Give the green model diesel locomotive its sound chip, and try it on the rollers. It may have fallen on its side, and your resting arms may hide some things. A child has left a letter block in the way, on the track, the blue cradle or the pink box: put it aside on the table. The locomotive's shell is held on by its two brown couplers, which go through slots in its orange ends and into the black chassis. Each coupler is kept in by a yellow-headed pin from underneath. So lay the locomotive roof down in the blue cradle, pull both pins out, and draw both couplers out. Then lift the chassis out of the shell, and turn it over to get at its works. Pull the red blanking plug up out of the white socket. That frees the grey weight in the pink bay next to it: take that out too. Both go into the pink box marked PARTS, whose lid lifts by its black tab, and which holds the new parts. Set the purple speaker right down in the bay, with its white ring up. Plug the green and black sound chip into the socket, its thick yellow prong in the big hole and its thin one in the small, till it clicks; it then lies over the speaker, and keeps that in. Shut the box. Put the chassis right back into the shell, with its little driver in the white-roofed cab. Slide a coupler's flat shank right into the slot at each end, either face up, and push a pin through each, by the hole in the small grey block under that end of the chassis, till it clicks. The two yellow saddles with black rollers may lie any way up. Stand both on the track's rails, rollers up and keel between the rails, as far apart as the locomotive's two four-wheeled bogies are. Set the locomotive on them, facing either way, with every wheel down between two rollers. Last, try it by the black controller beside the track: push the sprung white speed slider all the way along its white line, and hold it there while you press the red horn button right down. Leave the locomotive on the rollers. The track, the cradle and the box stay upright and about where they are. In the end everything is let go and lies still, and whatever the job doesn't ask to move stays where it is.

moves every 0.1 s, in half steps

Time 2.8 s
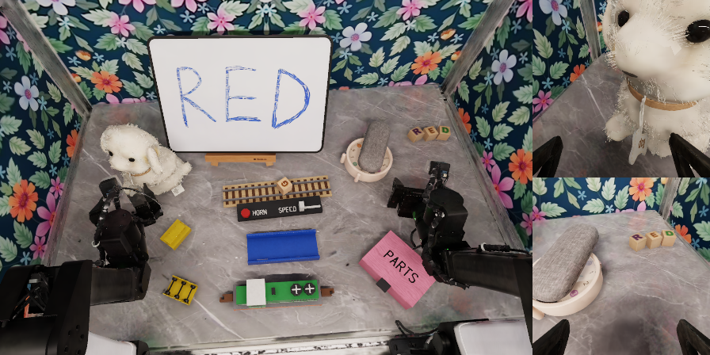C560 R583678349515540590599499484093 L409673343461526588592505539094

R474506494486492499462 L531522480482516503470
R451514487470486500462 L565544460462534506470
R415498487458476499481 L596542436449550509485
R392480489454468499500 L615534423445562511500
R377482486444464497500 L621520421447568513500
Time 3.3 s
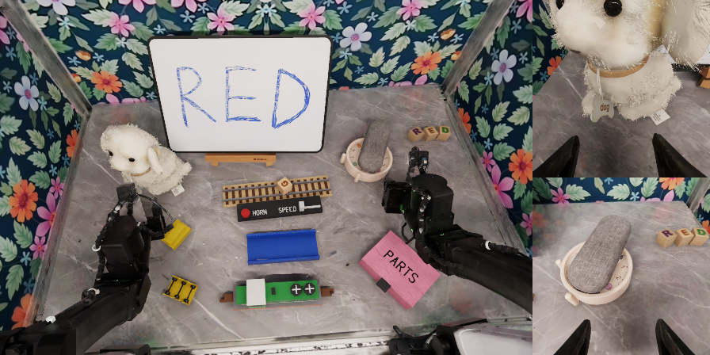C560 R572675349505551586600497496056 L420673336476537589597512521065

R371498476434462492500 L623518417445570517500
R365506472431460488500 L626522411443574519500
R366512470431460484500 L630512410447576521500
R366522468431458480500 L630506408449578521500
R368524466433456478500 L628506404451578523500
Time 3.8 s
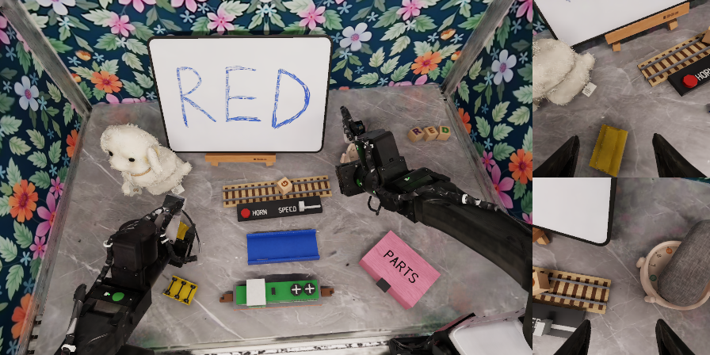C560 R542668353487575565596495526056 L445671322511558580593521471065

R370534466433456476500 L624508403450578525500
R374540464435456476500 L622508401452576525500
R382540467441460476500 L622506401454578525500
R390534471447464479500 L620500401458578526500
R415538481459472483500 L620492403460578524500
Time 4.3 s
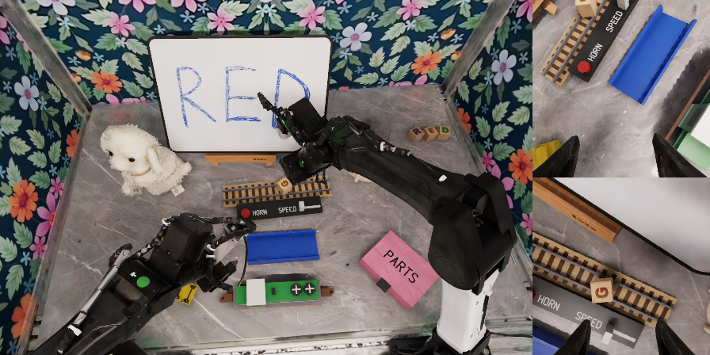C560 R509672356482593532585498553056 L474671302536583544557518420065

R439542488471480488500 L620486403463578522500
R481546485481490489500 L620484407465576522500
R503540486487496491500 L618482409467574520500
R509524487492498496500 L599496428473560514500
R507516488494498496500 L577510447481546509500
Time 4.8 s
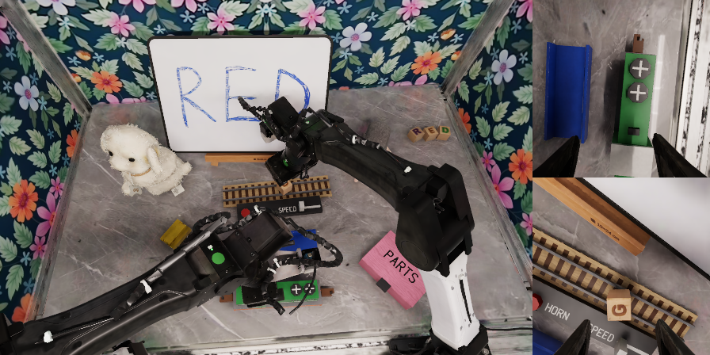C560 R504677356484596524582499557056 L499669288536593510514505401065

R505516488494496496500 L534524468488526507500
R505510490494498498500 L509524483492512504500
R502510492494498498500 L502510492496504500500
R502510492494498498500 L502504492
R502510492494498498500 L500502492
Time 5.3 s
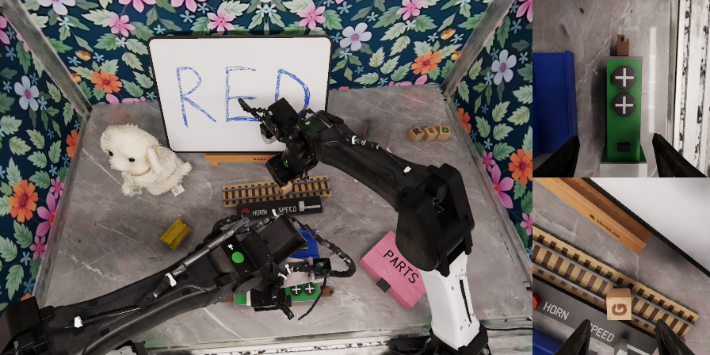C560 R505677356484596524582499557056 L501672286534594505507503400065

R502510492 L500502492
R502508494 L500502492
R502504496 L500502492
L500502492
L500500494
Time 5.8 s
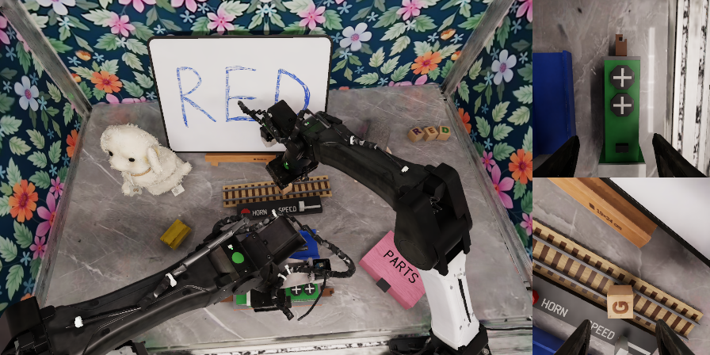C560 R505679355485597521582500558056 L501673285534594504507502400065

R498496502 L500500496
R500496502
R498496502
R498496504
R498496502
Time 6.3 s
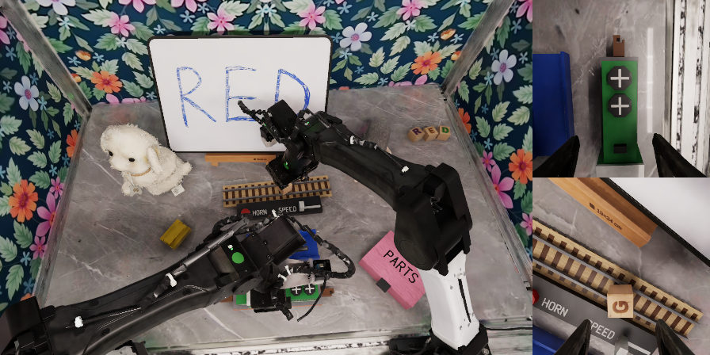C560 R505679355485597521582500558056 L501673285535594503506501400065

hold
hold
hold
R496510504504498502500 L504514502502500498500
R490522505508498506500 L510528505504498496500
R492548502506498504500 L510546503504498496500
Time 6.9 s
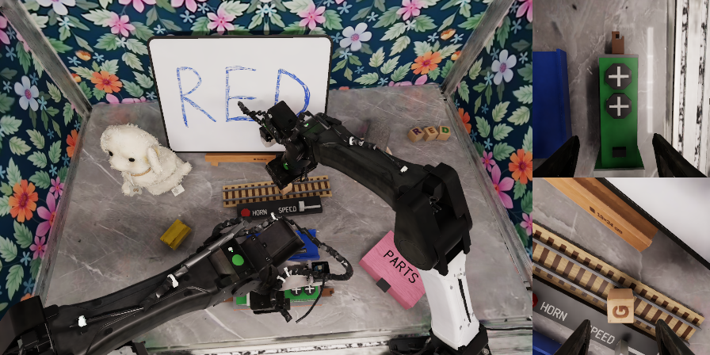C560 R505681355485596522581500558056 L501676284535594503506501400065

R496566498502498502500 L512554503
R496554498502498502500 L510552503502500498500
R496548498500498500500 L506546500500500500500
R498534498 L508524504
R498522498 L510510505
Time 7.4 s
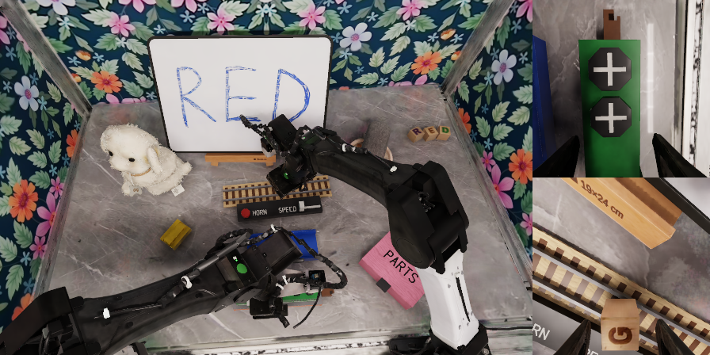C560 R505689355485597521581500558056 L500684283534594502506500400065

R498514496 L510502505
R500512496 L508502504
R500512494500500500490 L506504502500500500487
R500512494500500500490 L504504502500500500487
R500508494500500500486 L504502502500500500486
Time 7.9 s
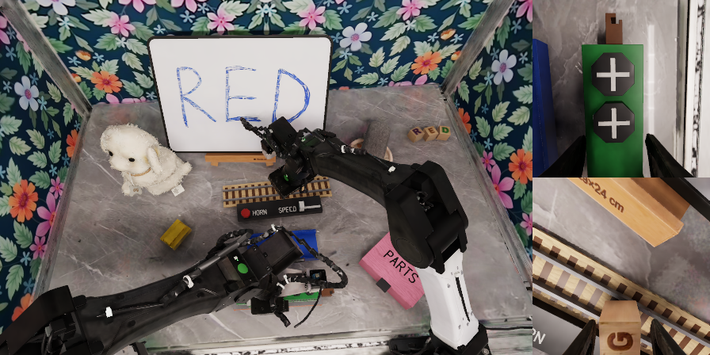C560 R505691354485597521581500559045 L501685284535594503506501400050

R498502498500500500491 L504500502500500500492
R496498500502500500476 L502500500500500500476
R498498500500500500480 L502498500502498500479
R498498500500500500489 L502498500502500500488
R500498500500500500490 L502498502502500500488
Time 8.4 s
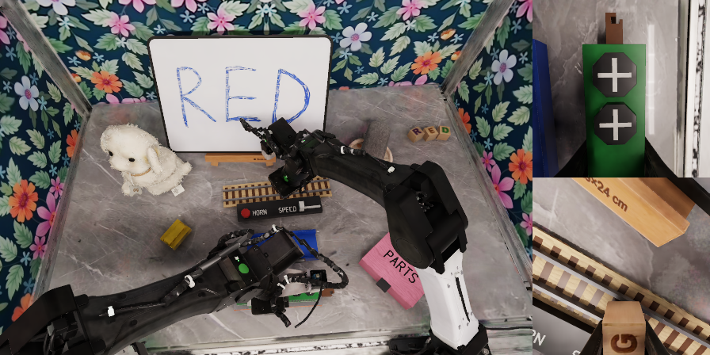C560 R505691354485597521581500559029 L501685284534594503505501400037

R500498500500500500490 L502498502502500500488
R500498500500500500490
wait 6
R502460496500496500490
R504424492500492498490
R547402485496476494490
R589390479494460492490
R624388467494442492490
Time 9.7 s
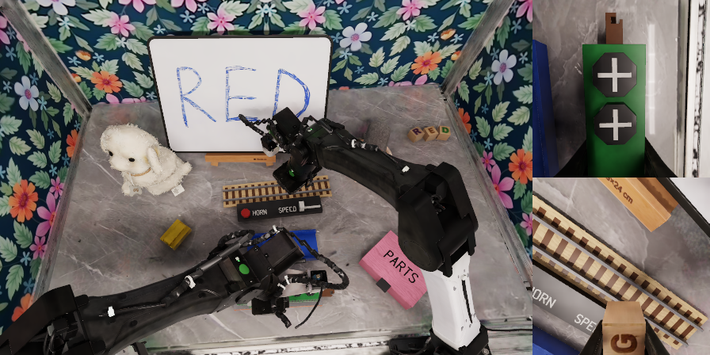C560 R511681352486597517573499568029 L501685284534594503505501400037

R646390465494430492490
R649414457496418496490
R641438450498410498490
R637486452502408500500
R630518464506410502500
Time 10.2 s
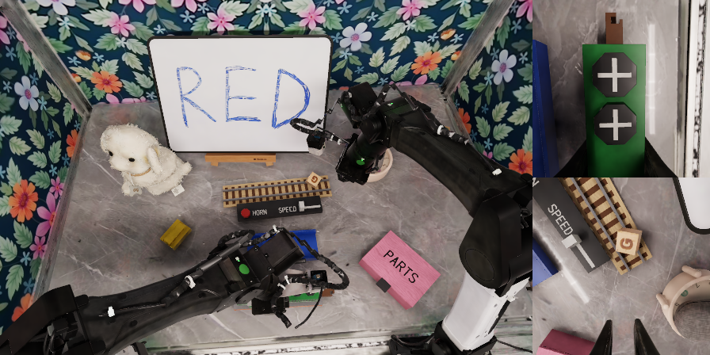C560 R542669348483598509539498592018 L501685284534594503505501400037

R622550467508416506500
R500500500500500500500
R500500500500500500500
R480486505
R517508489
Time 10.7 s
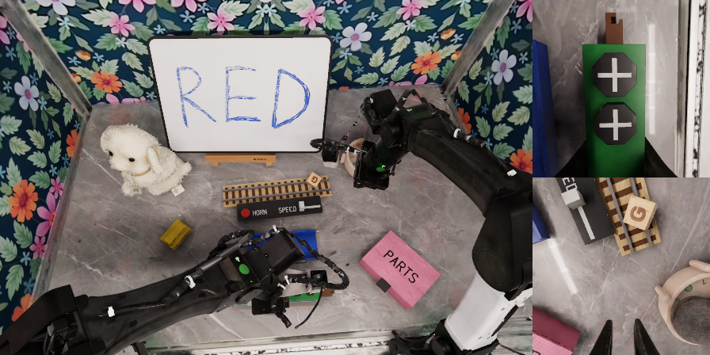C560 R548672347482598507525498597018 L501685284534594503505501400037

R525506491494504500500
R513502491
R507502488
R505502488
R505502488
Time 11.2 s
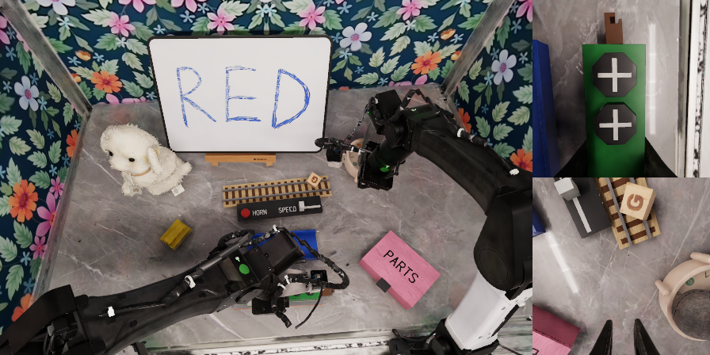C560 R550673347482598507526498597018 L501685284534594504505502400037

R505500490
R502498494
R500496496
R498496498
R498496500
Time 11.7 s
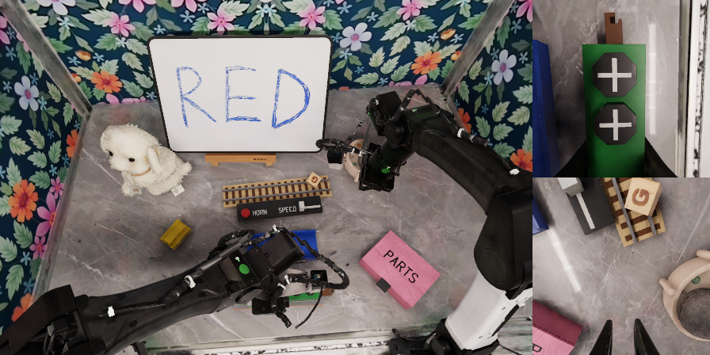C560 R551673346482598505526500597018 L501685284534594504505502400037

hold
hold
R475500517512516493529
R450504533523532485529
R413510549537550484515
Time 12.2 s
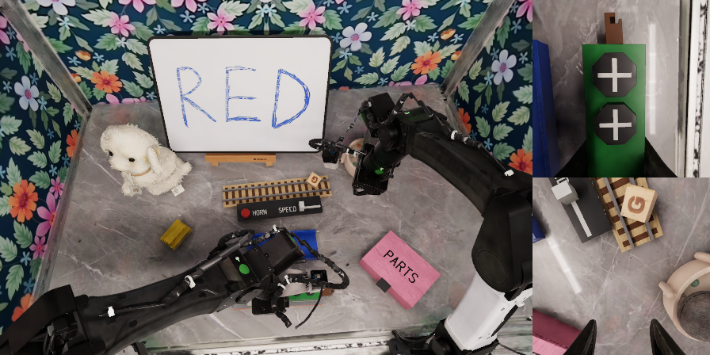C560 R548674347484598507530498595046 L501685284534594504505502400037

R384512561549562487500
R394518562548562495500
R410524563546558501500
R445534553532544502500
R469534542522532499500
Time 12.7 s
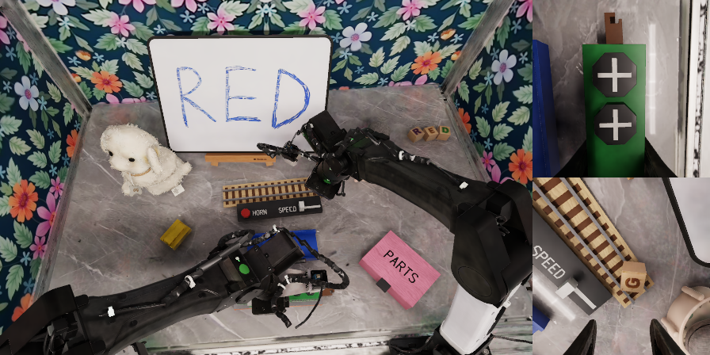C560 R526676350492594532551477583046 L501685284534594504505502400037

R488524533514522499500
R494516528512516499500
R497514522508512498500
R497516520508508498500
R497516518506508496500
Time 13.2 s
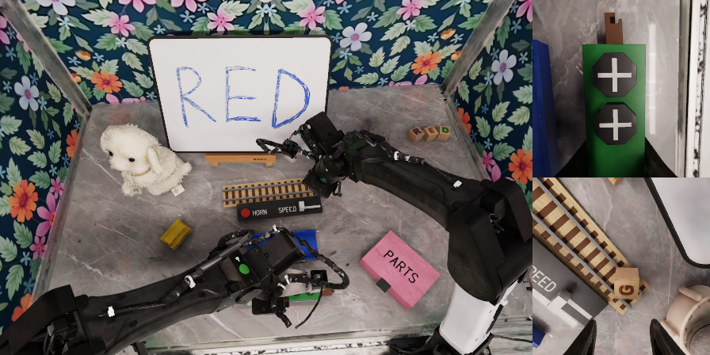C560 R525677352493593535556475579046 L501685284534594504505502400037

R497516518506506496500
R497512514504506496500
R495506510
R496498508
R496494506
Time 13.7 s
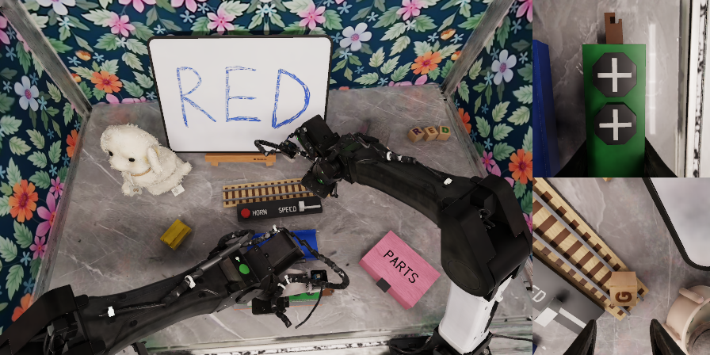C560 R525680354496593537558472576046 L501685284534594504505502400037

R498494504
R498494502
R498494502
R498496502
hold
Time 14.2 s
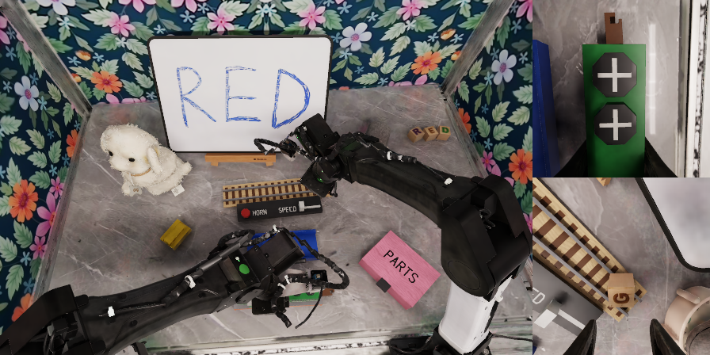C560 R525679354496593538558472576046 L501685284534594504505502400037

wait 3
R494504506502498502500
R487506513
R487512513
R489516509500498500500
R496512504
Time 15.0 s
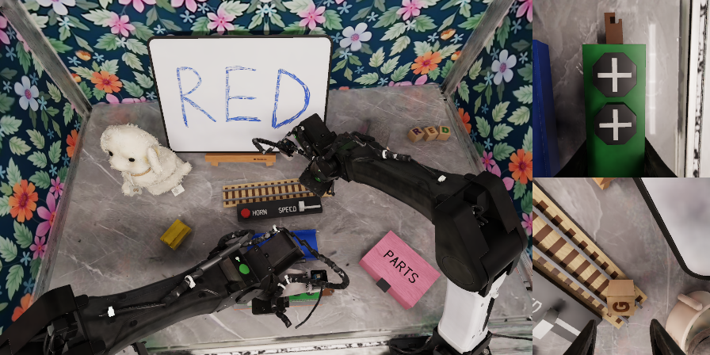C560 R524681356496593537558472576046 L501685284534594504505502400037

R496506502
R501512514504498502500
R507524524
R511540525
R513554517
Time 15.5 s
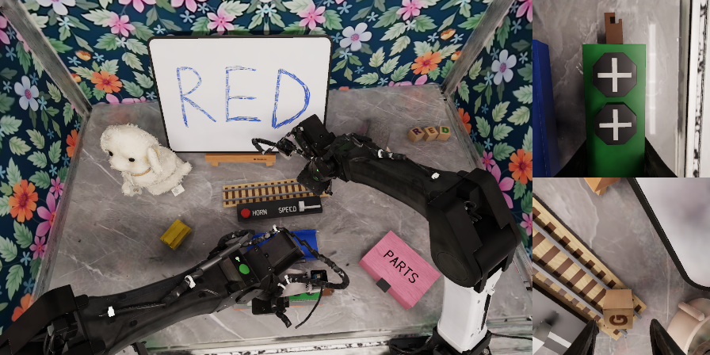C560 R523684358495592539559471576046 L501685284534594504505502400037

R514552505
R508544496496498498500
R504528496
R504518496
R504512498
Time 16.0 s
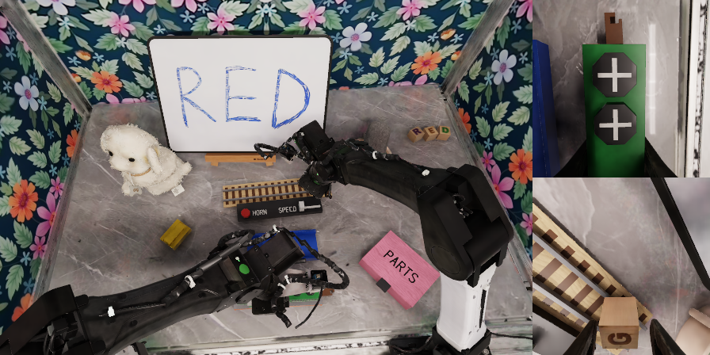C560 R524689359496592538559471576046 L501685284534594504505502400037

R504510496
R506510496
R506510496
R506510496498498500491
R504510494498498500491
R502506496498498500475
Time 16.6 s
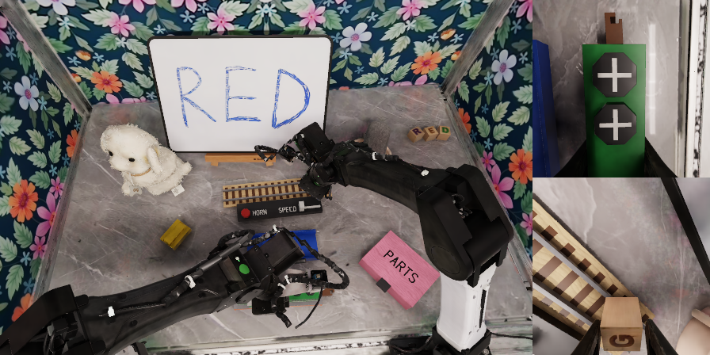C560 R525690358496592538558471576033 L501685284534594503505502400037

R502502498500500500480
R500500500500500500489
R500500500500500500490
R500500500500500500490
hold
R504462494498496498490
R507426490496492496490
R548418463485472485490
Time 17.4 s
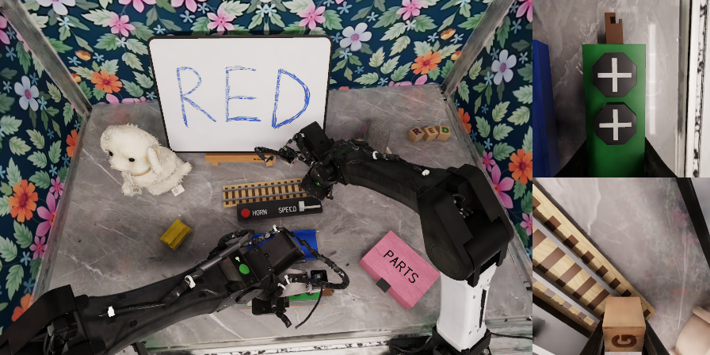C560 R526689357497594535555472579029 L501685284534594503505502400037

R586412443475454476490
R623424427468438474490
R641444418462428474490
R644482413457424477490
R638506410455424481490
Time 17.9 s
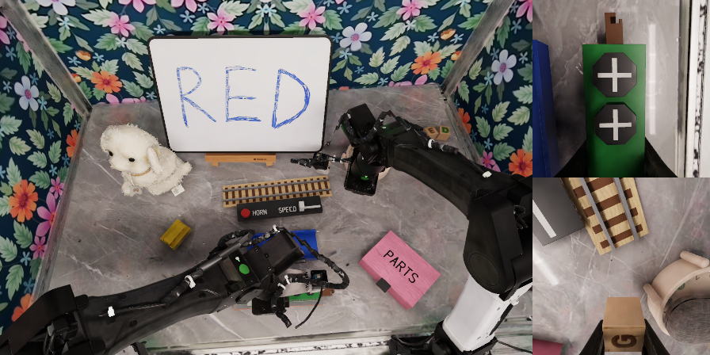C560 R551680349502599517524483596029 L501685284534594503505502400037

R615518421461434490490
R594516434468444498490
R561502452480458503490
R538490468490472505490
R513504483496482504490
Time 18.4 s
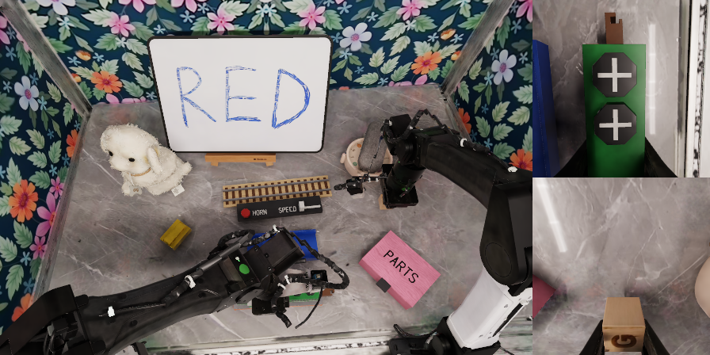C560 R570687342503600500500500600029 L501685284534594503505502400037

R498524492498490504490
R493530492498494504490
R494528494
R495522490494498502490
R495516486494498502490
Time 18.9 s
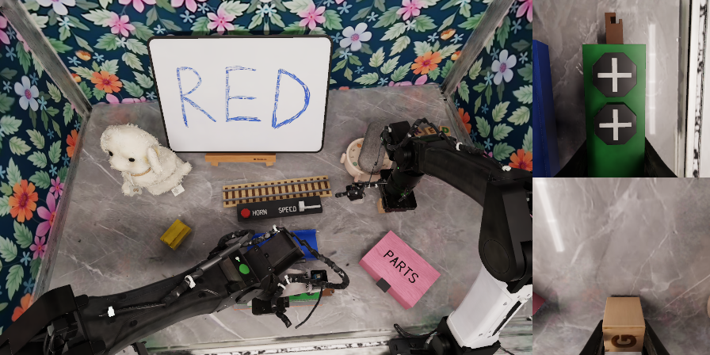C560 R570692342503600501497499600029 L501685284534594503505502400037

R495508486494498502490
R497504486494498502490
R497500486494498500490
R495500486494498500490
R495500486494498502490
R497500486494500502490
R497500486494500500490
R497500486494500500490
R497500486494500500490
R497502486494500500490
R499500488
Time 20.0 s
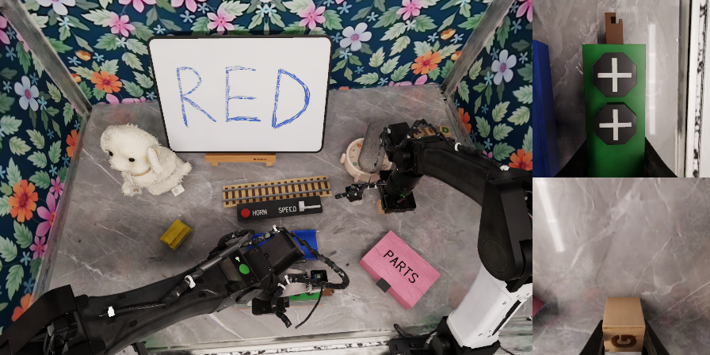C560 R569692341502600501497499600029 L501685284534594503505502400037

R499500490
R499500490
R498500492
R500500494
R500502498
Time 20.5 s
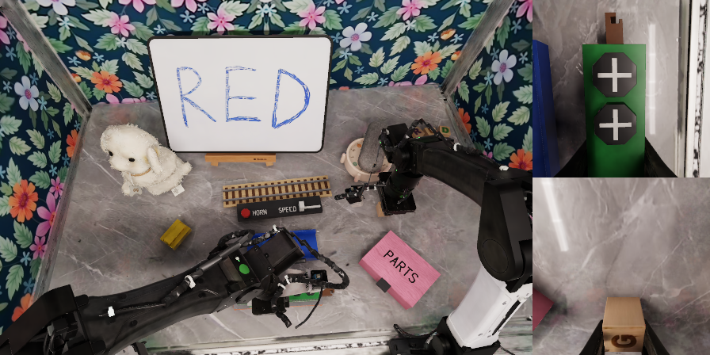C560 R569692339502600498496502600029 L501685284534594503505502400037

hold
R502502506
R502502506
R502502506502500500522 L500464498498498498490
R502502506502500500522 L500430496498496496490
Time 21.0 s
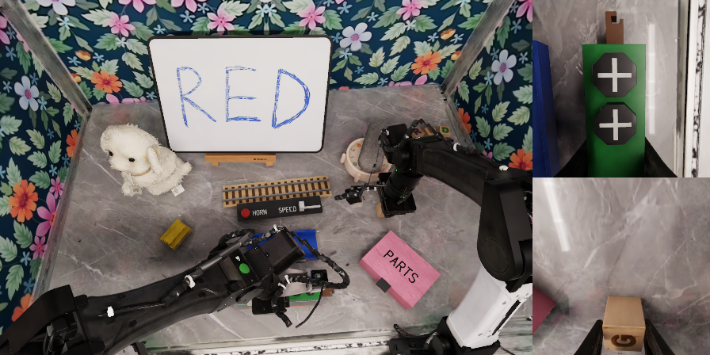C560 R569693339502600497496503600042 L501684284534594503506501400037

R502500506502500500514 L505408510491476479490
R502498508 L509396525486458465490
R495460514508500504500 L506418532477442453490
R491422517512500507500 L506444534473434448490
R457398513530492526500 L510460531467434444490
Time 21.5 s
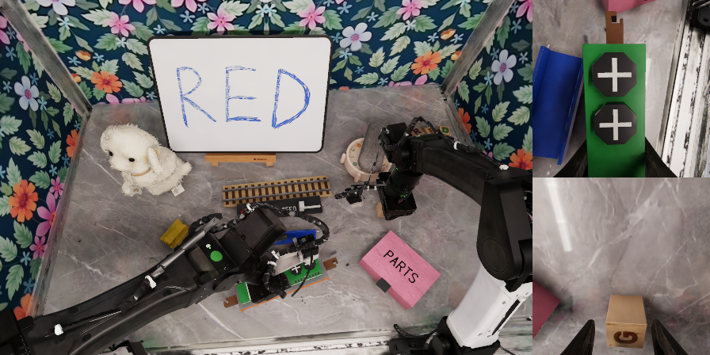C560 R568690339501600497496503600049 L502670289551586506534487407037

R427384508553486545500 L510466527464438440490
R405386484566478562500 L516456533462440436490
R391398477572470570500 L522444539464442432490
R389408479574462573540 L524434542464446428490
R391406483576458573540 L523428544465450424490
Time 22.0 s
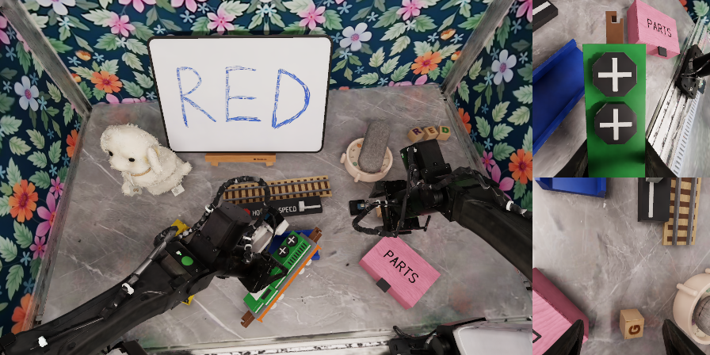C560 R555676328466590526490469595078 L501668296571569511559451436037

R393398483580454571523 L521432543461456423490
R395390484582452569500 L519436545457460423490
R397384480584448567500 L519428545457466421490
R399380474586446565500 L517422545457472419490
R404376468586442563500 L514418541457480419490
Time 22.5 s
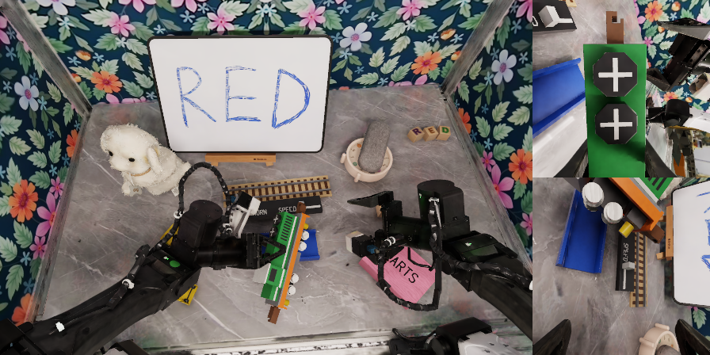C560 R539666319427556540487432572090 L500664305588544518547415478037

R408372462588442561500 L510412539457484419490
R414382463585444557500 L504412536457492421490
R418394459581446553500 L500414534456498425490
R424410471570456542500 L500420532462504434490
R425420483560466536500 L502422528469508442490
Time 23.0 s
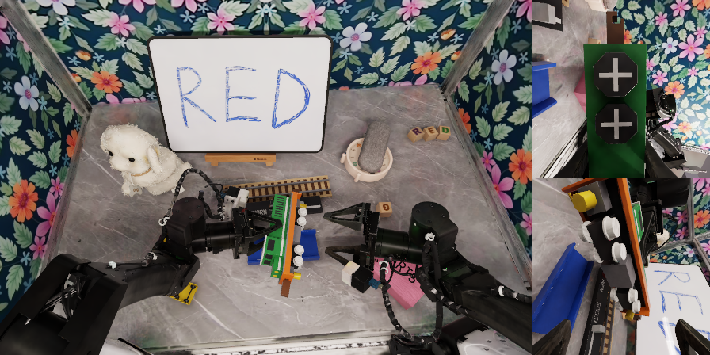C560 R523660311406523524490410543090 L500661315597516518512403521037

R440432498545480525500 L505436516482508459490
R457450507531492518500 L505446512494506470490
R477452515525500514500 L502448506507504480490
R487452519521504513500 L500456504513502485490
R493450520519506511500 L498462504515500489490
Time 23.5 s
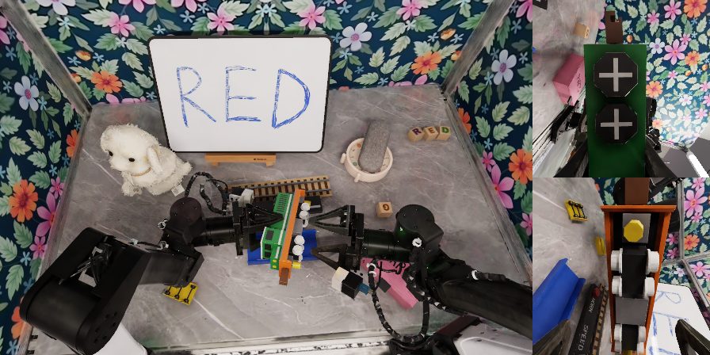C560 R516659310403517518491407535090 L501658317599506513502406534037

R495452518519506511500 L498466506517498491490
R495454518517506509500 L496468508517496491490
R495454518517504509500 L496470508516496493490
R495458514515504509500 L498474508516496493490
R498468508512502507500 L498480506512496495490
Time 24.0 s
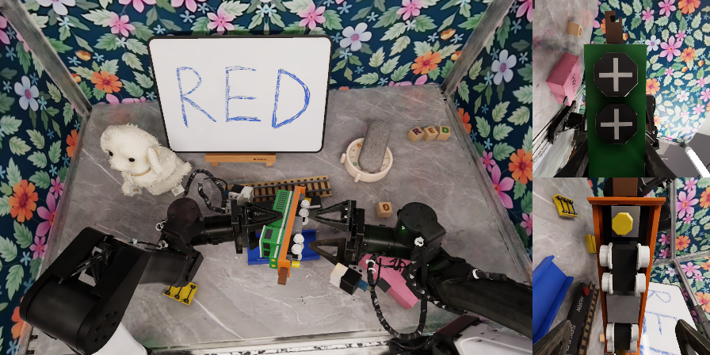C560 R516656312403513520493405531090 L500656317599504513500405531037

R500482504508502504500 L500484504510496497490
R500492502 L500490504506496498490
L500496504
L500496502
hold
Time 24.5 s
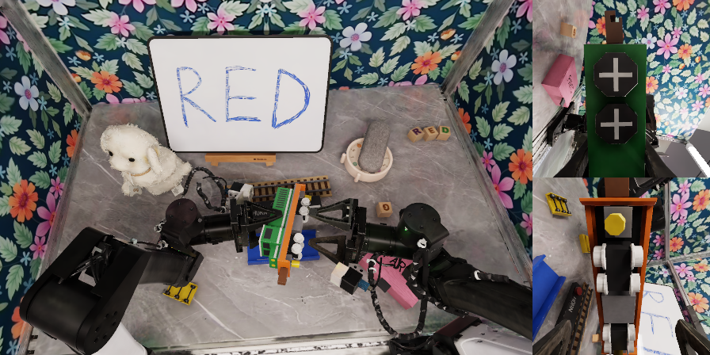C560 R516653312403510521496404528090 L500654317599502513498404528037

hold
hold
hold
hold
hold
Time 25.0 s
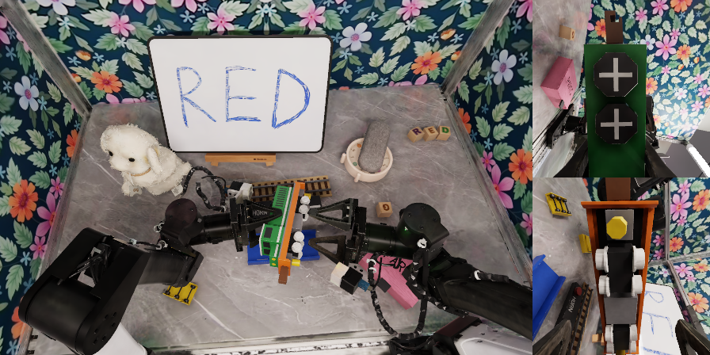C560 R516653312403510521496404528090 L500654318599501515497404527037

hold
L500504498
L500506498
L500506500
L498504500
L500504500
L500504498
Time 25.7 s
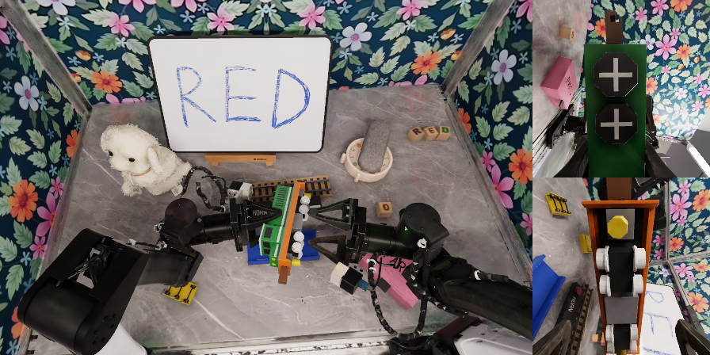C560 R516653312403510521496404528090 L500654318599502515498404527037

hold
hold
R488506505496500500500
R473510512494502498500
R459512516494502498500
R453510517
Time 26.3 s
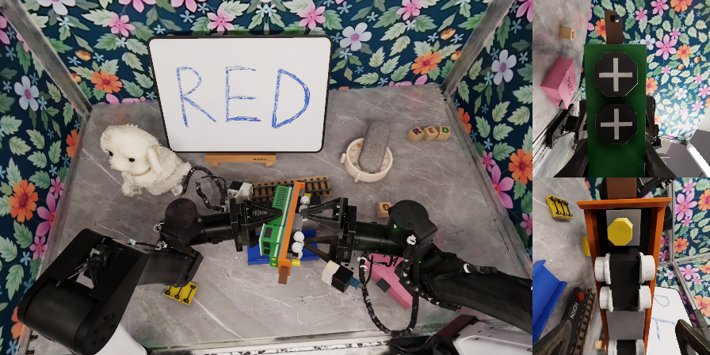C560 R511655312403513519494405531090 L500654318599502515498404527037

R459508514498502500500
R465504510
R481498509
R492496507
R500496508502502502489
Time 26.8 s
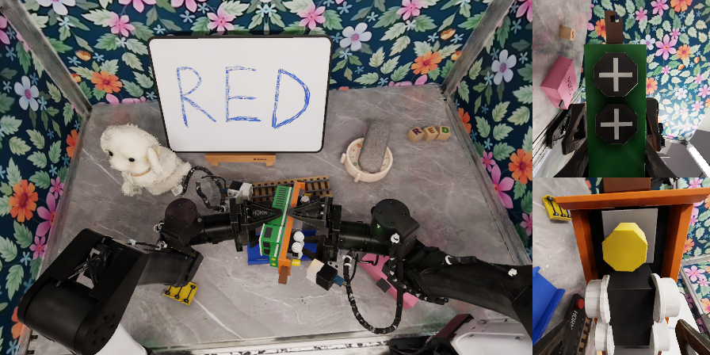C560 R505656313403514519493405532090 L500654318599502515498404527037

R500498506502500502489
R500498504502500502482
R500500504502500502488
R502500504502502502485
R502500502502500502491
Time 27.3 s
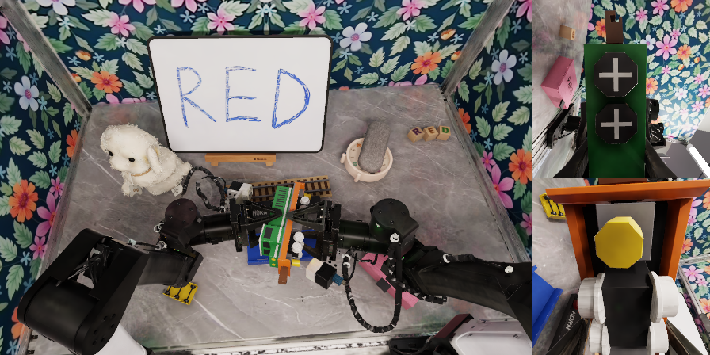C560 R505656314403513519494405531062 L500654318599502515498404527037

R502500500500500500476
R502502498500500500480
R500504498498500498488
R500504498498500498489
R502504498498500498489
R502504498
R502504498
R500504498
R502504498
R502504498
R502504498
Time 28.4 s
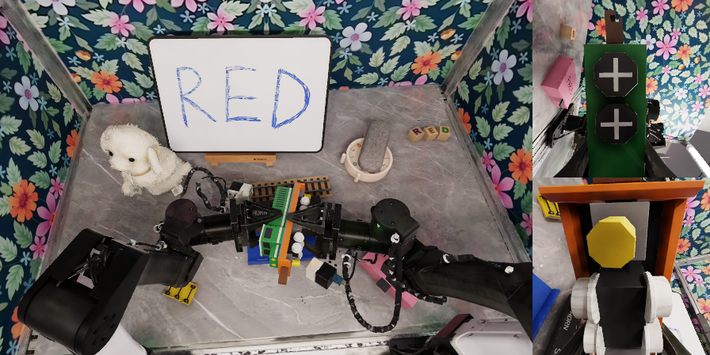C560 R505655314403512519494405530052 L500654317599502514498404527037

R500504498
R500506498
R500506500
R502506500
R500504500
R500504500
R500504500
R500504500
R500504500
R500504500
R500504500
R500504500
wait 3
L500500500500500500516
L500500500500500500516
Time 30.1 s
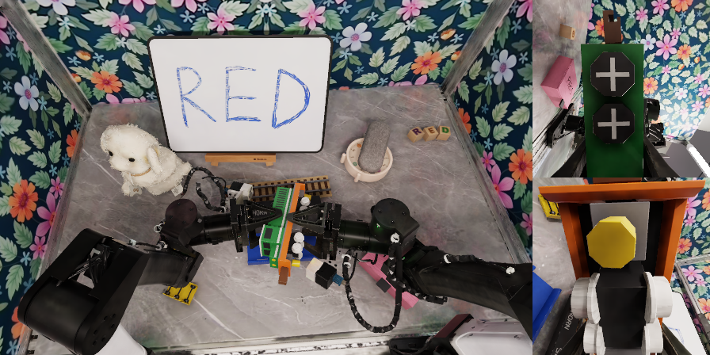C560 R505656314403514519493405531052 L500654317599502514498404527045

L500500500500500500512
R500492500
R500492500 L477506491498502502500
R500492500 L451510479496504504500
R522510505483510489490 L429516478503492512500
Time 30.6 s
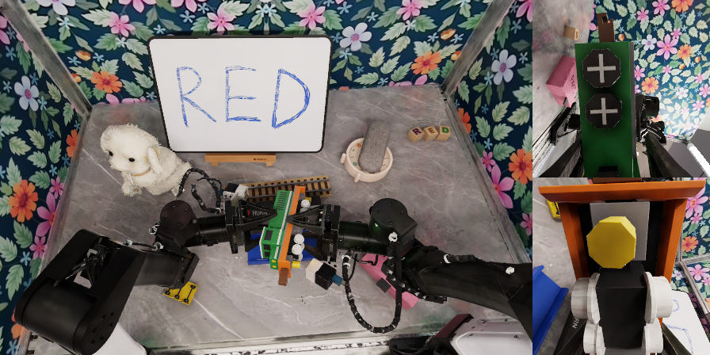C560 R505658313403516519491406534052 L496655317599503515499404527052

R544524509465518478490 L421516481511482523500
R560522506452526469490 L439510482518476533500
R564506504450528467490 L453522485516474541500
R558482502452526469490 L467538484507478549500
R556468505454526471490 L471548486503478554500
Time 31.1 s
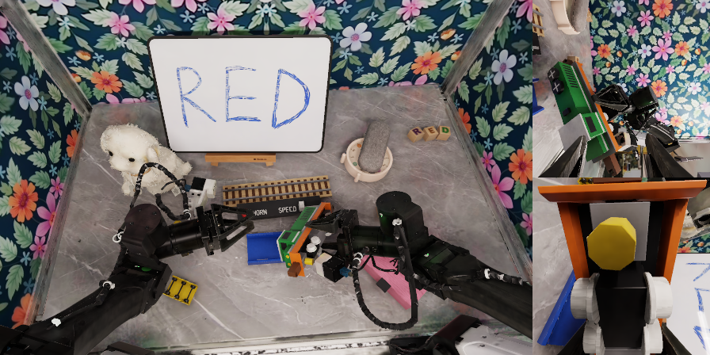C560 R518666313415547523478428565052 L485646314594511531511401499052

R554474505448530465490 L469550482502484562500
R554486501442532460490 L469544478506488568500
R534490496439532454490 L466544468505496576500
R520492493439532452490 L463550456505502584500
R502496492441534448490 L455556451500512592500
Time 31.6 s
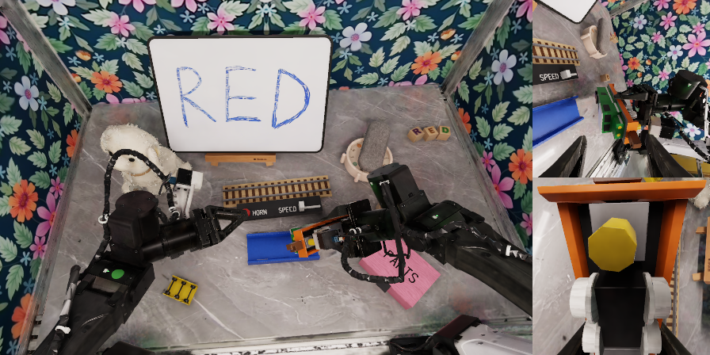C560 R526666314440578514477466591052 L481641313583535544547414480052

R491496489445536447490 L449558449498520598500
R472498492449538441490 L445556445496526600500
R462502498454540435490 L442556436496530600500
R444504503470538428490 L435558422498532598500
R436506504485536423490 L429554416498534596500
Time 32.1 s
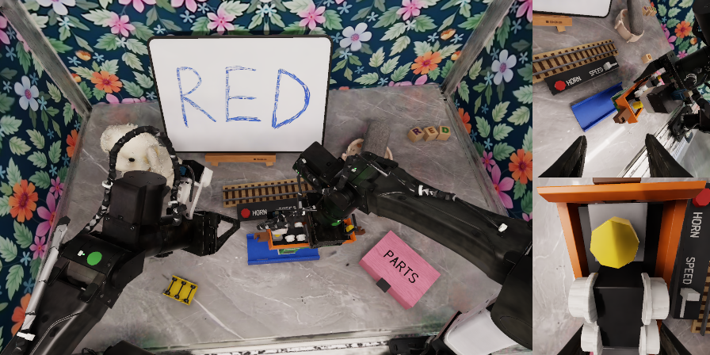C560 R517669314475597496486501599052 L477641309563565542577449462052

R434516504500526436490 L426554403500536592500
R436524506507520450490 L426546395503536590500
R470526502506514470490 L432548398501534578500
R490518503505510486490 L437546410498528570500
R506500502504506494490 L450542435493518552500
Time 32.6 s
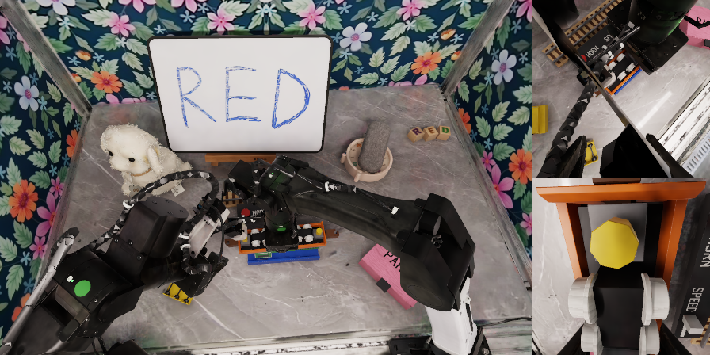C560 R501678315503600497494503600052 L470646294538584539577494437052

R504488500 L463536452490510537500
R504488502 L468528464488502525500
R504488502 L472524468487500519500
R504488502 L472524470485498515500
R502488500 L474522470485498515500
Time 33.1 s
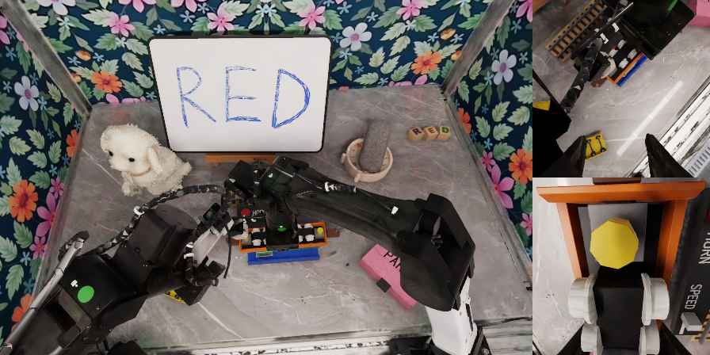C560 R502678315504600498494502600052 L469648293533586539575501434052

R502488500 L474522470485498513500
R502488500 L474522470485498513500
R502488500 L478520473485498511500
R502488500 L481516477487498509500
R500488500 L487512481492498507500
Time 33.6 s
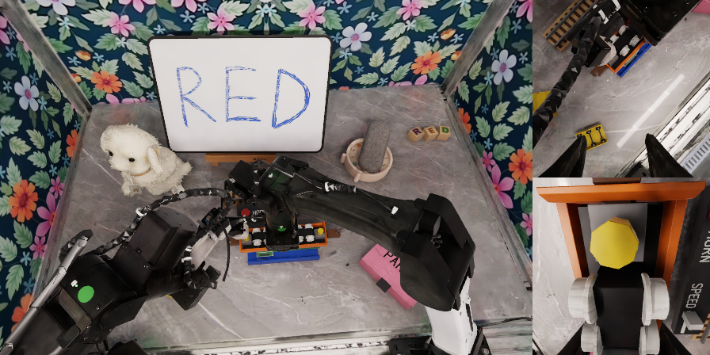C560 R502678315504600498495502600052 L467649290530589535575501434052

R500488500 L491508487494498506500
R498488500 L496504494
R498490502
R496490502
R496490502
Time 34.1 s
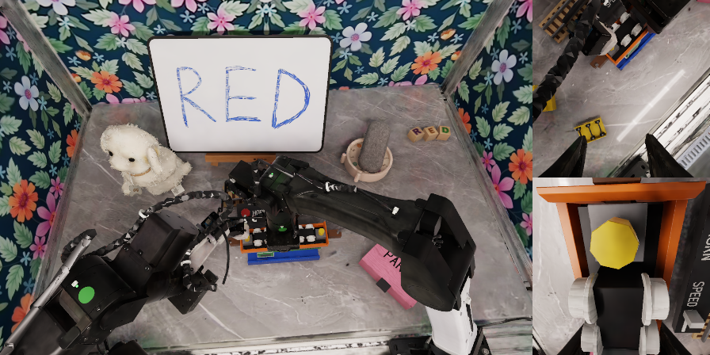C560 R502677315504600498495503600052 L466650288527590533576501435052

R496492502 L502498502
R498494502 L502498502
L502498502
hold
L502498502
L502498502
L502498502
L502498502
L502498502
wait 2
R500506502
R500512504
R500516506
R502518506
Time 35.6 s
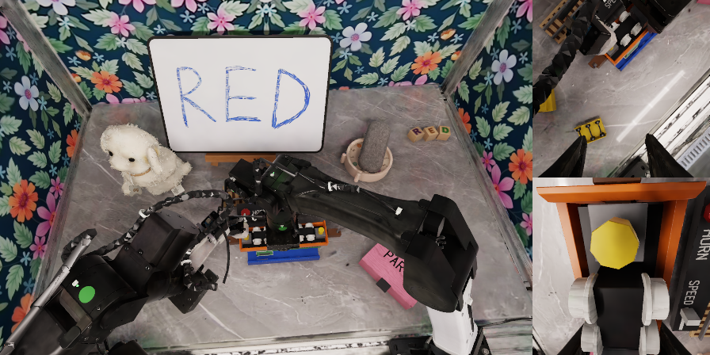C560 R502676315503600498495502600052 L466650289527590533576501435052

R502520502
R502522500
R504522498
R504520498
R504518500
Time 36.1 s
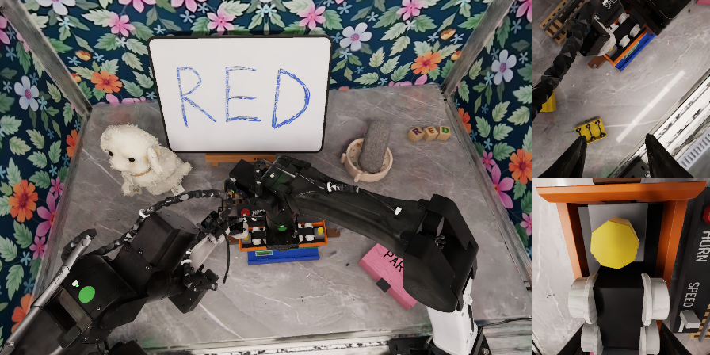C560 R502677315503600499495501600052 L466650289527590533576501435052

R504516498
R504516498
R504514498
R502508500
R500506502
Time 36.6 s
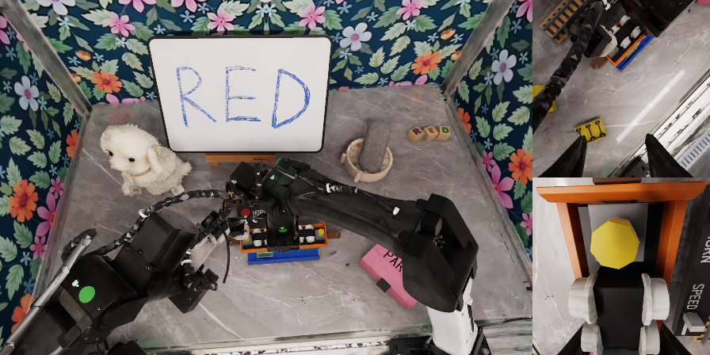C560 R502678315503600498495502600052 L466650289527590533576501435052

hold
hold
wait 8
R498500498494502500490
R494500496490504501490
R494514498490504501490
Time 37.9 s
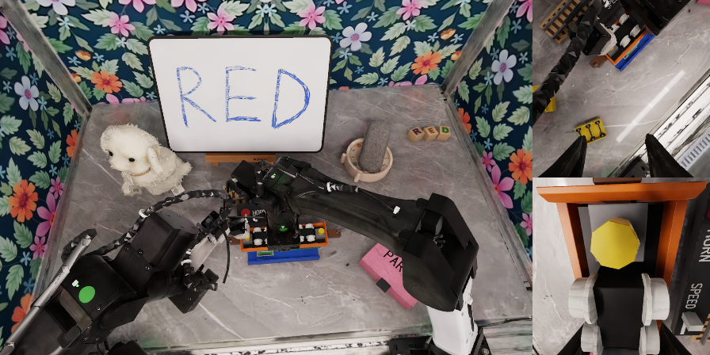C560 R502678316503600498496502600052 L466650289527590533576501435052

R492530498490502501490
R492538498492502500490
R492540496
R496534494496500498490
R500528496
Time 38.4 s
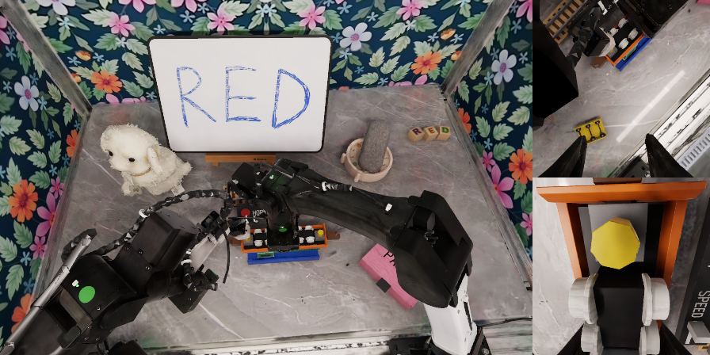C560 R503682316504600496496504600052 L466650289527590533576501435052

R498522498
R498520498
R498516498
R498516498
R498514498
R498514498
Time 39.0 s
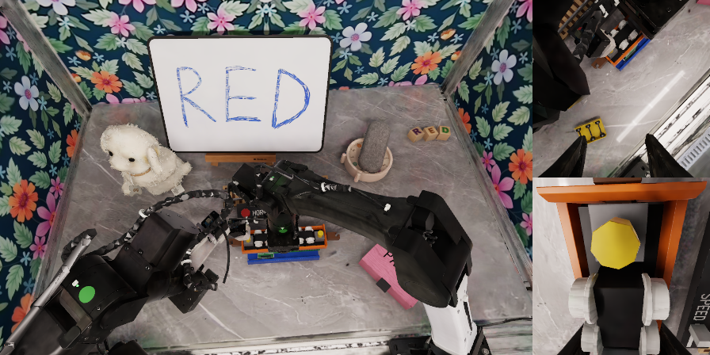C560 R503683316504600496496504600052 L466650289527590533576501435052

R498512498
R498510498
R498506498
R500506498
R500506498
R500506498
R500506498
R500506498
R500506498
R500506498
R500506498
R500506498498500498523
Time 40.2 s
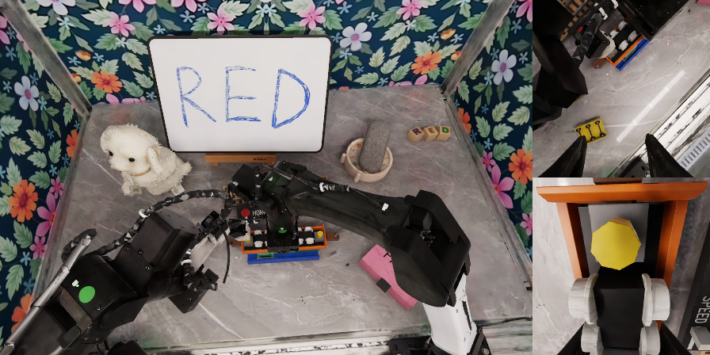C560 R502684316504600496496504600055 L466650289527590533576501435052

R500504498498500498523
R500502500498502500516
R498490502
R498452496500500504500
R501418490498500504500
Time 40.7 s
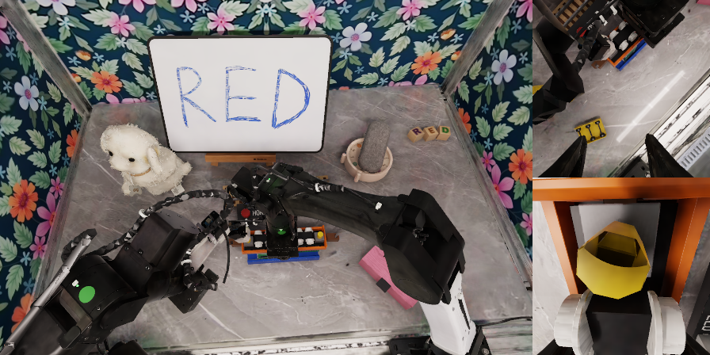C560 R502685315505600494496506600073 L466650289527590533576501435052

R501378490493498522500
R503350488486498539500
R517344489480500563500
R524348495479500583500
R532372496486496593460
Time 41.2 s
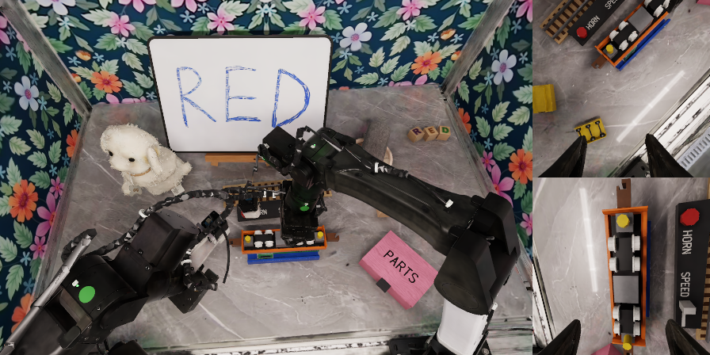C560 R505665317481597487499513599073 L466650289527590533576501435052

R528390500498492600460
R518424503510488605476
R513444511522486608500
R517476513532484604500
R523494519540486601500
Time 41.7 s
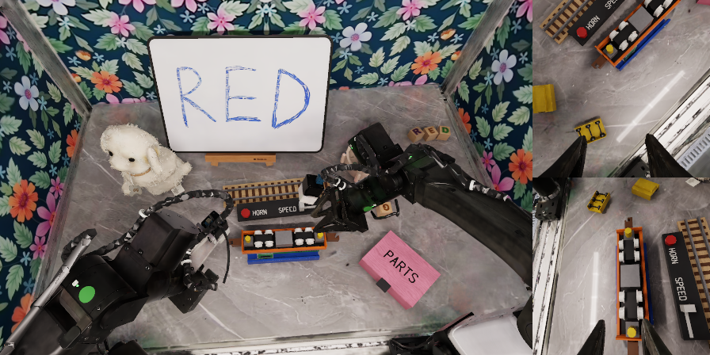C560 R520661316429569487496515599031 L466650289527590533576501435052

R519522515537490582500
R517540513534492566500
R503528510526494542500
R496520506515494525500
R490500507511494515500
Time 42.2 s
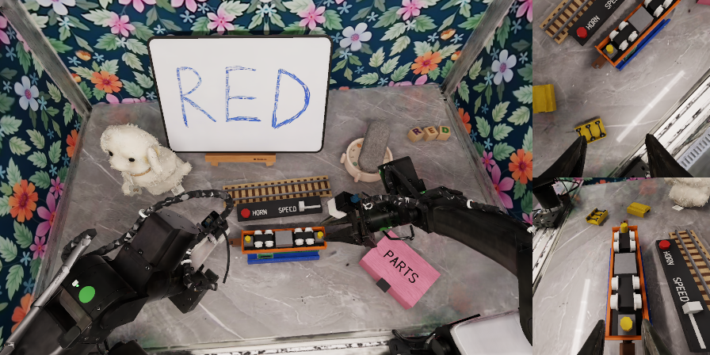C560 R525673317413548492495508600031 L466650289527590533576501435052

R492492506509496511500
R494490502507496508500
R494490498506496506500
R496490496504496506500
R496492496504496506500
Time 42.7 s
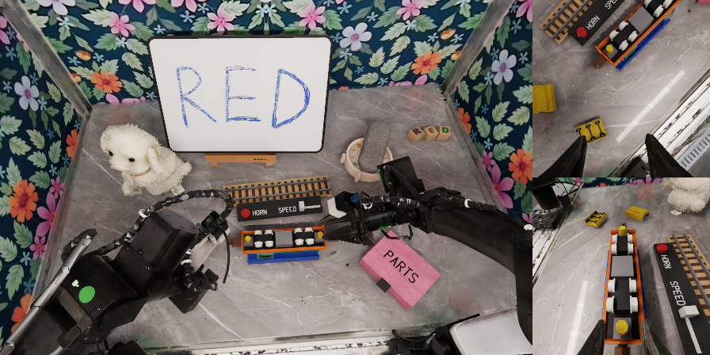C560 R525673317412547493495505600031 L466650289527590533576501435052

R498492498504498504500
R498494498
R498494500
R500496500
hold
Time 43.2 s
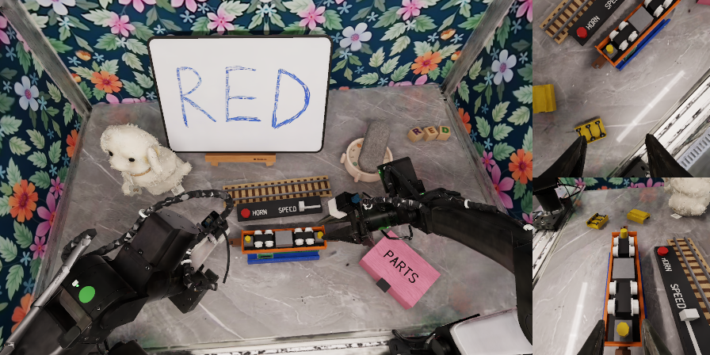C560 R524672317411545492494505600031 L466650289527590533576501435052

hold
hold
R500496500
hold
hold
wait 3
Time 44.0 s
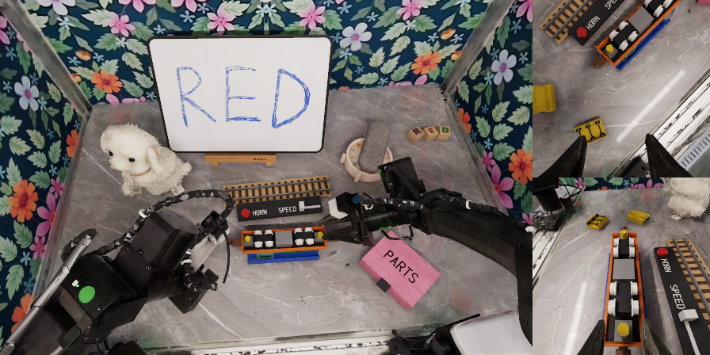C560 R524672317411545493494504600031 L466650289527590533576501435052

R500518504502500502500 L523488519501524486478
R498534508504502502500 L546474537502546474478
R500544502 L559478558509566458488
R500548498498502500500 L566486562515580447500
R500534502 L564504566526584439500
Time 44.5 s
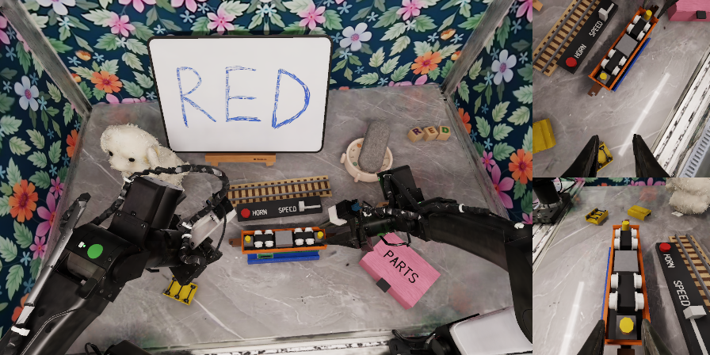C560 R525677316411544494493501600031 L470649299548584525559491420030

R498520506 L564512566536586434500
R498512506 L562540564546580433500
R500512504494502498500 L560560566552572431500
R500514502492502498500 L551570547550560437500
R500514502492502498500 L546564539548548443500
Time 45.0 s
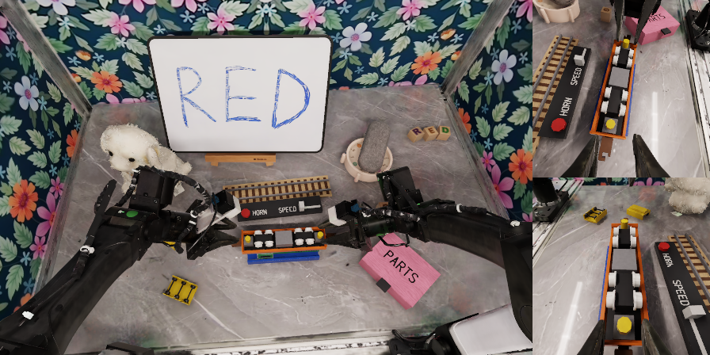C560 R524678317410544494494501600031 L477665311580559512521491403030

R500512502494502498490 L535542518535534456500
R500506502496502498490 L524528503522524467500
R500502504498500500484 L514506497515516477500
R500500502500500500489 L508498493509510485500
R500500502500500500485 L503496488503506488500
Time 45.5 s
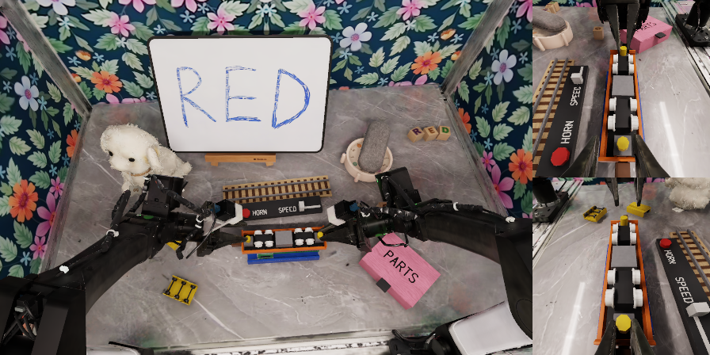C560 R524679317411544493494503600012 L481671314588547510510502401030

R500500502500500500489 L501500484499506490500
R500500502500500500490 L499502482494504492500
R500500502500500500490 L499504482494504492500
R500500502500500500490 L499504484494504494500
L499500490496502496500
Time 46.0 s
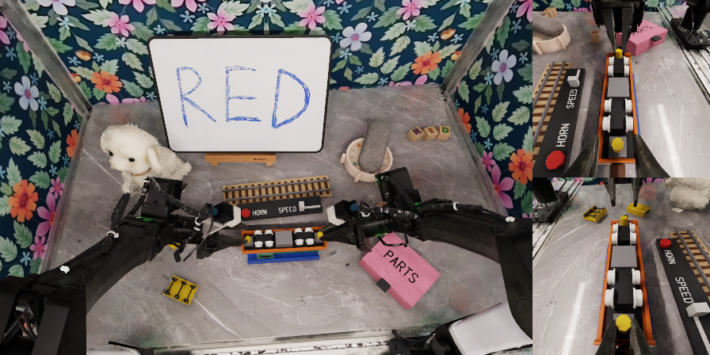C560 R524679317410544493494503600011 L481671312589545508509501400030

L500500496
L500502496
hold
hold
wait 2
L500520504502502500500
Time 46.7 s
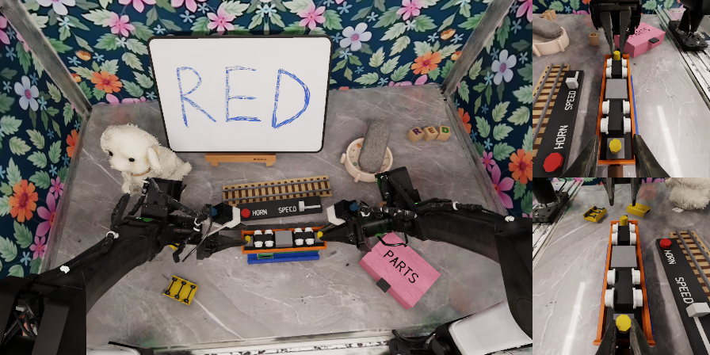C560 R524679317410544493494503600011 L481671312590543507508500400030

L502536508504502498500
L504544506502504498500
L504538504502504498500
L504514508506502498500
L504502506508502498500
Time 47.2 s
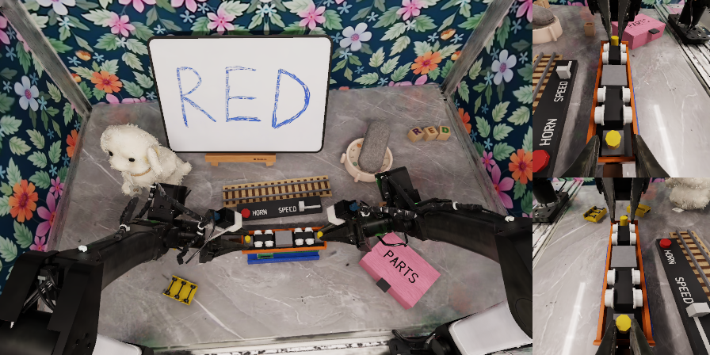C560 R524679317410544493494503600011 L481678311590543505507497400030

L502500506506500500500
L502498504
L502498504
hold
L502500504504500500490
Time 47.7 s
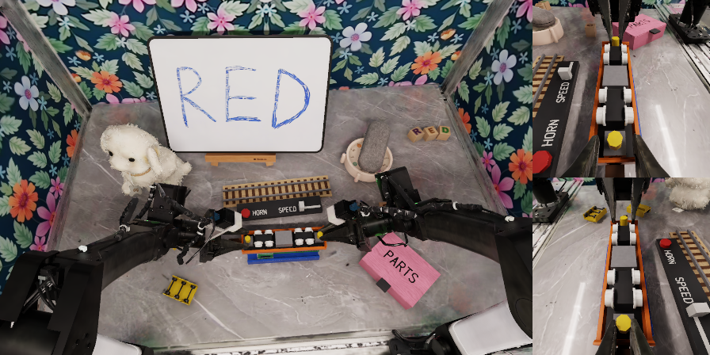C560 R524679317410544493494503600011 L481678312590543506507499400028

L502500502504500500490
L500500502502500500484
L500500500500500500488
L500500502500500500484
L500500500500500500488
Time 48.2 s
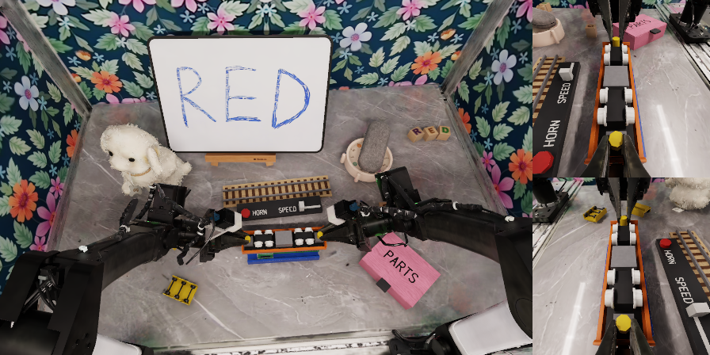C560 R524679317410544493494503600011 L481678312590543506507500400012

L500500500500500500489
L500500500500500500489
L500500500500500500489
hold
L500478502
L502456502
R500476502 L502446500
R498454504502500500490 L502444500
R500448500 L500458502
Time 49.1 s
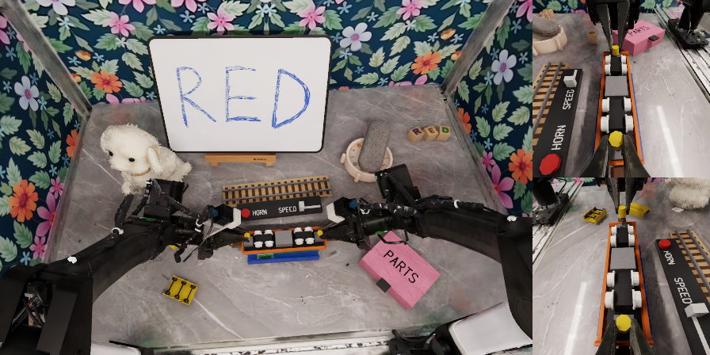C560 R524677317411545493494505600011 L481673312590543506507501400012

R500448496 L500474500
R502464492 L500484500
R503478490 L500484502
R502486492 L500482504
R500486496 L500482506
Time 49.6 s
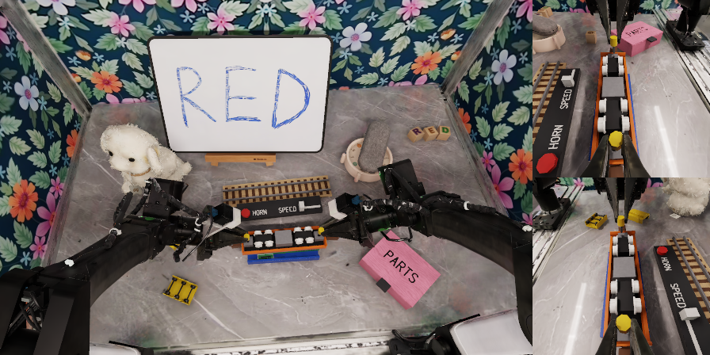C560 R524673317411545493494504600011 L481672311590543505507498400012

R500486498 L502482506
R500484498 L502484506
R500486498 L502490504
R500490500 L500496502
R500496500
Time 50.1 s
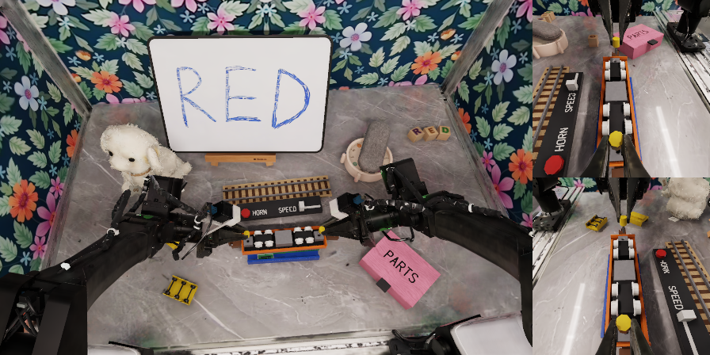C560 R524671317411544494494502600011 L481670312590543506507500400011

hold
hold
hold
R516504493481508485490 L486502493479490513490
R533508486464516470490 L471504486458480524490
R555502485447528455490 L457498481440470538490
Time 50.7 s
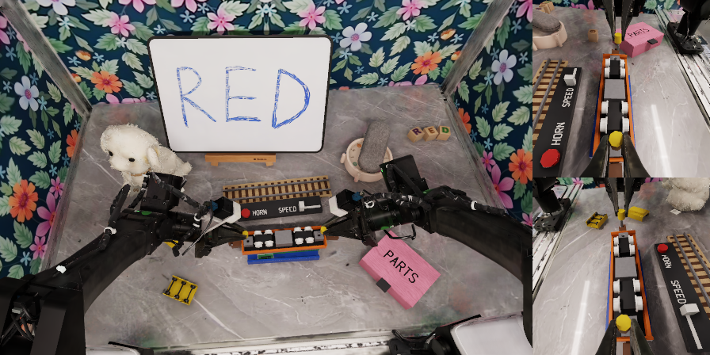C560 R526670317413550493498510599011 L480668312588548505511492401011

R571500482435536444490 L445496475425462546490
R581504481428540437490 L442500470421458553490
R586508477422542433490 L442504462416458557490
R584514477422542431490 L440512460418458561490
R584518477422542429490 L438518462420456565490
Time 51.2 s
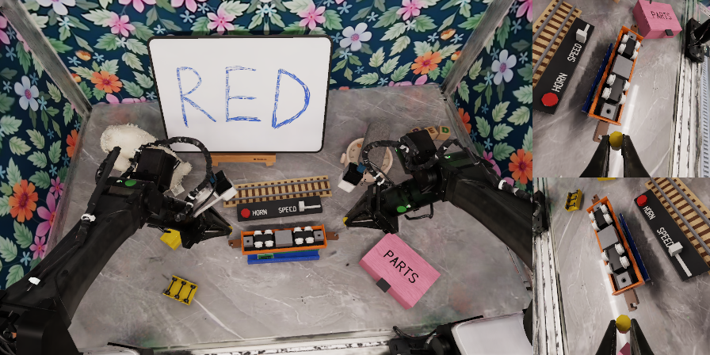C560 R538665319432573491530538588011 L472661312570572502540463416011

R570528476426540427490 L434534464422454567490
R560532474430538426490 L434540464424456569490
R550544475434538424490 L434550466430456572490
R543552479439538422490 L434556470435456572490
R537566482443540418490 L434570472439456574490
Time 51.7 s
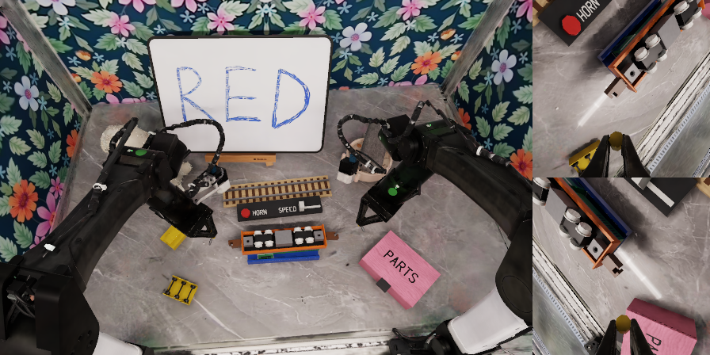C560 R545669320462589475565545561011 L464666312541590485574458447011

R535572486447542417490 L432582472441456577490
R529580490457542411490 L429592476449458581490
R527584492468540408490 L429596476457460584490
R523580489479532415490 L435588478467468578490
R521572489485526421490 L441580480474474573490
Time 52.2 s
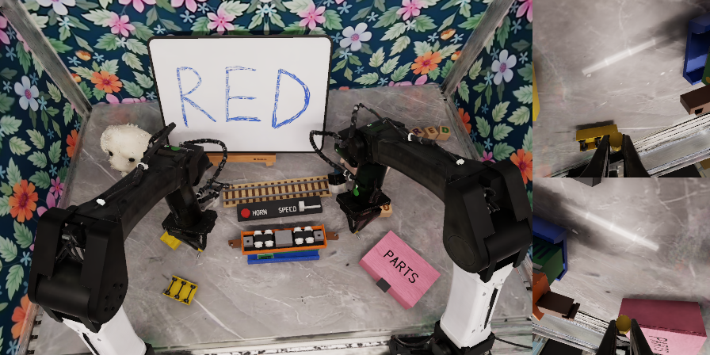C560 R544683321498592460591518538011 L456683310507594465596484475011

R519554491492518439490 L455562485481482557490
R516540493495512456490 L467550490487490541490
R519544487494506472490 L475548486490496527490
R521556485493502482490 L479556481491500519490
R521554487493502486490 L481550479491502513490
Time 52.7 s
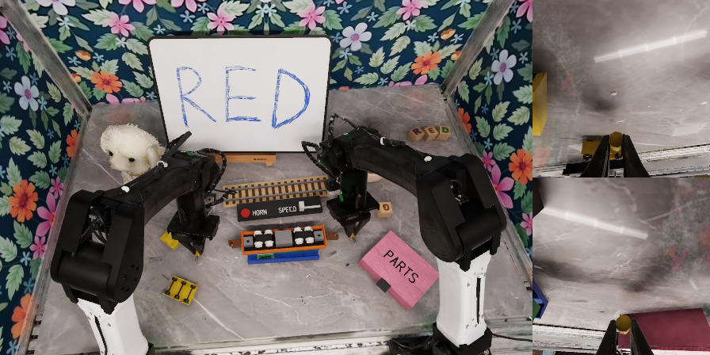C560 R544690321510591459595503531011 L453692310495592462598498482011

R521544489493502490490 L483542475489502511490
R518526493494504492490 L487524481491504509490
R518516495494504492490 L489514483492504507490
R519514491493502492490 L487512479490504507490
R521514489493502492490 L487512477490504507490
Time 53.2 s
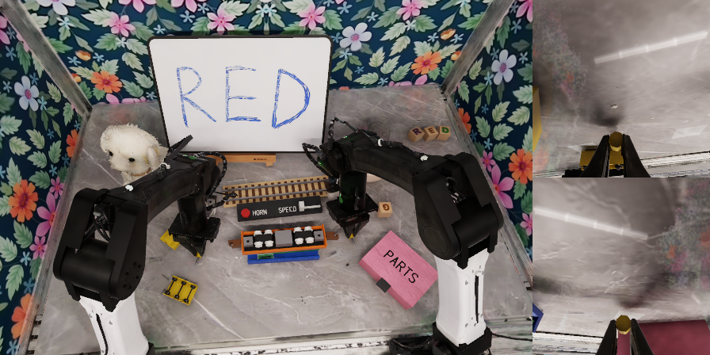C560 R544692322510591460595503530011 L453694310495593463598498482011

R519514489493500492490 L487512477489504509490
R517514487493500492490 L487512477489504509490
R517514487493500492490 L485512477489504509490
R517514487493500492490 L487512477489504509490
R515514487493500492490 L487512477490502507490
R513512487493500492490 L489510479490502507490
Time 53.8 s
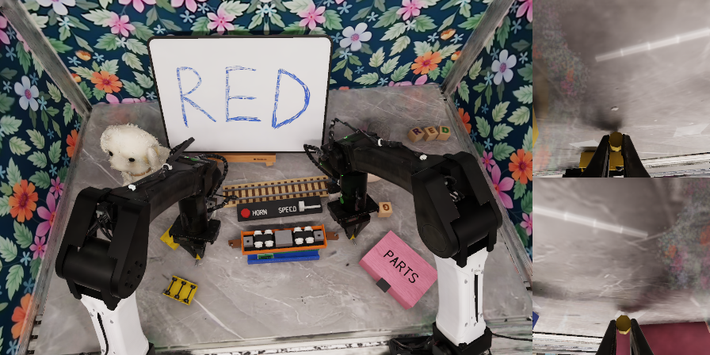C560 R545694321511590458596502529011 L453695309493592461598499481011

R511506489494500494490 L491504485494502506490
R506500492 L494500492
R504498494 L496498494
R502498496 L498498496
R502498496
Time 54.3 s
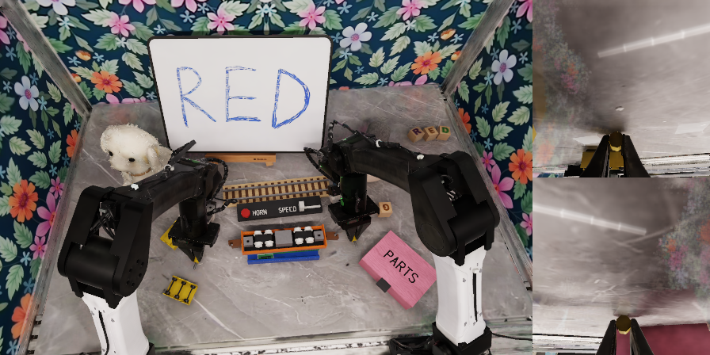C560 R546694321512589457596501529011 L452696307491591459598501480012

hold
hold
hold
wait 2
R498498500500500500516 L500498500500498500515
R498498500500500500516 L500498500500498500515
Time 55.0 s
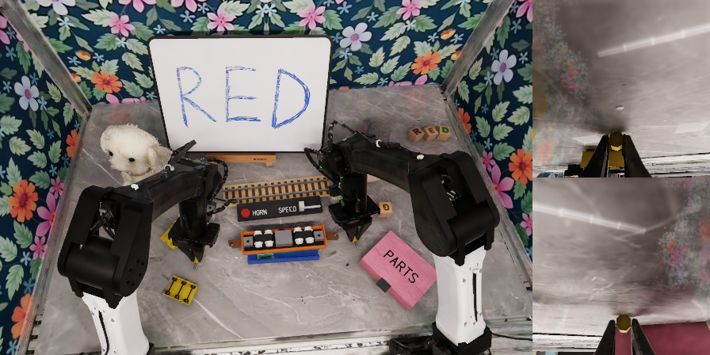C560 R546694320513589456596500529019 L451696307491590458598501480018

R500500502502500500513 L500498502500500498513
R500500502
R498464508502496506500 L504462504500504496500
R495426512501492510500 L507426508500506492500
R509408513502478536500 L495410512506520466500
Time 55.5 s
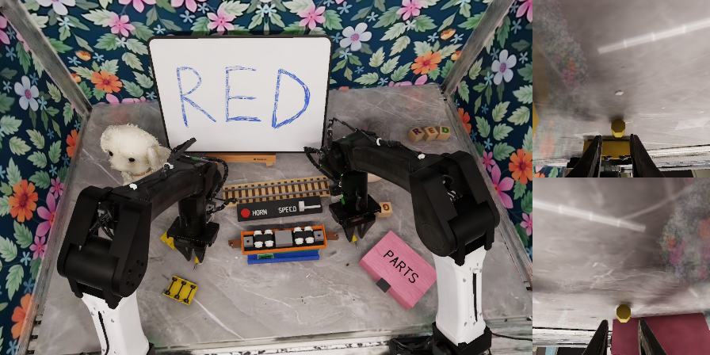C560 R546691320513588455595502531025 L451692307491590457598500478025

R525402510504466562500 L481406513514532441500
R542412509513454579500 L467420510524542427500
R541428511525446586500 L463438516535550424500
R528442508537438582513 L477452513544558429512
R513450513549436579513 L491456519556562433512
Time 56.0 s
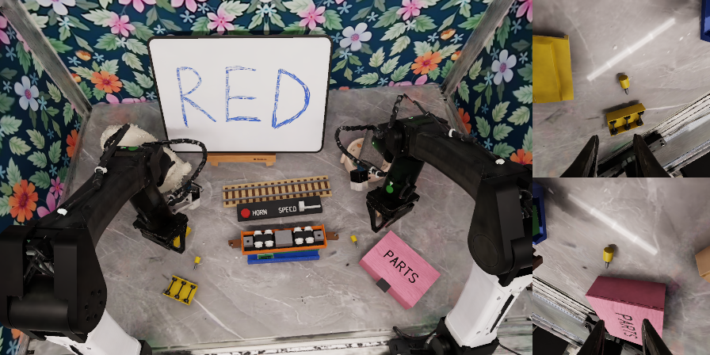C560 R558678321488591460582532547031 L443678308516594469587472459031

R491450517560436576506 L510456527566560438506
R475450522566438574500 L526454536574558440500
R441452522570436572500 L564458542578560445500
R413456519574436573500 L591460546580562445500
R391456519576436571500 L617462547581560447500
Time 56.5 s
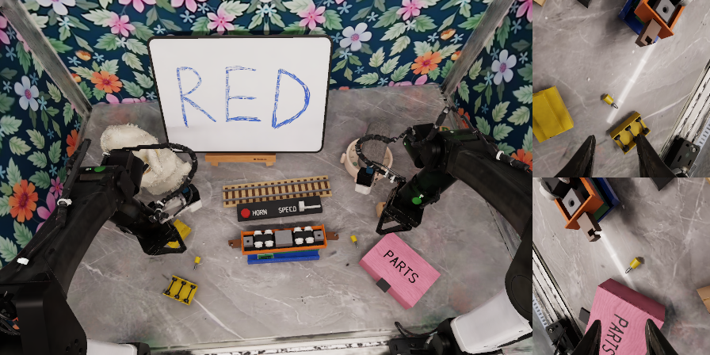C560 R556672319459589480542537583038 L448671308542591494553470421036

R375456520578438569500 L633460548581560447500
R368454522578438567500 L635456546581560447500
R371452520578440567500 L633452548580558445500
R389474519565450558500 L611478545567548452500
R407498516553458549500 L594502538553540459500
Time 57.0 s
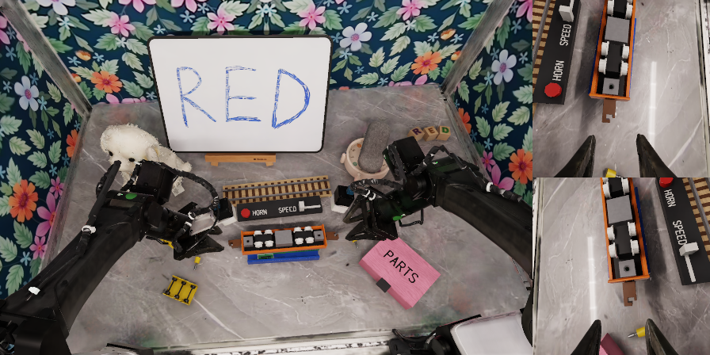C560 R537672317438578490502514599038 L469671308564577504517491402036

R439512516534474534500 L558516530534524472500
R465516514521486521500 L535520524519512483500
R477504519515492517500 L521506523515506487500
R479494515513494515500 L519494521515506487500
R479486515513494515500 L517486521513504487500
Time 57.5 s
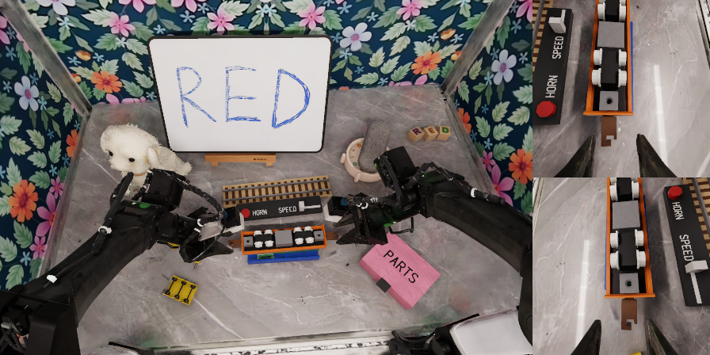C560 R533677317434575491496508600038 L472676309567574505512496401036

R479484513511494515500 L517486519513504489500
R481482511511494515500 L517486517511506489500
R481484511511494513500 L517486515511504489500
R483486509509494511500 L515488513509504491500
R488490505506496508500 L511490511506504492500
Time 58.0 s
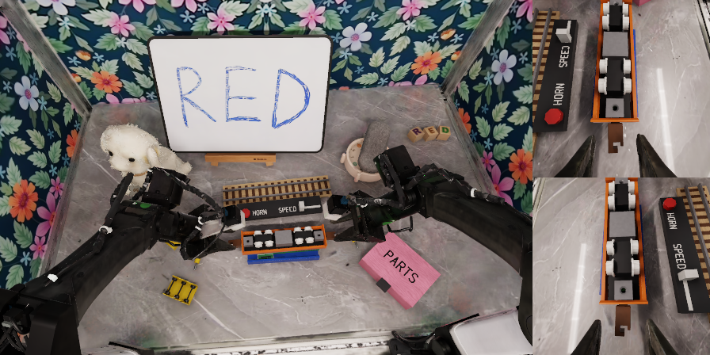C560 R532676318431572493494504600038 L474675311570571507510499401036

R492492502504498504500 L506494506504502496500
R496496500 L502498502
hold
hold
hold
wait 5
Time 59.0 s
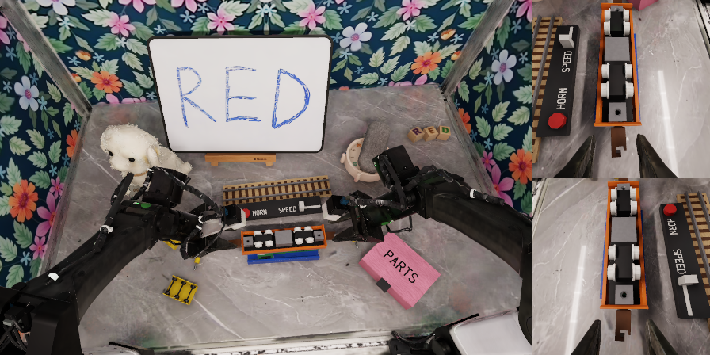C560 R531675318430571492492503600038 L474675311571570507510501400036

hold
hold
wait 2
R500522506502500500500 L500520504502500500500
R499542512504500502500 L501540510506500498500
R500554506502500500500 L502552506502500500500
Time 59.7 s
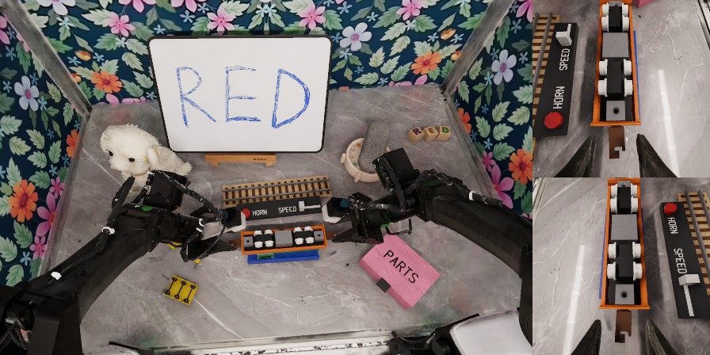C560 R531677318430571493492502600038 L474678311571570507509501400036

R502556502496500498500 L502554504498500500500
R502540502 L502534506
R500524506 L502516508
R500514506 L501506510
R502514504 L502506508
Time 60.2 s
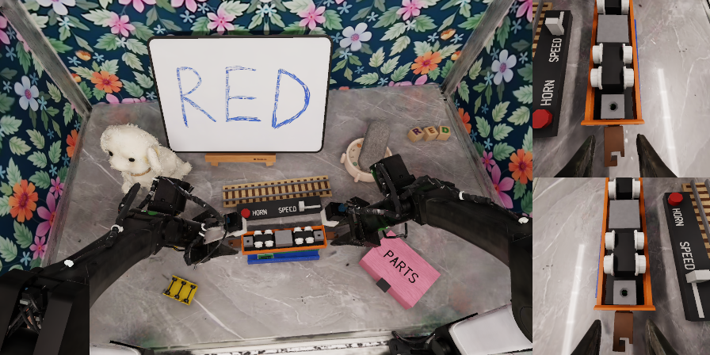C560 R531682318430571493492502600038 L474682310571570507509500400036

R502514502498500498495 L502506506502500500495
R502514500496500498494 L502506506500500500495
R502512500498500498488 L500506504500500500488
R502508500498500498491 L500506502498500500491
R502504502500500500485 L500502502500500500485
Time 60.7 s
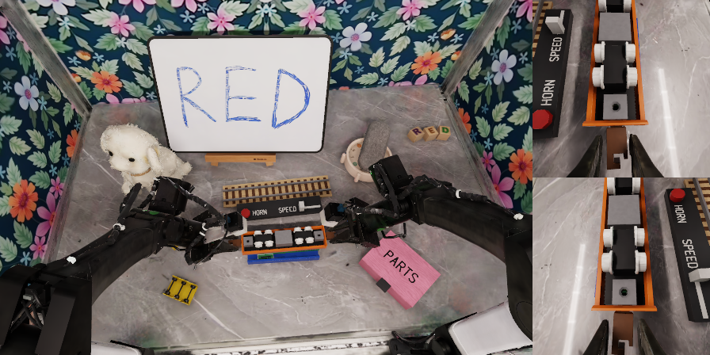C560 R531683318430571492492504600022 L474683311571570507509500400022

R502504500500500500489 L500500502500500500489
R502502500500502500488 L500498502500500500488
R502502500500502500492 L500498500500500500491
R502502500500502500493 L500498500500500500492
R502502500500500500493 L500498500500500500492
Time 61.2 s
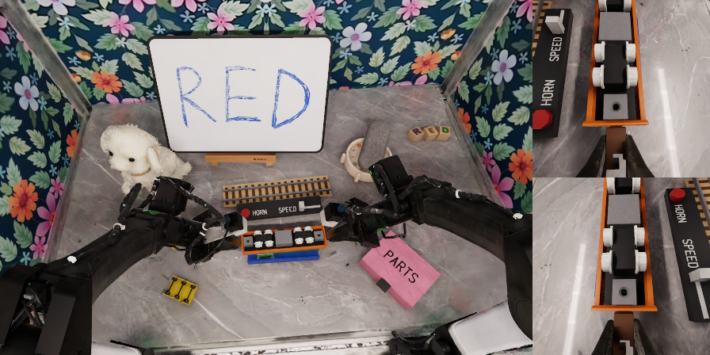C560 R531683318430571492492504600015 L474683311571570507509500400015

R502502500500500500493
hold
R506494502503500490490 L494494504502500508490
R512488505505500482490 L490488507503500518490
R524490507505500486490 L478488505503500514490
R532490508505500490490 L470490502502498508490
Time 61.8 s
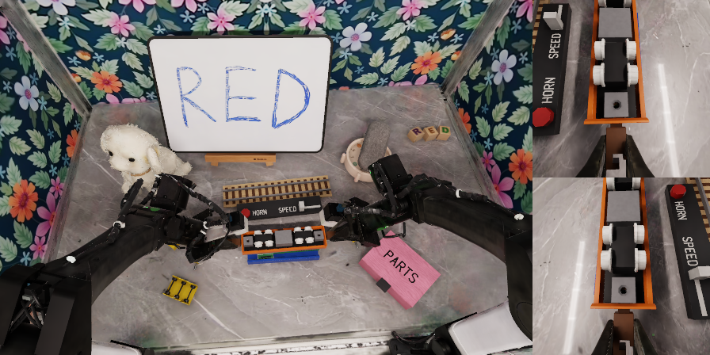C560 R531683318432573492492503600015 L474683311568573506508500400015

R532496504502500494490 L468498498
R530500500 L472500496
R520500499 L482500495
R516500499 L486500495
R512500499 L488500495
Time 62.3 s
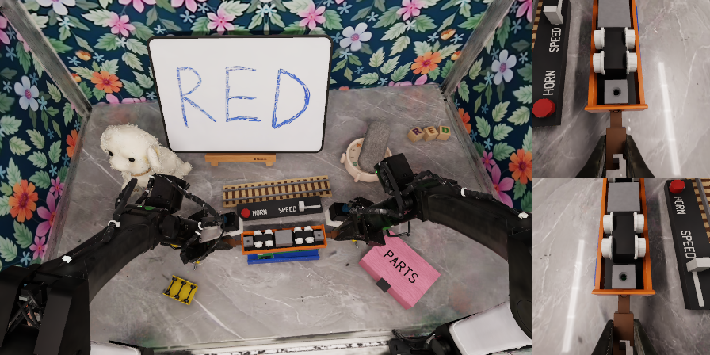C560 R534683319432573493492502600015 L471683311568573506508501400015

R512500499498502494490 L488500495
R512500499498502494490 L488500495
R512500499498502494490 L488500495
R510498499 L492500496
R508498498 L496500498
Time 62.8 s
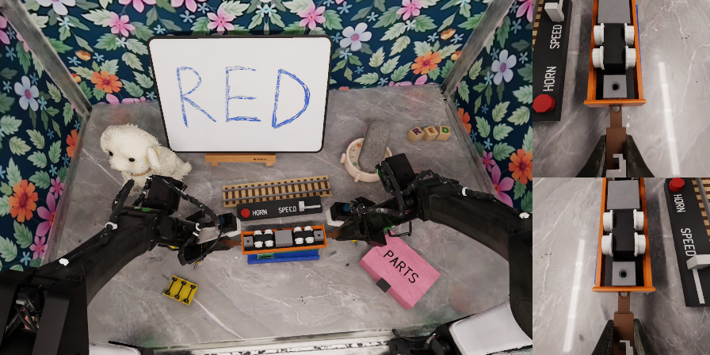C560 R535683318432573493493503600015 L470683311568573507509501400015

R506498498
R504498500
hold
hold
R492492504502498506490
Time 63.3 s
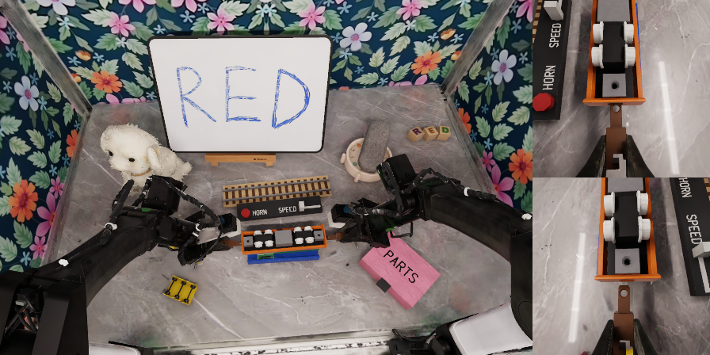C560 R537684318437577492494505600015 L470683310567574507509501400015

R488490505504498508490
R488490505504498508490
R488490505504498508490
R490490505504498508490
R490492505502500506490
R492494504
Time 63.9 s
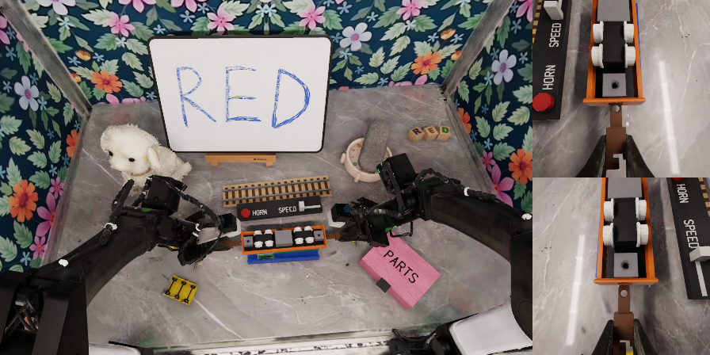C560 R536684318435576493493503600015 L470683310567574507509501400015

R496496502
hold
hold
hold
hold
R516502495498496498490 L484502493496504502490
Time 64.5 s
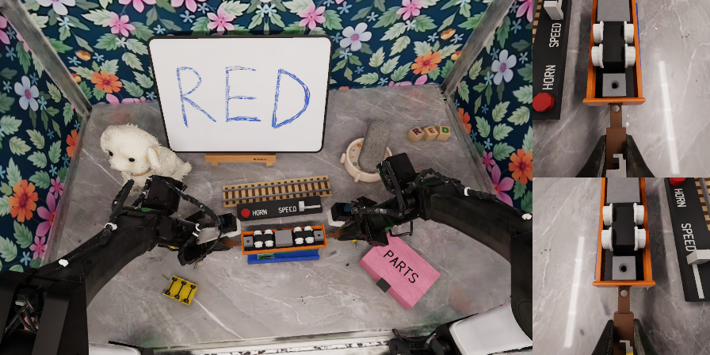C560 R536683319434575493493503600015 L470683310567574507509501400016

R533506490498492496490 L469506486494508504490
R558510496497486488490 L453504511495518514490
R578514501493480478490 L447502541497528524490
R572524528494470470490 L467524548498544530490
R565536546496460464490 L482550531500554534490
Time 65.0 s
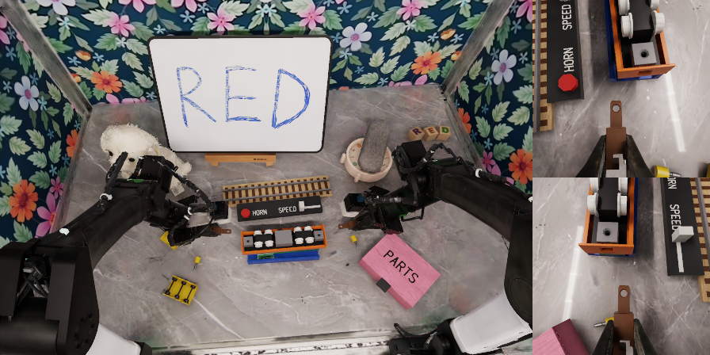C560 R545682326439579491486501599015 L462684319559581501497503400016

R516550541498462468490 L494558504494546528490
R474558526498468472490 L500548494495536520490
R464550502495474478490 L500548492495520510490
R472540498497482482490 L502556492498512504490
R500550492495492486490 L502550494496506500490
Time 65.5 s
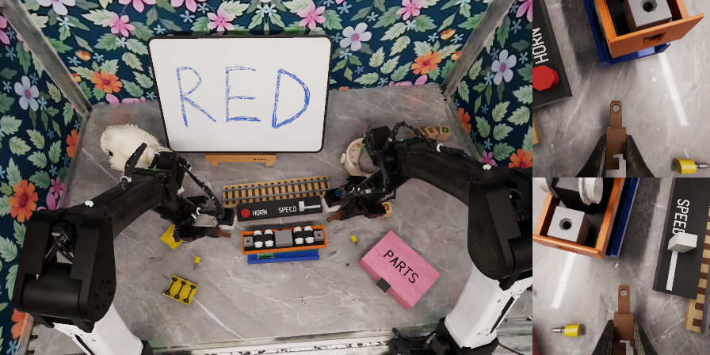C560 R539688333450585483469500595015 L461692320551586492481502402015

R515566483493498486490 L500542494496502500490
R519564485493498488490 L500522500498500498490
R521556485493500490490 L498512502
R522534493496500492490 L500510498
R520522495496500494490 L500510494
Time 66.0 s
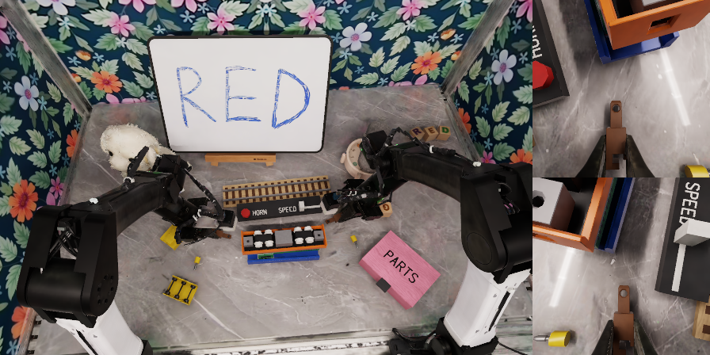C560 R539693334450585484469500595015 L461694321551586493481503402015

R521520491494500494490 L500510494
R519520487494500494490 L500510494
R515520485494498494490 L500510494
R513520485494498494490 L500510494
R513520483494498494490 L500510494
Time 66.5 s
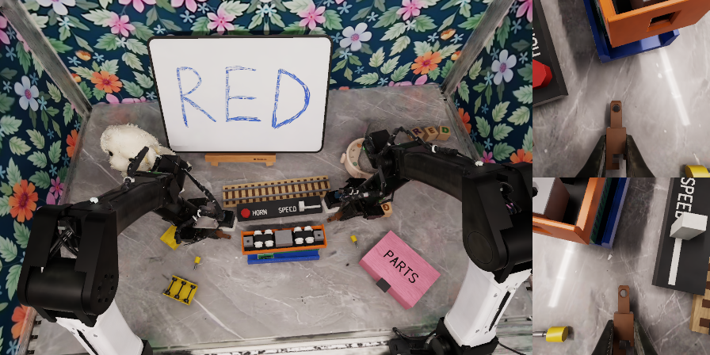C560 R540693335450585485470500595015 L460695321551586492481503402016

R513520483492498494490 L500508494
R513520485494498494490 L502502496
R511516489494498494490
R509514489494498494490
R506508492
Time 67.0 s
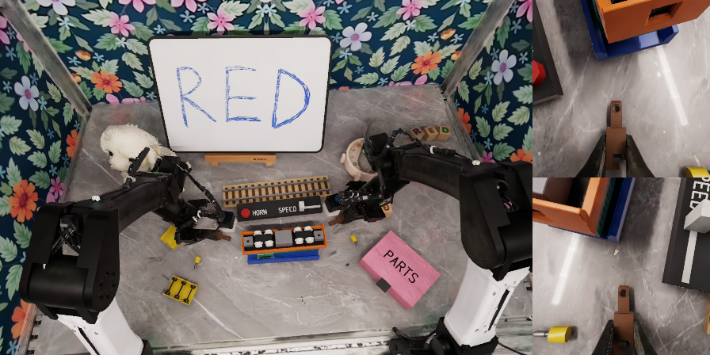C560 R541695333452586483469502595015 L460696320551586491481501402016

R502502494
R502500494
R502500494
R502500494
R502500496
R502500496
hold
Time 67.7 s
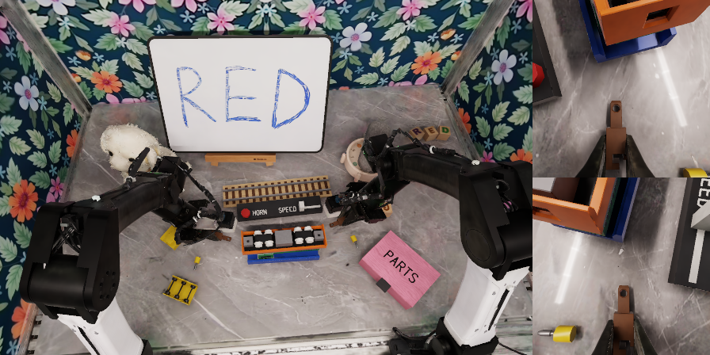C560 R541695332453586481469504595015 L460696320551585490481500402016

hold
R500500504
R500500504
R500500506
R498500504
R498500504
R500500506
R500500506
R500500504504502500516 L500500500500500498515
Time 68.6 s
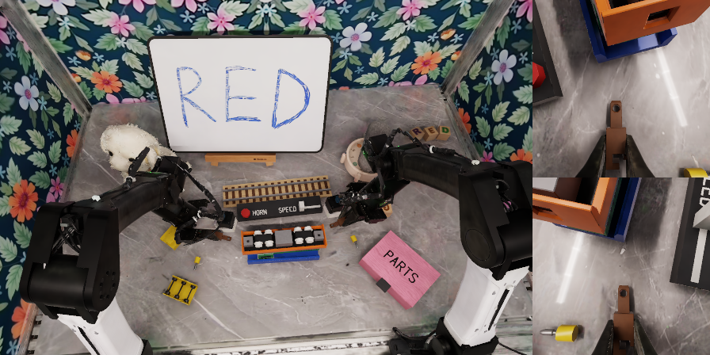C560 R542695332453586480469505595016 L460696320551585490481501402016

R498500504504500500516 L500500500500500500515
R498500504502500502512 L500500500500500500512
R496498502
R508462500498504502500 L490468505500494500500
R518424499496506500500 L479436509500490502500
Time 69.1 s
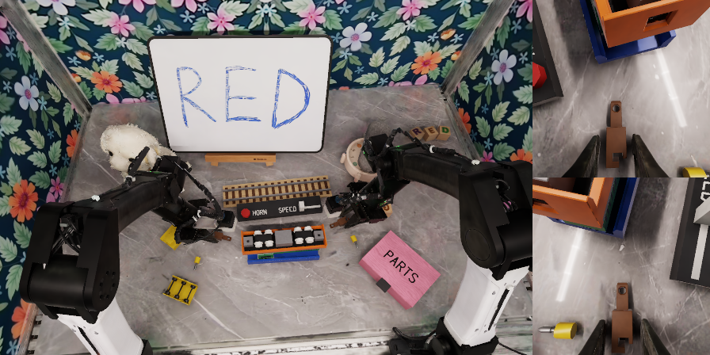C560 R542696333454587481469504595030 L461695320552585490481500402029

R499386484491510485500 L464420504496466508500
R474358466488512473500 L450416493493442516500
R445342449486516461500 L445430487493422518500
R432346434485520451500 L443450486493412520500
R424374435491530443522 L443468485491408517500
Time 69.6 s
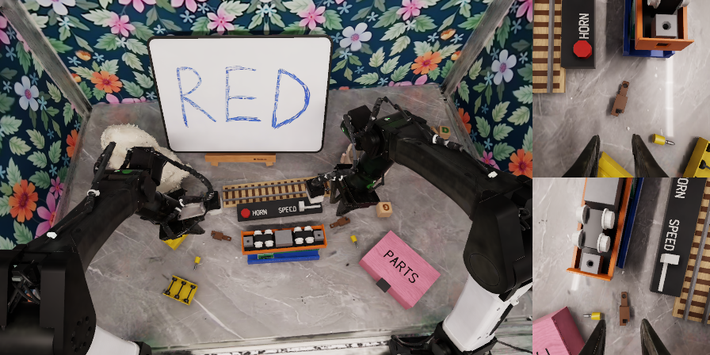C560 R531670330469593482474510596035 L454679320548588507517498401029

R422398439500538440522 L442472490493406516500
R403446442514540443512 L440470494499406512500
R389490447521542445500 L440468496501406510500
R405542454521536457500 L448474497504418508500
R424564469522528469500 L458480497504428506500
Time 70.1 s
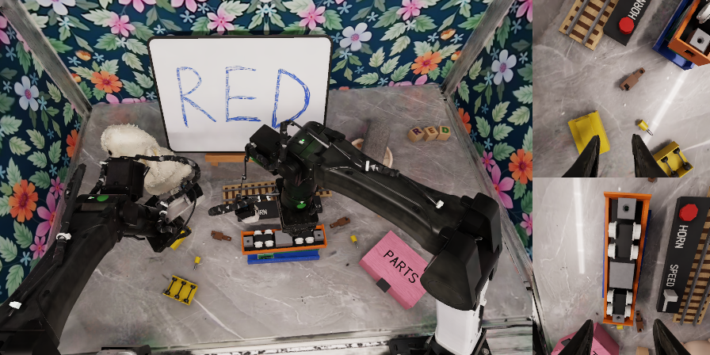C560 R506662318494600493485506599051 L448673317537590524560498420029

R467556488515520483500 L470492498504450506500
R492542504508514493500 L478500501506468506500
R504522508506510498500 L484502505506480506500
R502510508504506500500 L486502507508488506500
R498502508504504502500 L487500509508490506500
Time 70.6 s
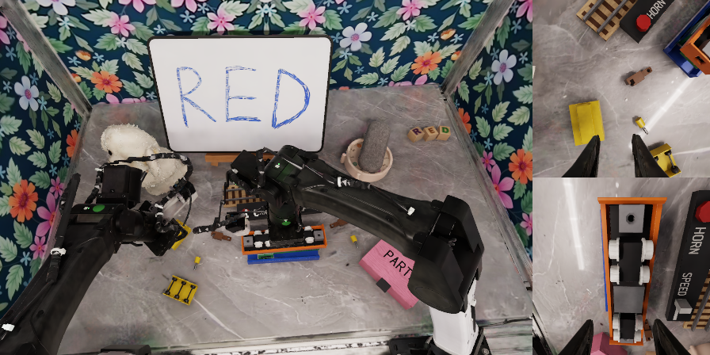C560 R503670315502600497492503600051 L446672316532590529574496432029

R498498508 L487498509510492507500
R498498506 L487498509510494507500
R500498506 L490498507508496506500
R500498504 L494498508506498504500
L496500506
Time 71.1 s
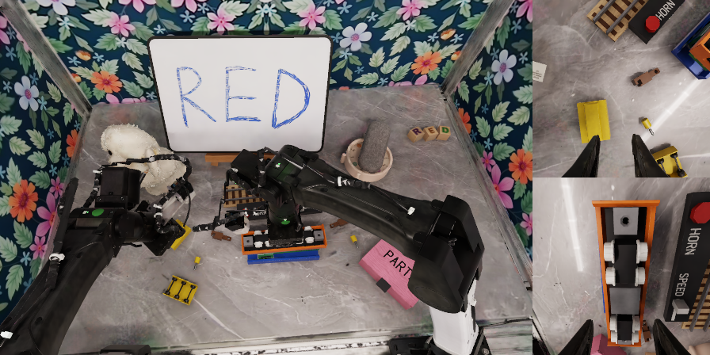C560 R502670316501600498493502600051 L444672317528590533575500434029

hold
hold
hold
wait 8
R498512506502502502500
R495528512504502504500
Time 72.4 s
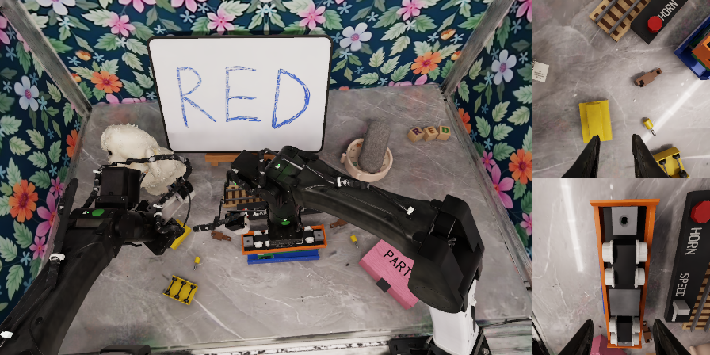C560 R503672316501600498493502600051 L444672318528590534576501435029

R495542512
R495546512504502504500
R494536506502502504500
R494528502500500502500
R494514502
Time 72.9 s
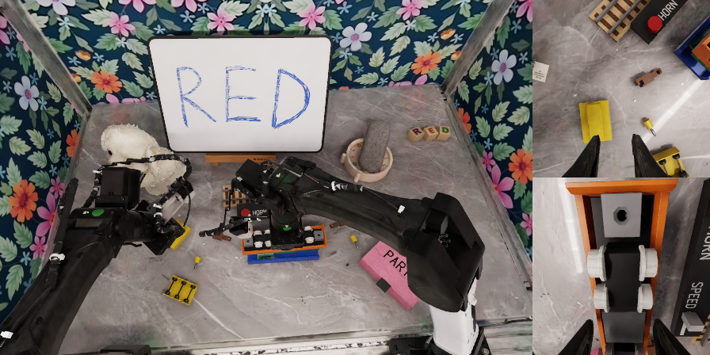C560 R504679316501600498494502600051 L444672318528590534576501435029

R494508502
R496508502
R496508500
R496508500
R498508500
R498508500498500500489
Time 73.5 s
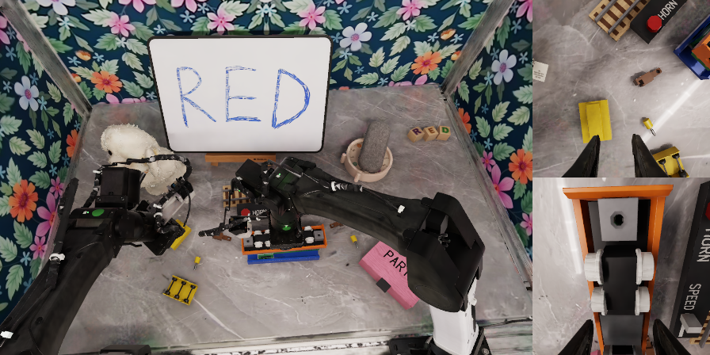C560 R503679316501600499494501600049 L444672318528590533576501435029

R498508498498500500489
R498508498498500500474
R500506498498500498479
R500506498498500498489
R500506500500500498489
R500506500500500498489
R500506500
R500506500
R500506500
R500506500
R502506500
R502488500 L510486497493492484500
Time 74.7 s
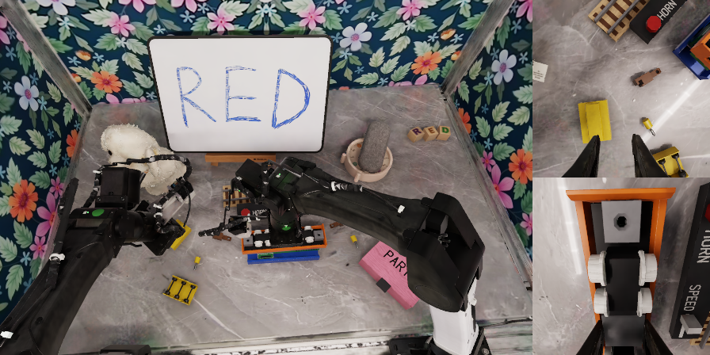C560 R503679316500600499494501600032 L444672317528590533576501434029

R504470500 L523474491488484465500
R506458498 L522460495481470445500
R508448498 L518446503478460433500
R510428497500500500490 L515438511476456426500
R512414495 L517440509475456422500
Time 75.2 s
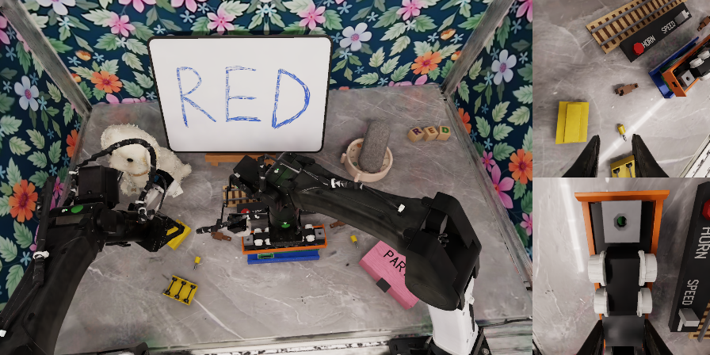C560 R503675316502600497494503600032 L446666317550581532582468453029

R510408495 L522448503471456420500
R510408493500500498490 L526452500467456420500
R504420498502500502490 L534446506471458420500
R500434504506498504490 L539444510473460420500
R498434504523490513490 L557448512472466426500
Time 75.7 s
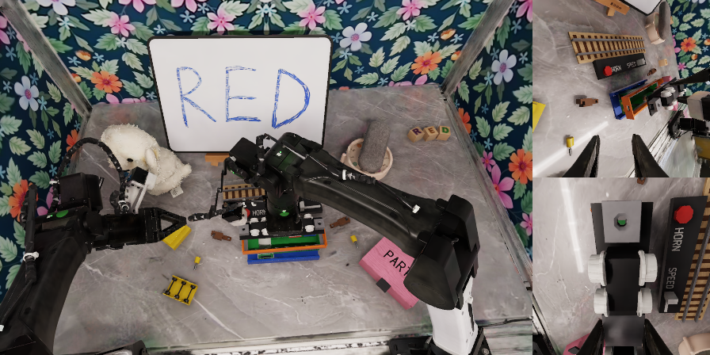C560 R502664318500600499494501600032 L450658317572559537567427485029

R494420504541480525490 L571448514472474430500
R497382510564474540490 L581452515474482436540
R493336514583470555490 L585458515471488442540
R491318523596474568490 L589468517465494444528
R492328534602480572490 L593472520459500445509
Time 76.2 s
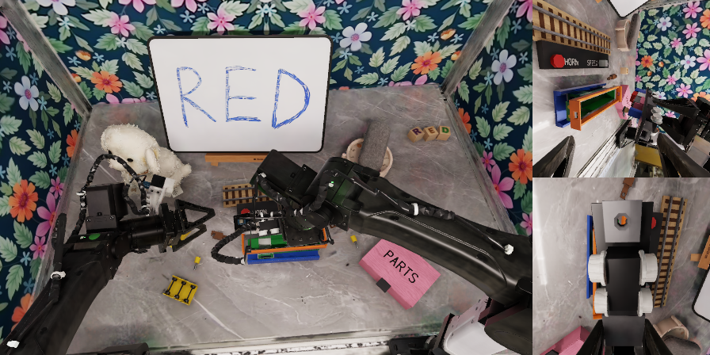C560 R506652315481594529484468593032 L466655317586538533537408509074

R494374536598488568490 L597472516453508447500
R490406537596492566490 L599472514449512449500
R486432537590496566490 L601468514449518453500
R484436537586500567490 L601464514451524457500
R484438539578504567490 L593468522462518468500
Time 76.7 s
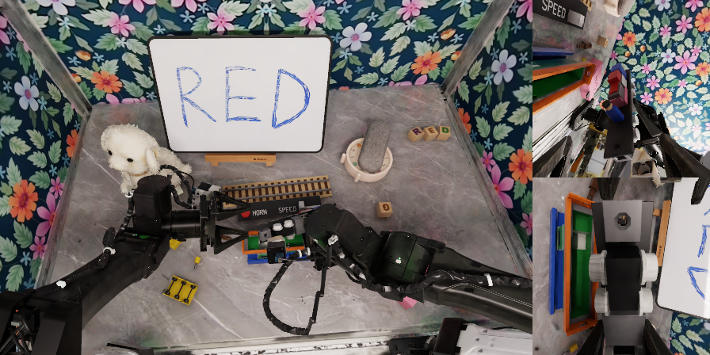C560 R513658315460569560489431572032 L485657318597521512515410542076

R488438539574508567490 L583472525475512478500
R490446535559510554490 L559468524493504488500
R494452530545510543490 L539472522502498492500
R482424529536508538490 L519480521506494494500
R476414525530504536490 L515484517506496496500
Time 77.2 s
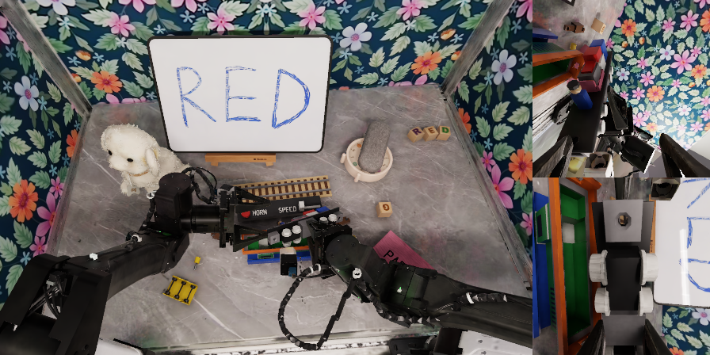C560 R517668316456553572498419559032 L494656319598516506511414550076

R475414521524502532490 L513486513506498496500
R475416519522500529490 L511488509506500498500
R475416517522500529490 L511488509506500498500
R473416516522500529490 L512488507506500498500
R475420515520500529490 L512488507506500498500
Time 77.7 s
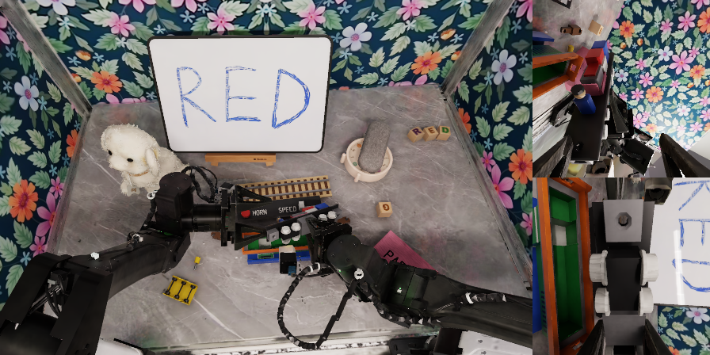C560 R516665317454549574501417555032 L495655320598516507510413549076

R479428513517502525490 L508490506
R485446509513502519490 L502496506
R490464507507502512490 L496500508
R494478506506500506490 L496502508
R496486504 L496502506
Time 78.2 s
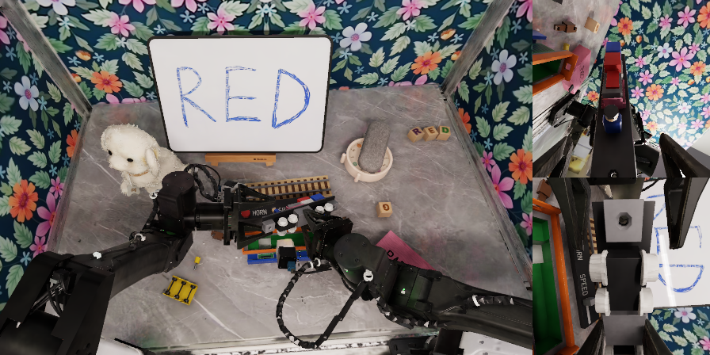C560 R514658319450540577509414550032 L496654320599515506510413548076

R498494502 L496502506
L498500504
hold
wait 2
L512500507
L525500512500496500500
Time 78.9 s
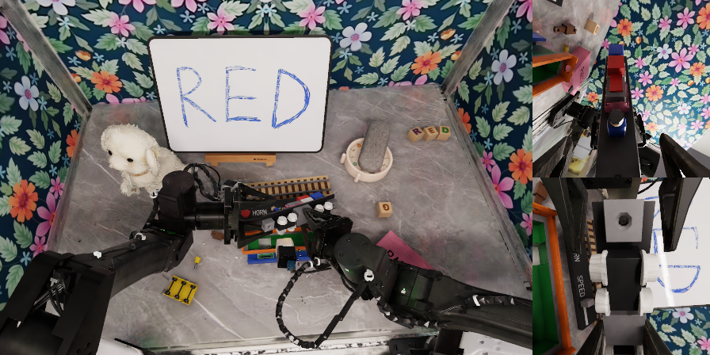C560 R513657319450539577509414549032 L496654321599515507510413548076

L539504510
L548506503
L542504499498500500500
L532500498
L518496501
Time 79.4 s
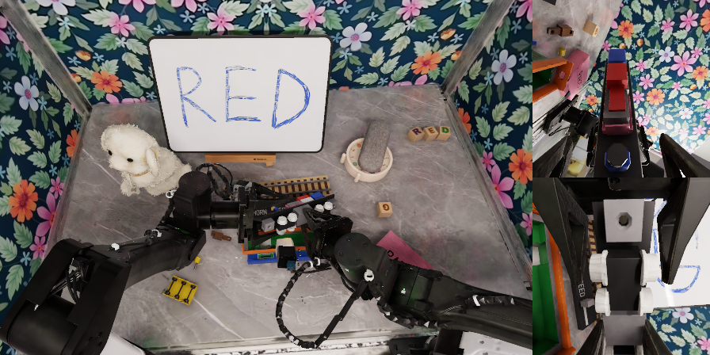C560 R513657319450539577509414549032 L503655322598516508510413549076

L512498499
L508500498500502500488
L506500496500502500489
L506500496500502500482
L506502494498502500487
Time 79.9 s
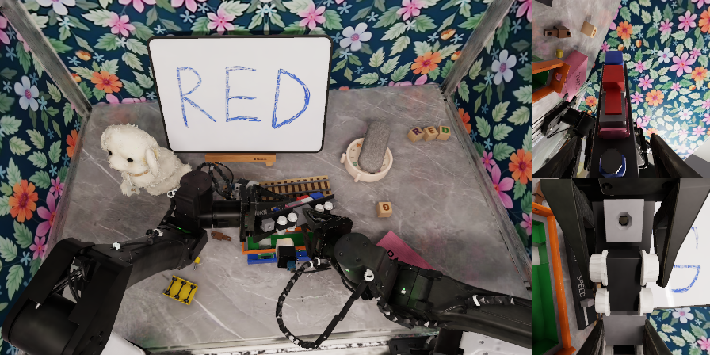C560 R513657319450539577509414549032 L504655322598516508510413548057

L504502494498502500485
L502502496498502500491
L500500498500500500476
L500500498500500500480
L500500498500500498489
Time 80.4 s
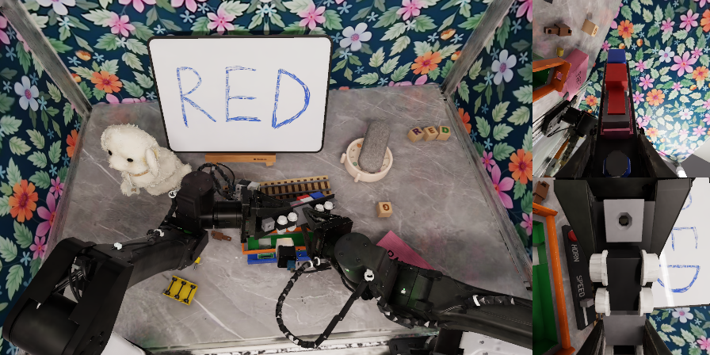C560 R513657319450539578510413549032 L504655322598516508510413549038

L500500498500500500489
L500500498500500500489
hold
hold
R500502498498500500517
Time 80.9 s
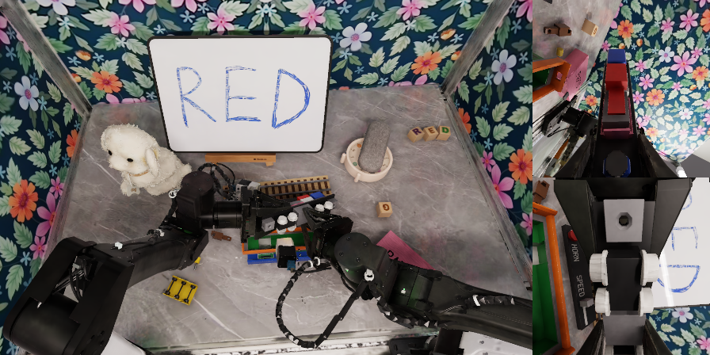C560 R514657319450539578510413549033 L504655322598516508510413549038

R500502498498500500517
R500504498498500500513
R504512496
R530518476492504494500
R553518453487508489500 L498496498
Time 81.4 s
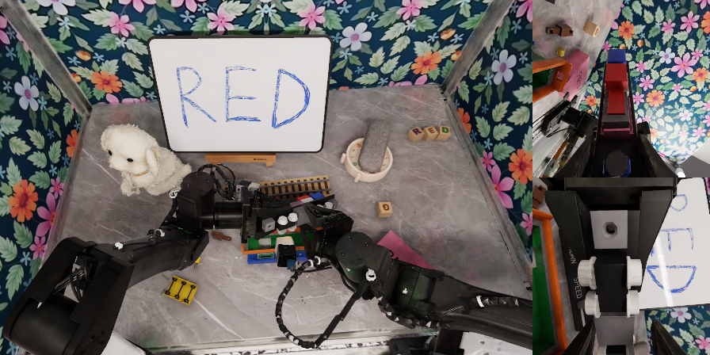C560 R514655318449537578511413549048 L504656322598516508510414550038

R586508439481514485500 L488504471524504503490
R610506439475520478500 L479510443544506507490
R641524454462532470500 L468516408570512510490
R660532466454540465500 L466512394589516513490
R671536462444542465514 L474512404601518514490
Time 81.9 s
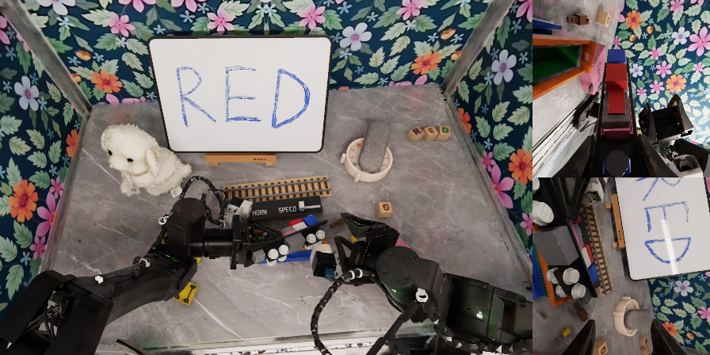C560 R529646309456545578517419556048 L500660308598521507517406530038

R677540451436542466514 L483518421605520516490
R674536442431548474507 L493524447605520516490
R668532436429552484500 L500528464605520516490
R640546438429564484500 L509534479605520518490
R610564439427574484500 L515536487605522518490
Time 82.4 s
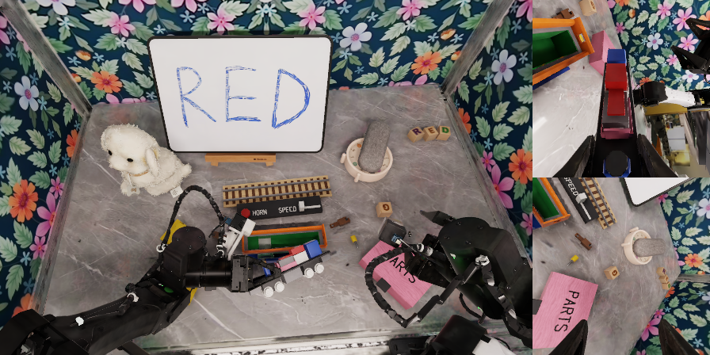C560 R561641305487568572539437567061 L498666293596527507528408471038

R556584437427572482500 L516532493607524517490
R530590440433576482500 L518532497605526516490
R516590441451576475500 L518530499605528516490
R513584447472576466500 L520524499607530517490
R511576455498570460500 L526514506607532513490
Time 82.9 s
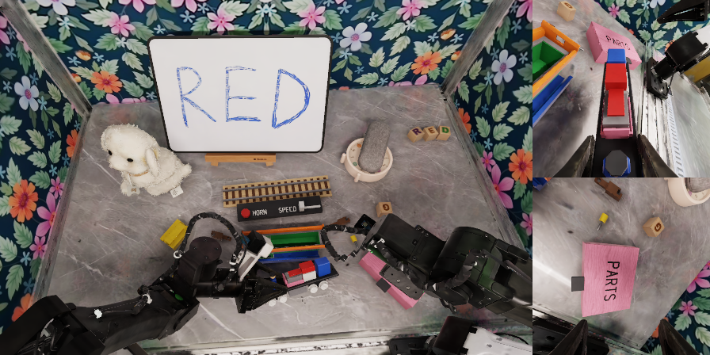C560 R559658297520590539562458566061 L502676287593536506526448419038

R508570462519562455500 L531506512608534511490
R512576467529546456500 L529506512596532510490
R511578477530532460500 L529500512588530507490
R527560486522518467500 L529486516570522500490
R532540494512508475500 L527478518552516495490
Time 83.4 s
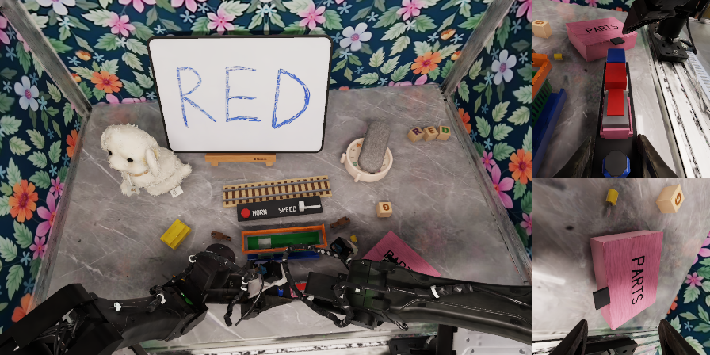C560 R554674291543580541563441549061 L504682284590543506511491401038

R536516500507502480500 L517490517535508492490
R534504500503500480500 L509506517523504489490
R536500498501498478500 L505522512517502491490
R538498498499498476500 L502530508512502493490
R538498496499498476500 L505520510513502491490
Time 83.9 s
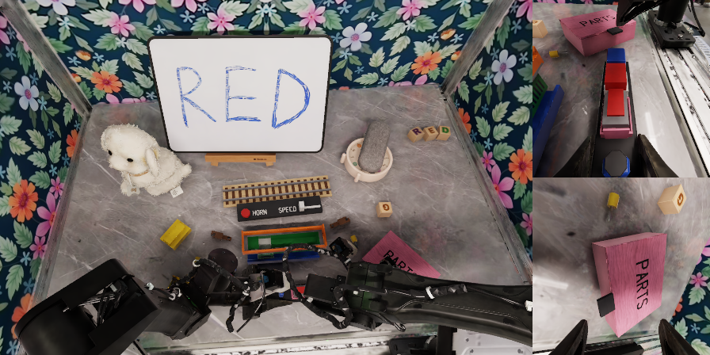C560 R553676291543580542565440547061 L505688285591541506508499400038

R540498496499498476500 L507518512508500493490
R536496496499498478500 L506518508502500496490
R530494496499498482500 L502520506
R520492497499500488500 L500520504496498504490
R512494497498500492500 L496522504494498506490
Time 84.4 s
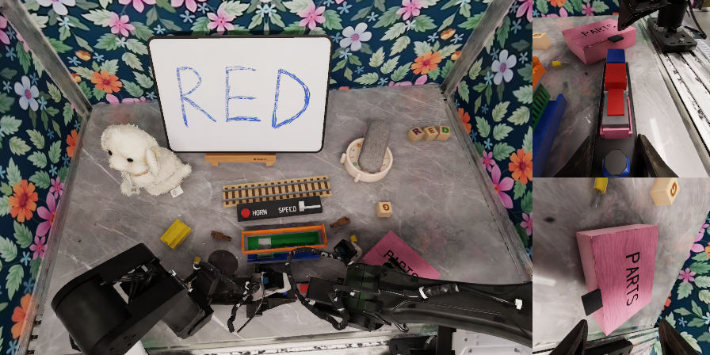C560 R558675291549576543559435548061 L507689286593536507506503400038

R506498496 L496522504494498508490
L494522504494496508490
L496522502494498508490
L494522504494498508490
L494522504494498508490
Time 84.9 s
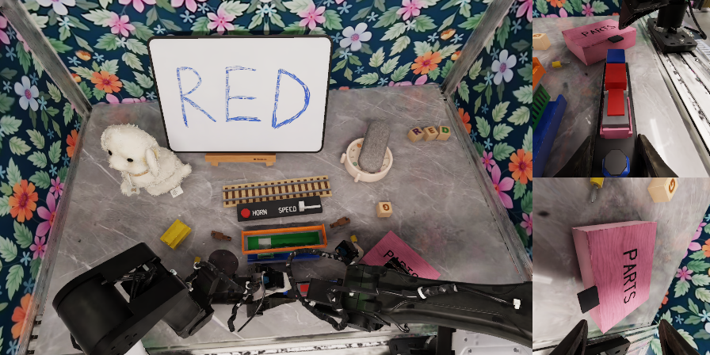C560 R558675291551575542558434548061 L507689286593536507506503400038

L494522502494498508490
L492522502494496508490
L492520500494496508490
L492520500494496508490
L492520500493496510490
R492520502500500504500 L492520500493496510490
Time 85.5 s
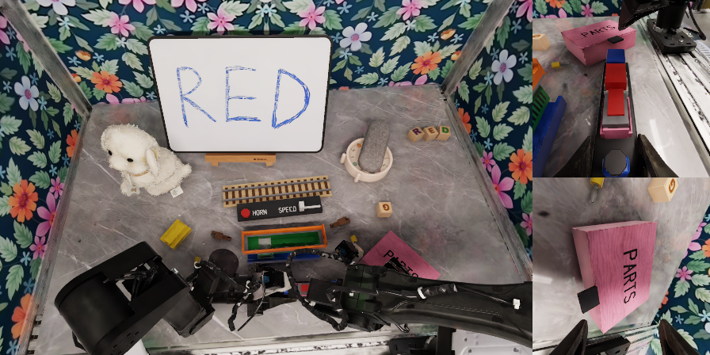C560 R558675291551575543558434548061 L507689286593535506506502400038

R486540505502498508500 L492520500493496510490
R488556505502498508500 L492520500493496510490
R490562505500498508500 L492520500493498510490
R490550507500498506500 L492520500493498510490
R490538507500496504500 L492520500494496508490
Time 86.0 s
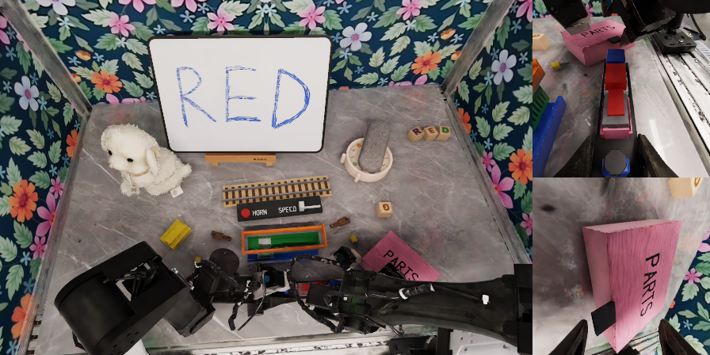C560 R559684290551575542557434548061 L507689286593536506505502400038

R495522514502498506500 L490520497496496508490
R507512522502498506500 L490520497496496508490
R513506523 L490520497496496508490
R511504521502498504500 L490520497496496508490
R501500516502496504500 L490520499496496508490
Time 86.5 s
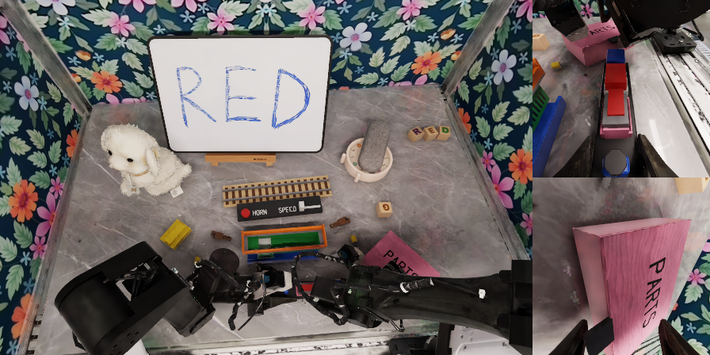C560 R562687292552575541558434548061 L507689286593536506505502400038

R495500512504496504500 L490520497496496508490
R499470512502498504500 L490520497496496508490
R503442512 L490520497496496508490
R505424512 L490520497496496508490
R507418512 L490520499496496508490
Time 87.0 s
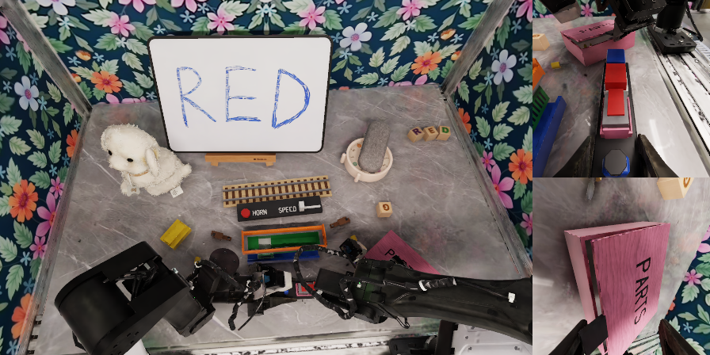C560 R562680293549576541560436547061 L507689286593536506505502400038

R513422511 L490520499496496508490
R519424511498496494500 L490520497496496508490
R521426513498494494500 L490520497496496508490
R523428517498492496500 L490520497496496508490
R525434520494490500500 L490520497496496508490
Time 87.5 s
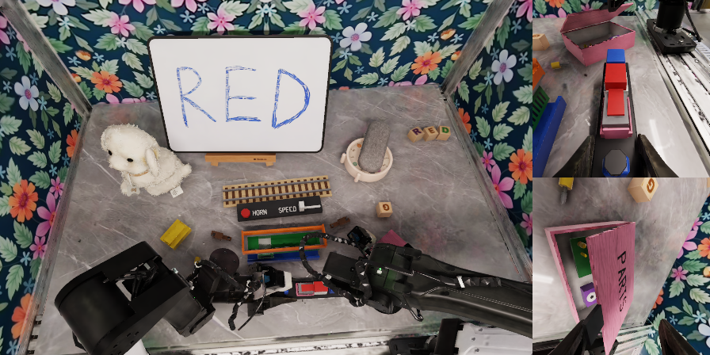C560 R564668295549577540560436548061 L507689286593536506505502400038

R527440522490488505500 L490520497496496508490
R524446530483484515500 L490520497496496508490
R522452535478480525500 L490520499496496508490
R527458546476478533500 L490520499496496508490
R529462556476474539500 L490520497496496508490
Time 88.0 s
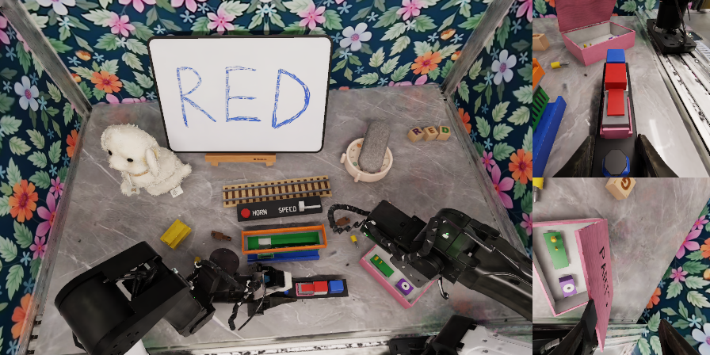C560 R573659302540586531568449553061 L507689286593536506505502400038

R532476566473472540500 L490520497496496508490
R532486574473470542500 L490520499496496508490
R533496580475472545500 L490520497496496508490
R535502582477474547500 L490520497496496508490
R533512578481476545500 L490520497496496508490
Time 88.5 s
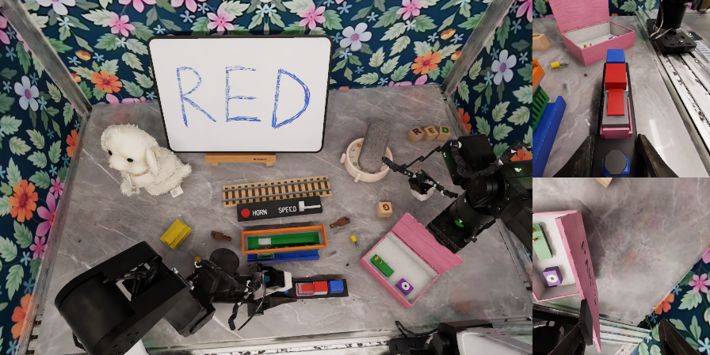C560 R588659312520598508578480559061 L507689286593536506505502400038

R534518572485480541500 L490520499496496508490
R522520559492484532500 L490520497496496508490
R513516549499490522500 L490520497496496508490
R502504536505492514500 L490520497496496508490
R496494530511492511500 L490520497496496508490
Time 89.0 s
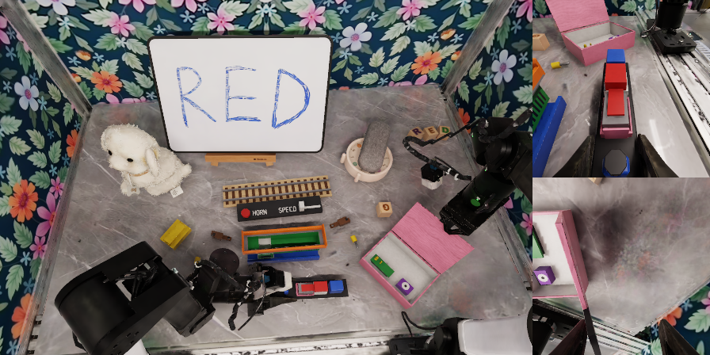C560 R594664318507600496578497562061 L507689286593536506505502400038

R492488528513492509500 L490520497496496508490
R492488528513494509500 L490520497496496508490
R494488528514496507500 L490520499496496508490
R494488528514496507500 L490520499496496508490
R495490522512496507500 L490520497496496508490
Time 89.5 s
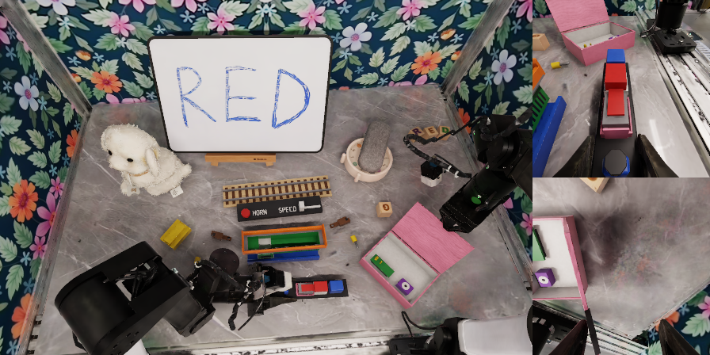C560 R594663320505600499577497564061 L507689286593536506505502400038

R497494516508498504500 L490520497496496508490
R499496510506498502500 L490520497496496508490
R500498506 L490520497496496508490
L490520497496496508490
L490520497496496508490
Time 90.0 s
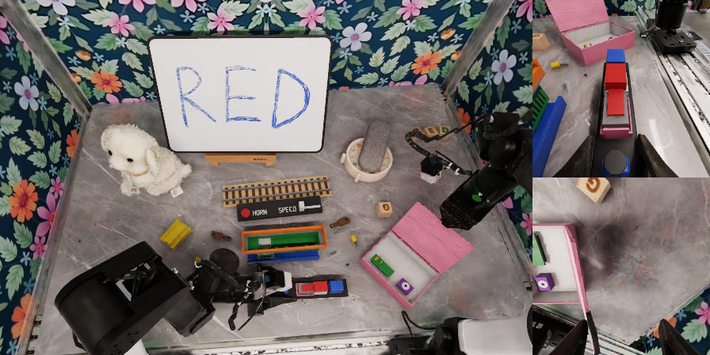C560 R593663322503600501576497565061 L507689286593536506505502400038

L490520497496496508490
L490520497496496508490
L490520499496496508490
R485472487 L490520499496496508490
R467448476502498502500 L490520497496496508490
R435434456506488508500 L490520497496496508490
R402434436507476516500 L490520497496496508490
R377448420506466526500 L490520497496496508490
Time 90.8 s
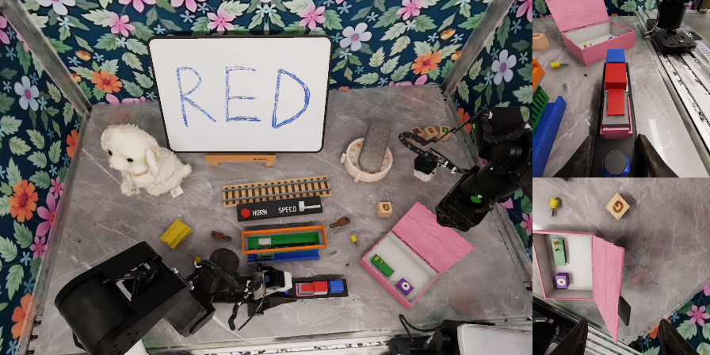C560 R584652318499599511569493572061 L507689286593536506505502400038

R365462416506460530500 L490520499496496508490
R357478421508456535478 L490520497496496508490
R352486431510454539478 L490520497496496508490
R351510441510454541489 L490520497496496508490
R351530449510454541500 L490520497496496508490
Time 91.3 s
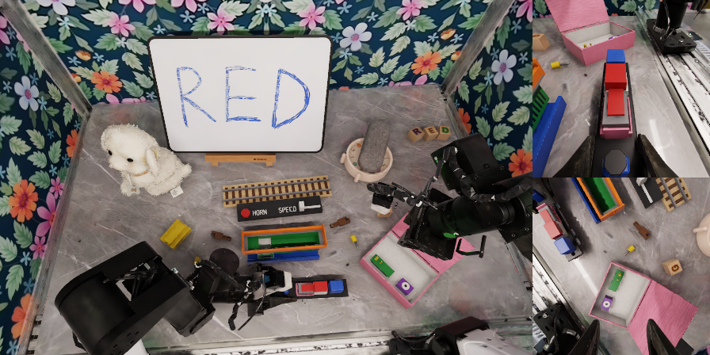C560 R555648304473595517540495592040 L507689286593536506505502400038

R355560453508456539500 L490520499496496508490
R358572457508458539500 L490520497496496508490
R368584460504460536500 L490520497496496508490
R370588462500460534500 L490520497496496508490
R390574469498466530500 L490520497496496508490
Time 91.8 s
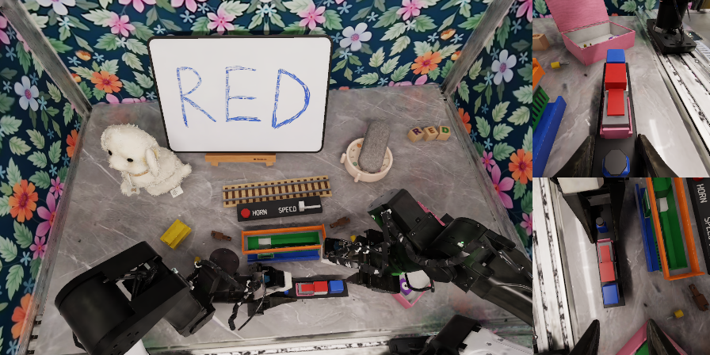C560 R534663293455589506511499599040 L507689286593536506505502400038

R405562476497472524500 L490520499496496508490
R437540486497482518500 L490520499496496508490
R459528489497488512500 L490520497496496508490
R478516493496494506500 L490520497496496508490
R487514491496496504500 L490520497496496508490
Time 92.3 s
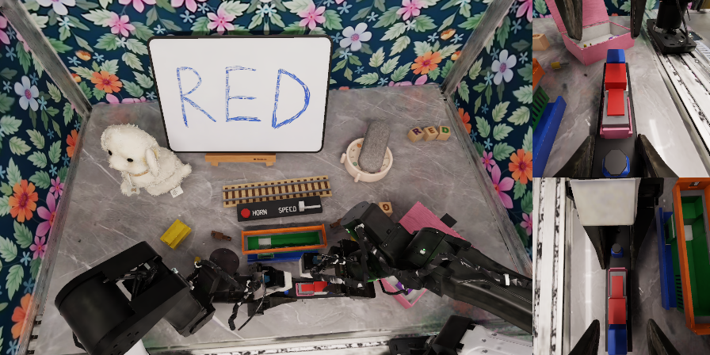C560 R523672291447585498497500600040 L507689286593536506505502400038

R493512490 L490520497496496508490
R495512490 L490520499496496508490
R497514488494498500500 L490520499496496508490
R499514488494498500500 L490520497496496508490
R499512490 L490520497496496508490
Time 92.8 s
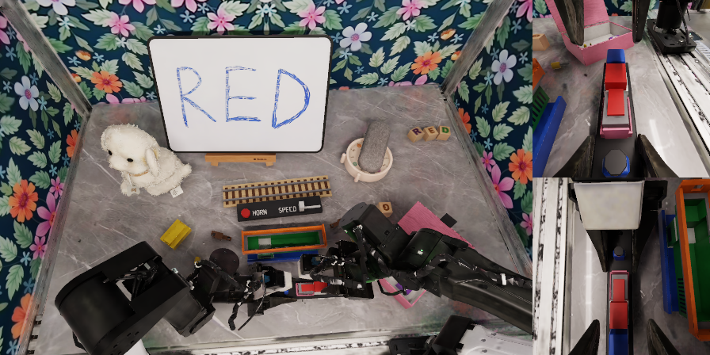C560 R522673290446584497496501600040 L507689286593536506505502400038

R500508494 L490520497496496508490
R498504498 L490520497496496508490
L490520497495496510490
L490520499496496508490
L490520499496496508490
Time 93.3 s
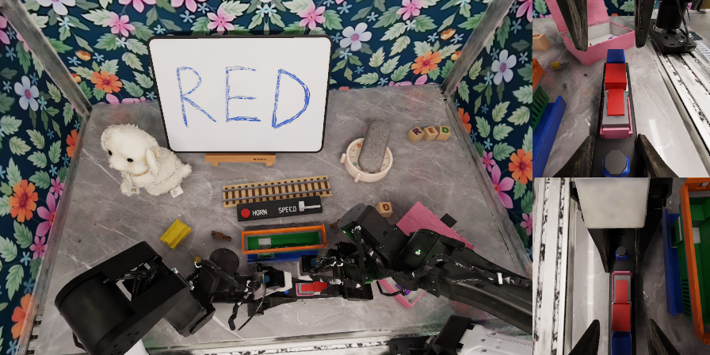C560 R522673290446584496496502600040 L507689286593536506505502400038

L490520499496496508490
R498512502502502500500 L490520497496496508490
R494522506504502502500 L490520497496496508490
R494538504 L490520497496496508490
R496542506 L490520497496496508490
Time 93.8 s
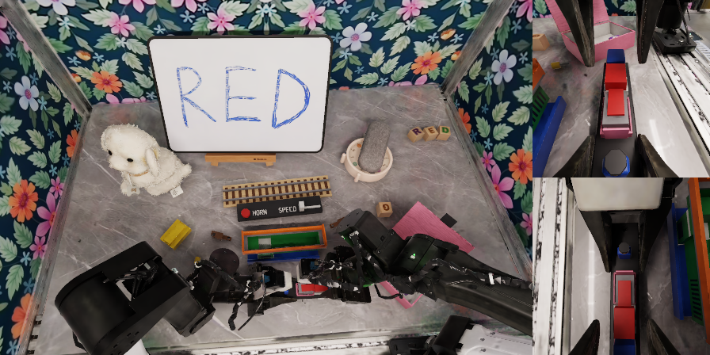C560 R522678289446584495496503600040 L507689286593536506505502400038

R498536506502502500500 L490520497496496508490
R500526506 L490520499496496508490
R498510508 L490520497496496508490
R498502508 L490520497496496508490
R498496508 L490520497496496508490
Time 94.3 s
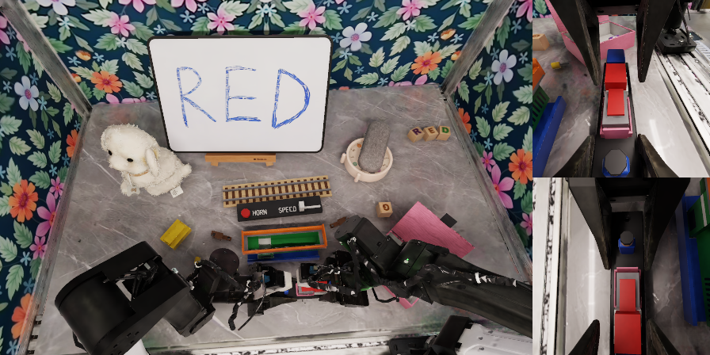C560 R522683288446584495496504600040 L507689286593536506505502400038

R498498508 L490520497496496508490
R500498506 L490520497496496508490
R500498506 L490520497496496508490
R502498504502500498488 L490520497496496508490
R502500504502500498488 L490520497496496508490
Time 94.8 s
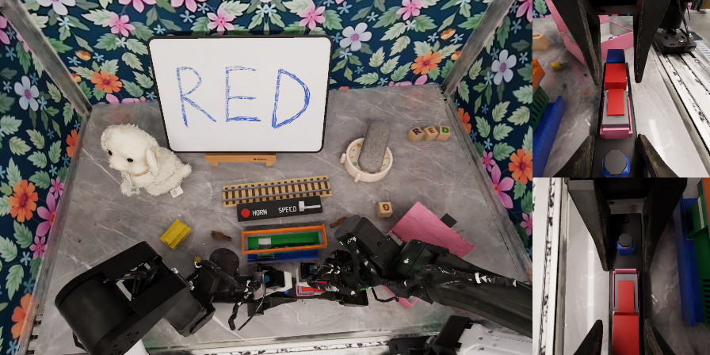C560 R522683289446584495497503600035 L507689286593536506505502400038

R502498504502500498482 L490520497496496508490
R502498504502500498488 L490520499496496508490
R502498500500500498486 L490520499496496508490
R502498500500500498486 L490520499496496508490
R502500500498500498486 L490520497496496508490
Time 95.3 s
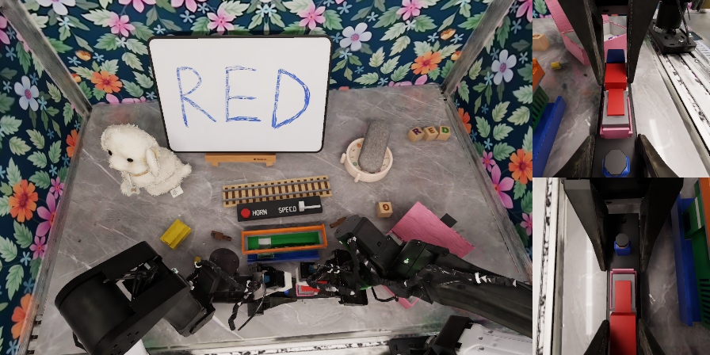C560 R522683289446584496497502600024 L507689286593536506505502400038

L490520497496496508490
L490520497496496508490
L490520497496496508490
L490520497495496510490
L490520497496496508490
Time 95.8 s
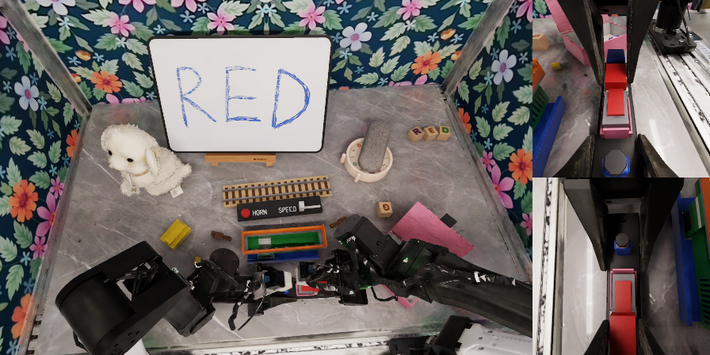C560 R522683289446584496497503600024 L507689286593535506505502400038

L490520499496496508490
L490520499496496508490
R498498500500500502517 L490520497496496508490
R498498500500500502517 L490520497496496508490
R498498500500500502513 L490520497496496508490
R496498502 L490520497496496508490
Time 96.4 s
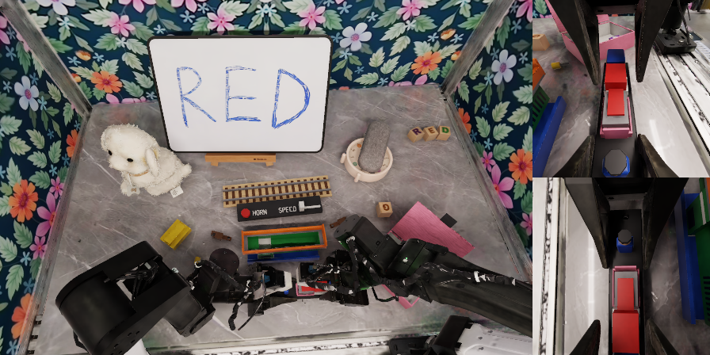C560 R523683289447585495497504600039 L507689286593535506505502400038

R500470496500500502500 L490520497496496508490
R507442490500500500500 L490520497496496508490
R502400494502500502500 L490520497496496508490
R502376498504500504500 L490520497496496508490
R500442500 L490520497496496508490
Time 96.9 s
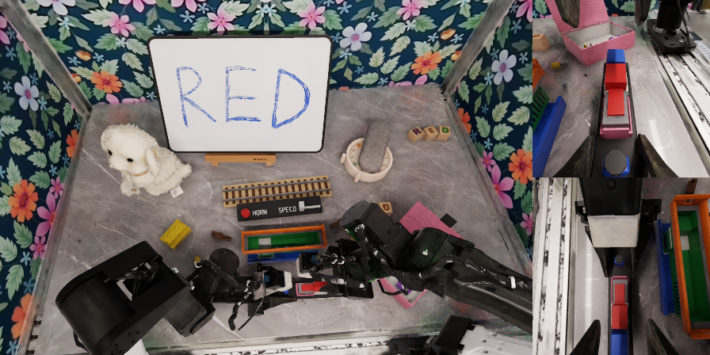C560 R521666291443582499497499600039 L507689286593535506505502400038

R502518496498500498500 L490520497496496508490
R513568487493500492500 L490520497496496508490
R513568487493500492500 L490520497496496508490
R504536496 L490520497496496508490
R498516502 L490520497496496508490
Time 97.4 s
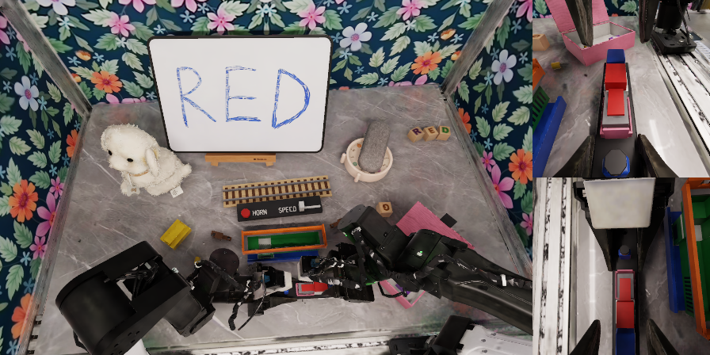C560 R522673289447585496497503600039 L507689286593535506505502400038

R498510502 L490520497495496510490
R500510500 L490520497495496510490
R500512498 L490520499496496508490
R500510498 L490520499496496508490
R500506498 L490520499495496510490
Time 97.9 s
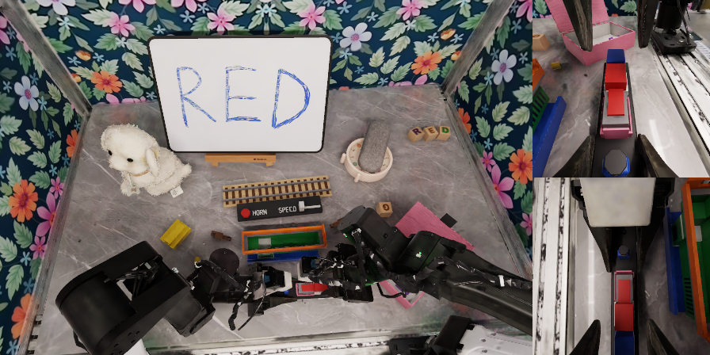C560 R522674289446584496497502600039 L507689286593535506505502400038

L490520497495496510490
L490520497496496508490
L490520497496496508490
L490520499495496510490
R496520504502500502500 L490520497496496508490
R491538509504500504500 L490520497496496508490
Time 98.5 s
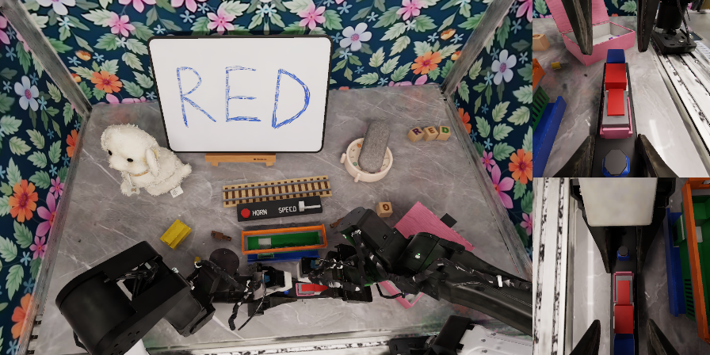C560 R522675289446584496497502600039 L507689286593535506505502400038

R498550506502500502500 L490520497496496508490
R500546502500500500500 L490520497495496510490
R498522506 L490520497495496510490
R494504508 L490520499496496508490
R494496508 L490520499496496508490
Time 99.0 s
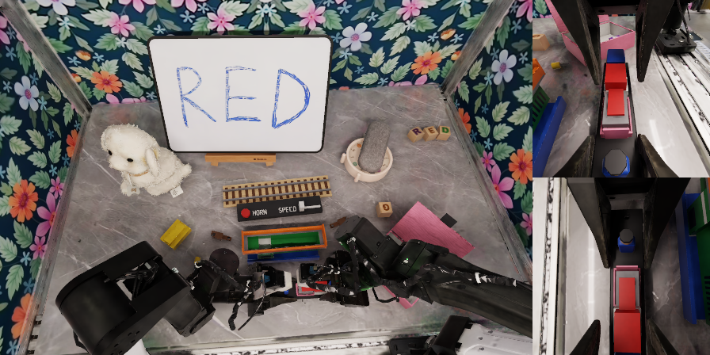C560 R523683289447585495497503600039 L507689286593535506505502400038

R496496506 L490520497495496510490
R498496504 L490520497496496508490
R500498504 L490520497495496510490
R500498502500500500489 L490520499496496508490
R500498502500500500489 L490520499496496508490
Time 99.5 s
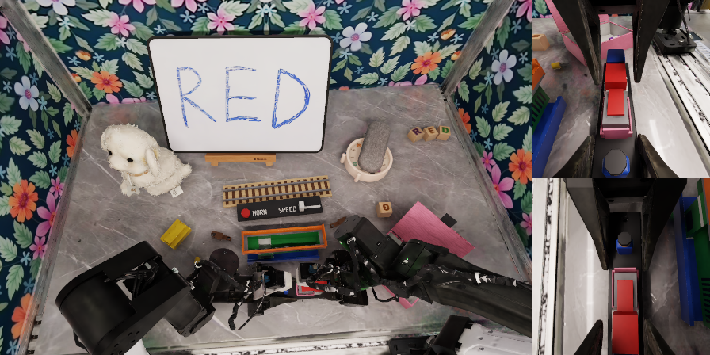C560 R522683289447584496497503600032 L507689286593535506505502400038

R500498502500500500483 L490520497496496508490
R500498502500500500488 L490520497495496510490
R500498498500500500486 L490520497495496510490
R500498498500500500486 L490520499496496508490
R500498500500500500486 L490520499496496508490
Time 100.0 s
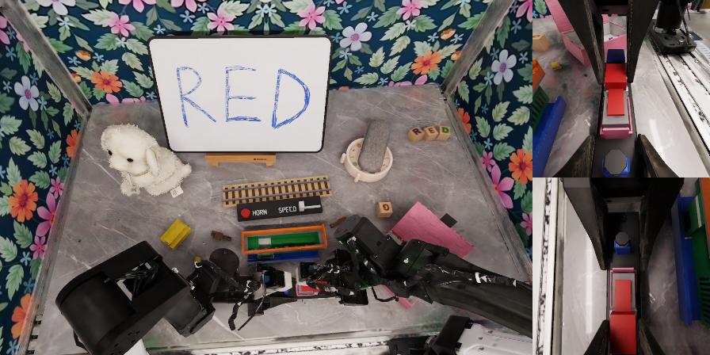C560 R522683289447584497497502600024 L507689286593535506505502400038

L490520499496496508490
L490520497495496510490
L490520497495496510490
L490520497496496508490
L490520499495496510490
L490520499495496510490
L490520497496496508490
R500498500500500500514 L490520497495496510490
R500498500500500500508 L490520499495496510490
R500494498502500496505 L490520499495496510490
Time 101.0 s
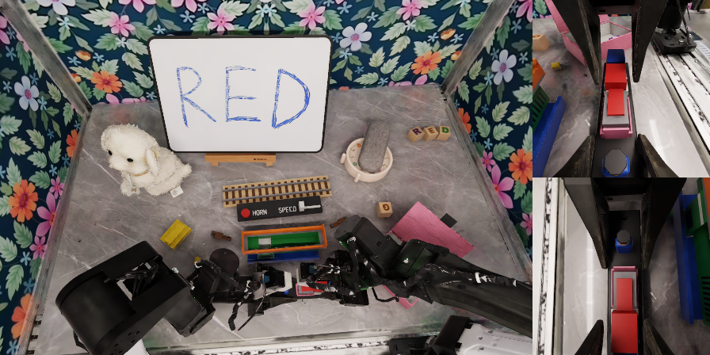C560 R523683289447585496497503600032 L507689286593535506505502400038

R498490500506500494500 L490520499495496510490
R498490502508500496500 L490520497496496508490
R500492504506502496500 L490520497495496510490
R502496506 L490520497495496510490
R500498506 L490520499495496510490
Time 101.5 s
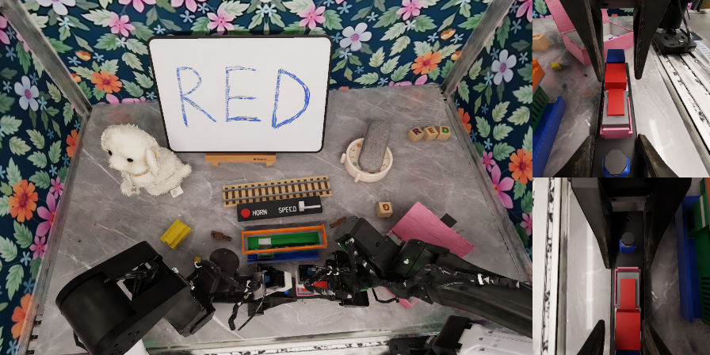C560 R523682288449586496496502600031 L507689286593535506505502400038

R500498506 L490520499495496510490
R500498506 L490520499495496510490
R498498506 L490520497495496510490
R498496504 L490520497495496510490
R498496504504500502486 L490520497495496510490
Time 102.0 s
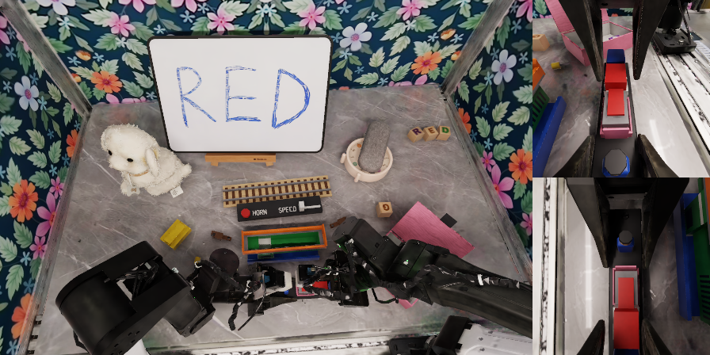C560 R523682289450586498497501600028 L507689286593535506505502400038

R498496504502500502486 L490520499495496510490
R498498502502500502485 L490520499495496510490
R498500500500498502490 L490520499495496510490
R498500500500498502491 L490520499496496508490
R498500500500498502491 L490520499494496508490
R498500500500498502491 L490520497495496510490
L490520497495496510490
L490520497493496510490
L490520499493496510490
L490520499496496508490
L490520497496496508490
L490520497493496510490
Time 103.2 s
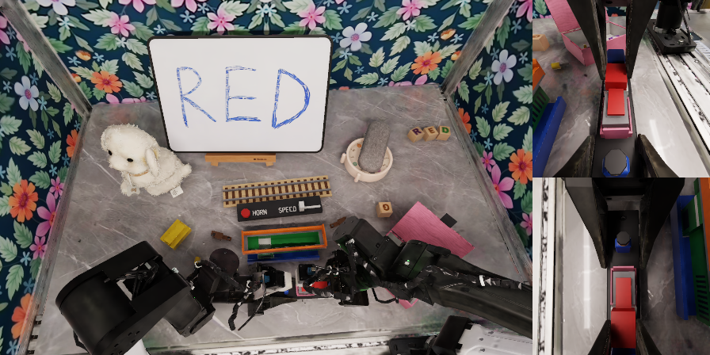C560 R523681289450586499497499600019 L507689286593535506505502400038

L490520497495496510490
L490520497495496510490
L490520497494496508490
L490520499494496508490
R502490494496500500490 L490520499495496510490
R504482492496500498490 L490520497496496508490
R504468492 L490520497493496510490
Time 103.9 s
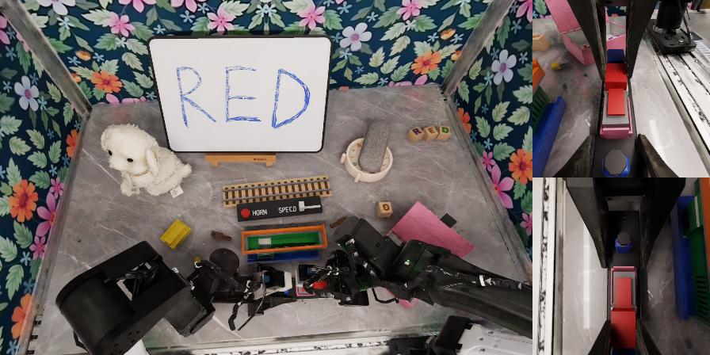C560 R523681289450586499496499600019 L507689286593535506505502400038

R504456492 L490520497495496510490
R502454496498500500490 L490520497493496510490
R500458500 L490520499494496508490
R508478498 L490520499496496508490
R514494495498502492490 L490520497495496510490
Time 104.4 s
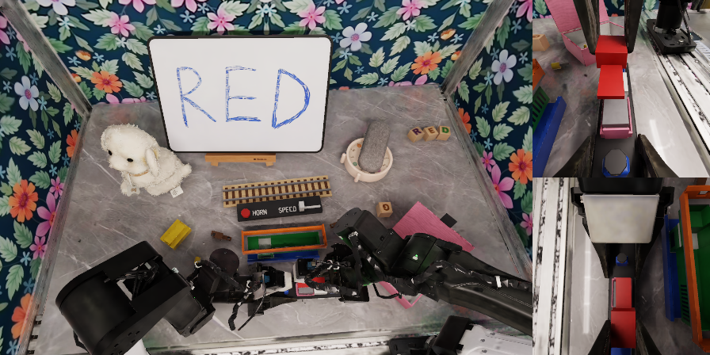C560 R520673289446584498495499600019 L507689286593535506505502400038

R516502495498502492490 L490520497495496510490
R516502497498504492490 L490520497494496508490
R516502497498504492490 L490520499493496510490
R516502497498504492490 L490520499495496510490
R514502499500504492490 L490520497495496510490
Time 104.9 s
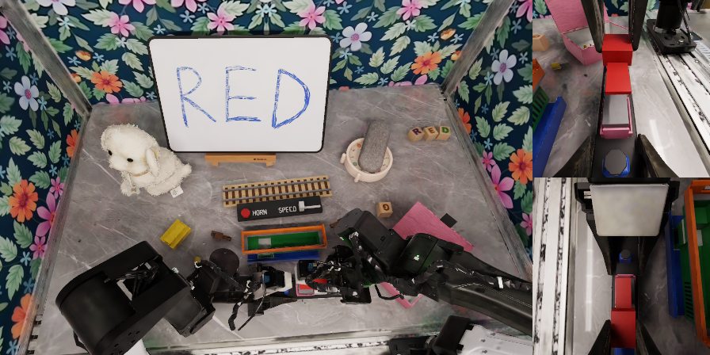C560 R521673288447585497495501600019 L507689286593535506505502400038

R510500503500504494490 L490520497496496508490
R506500504 L490520497494496508490
R504500506 L490520499496496508490
R502500504 L490520497495496510490
R500500504 L490520497495496510490
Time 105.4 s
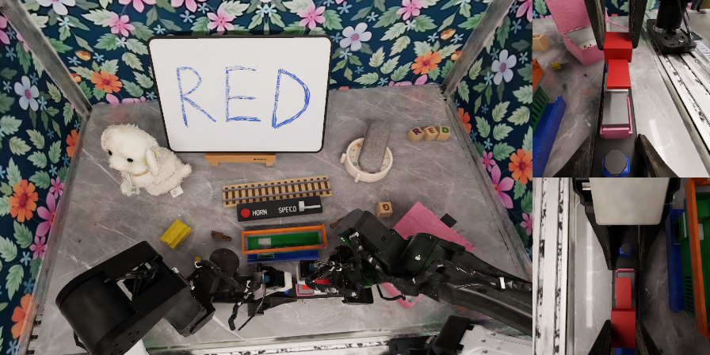C560 R523674289449586498496500600019 L507689286593535506505502400038

L490520497494496508490
L490520499493496510490
L490520499495496510490
L490520497496496508490
R533494512501518486490 L496510498496496508490
R571488522502536470490 L502500498496498508490
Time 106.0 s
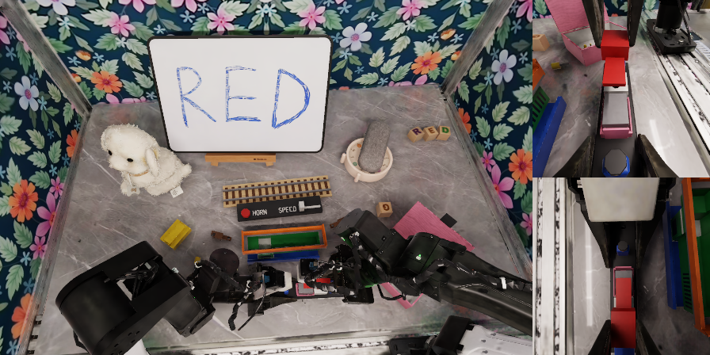C560 R524673290452587500500500600019 L508689286593536506506502400038

R606464538511556459490 L500500500496496508522
R631448548515570451490 L498500502496496508522
R639450553523578451490 L500496500498500502516
R641462555527580452490 L508480498502504494500
R643502555529580452490 L485468487498506496500
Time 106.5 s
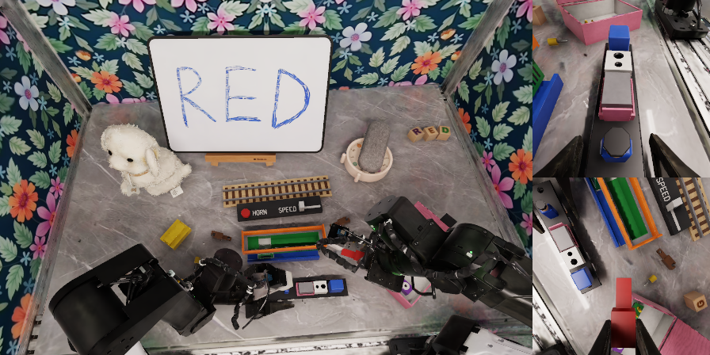C560 R543661300477593529540481590019 L505693286589545507510497401059

R641530559531582454490 L459466475492508502500
R637562560533578456490 L449432477492510500500
R633584558535574458490 L449410479490510497500
R601584548530556466490 L465384482494514496500
R572576540528540474490 L479370485494518496500
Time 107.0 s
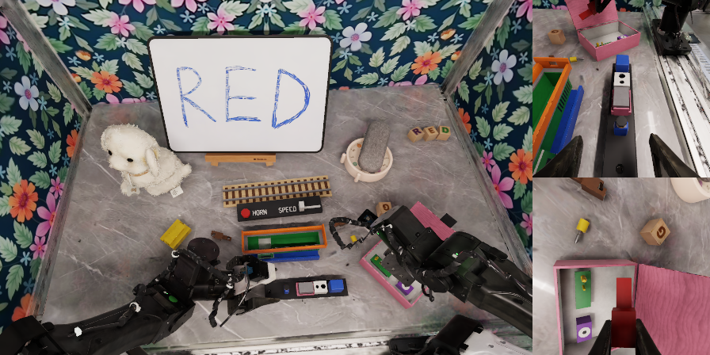C560 R565673306515589544565457563019 L498679287590543510511499401059

R537556524517520485490 L476388525496522494500
R517540511511508491490 L462414560496522494500
R507520508506504494490 L448458593494516492500
R508516504504502494490 L446478601497516486500
R512514501502502494490 L455480585503514480500
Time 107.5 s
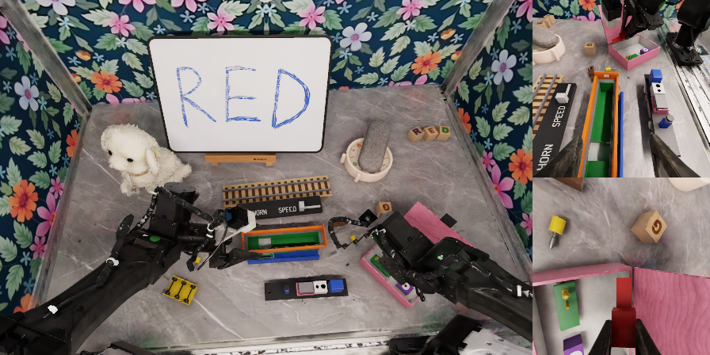C560 R568679309522585548567451556019 L487665309590543510512497401059

R512514499500502494490 L467470574507512476500
R512514497500502492490 L487462545511512479500
R512512497500502492490 L498460532511510481500
R512512495498502494490 L505462512509510485500
R508506496 L506466504507510486500
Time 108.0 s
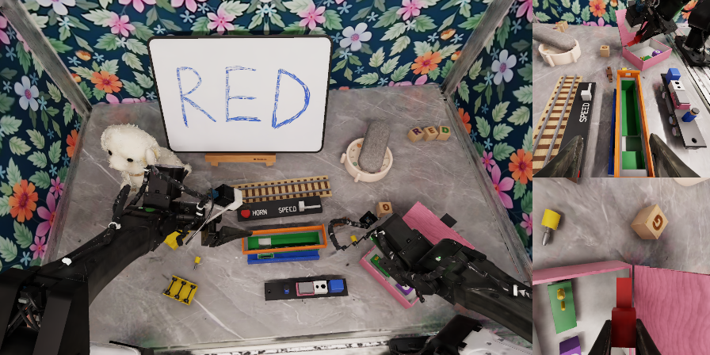C560 R569680309525584548566449555019 L484665318592539510511498401059

R504502500 L506468502505510486500
L506470500505508486500
L506472500505508488500
L506470500505506488500
L504472500505506488500
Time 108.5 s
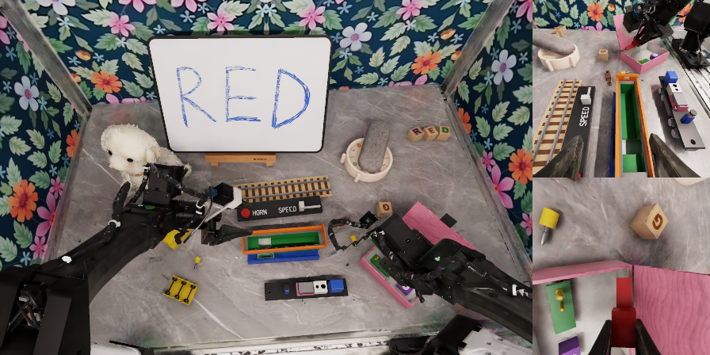C560 R569681309525584548566449555019 L484664318593537508509499400059

L504480500504504492500
L502486500504502494500
L502492502
L502494502
hold
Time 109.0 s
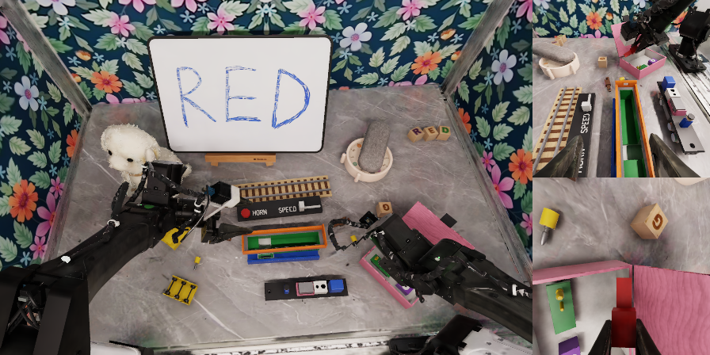C560 R569681309525584548566449555019 L484661318594533507507500400059

hold
hold
hold
hold
R496514504502500502490
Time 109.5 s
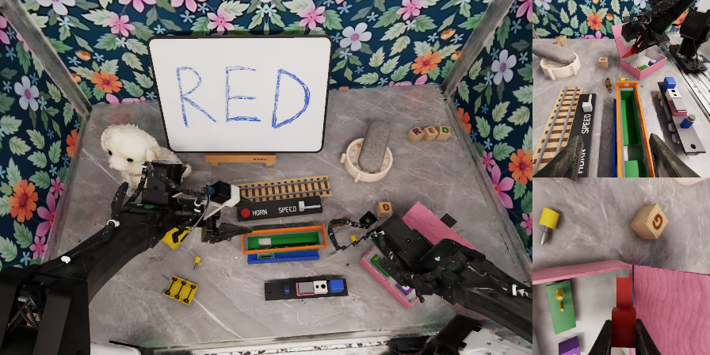C560 R569681309525584548566449555019 L484661319594533507508501400059

R491526509506500504490
R494540508
R494542508504500502490 L500504498
R496532508 L500504498
R495524510504500502490 L498504500
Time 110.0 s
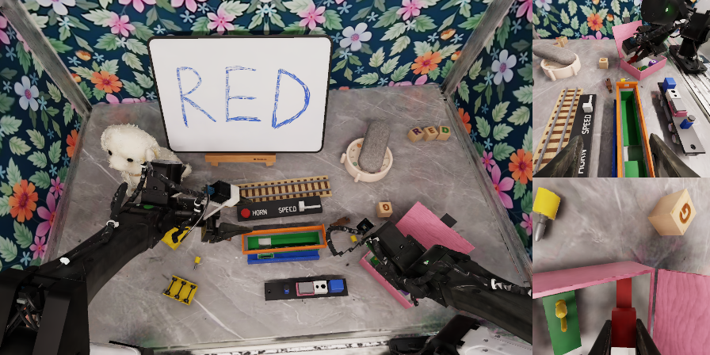C560 R569688308526585547566449556019 L484661318594533508508501400059

R496514508 L498504500
R498510506502500500490 L498504500
R498506504 L500504498
R500502504 L500504498
L500504498
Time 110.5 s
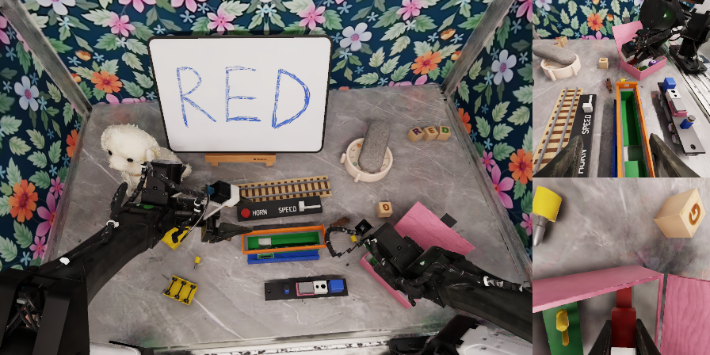C560 R569691309525585547566449556019 L484661318594533508508501400059

L498504500
L498504500
hold
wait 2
R502500500502500500514
R500500500502500500511
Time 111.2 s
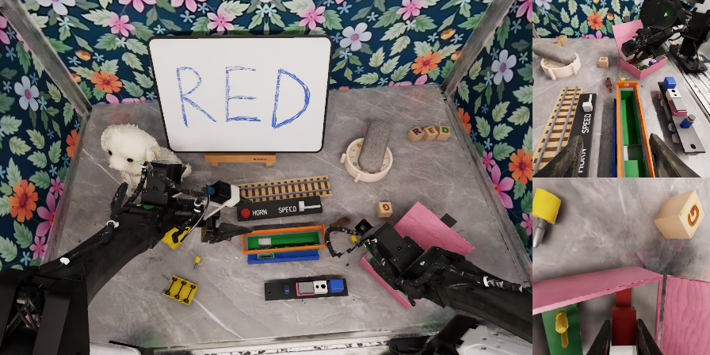C560 R569691309525584548566449555021 L484661318594533508508501400059

R500498500500500500507
hold
R495468488498498500500
R494440474494496498500
R472410460486488501500
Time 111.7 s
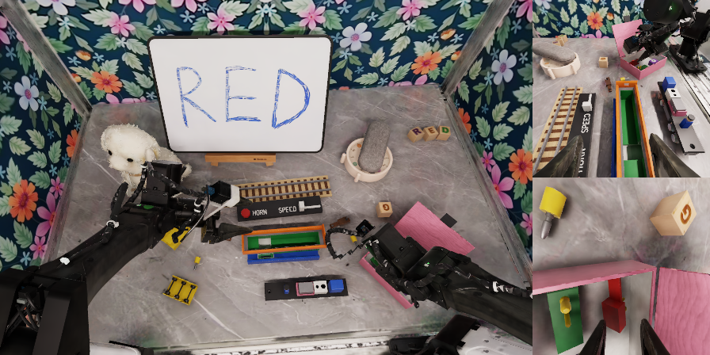C560 R568686308524584548564449557029 L484661318594533508508500400059

R457400447476480503500
R432408432460466498500
R415420421446452495500
R393430417440444494505
R383436419438440496505
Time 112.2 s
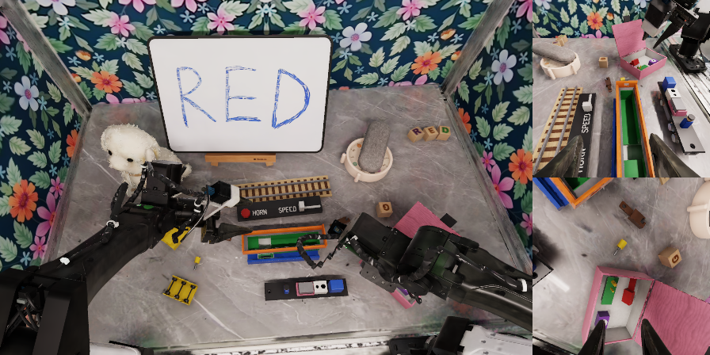C560 R548665302510592538546462580032 L484661318594533508508500400059

R369464416438434500500
R359488415438430502500
R355524419442430502500
R350542427446432505500
R385558443458448505500
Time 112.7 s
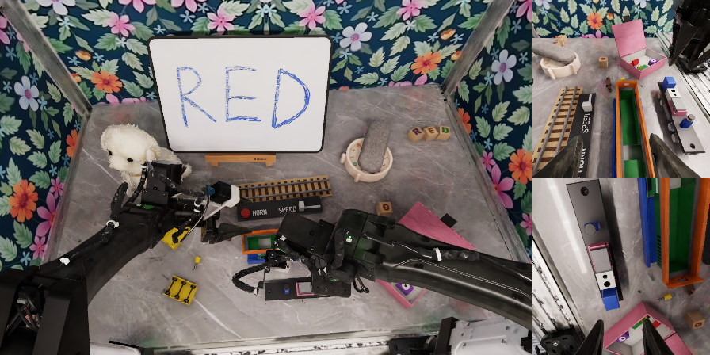C560 R520666292501599510507489599033 L484661318594533508508500400059

R414564461468464506500
R461554476478484503500
R489548483484496499500
R501532484488498497500
R503522482488498497500
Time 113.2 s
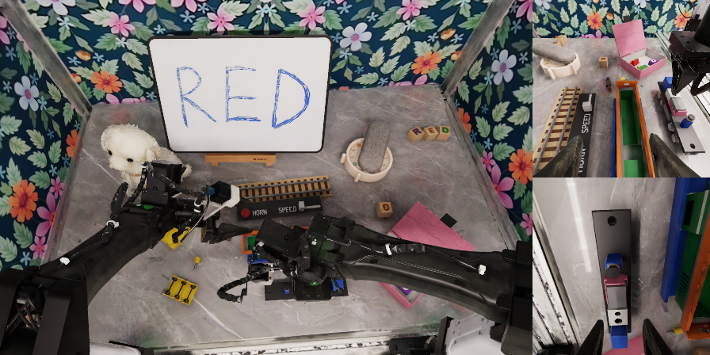C560 R514674291500600503499497600033 L484661318594533508508500400059

R497512482490498497500
R499512482490498497500
R501512482490500497500
R501510484490500497500
R503510486490500497500
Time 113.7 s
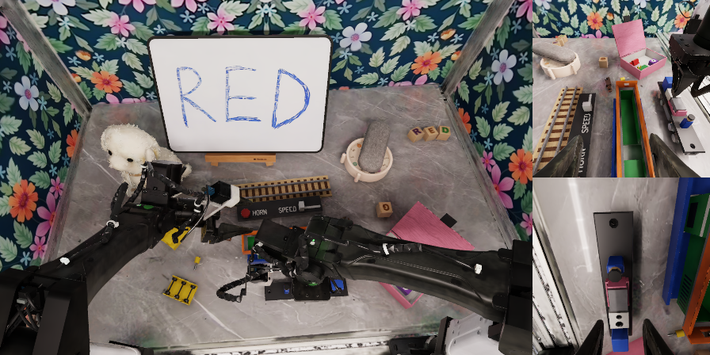C560 R514675290500600502498498600033 L484661318594533508508500400059

R503506488492500498500
R502502492
R504500494
R504500496
R504500498
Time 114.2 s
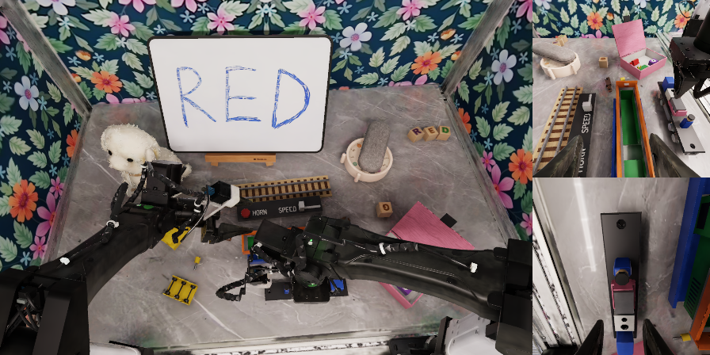C560 R514676289500600499498501600033 L484661318594533508508500400059

hold
hold
hold
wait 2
R498514506502500502500
R493528510502500504500
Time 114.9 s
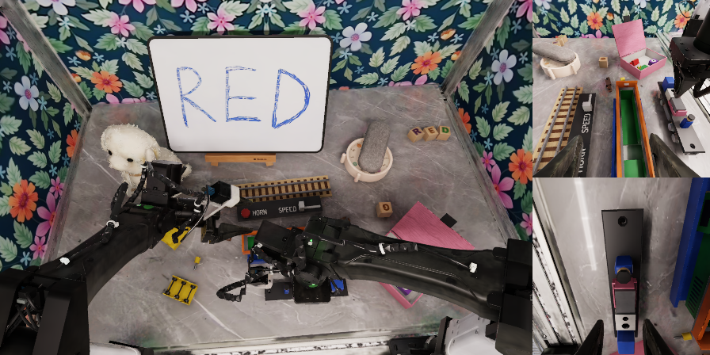C560 R514677289501600498498502600033 L484661318594533508508500400059

R495542510
R491546509502496504500
R494536508502496504500
R492526506
R492514506502498506500
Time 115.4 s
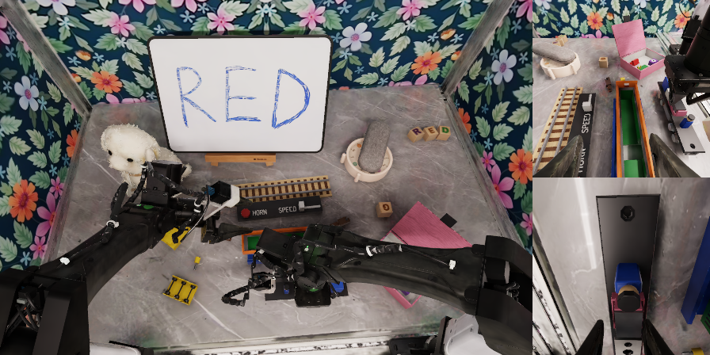C560 R516684288503600497497503600033 L484661318594533508508500400059

R490506505502498506500
R490500505
R490500505
R492500506
R492500506
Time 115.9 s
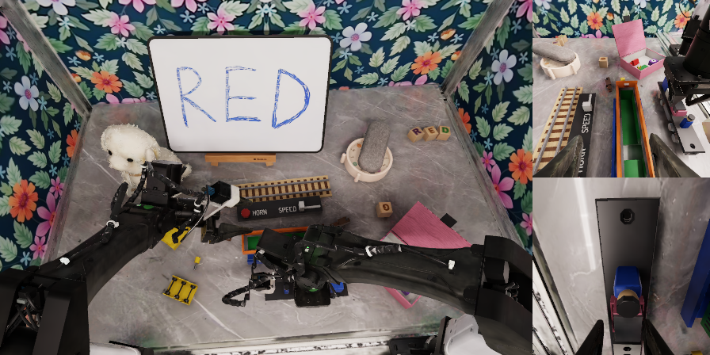C560 R515685289502600498497502600033 L484661318594533508508500400059

R494500504502500504496
R496500502
R498500500500500500486
R498498500500500500488
R500498500500500500486
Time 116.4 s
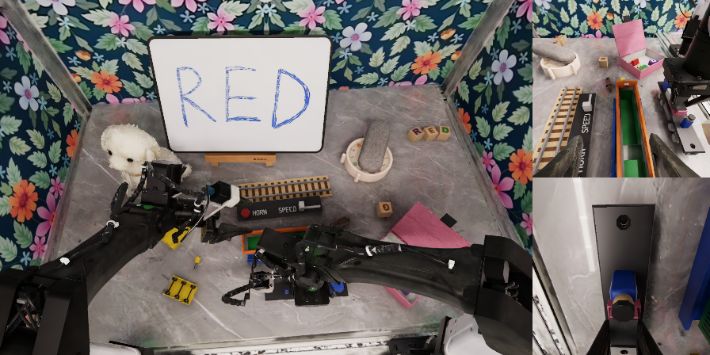C560 R515685289501600498497502600021 L484661318594533508508500400059

R500498500500500500489
R500498500500500500490
R500500500500500500491
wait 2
R504468498
R508436496
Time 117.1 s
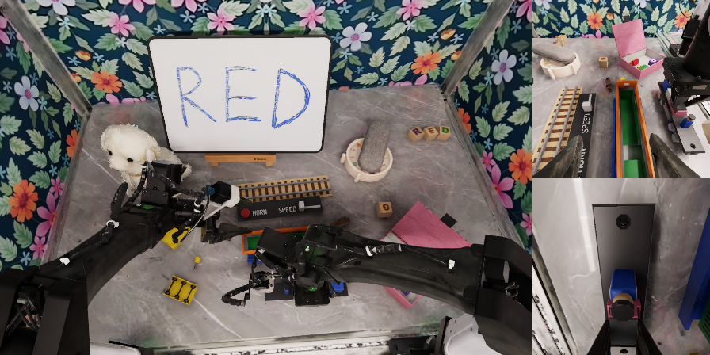C560 R515684289502600498497502600020 L484661318594533508508500400059

R516412497
R524398497502504500490
R564408500500518500490
R600424500500532498490
R632460510500548498490
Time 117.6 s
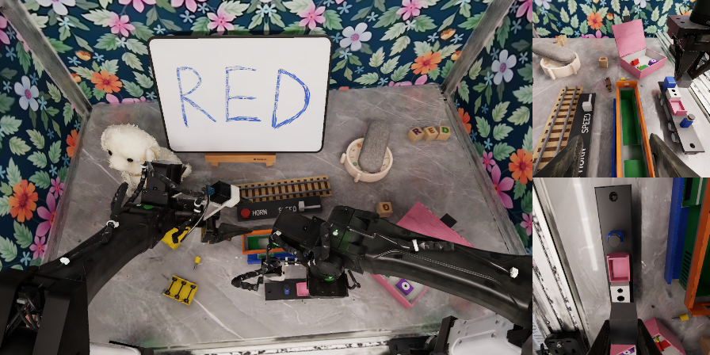C560 R520670290499600499502501600020 L484661318594533508508500400059

R643492513502560500490
R649514513500564498490
R647520513502564500490
R643518515502560500490
R643518513502556500490
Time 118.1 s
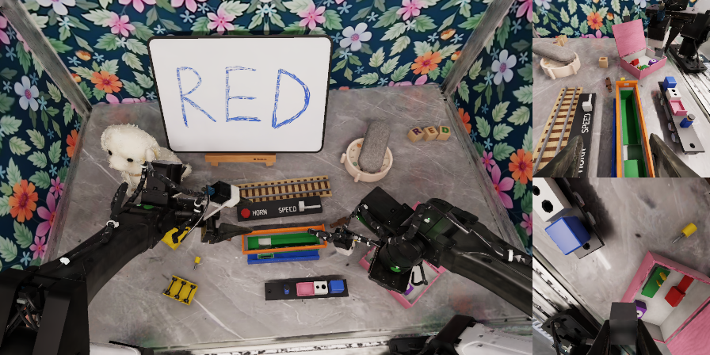C560 R555672294500600499549501587020 L484661318594533508508500400059

R639518516504552500490
R635520518504550500490
R605532514502538500490
R577546515500528498490
R538546506500510500490
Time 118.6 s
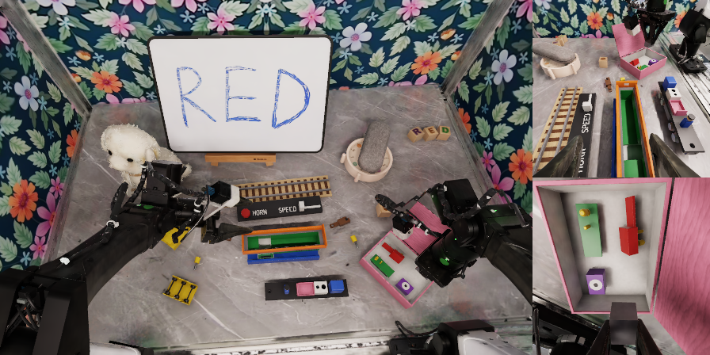C560 R579679296500600497578502563020 L484661318594533508508500400059

R516540501498502500490
R504522502
R500510506
R500504506
hold
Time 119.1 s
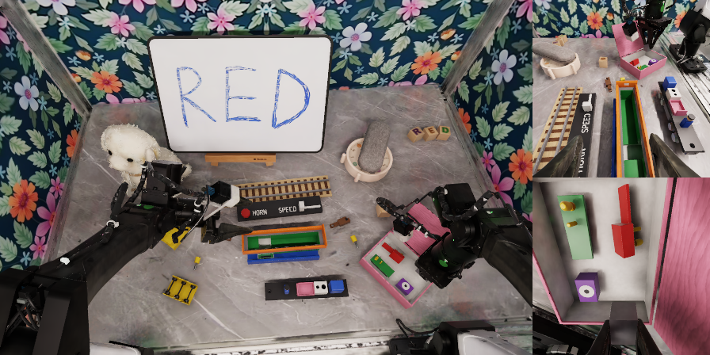C560 R580682296500600497578502563020 L484661318594533508508500400059

hold
hold
hold
hold
hold
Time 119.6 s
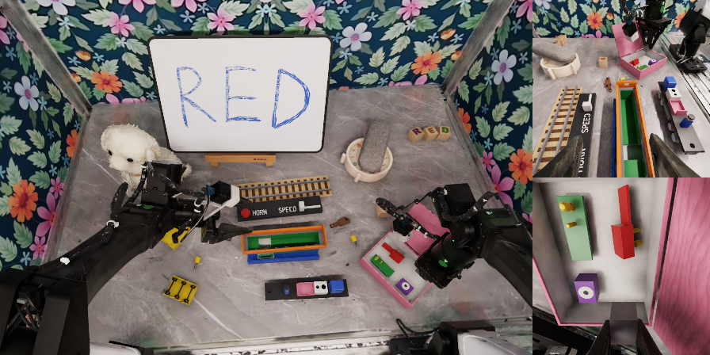C560 R580683296500600497577502563020 L484661318594533508508500400059

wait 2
R498512506504500500490
R497526512506500500490
R497540510
R497544510
R498538508502500500490
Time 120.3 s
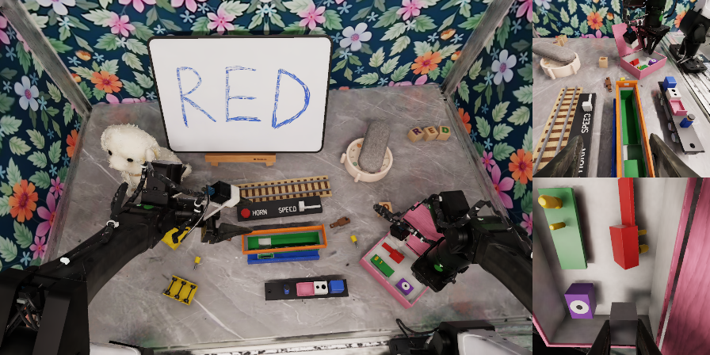C560 R580689296500600497577502563020 L484661318594533508508500400059

R498528508
R498518508
R498514504502500500490
R498508502
R498504502
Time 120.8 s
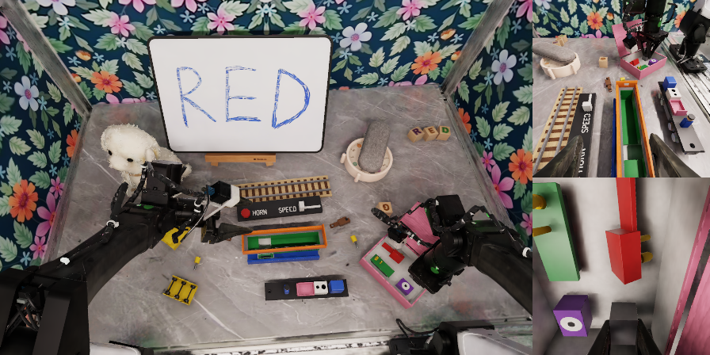C560 R580692296500600498577502564020 L484661318594533508508500400059

hold
hold
hold
hold
hold
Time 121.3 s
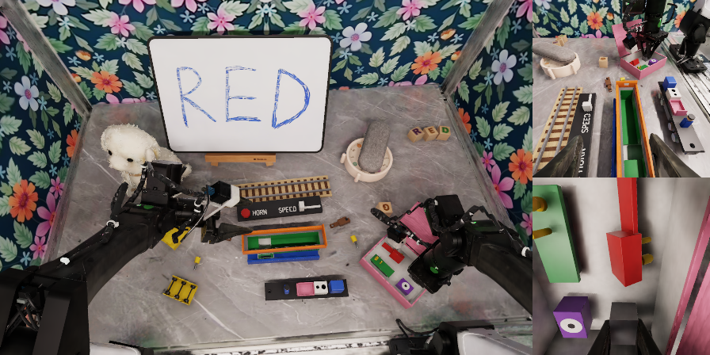C560 R580693296500600498577502564020 L484661318594533508508500400059

hold
hold
R500500500500502500514
R500500500500502498511
R500500500500502498508
hold
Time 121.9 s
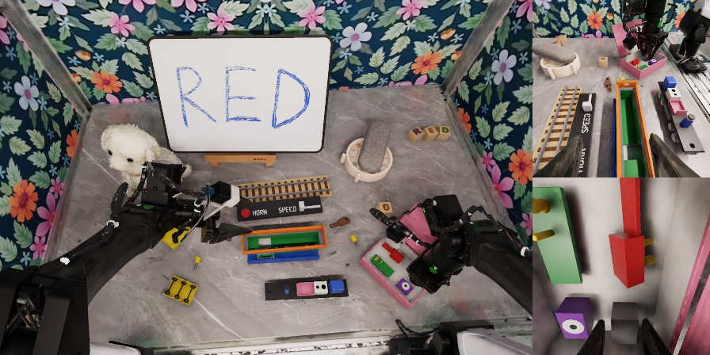C560 R580693296500600498577502564031 L484661318594533508508500400059

R504466492496504500500
R505434484494504500500
R489402479498508500500
R472386474502512500500
R456424459500508500500
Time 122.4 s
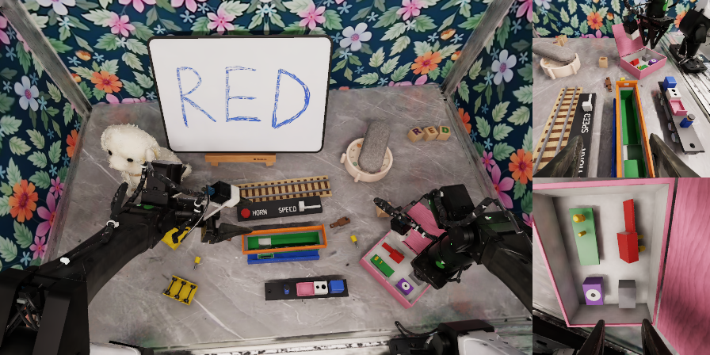C560 R577679296499600502578499563031 L484661318594533508508500400059

R449468451496504502500
R468508458492502500500
R487526475492502500500
R501520488494504500500
R500510500
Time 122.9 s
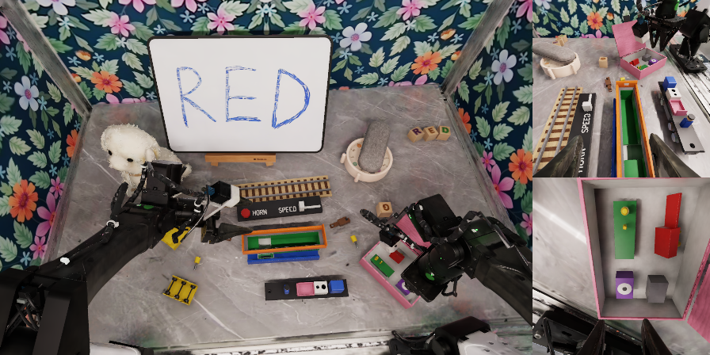C560 R571680290500600498576501564031 L484661318594533508508500400059

R498502506
R498500504
hold
hold
hold
R497518510504500502500
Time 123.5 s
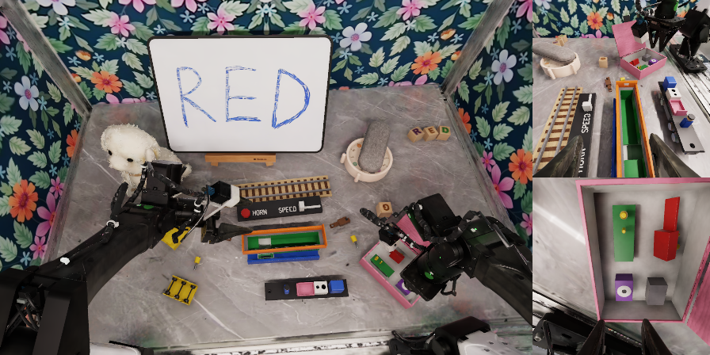C560 R571680291500600498577501564031 L484661318594533508508500400059

R495536518508500502500
R497554514506502502500
R499562512
R500550508504502500500
R500538504502500500500
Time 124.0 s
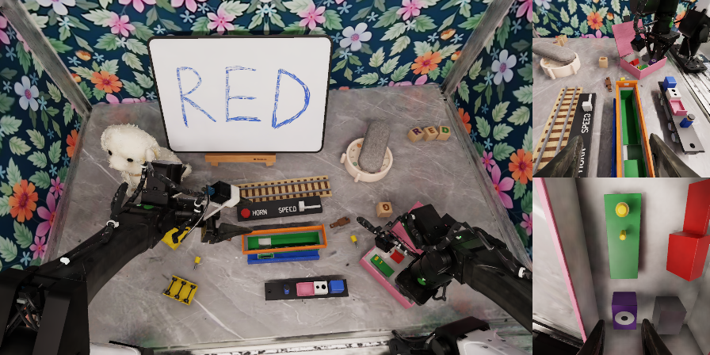C560 R572691290500600497577502563031 L484661318594533508508500400059

R498518508
R500508506
R500502506
hold
hold
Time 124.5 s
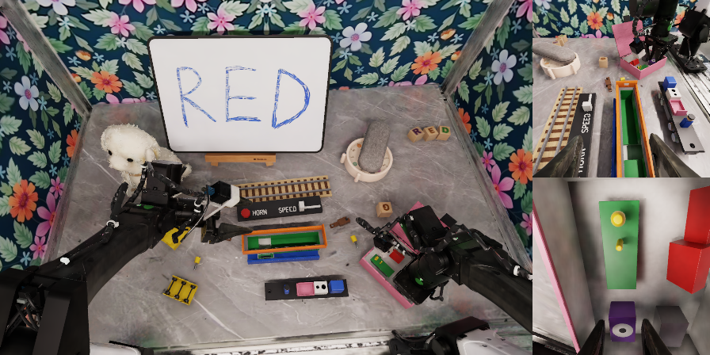C560 R571692291499600499577502563031 L484661318594533508508500400059

hold
hold
hold
R500500500500500500487
R500500500500500500487
R500500500500500500485
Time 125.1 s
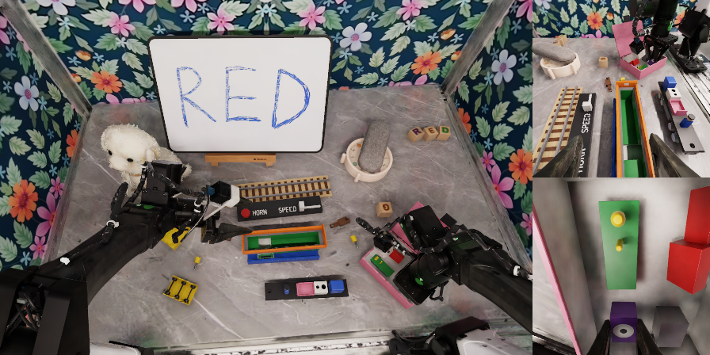C560 R571692291499600499577502563020 L484661318594533508508500400059

R500500500500500500490
R500500500500500500491
R500500500500500500491
R500500500500500500491
hold
R502476496
R502450492
R502430496
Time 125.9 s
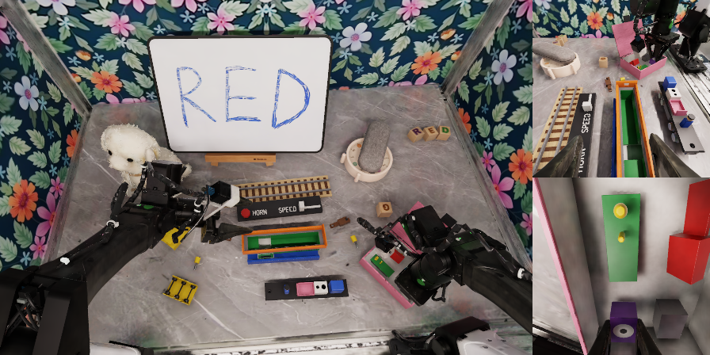C560 R572689290499600499578501563020 L484661318594533508508500400059

R500418502
R500436498
R503454490496500498490
R483462481492490498490
R461458478492480496490
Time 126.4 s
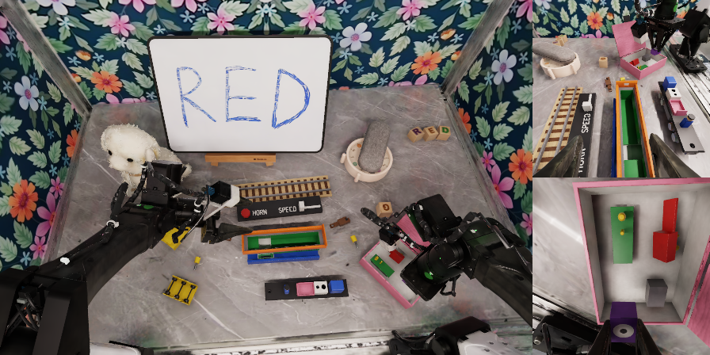C560 R570680291499600499576501565020 L484661318594533508508500400059

R427432484494464498490
R409414484496456496490
R386406489498448498490
R376408490500444498490
R358440495502438500490
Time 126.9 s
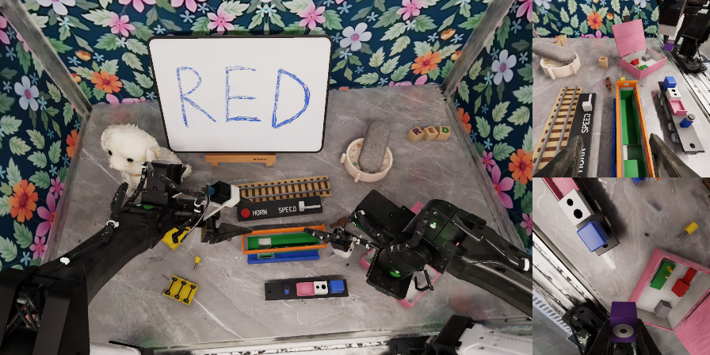C560 R546664290499600499544502590020 L484661318594533508508500400059

R342468498506430504490
R342506496506430504490
R342528500508428504490
R373546506508444504490
R403556510506460504490
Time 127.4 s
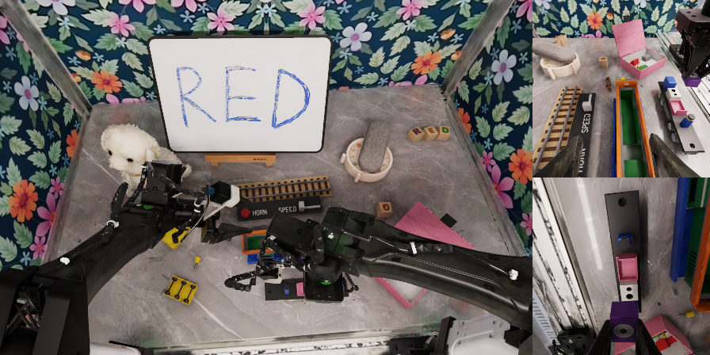C560 R517669288501600497503503600020 L484661318594533508508500400059

R453548511504480500490
R483540511504492498490
R496522508
R502512504
R498504506
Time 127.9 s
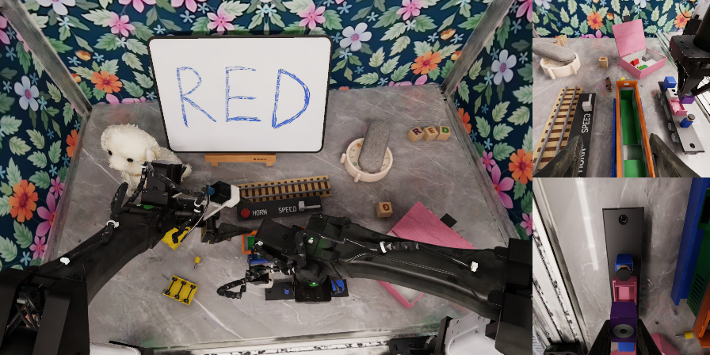C560 R514676289501600497499503600020 L484661318594533508508500400059

R498502506
R500502504
R500502504
hold
hold
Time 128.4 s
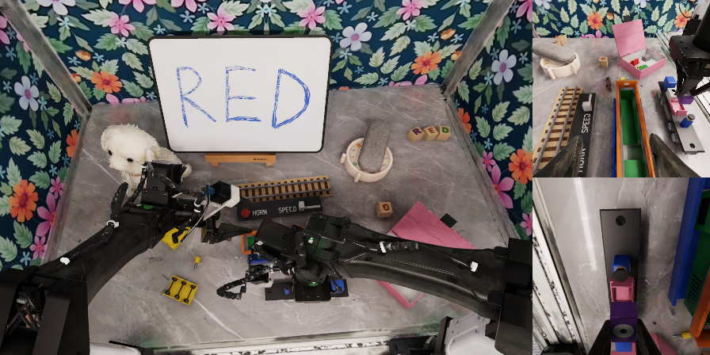C560 R514676289502600498499502600020 L484661318594533508508500400059

hold
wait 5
R500506502498502502490
R502514504
R504516502
R506516498
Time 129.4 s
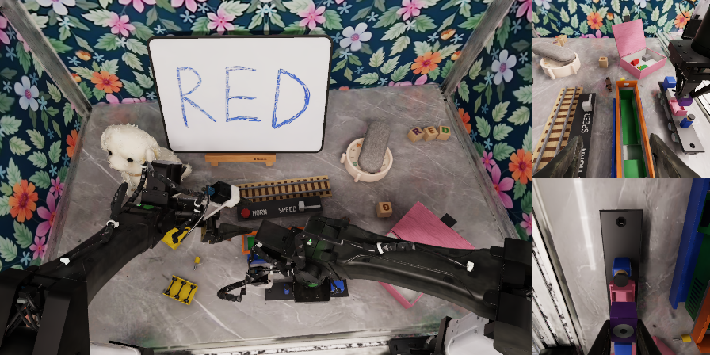C560 R514677289501600499498501600020 L484661318594533508508500400059

R504510498
R504506500
R504504502
R504502502
R504502500
R504502500
R504502498
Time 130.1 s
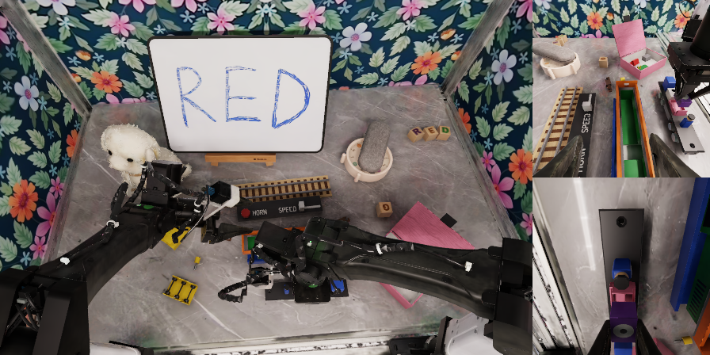C560 R514678289501600499498501600020 L484661318594533508508500400059

hold
hold
hold
hold
R496514502498500504490
R492528502498500506490
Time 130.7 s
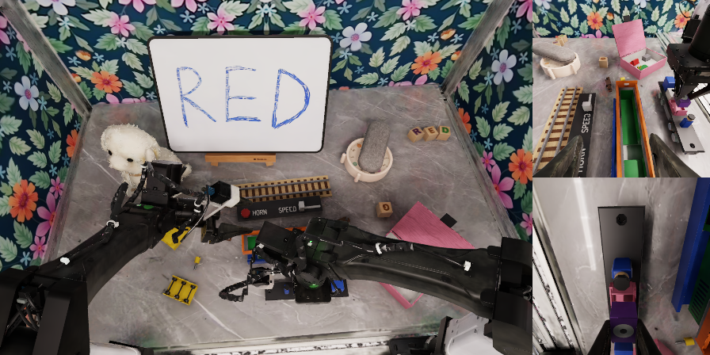C560 R515679289501600498498502600020 L484661318594533508508500400059

R494534502
R494534500
R494524500498500502490
R498518500
R500512500
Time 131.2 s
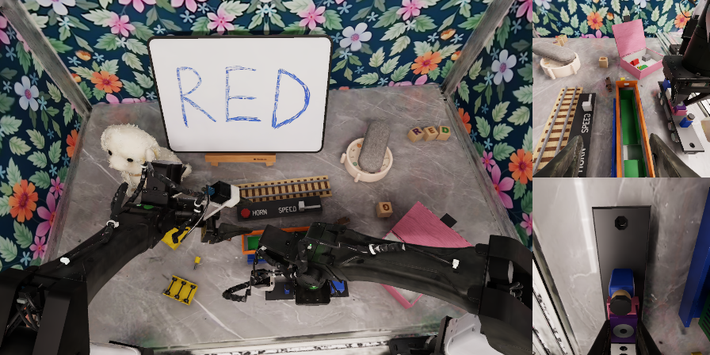C560 R515684289500600497499503600020 L484661318594533508508500400059

R500506500
R500504500
R500504500
R500504500
R500504500
R500504500
R500504500
R500504500500500498514
R500504500500500498513
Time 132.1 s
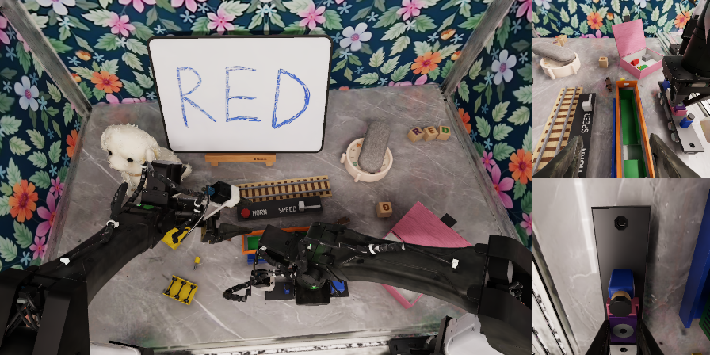C560 R515685289500600497499503600027 L484661318594533508508500400059

R500504500500500498510
hold
R506464496
R514428493500502496500
R546396501499522490500
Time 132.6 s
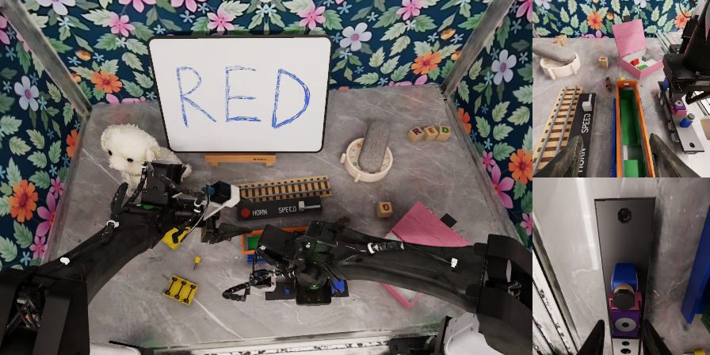C560 R516682289503600496499504600032 L484661318594533508508500400059

R575374511501540488500
R615376521501560482500
R639388526501572478500
R650438531500578474500
R654482531498580474500
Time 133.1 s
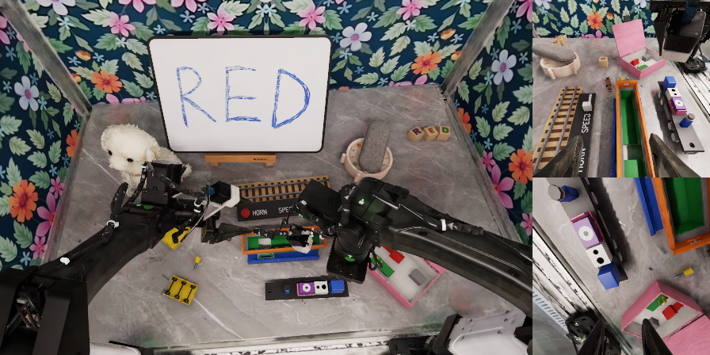C560 R535665296507600493539504592032 L484661318594533508508500400059

R644540533496576474500
R628578532495568476500
R599580526495554482500
R577570527499542488500
R551548521500528492500
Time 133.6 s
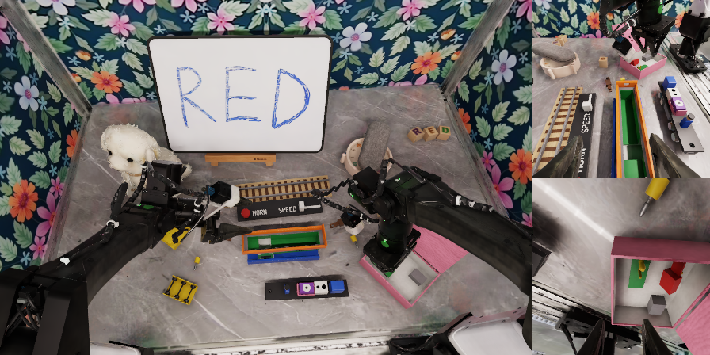C560 R559679300515597479574503568032 L484661318594533508508500400059

R535532512498518494500
R518514507500508496500
R510504505
R506498500
R506496500
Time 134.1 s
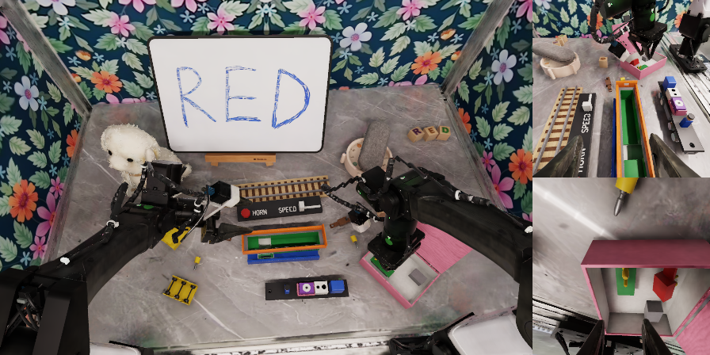C560 R562682301514597478577503563032 L484661318594533508508500400059

R506496498
R506496498
R506496498
R506496498
R504498498
R502496498
R502496496
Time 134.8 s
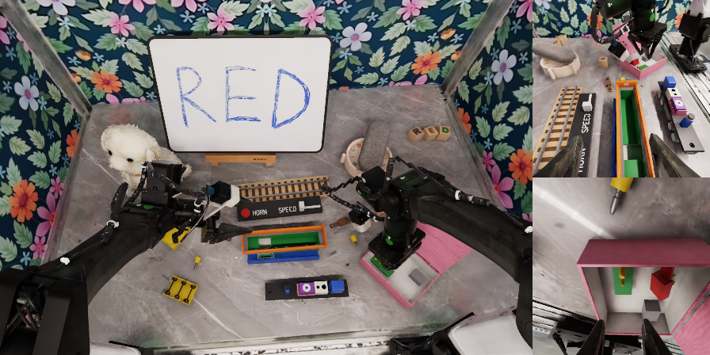C560 R562682301515596478577502564032 L484661318594533508508500400059

R502498496
R500498498
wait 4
R494518508504500502500
R489538515508500502500
R491560513506500502500
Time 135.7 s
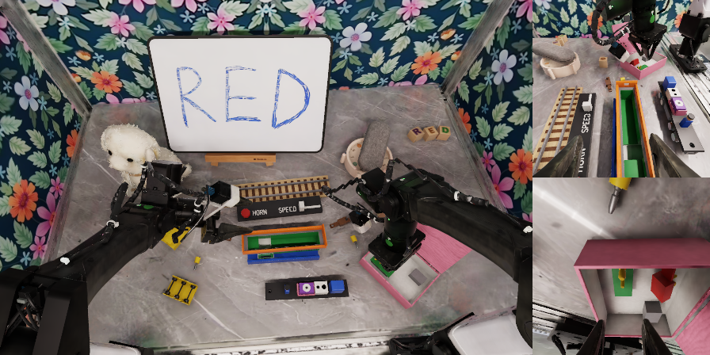C560 R562683301516596479578502563032 L484661318594533508508500400059

R491572511
R494564508502500500500
R496550506502500500500
R496530508
R496520508
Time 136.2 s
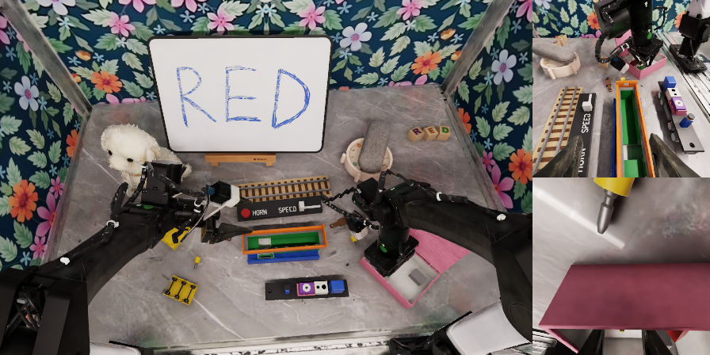C560 R563692301516596477578502562032 L484661318594533508508500400059

R496514508
R496512504
R498512502
R498512502
R498510502
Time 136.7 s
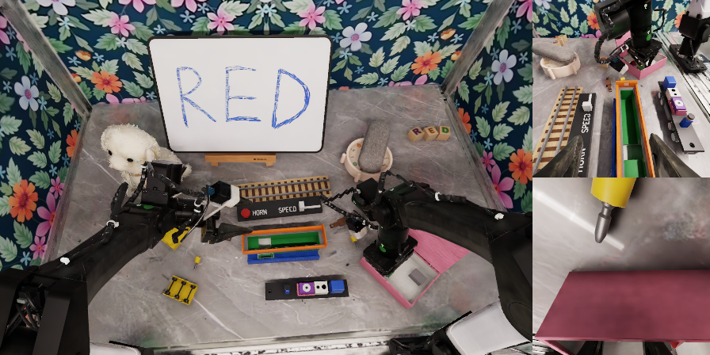C560 R562693301516596478578501562032 L484661318594533508508500400059

R498506502
R498502502500498500487
R500500500500500500487
R500500498500500500484
R500500500500500500489
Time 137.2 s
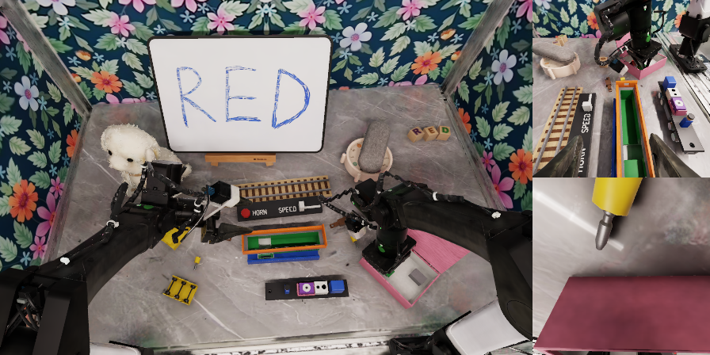C560 R562694302516596478578501563020 L484661318594533508508500400059

R500500500500500500491
R500500500500500500491
R500500500500500500491
hold
R500472498 L515474483490502495500
R502444498 L530448466482502493500
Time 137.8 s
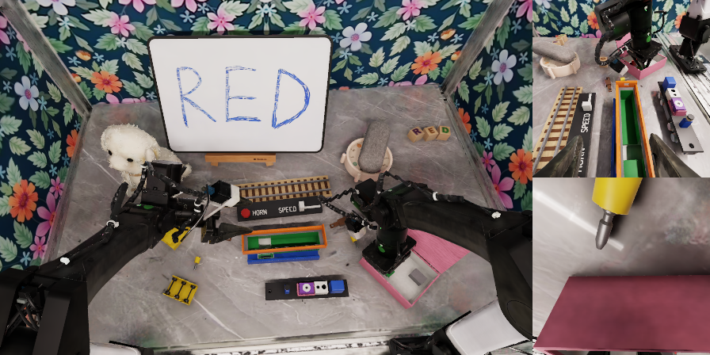C560 R562693301516596478578501563020 L485660318594533507508498400059

R500424498 L545402451479502485500
R498412504 L556362441477504479500
R496428502504500504490 L551384425470506472500
R496448498 L543420412460510470500
R478462493505506520490 L543478424455512475500
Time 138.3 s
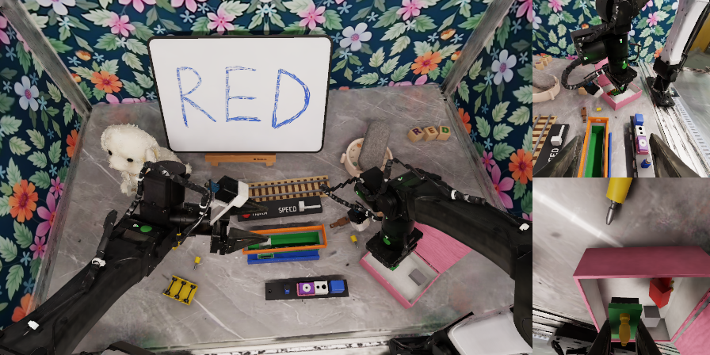C560 R562683303515597480578501563020 L493643307597522502505486401059

R458464493512512537490 L546510443461510482500
R434446500526518562490 L542508472477506489500
R418434505533522578490 L535502488490504493500
R405422510539516589490 L522490501
R397414514540510593490 L512490505504498496500
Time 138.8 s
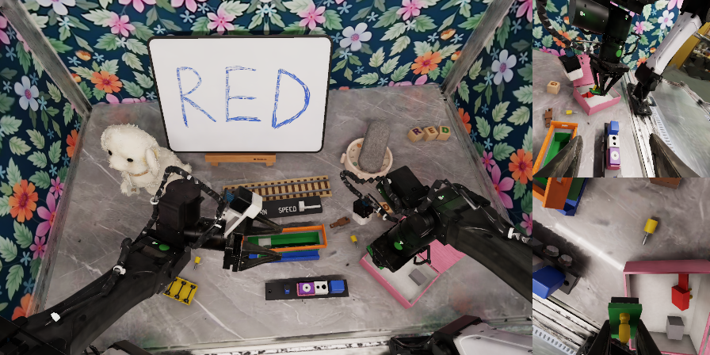C560 R552674301479598498580518558020 L499646299598515492498466406059

R393410514542498595490 L508490504506496498500
R391406517544490595490 L506494504504496498500
R385402513546480597490 L506496502
R379398509548472597490 L506496502
R383396507550468595490 L504498500
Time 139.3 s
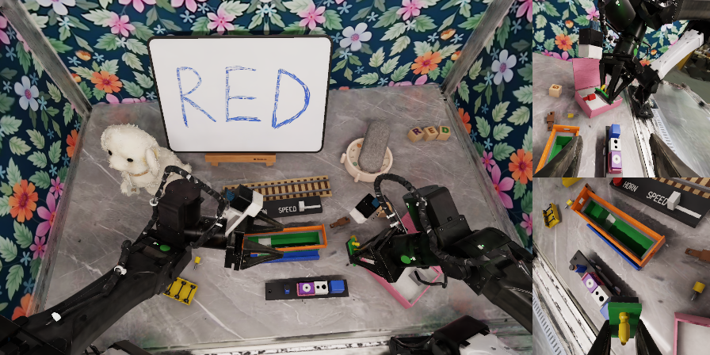C560 R536664300434573516561540568020 L500645300599515494499467405059

R391392507554468595490
R401400506551466587490
R410406505549464581490
R418406503550460573490
R426406498550458569490
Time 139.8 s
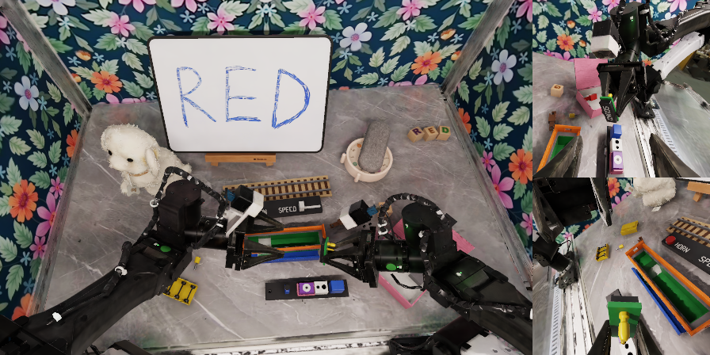C560 R522661300408537513530546583020 L500645300599515495500468405059

R434412496548460561490
R442418492547462555490
R454432495539470542490
R468450498530478532490
R480454497525484524490
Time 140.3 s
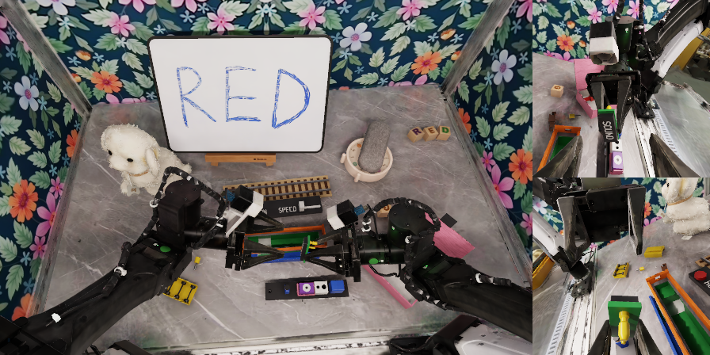C560 R513659300402518501509541591020 L500645300599515495500468405059

R490458495521488519490
R494458494519492515490
R496464492515492513490
R496470494511494511490
R496470494511494511490
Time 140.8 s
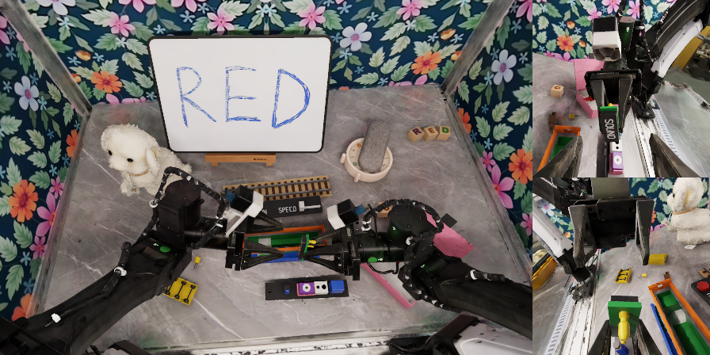C560 R512657300401513500505537593020 L500645300599515495500468405059

R498474494511494509490
R498482496508496506490
R500488498506498502490
R500492500
R500496500
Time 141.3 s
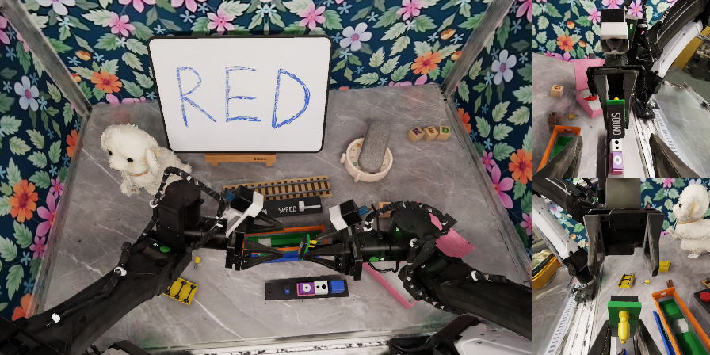C560 R512654300401510498501533594020 L500645300599515495500468405059

hold
hold
R500502502
hold
hold
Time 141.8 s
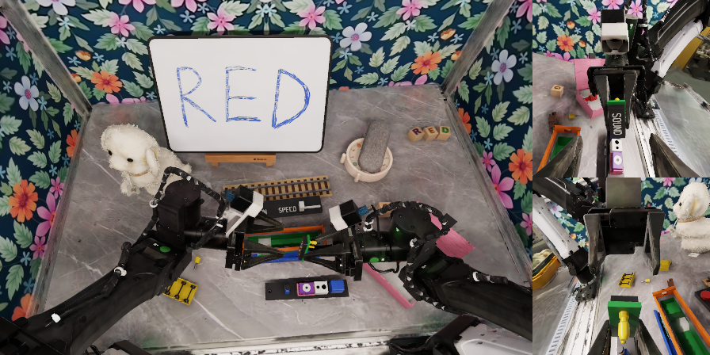C560 R512654299401511498501534594020 L500645300599515495500468405059

R500498504
R498498504
R498496504
R498496504
R500496504
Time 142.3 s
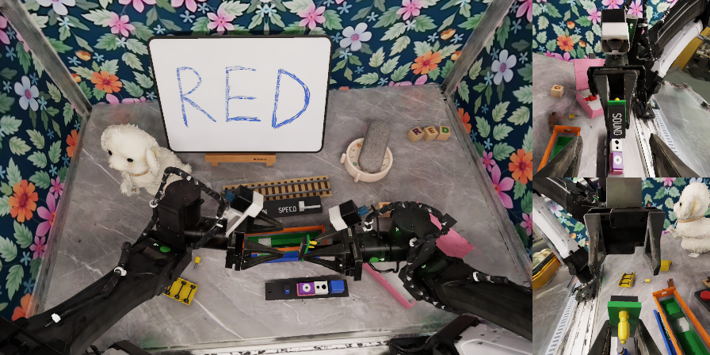C560 R512654299401511497501534594020 L500645300599515495500468405059

hold
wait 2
L514498503500498494500
L530494506499494490500
L544502507499494490500
L549508513496492494500
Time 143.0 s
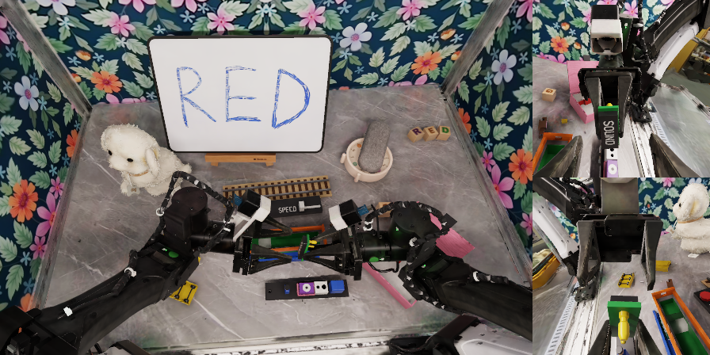C560 R512654299401511498502534594020 L505646298599512492497467406059

L543508513498492498500
L535506512500494498500
L521500515500494498500
L513498519502492498500
L507496520502492498488
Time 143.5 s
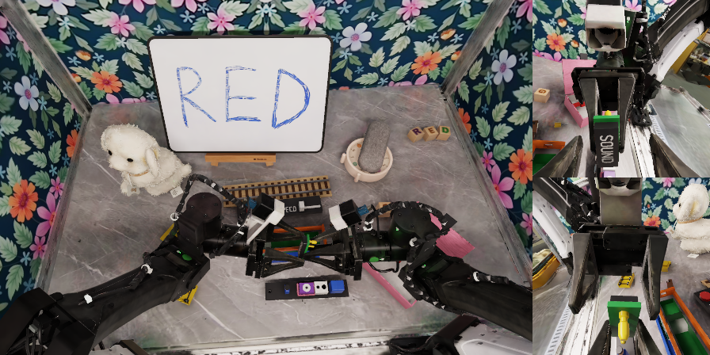C560 R512654299401511498502533594020 L509647297599512492497465406056

L507494518502494498488
L505496516502494498481
L505496516502494498487
L505496514502496498486
L505496510502496500492
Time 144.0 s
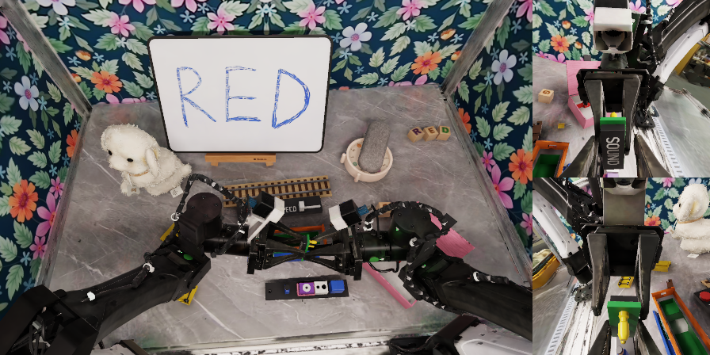C560 R512654299401511498502533594020 L510648298599512494499465406030

L504494508502498500484
L502492504502500498488
L500496500500500500486
L500498500500500500490
L500498500500500500491
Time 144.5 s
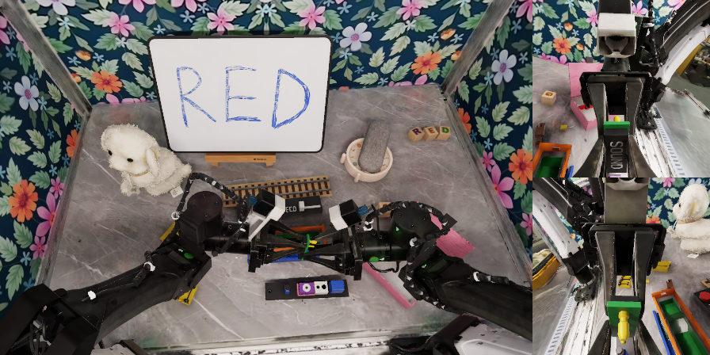C560 R512654300401511498502533594020 L510647299599511495499466406018

L500498500500500500492
L500500500500500500492
hold
R500502500498500500514
R500502500498500500514
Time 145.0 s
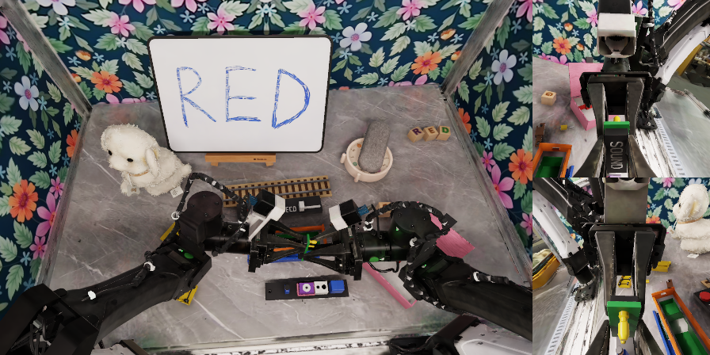C560 R512654300401511498502533594027 L510647299599511495499466406018

R500502500500500500511
hold
R530506498496500498500
R558510496494498496500
R582510499491508489500 L498516492491494519490
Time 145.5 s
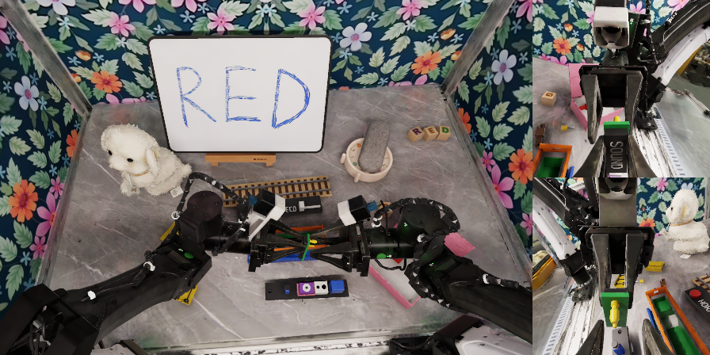C560 R517652302401511502506532595033 L510647299599512495500465406018

R589518491485514483500 L497532484482486539490
R583526489482524473500 L497532476485486553490
R576532495478532467500 L496532472490490562490
R576534497474536458517 L491552475490494573490
R582540499473540452517 L485572475489496583490
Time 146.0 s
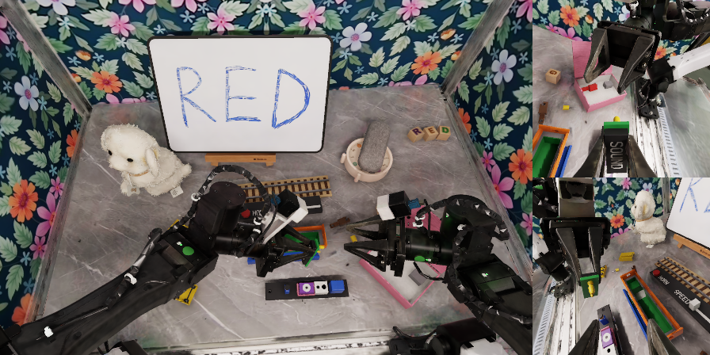C560 R533649305406525524531529590045 L514646296592539500515464408018

R596546496469542442509 L480580471492500594490
R607550492466544434500 L476584466494504602490
R619548491458542425500 L474584464500510606490
R627548490453538419500 L470582466504514606490
R631544488447530417500 L466586468510520605490
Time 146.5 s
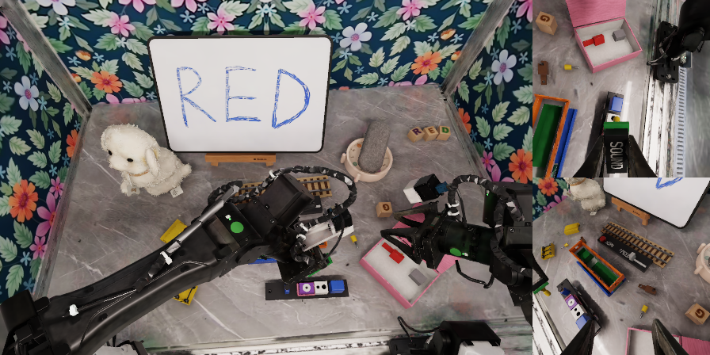C560 R554647310435561546568519571049 L519654292559580497525478406018

R631542484443524414500 L462588470512524603490
R631532480439514416500 L464586474514532599490
R632522476437506416500 L467576480516538593490
R629514480435498422500 L477576485515536575490
R625508482432492426500 L483578489514530561490
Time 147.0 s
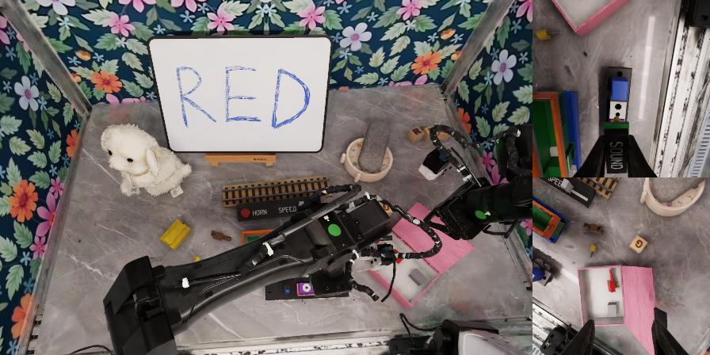C560 R578647316480595525580501560049 L524668288514599500510498401018

R601522488439490442500 L479568491508518541490
R577536491445488457500 L478554495503508524490
R539548478459492477500 L476532499499502514490
R512548475472494492500 L476522497497502510490
R498532474484496499500 L476518497497502512490
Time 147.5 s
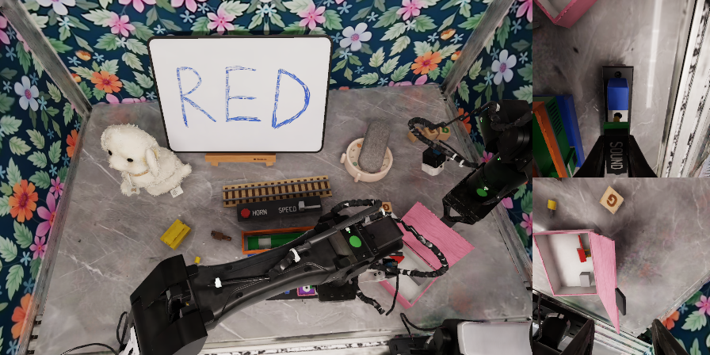C560 R588652319500600504578498563049 L524674287506600503506502400018

R495524476486498501500 L476518495497502512490
R497514480490498501500 L476516495497502512490
R497512480490498501500 L476516495495502512490
R497512480490498501500 L476516495495502512490
R497512480490498501500 L480514495495500510490
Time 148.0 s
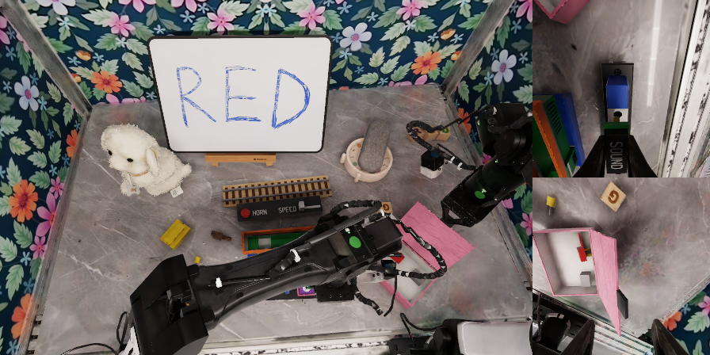C560 R588654319500600502578499563049 L523675287504600502505502400018

R497510482490498501500 L486512495498500508490
R497506484492498502500 L490508497
R499504488494500502500 L496504500
R499504490
R498502494
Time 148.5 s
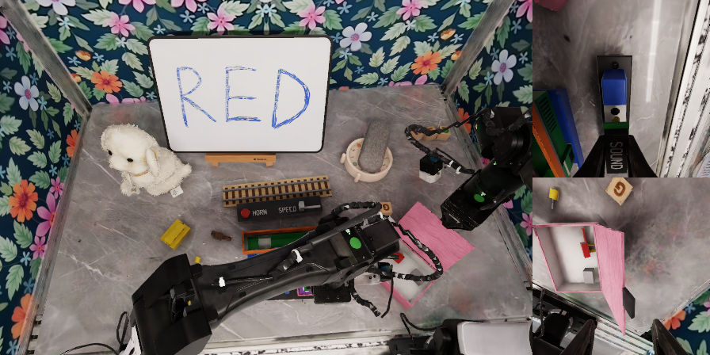C560 R588655317499600499577501563049 L521676287501600501505501400018

hold
hold
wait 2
L502502504500498496490
L500504506498496494490
L498508504498496496490
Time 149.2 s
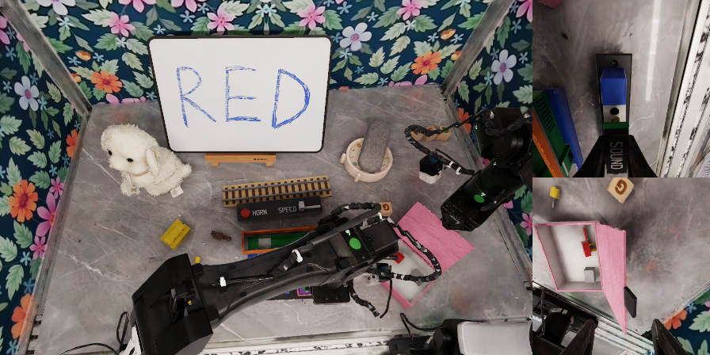C560 R588655316499600498577501563049 L520677286500600501505501400018

L498506504500498498490
hold
L504498502
L504498500
L504498500
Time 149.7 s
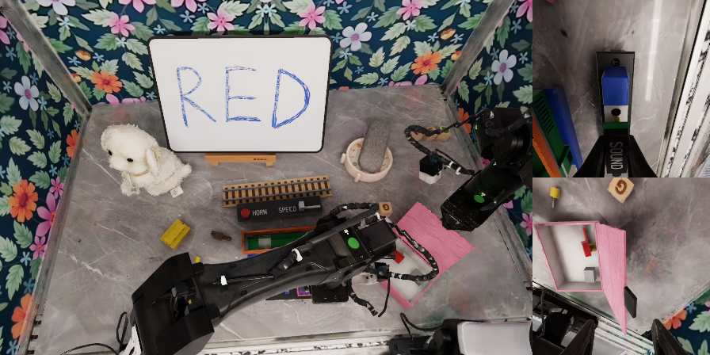C560 R588655316499600498577502563049 L520678287500600501505501400018

hold
L502496500
L500494500
L500494500
L500494500
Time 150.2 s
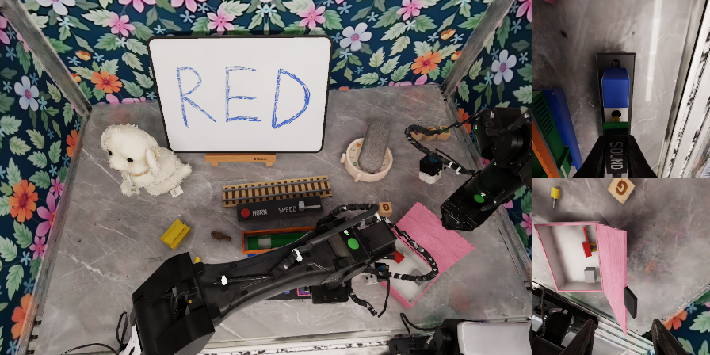C560 R588655316499600498577502563049 L520678287500600501505501400018

L500492500
L500492500
L500494500
L500494500
L500494500
L500494500
L500496500
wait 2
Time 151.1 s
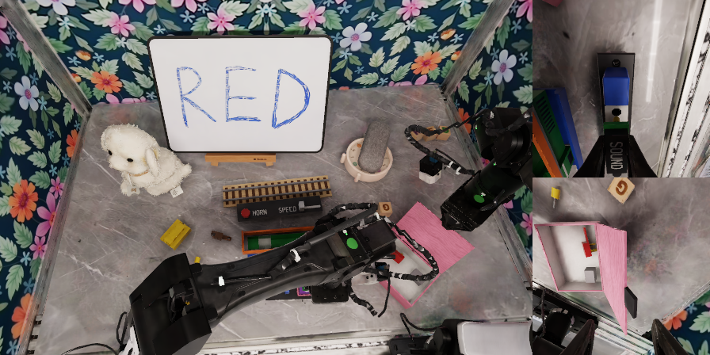C560 R588655316499600498577502563049 L520678287501600501505501400018

hold
L502500500498500498490
L504500500
L504498500
L504498500
L506498498
L504498498
L506498500
L504498500
L504498500
L504498500
L504498500
L504498500
L504498502
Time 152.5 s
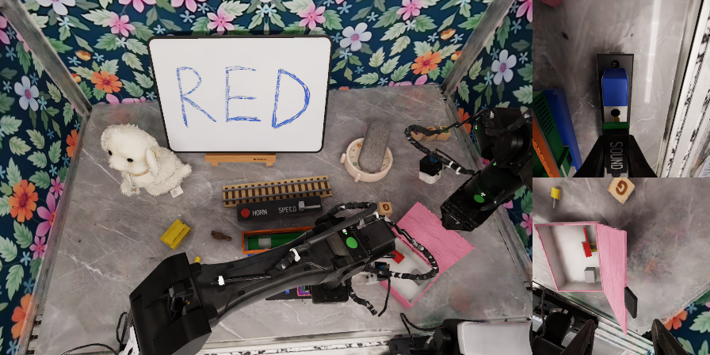C560 R588655316499600498577502563049 L521677287502600501505500400018

hold
hold
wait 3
L502514500500500498490
L506526502
L504538502
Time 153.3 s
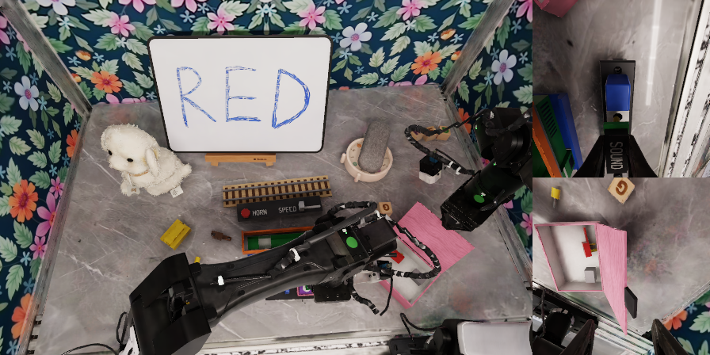C560 R588655316499600498577502563049 L522677287504600502505501400018

L498550500
L492558496498500506490
L492560496498500506490
L492562496498500506490
L490566495498500508490
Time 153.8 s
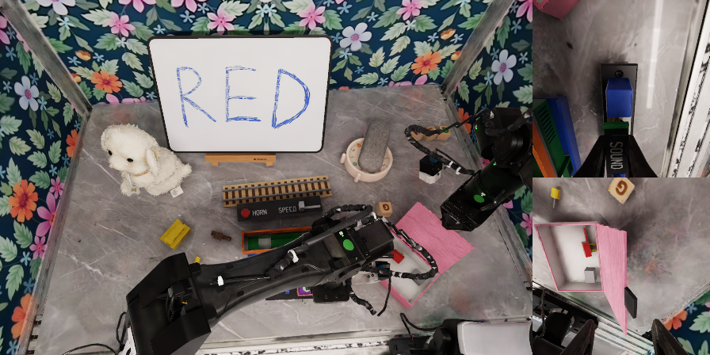C560 R588655316499600498577502563049 L522679288506600502506502400018

L490564495496500508490
L490562495496500508490
L490562495496500508490
L490562495497500510490
L490562495497500510490
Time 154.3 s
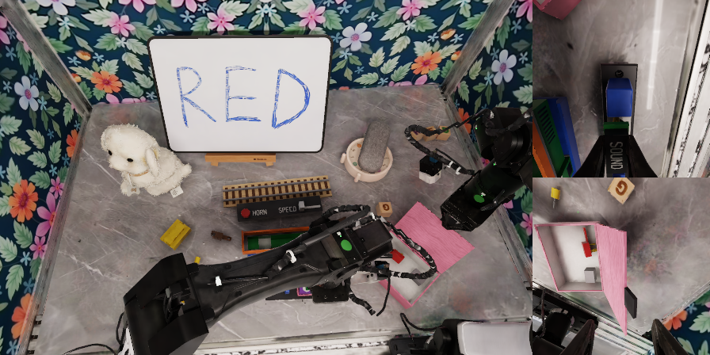C560 R588655316499600498577502563049 L522679288507600502506502400018

L490562495497500510490
L490562495497500510490
L490562495497500510490
L490562495497500510490
L490562495497500510490
L490540493495500510490
L488518493495500510490
L488500493497500510490
L488484493498500508490
L492472496498500506490
L492468494
L492478494
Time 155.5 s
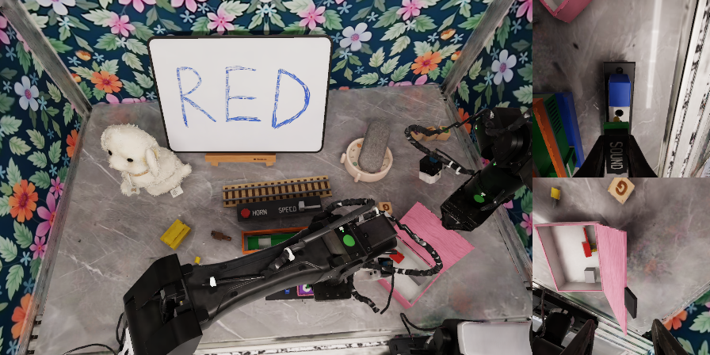C560 R588655316499600498577502563049 L523674288507600502506502400018

L492492494498500506490
L488516493498500508490
L490534493497500510490
L490534493498500508490
L490534493498500508490
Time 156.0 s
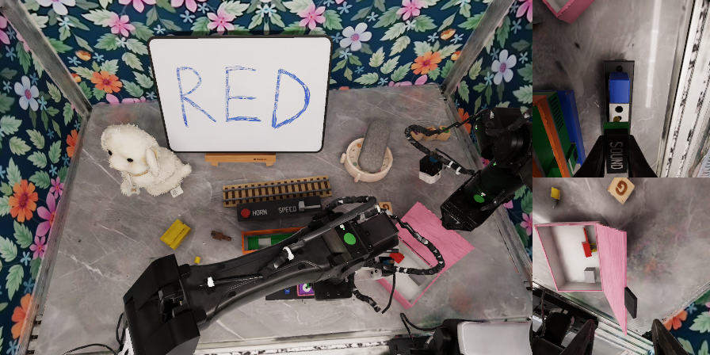C560 R588655316499600498577502563049 L522673288506600502506502400018

L490532493498500508490
L492528494498500508490
L492528496498500508490
L492524496498500508490
L494518498
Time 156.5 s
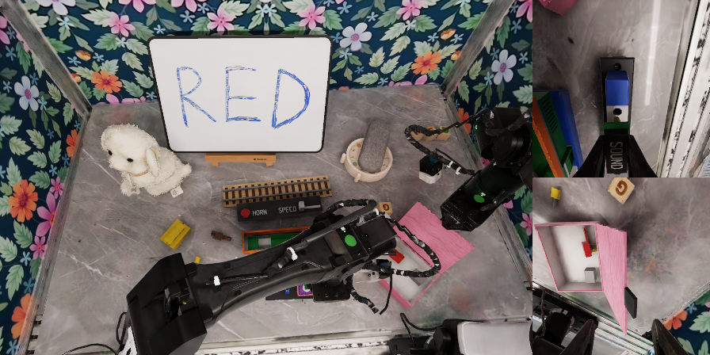C560 R588655316499600498577502563049 L521676287503600501506500400018

L498508498
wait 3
L500508502
L504518504502500498490
L504528502
L504532502
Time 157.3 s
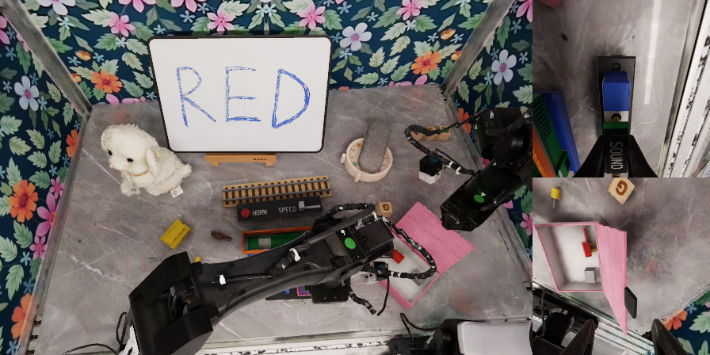C560 R588655316499600498577502563049 L521680287503600500506500400018

L506532504500500500490
L506532504
L504536502
L504540502500500500490
L502534500
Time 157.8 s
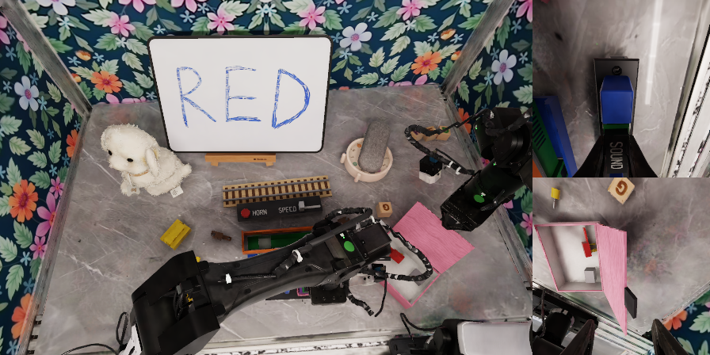C560 R588655316499600498577502563049 L521683287502600501506500400018

L502534500
L502534500
L502532500
L502532502
L502532502
L502532502
L502532500
L502532500
L502532500
L502532500
L502532500
L502518500
L500504500
L502504500
L502504500
L502504500500500500516
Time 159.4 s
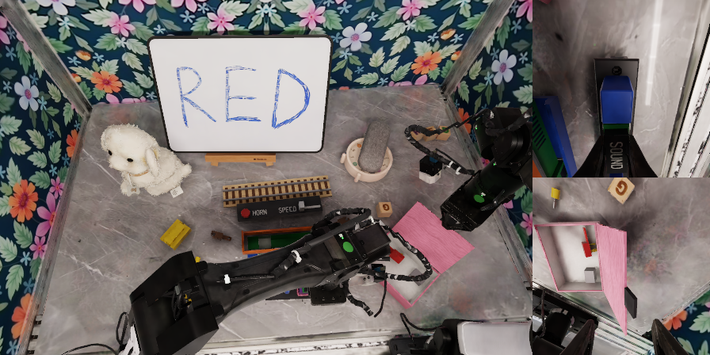C560 R588655316499600498577502563049 L521683287503600501506501400019

L502504502500500500516
L502504502500500500512
hold
L496478498500500502500
L490456495498502504500
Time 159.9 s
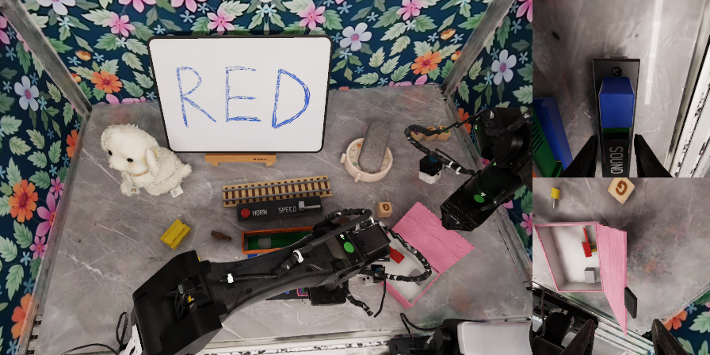C560 R588655316499600498577502563049 L521684287502600500506500400032

L464436500498504504500
L436424506498508504500
L395422508498508502500
L369414514500508498500
L357422505500506498500
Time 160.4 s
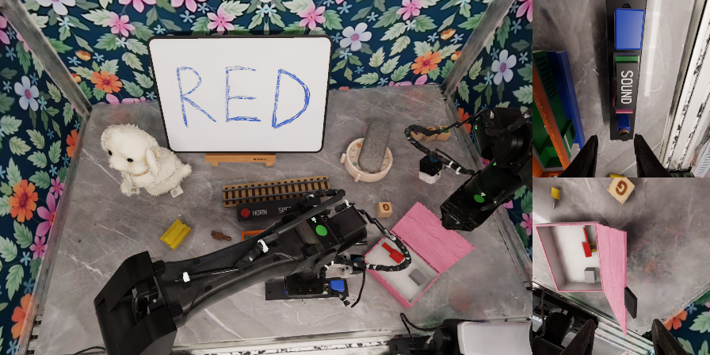C560 R588655316499600498577502563049 L506673289500600499506499400032

L362436496500508496500
L385454487500508498500
L403462486500506496500
L438468490502504494500
L458474491502502494500
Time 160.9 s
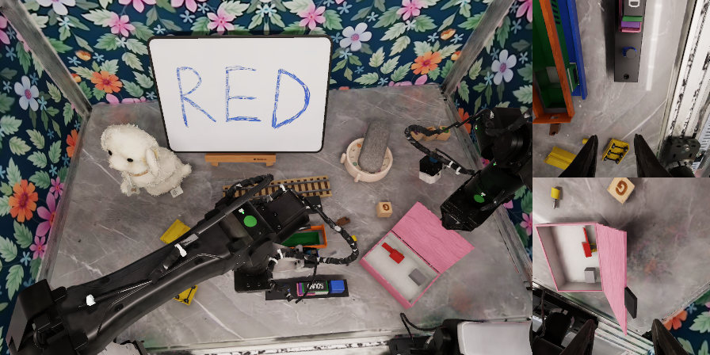C560 R588655316499600498577502563049 L487665289501600500507500400032

L479482491
L487488491
L489490491
L490488493
L490488493
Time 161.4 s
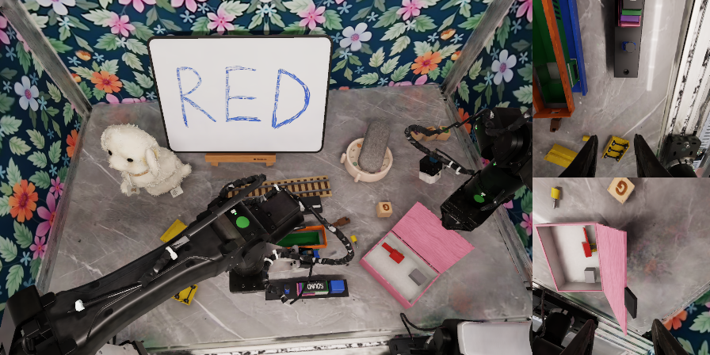C560 R588655316499600498577502563049 L485664289502600501507501400032

L492488494
L494492494
L498498496
hold
hold
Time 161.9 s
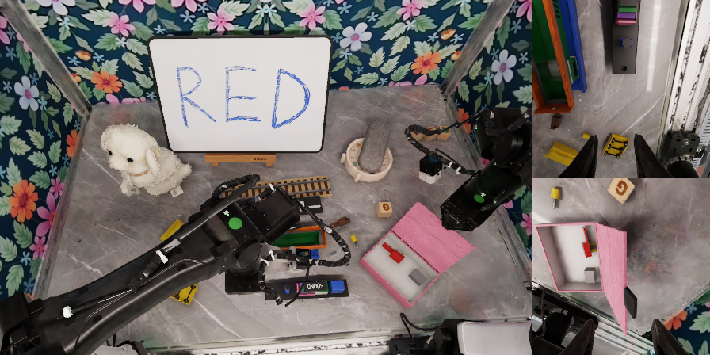C560 R588655316499600498577502563049 L484663288503600501506501400032

hold
R498522508502498498500
R497544516504498498500
R497552510502500498500
R498546506502502498500
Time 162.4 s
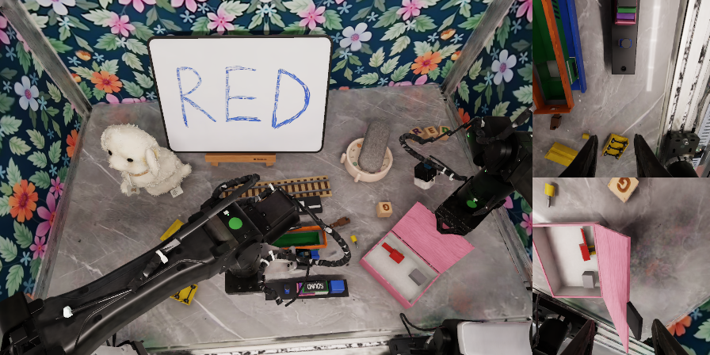C560 R587660316499600497577502564049 L484663288503600501506501400032

R479520485498504498500
R460498462494504498500
R443480444498506498500
R438472432498510498500
R434480424498512498500
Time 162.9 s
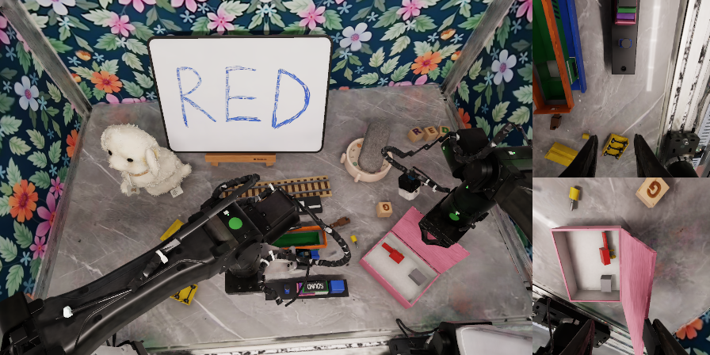C560 R577661310499600499576501565049 L484663288503600501506501400032

R434492426496512500500
R434510432498512500500
R433522442502514502500
R433538448502514502500
R434546458506514504500
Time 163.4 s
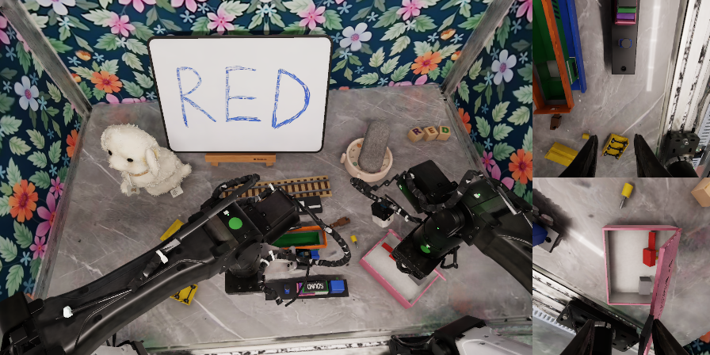C560 R563665297500600499576501566049 L484663288503600501506501400032

R440560466506512504500
R444568473506510506500
R457572481504508504500
R465572488504506504500
R476564497502506502500
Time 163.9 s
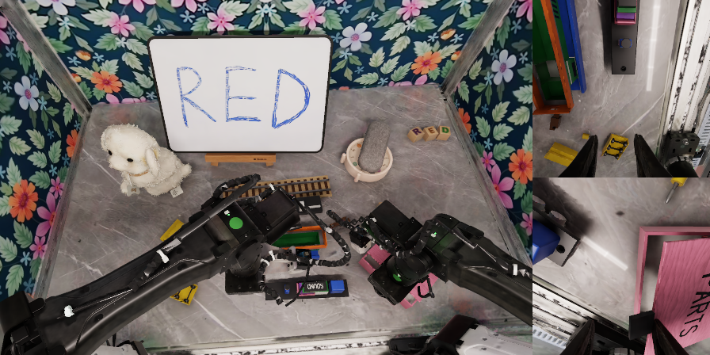C560 R556679289500600498576501566049 L484663288503600501506500400032

R484558501500504500500
R492542507
R495532510504504504500
R497520510506502504500
R500512508504502504500
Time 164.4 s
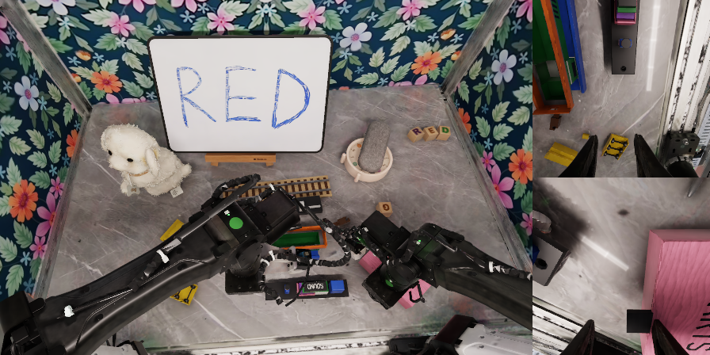C560 R555686288501600497576502565049 L484663288503600501506500400032

R500508506
R502508504
R502508504
R502508504
R502508504
R502508504
R502508504
R502508504
R504484502 L540502508505496476529
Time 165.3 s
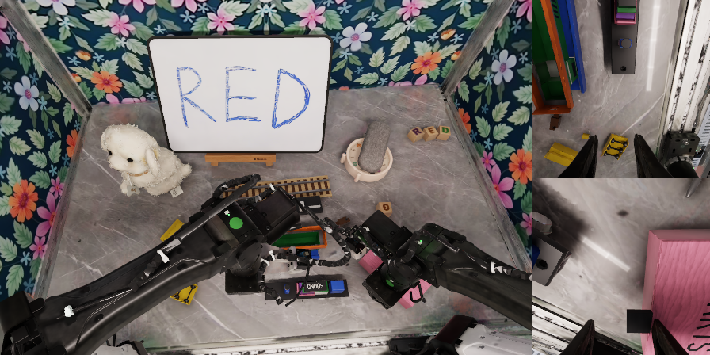C560 R555686288500600497577502564049 L484663288504600501506500400040

R504458500 L581502519511494451529
R504446502 L613504517513494423514
R502438502 L637492516516498403500
R502458500 L640484510518502397500
R504474498 L641478513518506395500
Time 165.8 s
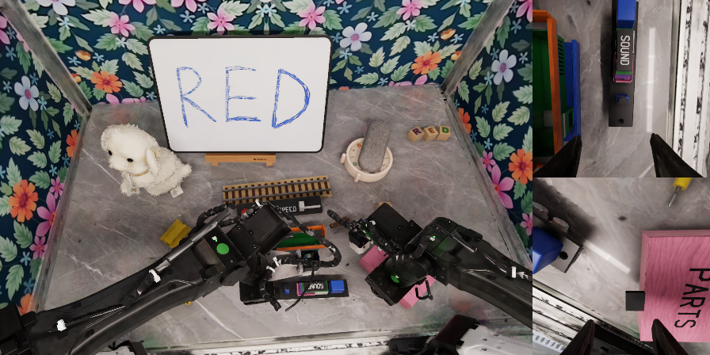C560 R555678289498600499577502564049 L498671288540592504509500400061

R504486500 L618500507513510417500
R502488502 L594518504510512434500
R500490504 L562516502509510458500
R500490504 L534516500505506476500
R500492504 L526494504507504482500
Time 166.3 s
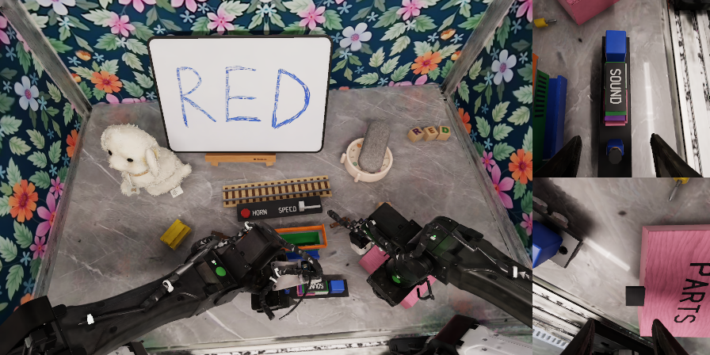C560 R555678288499600498577502564049 L506681286560580503506499400061

R498492506 L524482505507502484500
R498492506 L522482503505502486500
R500496504 L520482501505502488500
L518484501503502490500
L516486501503502490500
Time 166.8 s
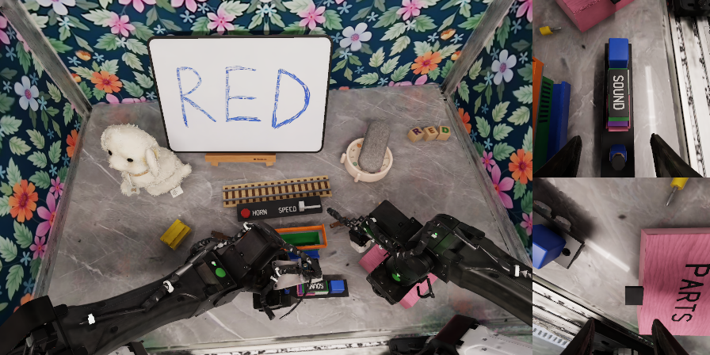C560 R555677289499600498577502564049 L507680287562578504507500400061

L514486501502502492500
L510490499502502494500
L506494498
L504496496
hold
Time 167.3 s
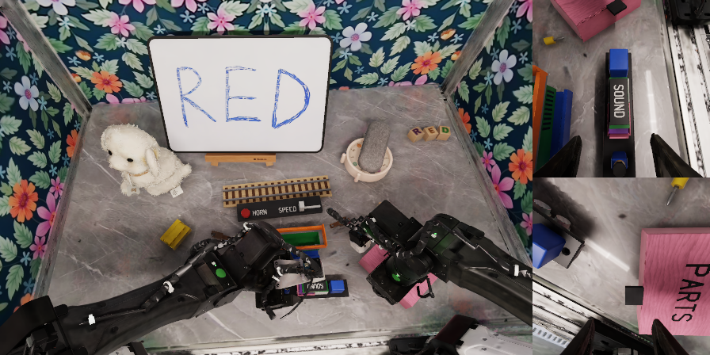C560 R555677289499600498577502564049 L509679287565576504506501400061

hold
hold
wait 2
L504510504502500498500
L507524508504500494500
L508542506504500496500
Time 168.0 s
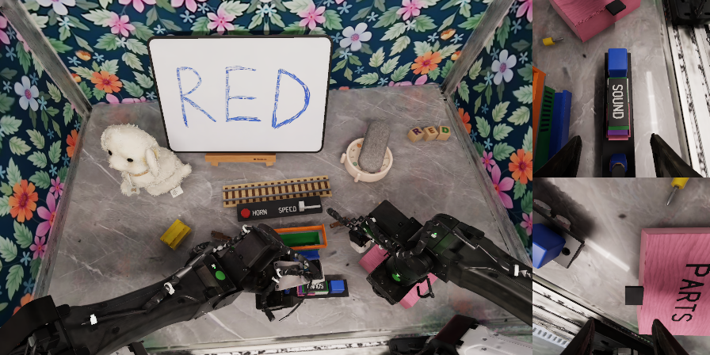C560 R555677289499600498577502564049 L509680287566575505506502400061

L506558504
L502556502500500502500
L500548500498500502500
L502524504
L504512506
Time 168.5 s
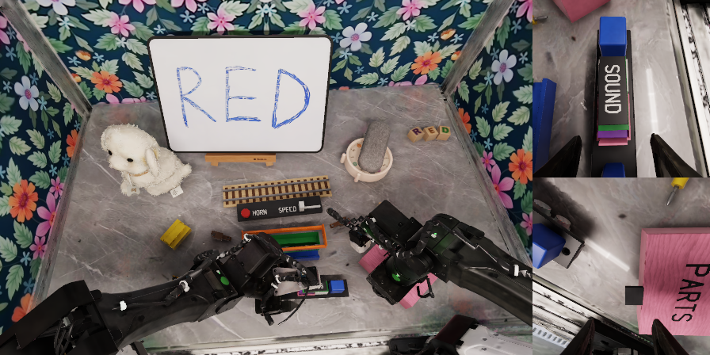C560 R555677289499600498577502564049 L508689286565576504505501400061

L504508504
L502508504
L500510502498500502492
L500512502498500504492
L498510502498500502488
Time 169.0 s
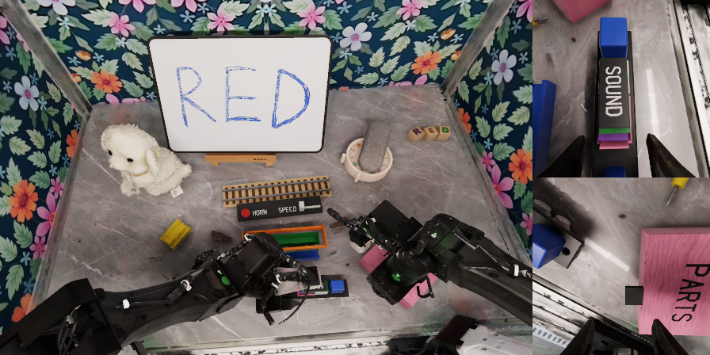C560 R555677289499600498577502564049 L509690286565576504505501400052

L500504502500500502492
L502498504502500500476
L502498504502500500479
L500498504500500500489
L502498504500500500489
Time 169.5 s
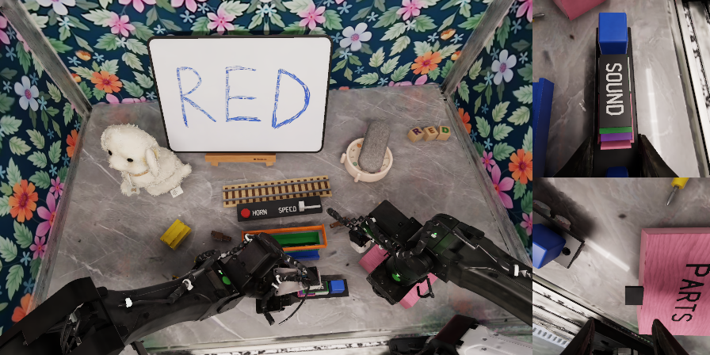C560 R555677289499600498577502564049 L509690286565576504505500400038

L502498502500500500488
hold
R484496507509484511522 L500466496498500500490
R465490514519466523522 L498434492494500502490
R451478521534448536512 L484398501482486493490
R440464526545436545500 L475368515475474482490
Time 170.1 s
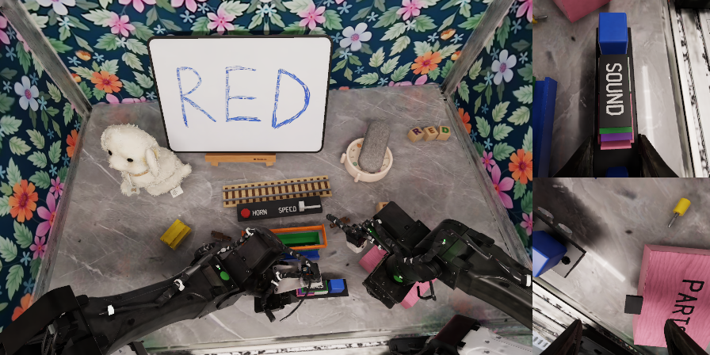C560 R552675291490599507567502574071 L507683286563577502508496400038

R432454530555430547500 L457384517458458471490
R428448532559428546500 L445414511442450466490
R424444533566428542500 L438436500432450464490
R424440533570430538500 L438444494428452462490
R422434533576432537500 L442438496429456456490
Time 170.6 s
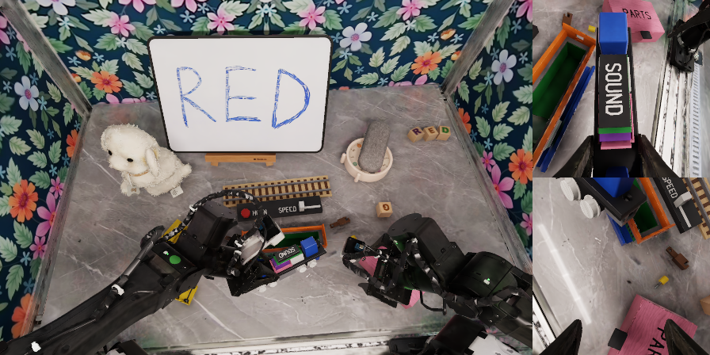C560 R544668296459586531534482592071 L495668293576565505539461417038

R422428535582434535500 L448428503433456450490
R424422533586438533500 L459424512435458446490
R424416533592440532500 L471422518439460444490
R426408532596446532500 L490432525437462444490
R426402530600448530500 L504440532435464446490
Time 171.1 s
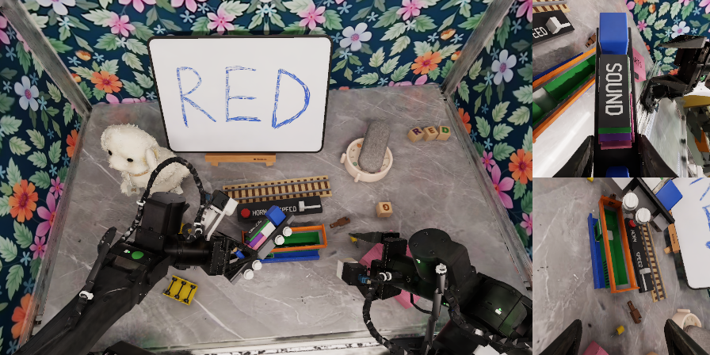C560 R534660301435558549509442581071 L486658301588546512546422458038

R428402528602454528500 L524442528439472448490
R432404526603458526500 L541440525443476450490
R434412528589468525500 L550442527447480453490
R434414530575478525500 L554438531451480453490
R442434527547486521500 L558438530449488451490
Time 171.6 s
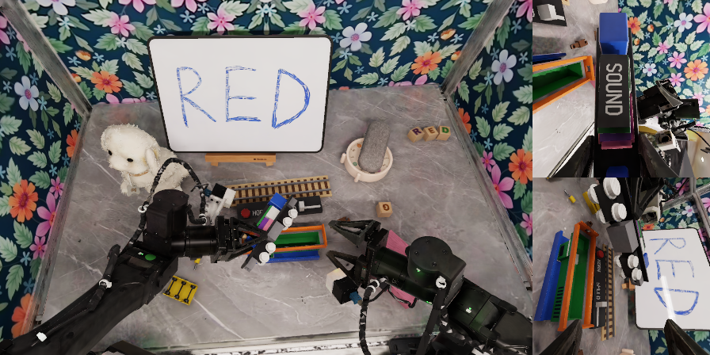C560 R524656307421531553499413550071 L493654308595529514529404503038

R453450521527492516500 L559438524445494451490
R471452514519496515500 L557442521449500453490
R482452507515498515500 L553442519455504457490
R488446505515498517500 L537452510470504468490
R488452503513498515500 L528458506485504477490
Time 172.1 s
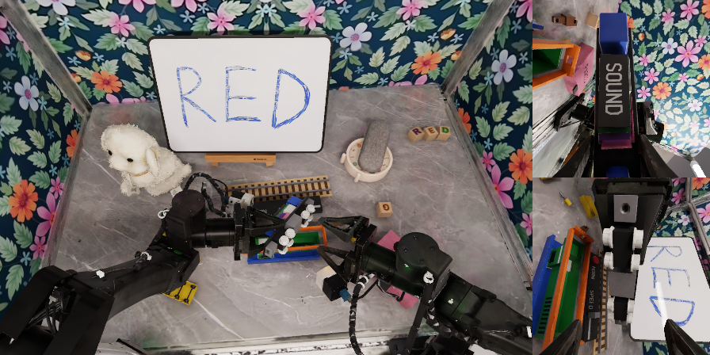C560 R520656309420529552499411546071 L501655313598516510511410542038

R490456503513500513500 L516452503501504482490
R492458504511500513500 L512454503511504485490
R492464502509500511500 L508456502515504487490
R496472502507500508500 L508460502517502489490
R496478502504500506500 L506462502517502491490
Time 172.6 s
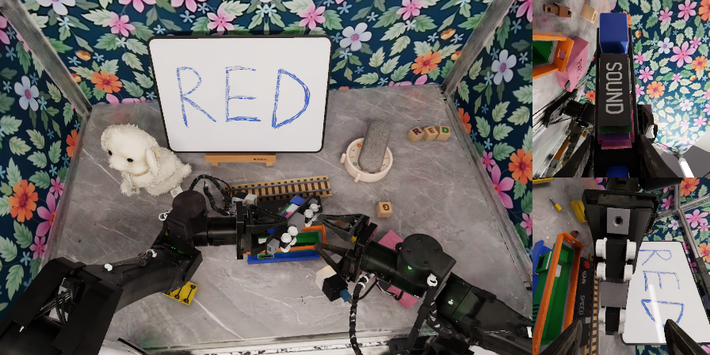C560 R519652309418523553502409542071 L502654313599512508507411546038

R498486502 L506464502517502491490
R500494500 L506468500514502493490
R500500500 L504476500510502495490
R500504498 L502484498506500496490
R500506500 L500492500
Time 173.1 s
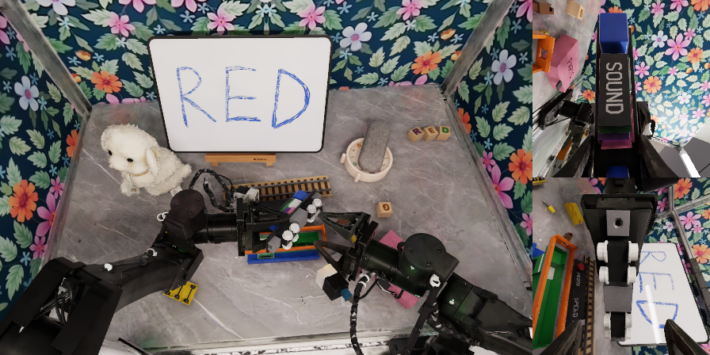C560 R519650310418520553504409541071 L503650313599509508505409541038

R500506500 L500494500
R500506500
R500504500
R500504500
R500506500
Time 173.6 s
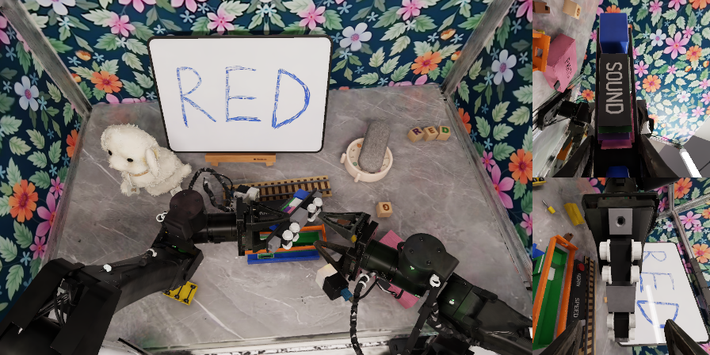C560 R519650309418520553504409541071 L503649313599508508504408539038

R500504500
R500504500 L498504500
R500504500 L498504500
R500504500 L498504502
L498506500
L500506500
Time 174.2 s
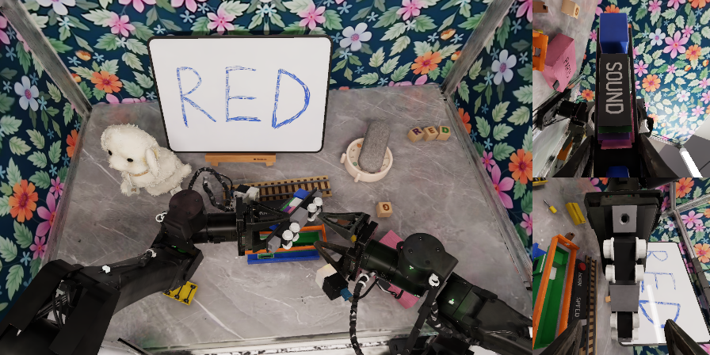C560 R519650309418521553504409542071 L503648313599508508504408539038

L500506500
L500506500
L500506498
L500506498
R487496509504500502500 L498506498
R475490521506500506500 L498506498
R462488528506500506500 L498506498
R456490531506500506500 L500504500
R462490526504500506500
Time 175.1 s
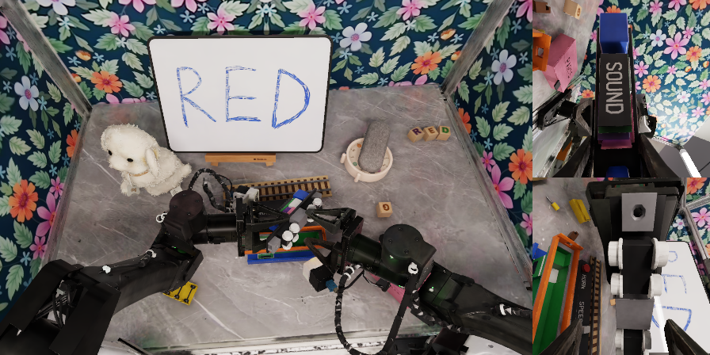C560 R513654313419525552500410544071 L503649313599508508504408540038

R471484520506500508500
R483482513506500508500
R492482506506500506500
R496482502506500506488
R496484500506500506488
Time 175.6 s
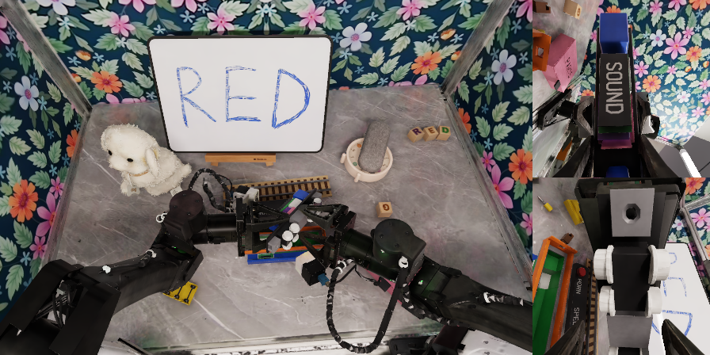C560 R511654315418524552502410544063 L503649313599508508504408540038

R496484500504500506482
R498486500504500504488
R498490500502500504486
R498492500502500502491
R500494500502500502475
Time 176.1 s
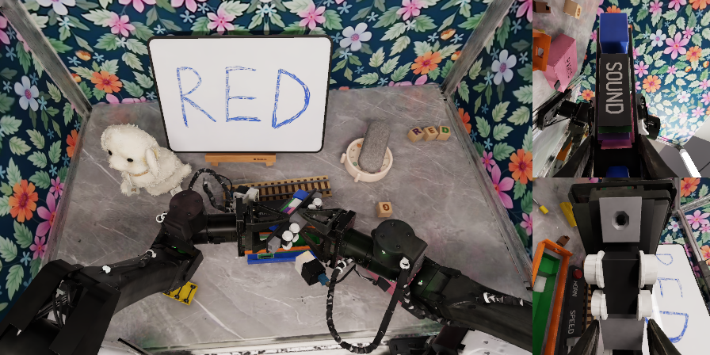C560 R511653315418522552503410543037 L503649313599508508504408539038

R500496500502500500480
R500496502502500500489
R500496502502500502489
R500496502502500500489
hold
hold
R500496502
R500496500
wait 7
L500500500500500502516
R500496500 L500502500500500502516
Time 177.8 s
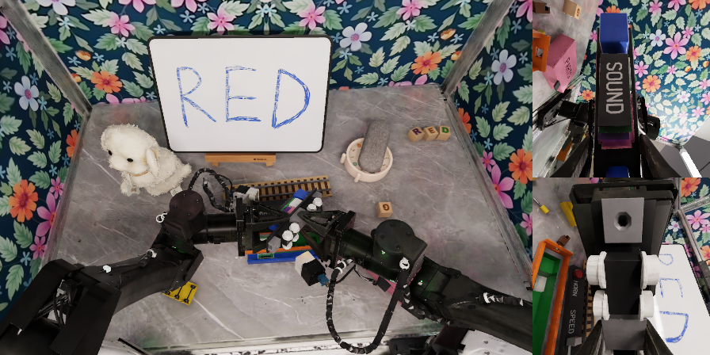C560 R511653315418522552503410543032 L503649313599508508504408539046

L500500500500500502512
hold
R500496500 L468508494500500502500
R500496500 L436516490500498506500
R516512501481504489490 L407522486513488517500
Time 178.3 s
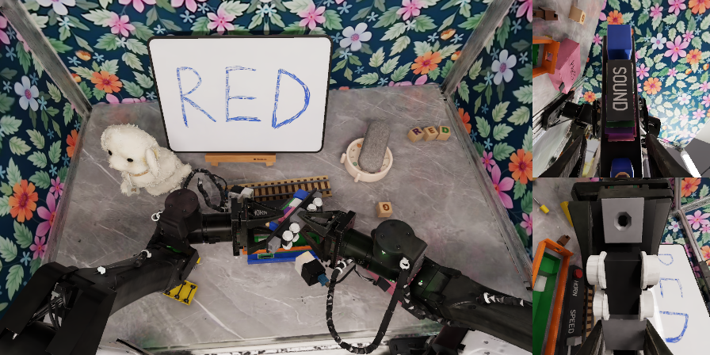C560 R511653315418523552502410543032 L498650314599510511505408539052

R530530500461508476490 L395528480524478528500
R538528500446514467490 L409522476544478541500
R540532498436518462490 L423524479551478553500
R529550484425516453490 L429536480550480565500
R522568471415516447490 L427540480548484573500
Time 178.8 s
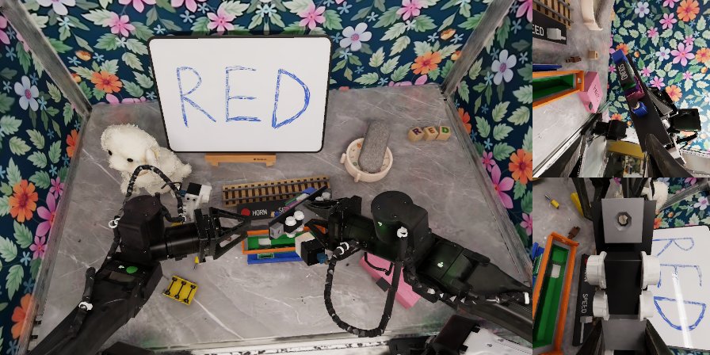C560 R513647318427547550494423563032 L483647311591526532525404509052

R518578469409520442490 L423538481547490581500
R520582467410524438490 L421536479545496585500
R520578461414528435490 L421536475539506589500
R521570459418530431490 L421534473535512590500
R523566455422532425490 L430536472526522592500
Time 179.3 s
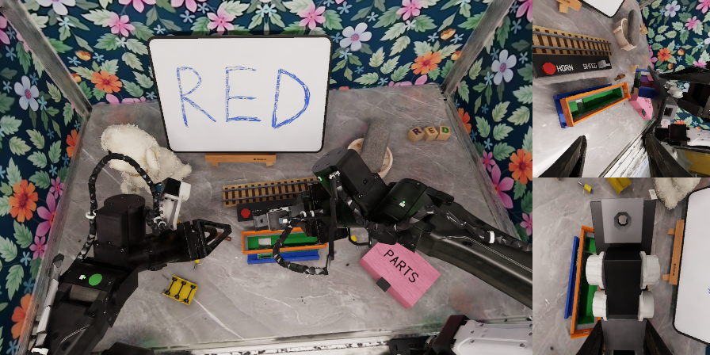C560 R509651318453583529485461591032 L472648308571554545567429480052

R531564454427532419490 L436538468520532591500
R529558456435532416490 L434534468516538591500
R529552458441530414490 L432530468515542589500
R520562465452524427490 L432522468511546585500
R520572471462520440490 L434516470507550583500
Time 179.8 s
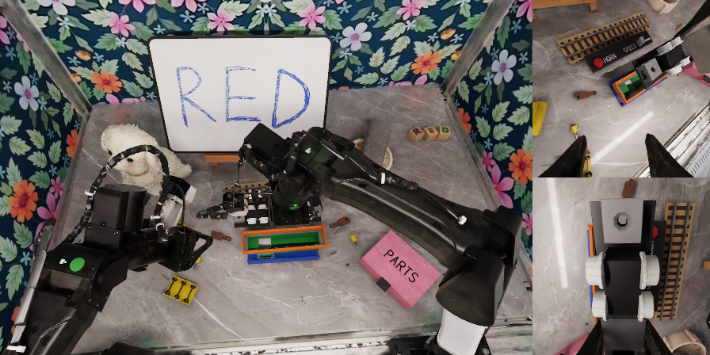C560 R500656320486599509491490599032 L462650305545579541585474455052

R532572470471514454490 L443510477504548572500
R534562470478508467490 L453508479500544560500
R536544468483504475490 L469504484500530540500
R534534470485504479490 L481500491499520524500
R534534470485502479490 L489502491497510514500
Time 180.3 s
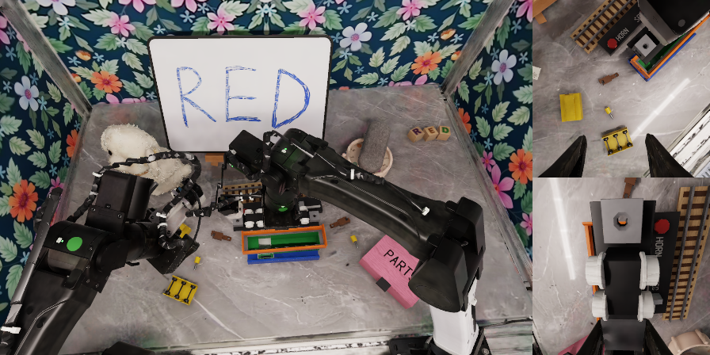C560 R499661320494600505494495600032 L456650304529589535577500436052

R534532470485502479490 L494502494498506508500
R534532470485502479490 L496504492
R534532470483502479490 L496502492
R532526472485502481490 L496502494
R527520478487502485490 L498502494
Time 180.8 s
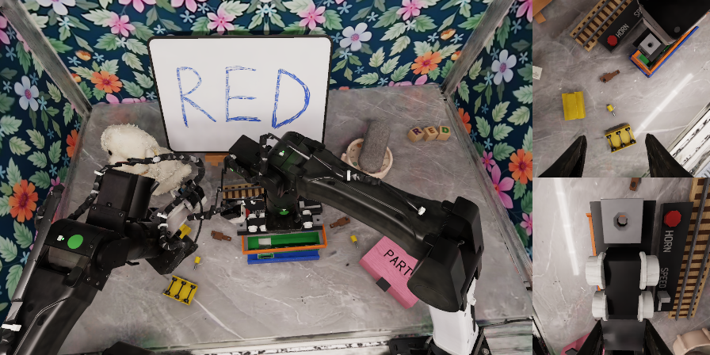C560 R501663318499600502494498600032 L455650303528590534575502434052

R519516483491502489490 L498500496
R511510489494500494490
R504504494
hold
hold
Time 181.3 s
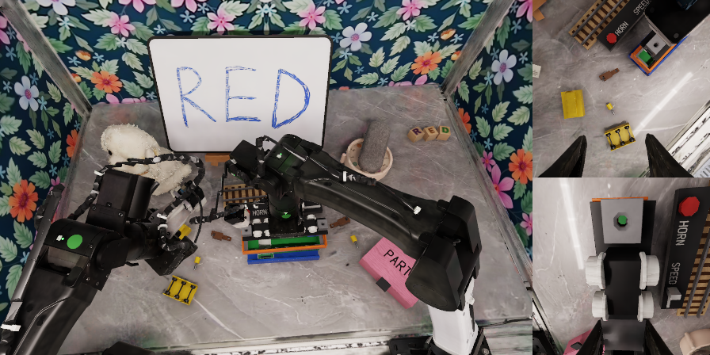C560 R503664317503600499495501600032 L455650303527590533575501434052

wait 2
R494512502500500504490
R490524501
R488534503500502506490
R484536505502502508490
R484538507501502510490
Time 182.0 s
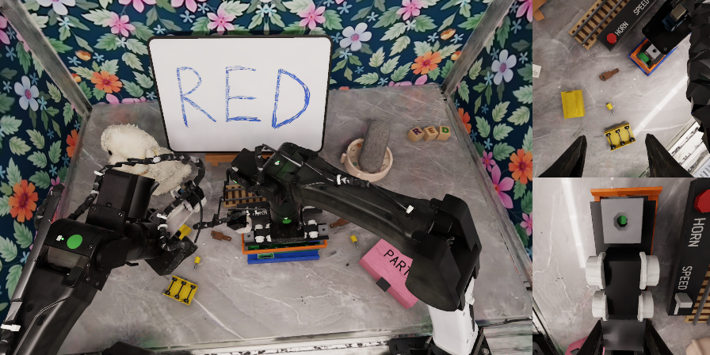C560 R504671315505600497495504600032 L455650303527590533575501434052

R483538509503502510490
R483536511504502508490
R483536511504502508490
R487534511504502506490
R489534509
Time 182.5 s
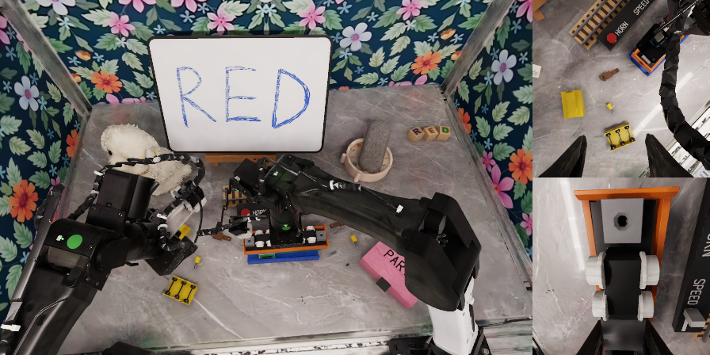C560 R504678315504600497495503600032 L455650303527590533575501434052

R491524509
R496514508
R496508508
R498508508
R498508508
R496508508
R496506508
R496506508
R496506508
R496506506
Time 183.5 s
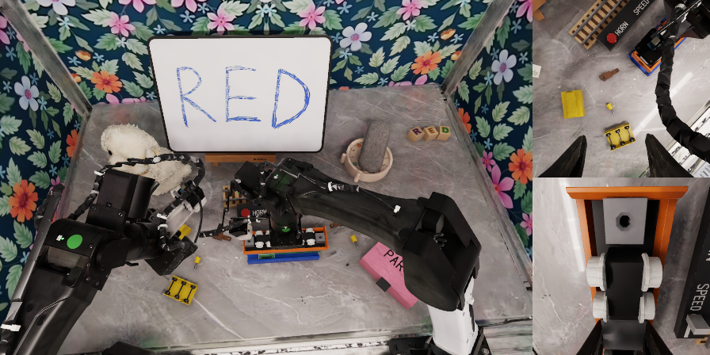C560 R504680315503600497495503600032 L455650303527590533575501434052

R496506506502500500514 L484506501498520504485
R498506506502500500513 L470514504496540506485
R496504508502500502510 L451522511496556506492
R500504504 L447526511496570504500
R508468496498500496500 L453530515500578496500
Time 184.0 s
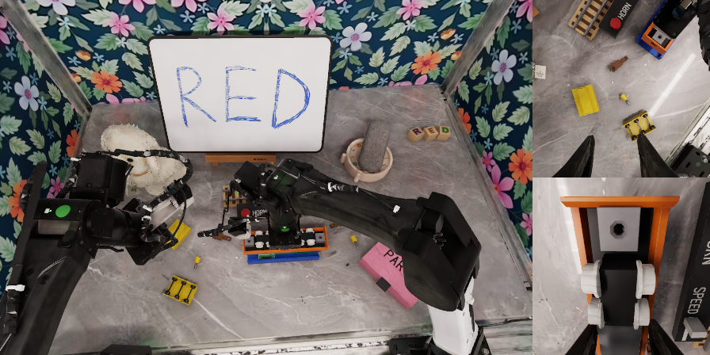C560 R503680316502600498495502600044 L444654307529593524561502421038

R515434489496498494500 L461530520505580488500
R522390499496494502500 L484540529509584483500
R529360510495490510500 L504548540513584479500
R559394524486476527500 L559556546516586475500
R588430537477464545500 L601560550518582471500
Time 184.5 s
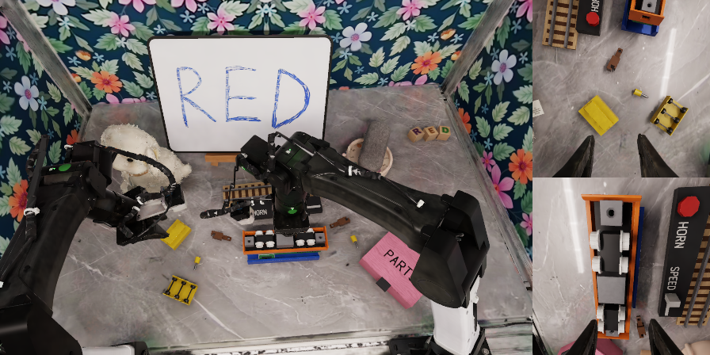C560 R508667321496600494492505599044 L440665315544590508520499402038

R615476545478456561494 L627560548518576471500
R611508551486452573494 L634558544514568469500
R601522550501454582500 L600560528507548476500
R591520556517458587500 L569564514501532482500
R565528544522470573500 L536550496497516488500
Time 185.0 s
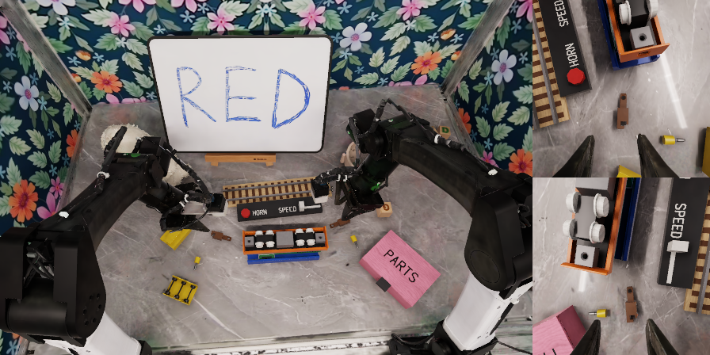C560 R539676332463591479478513597039 L458679323553584495484504401038

R540536534521478557500 L517538485493508492500
R503528512514482537500 L511524477490504493500
R480524495505486520500 L510516473488504493500
R478512493501490512500 L510514473488504493500
R482500493501494510500 L510514471488504493500
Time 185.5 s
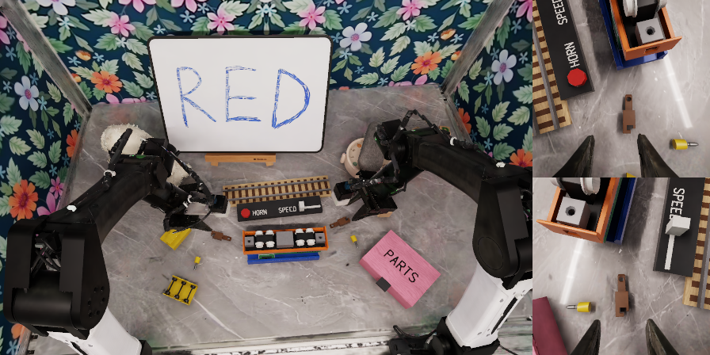C560 R544684334451585482471504596039 L459681324554584495483506402038

R484492495501496510500 L510512471488502493500
R486490493500496508500 L510512471488502493500
R486488493498496508500 L510510475488502493500
R488488493498496508500 L509504485492502496500
R488488493498496506500 L507500488494502498500
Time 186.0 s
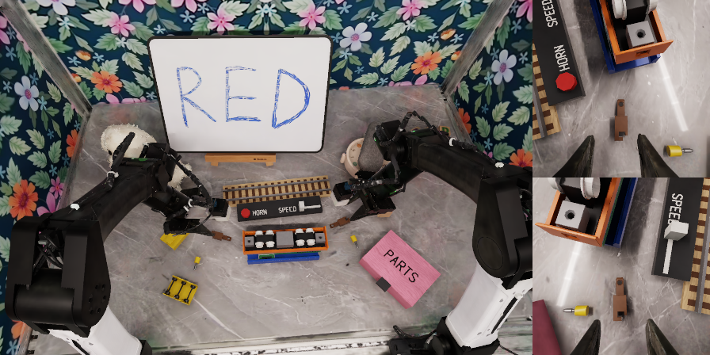C560 R543684334449584482470503595039 L460683322556583492482502402038

R492490494 L502500492
R496492496 L500500494
R498494500
R500496502
hold
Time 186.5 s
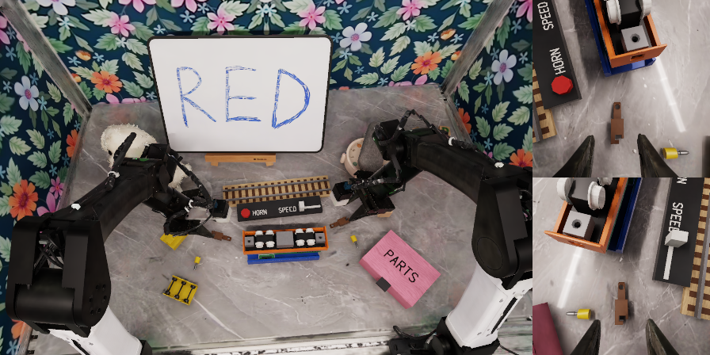C560 R542683333448583480469503595039 L460683320556582490481501402038

hold
hold
R496518502504498500500 L500520508504500500500
R492534504506496500500 L501538512506500500500
R492556504506498500500 L501558512
R498574500 L501564514506502500500
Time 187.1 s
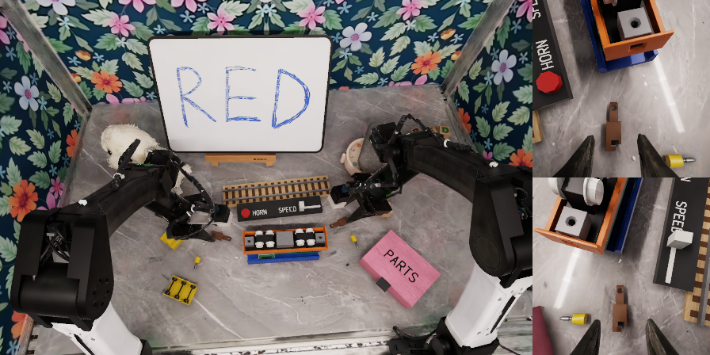C560 R541685333448583480468502595039 L460688319556582489481499402038

R504570498500500500500 L501554512506502500500
R506558500500502500500 L501540510504502500500
R506534504 L501520510506500500500
R504520502 L501508512506500500500
R504512502 L501502510506500500500
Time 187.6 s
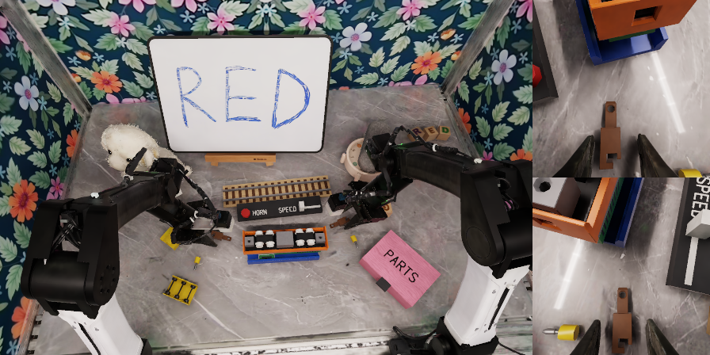C560 R541694332448583479467503594039 L460695319556582488481498402038

R504512500 L501500510
R504510498500502500494 L502500508506500500493
R504510498500502500494 L500500508504500500493
R504508498500500500488 L500500506504500500488
R502506500500500500491 L500500506504500500492
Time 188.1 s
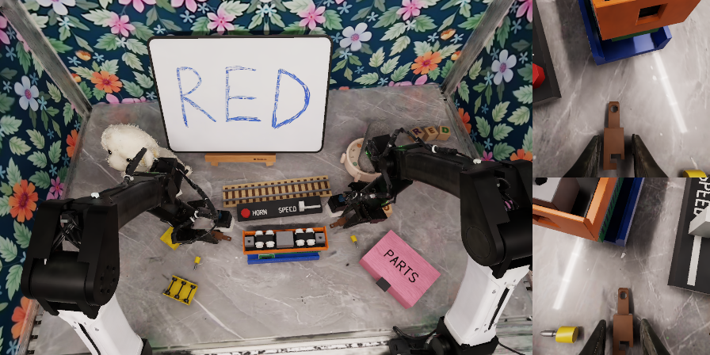C560 R541695332448583479467503595029 L460696320556582489481500402028

R502504500500500500485 L500498504502500500485
R502504500500500500489 L500498502502500500488
R502502498500500500488 L498498500500500500488
R502502500500500500492 L498500500500500500491
R502502500500500498493 L498500500500500500492
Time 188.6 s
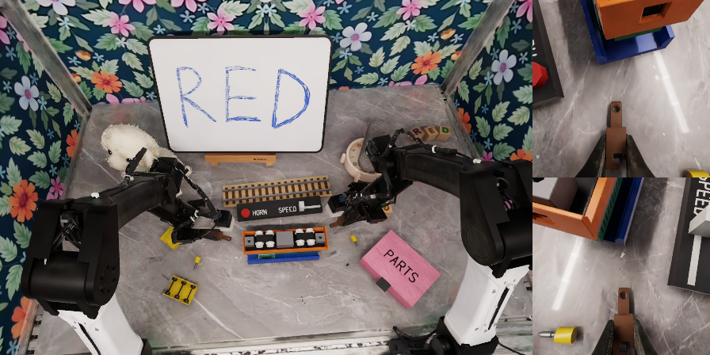C560 R541695332448583480467503595015 L461696320556582490481501402016

R502502500500500498493 L500500500500500500492
L500498500
hold
R500466504500506502490 L500464504500494496490
R498430506502512504490 L502430508502490494490
R511412479501534518490 L498412492503468480490
R523398455502556532490 L495402478504448464490
R506416430498554536490 L513428459500450462490
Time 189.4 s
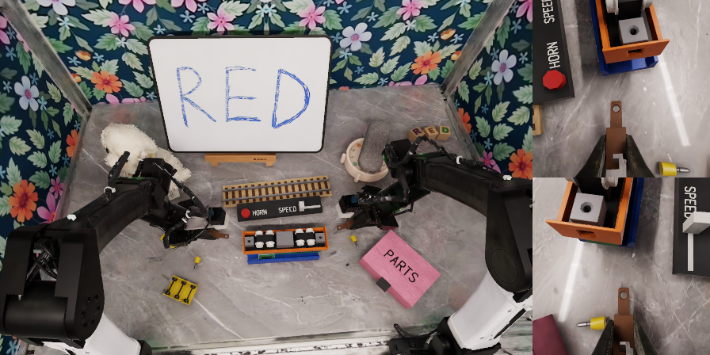C560 R546687325440579488484503599015 L460686316563578499495503400016

R476440432498544534490 L537456456496462466490
R454466463499520524490 L549480479495482478490
R451480481499508514490 L546492495499494488490
R463480508503502510490 L527490510502496492490
R477480511506502508490 L515492511502496494490
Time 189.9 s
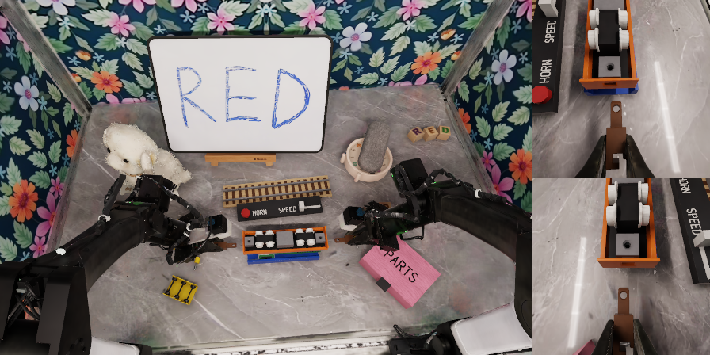C560 R541685316433574493494504600015 L466684310570572503504500400016

R487482509504504506490 L507492508502496494490
R490482507504504506490 L506490508
R490482505504502506490 L506492506
R490482503504502506490 L506492506
R492484504504500504490 L504492506
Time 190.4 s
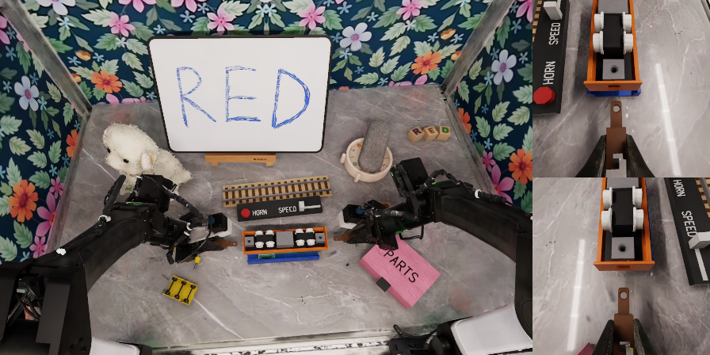C560 R541684317432573494496504600015 L466683311571571504506500400016

R492486504 L504494504
R496490502 L502496502
R498494502
R500496502
hold
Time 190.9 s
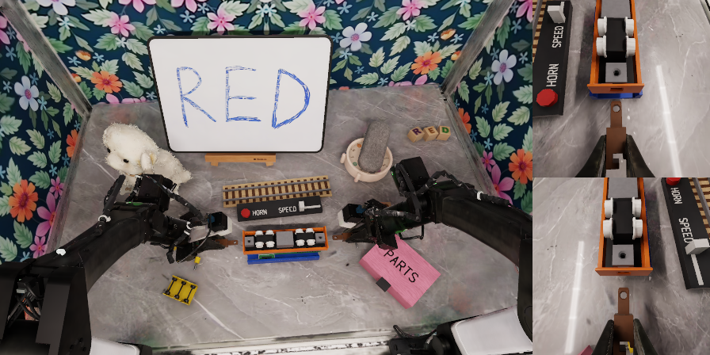C560 R540683317431572495495503600015 L467683311571570504506500400016

hold
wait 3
R494498502 L506498502
R486498503500502500490 L514498505500498500490
R482498503 L518498505
R482498505 L518498505
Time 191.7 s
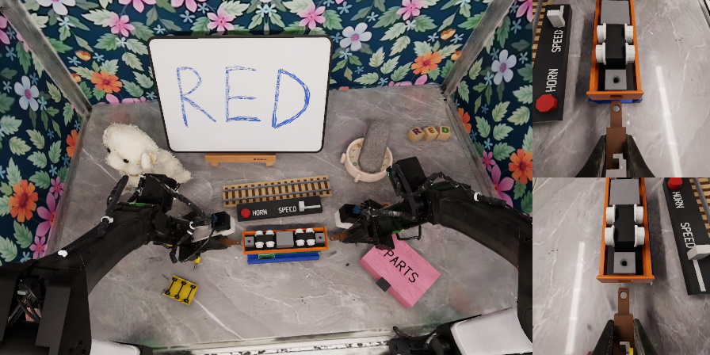C560 R538682317431572494495503600015 L469682311572570504506500400016

R486500505 L516500505
R488500505 L516500507
R486502505 L518504507
R484504505 L522506507
R480506503 L526504508
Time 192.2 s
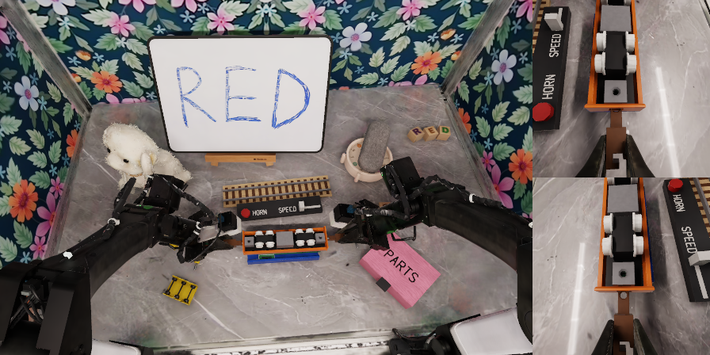C560 R535682317431572494496504600015 L472683311571570504506500400016

R478508503 L524502507
R480508501 L518502507
R482508499 L512502507502500502490
R484506501 L510502505
R488504501 L506502504
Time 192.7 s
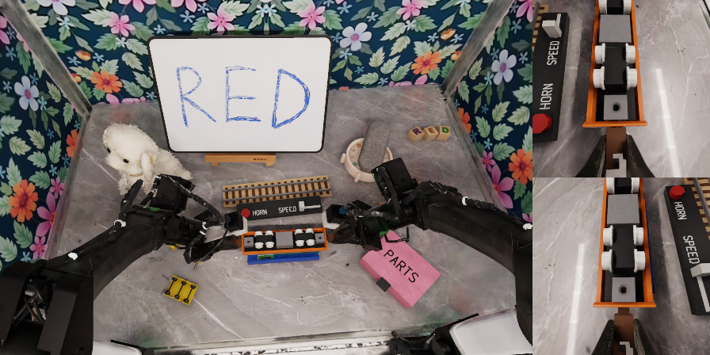C560 R531682316431572494496504600015 L475683311572570504506500400016

R492506502 L504502506
R496506502 L502502506
R498506502 L502502506
R498506502 L502502506
R498506502 L502502506
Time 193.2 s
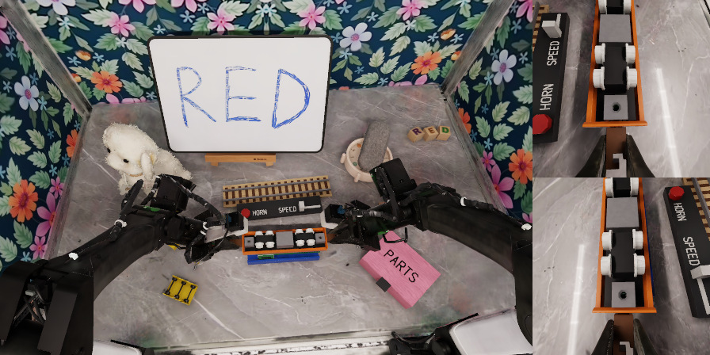C560 R531682316431572495496504600015 L475683311571570505506500400016

R500504502 L502500504
L502500504
L502500504
L502500504
L502500504
L502500504
L502500504
L502500504
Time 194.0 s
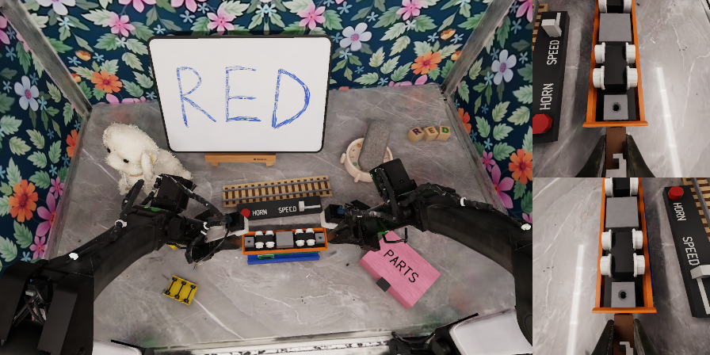C560 R531683316431572495497504600015 L475683311571570505506500400016

R500502500502498500518 L502500504500500500517
R500502500502498500518 L502500502500500500517
R500504500500498500514 L500500502500500500513
R504504496 L494500500
R528478494494502496500 L470474494494494502500
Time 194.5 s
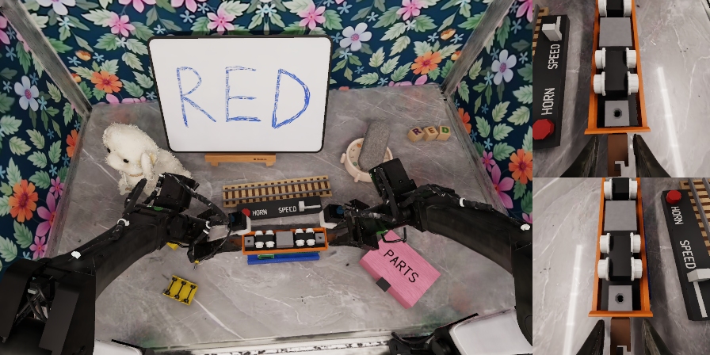C560 R530682317430571496496502600032 L476683312571570505505502400031

R551452491490504495500 L448448491492492502500
R571450492469522480500 L433450486467474516500
R580456495450536465500 L431464476444462527500
R579476491439546454500 L450490461428456538500
R581494485429552446500 L459508451421452543500
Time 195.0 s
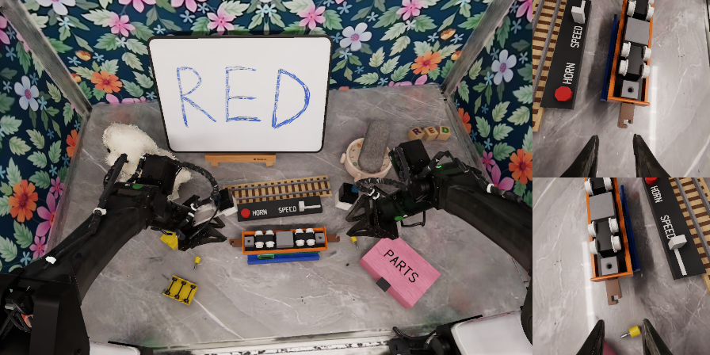C560 R541674320439579494514518597032 L468674314563578502524484404031

R579504481427556441500 L455518449421448549500
R577504481430558438500 L453516451423446553500
R563500480434556434500 L449510457428444558500
R551498477438554432500 L446508459432442562500
R539498478440556428500 L443506456438442566500
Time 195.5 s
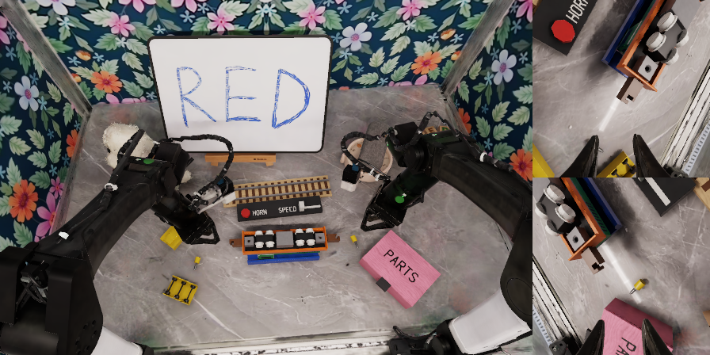C560 R549673321460590481549538578032 L464674313543589488556463426031

R533496478442556426500 L441504456440440568500
R525496481449558423500 L439500456445440573500
R521496481453560421500 L438498458449442575500
R513498485463558418500 L438498460455444577500
R509498489473554416500 L440496464461446580500
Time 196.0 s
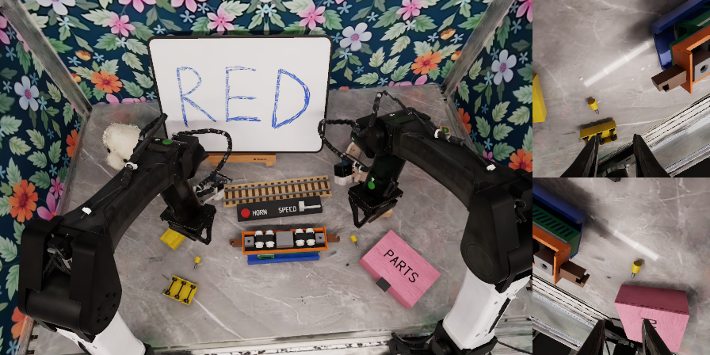C560 R547674322490593464586526544032 L457675312513595471591477464031

R506514492483544425500 L446514467470458570500
R506530494490534437500 L454528469476466561500
R517536489491520455500 L462536468479482541500
R523536487490510471500 L468536468482492527500
R525520491493504482500 L474524468487498517500
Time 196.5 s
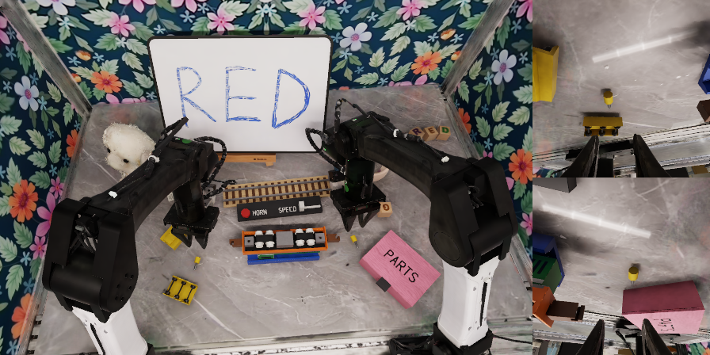C560 R543679322507591459595506529032 L454681311496593463598496481031

R522512493495502486500 L476514472489500513500
R520508495495500488500 L479506477491502511500
R520506495495500488500 L479502477489502511500
R520506493495500488500 L478502475489502511500
R520506493495500488500 L478502475489502511500
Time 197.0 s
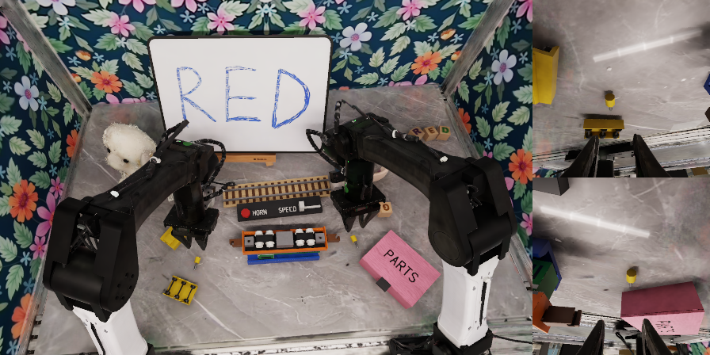C560 R544680322508591459596504529032 L454682310495592462598498482031

R518504493495500490500 L481502475489502511500
R515502491494500492500 L485498481492502507500
R511498491494500494500 L491498487494502506500
R506496492 L494498492
R504496494 L498500494
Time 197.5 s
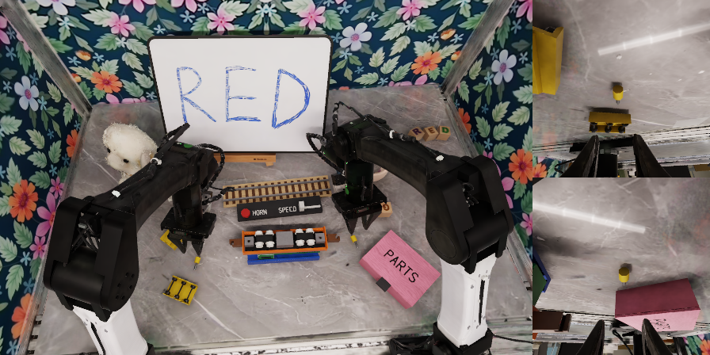C560 R546681321513589457596501529032 L451682308491591459598501481031

hold
hold
hold
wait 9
R496522508504500502500 L504522508504500498500
R493546514508500504500 L505546514506500496500
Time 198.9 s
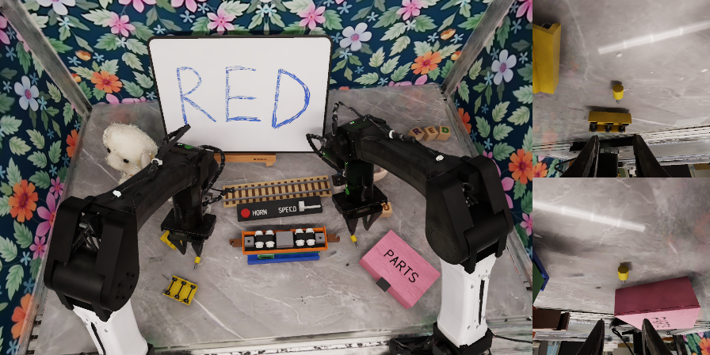C560 R546681321513589457596500529032 L451684307490590458598501480031

R493568512506500504500 L505566514506500496500
R496584506 L505576514506500496500
R500574502500500500500 L505562512504500498500
R502558500500500500500 L503548510
R500534504 L505526512506500498500
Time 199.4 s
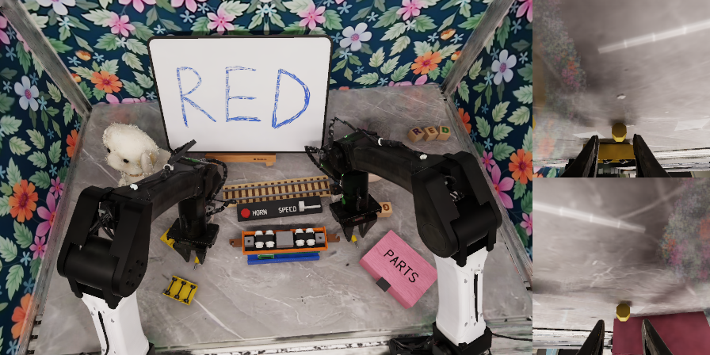C560 R546692320513589456596500529032 L451695306490589456598502480031

R500522504 L503514510
R500514504 L505506512
R500514502 L503506510
R500512500 L504504508
R502512500 L504504508
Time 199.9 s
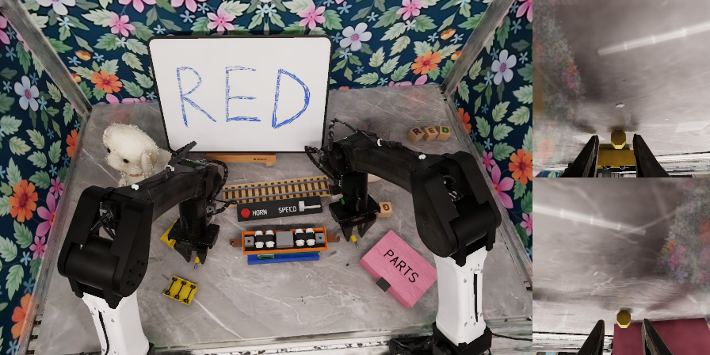C560 R546693321513589457596501529032 L451696307490590458598501480031

R502510498500500500489 L502502506502498498489
R502508498500502500489 L502502506502498500489
R500504500500502500483 L502500504502498500483
R500502502500500500489 L500500504500498500489
R500500500500500500485 L500498502500500500485
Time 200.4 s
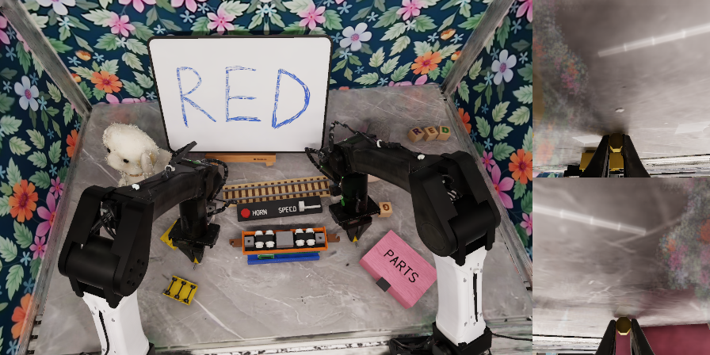C560 R546695321512589457596501529011 L451696307490590458598502480011

R500500500500500500489 L500498502500500500488
R500500500500500500491 L500500502500500500490
R500500500500500500491 L500500502500500500490
R500500500500500500491 L500498502500500500490
hold
R494464500500498506491 L506464502502502492490
R486428499499494514491 L512430505503506484490
R474398492502484538491 L526408502511512459490
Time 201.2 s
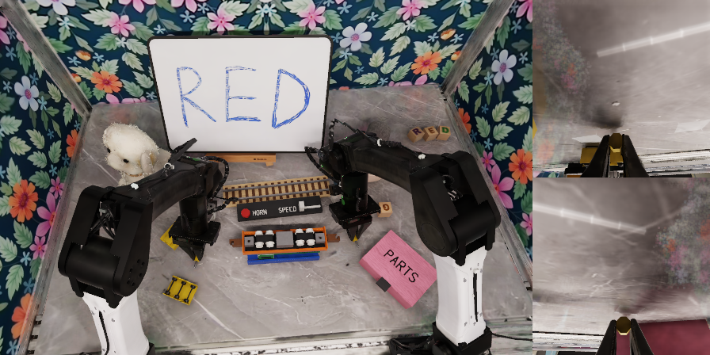C560 R546693321511589456595503530011 L453693308493591459598498479011

R461376484506476564491 L538394498518520437490
R453366485517468581491 L546396503531528424490
R449372489525464590491 L554410509539536420490
R447388489533458588491 L558424508545542425490
R446400491541454585491 L561432512553546427490
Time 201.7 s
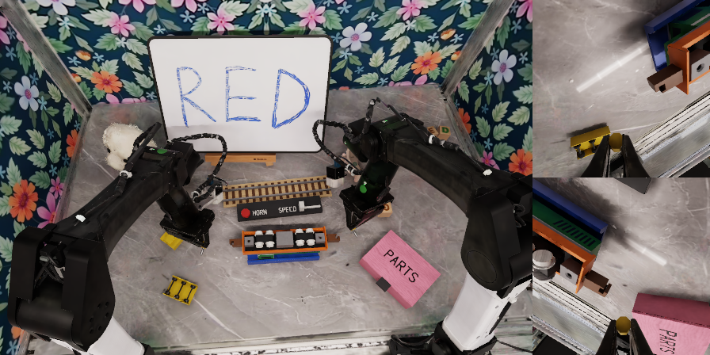C560 R541673320478592467580536547011 L460675310526594476586466461011

R444410495549452583491 L561434516560546430490
R440414500557452584491 L561434520566548430490
R440424504561452584491 L561438522570548430490
R439430508565450584491 L561442526574548430490
R441440510569450582491 L561448526576548433490
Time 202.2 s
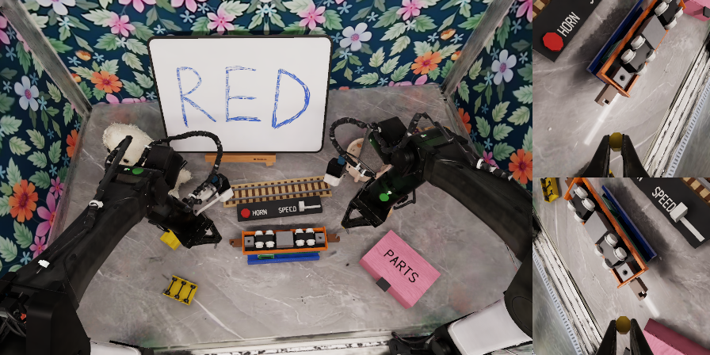C560 R535664318446582481546547575011 L468667310556582494556457430011

R441446512573450581491 L560448528580548435490
R443454511577452579491 L558450528586548437490
R445456513583452577491 L556450527590546439490
R447458511586454573491 L559452522592548441490
R449458511590456570491 L565450516594550444490
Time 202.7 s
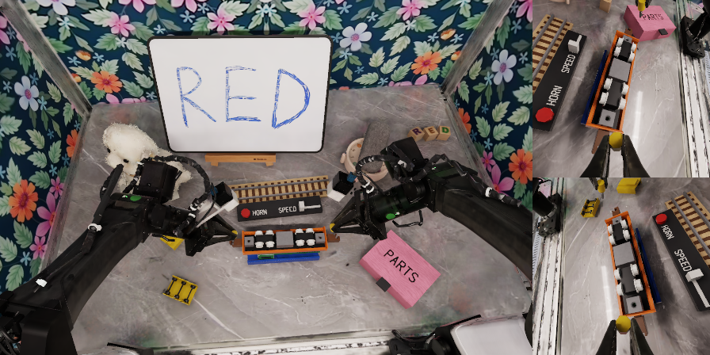C560 R530665316424564489513531594011 L475666311578563504527473408011

R457480509575464559491 L555474513579542455490
R465502510561472548491 L543500511564532462490
R477508509540482532491 L528512506542520474490
R486514507521490519491 L516522501523512485490
R487496509515492515491 L512502503517508489490
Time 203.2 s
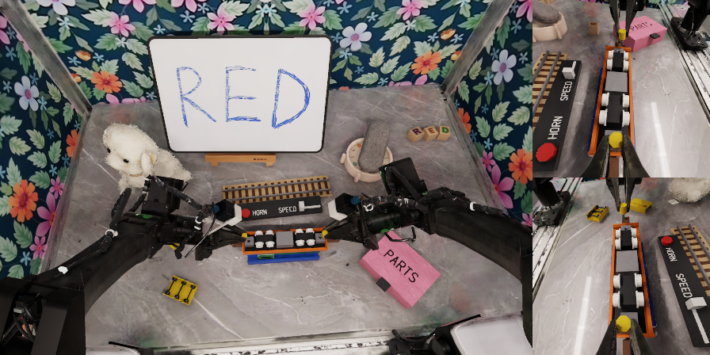C560 R526673315414551492496509600011 L480672311587548507511493401011

R490484507513494515491 L512488503517508489490
R490476505513494513491 L510484499515508489490
R490476501511494513491 L510486497513508491490
R490476499509494513491 L510486495513508491490
R490476499509494513491 L510486495513508491490
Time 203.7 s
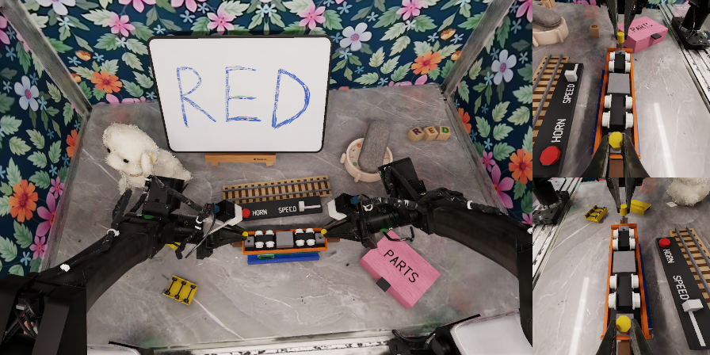C560 R526673316413549493495507600011 L481672312588547507510496401011

R492478500507496510491 L508488494511506491490
R494484500506496508491 L504488496508504494490
R496488500506498504491 L502490500506502496490
R498490500 L502490502
R500494500 L500492502
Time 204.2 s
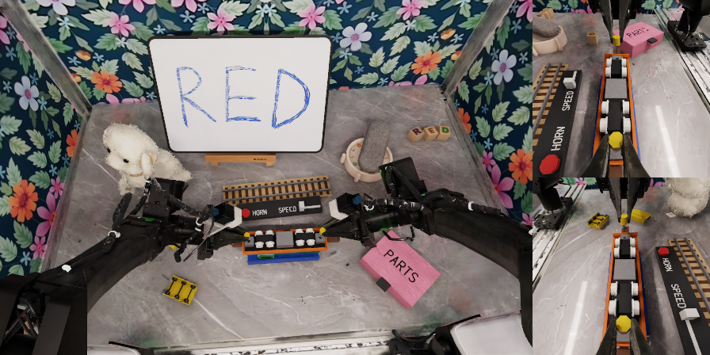C560 R525671316411546493493503600011 L482671311590544507507500400011

L500494500
hold
hold
hold
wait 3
R500508502498502502491 L496510504500500498490
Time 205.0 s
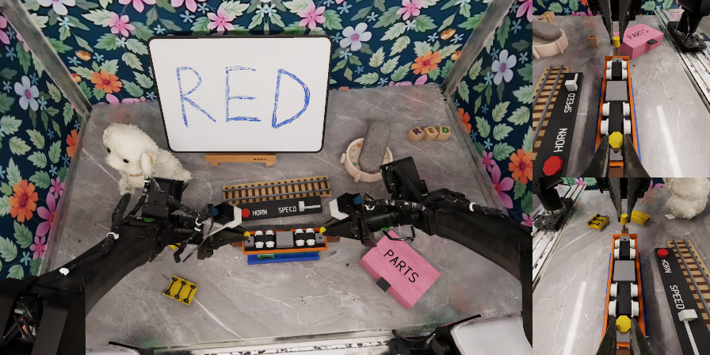C560 R525671316411545493493503600011 L482670311590543507507501400011

R500514504500504504491 L494516508502502496490
R502520504 L492522507
R502520504498504502491 L494528508498500496490
R500518506 L494528506
R500520504 L496524504498500498490
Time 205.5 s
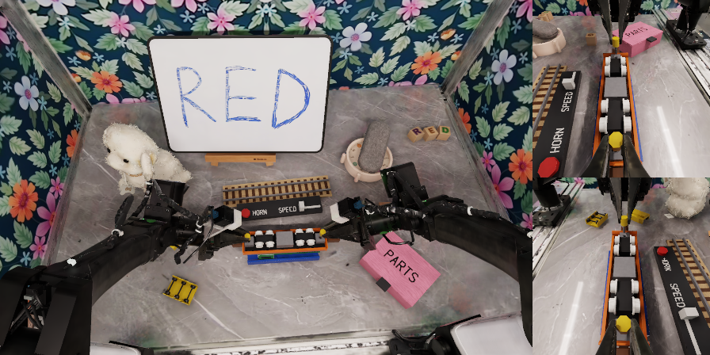C560 R525673316411545495494500600011 L482673311591542506506501400011

R500520502494502500491 L498518502
R500520502494502500491 L500516502498500500490
R500516502494502500491 L500514500
R500514502494502500491 L498512500
R500512502492502500491 L496512502
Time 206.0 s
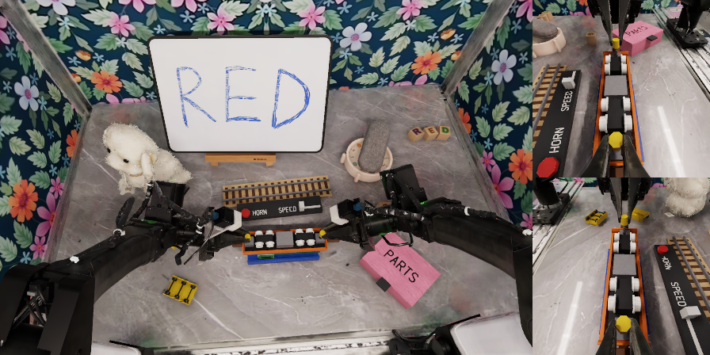C560 R525674316411544495494499600011 L482674311591542506506502400011

R500510502492502500491 L496512502
R500510500492502500491 L496512502
R500510500492502500491 L496512502
R500508500494502500491 L498510502
R500506500 L498506500
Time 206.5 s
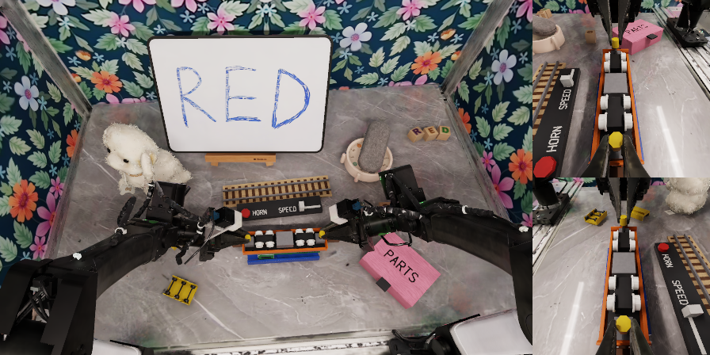C560 R525676316411545495495502600011 L482675311591542506506501400011

hold
hold
hold
hold
R500508502 L500508502
R500514504502498500491 L500516504
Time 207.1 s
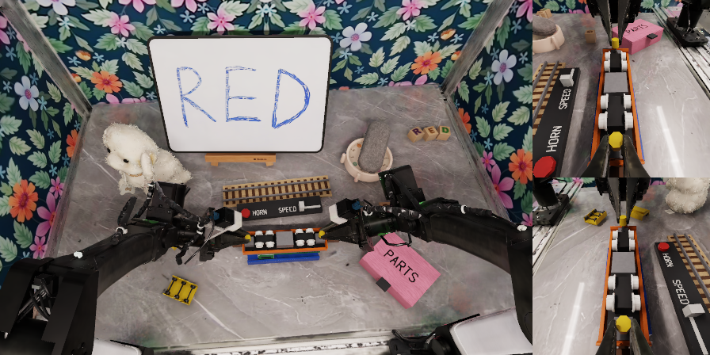C560 R525676316411544494495503600011 L482676311591542505506501400011

R500522502 L498522504
R502524500 L496524502
R504522500 L496522500
R506520498 L494520498
R506522498502500498491 L494520498
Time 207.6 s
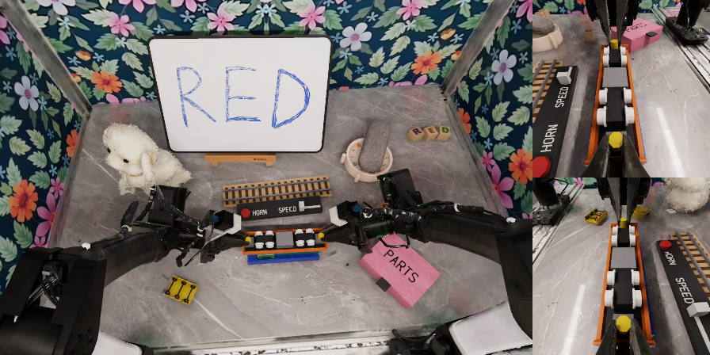C560 R525679316410542494494503600011 L482678311592540505505501400011

R508524496 L492524498
R508524496498502492491 L492524498496498506490
R506524496499502490491 L494524498496496508490
R506524498499502490491 L494524498495496510490
R506524498499502490491 L494524498495496510490
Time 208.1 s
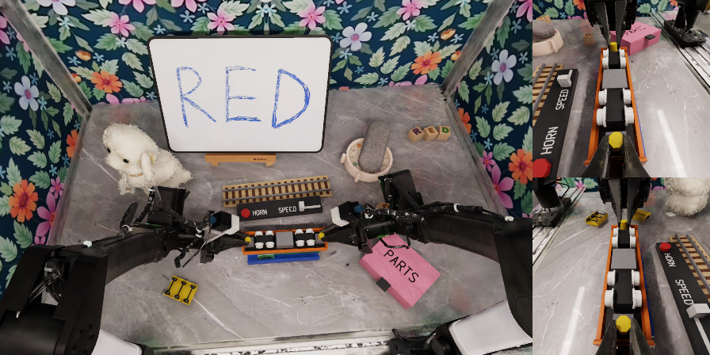C560 R525679316408540493494503600011 L482678311593537504504502400011

R508524498499502490491 L494524498495496512490
R508524498501502488491 L494524498495496512490
R508524500501502488491 L494524498495496512490
R506524500501502488491 L494522498495496510490
R506524500499504488491 L492522498495496510490
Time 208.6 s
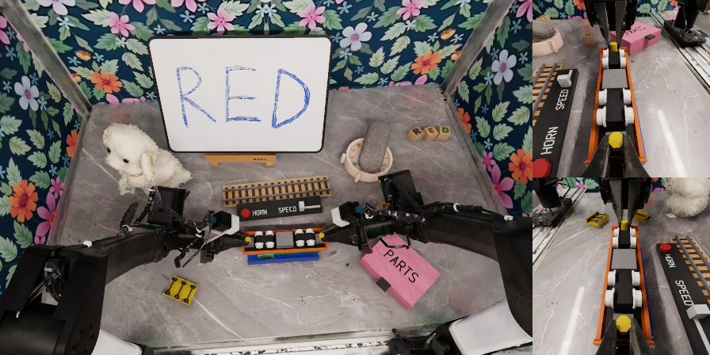C560 R525679316408539493493502600011 L482678311593537504504502400011

R506522498499504490491 L492522498495496510490
R508522500499504490491 L494522498493496510490
R504514500499504490491 L496514498493496510490
R500506500499504488491 L500504500495496510490
R500506500499504488518 L498504500495496510518
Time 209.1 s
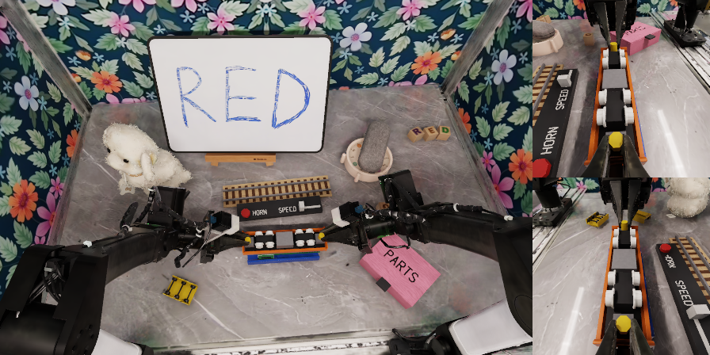C560 R525679316408540493493502600012 L482678311593537504504502400012

R502506500499504488518 L498504502495496510518
R502506500499502490515 L498504502495496510514
R504506502499504490500 L498506500496496508500
R524492499498502492500 L476490495494496506500
R543480493496502492500 L454476491492494504500
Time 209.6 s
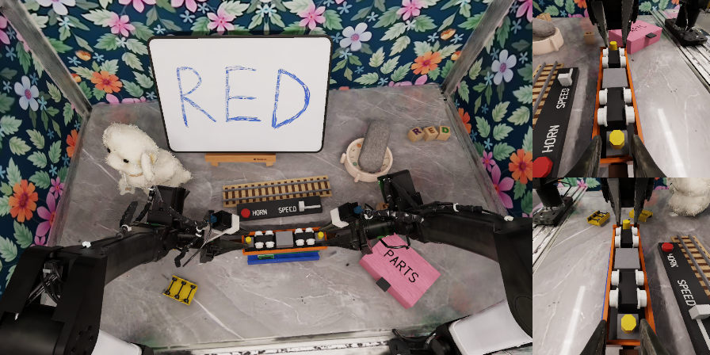C560 R526679316409541493493503600028 L480678311592539505505501400027

R544474497496502492500 L422466495490476505500
R536468504502502492500 L402458504490458505500
R514466507508498496500 L389442517504442500500
R504468506510498501500 L384436529512432497500
R500472506510498503500 L380454537518426493540
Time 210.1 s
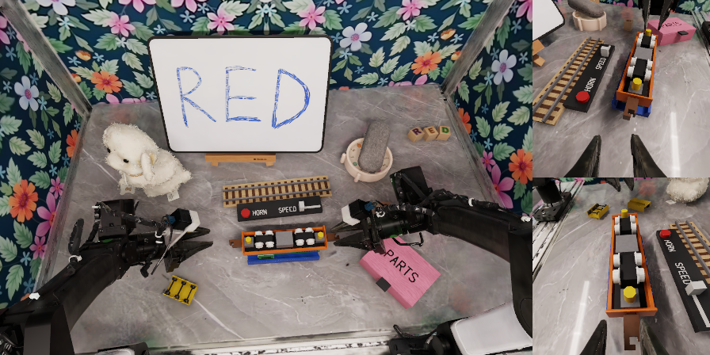C560 R532678315411545493496507600028 L461674312585543530535497406027

R498474508510498503500 L377470545524424493540
R498472508512498503500 L385502541522430493522
R495472510512498503500 L391518541522436493500
R497474510510498503500 L409514541524450495500
R497484510508498502500 L421504539526458498500
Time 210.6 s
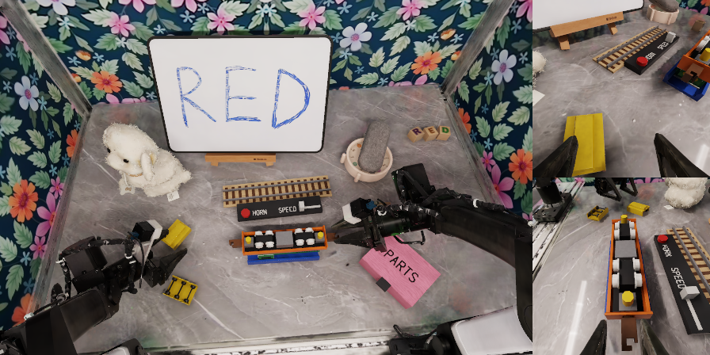C560 R532676316411545494495504600028 L441683314563541566574494433067

R500494504 L446484539528474502500
L464474534524484503500
L478464531524494505500
L484464525520496505500
L487468521518498503500
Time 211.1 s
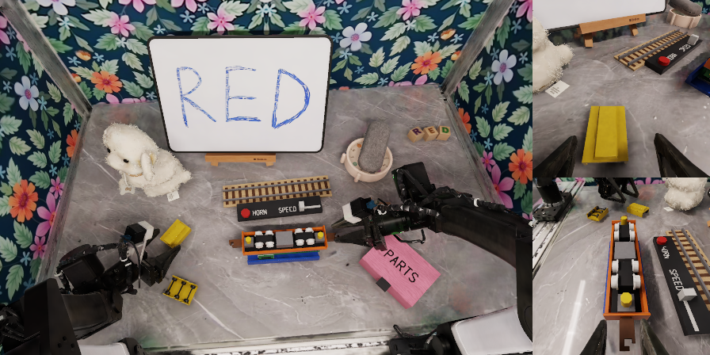C560 R531675316411544494495502600028 L435686316554537575582496443067

L489472517514500503500
L491472515514500503500
L493472516514500503500
L495472514514502503500
L495476512510502503500
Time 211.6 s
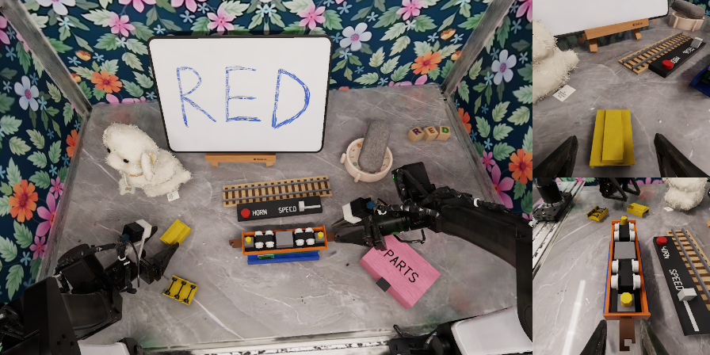C560 R531675316411544494495502600028 L434685318553535577583498444067

L498482508508502500500
L500488506
L502494502
hold
hold
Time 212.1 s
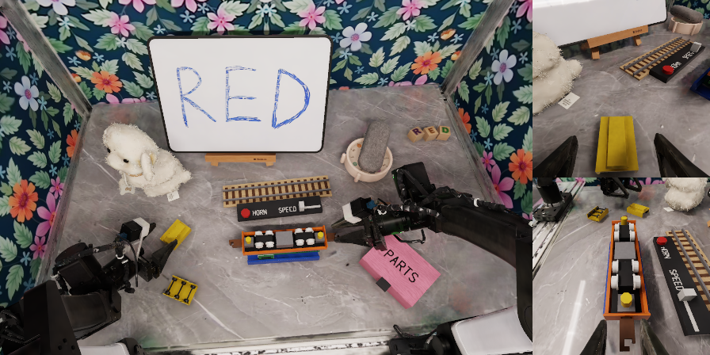C560 R531675316411544494495502600028 L434682318554533578582501443067

hold
L500504500
L500504500
hold
hold
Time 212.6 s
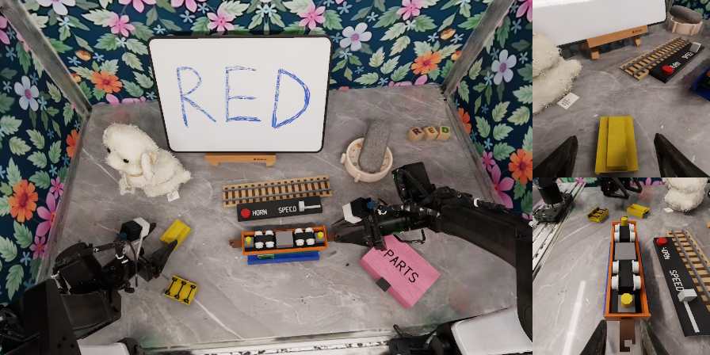C560 R531675316410544494494502600028 L434683319554533578582500443067

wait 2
L496512506506500504500
L491522511511500509500
L493542510510500507500
L496548506510500507500
L500544498506500504500
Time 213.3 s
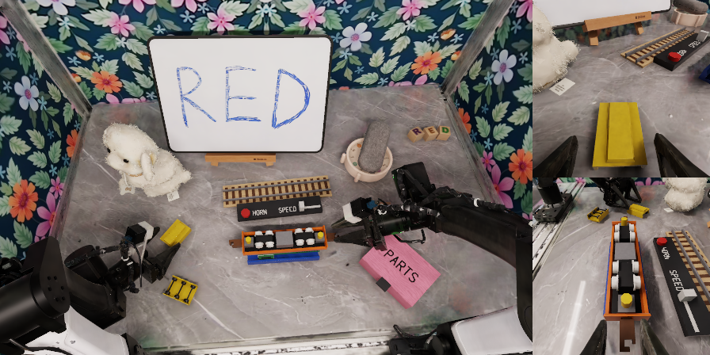C560 R531675316410544494494502600028 L434691319554533577582498443067

L504536492502500502500
L502512494504500504500
L502502496
L504502492
L504504492
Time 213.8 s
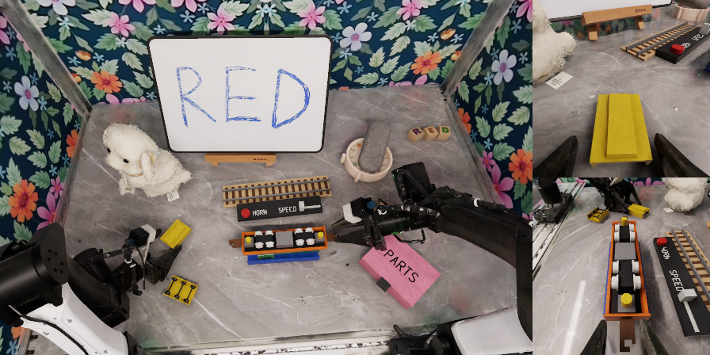C560 R531675316410544494494502600028 L433695319554533577582499443067

L504504492500498500492
L505504490498498500492
L504506492498498500488
L502502498498498502492
L500502500498498502476
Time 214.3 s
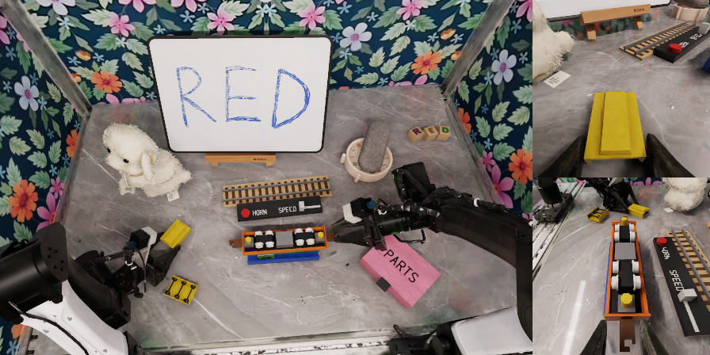C560 R531675316410544494494502600028 L434695318554532578582500443053

L498502500498498500479
L498500500500500500489
L498500500500500500489
L500500500500500500489
hold
R494498504515500485500 L510484493487500489490
R490496507532498470500 L519466485475498480490
R487478517558504461500 L541426492464498460490
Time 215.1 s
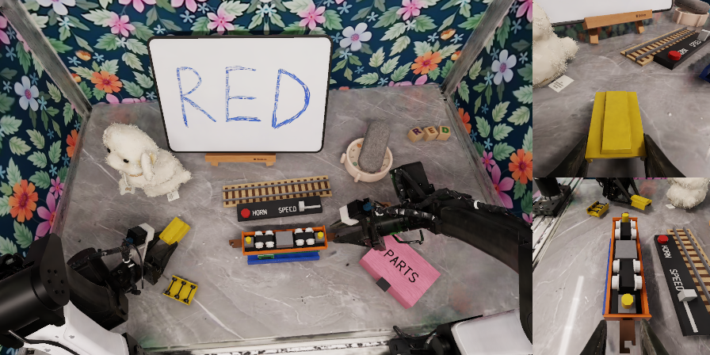C560 R530674316413550496493496600028 L434689319554533578583496444045

R484460527577512457500 L564404498451500441490
R482440537588526465500 L580402497434500426490
R477428545592536474500 L584402497425498419490
R449402551589540487500 L585406493417498419490
R424374558586542499500 L585408491415498423490
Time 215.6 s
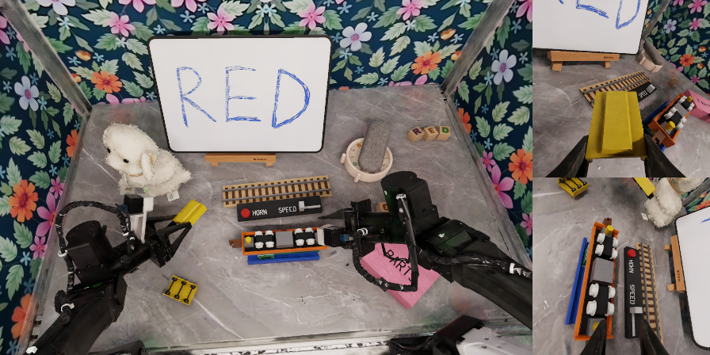C560 R522662316422557525491450586028 L448666320567529568573457446045

R417388553566536510500 L580406497414498429490
R421402551547534517500 L580402501416498435490
R447422547531528518540 L580420507414500439490
R466440536521522515540 L579436511413500443490
R486450527517516513537 L579450511415504445490
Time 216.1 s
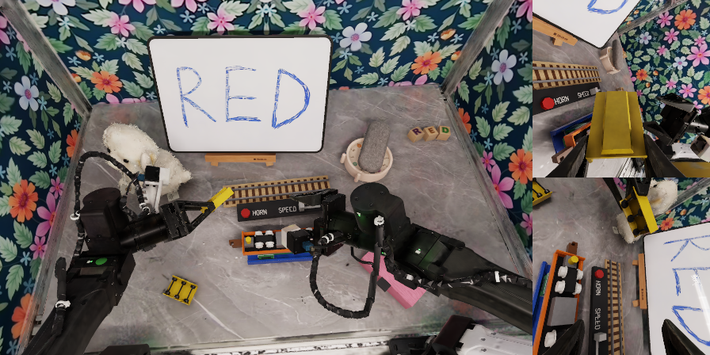C560 R507651318423547544498430572067 L465648321581529551545414477045

R493454522515514511518 L581454513419506445490
R497460520511512511509 L581458513421506449490
R495462518511510511500 L585456511423510449490
R495462518511510511500 L585456511425512455490
R495462518511510511500 L585460511422512459490
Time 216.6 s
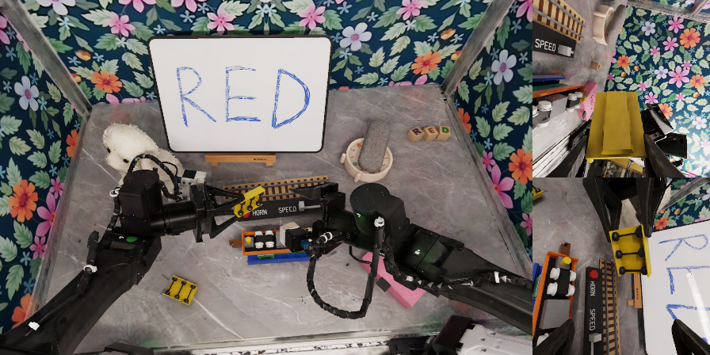C560 R507649320424544547501428569084 L482648323592527530516408535045

R497468514509508509500 L573466512430510468490
R497476510506506506500 L563474514437508474490
R500486504 L541482513457506481490
R500492500 L527486514473504486490
R500496498 L515480511489504491490
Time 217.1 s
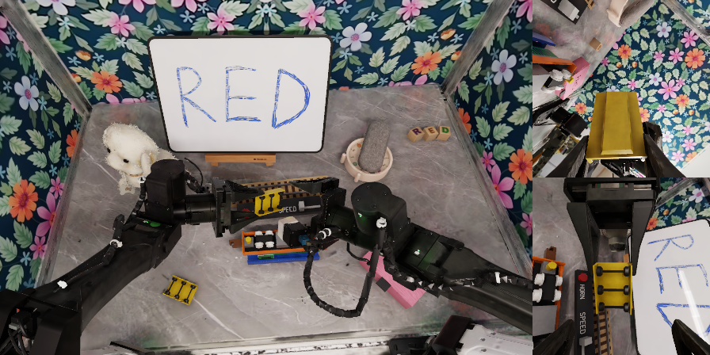C560 R506646321424540551506426567084 L491650325595526519507426566045

L511474509498504492490
L510470507506506492490
L510474503506506494490
L510476503508508494490
L510476503508508494490
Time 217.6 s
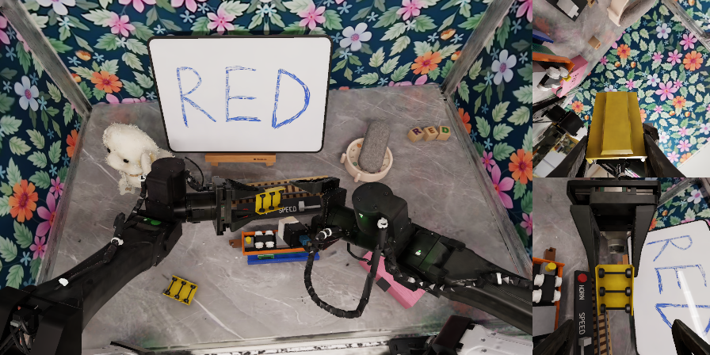C560 R506646321424540551506426567084 L491649326595525519506427568045

L508480502508506496490
L506488500506504496490
L504494500
hold
hold
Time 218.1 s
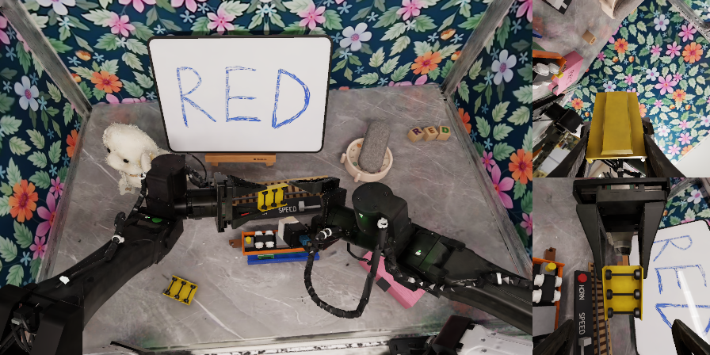C560 R506646321424540551506426567084 L492646326596522517506424565045

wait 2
R487504509502498502500
R475504519504498504500
R462512528
R456520531
R460520528502498502500
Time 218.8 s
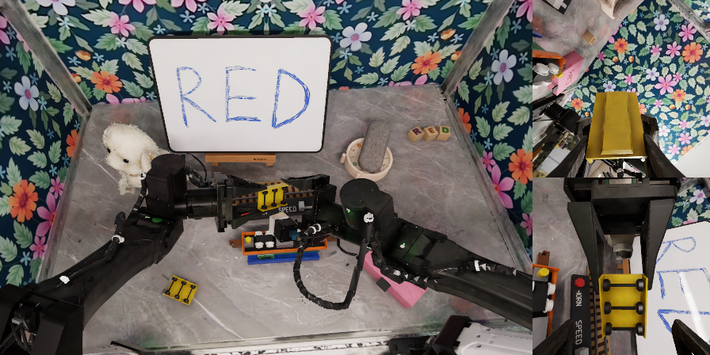C560 R501649324424540551506426567084 L492646326596522517506424565045

R469516522502498500500
R481506515
R489502509
R494504506502500502488
R494506506502500500488
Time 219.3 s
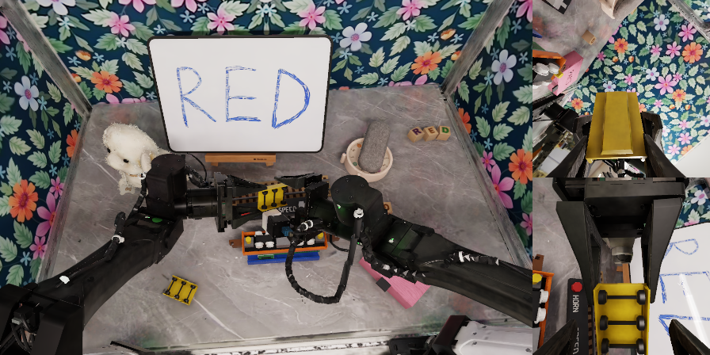C560 R499649326423539551506426567076 L492646326596522517506424565045

R494506506502500500482
R496508504500500500488
R498506502500498500486
R500502502500498500491
R500502502500500500475
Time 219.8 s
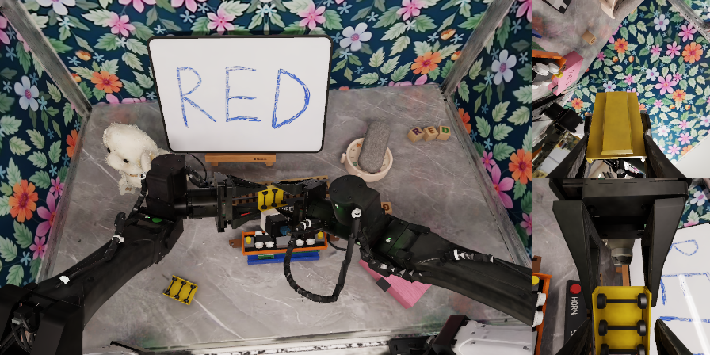C560 R498650327423539550506426567049 L492646326596522517506424565045

R500502500500500498479
R502502500500500500489
R502500502500500500490
R502502500500500500490
R500500500
L498502500498500502516
L500502500498500502516
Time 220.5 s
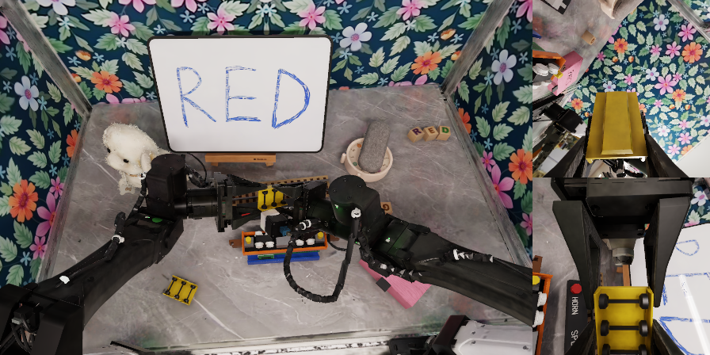C560 R498650327423539550506426567044 L492646326596522517506424565053

L500502500498500502512
hold
L468498492502500502500
L437494482506500504500
R530534508485500479490 L415500473523500515500
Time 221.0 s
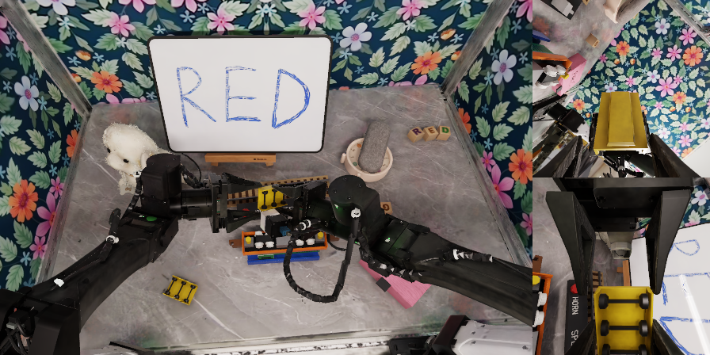C560 R498650327423540550505426567044 L487647326595525519507424565059

R559568514472500460490 L412504465540500527500
R588588529453504445490 L431524454556508541500
R606602531438504436490 L443542452565514554500
R600606530424506437490 L449548455568518562507
R593610524413506441490 L449546457572522566507
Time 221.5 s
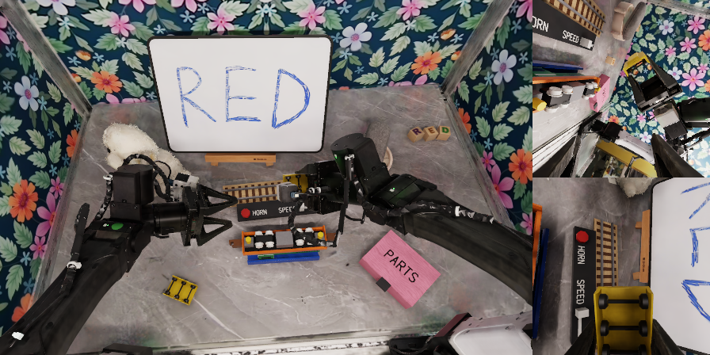C560 R513660341443571542493445583044 L476649319588541526531411534064

R567612518409510442490 L446542459570528568500
R547612513407512444490 L444540459568532568500
R524600507415512451490 L444540461562538570500
R512588503423510453490 L444542459560544570500
R506580496440508462490 L451538457556552570500
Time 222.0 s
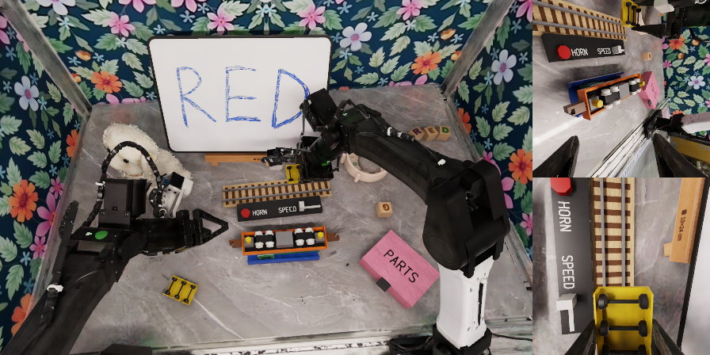C560 R513677358467594510491486599044 L469656311573562529567426488065

R500576494454506469490 L457538453552558569500
R504564474467504478490 L457536455548562569500
R502552464477500485490 L453534455544566567500
R507532456483500489490 L451532457540568565500
R508520462485500491490 L448532459536570564500
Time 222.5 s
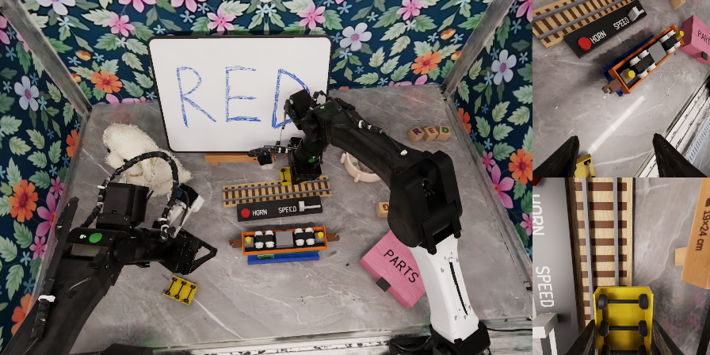C560 R510686361473596502490496599044 L461662303555580524575465445065

R512520465485502491490 L451530457532574562500
R514516469485502491490 L450528459528576562500
R514516469487502491490 L450532459520580559500
R514516469487502491490 L450534459515582557500
R512516471486502493490 L450534459509584555500
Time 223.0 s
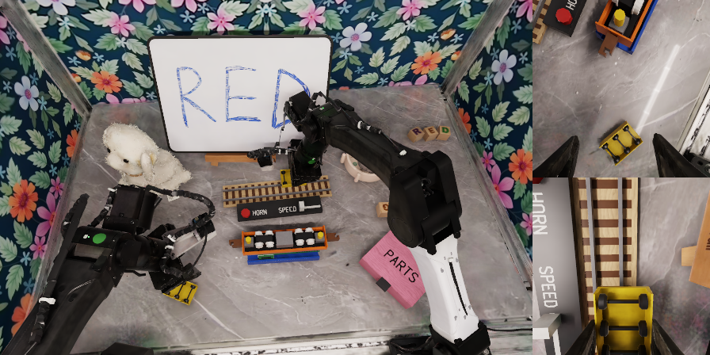C560 R511687359474597500491498600044 L453669297535592516546498411065

R510512475488502493490 L450532459507584555500
R507508482492500496490 L450530459503586552500
R505508490 L451528457499588550500
R502506496 L451532455493586546500
R500504498 L451534453489586545500
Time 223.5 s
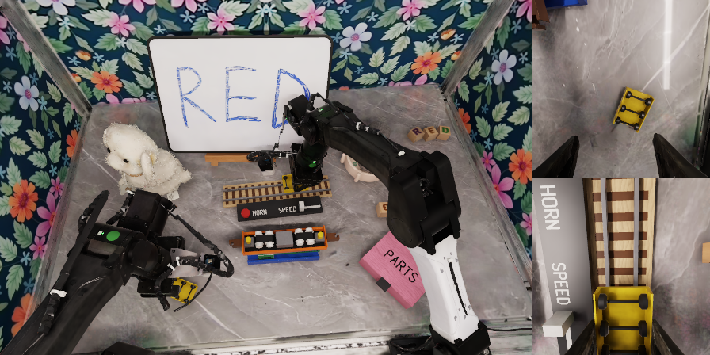C560 R512688356477597496491502600044 L446673292513599508493509401065

L462544464490572535500
L470554470490560529500
L479554475489534517500
L489546481492516507500
L495530486494504504500
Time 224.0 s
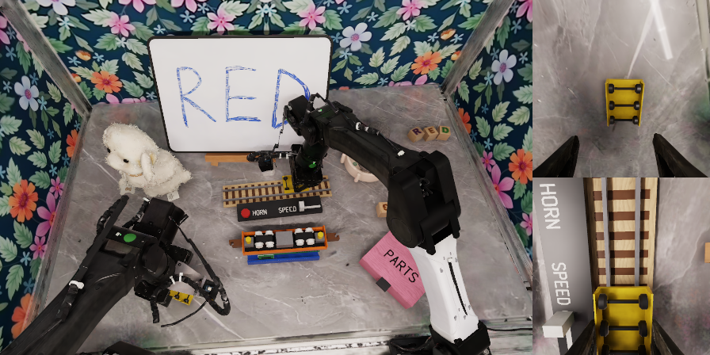C560 R512688356477597495491503600044 L442680290502600504465504406065

L495520484494502502500
L493514482494500504500
L491514477492500504500
L491514475492500504500
L491514475490500503500
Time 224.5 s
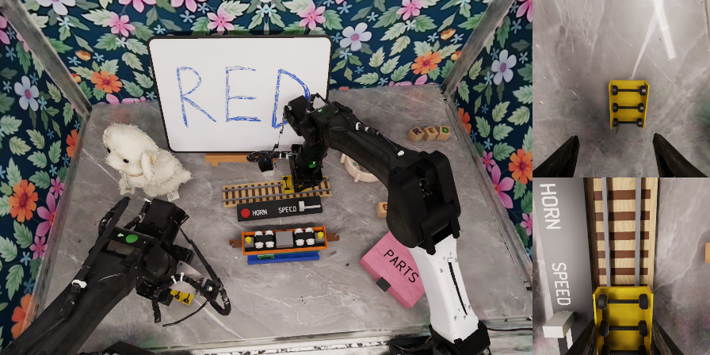C560 R512688356477597495491503600044 L442682290502600504464505407065

L493510480492500504500
L495504486
L497502490
L496502492
L498500494
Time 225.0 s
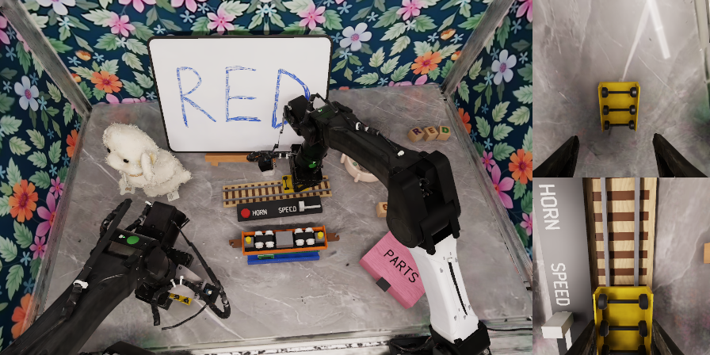C560 R512688356477597496491502600044 L442682288501600502464502407065

hold
hold
hold
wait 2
R496498502500502506490 L503518510504500498500
R492496502501504510490 L505536518508500496500
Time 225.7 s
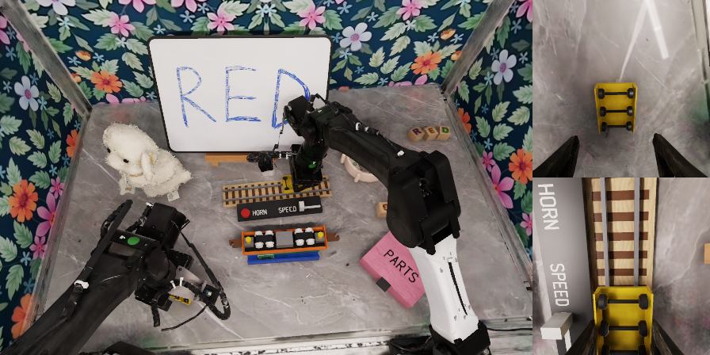C560 R512689356477597496491502600044 L441684287501600501464501407065

R492502498500502508490 L503554518508500496500
R494500498500502506490 L503562518508498498500
R494488502502502506490 L503552514504498498500
R494486500500502506490 L501540510502498498500
R494484500 L503520514
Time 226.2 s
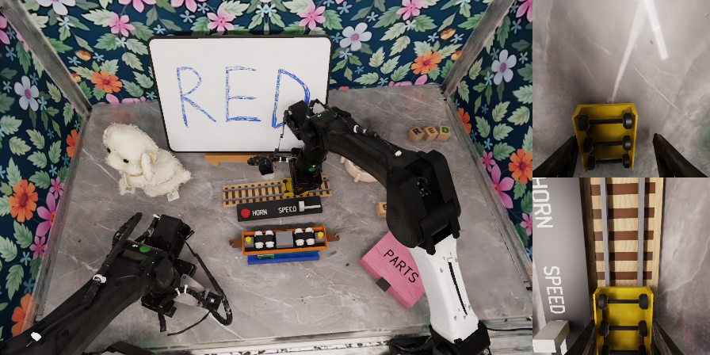C560 R512691356476597495491503600044 L441694286500600499464499407065

R494484500 L503510514
R494484500 L503502514
R494484500 L503502510
R494484500 L502502508502500498495
R494484500 L502502508502500498495
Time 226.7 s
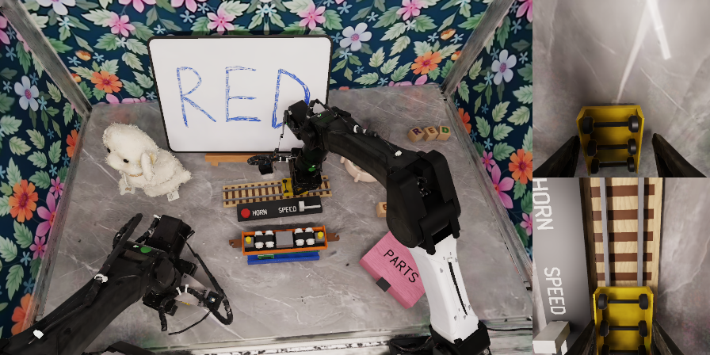C560 R512691356476597495492503600044 L441695287501600500464501407063

R496484500 L502502506502500498489
R498486500 L502502504502500498491
R498486500 L502500502500500500475
R498486500 L500500500500500500479
R500488500 L500500500500500500489
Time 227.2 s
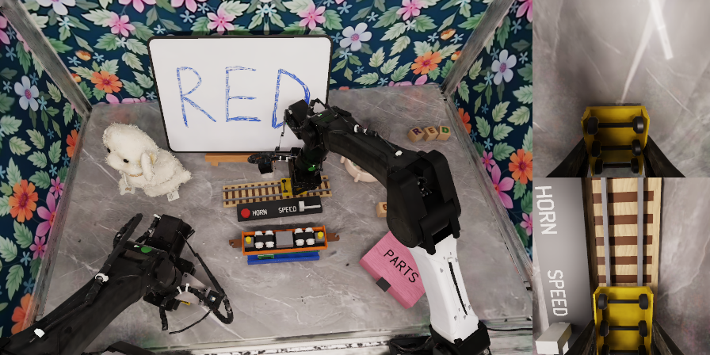C560 R511691356474596494492504600044 L441695288501600501464502407044

R502490500 L500500500500500500489
R502492502 L500500500500500500489
R502494504
R502498506
R502498506
R502498506
R500498506
R502500506
R502500506
R502502506
R502500506
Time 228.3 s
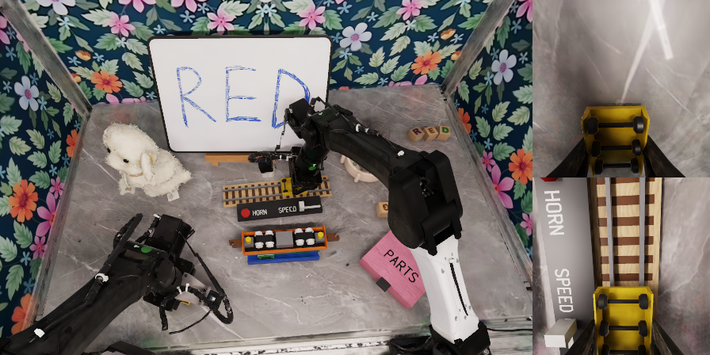C560 R511689355474596494492504600044 L441695288501600501464502407044

R500502504
hold
hold
hold
hold
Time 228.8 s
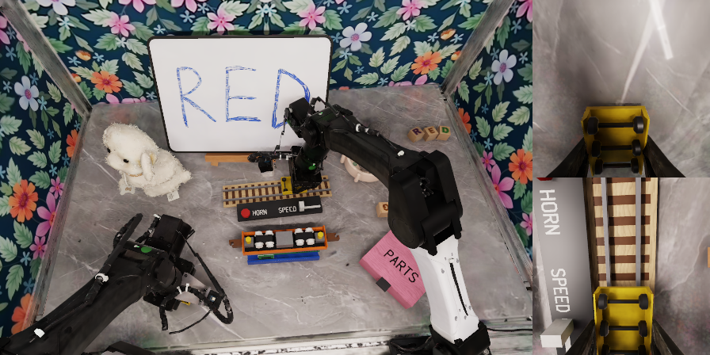C560 R511689356474596495492503600044 L441695288501600501464502407044

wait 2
R504510502
R508516506
R506518504
R502520500
R502520496
R502520494
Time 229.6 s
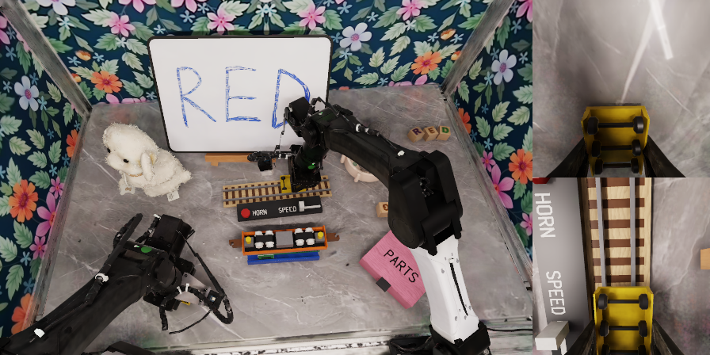C560 R511689357473596497492501600044 L441695288501600501464502407044

R502520492
R504520492
R506520492
R506520492
R506520492
R504520492
R504518492
R502516494
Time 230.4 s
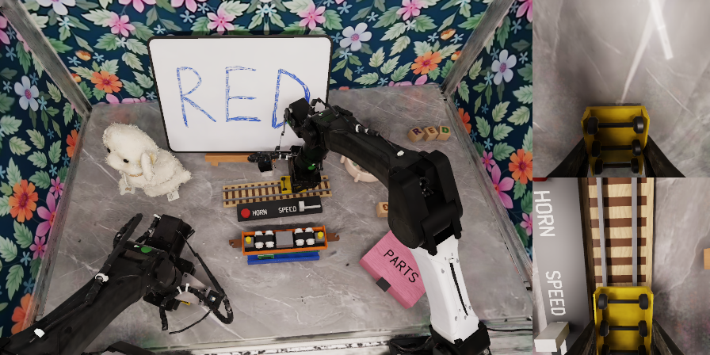C560 R511690356473596496492502600044 L441695288501600501464502407044

R502514496
R502512498
R500510498
R500510498
R500510498
R500506500
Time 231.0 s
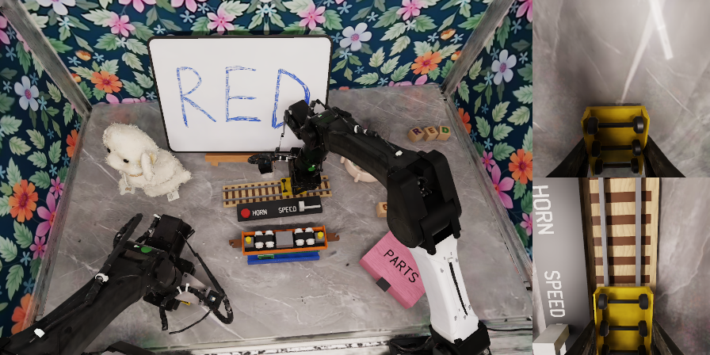C560 R511691356474596495492503600044 L441695288501600501464502407044

hold
hold
hold
R500498500500500500514 L500466502
R500498500500500500514 L500434504500498500490
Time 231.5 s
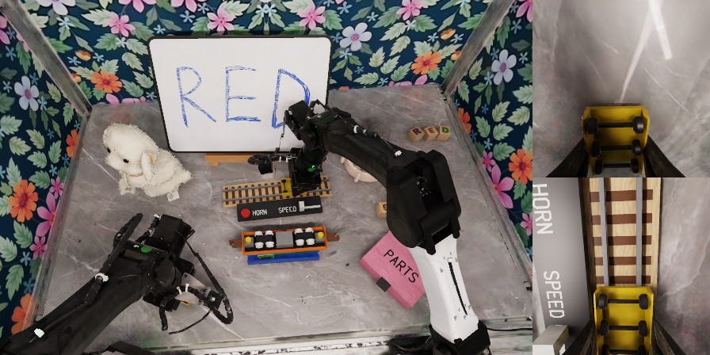C560 R511692356474596495492503600047 L441695287501600501464501407044

R500498500500500500510 L495420552500484500490
L492422600502470500490
R496462506506500504500 L494442634498458500490
R491422511510500507500 L499458642496454500490
R479380515529498522500 L540466637498458500490
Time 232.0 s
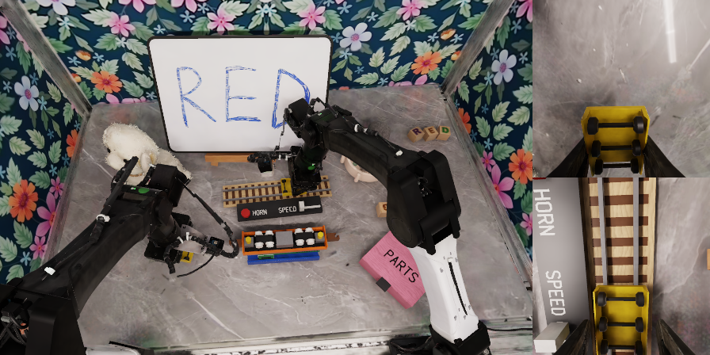C560 R510689357473596497492501600057 L442683311500600500482501402044

R469346514548494537500 L574470629500462500490
R477320487567492552500 L608478607498466500490
R477298477580488563500 L627486588498468500490
R485302455586486567500 L628492574496468502490
R485314445590484570500 L626492568494468504490
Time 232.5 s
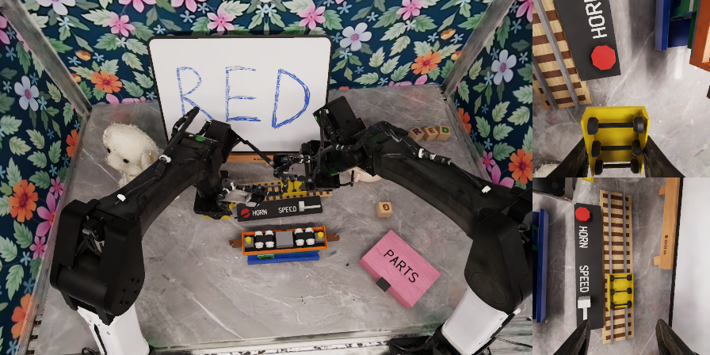C560 R514664347451583526493466594057 L465682334501600501497501400044

R499348422586482565500 L622492572496468504490
R510368408582482563500 L620492571496470502490
R515398417571484554500 L594508562498476502490
R518420427561488548500 L569524554500480500490
R511446453544492537500 L526536526498486502490
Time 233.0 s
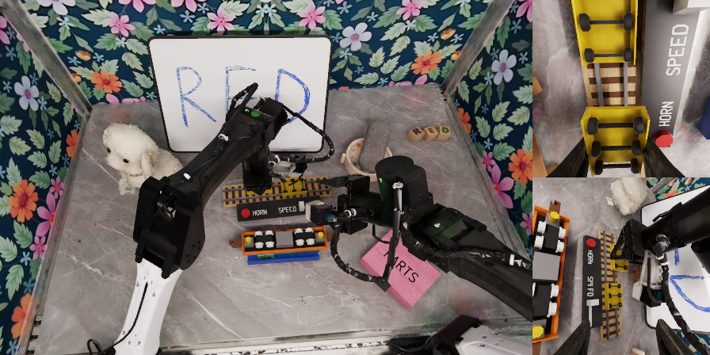C560 R521653327429552547500433574057 L487685351502600503509502400044

R510470467528496526500 L499538512496490504490
R499468488519498519500 L494520504
R496466496515498515500 L496510504
R494460500513498515500 L498508502
R494464500511498513500 L498506502
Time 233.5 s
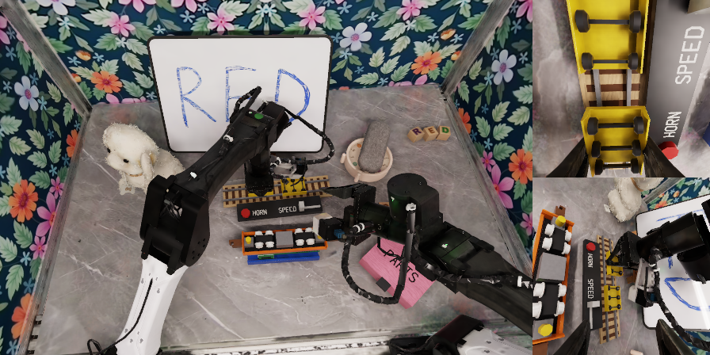C560 R522653325426546549502429570057 L487688350500600501510501400044

R494466498511498513500 L498506502
R496468498511498511500 L498504504
R498472498509500511500 L500504504
R498482498506500506500 L500504502
R498494500
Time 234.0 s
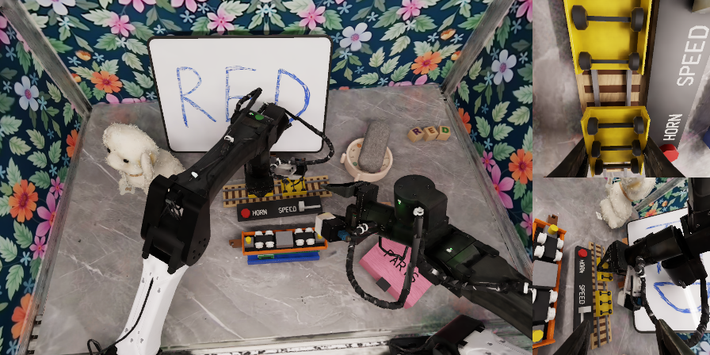C560 R522649325424540551505425566057 L487689350500600500511500401044

L500496504
L500496504
R500504500 L500496504
R500504500 L502496502
R500504500 L502496502
R500504500 L502496502
R500504500 L502496502
R500504500 L502496502
R500504500 L502496502
R500504500
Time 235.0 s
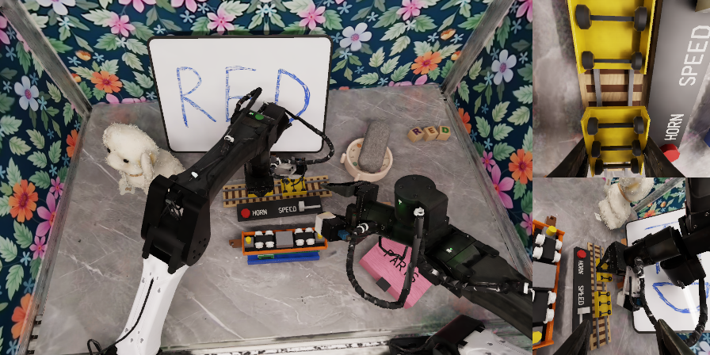C560 R522648325424539551506425566057 L487689351500600500512500401044

R500504500
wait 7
L498504502502500500490
L498508504
L496510504
L492512498
L492510494
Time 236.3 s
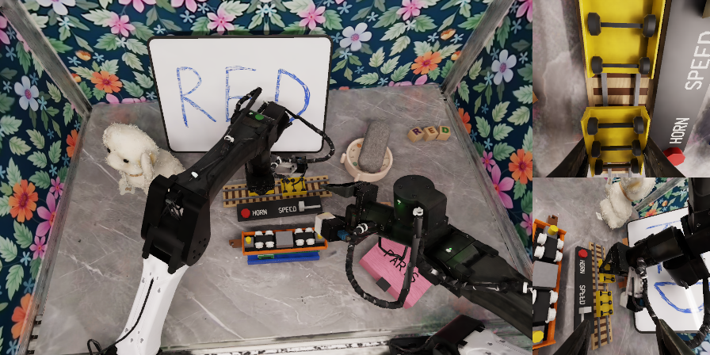C560 R522649325424540551505426567057 L488690352500600502512502401044

L490510493
L492506494
L492504494
L492504494
L492502496
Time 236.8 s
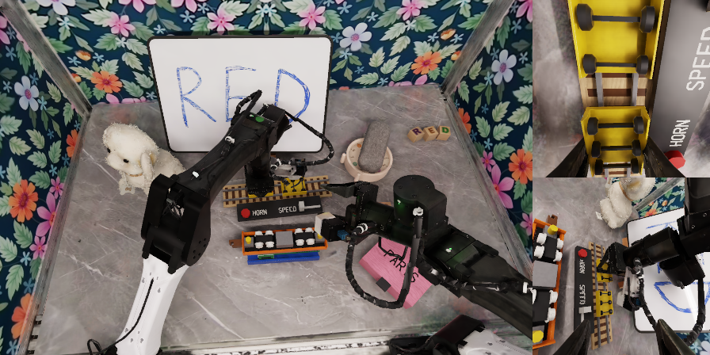C560 R522649325424540551506426567057 L487691351500600501512501401044

L494498498
L496496500
L498494502
L500490502
L502490502
L502490502
L502490502
L502492502
L502492502
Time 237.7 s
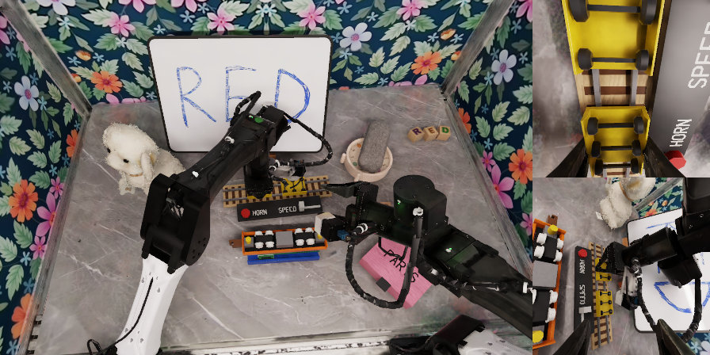C560 R522649325424540551506426567057 L487692351499600500512501401044

L502492502
L502496502
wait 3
L502506502500502500490
L504512504502504500490
L502516502
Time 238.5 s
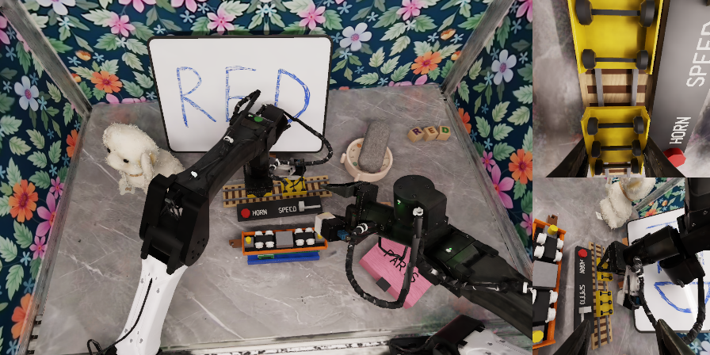C560 R522649325424540551506426567057 L487691351500600502511502401044

L502518498500502502490
L498518494
L500514492
L500514492
L500514492
L498514492
L498514492
L498514492
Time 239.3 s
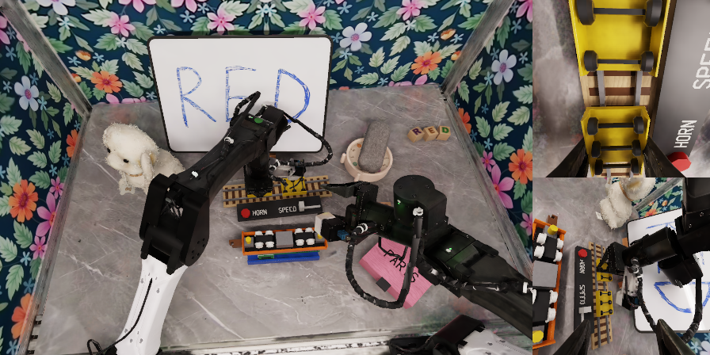C560 R522649325424540551506426567057 L487692352499600502511502401044

L500510494
L500506498
L500506498
L500506498
L500506498
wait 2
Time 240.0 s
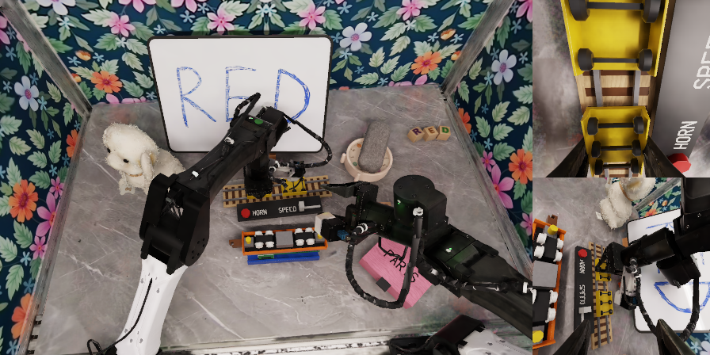C560 R522649325424540551506426567057 L486692351499600502511502401044

R526508504478516497500 L500502500498498500514
R552518507456530493500 L500504500498498500513
R572518504436544492500 L500502500498500500509
R584520495426552492500
R585530483418556491500 L498474498
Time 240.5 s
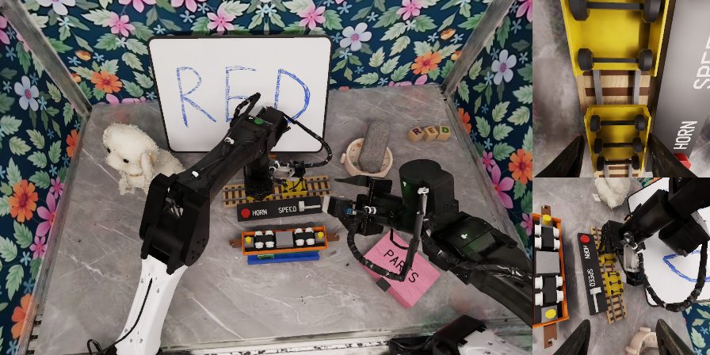C560 R530648327435555552518444581057 L486692351499600502511502401056

R586540477415558489500 L498448494498498500500
R588542475413560489500 L506418466498496500500
R588540473415562487500 L512400439496494500500
R588530471419564487500 L524388405496496500500
R584522469423564489500 L537376388498498496500
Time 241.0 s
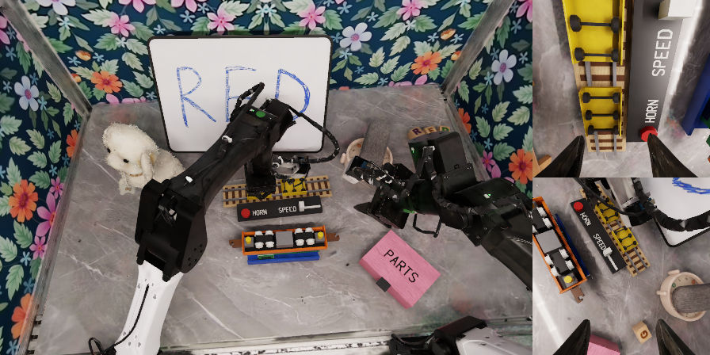C560 R544649327456580541547481586057 L489679345499600502512502401056

R572516470434556490500 L549390379502498494519
R560514470442546492500 L556414377503498490519
R538512472460530496500 L558452375500498492510
R521506479474518498500 L558478377500498492500
R511506483484510499500 L546510403498498494500
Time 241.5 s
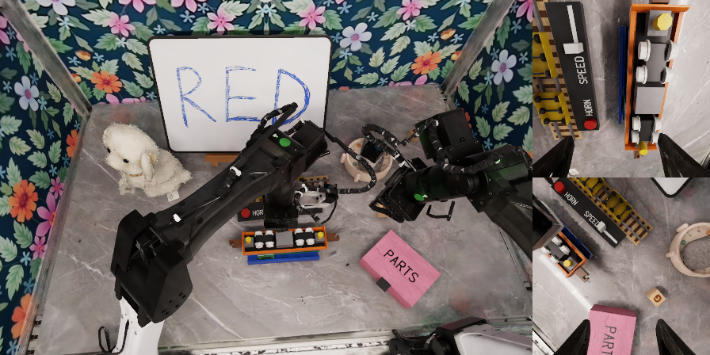C560 R551649326467590529565499576057 L500667320500600503508503400074

R509504487488508499500 L534530432500500494500
R507506490490506499500 L516536469498498496500
R507506490492504500500 L505534488498498498500
R506506492494504500500 L504514498
R506504492494504500500 L504506498
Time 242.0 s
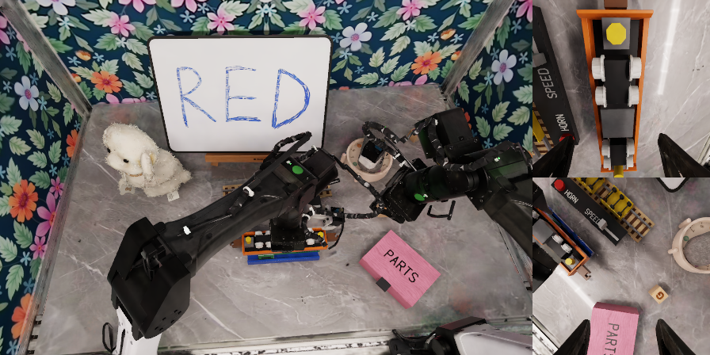C560 R551649325467590527566501575057 L502674313499600501506501400074

R506504492494504500500 L502500496
R504502494 L502498496
L500498496
L500498496
L500498496
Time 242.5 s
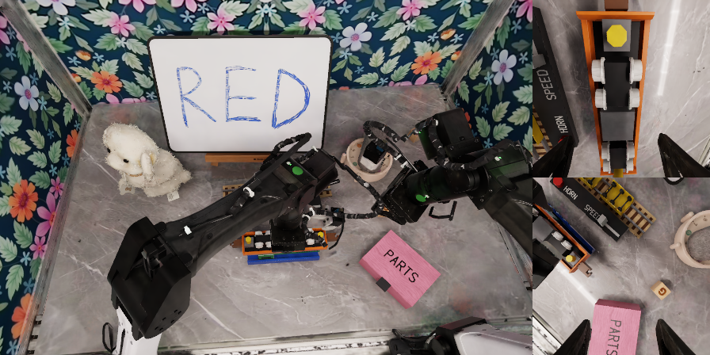C560 R552650324468591525567503574057 L502675313500600501507501400074

L500496496
L500494498
L500492500
L500492500
L500494500
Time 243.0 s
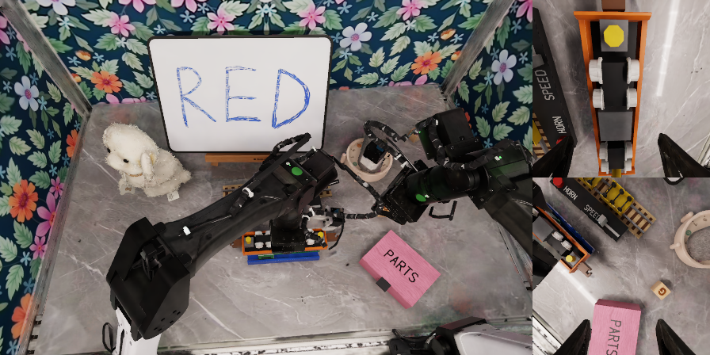C560 R552650324468591526567503574057 L502674313500600501507501400074

hold
hold
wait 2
L504520504502500498500
L509538511
L507556510
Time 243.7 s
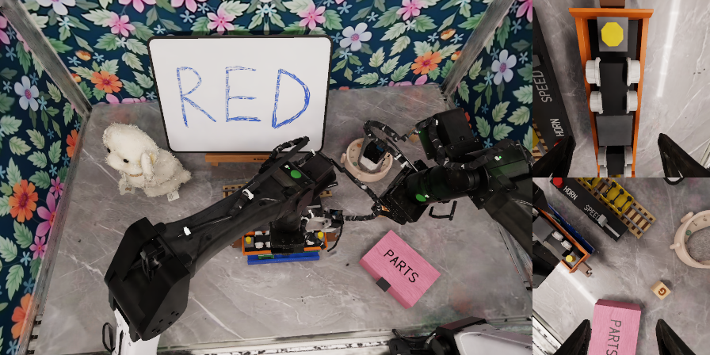C560 R552650324468591526567503574057 L502677313501600501507501400074

L505564512
L500558508500498500500
L500546504500498502500
L504528508
L502522506
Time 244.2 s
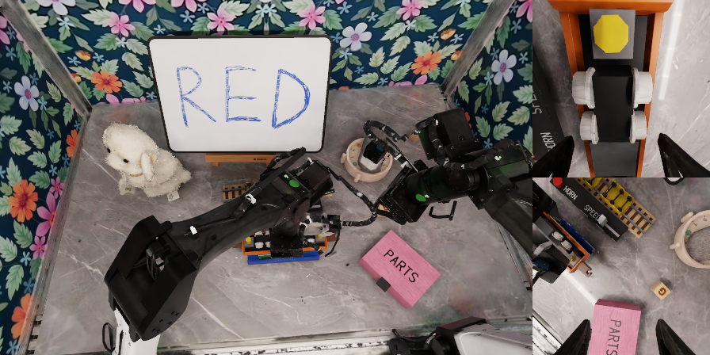C560 R552650324468591526567503574057 L502683313502600502508502400074

L500520504
L498520504
L496520502498500504493
L496520502496500504493
L496518502496500504487
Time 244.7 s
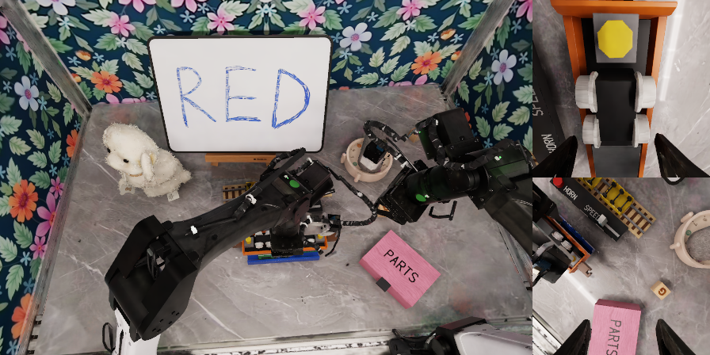C560 R552650324468591526567503574057 L503683313502600503508502400068

L496516502498500504491
L498510502498500504475
L500502502500500502480
L500498502500500500488
L500500502500500500488
L500500502500500500488
hold
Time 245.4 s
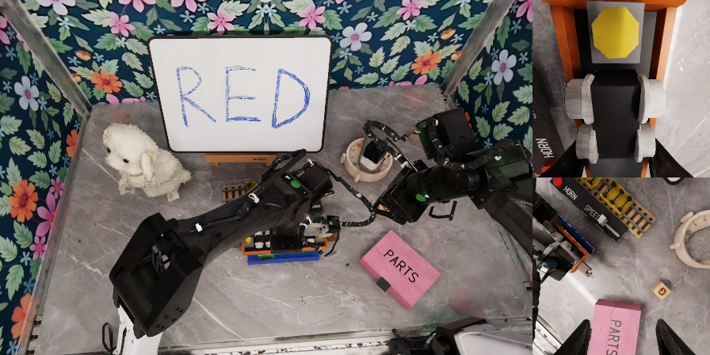C560 R552650324468591526567503574057 L502685313501600501508501400052

R484494503503510518520 L502466502502502498490
R470488506506520536520 L504432502502502496490
R456484505505534556510 L513410511513510481490
R450480503502540570500 L521394517524518465490
R446476505497542580500 L519374521539528446490
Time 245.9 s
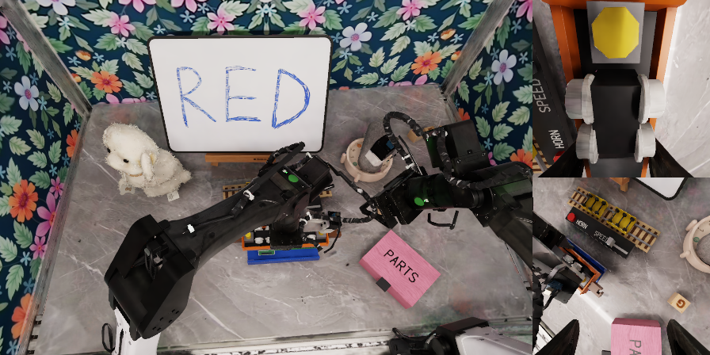C560 R547650324452581533576520562076 L502680314505600503505503400052

R445474507493540584500 L521350525554536429490
R444472505487532585500 L522338529571542422490
R444468505485528587500 L528334536581544421490
R444462505481520589500 L534344536591544425490
R444460501477514589500 L538348538597546428490
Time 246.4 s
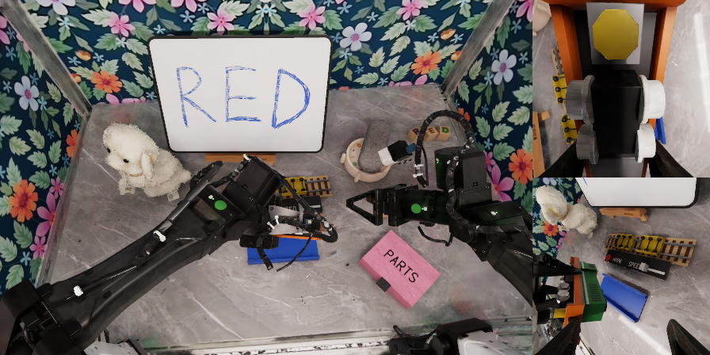C560 R539650324426555538567563539076 L497663315541586529491536407052

R444464501471506586500 L538354536603544428490
R444470499467498584500 L538348536609544428490
R444470493463488578500 L536348536616542431490
R443470486461480574500 L532344532620540433490
R441464478462472566500 L530354530622536439490
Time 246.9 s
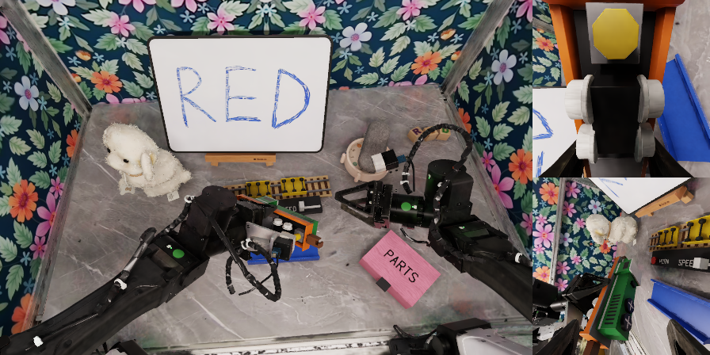C560 R530651324407525528529595513076 L495662317567556548488573432052

R442462470462466560500 L526360528622532445490
R443460475465462550500 L523366521615528451490
R449460481465460542500 L517374515611524455490
R448470491470468530500 L511394511588518463490
R444474499477476523500 L510404505570514468490
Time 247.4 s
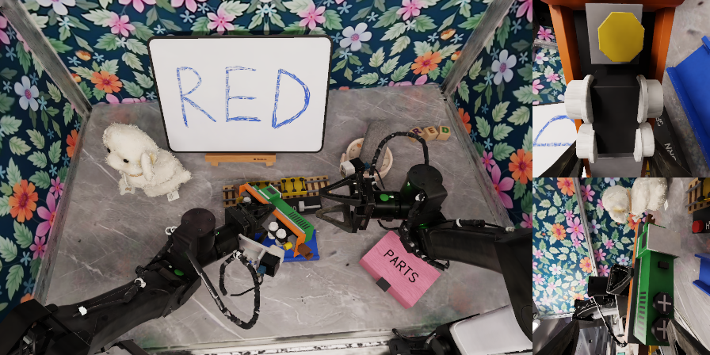C560 R519652323400504504503599484076 L495666321578531555491592461052

R452476501489488513500 L514390503558512471490
R466482504498496508500 L516380503552510471490
R484486503 L514380501548508473490
R492492506504504502500 L512392499542506474490
R494496504504504502500 L510402499537506478490
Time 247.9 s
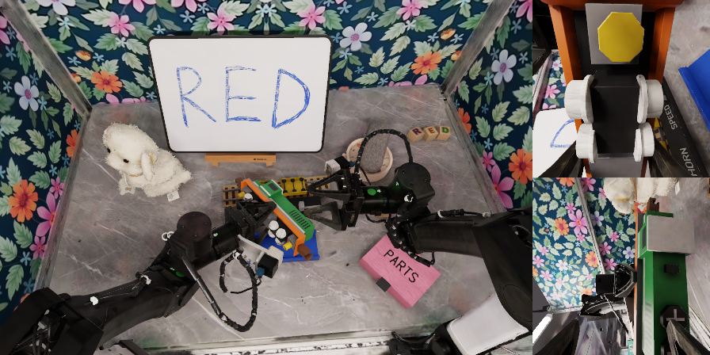C560 R514650323400501499501598480076 L496663322580522555494595470052

R494496504504506502500 L508406498535506478490
R494496504504506502500 L508412498531504480490
R496496504504506502500 L506420498529502482490
R498498504 L504432500525502485490
L502448500519500487490
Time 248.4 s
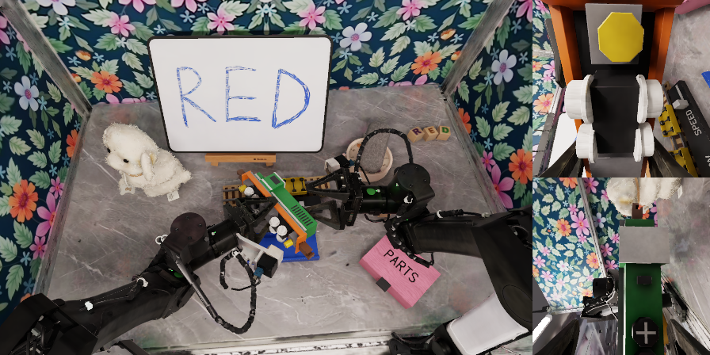C560 R514649324400500500500598481076 L497655322583512555499598480052

L502466500513500491490
R500504498 L500480502508500494490
R500506498 L500490502
R500506496
R500506496
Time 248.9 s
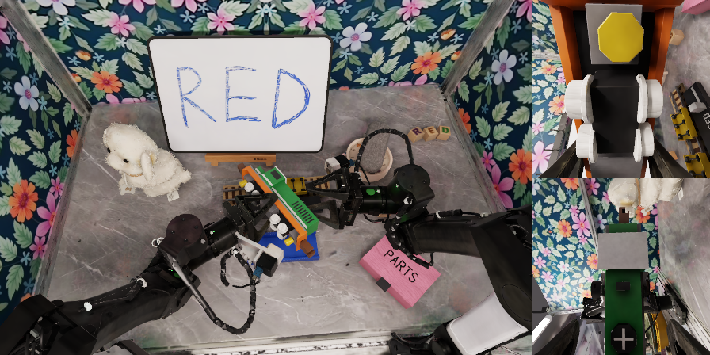C560 R513650324400499501499598482076 L497651322583506555502599485052

R500504496 L500504502
L500506502
L500506502
L500504502
L500504502
L500504502
L500504502
L500504502
L500504502
L500504502
L500504502
L500504502
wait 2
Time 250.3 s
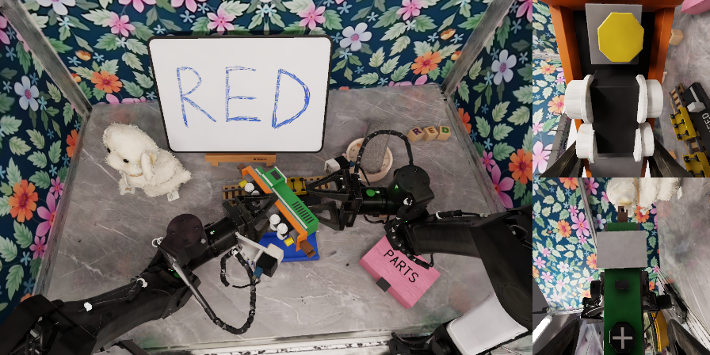C560 R513650324400500501499598481076 L497652322583507555502599485052

hold
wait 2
R488494499506504496500
R476490499510508495500
R462494500508508494500
R456494505506508496500
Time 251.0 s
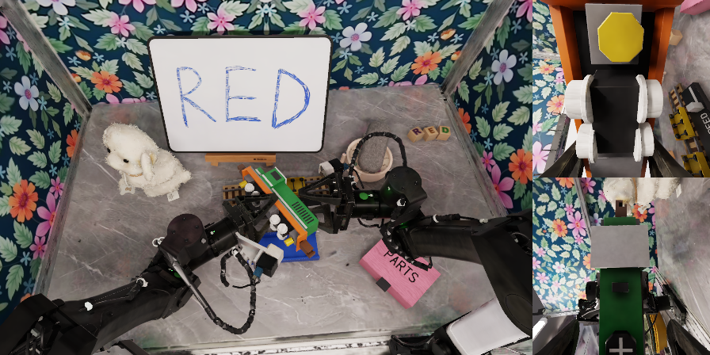C560 R510651322400501501501598482076 L497652322583507555502599484052

R459496512504506498500
R465490514506504500500
R481492517506504500500
R491494515
R495494514504504500488
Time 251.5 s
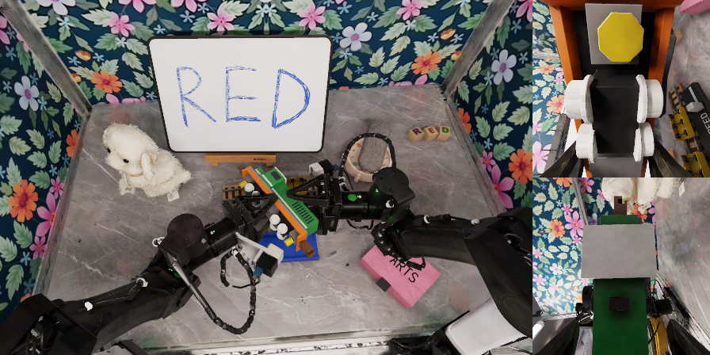C560 R504651321400502502502598482073 L497652322583507555502599484052

R495494514504502500488
R495494512504502500482
R497494512506502500488
R497494510504502500486
R500498506502500500491
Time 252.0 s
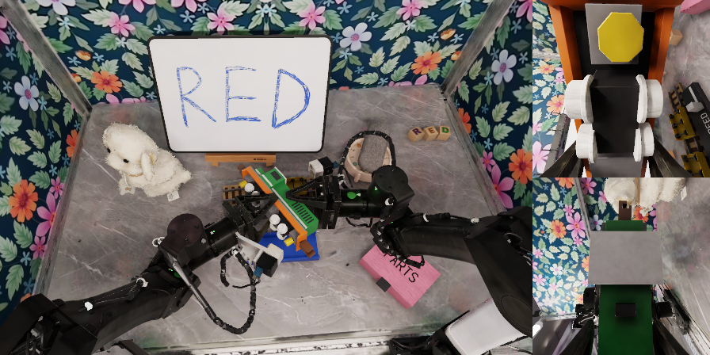C560 R504650323400502503501599484048 L497652322583507555502599484052

R500500504502500500475
R500502502500500500480
R502498500500500500489
R502498500500500500489
R502498500500500500489
hold
L500500498500500500516
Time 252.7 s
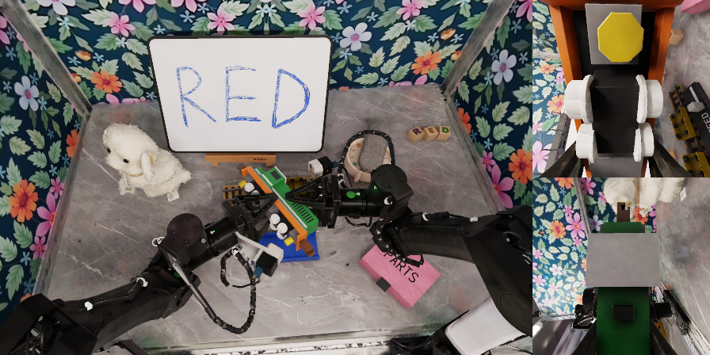C560 R504650323400502503502599484037 L497652322583507555502599485052

L500500498500500500516
L500500498500500500512
R500492498 L500506496
R500492498 L487504483
R500492500 L476502472498502502500
R502500506521504491490 L460504464
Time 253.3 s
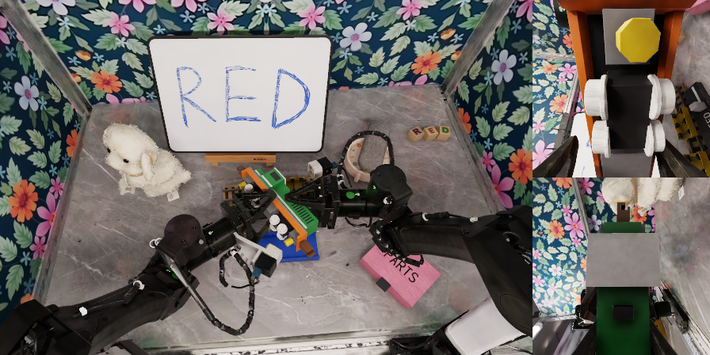C560 R503650323400503502502599484037 L496650321583506555503599485066

R503506514537506480490 L450508461
R504512526556506467490 L460508470
R504508536571504460490 L472520474496502504500
R507520545571498452490 L487522481494504504500
R511520543571488450490 L493542484488504507500
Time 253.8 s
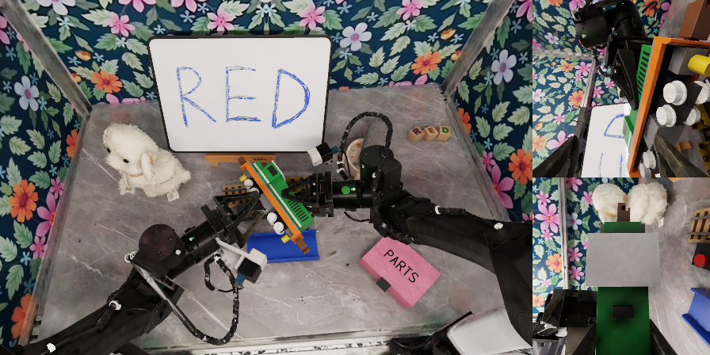C560 R503654329403523507524596515037 L490643319582498557507599493067

R512506539575478452490 L497558486483504511500
R510498533577468455490 L497560488481502511500
R502504526575460454490 L495560488481502511500
R499516522571454452490 L495560488481502511500
R501528522567450450490 L497554490483502511500
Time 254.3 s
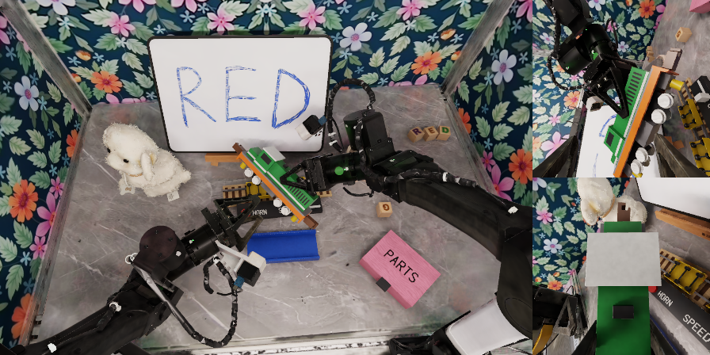C560 R504653339412547508542567561037 L489647317583502556505599489067

R505530522565448450490 L498540494488502507500
R503532518561442452490 L500522496494500506500
R501534512557438453490 L500514498
R500536508549430457490 L500508500
R502538504543424459490
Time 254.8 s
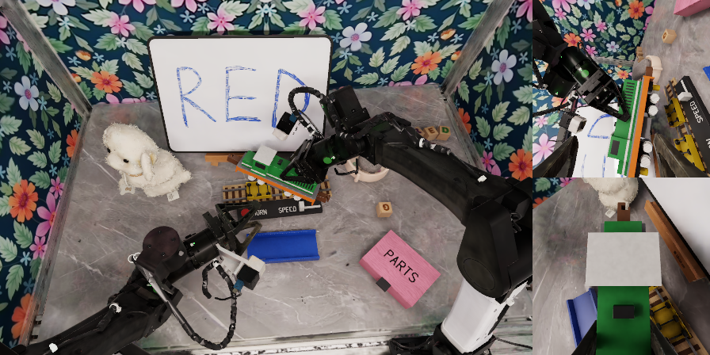C560 R504660348430571504531526591037 L489651316583507555502599485067

R500534508536420464490
R500532508532420466490
R495536510524432475490
R492542507517446483490
R492540494504468492490
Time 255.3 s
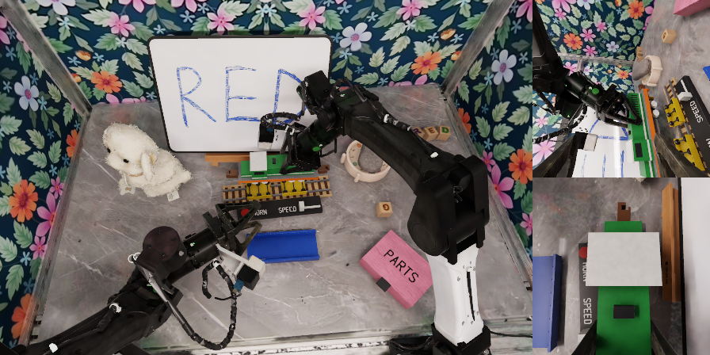C560 R503668357445583496495502600037 L489651316583507555502599485067

R491532485496484498490
R491512481494492502490
R489500479494496504490
R489500479494496504490
R489500479492496504490
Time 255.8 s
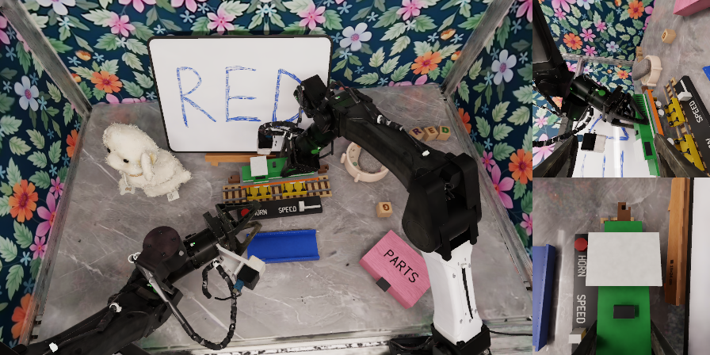C560 R503671357447585495492500600037 L489651316583507555502599485067

R489496479492496506490
R489496481492498506490
R491496481492498506490
R491496483492498506490
R495496486492498506490
R497494490494500504490
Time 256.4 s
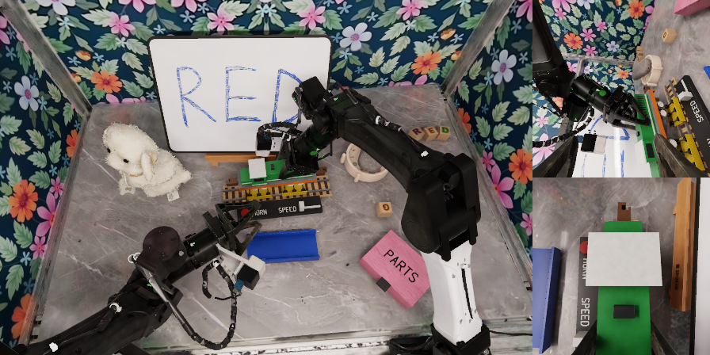C560 R502671355446584493490502599037 L489651317583507556502599485067

R498496492
R500498496
hold
hold
hold
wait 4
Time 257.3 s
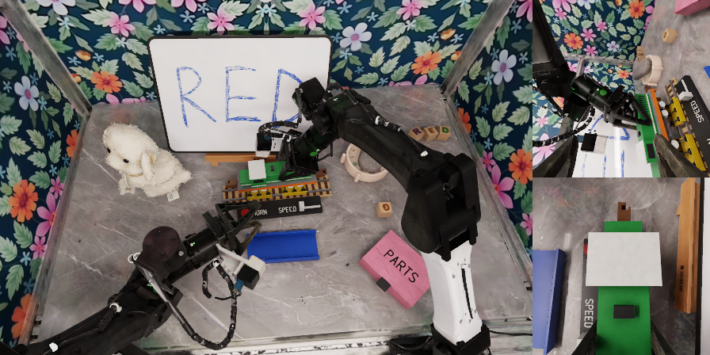C560 R502671355445583491490504599037 L489651317583507556502599485067

R502498508504500504490
R501502514506502508490
R501508514506502508490
R501506514507500508490
R497500514508500506490
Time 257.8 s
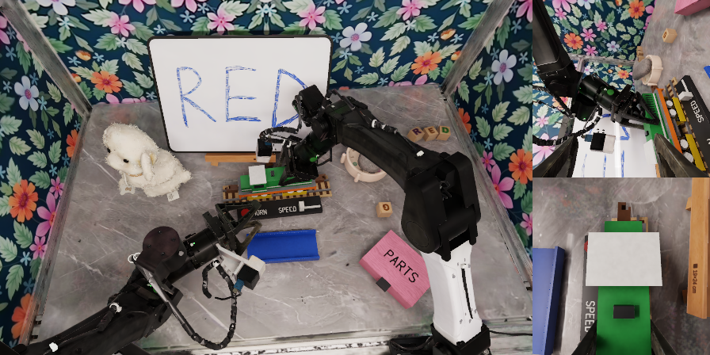C560 R502676353445583489490506599037 L489651317583507556502599485067

R497496514508500504490
R499492514508500504490
R499490512508500504490
R501490512506500502490
R501488512506500502490
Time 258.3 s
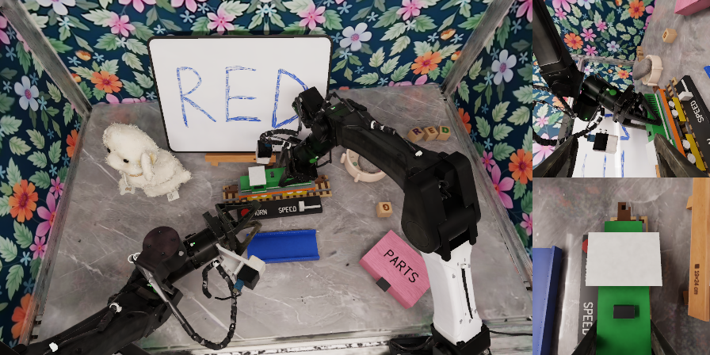C560 R502677353444583490490505599037 L489651317583507556502599485067

R501486512508500502490
R501486512508500502490
R499486512506500502490
R499486510506500502490
R502486508
R500486508
R500488506
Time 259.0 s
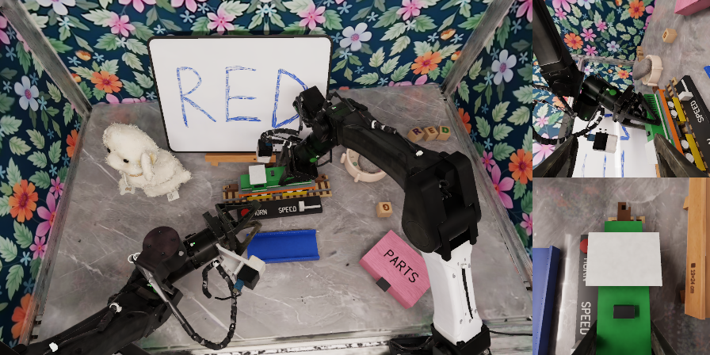C560 R502677354444582491490505599037 L489651317583507556502599485067

R498488504
R498488504
R498490504
R498494502
hold
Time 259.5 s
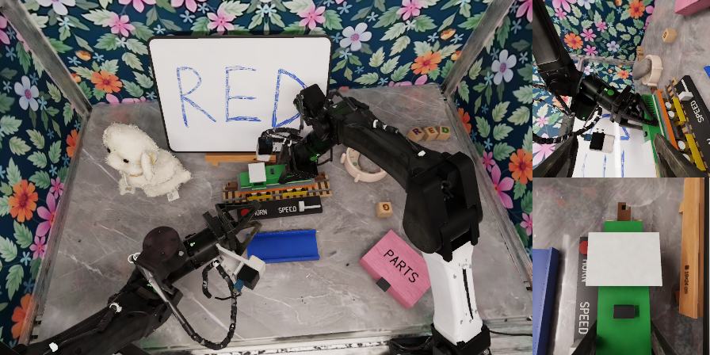C560 R501675355443582492490503599037 L489651317583507556502599485067

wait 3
R502506502
R504510506502502500490
R502514506
R504520504
R506524498
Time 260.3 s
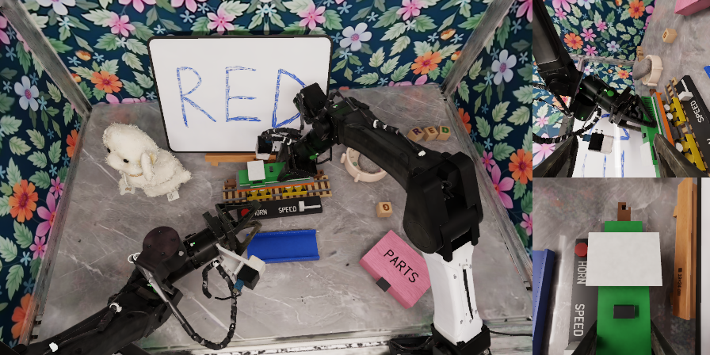C560 R501675356442581494490500599037 L489651317583507556502599485067

R508528493494502496490
R508524493494502496490
R506520494496502496490
R506520494496502496490
R506520494494502496490
R508520494494502496490
R508520493494502496490
R508520493494502496490
R506518494
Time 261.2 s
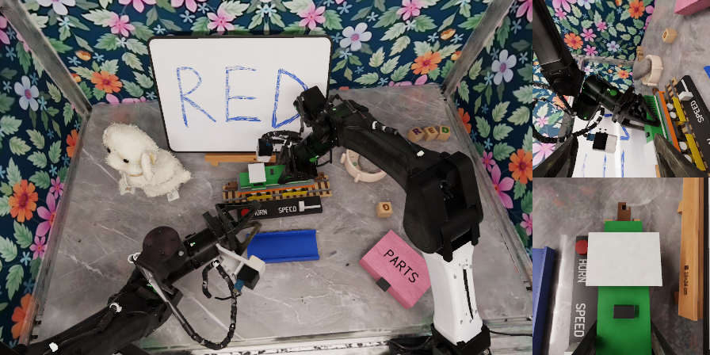C560 R501677355443582493490501599037 L489651317583507556502599485067

R504512498
R504508500
R504508500
R502508500
R502508500
R500506498
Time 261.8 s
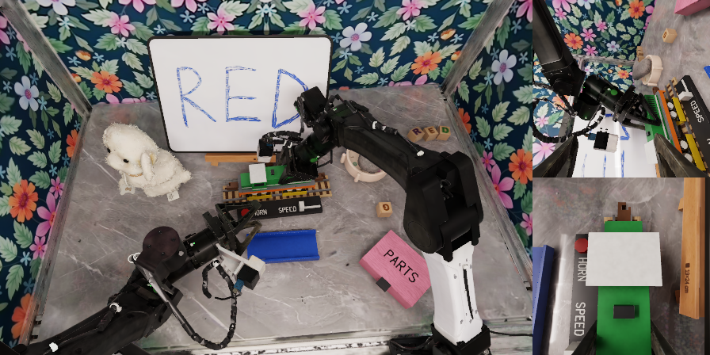C560 R502677355443582493490502600037 L489651317583507556502599485067

R500506498
R500506498
R500506498
R500506498
R500506498
R500506498
R500506498
R500506498
R500506498
R500504500
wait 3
R500506500
R500508500
R500506500
R500504500
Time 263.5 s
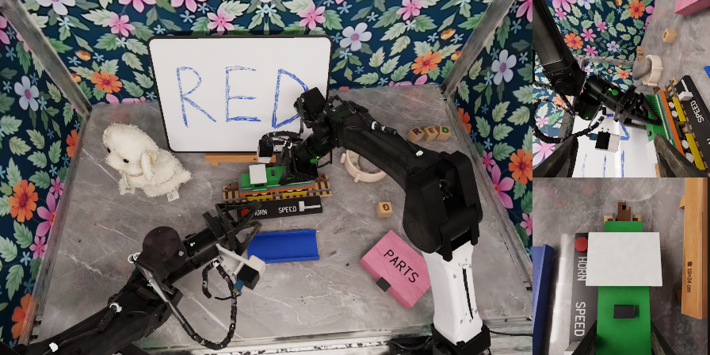C560 R502678355444582493491502600037 L489651317583507556502599485067

R500504500
R500504500
hold
hold
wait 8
R500502500500500500527 L482518503476498505460
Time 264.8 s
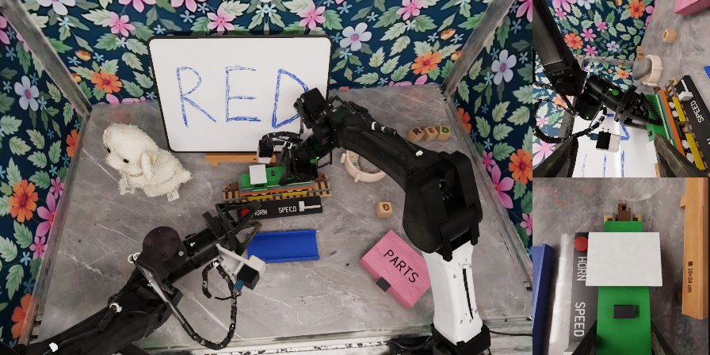C560 R502678355443582493491502600041 L489651317583507556502599484057

R500502500500500500527 L466536506451496509460
R500502498500500500518 L435540510431488508460
R502502496 L421534511420484503472
R504504494 L413544515410478495483
R504504494 L413558515405474488500
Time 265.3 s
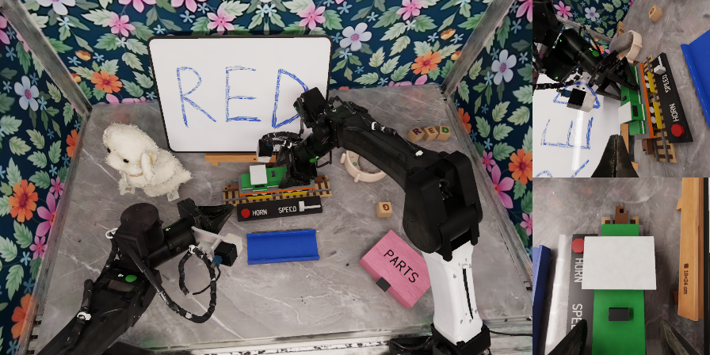C560 R501678356443582494491501600062 L473656322573531561506586450000

R509478491494502496500 L429566518403470484500
R511450487490504493500 L445562519407466482500
R507420480487520485500 L481558519411466481500
R501400476485536479500 L505554518413464483500
R516420471484560469500 L525558524415458487500
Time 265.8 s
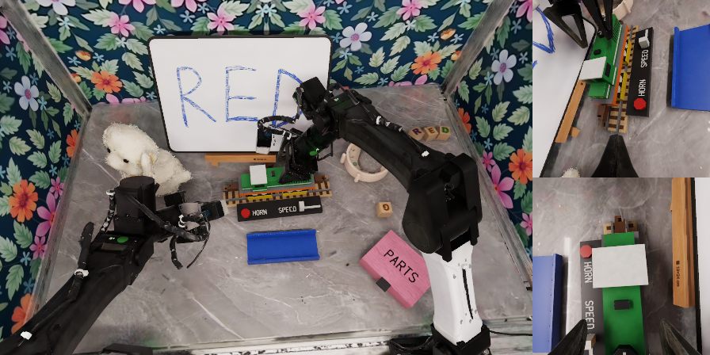C560 R502670354446584493501508600062 L466667328563557552528546416000

R526434464484576463500 L538560528415454489500
R532434474494588468474 L552562533422448497500
R535436490502596474474 L558564540428444504500
R536452496507600480486 L552562535445454507500
R534464502513602485500 L540560532462462506500
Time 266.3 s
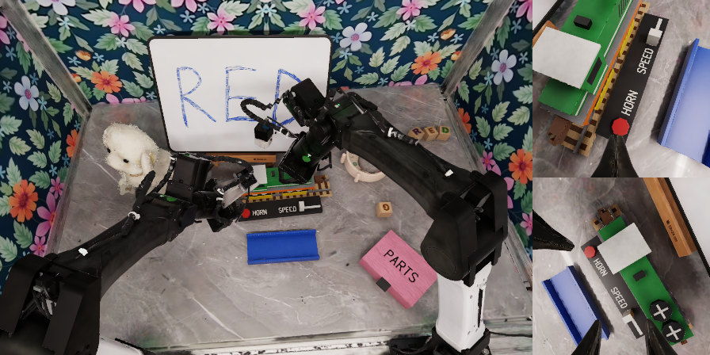C560 R505662346463593508549512587037 L478680334551578536551507414000

R532482504517602489500 L511552515476476505500
R527490510522602493500 L500538502486490501500
R525504514526602500500 L498512502
R521512515532602506500
R519520517537600512500
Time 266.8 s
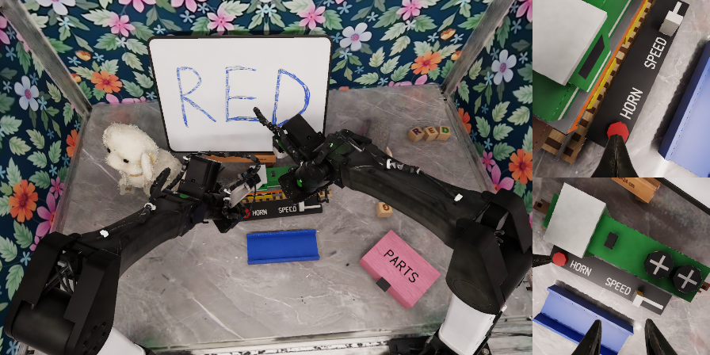C560 R510670339482595527588503548037 L479686335547582533556501417000

R515522517543596519500
R515526521541578519500
R514528527539562516500
R514514535531540512500
R512502535526524506500
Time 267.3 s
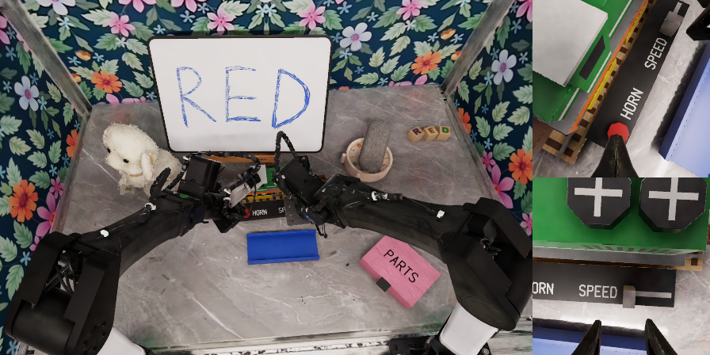C560 R514684335492592540599502515037 L479686335547581533556501417000

R504482534522514503500
R502476532520510503500
R504478528516508501500
R507480524516508499500
R507480520514506499500
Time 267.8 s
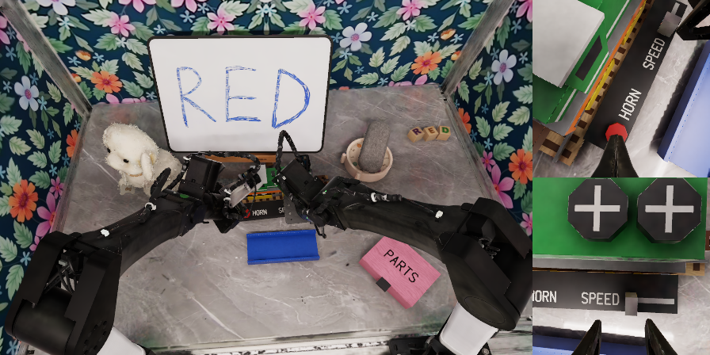C560 R513685336491590543599504513037 L479686335548581533556500417000

R507480520514506497500
R507480518512506499500
R505482514510504499500
R501484510506504500500
R500488506
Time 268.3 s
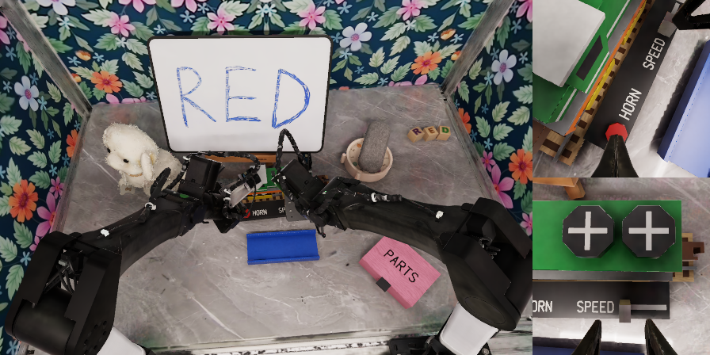C560 R514684338494588548599502510037 L479686335548581533556500417000

R498490502
R496492502
R496494500
R498496500
hold
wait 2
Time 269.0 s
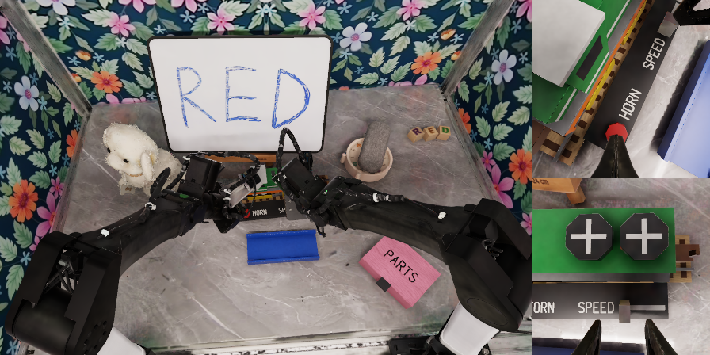C560 R514683339494587549600502509037 L479686335548581533556500417000

hold
hold
hold
hold
R498520504502500502500
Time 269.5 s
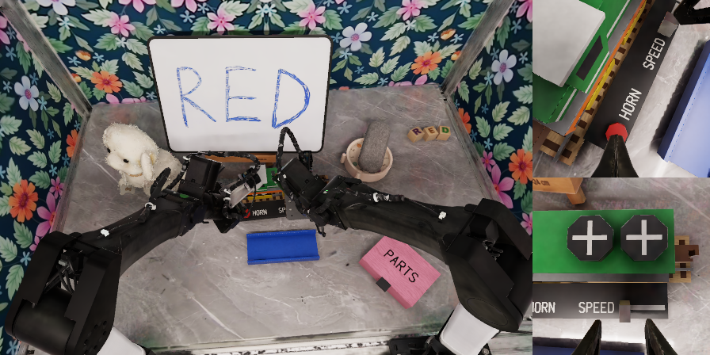C560 R514682339494587549600502509037 L479686335548581533556500417000

R495540510504500504500
R500554506502500502500
R506570494496500498500
R508562494494500496500
R508556494494500494500
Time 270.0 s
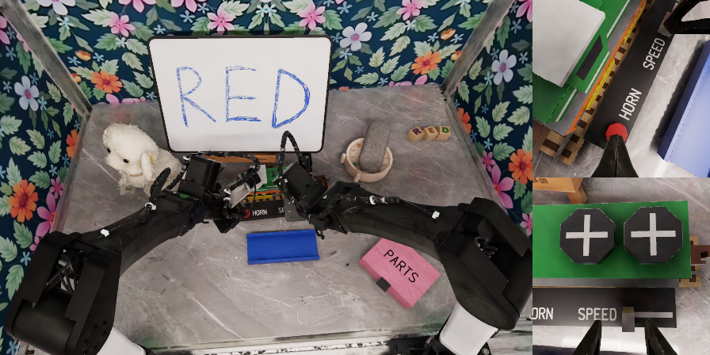C560 R513686340491586551599504509037 L479686335548581533556500417000

R508544494494500494500
R508542494494500496500
R508542493494500494491
R508542493494500494491
R508538493494500494488
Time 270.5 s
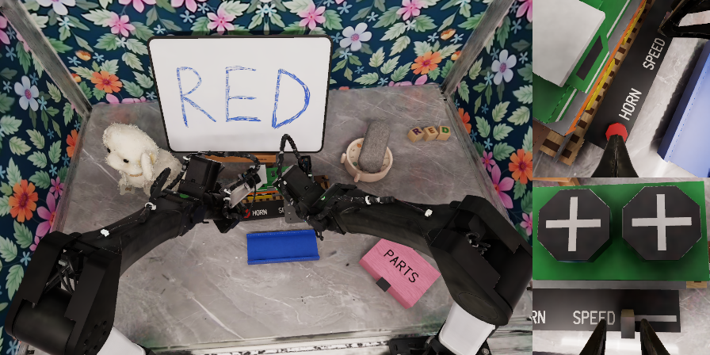C560 R514689339493587549600503509027 L479686335548581533556500417000

R506522494496500496492
R502506498500500500485
R500498502502500502489
R500498500500500500485
R498498500500500500489
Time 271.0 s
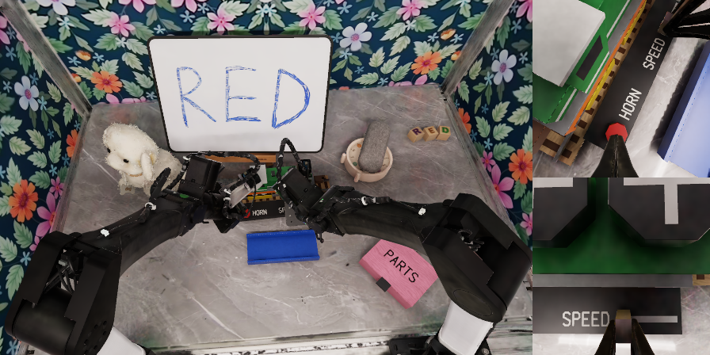C560 R514691339494587549600502509012 L479686335548581533556500417000

R498498500500500500490
R500498500500500500490
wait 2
R500500498500498506490
R502502498497498512490
R516498499497496512490
R528494502499496510490
R532494502499496510490
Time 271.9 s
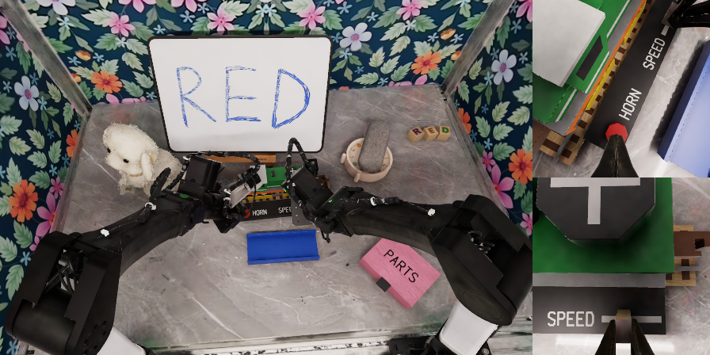C560 R519691339493587549600502510012 L479686335548581533556500417000

R530494502499496510490
R530494502500496508490
R530496502500496508490
R528500502498498508490
R526504500498500506490
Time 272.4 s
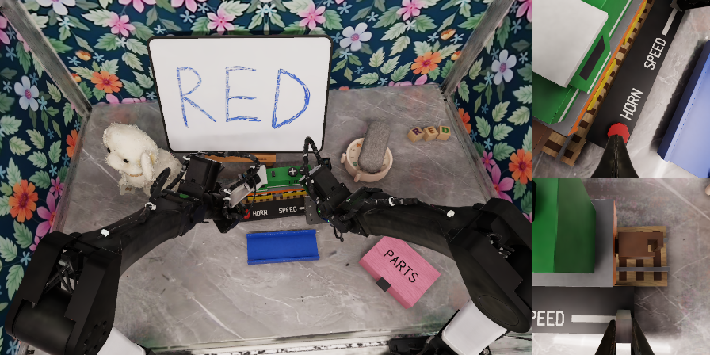C560 R526691340492587549599503511012 L479686335548581533556500417000

R526508500496504504490
R530512500496508502490
R528512498494508504490
R526512498494510504490
R526512500494510504490
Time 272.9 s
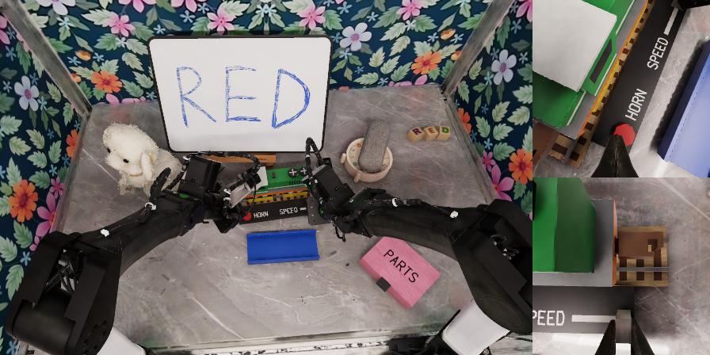C560 R526691340490587549599503514012 L479686335548581533556500417000

R526512500494512502490
R526512500494512502490
R526512500494512502490
R526512500494512502490
R526512500494512502490
R526512500494512502490 L500506492
R526512500494512502490 L501514482
R526512500494512502490 L501514482
R526512500494512502490 L501512482
R526512500494512502490 L502514494502498500500
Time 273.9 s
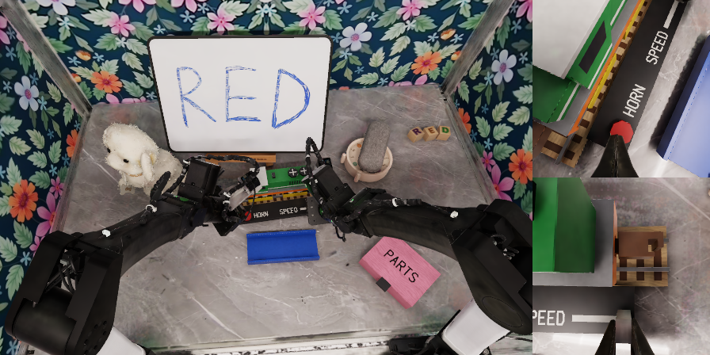C560 R526691340490587549599503514012 L479688334548581533556500417000

R526512500494512502490 L504522500506498498500
R526512500494512502490 L502534496
R526512500494512502490 L500540492500498502500
R526512500494512502490 L501534490
R526512500494512502490 L501524490498498502500
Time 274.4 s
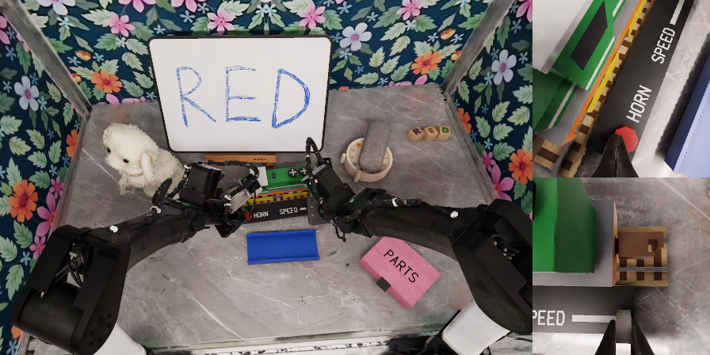C560 R526691340490587549599503514012 L479691335549580535556502417000

R526512500494512502490 L499522486
R526512500494512502490 L497524482492498504500
R526512500494512502490 L497524482492498504500
R526512500494512502490 L497524482492498504500
R526512500494512502490 L497524482492498504500
R526512500494512502490 L497522480492498504500
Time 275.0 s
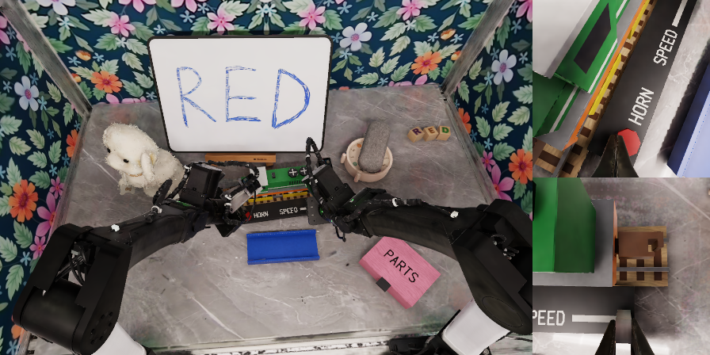C560 R526691340490587549599504514012 L479692335549579536556502417000

R526512500494512502490 L497520482494500504500
R526512500494512502490 L497518482494500506500
R526512500494512502490 L497518482492500506500
R526512500494512502490 L497516482492500504500
R526512500494512502490 L495514484492500504500
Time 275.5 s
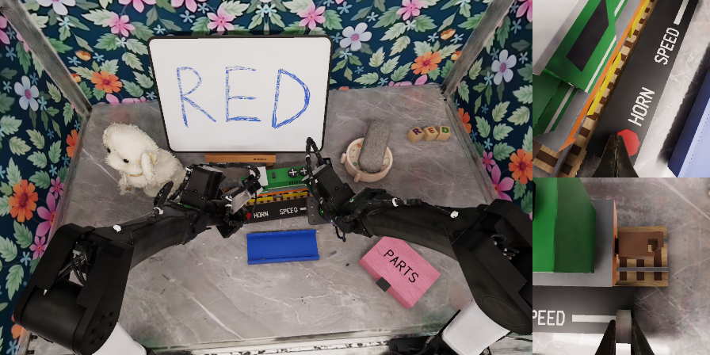C560 R526691340490587549599504514012 L480692335549579537557503418000

R526512500494512502490 L495514484492500504500
R526512500494512502490 L495482482492502504500
R526512500494512502490 L495448478490502503500
R526512500494512502490 L489418477492502504500
R526512500494512502490 L483396481
R504514494494512500490 L458390463500504500500
R485516489492514498490 L435390448504506496500
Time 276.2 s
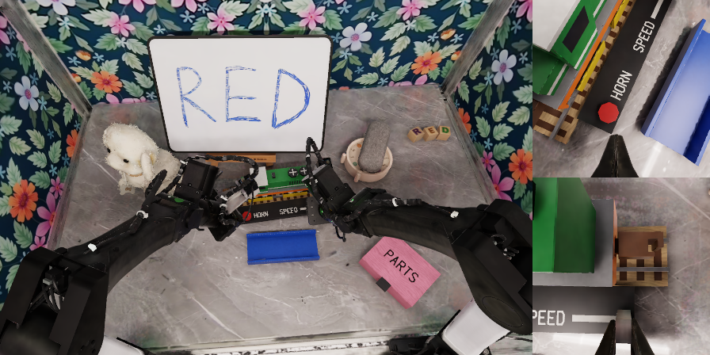C560 R526691340490587549599504514012 L475683327545584529557497418000

R467514488492514498490 L412400427508508494500
R461512490492514498490 L403418408508510493500
R466510492494514498490 L417442411506510494540
R472506494494514500490 L434450428508510494540
R480502499494512502490 L461460458510508495540
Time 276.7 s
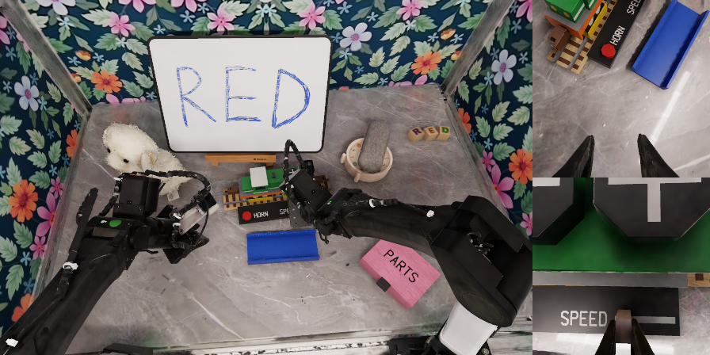C560 R516691338491587549599503514012 L457672312545584530559498419042

R486500501496512502490 L475466480512506495540
R492500504496510504523 L492470496512506495540
R492500504498510504523 L500470504512506493527
R494500504498508504518 L504468508514506493511
R494498502 L503468512516506493500
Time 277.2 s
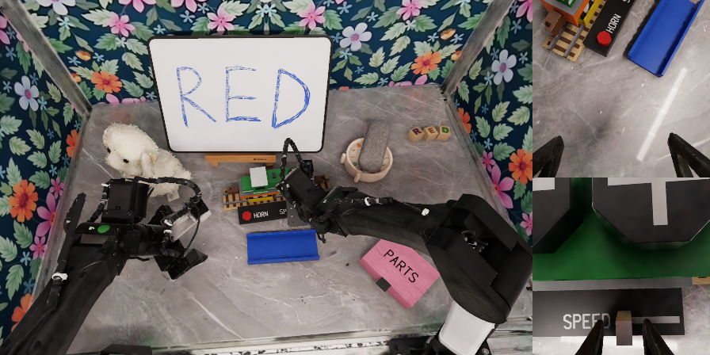C560 R515692338492587548599504509033 L454672309545585528558497419092

R500470498 L503468512516504493500
R502442494 L503468512516504493500
R505418488 L503472512514504495500
R505396482 L503480512510504497500
R533396458500500502500 L503488510506502498500
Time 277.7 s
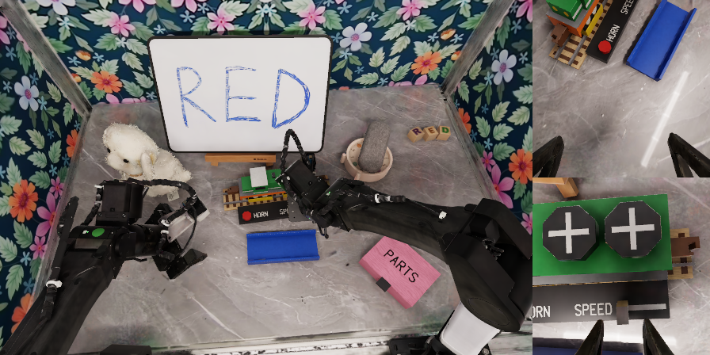C560 R516682338493588548600504508033 L454669310547582532556499417092

R562412430498500498500 L501490510
R602438412494498496500 L499492510
R626460407492498496500 L500492508
R611472421494498496540 L500492508
R586474435496496498540 L500494506
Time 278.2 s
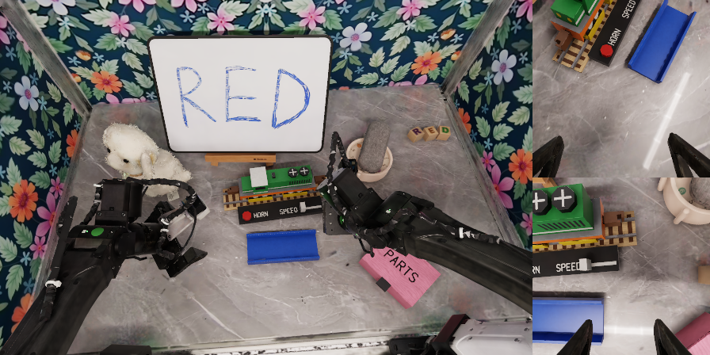C560 R534669324493587548600506505063 L454668311548581533556501417092

R547480455498494498540 L500498504
R526488466498494498521
R513498477496494496511
R509502483496494496500
R509500487498494498500
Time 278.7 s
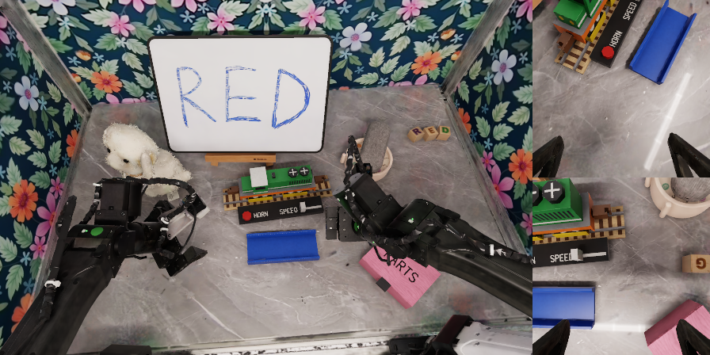C560 R538667321493587548600505505093 L455668311548581533556501417092

R507500488
R505500488
R503498490
R502496492
R502498494
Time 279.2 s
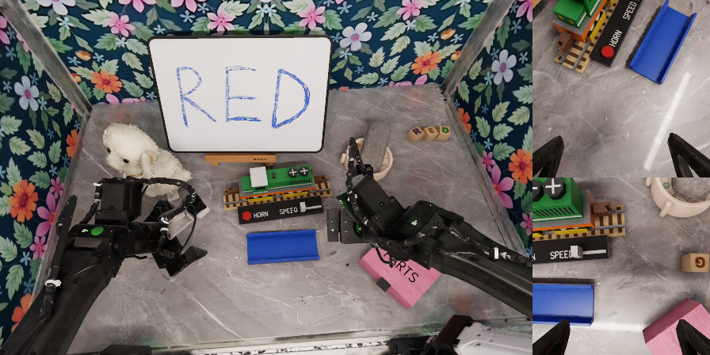C560 R539667320492587548600505507093 L454668311548581533556501417092

R502502496
hold
hold
hold
hold
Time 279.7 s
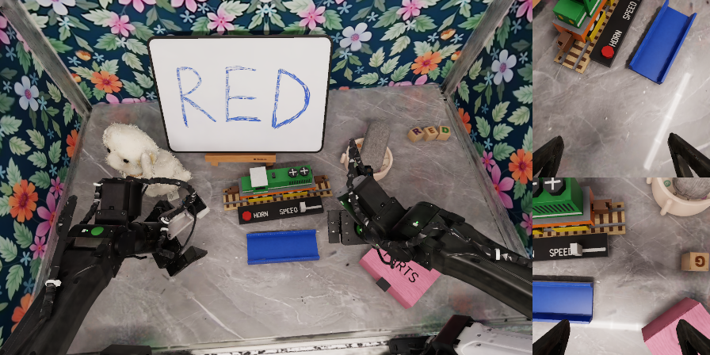C560 R539667319492588547600505508093 L454668311548581533556501417092

hold
hold
hold
hold
hold
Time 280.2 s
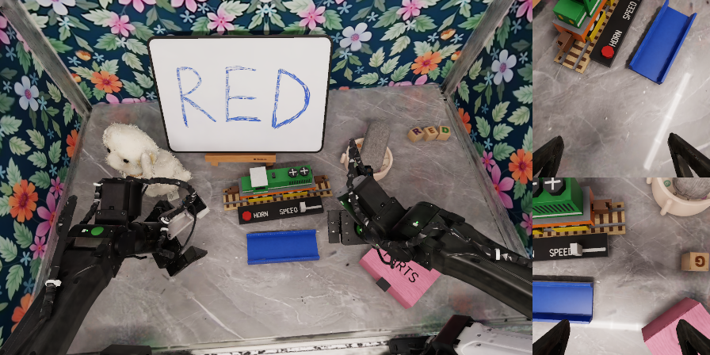C560 R539667319492588547600505508093 L454668311548581533556501417092

hold
hold
hold
hold
hold
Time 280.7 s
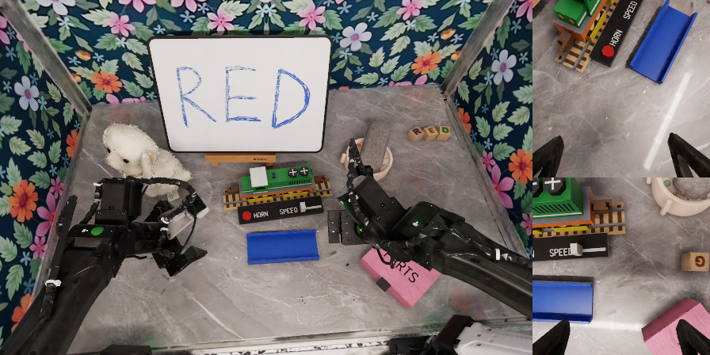C560 R539667319492588547600505508093 L454668311548581533556501417092

done
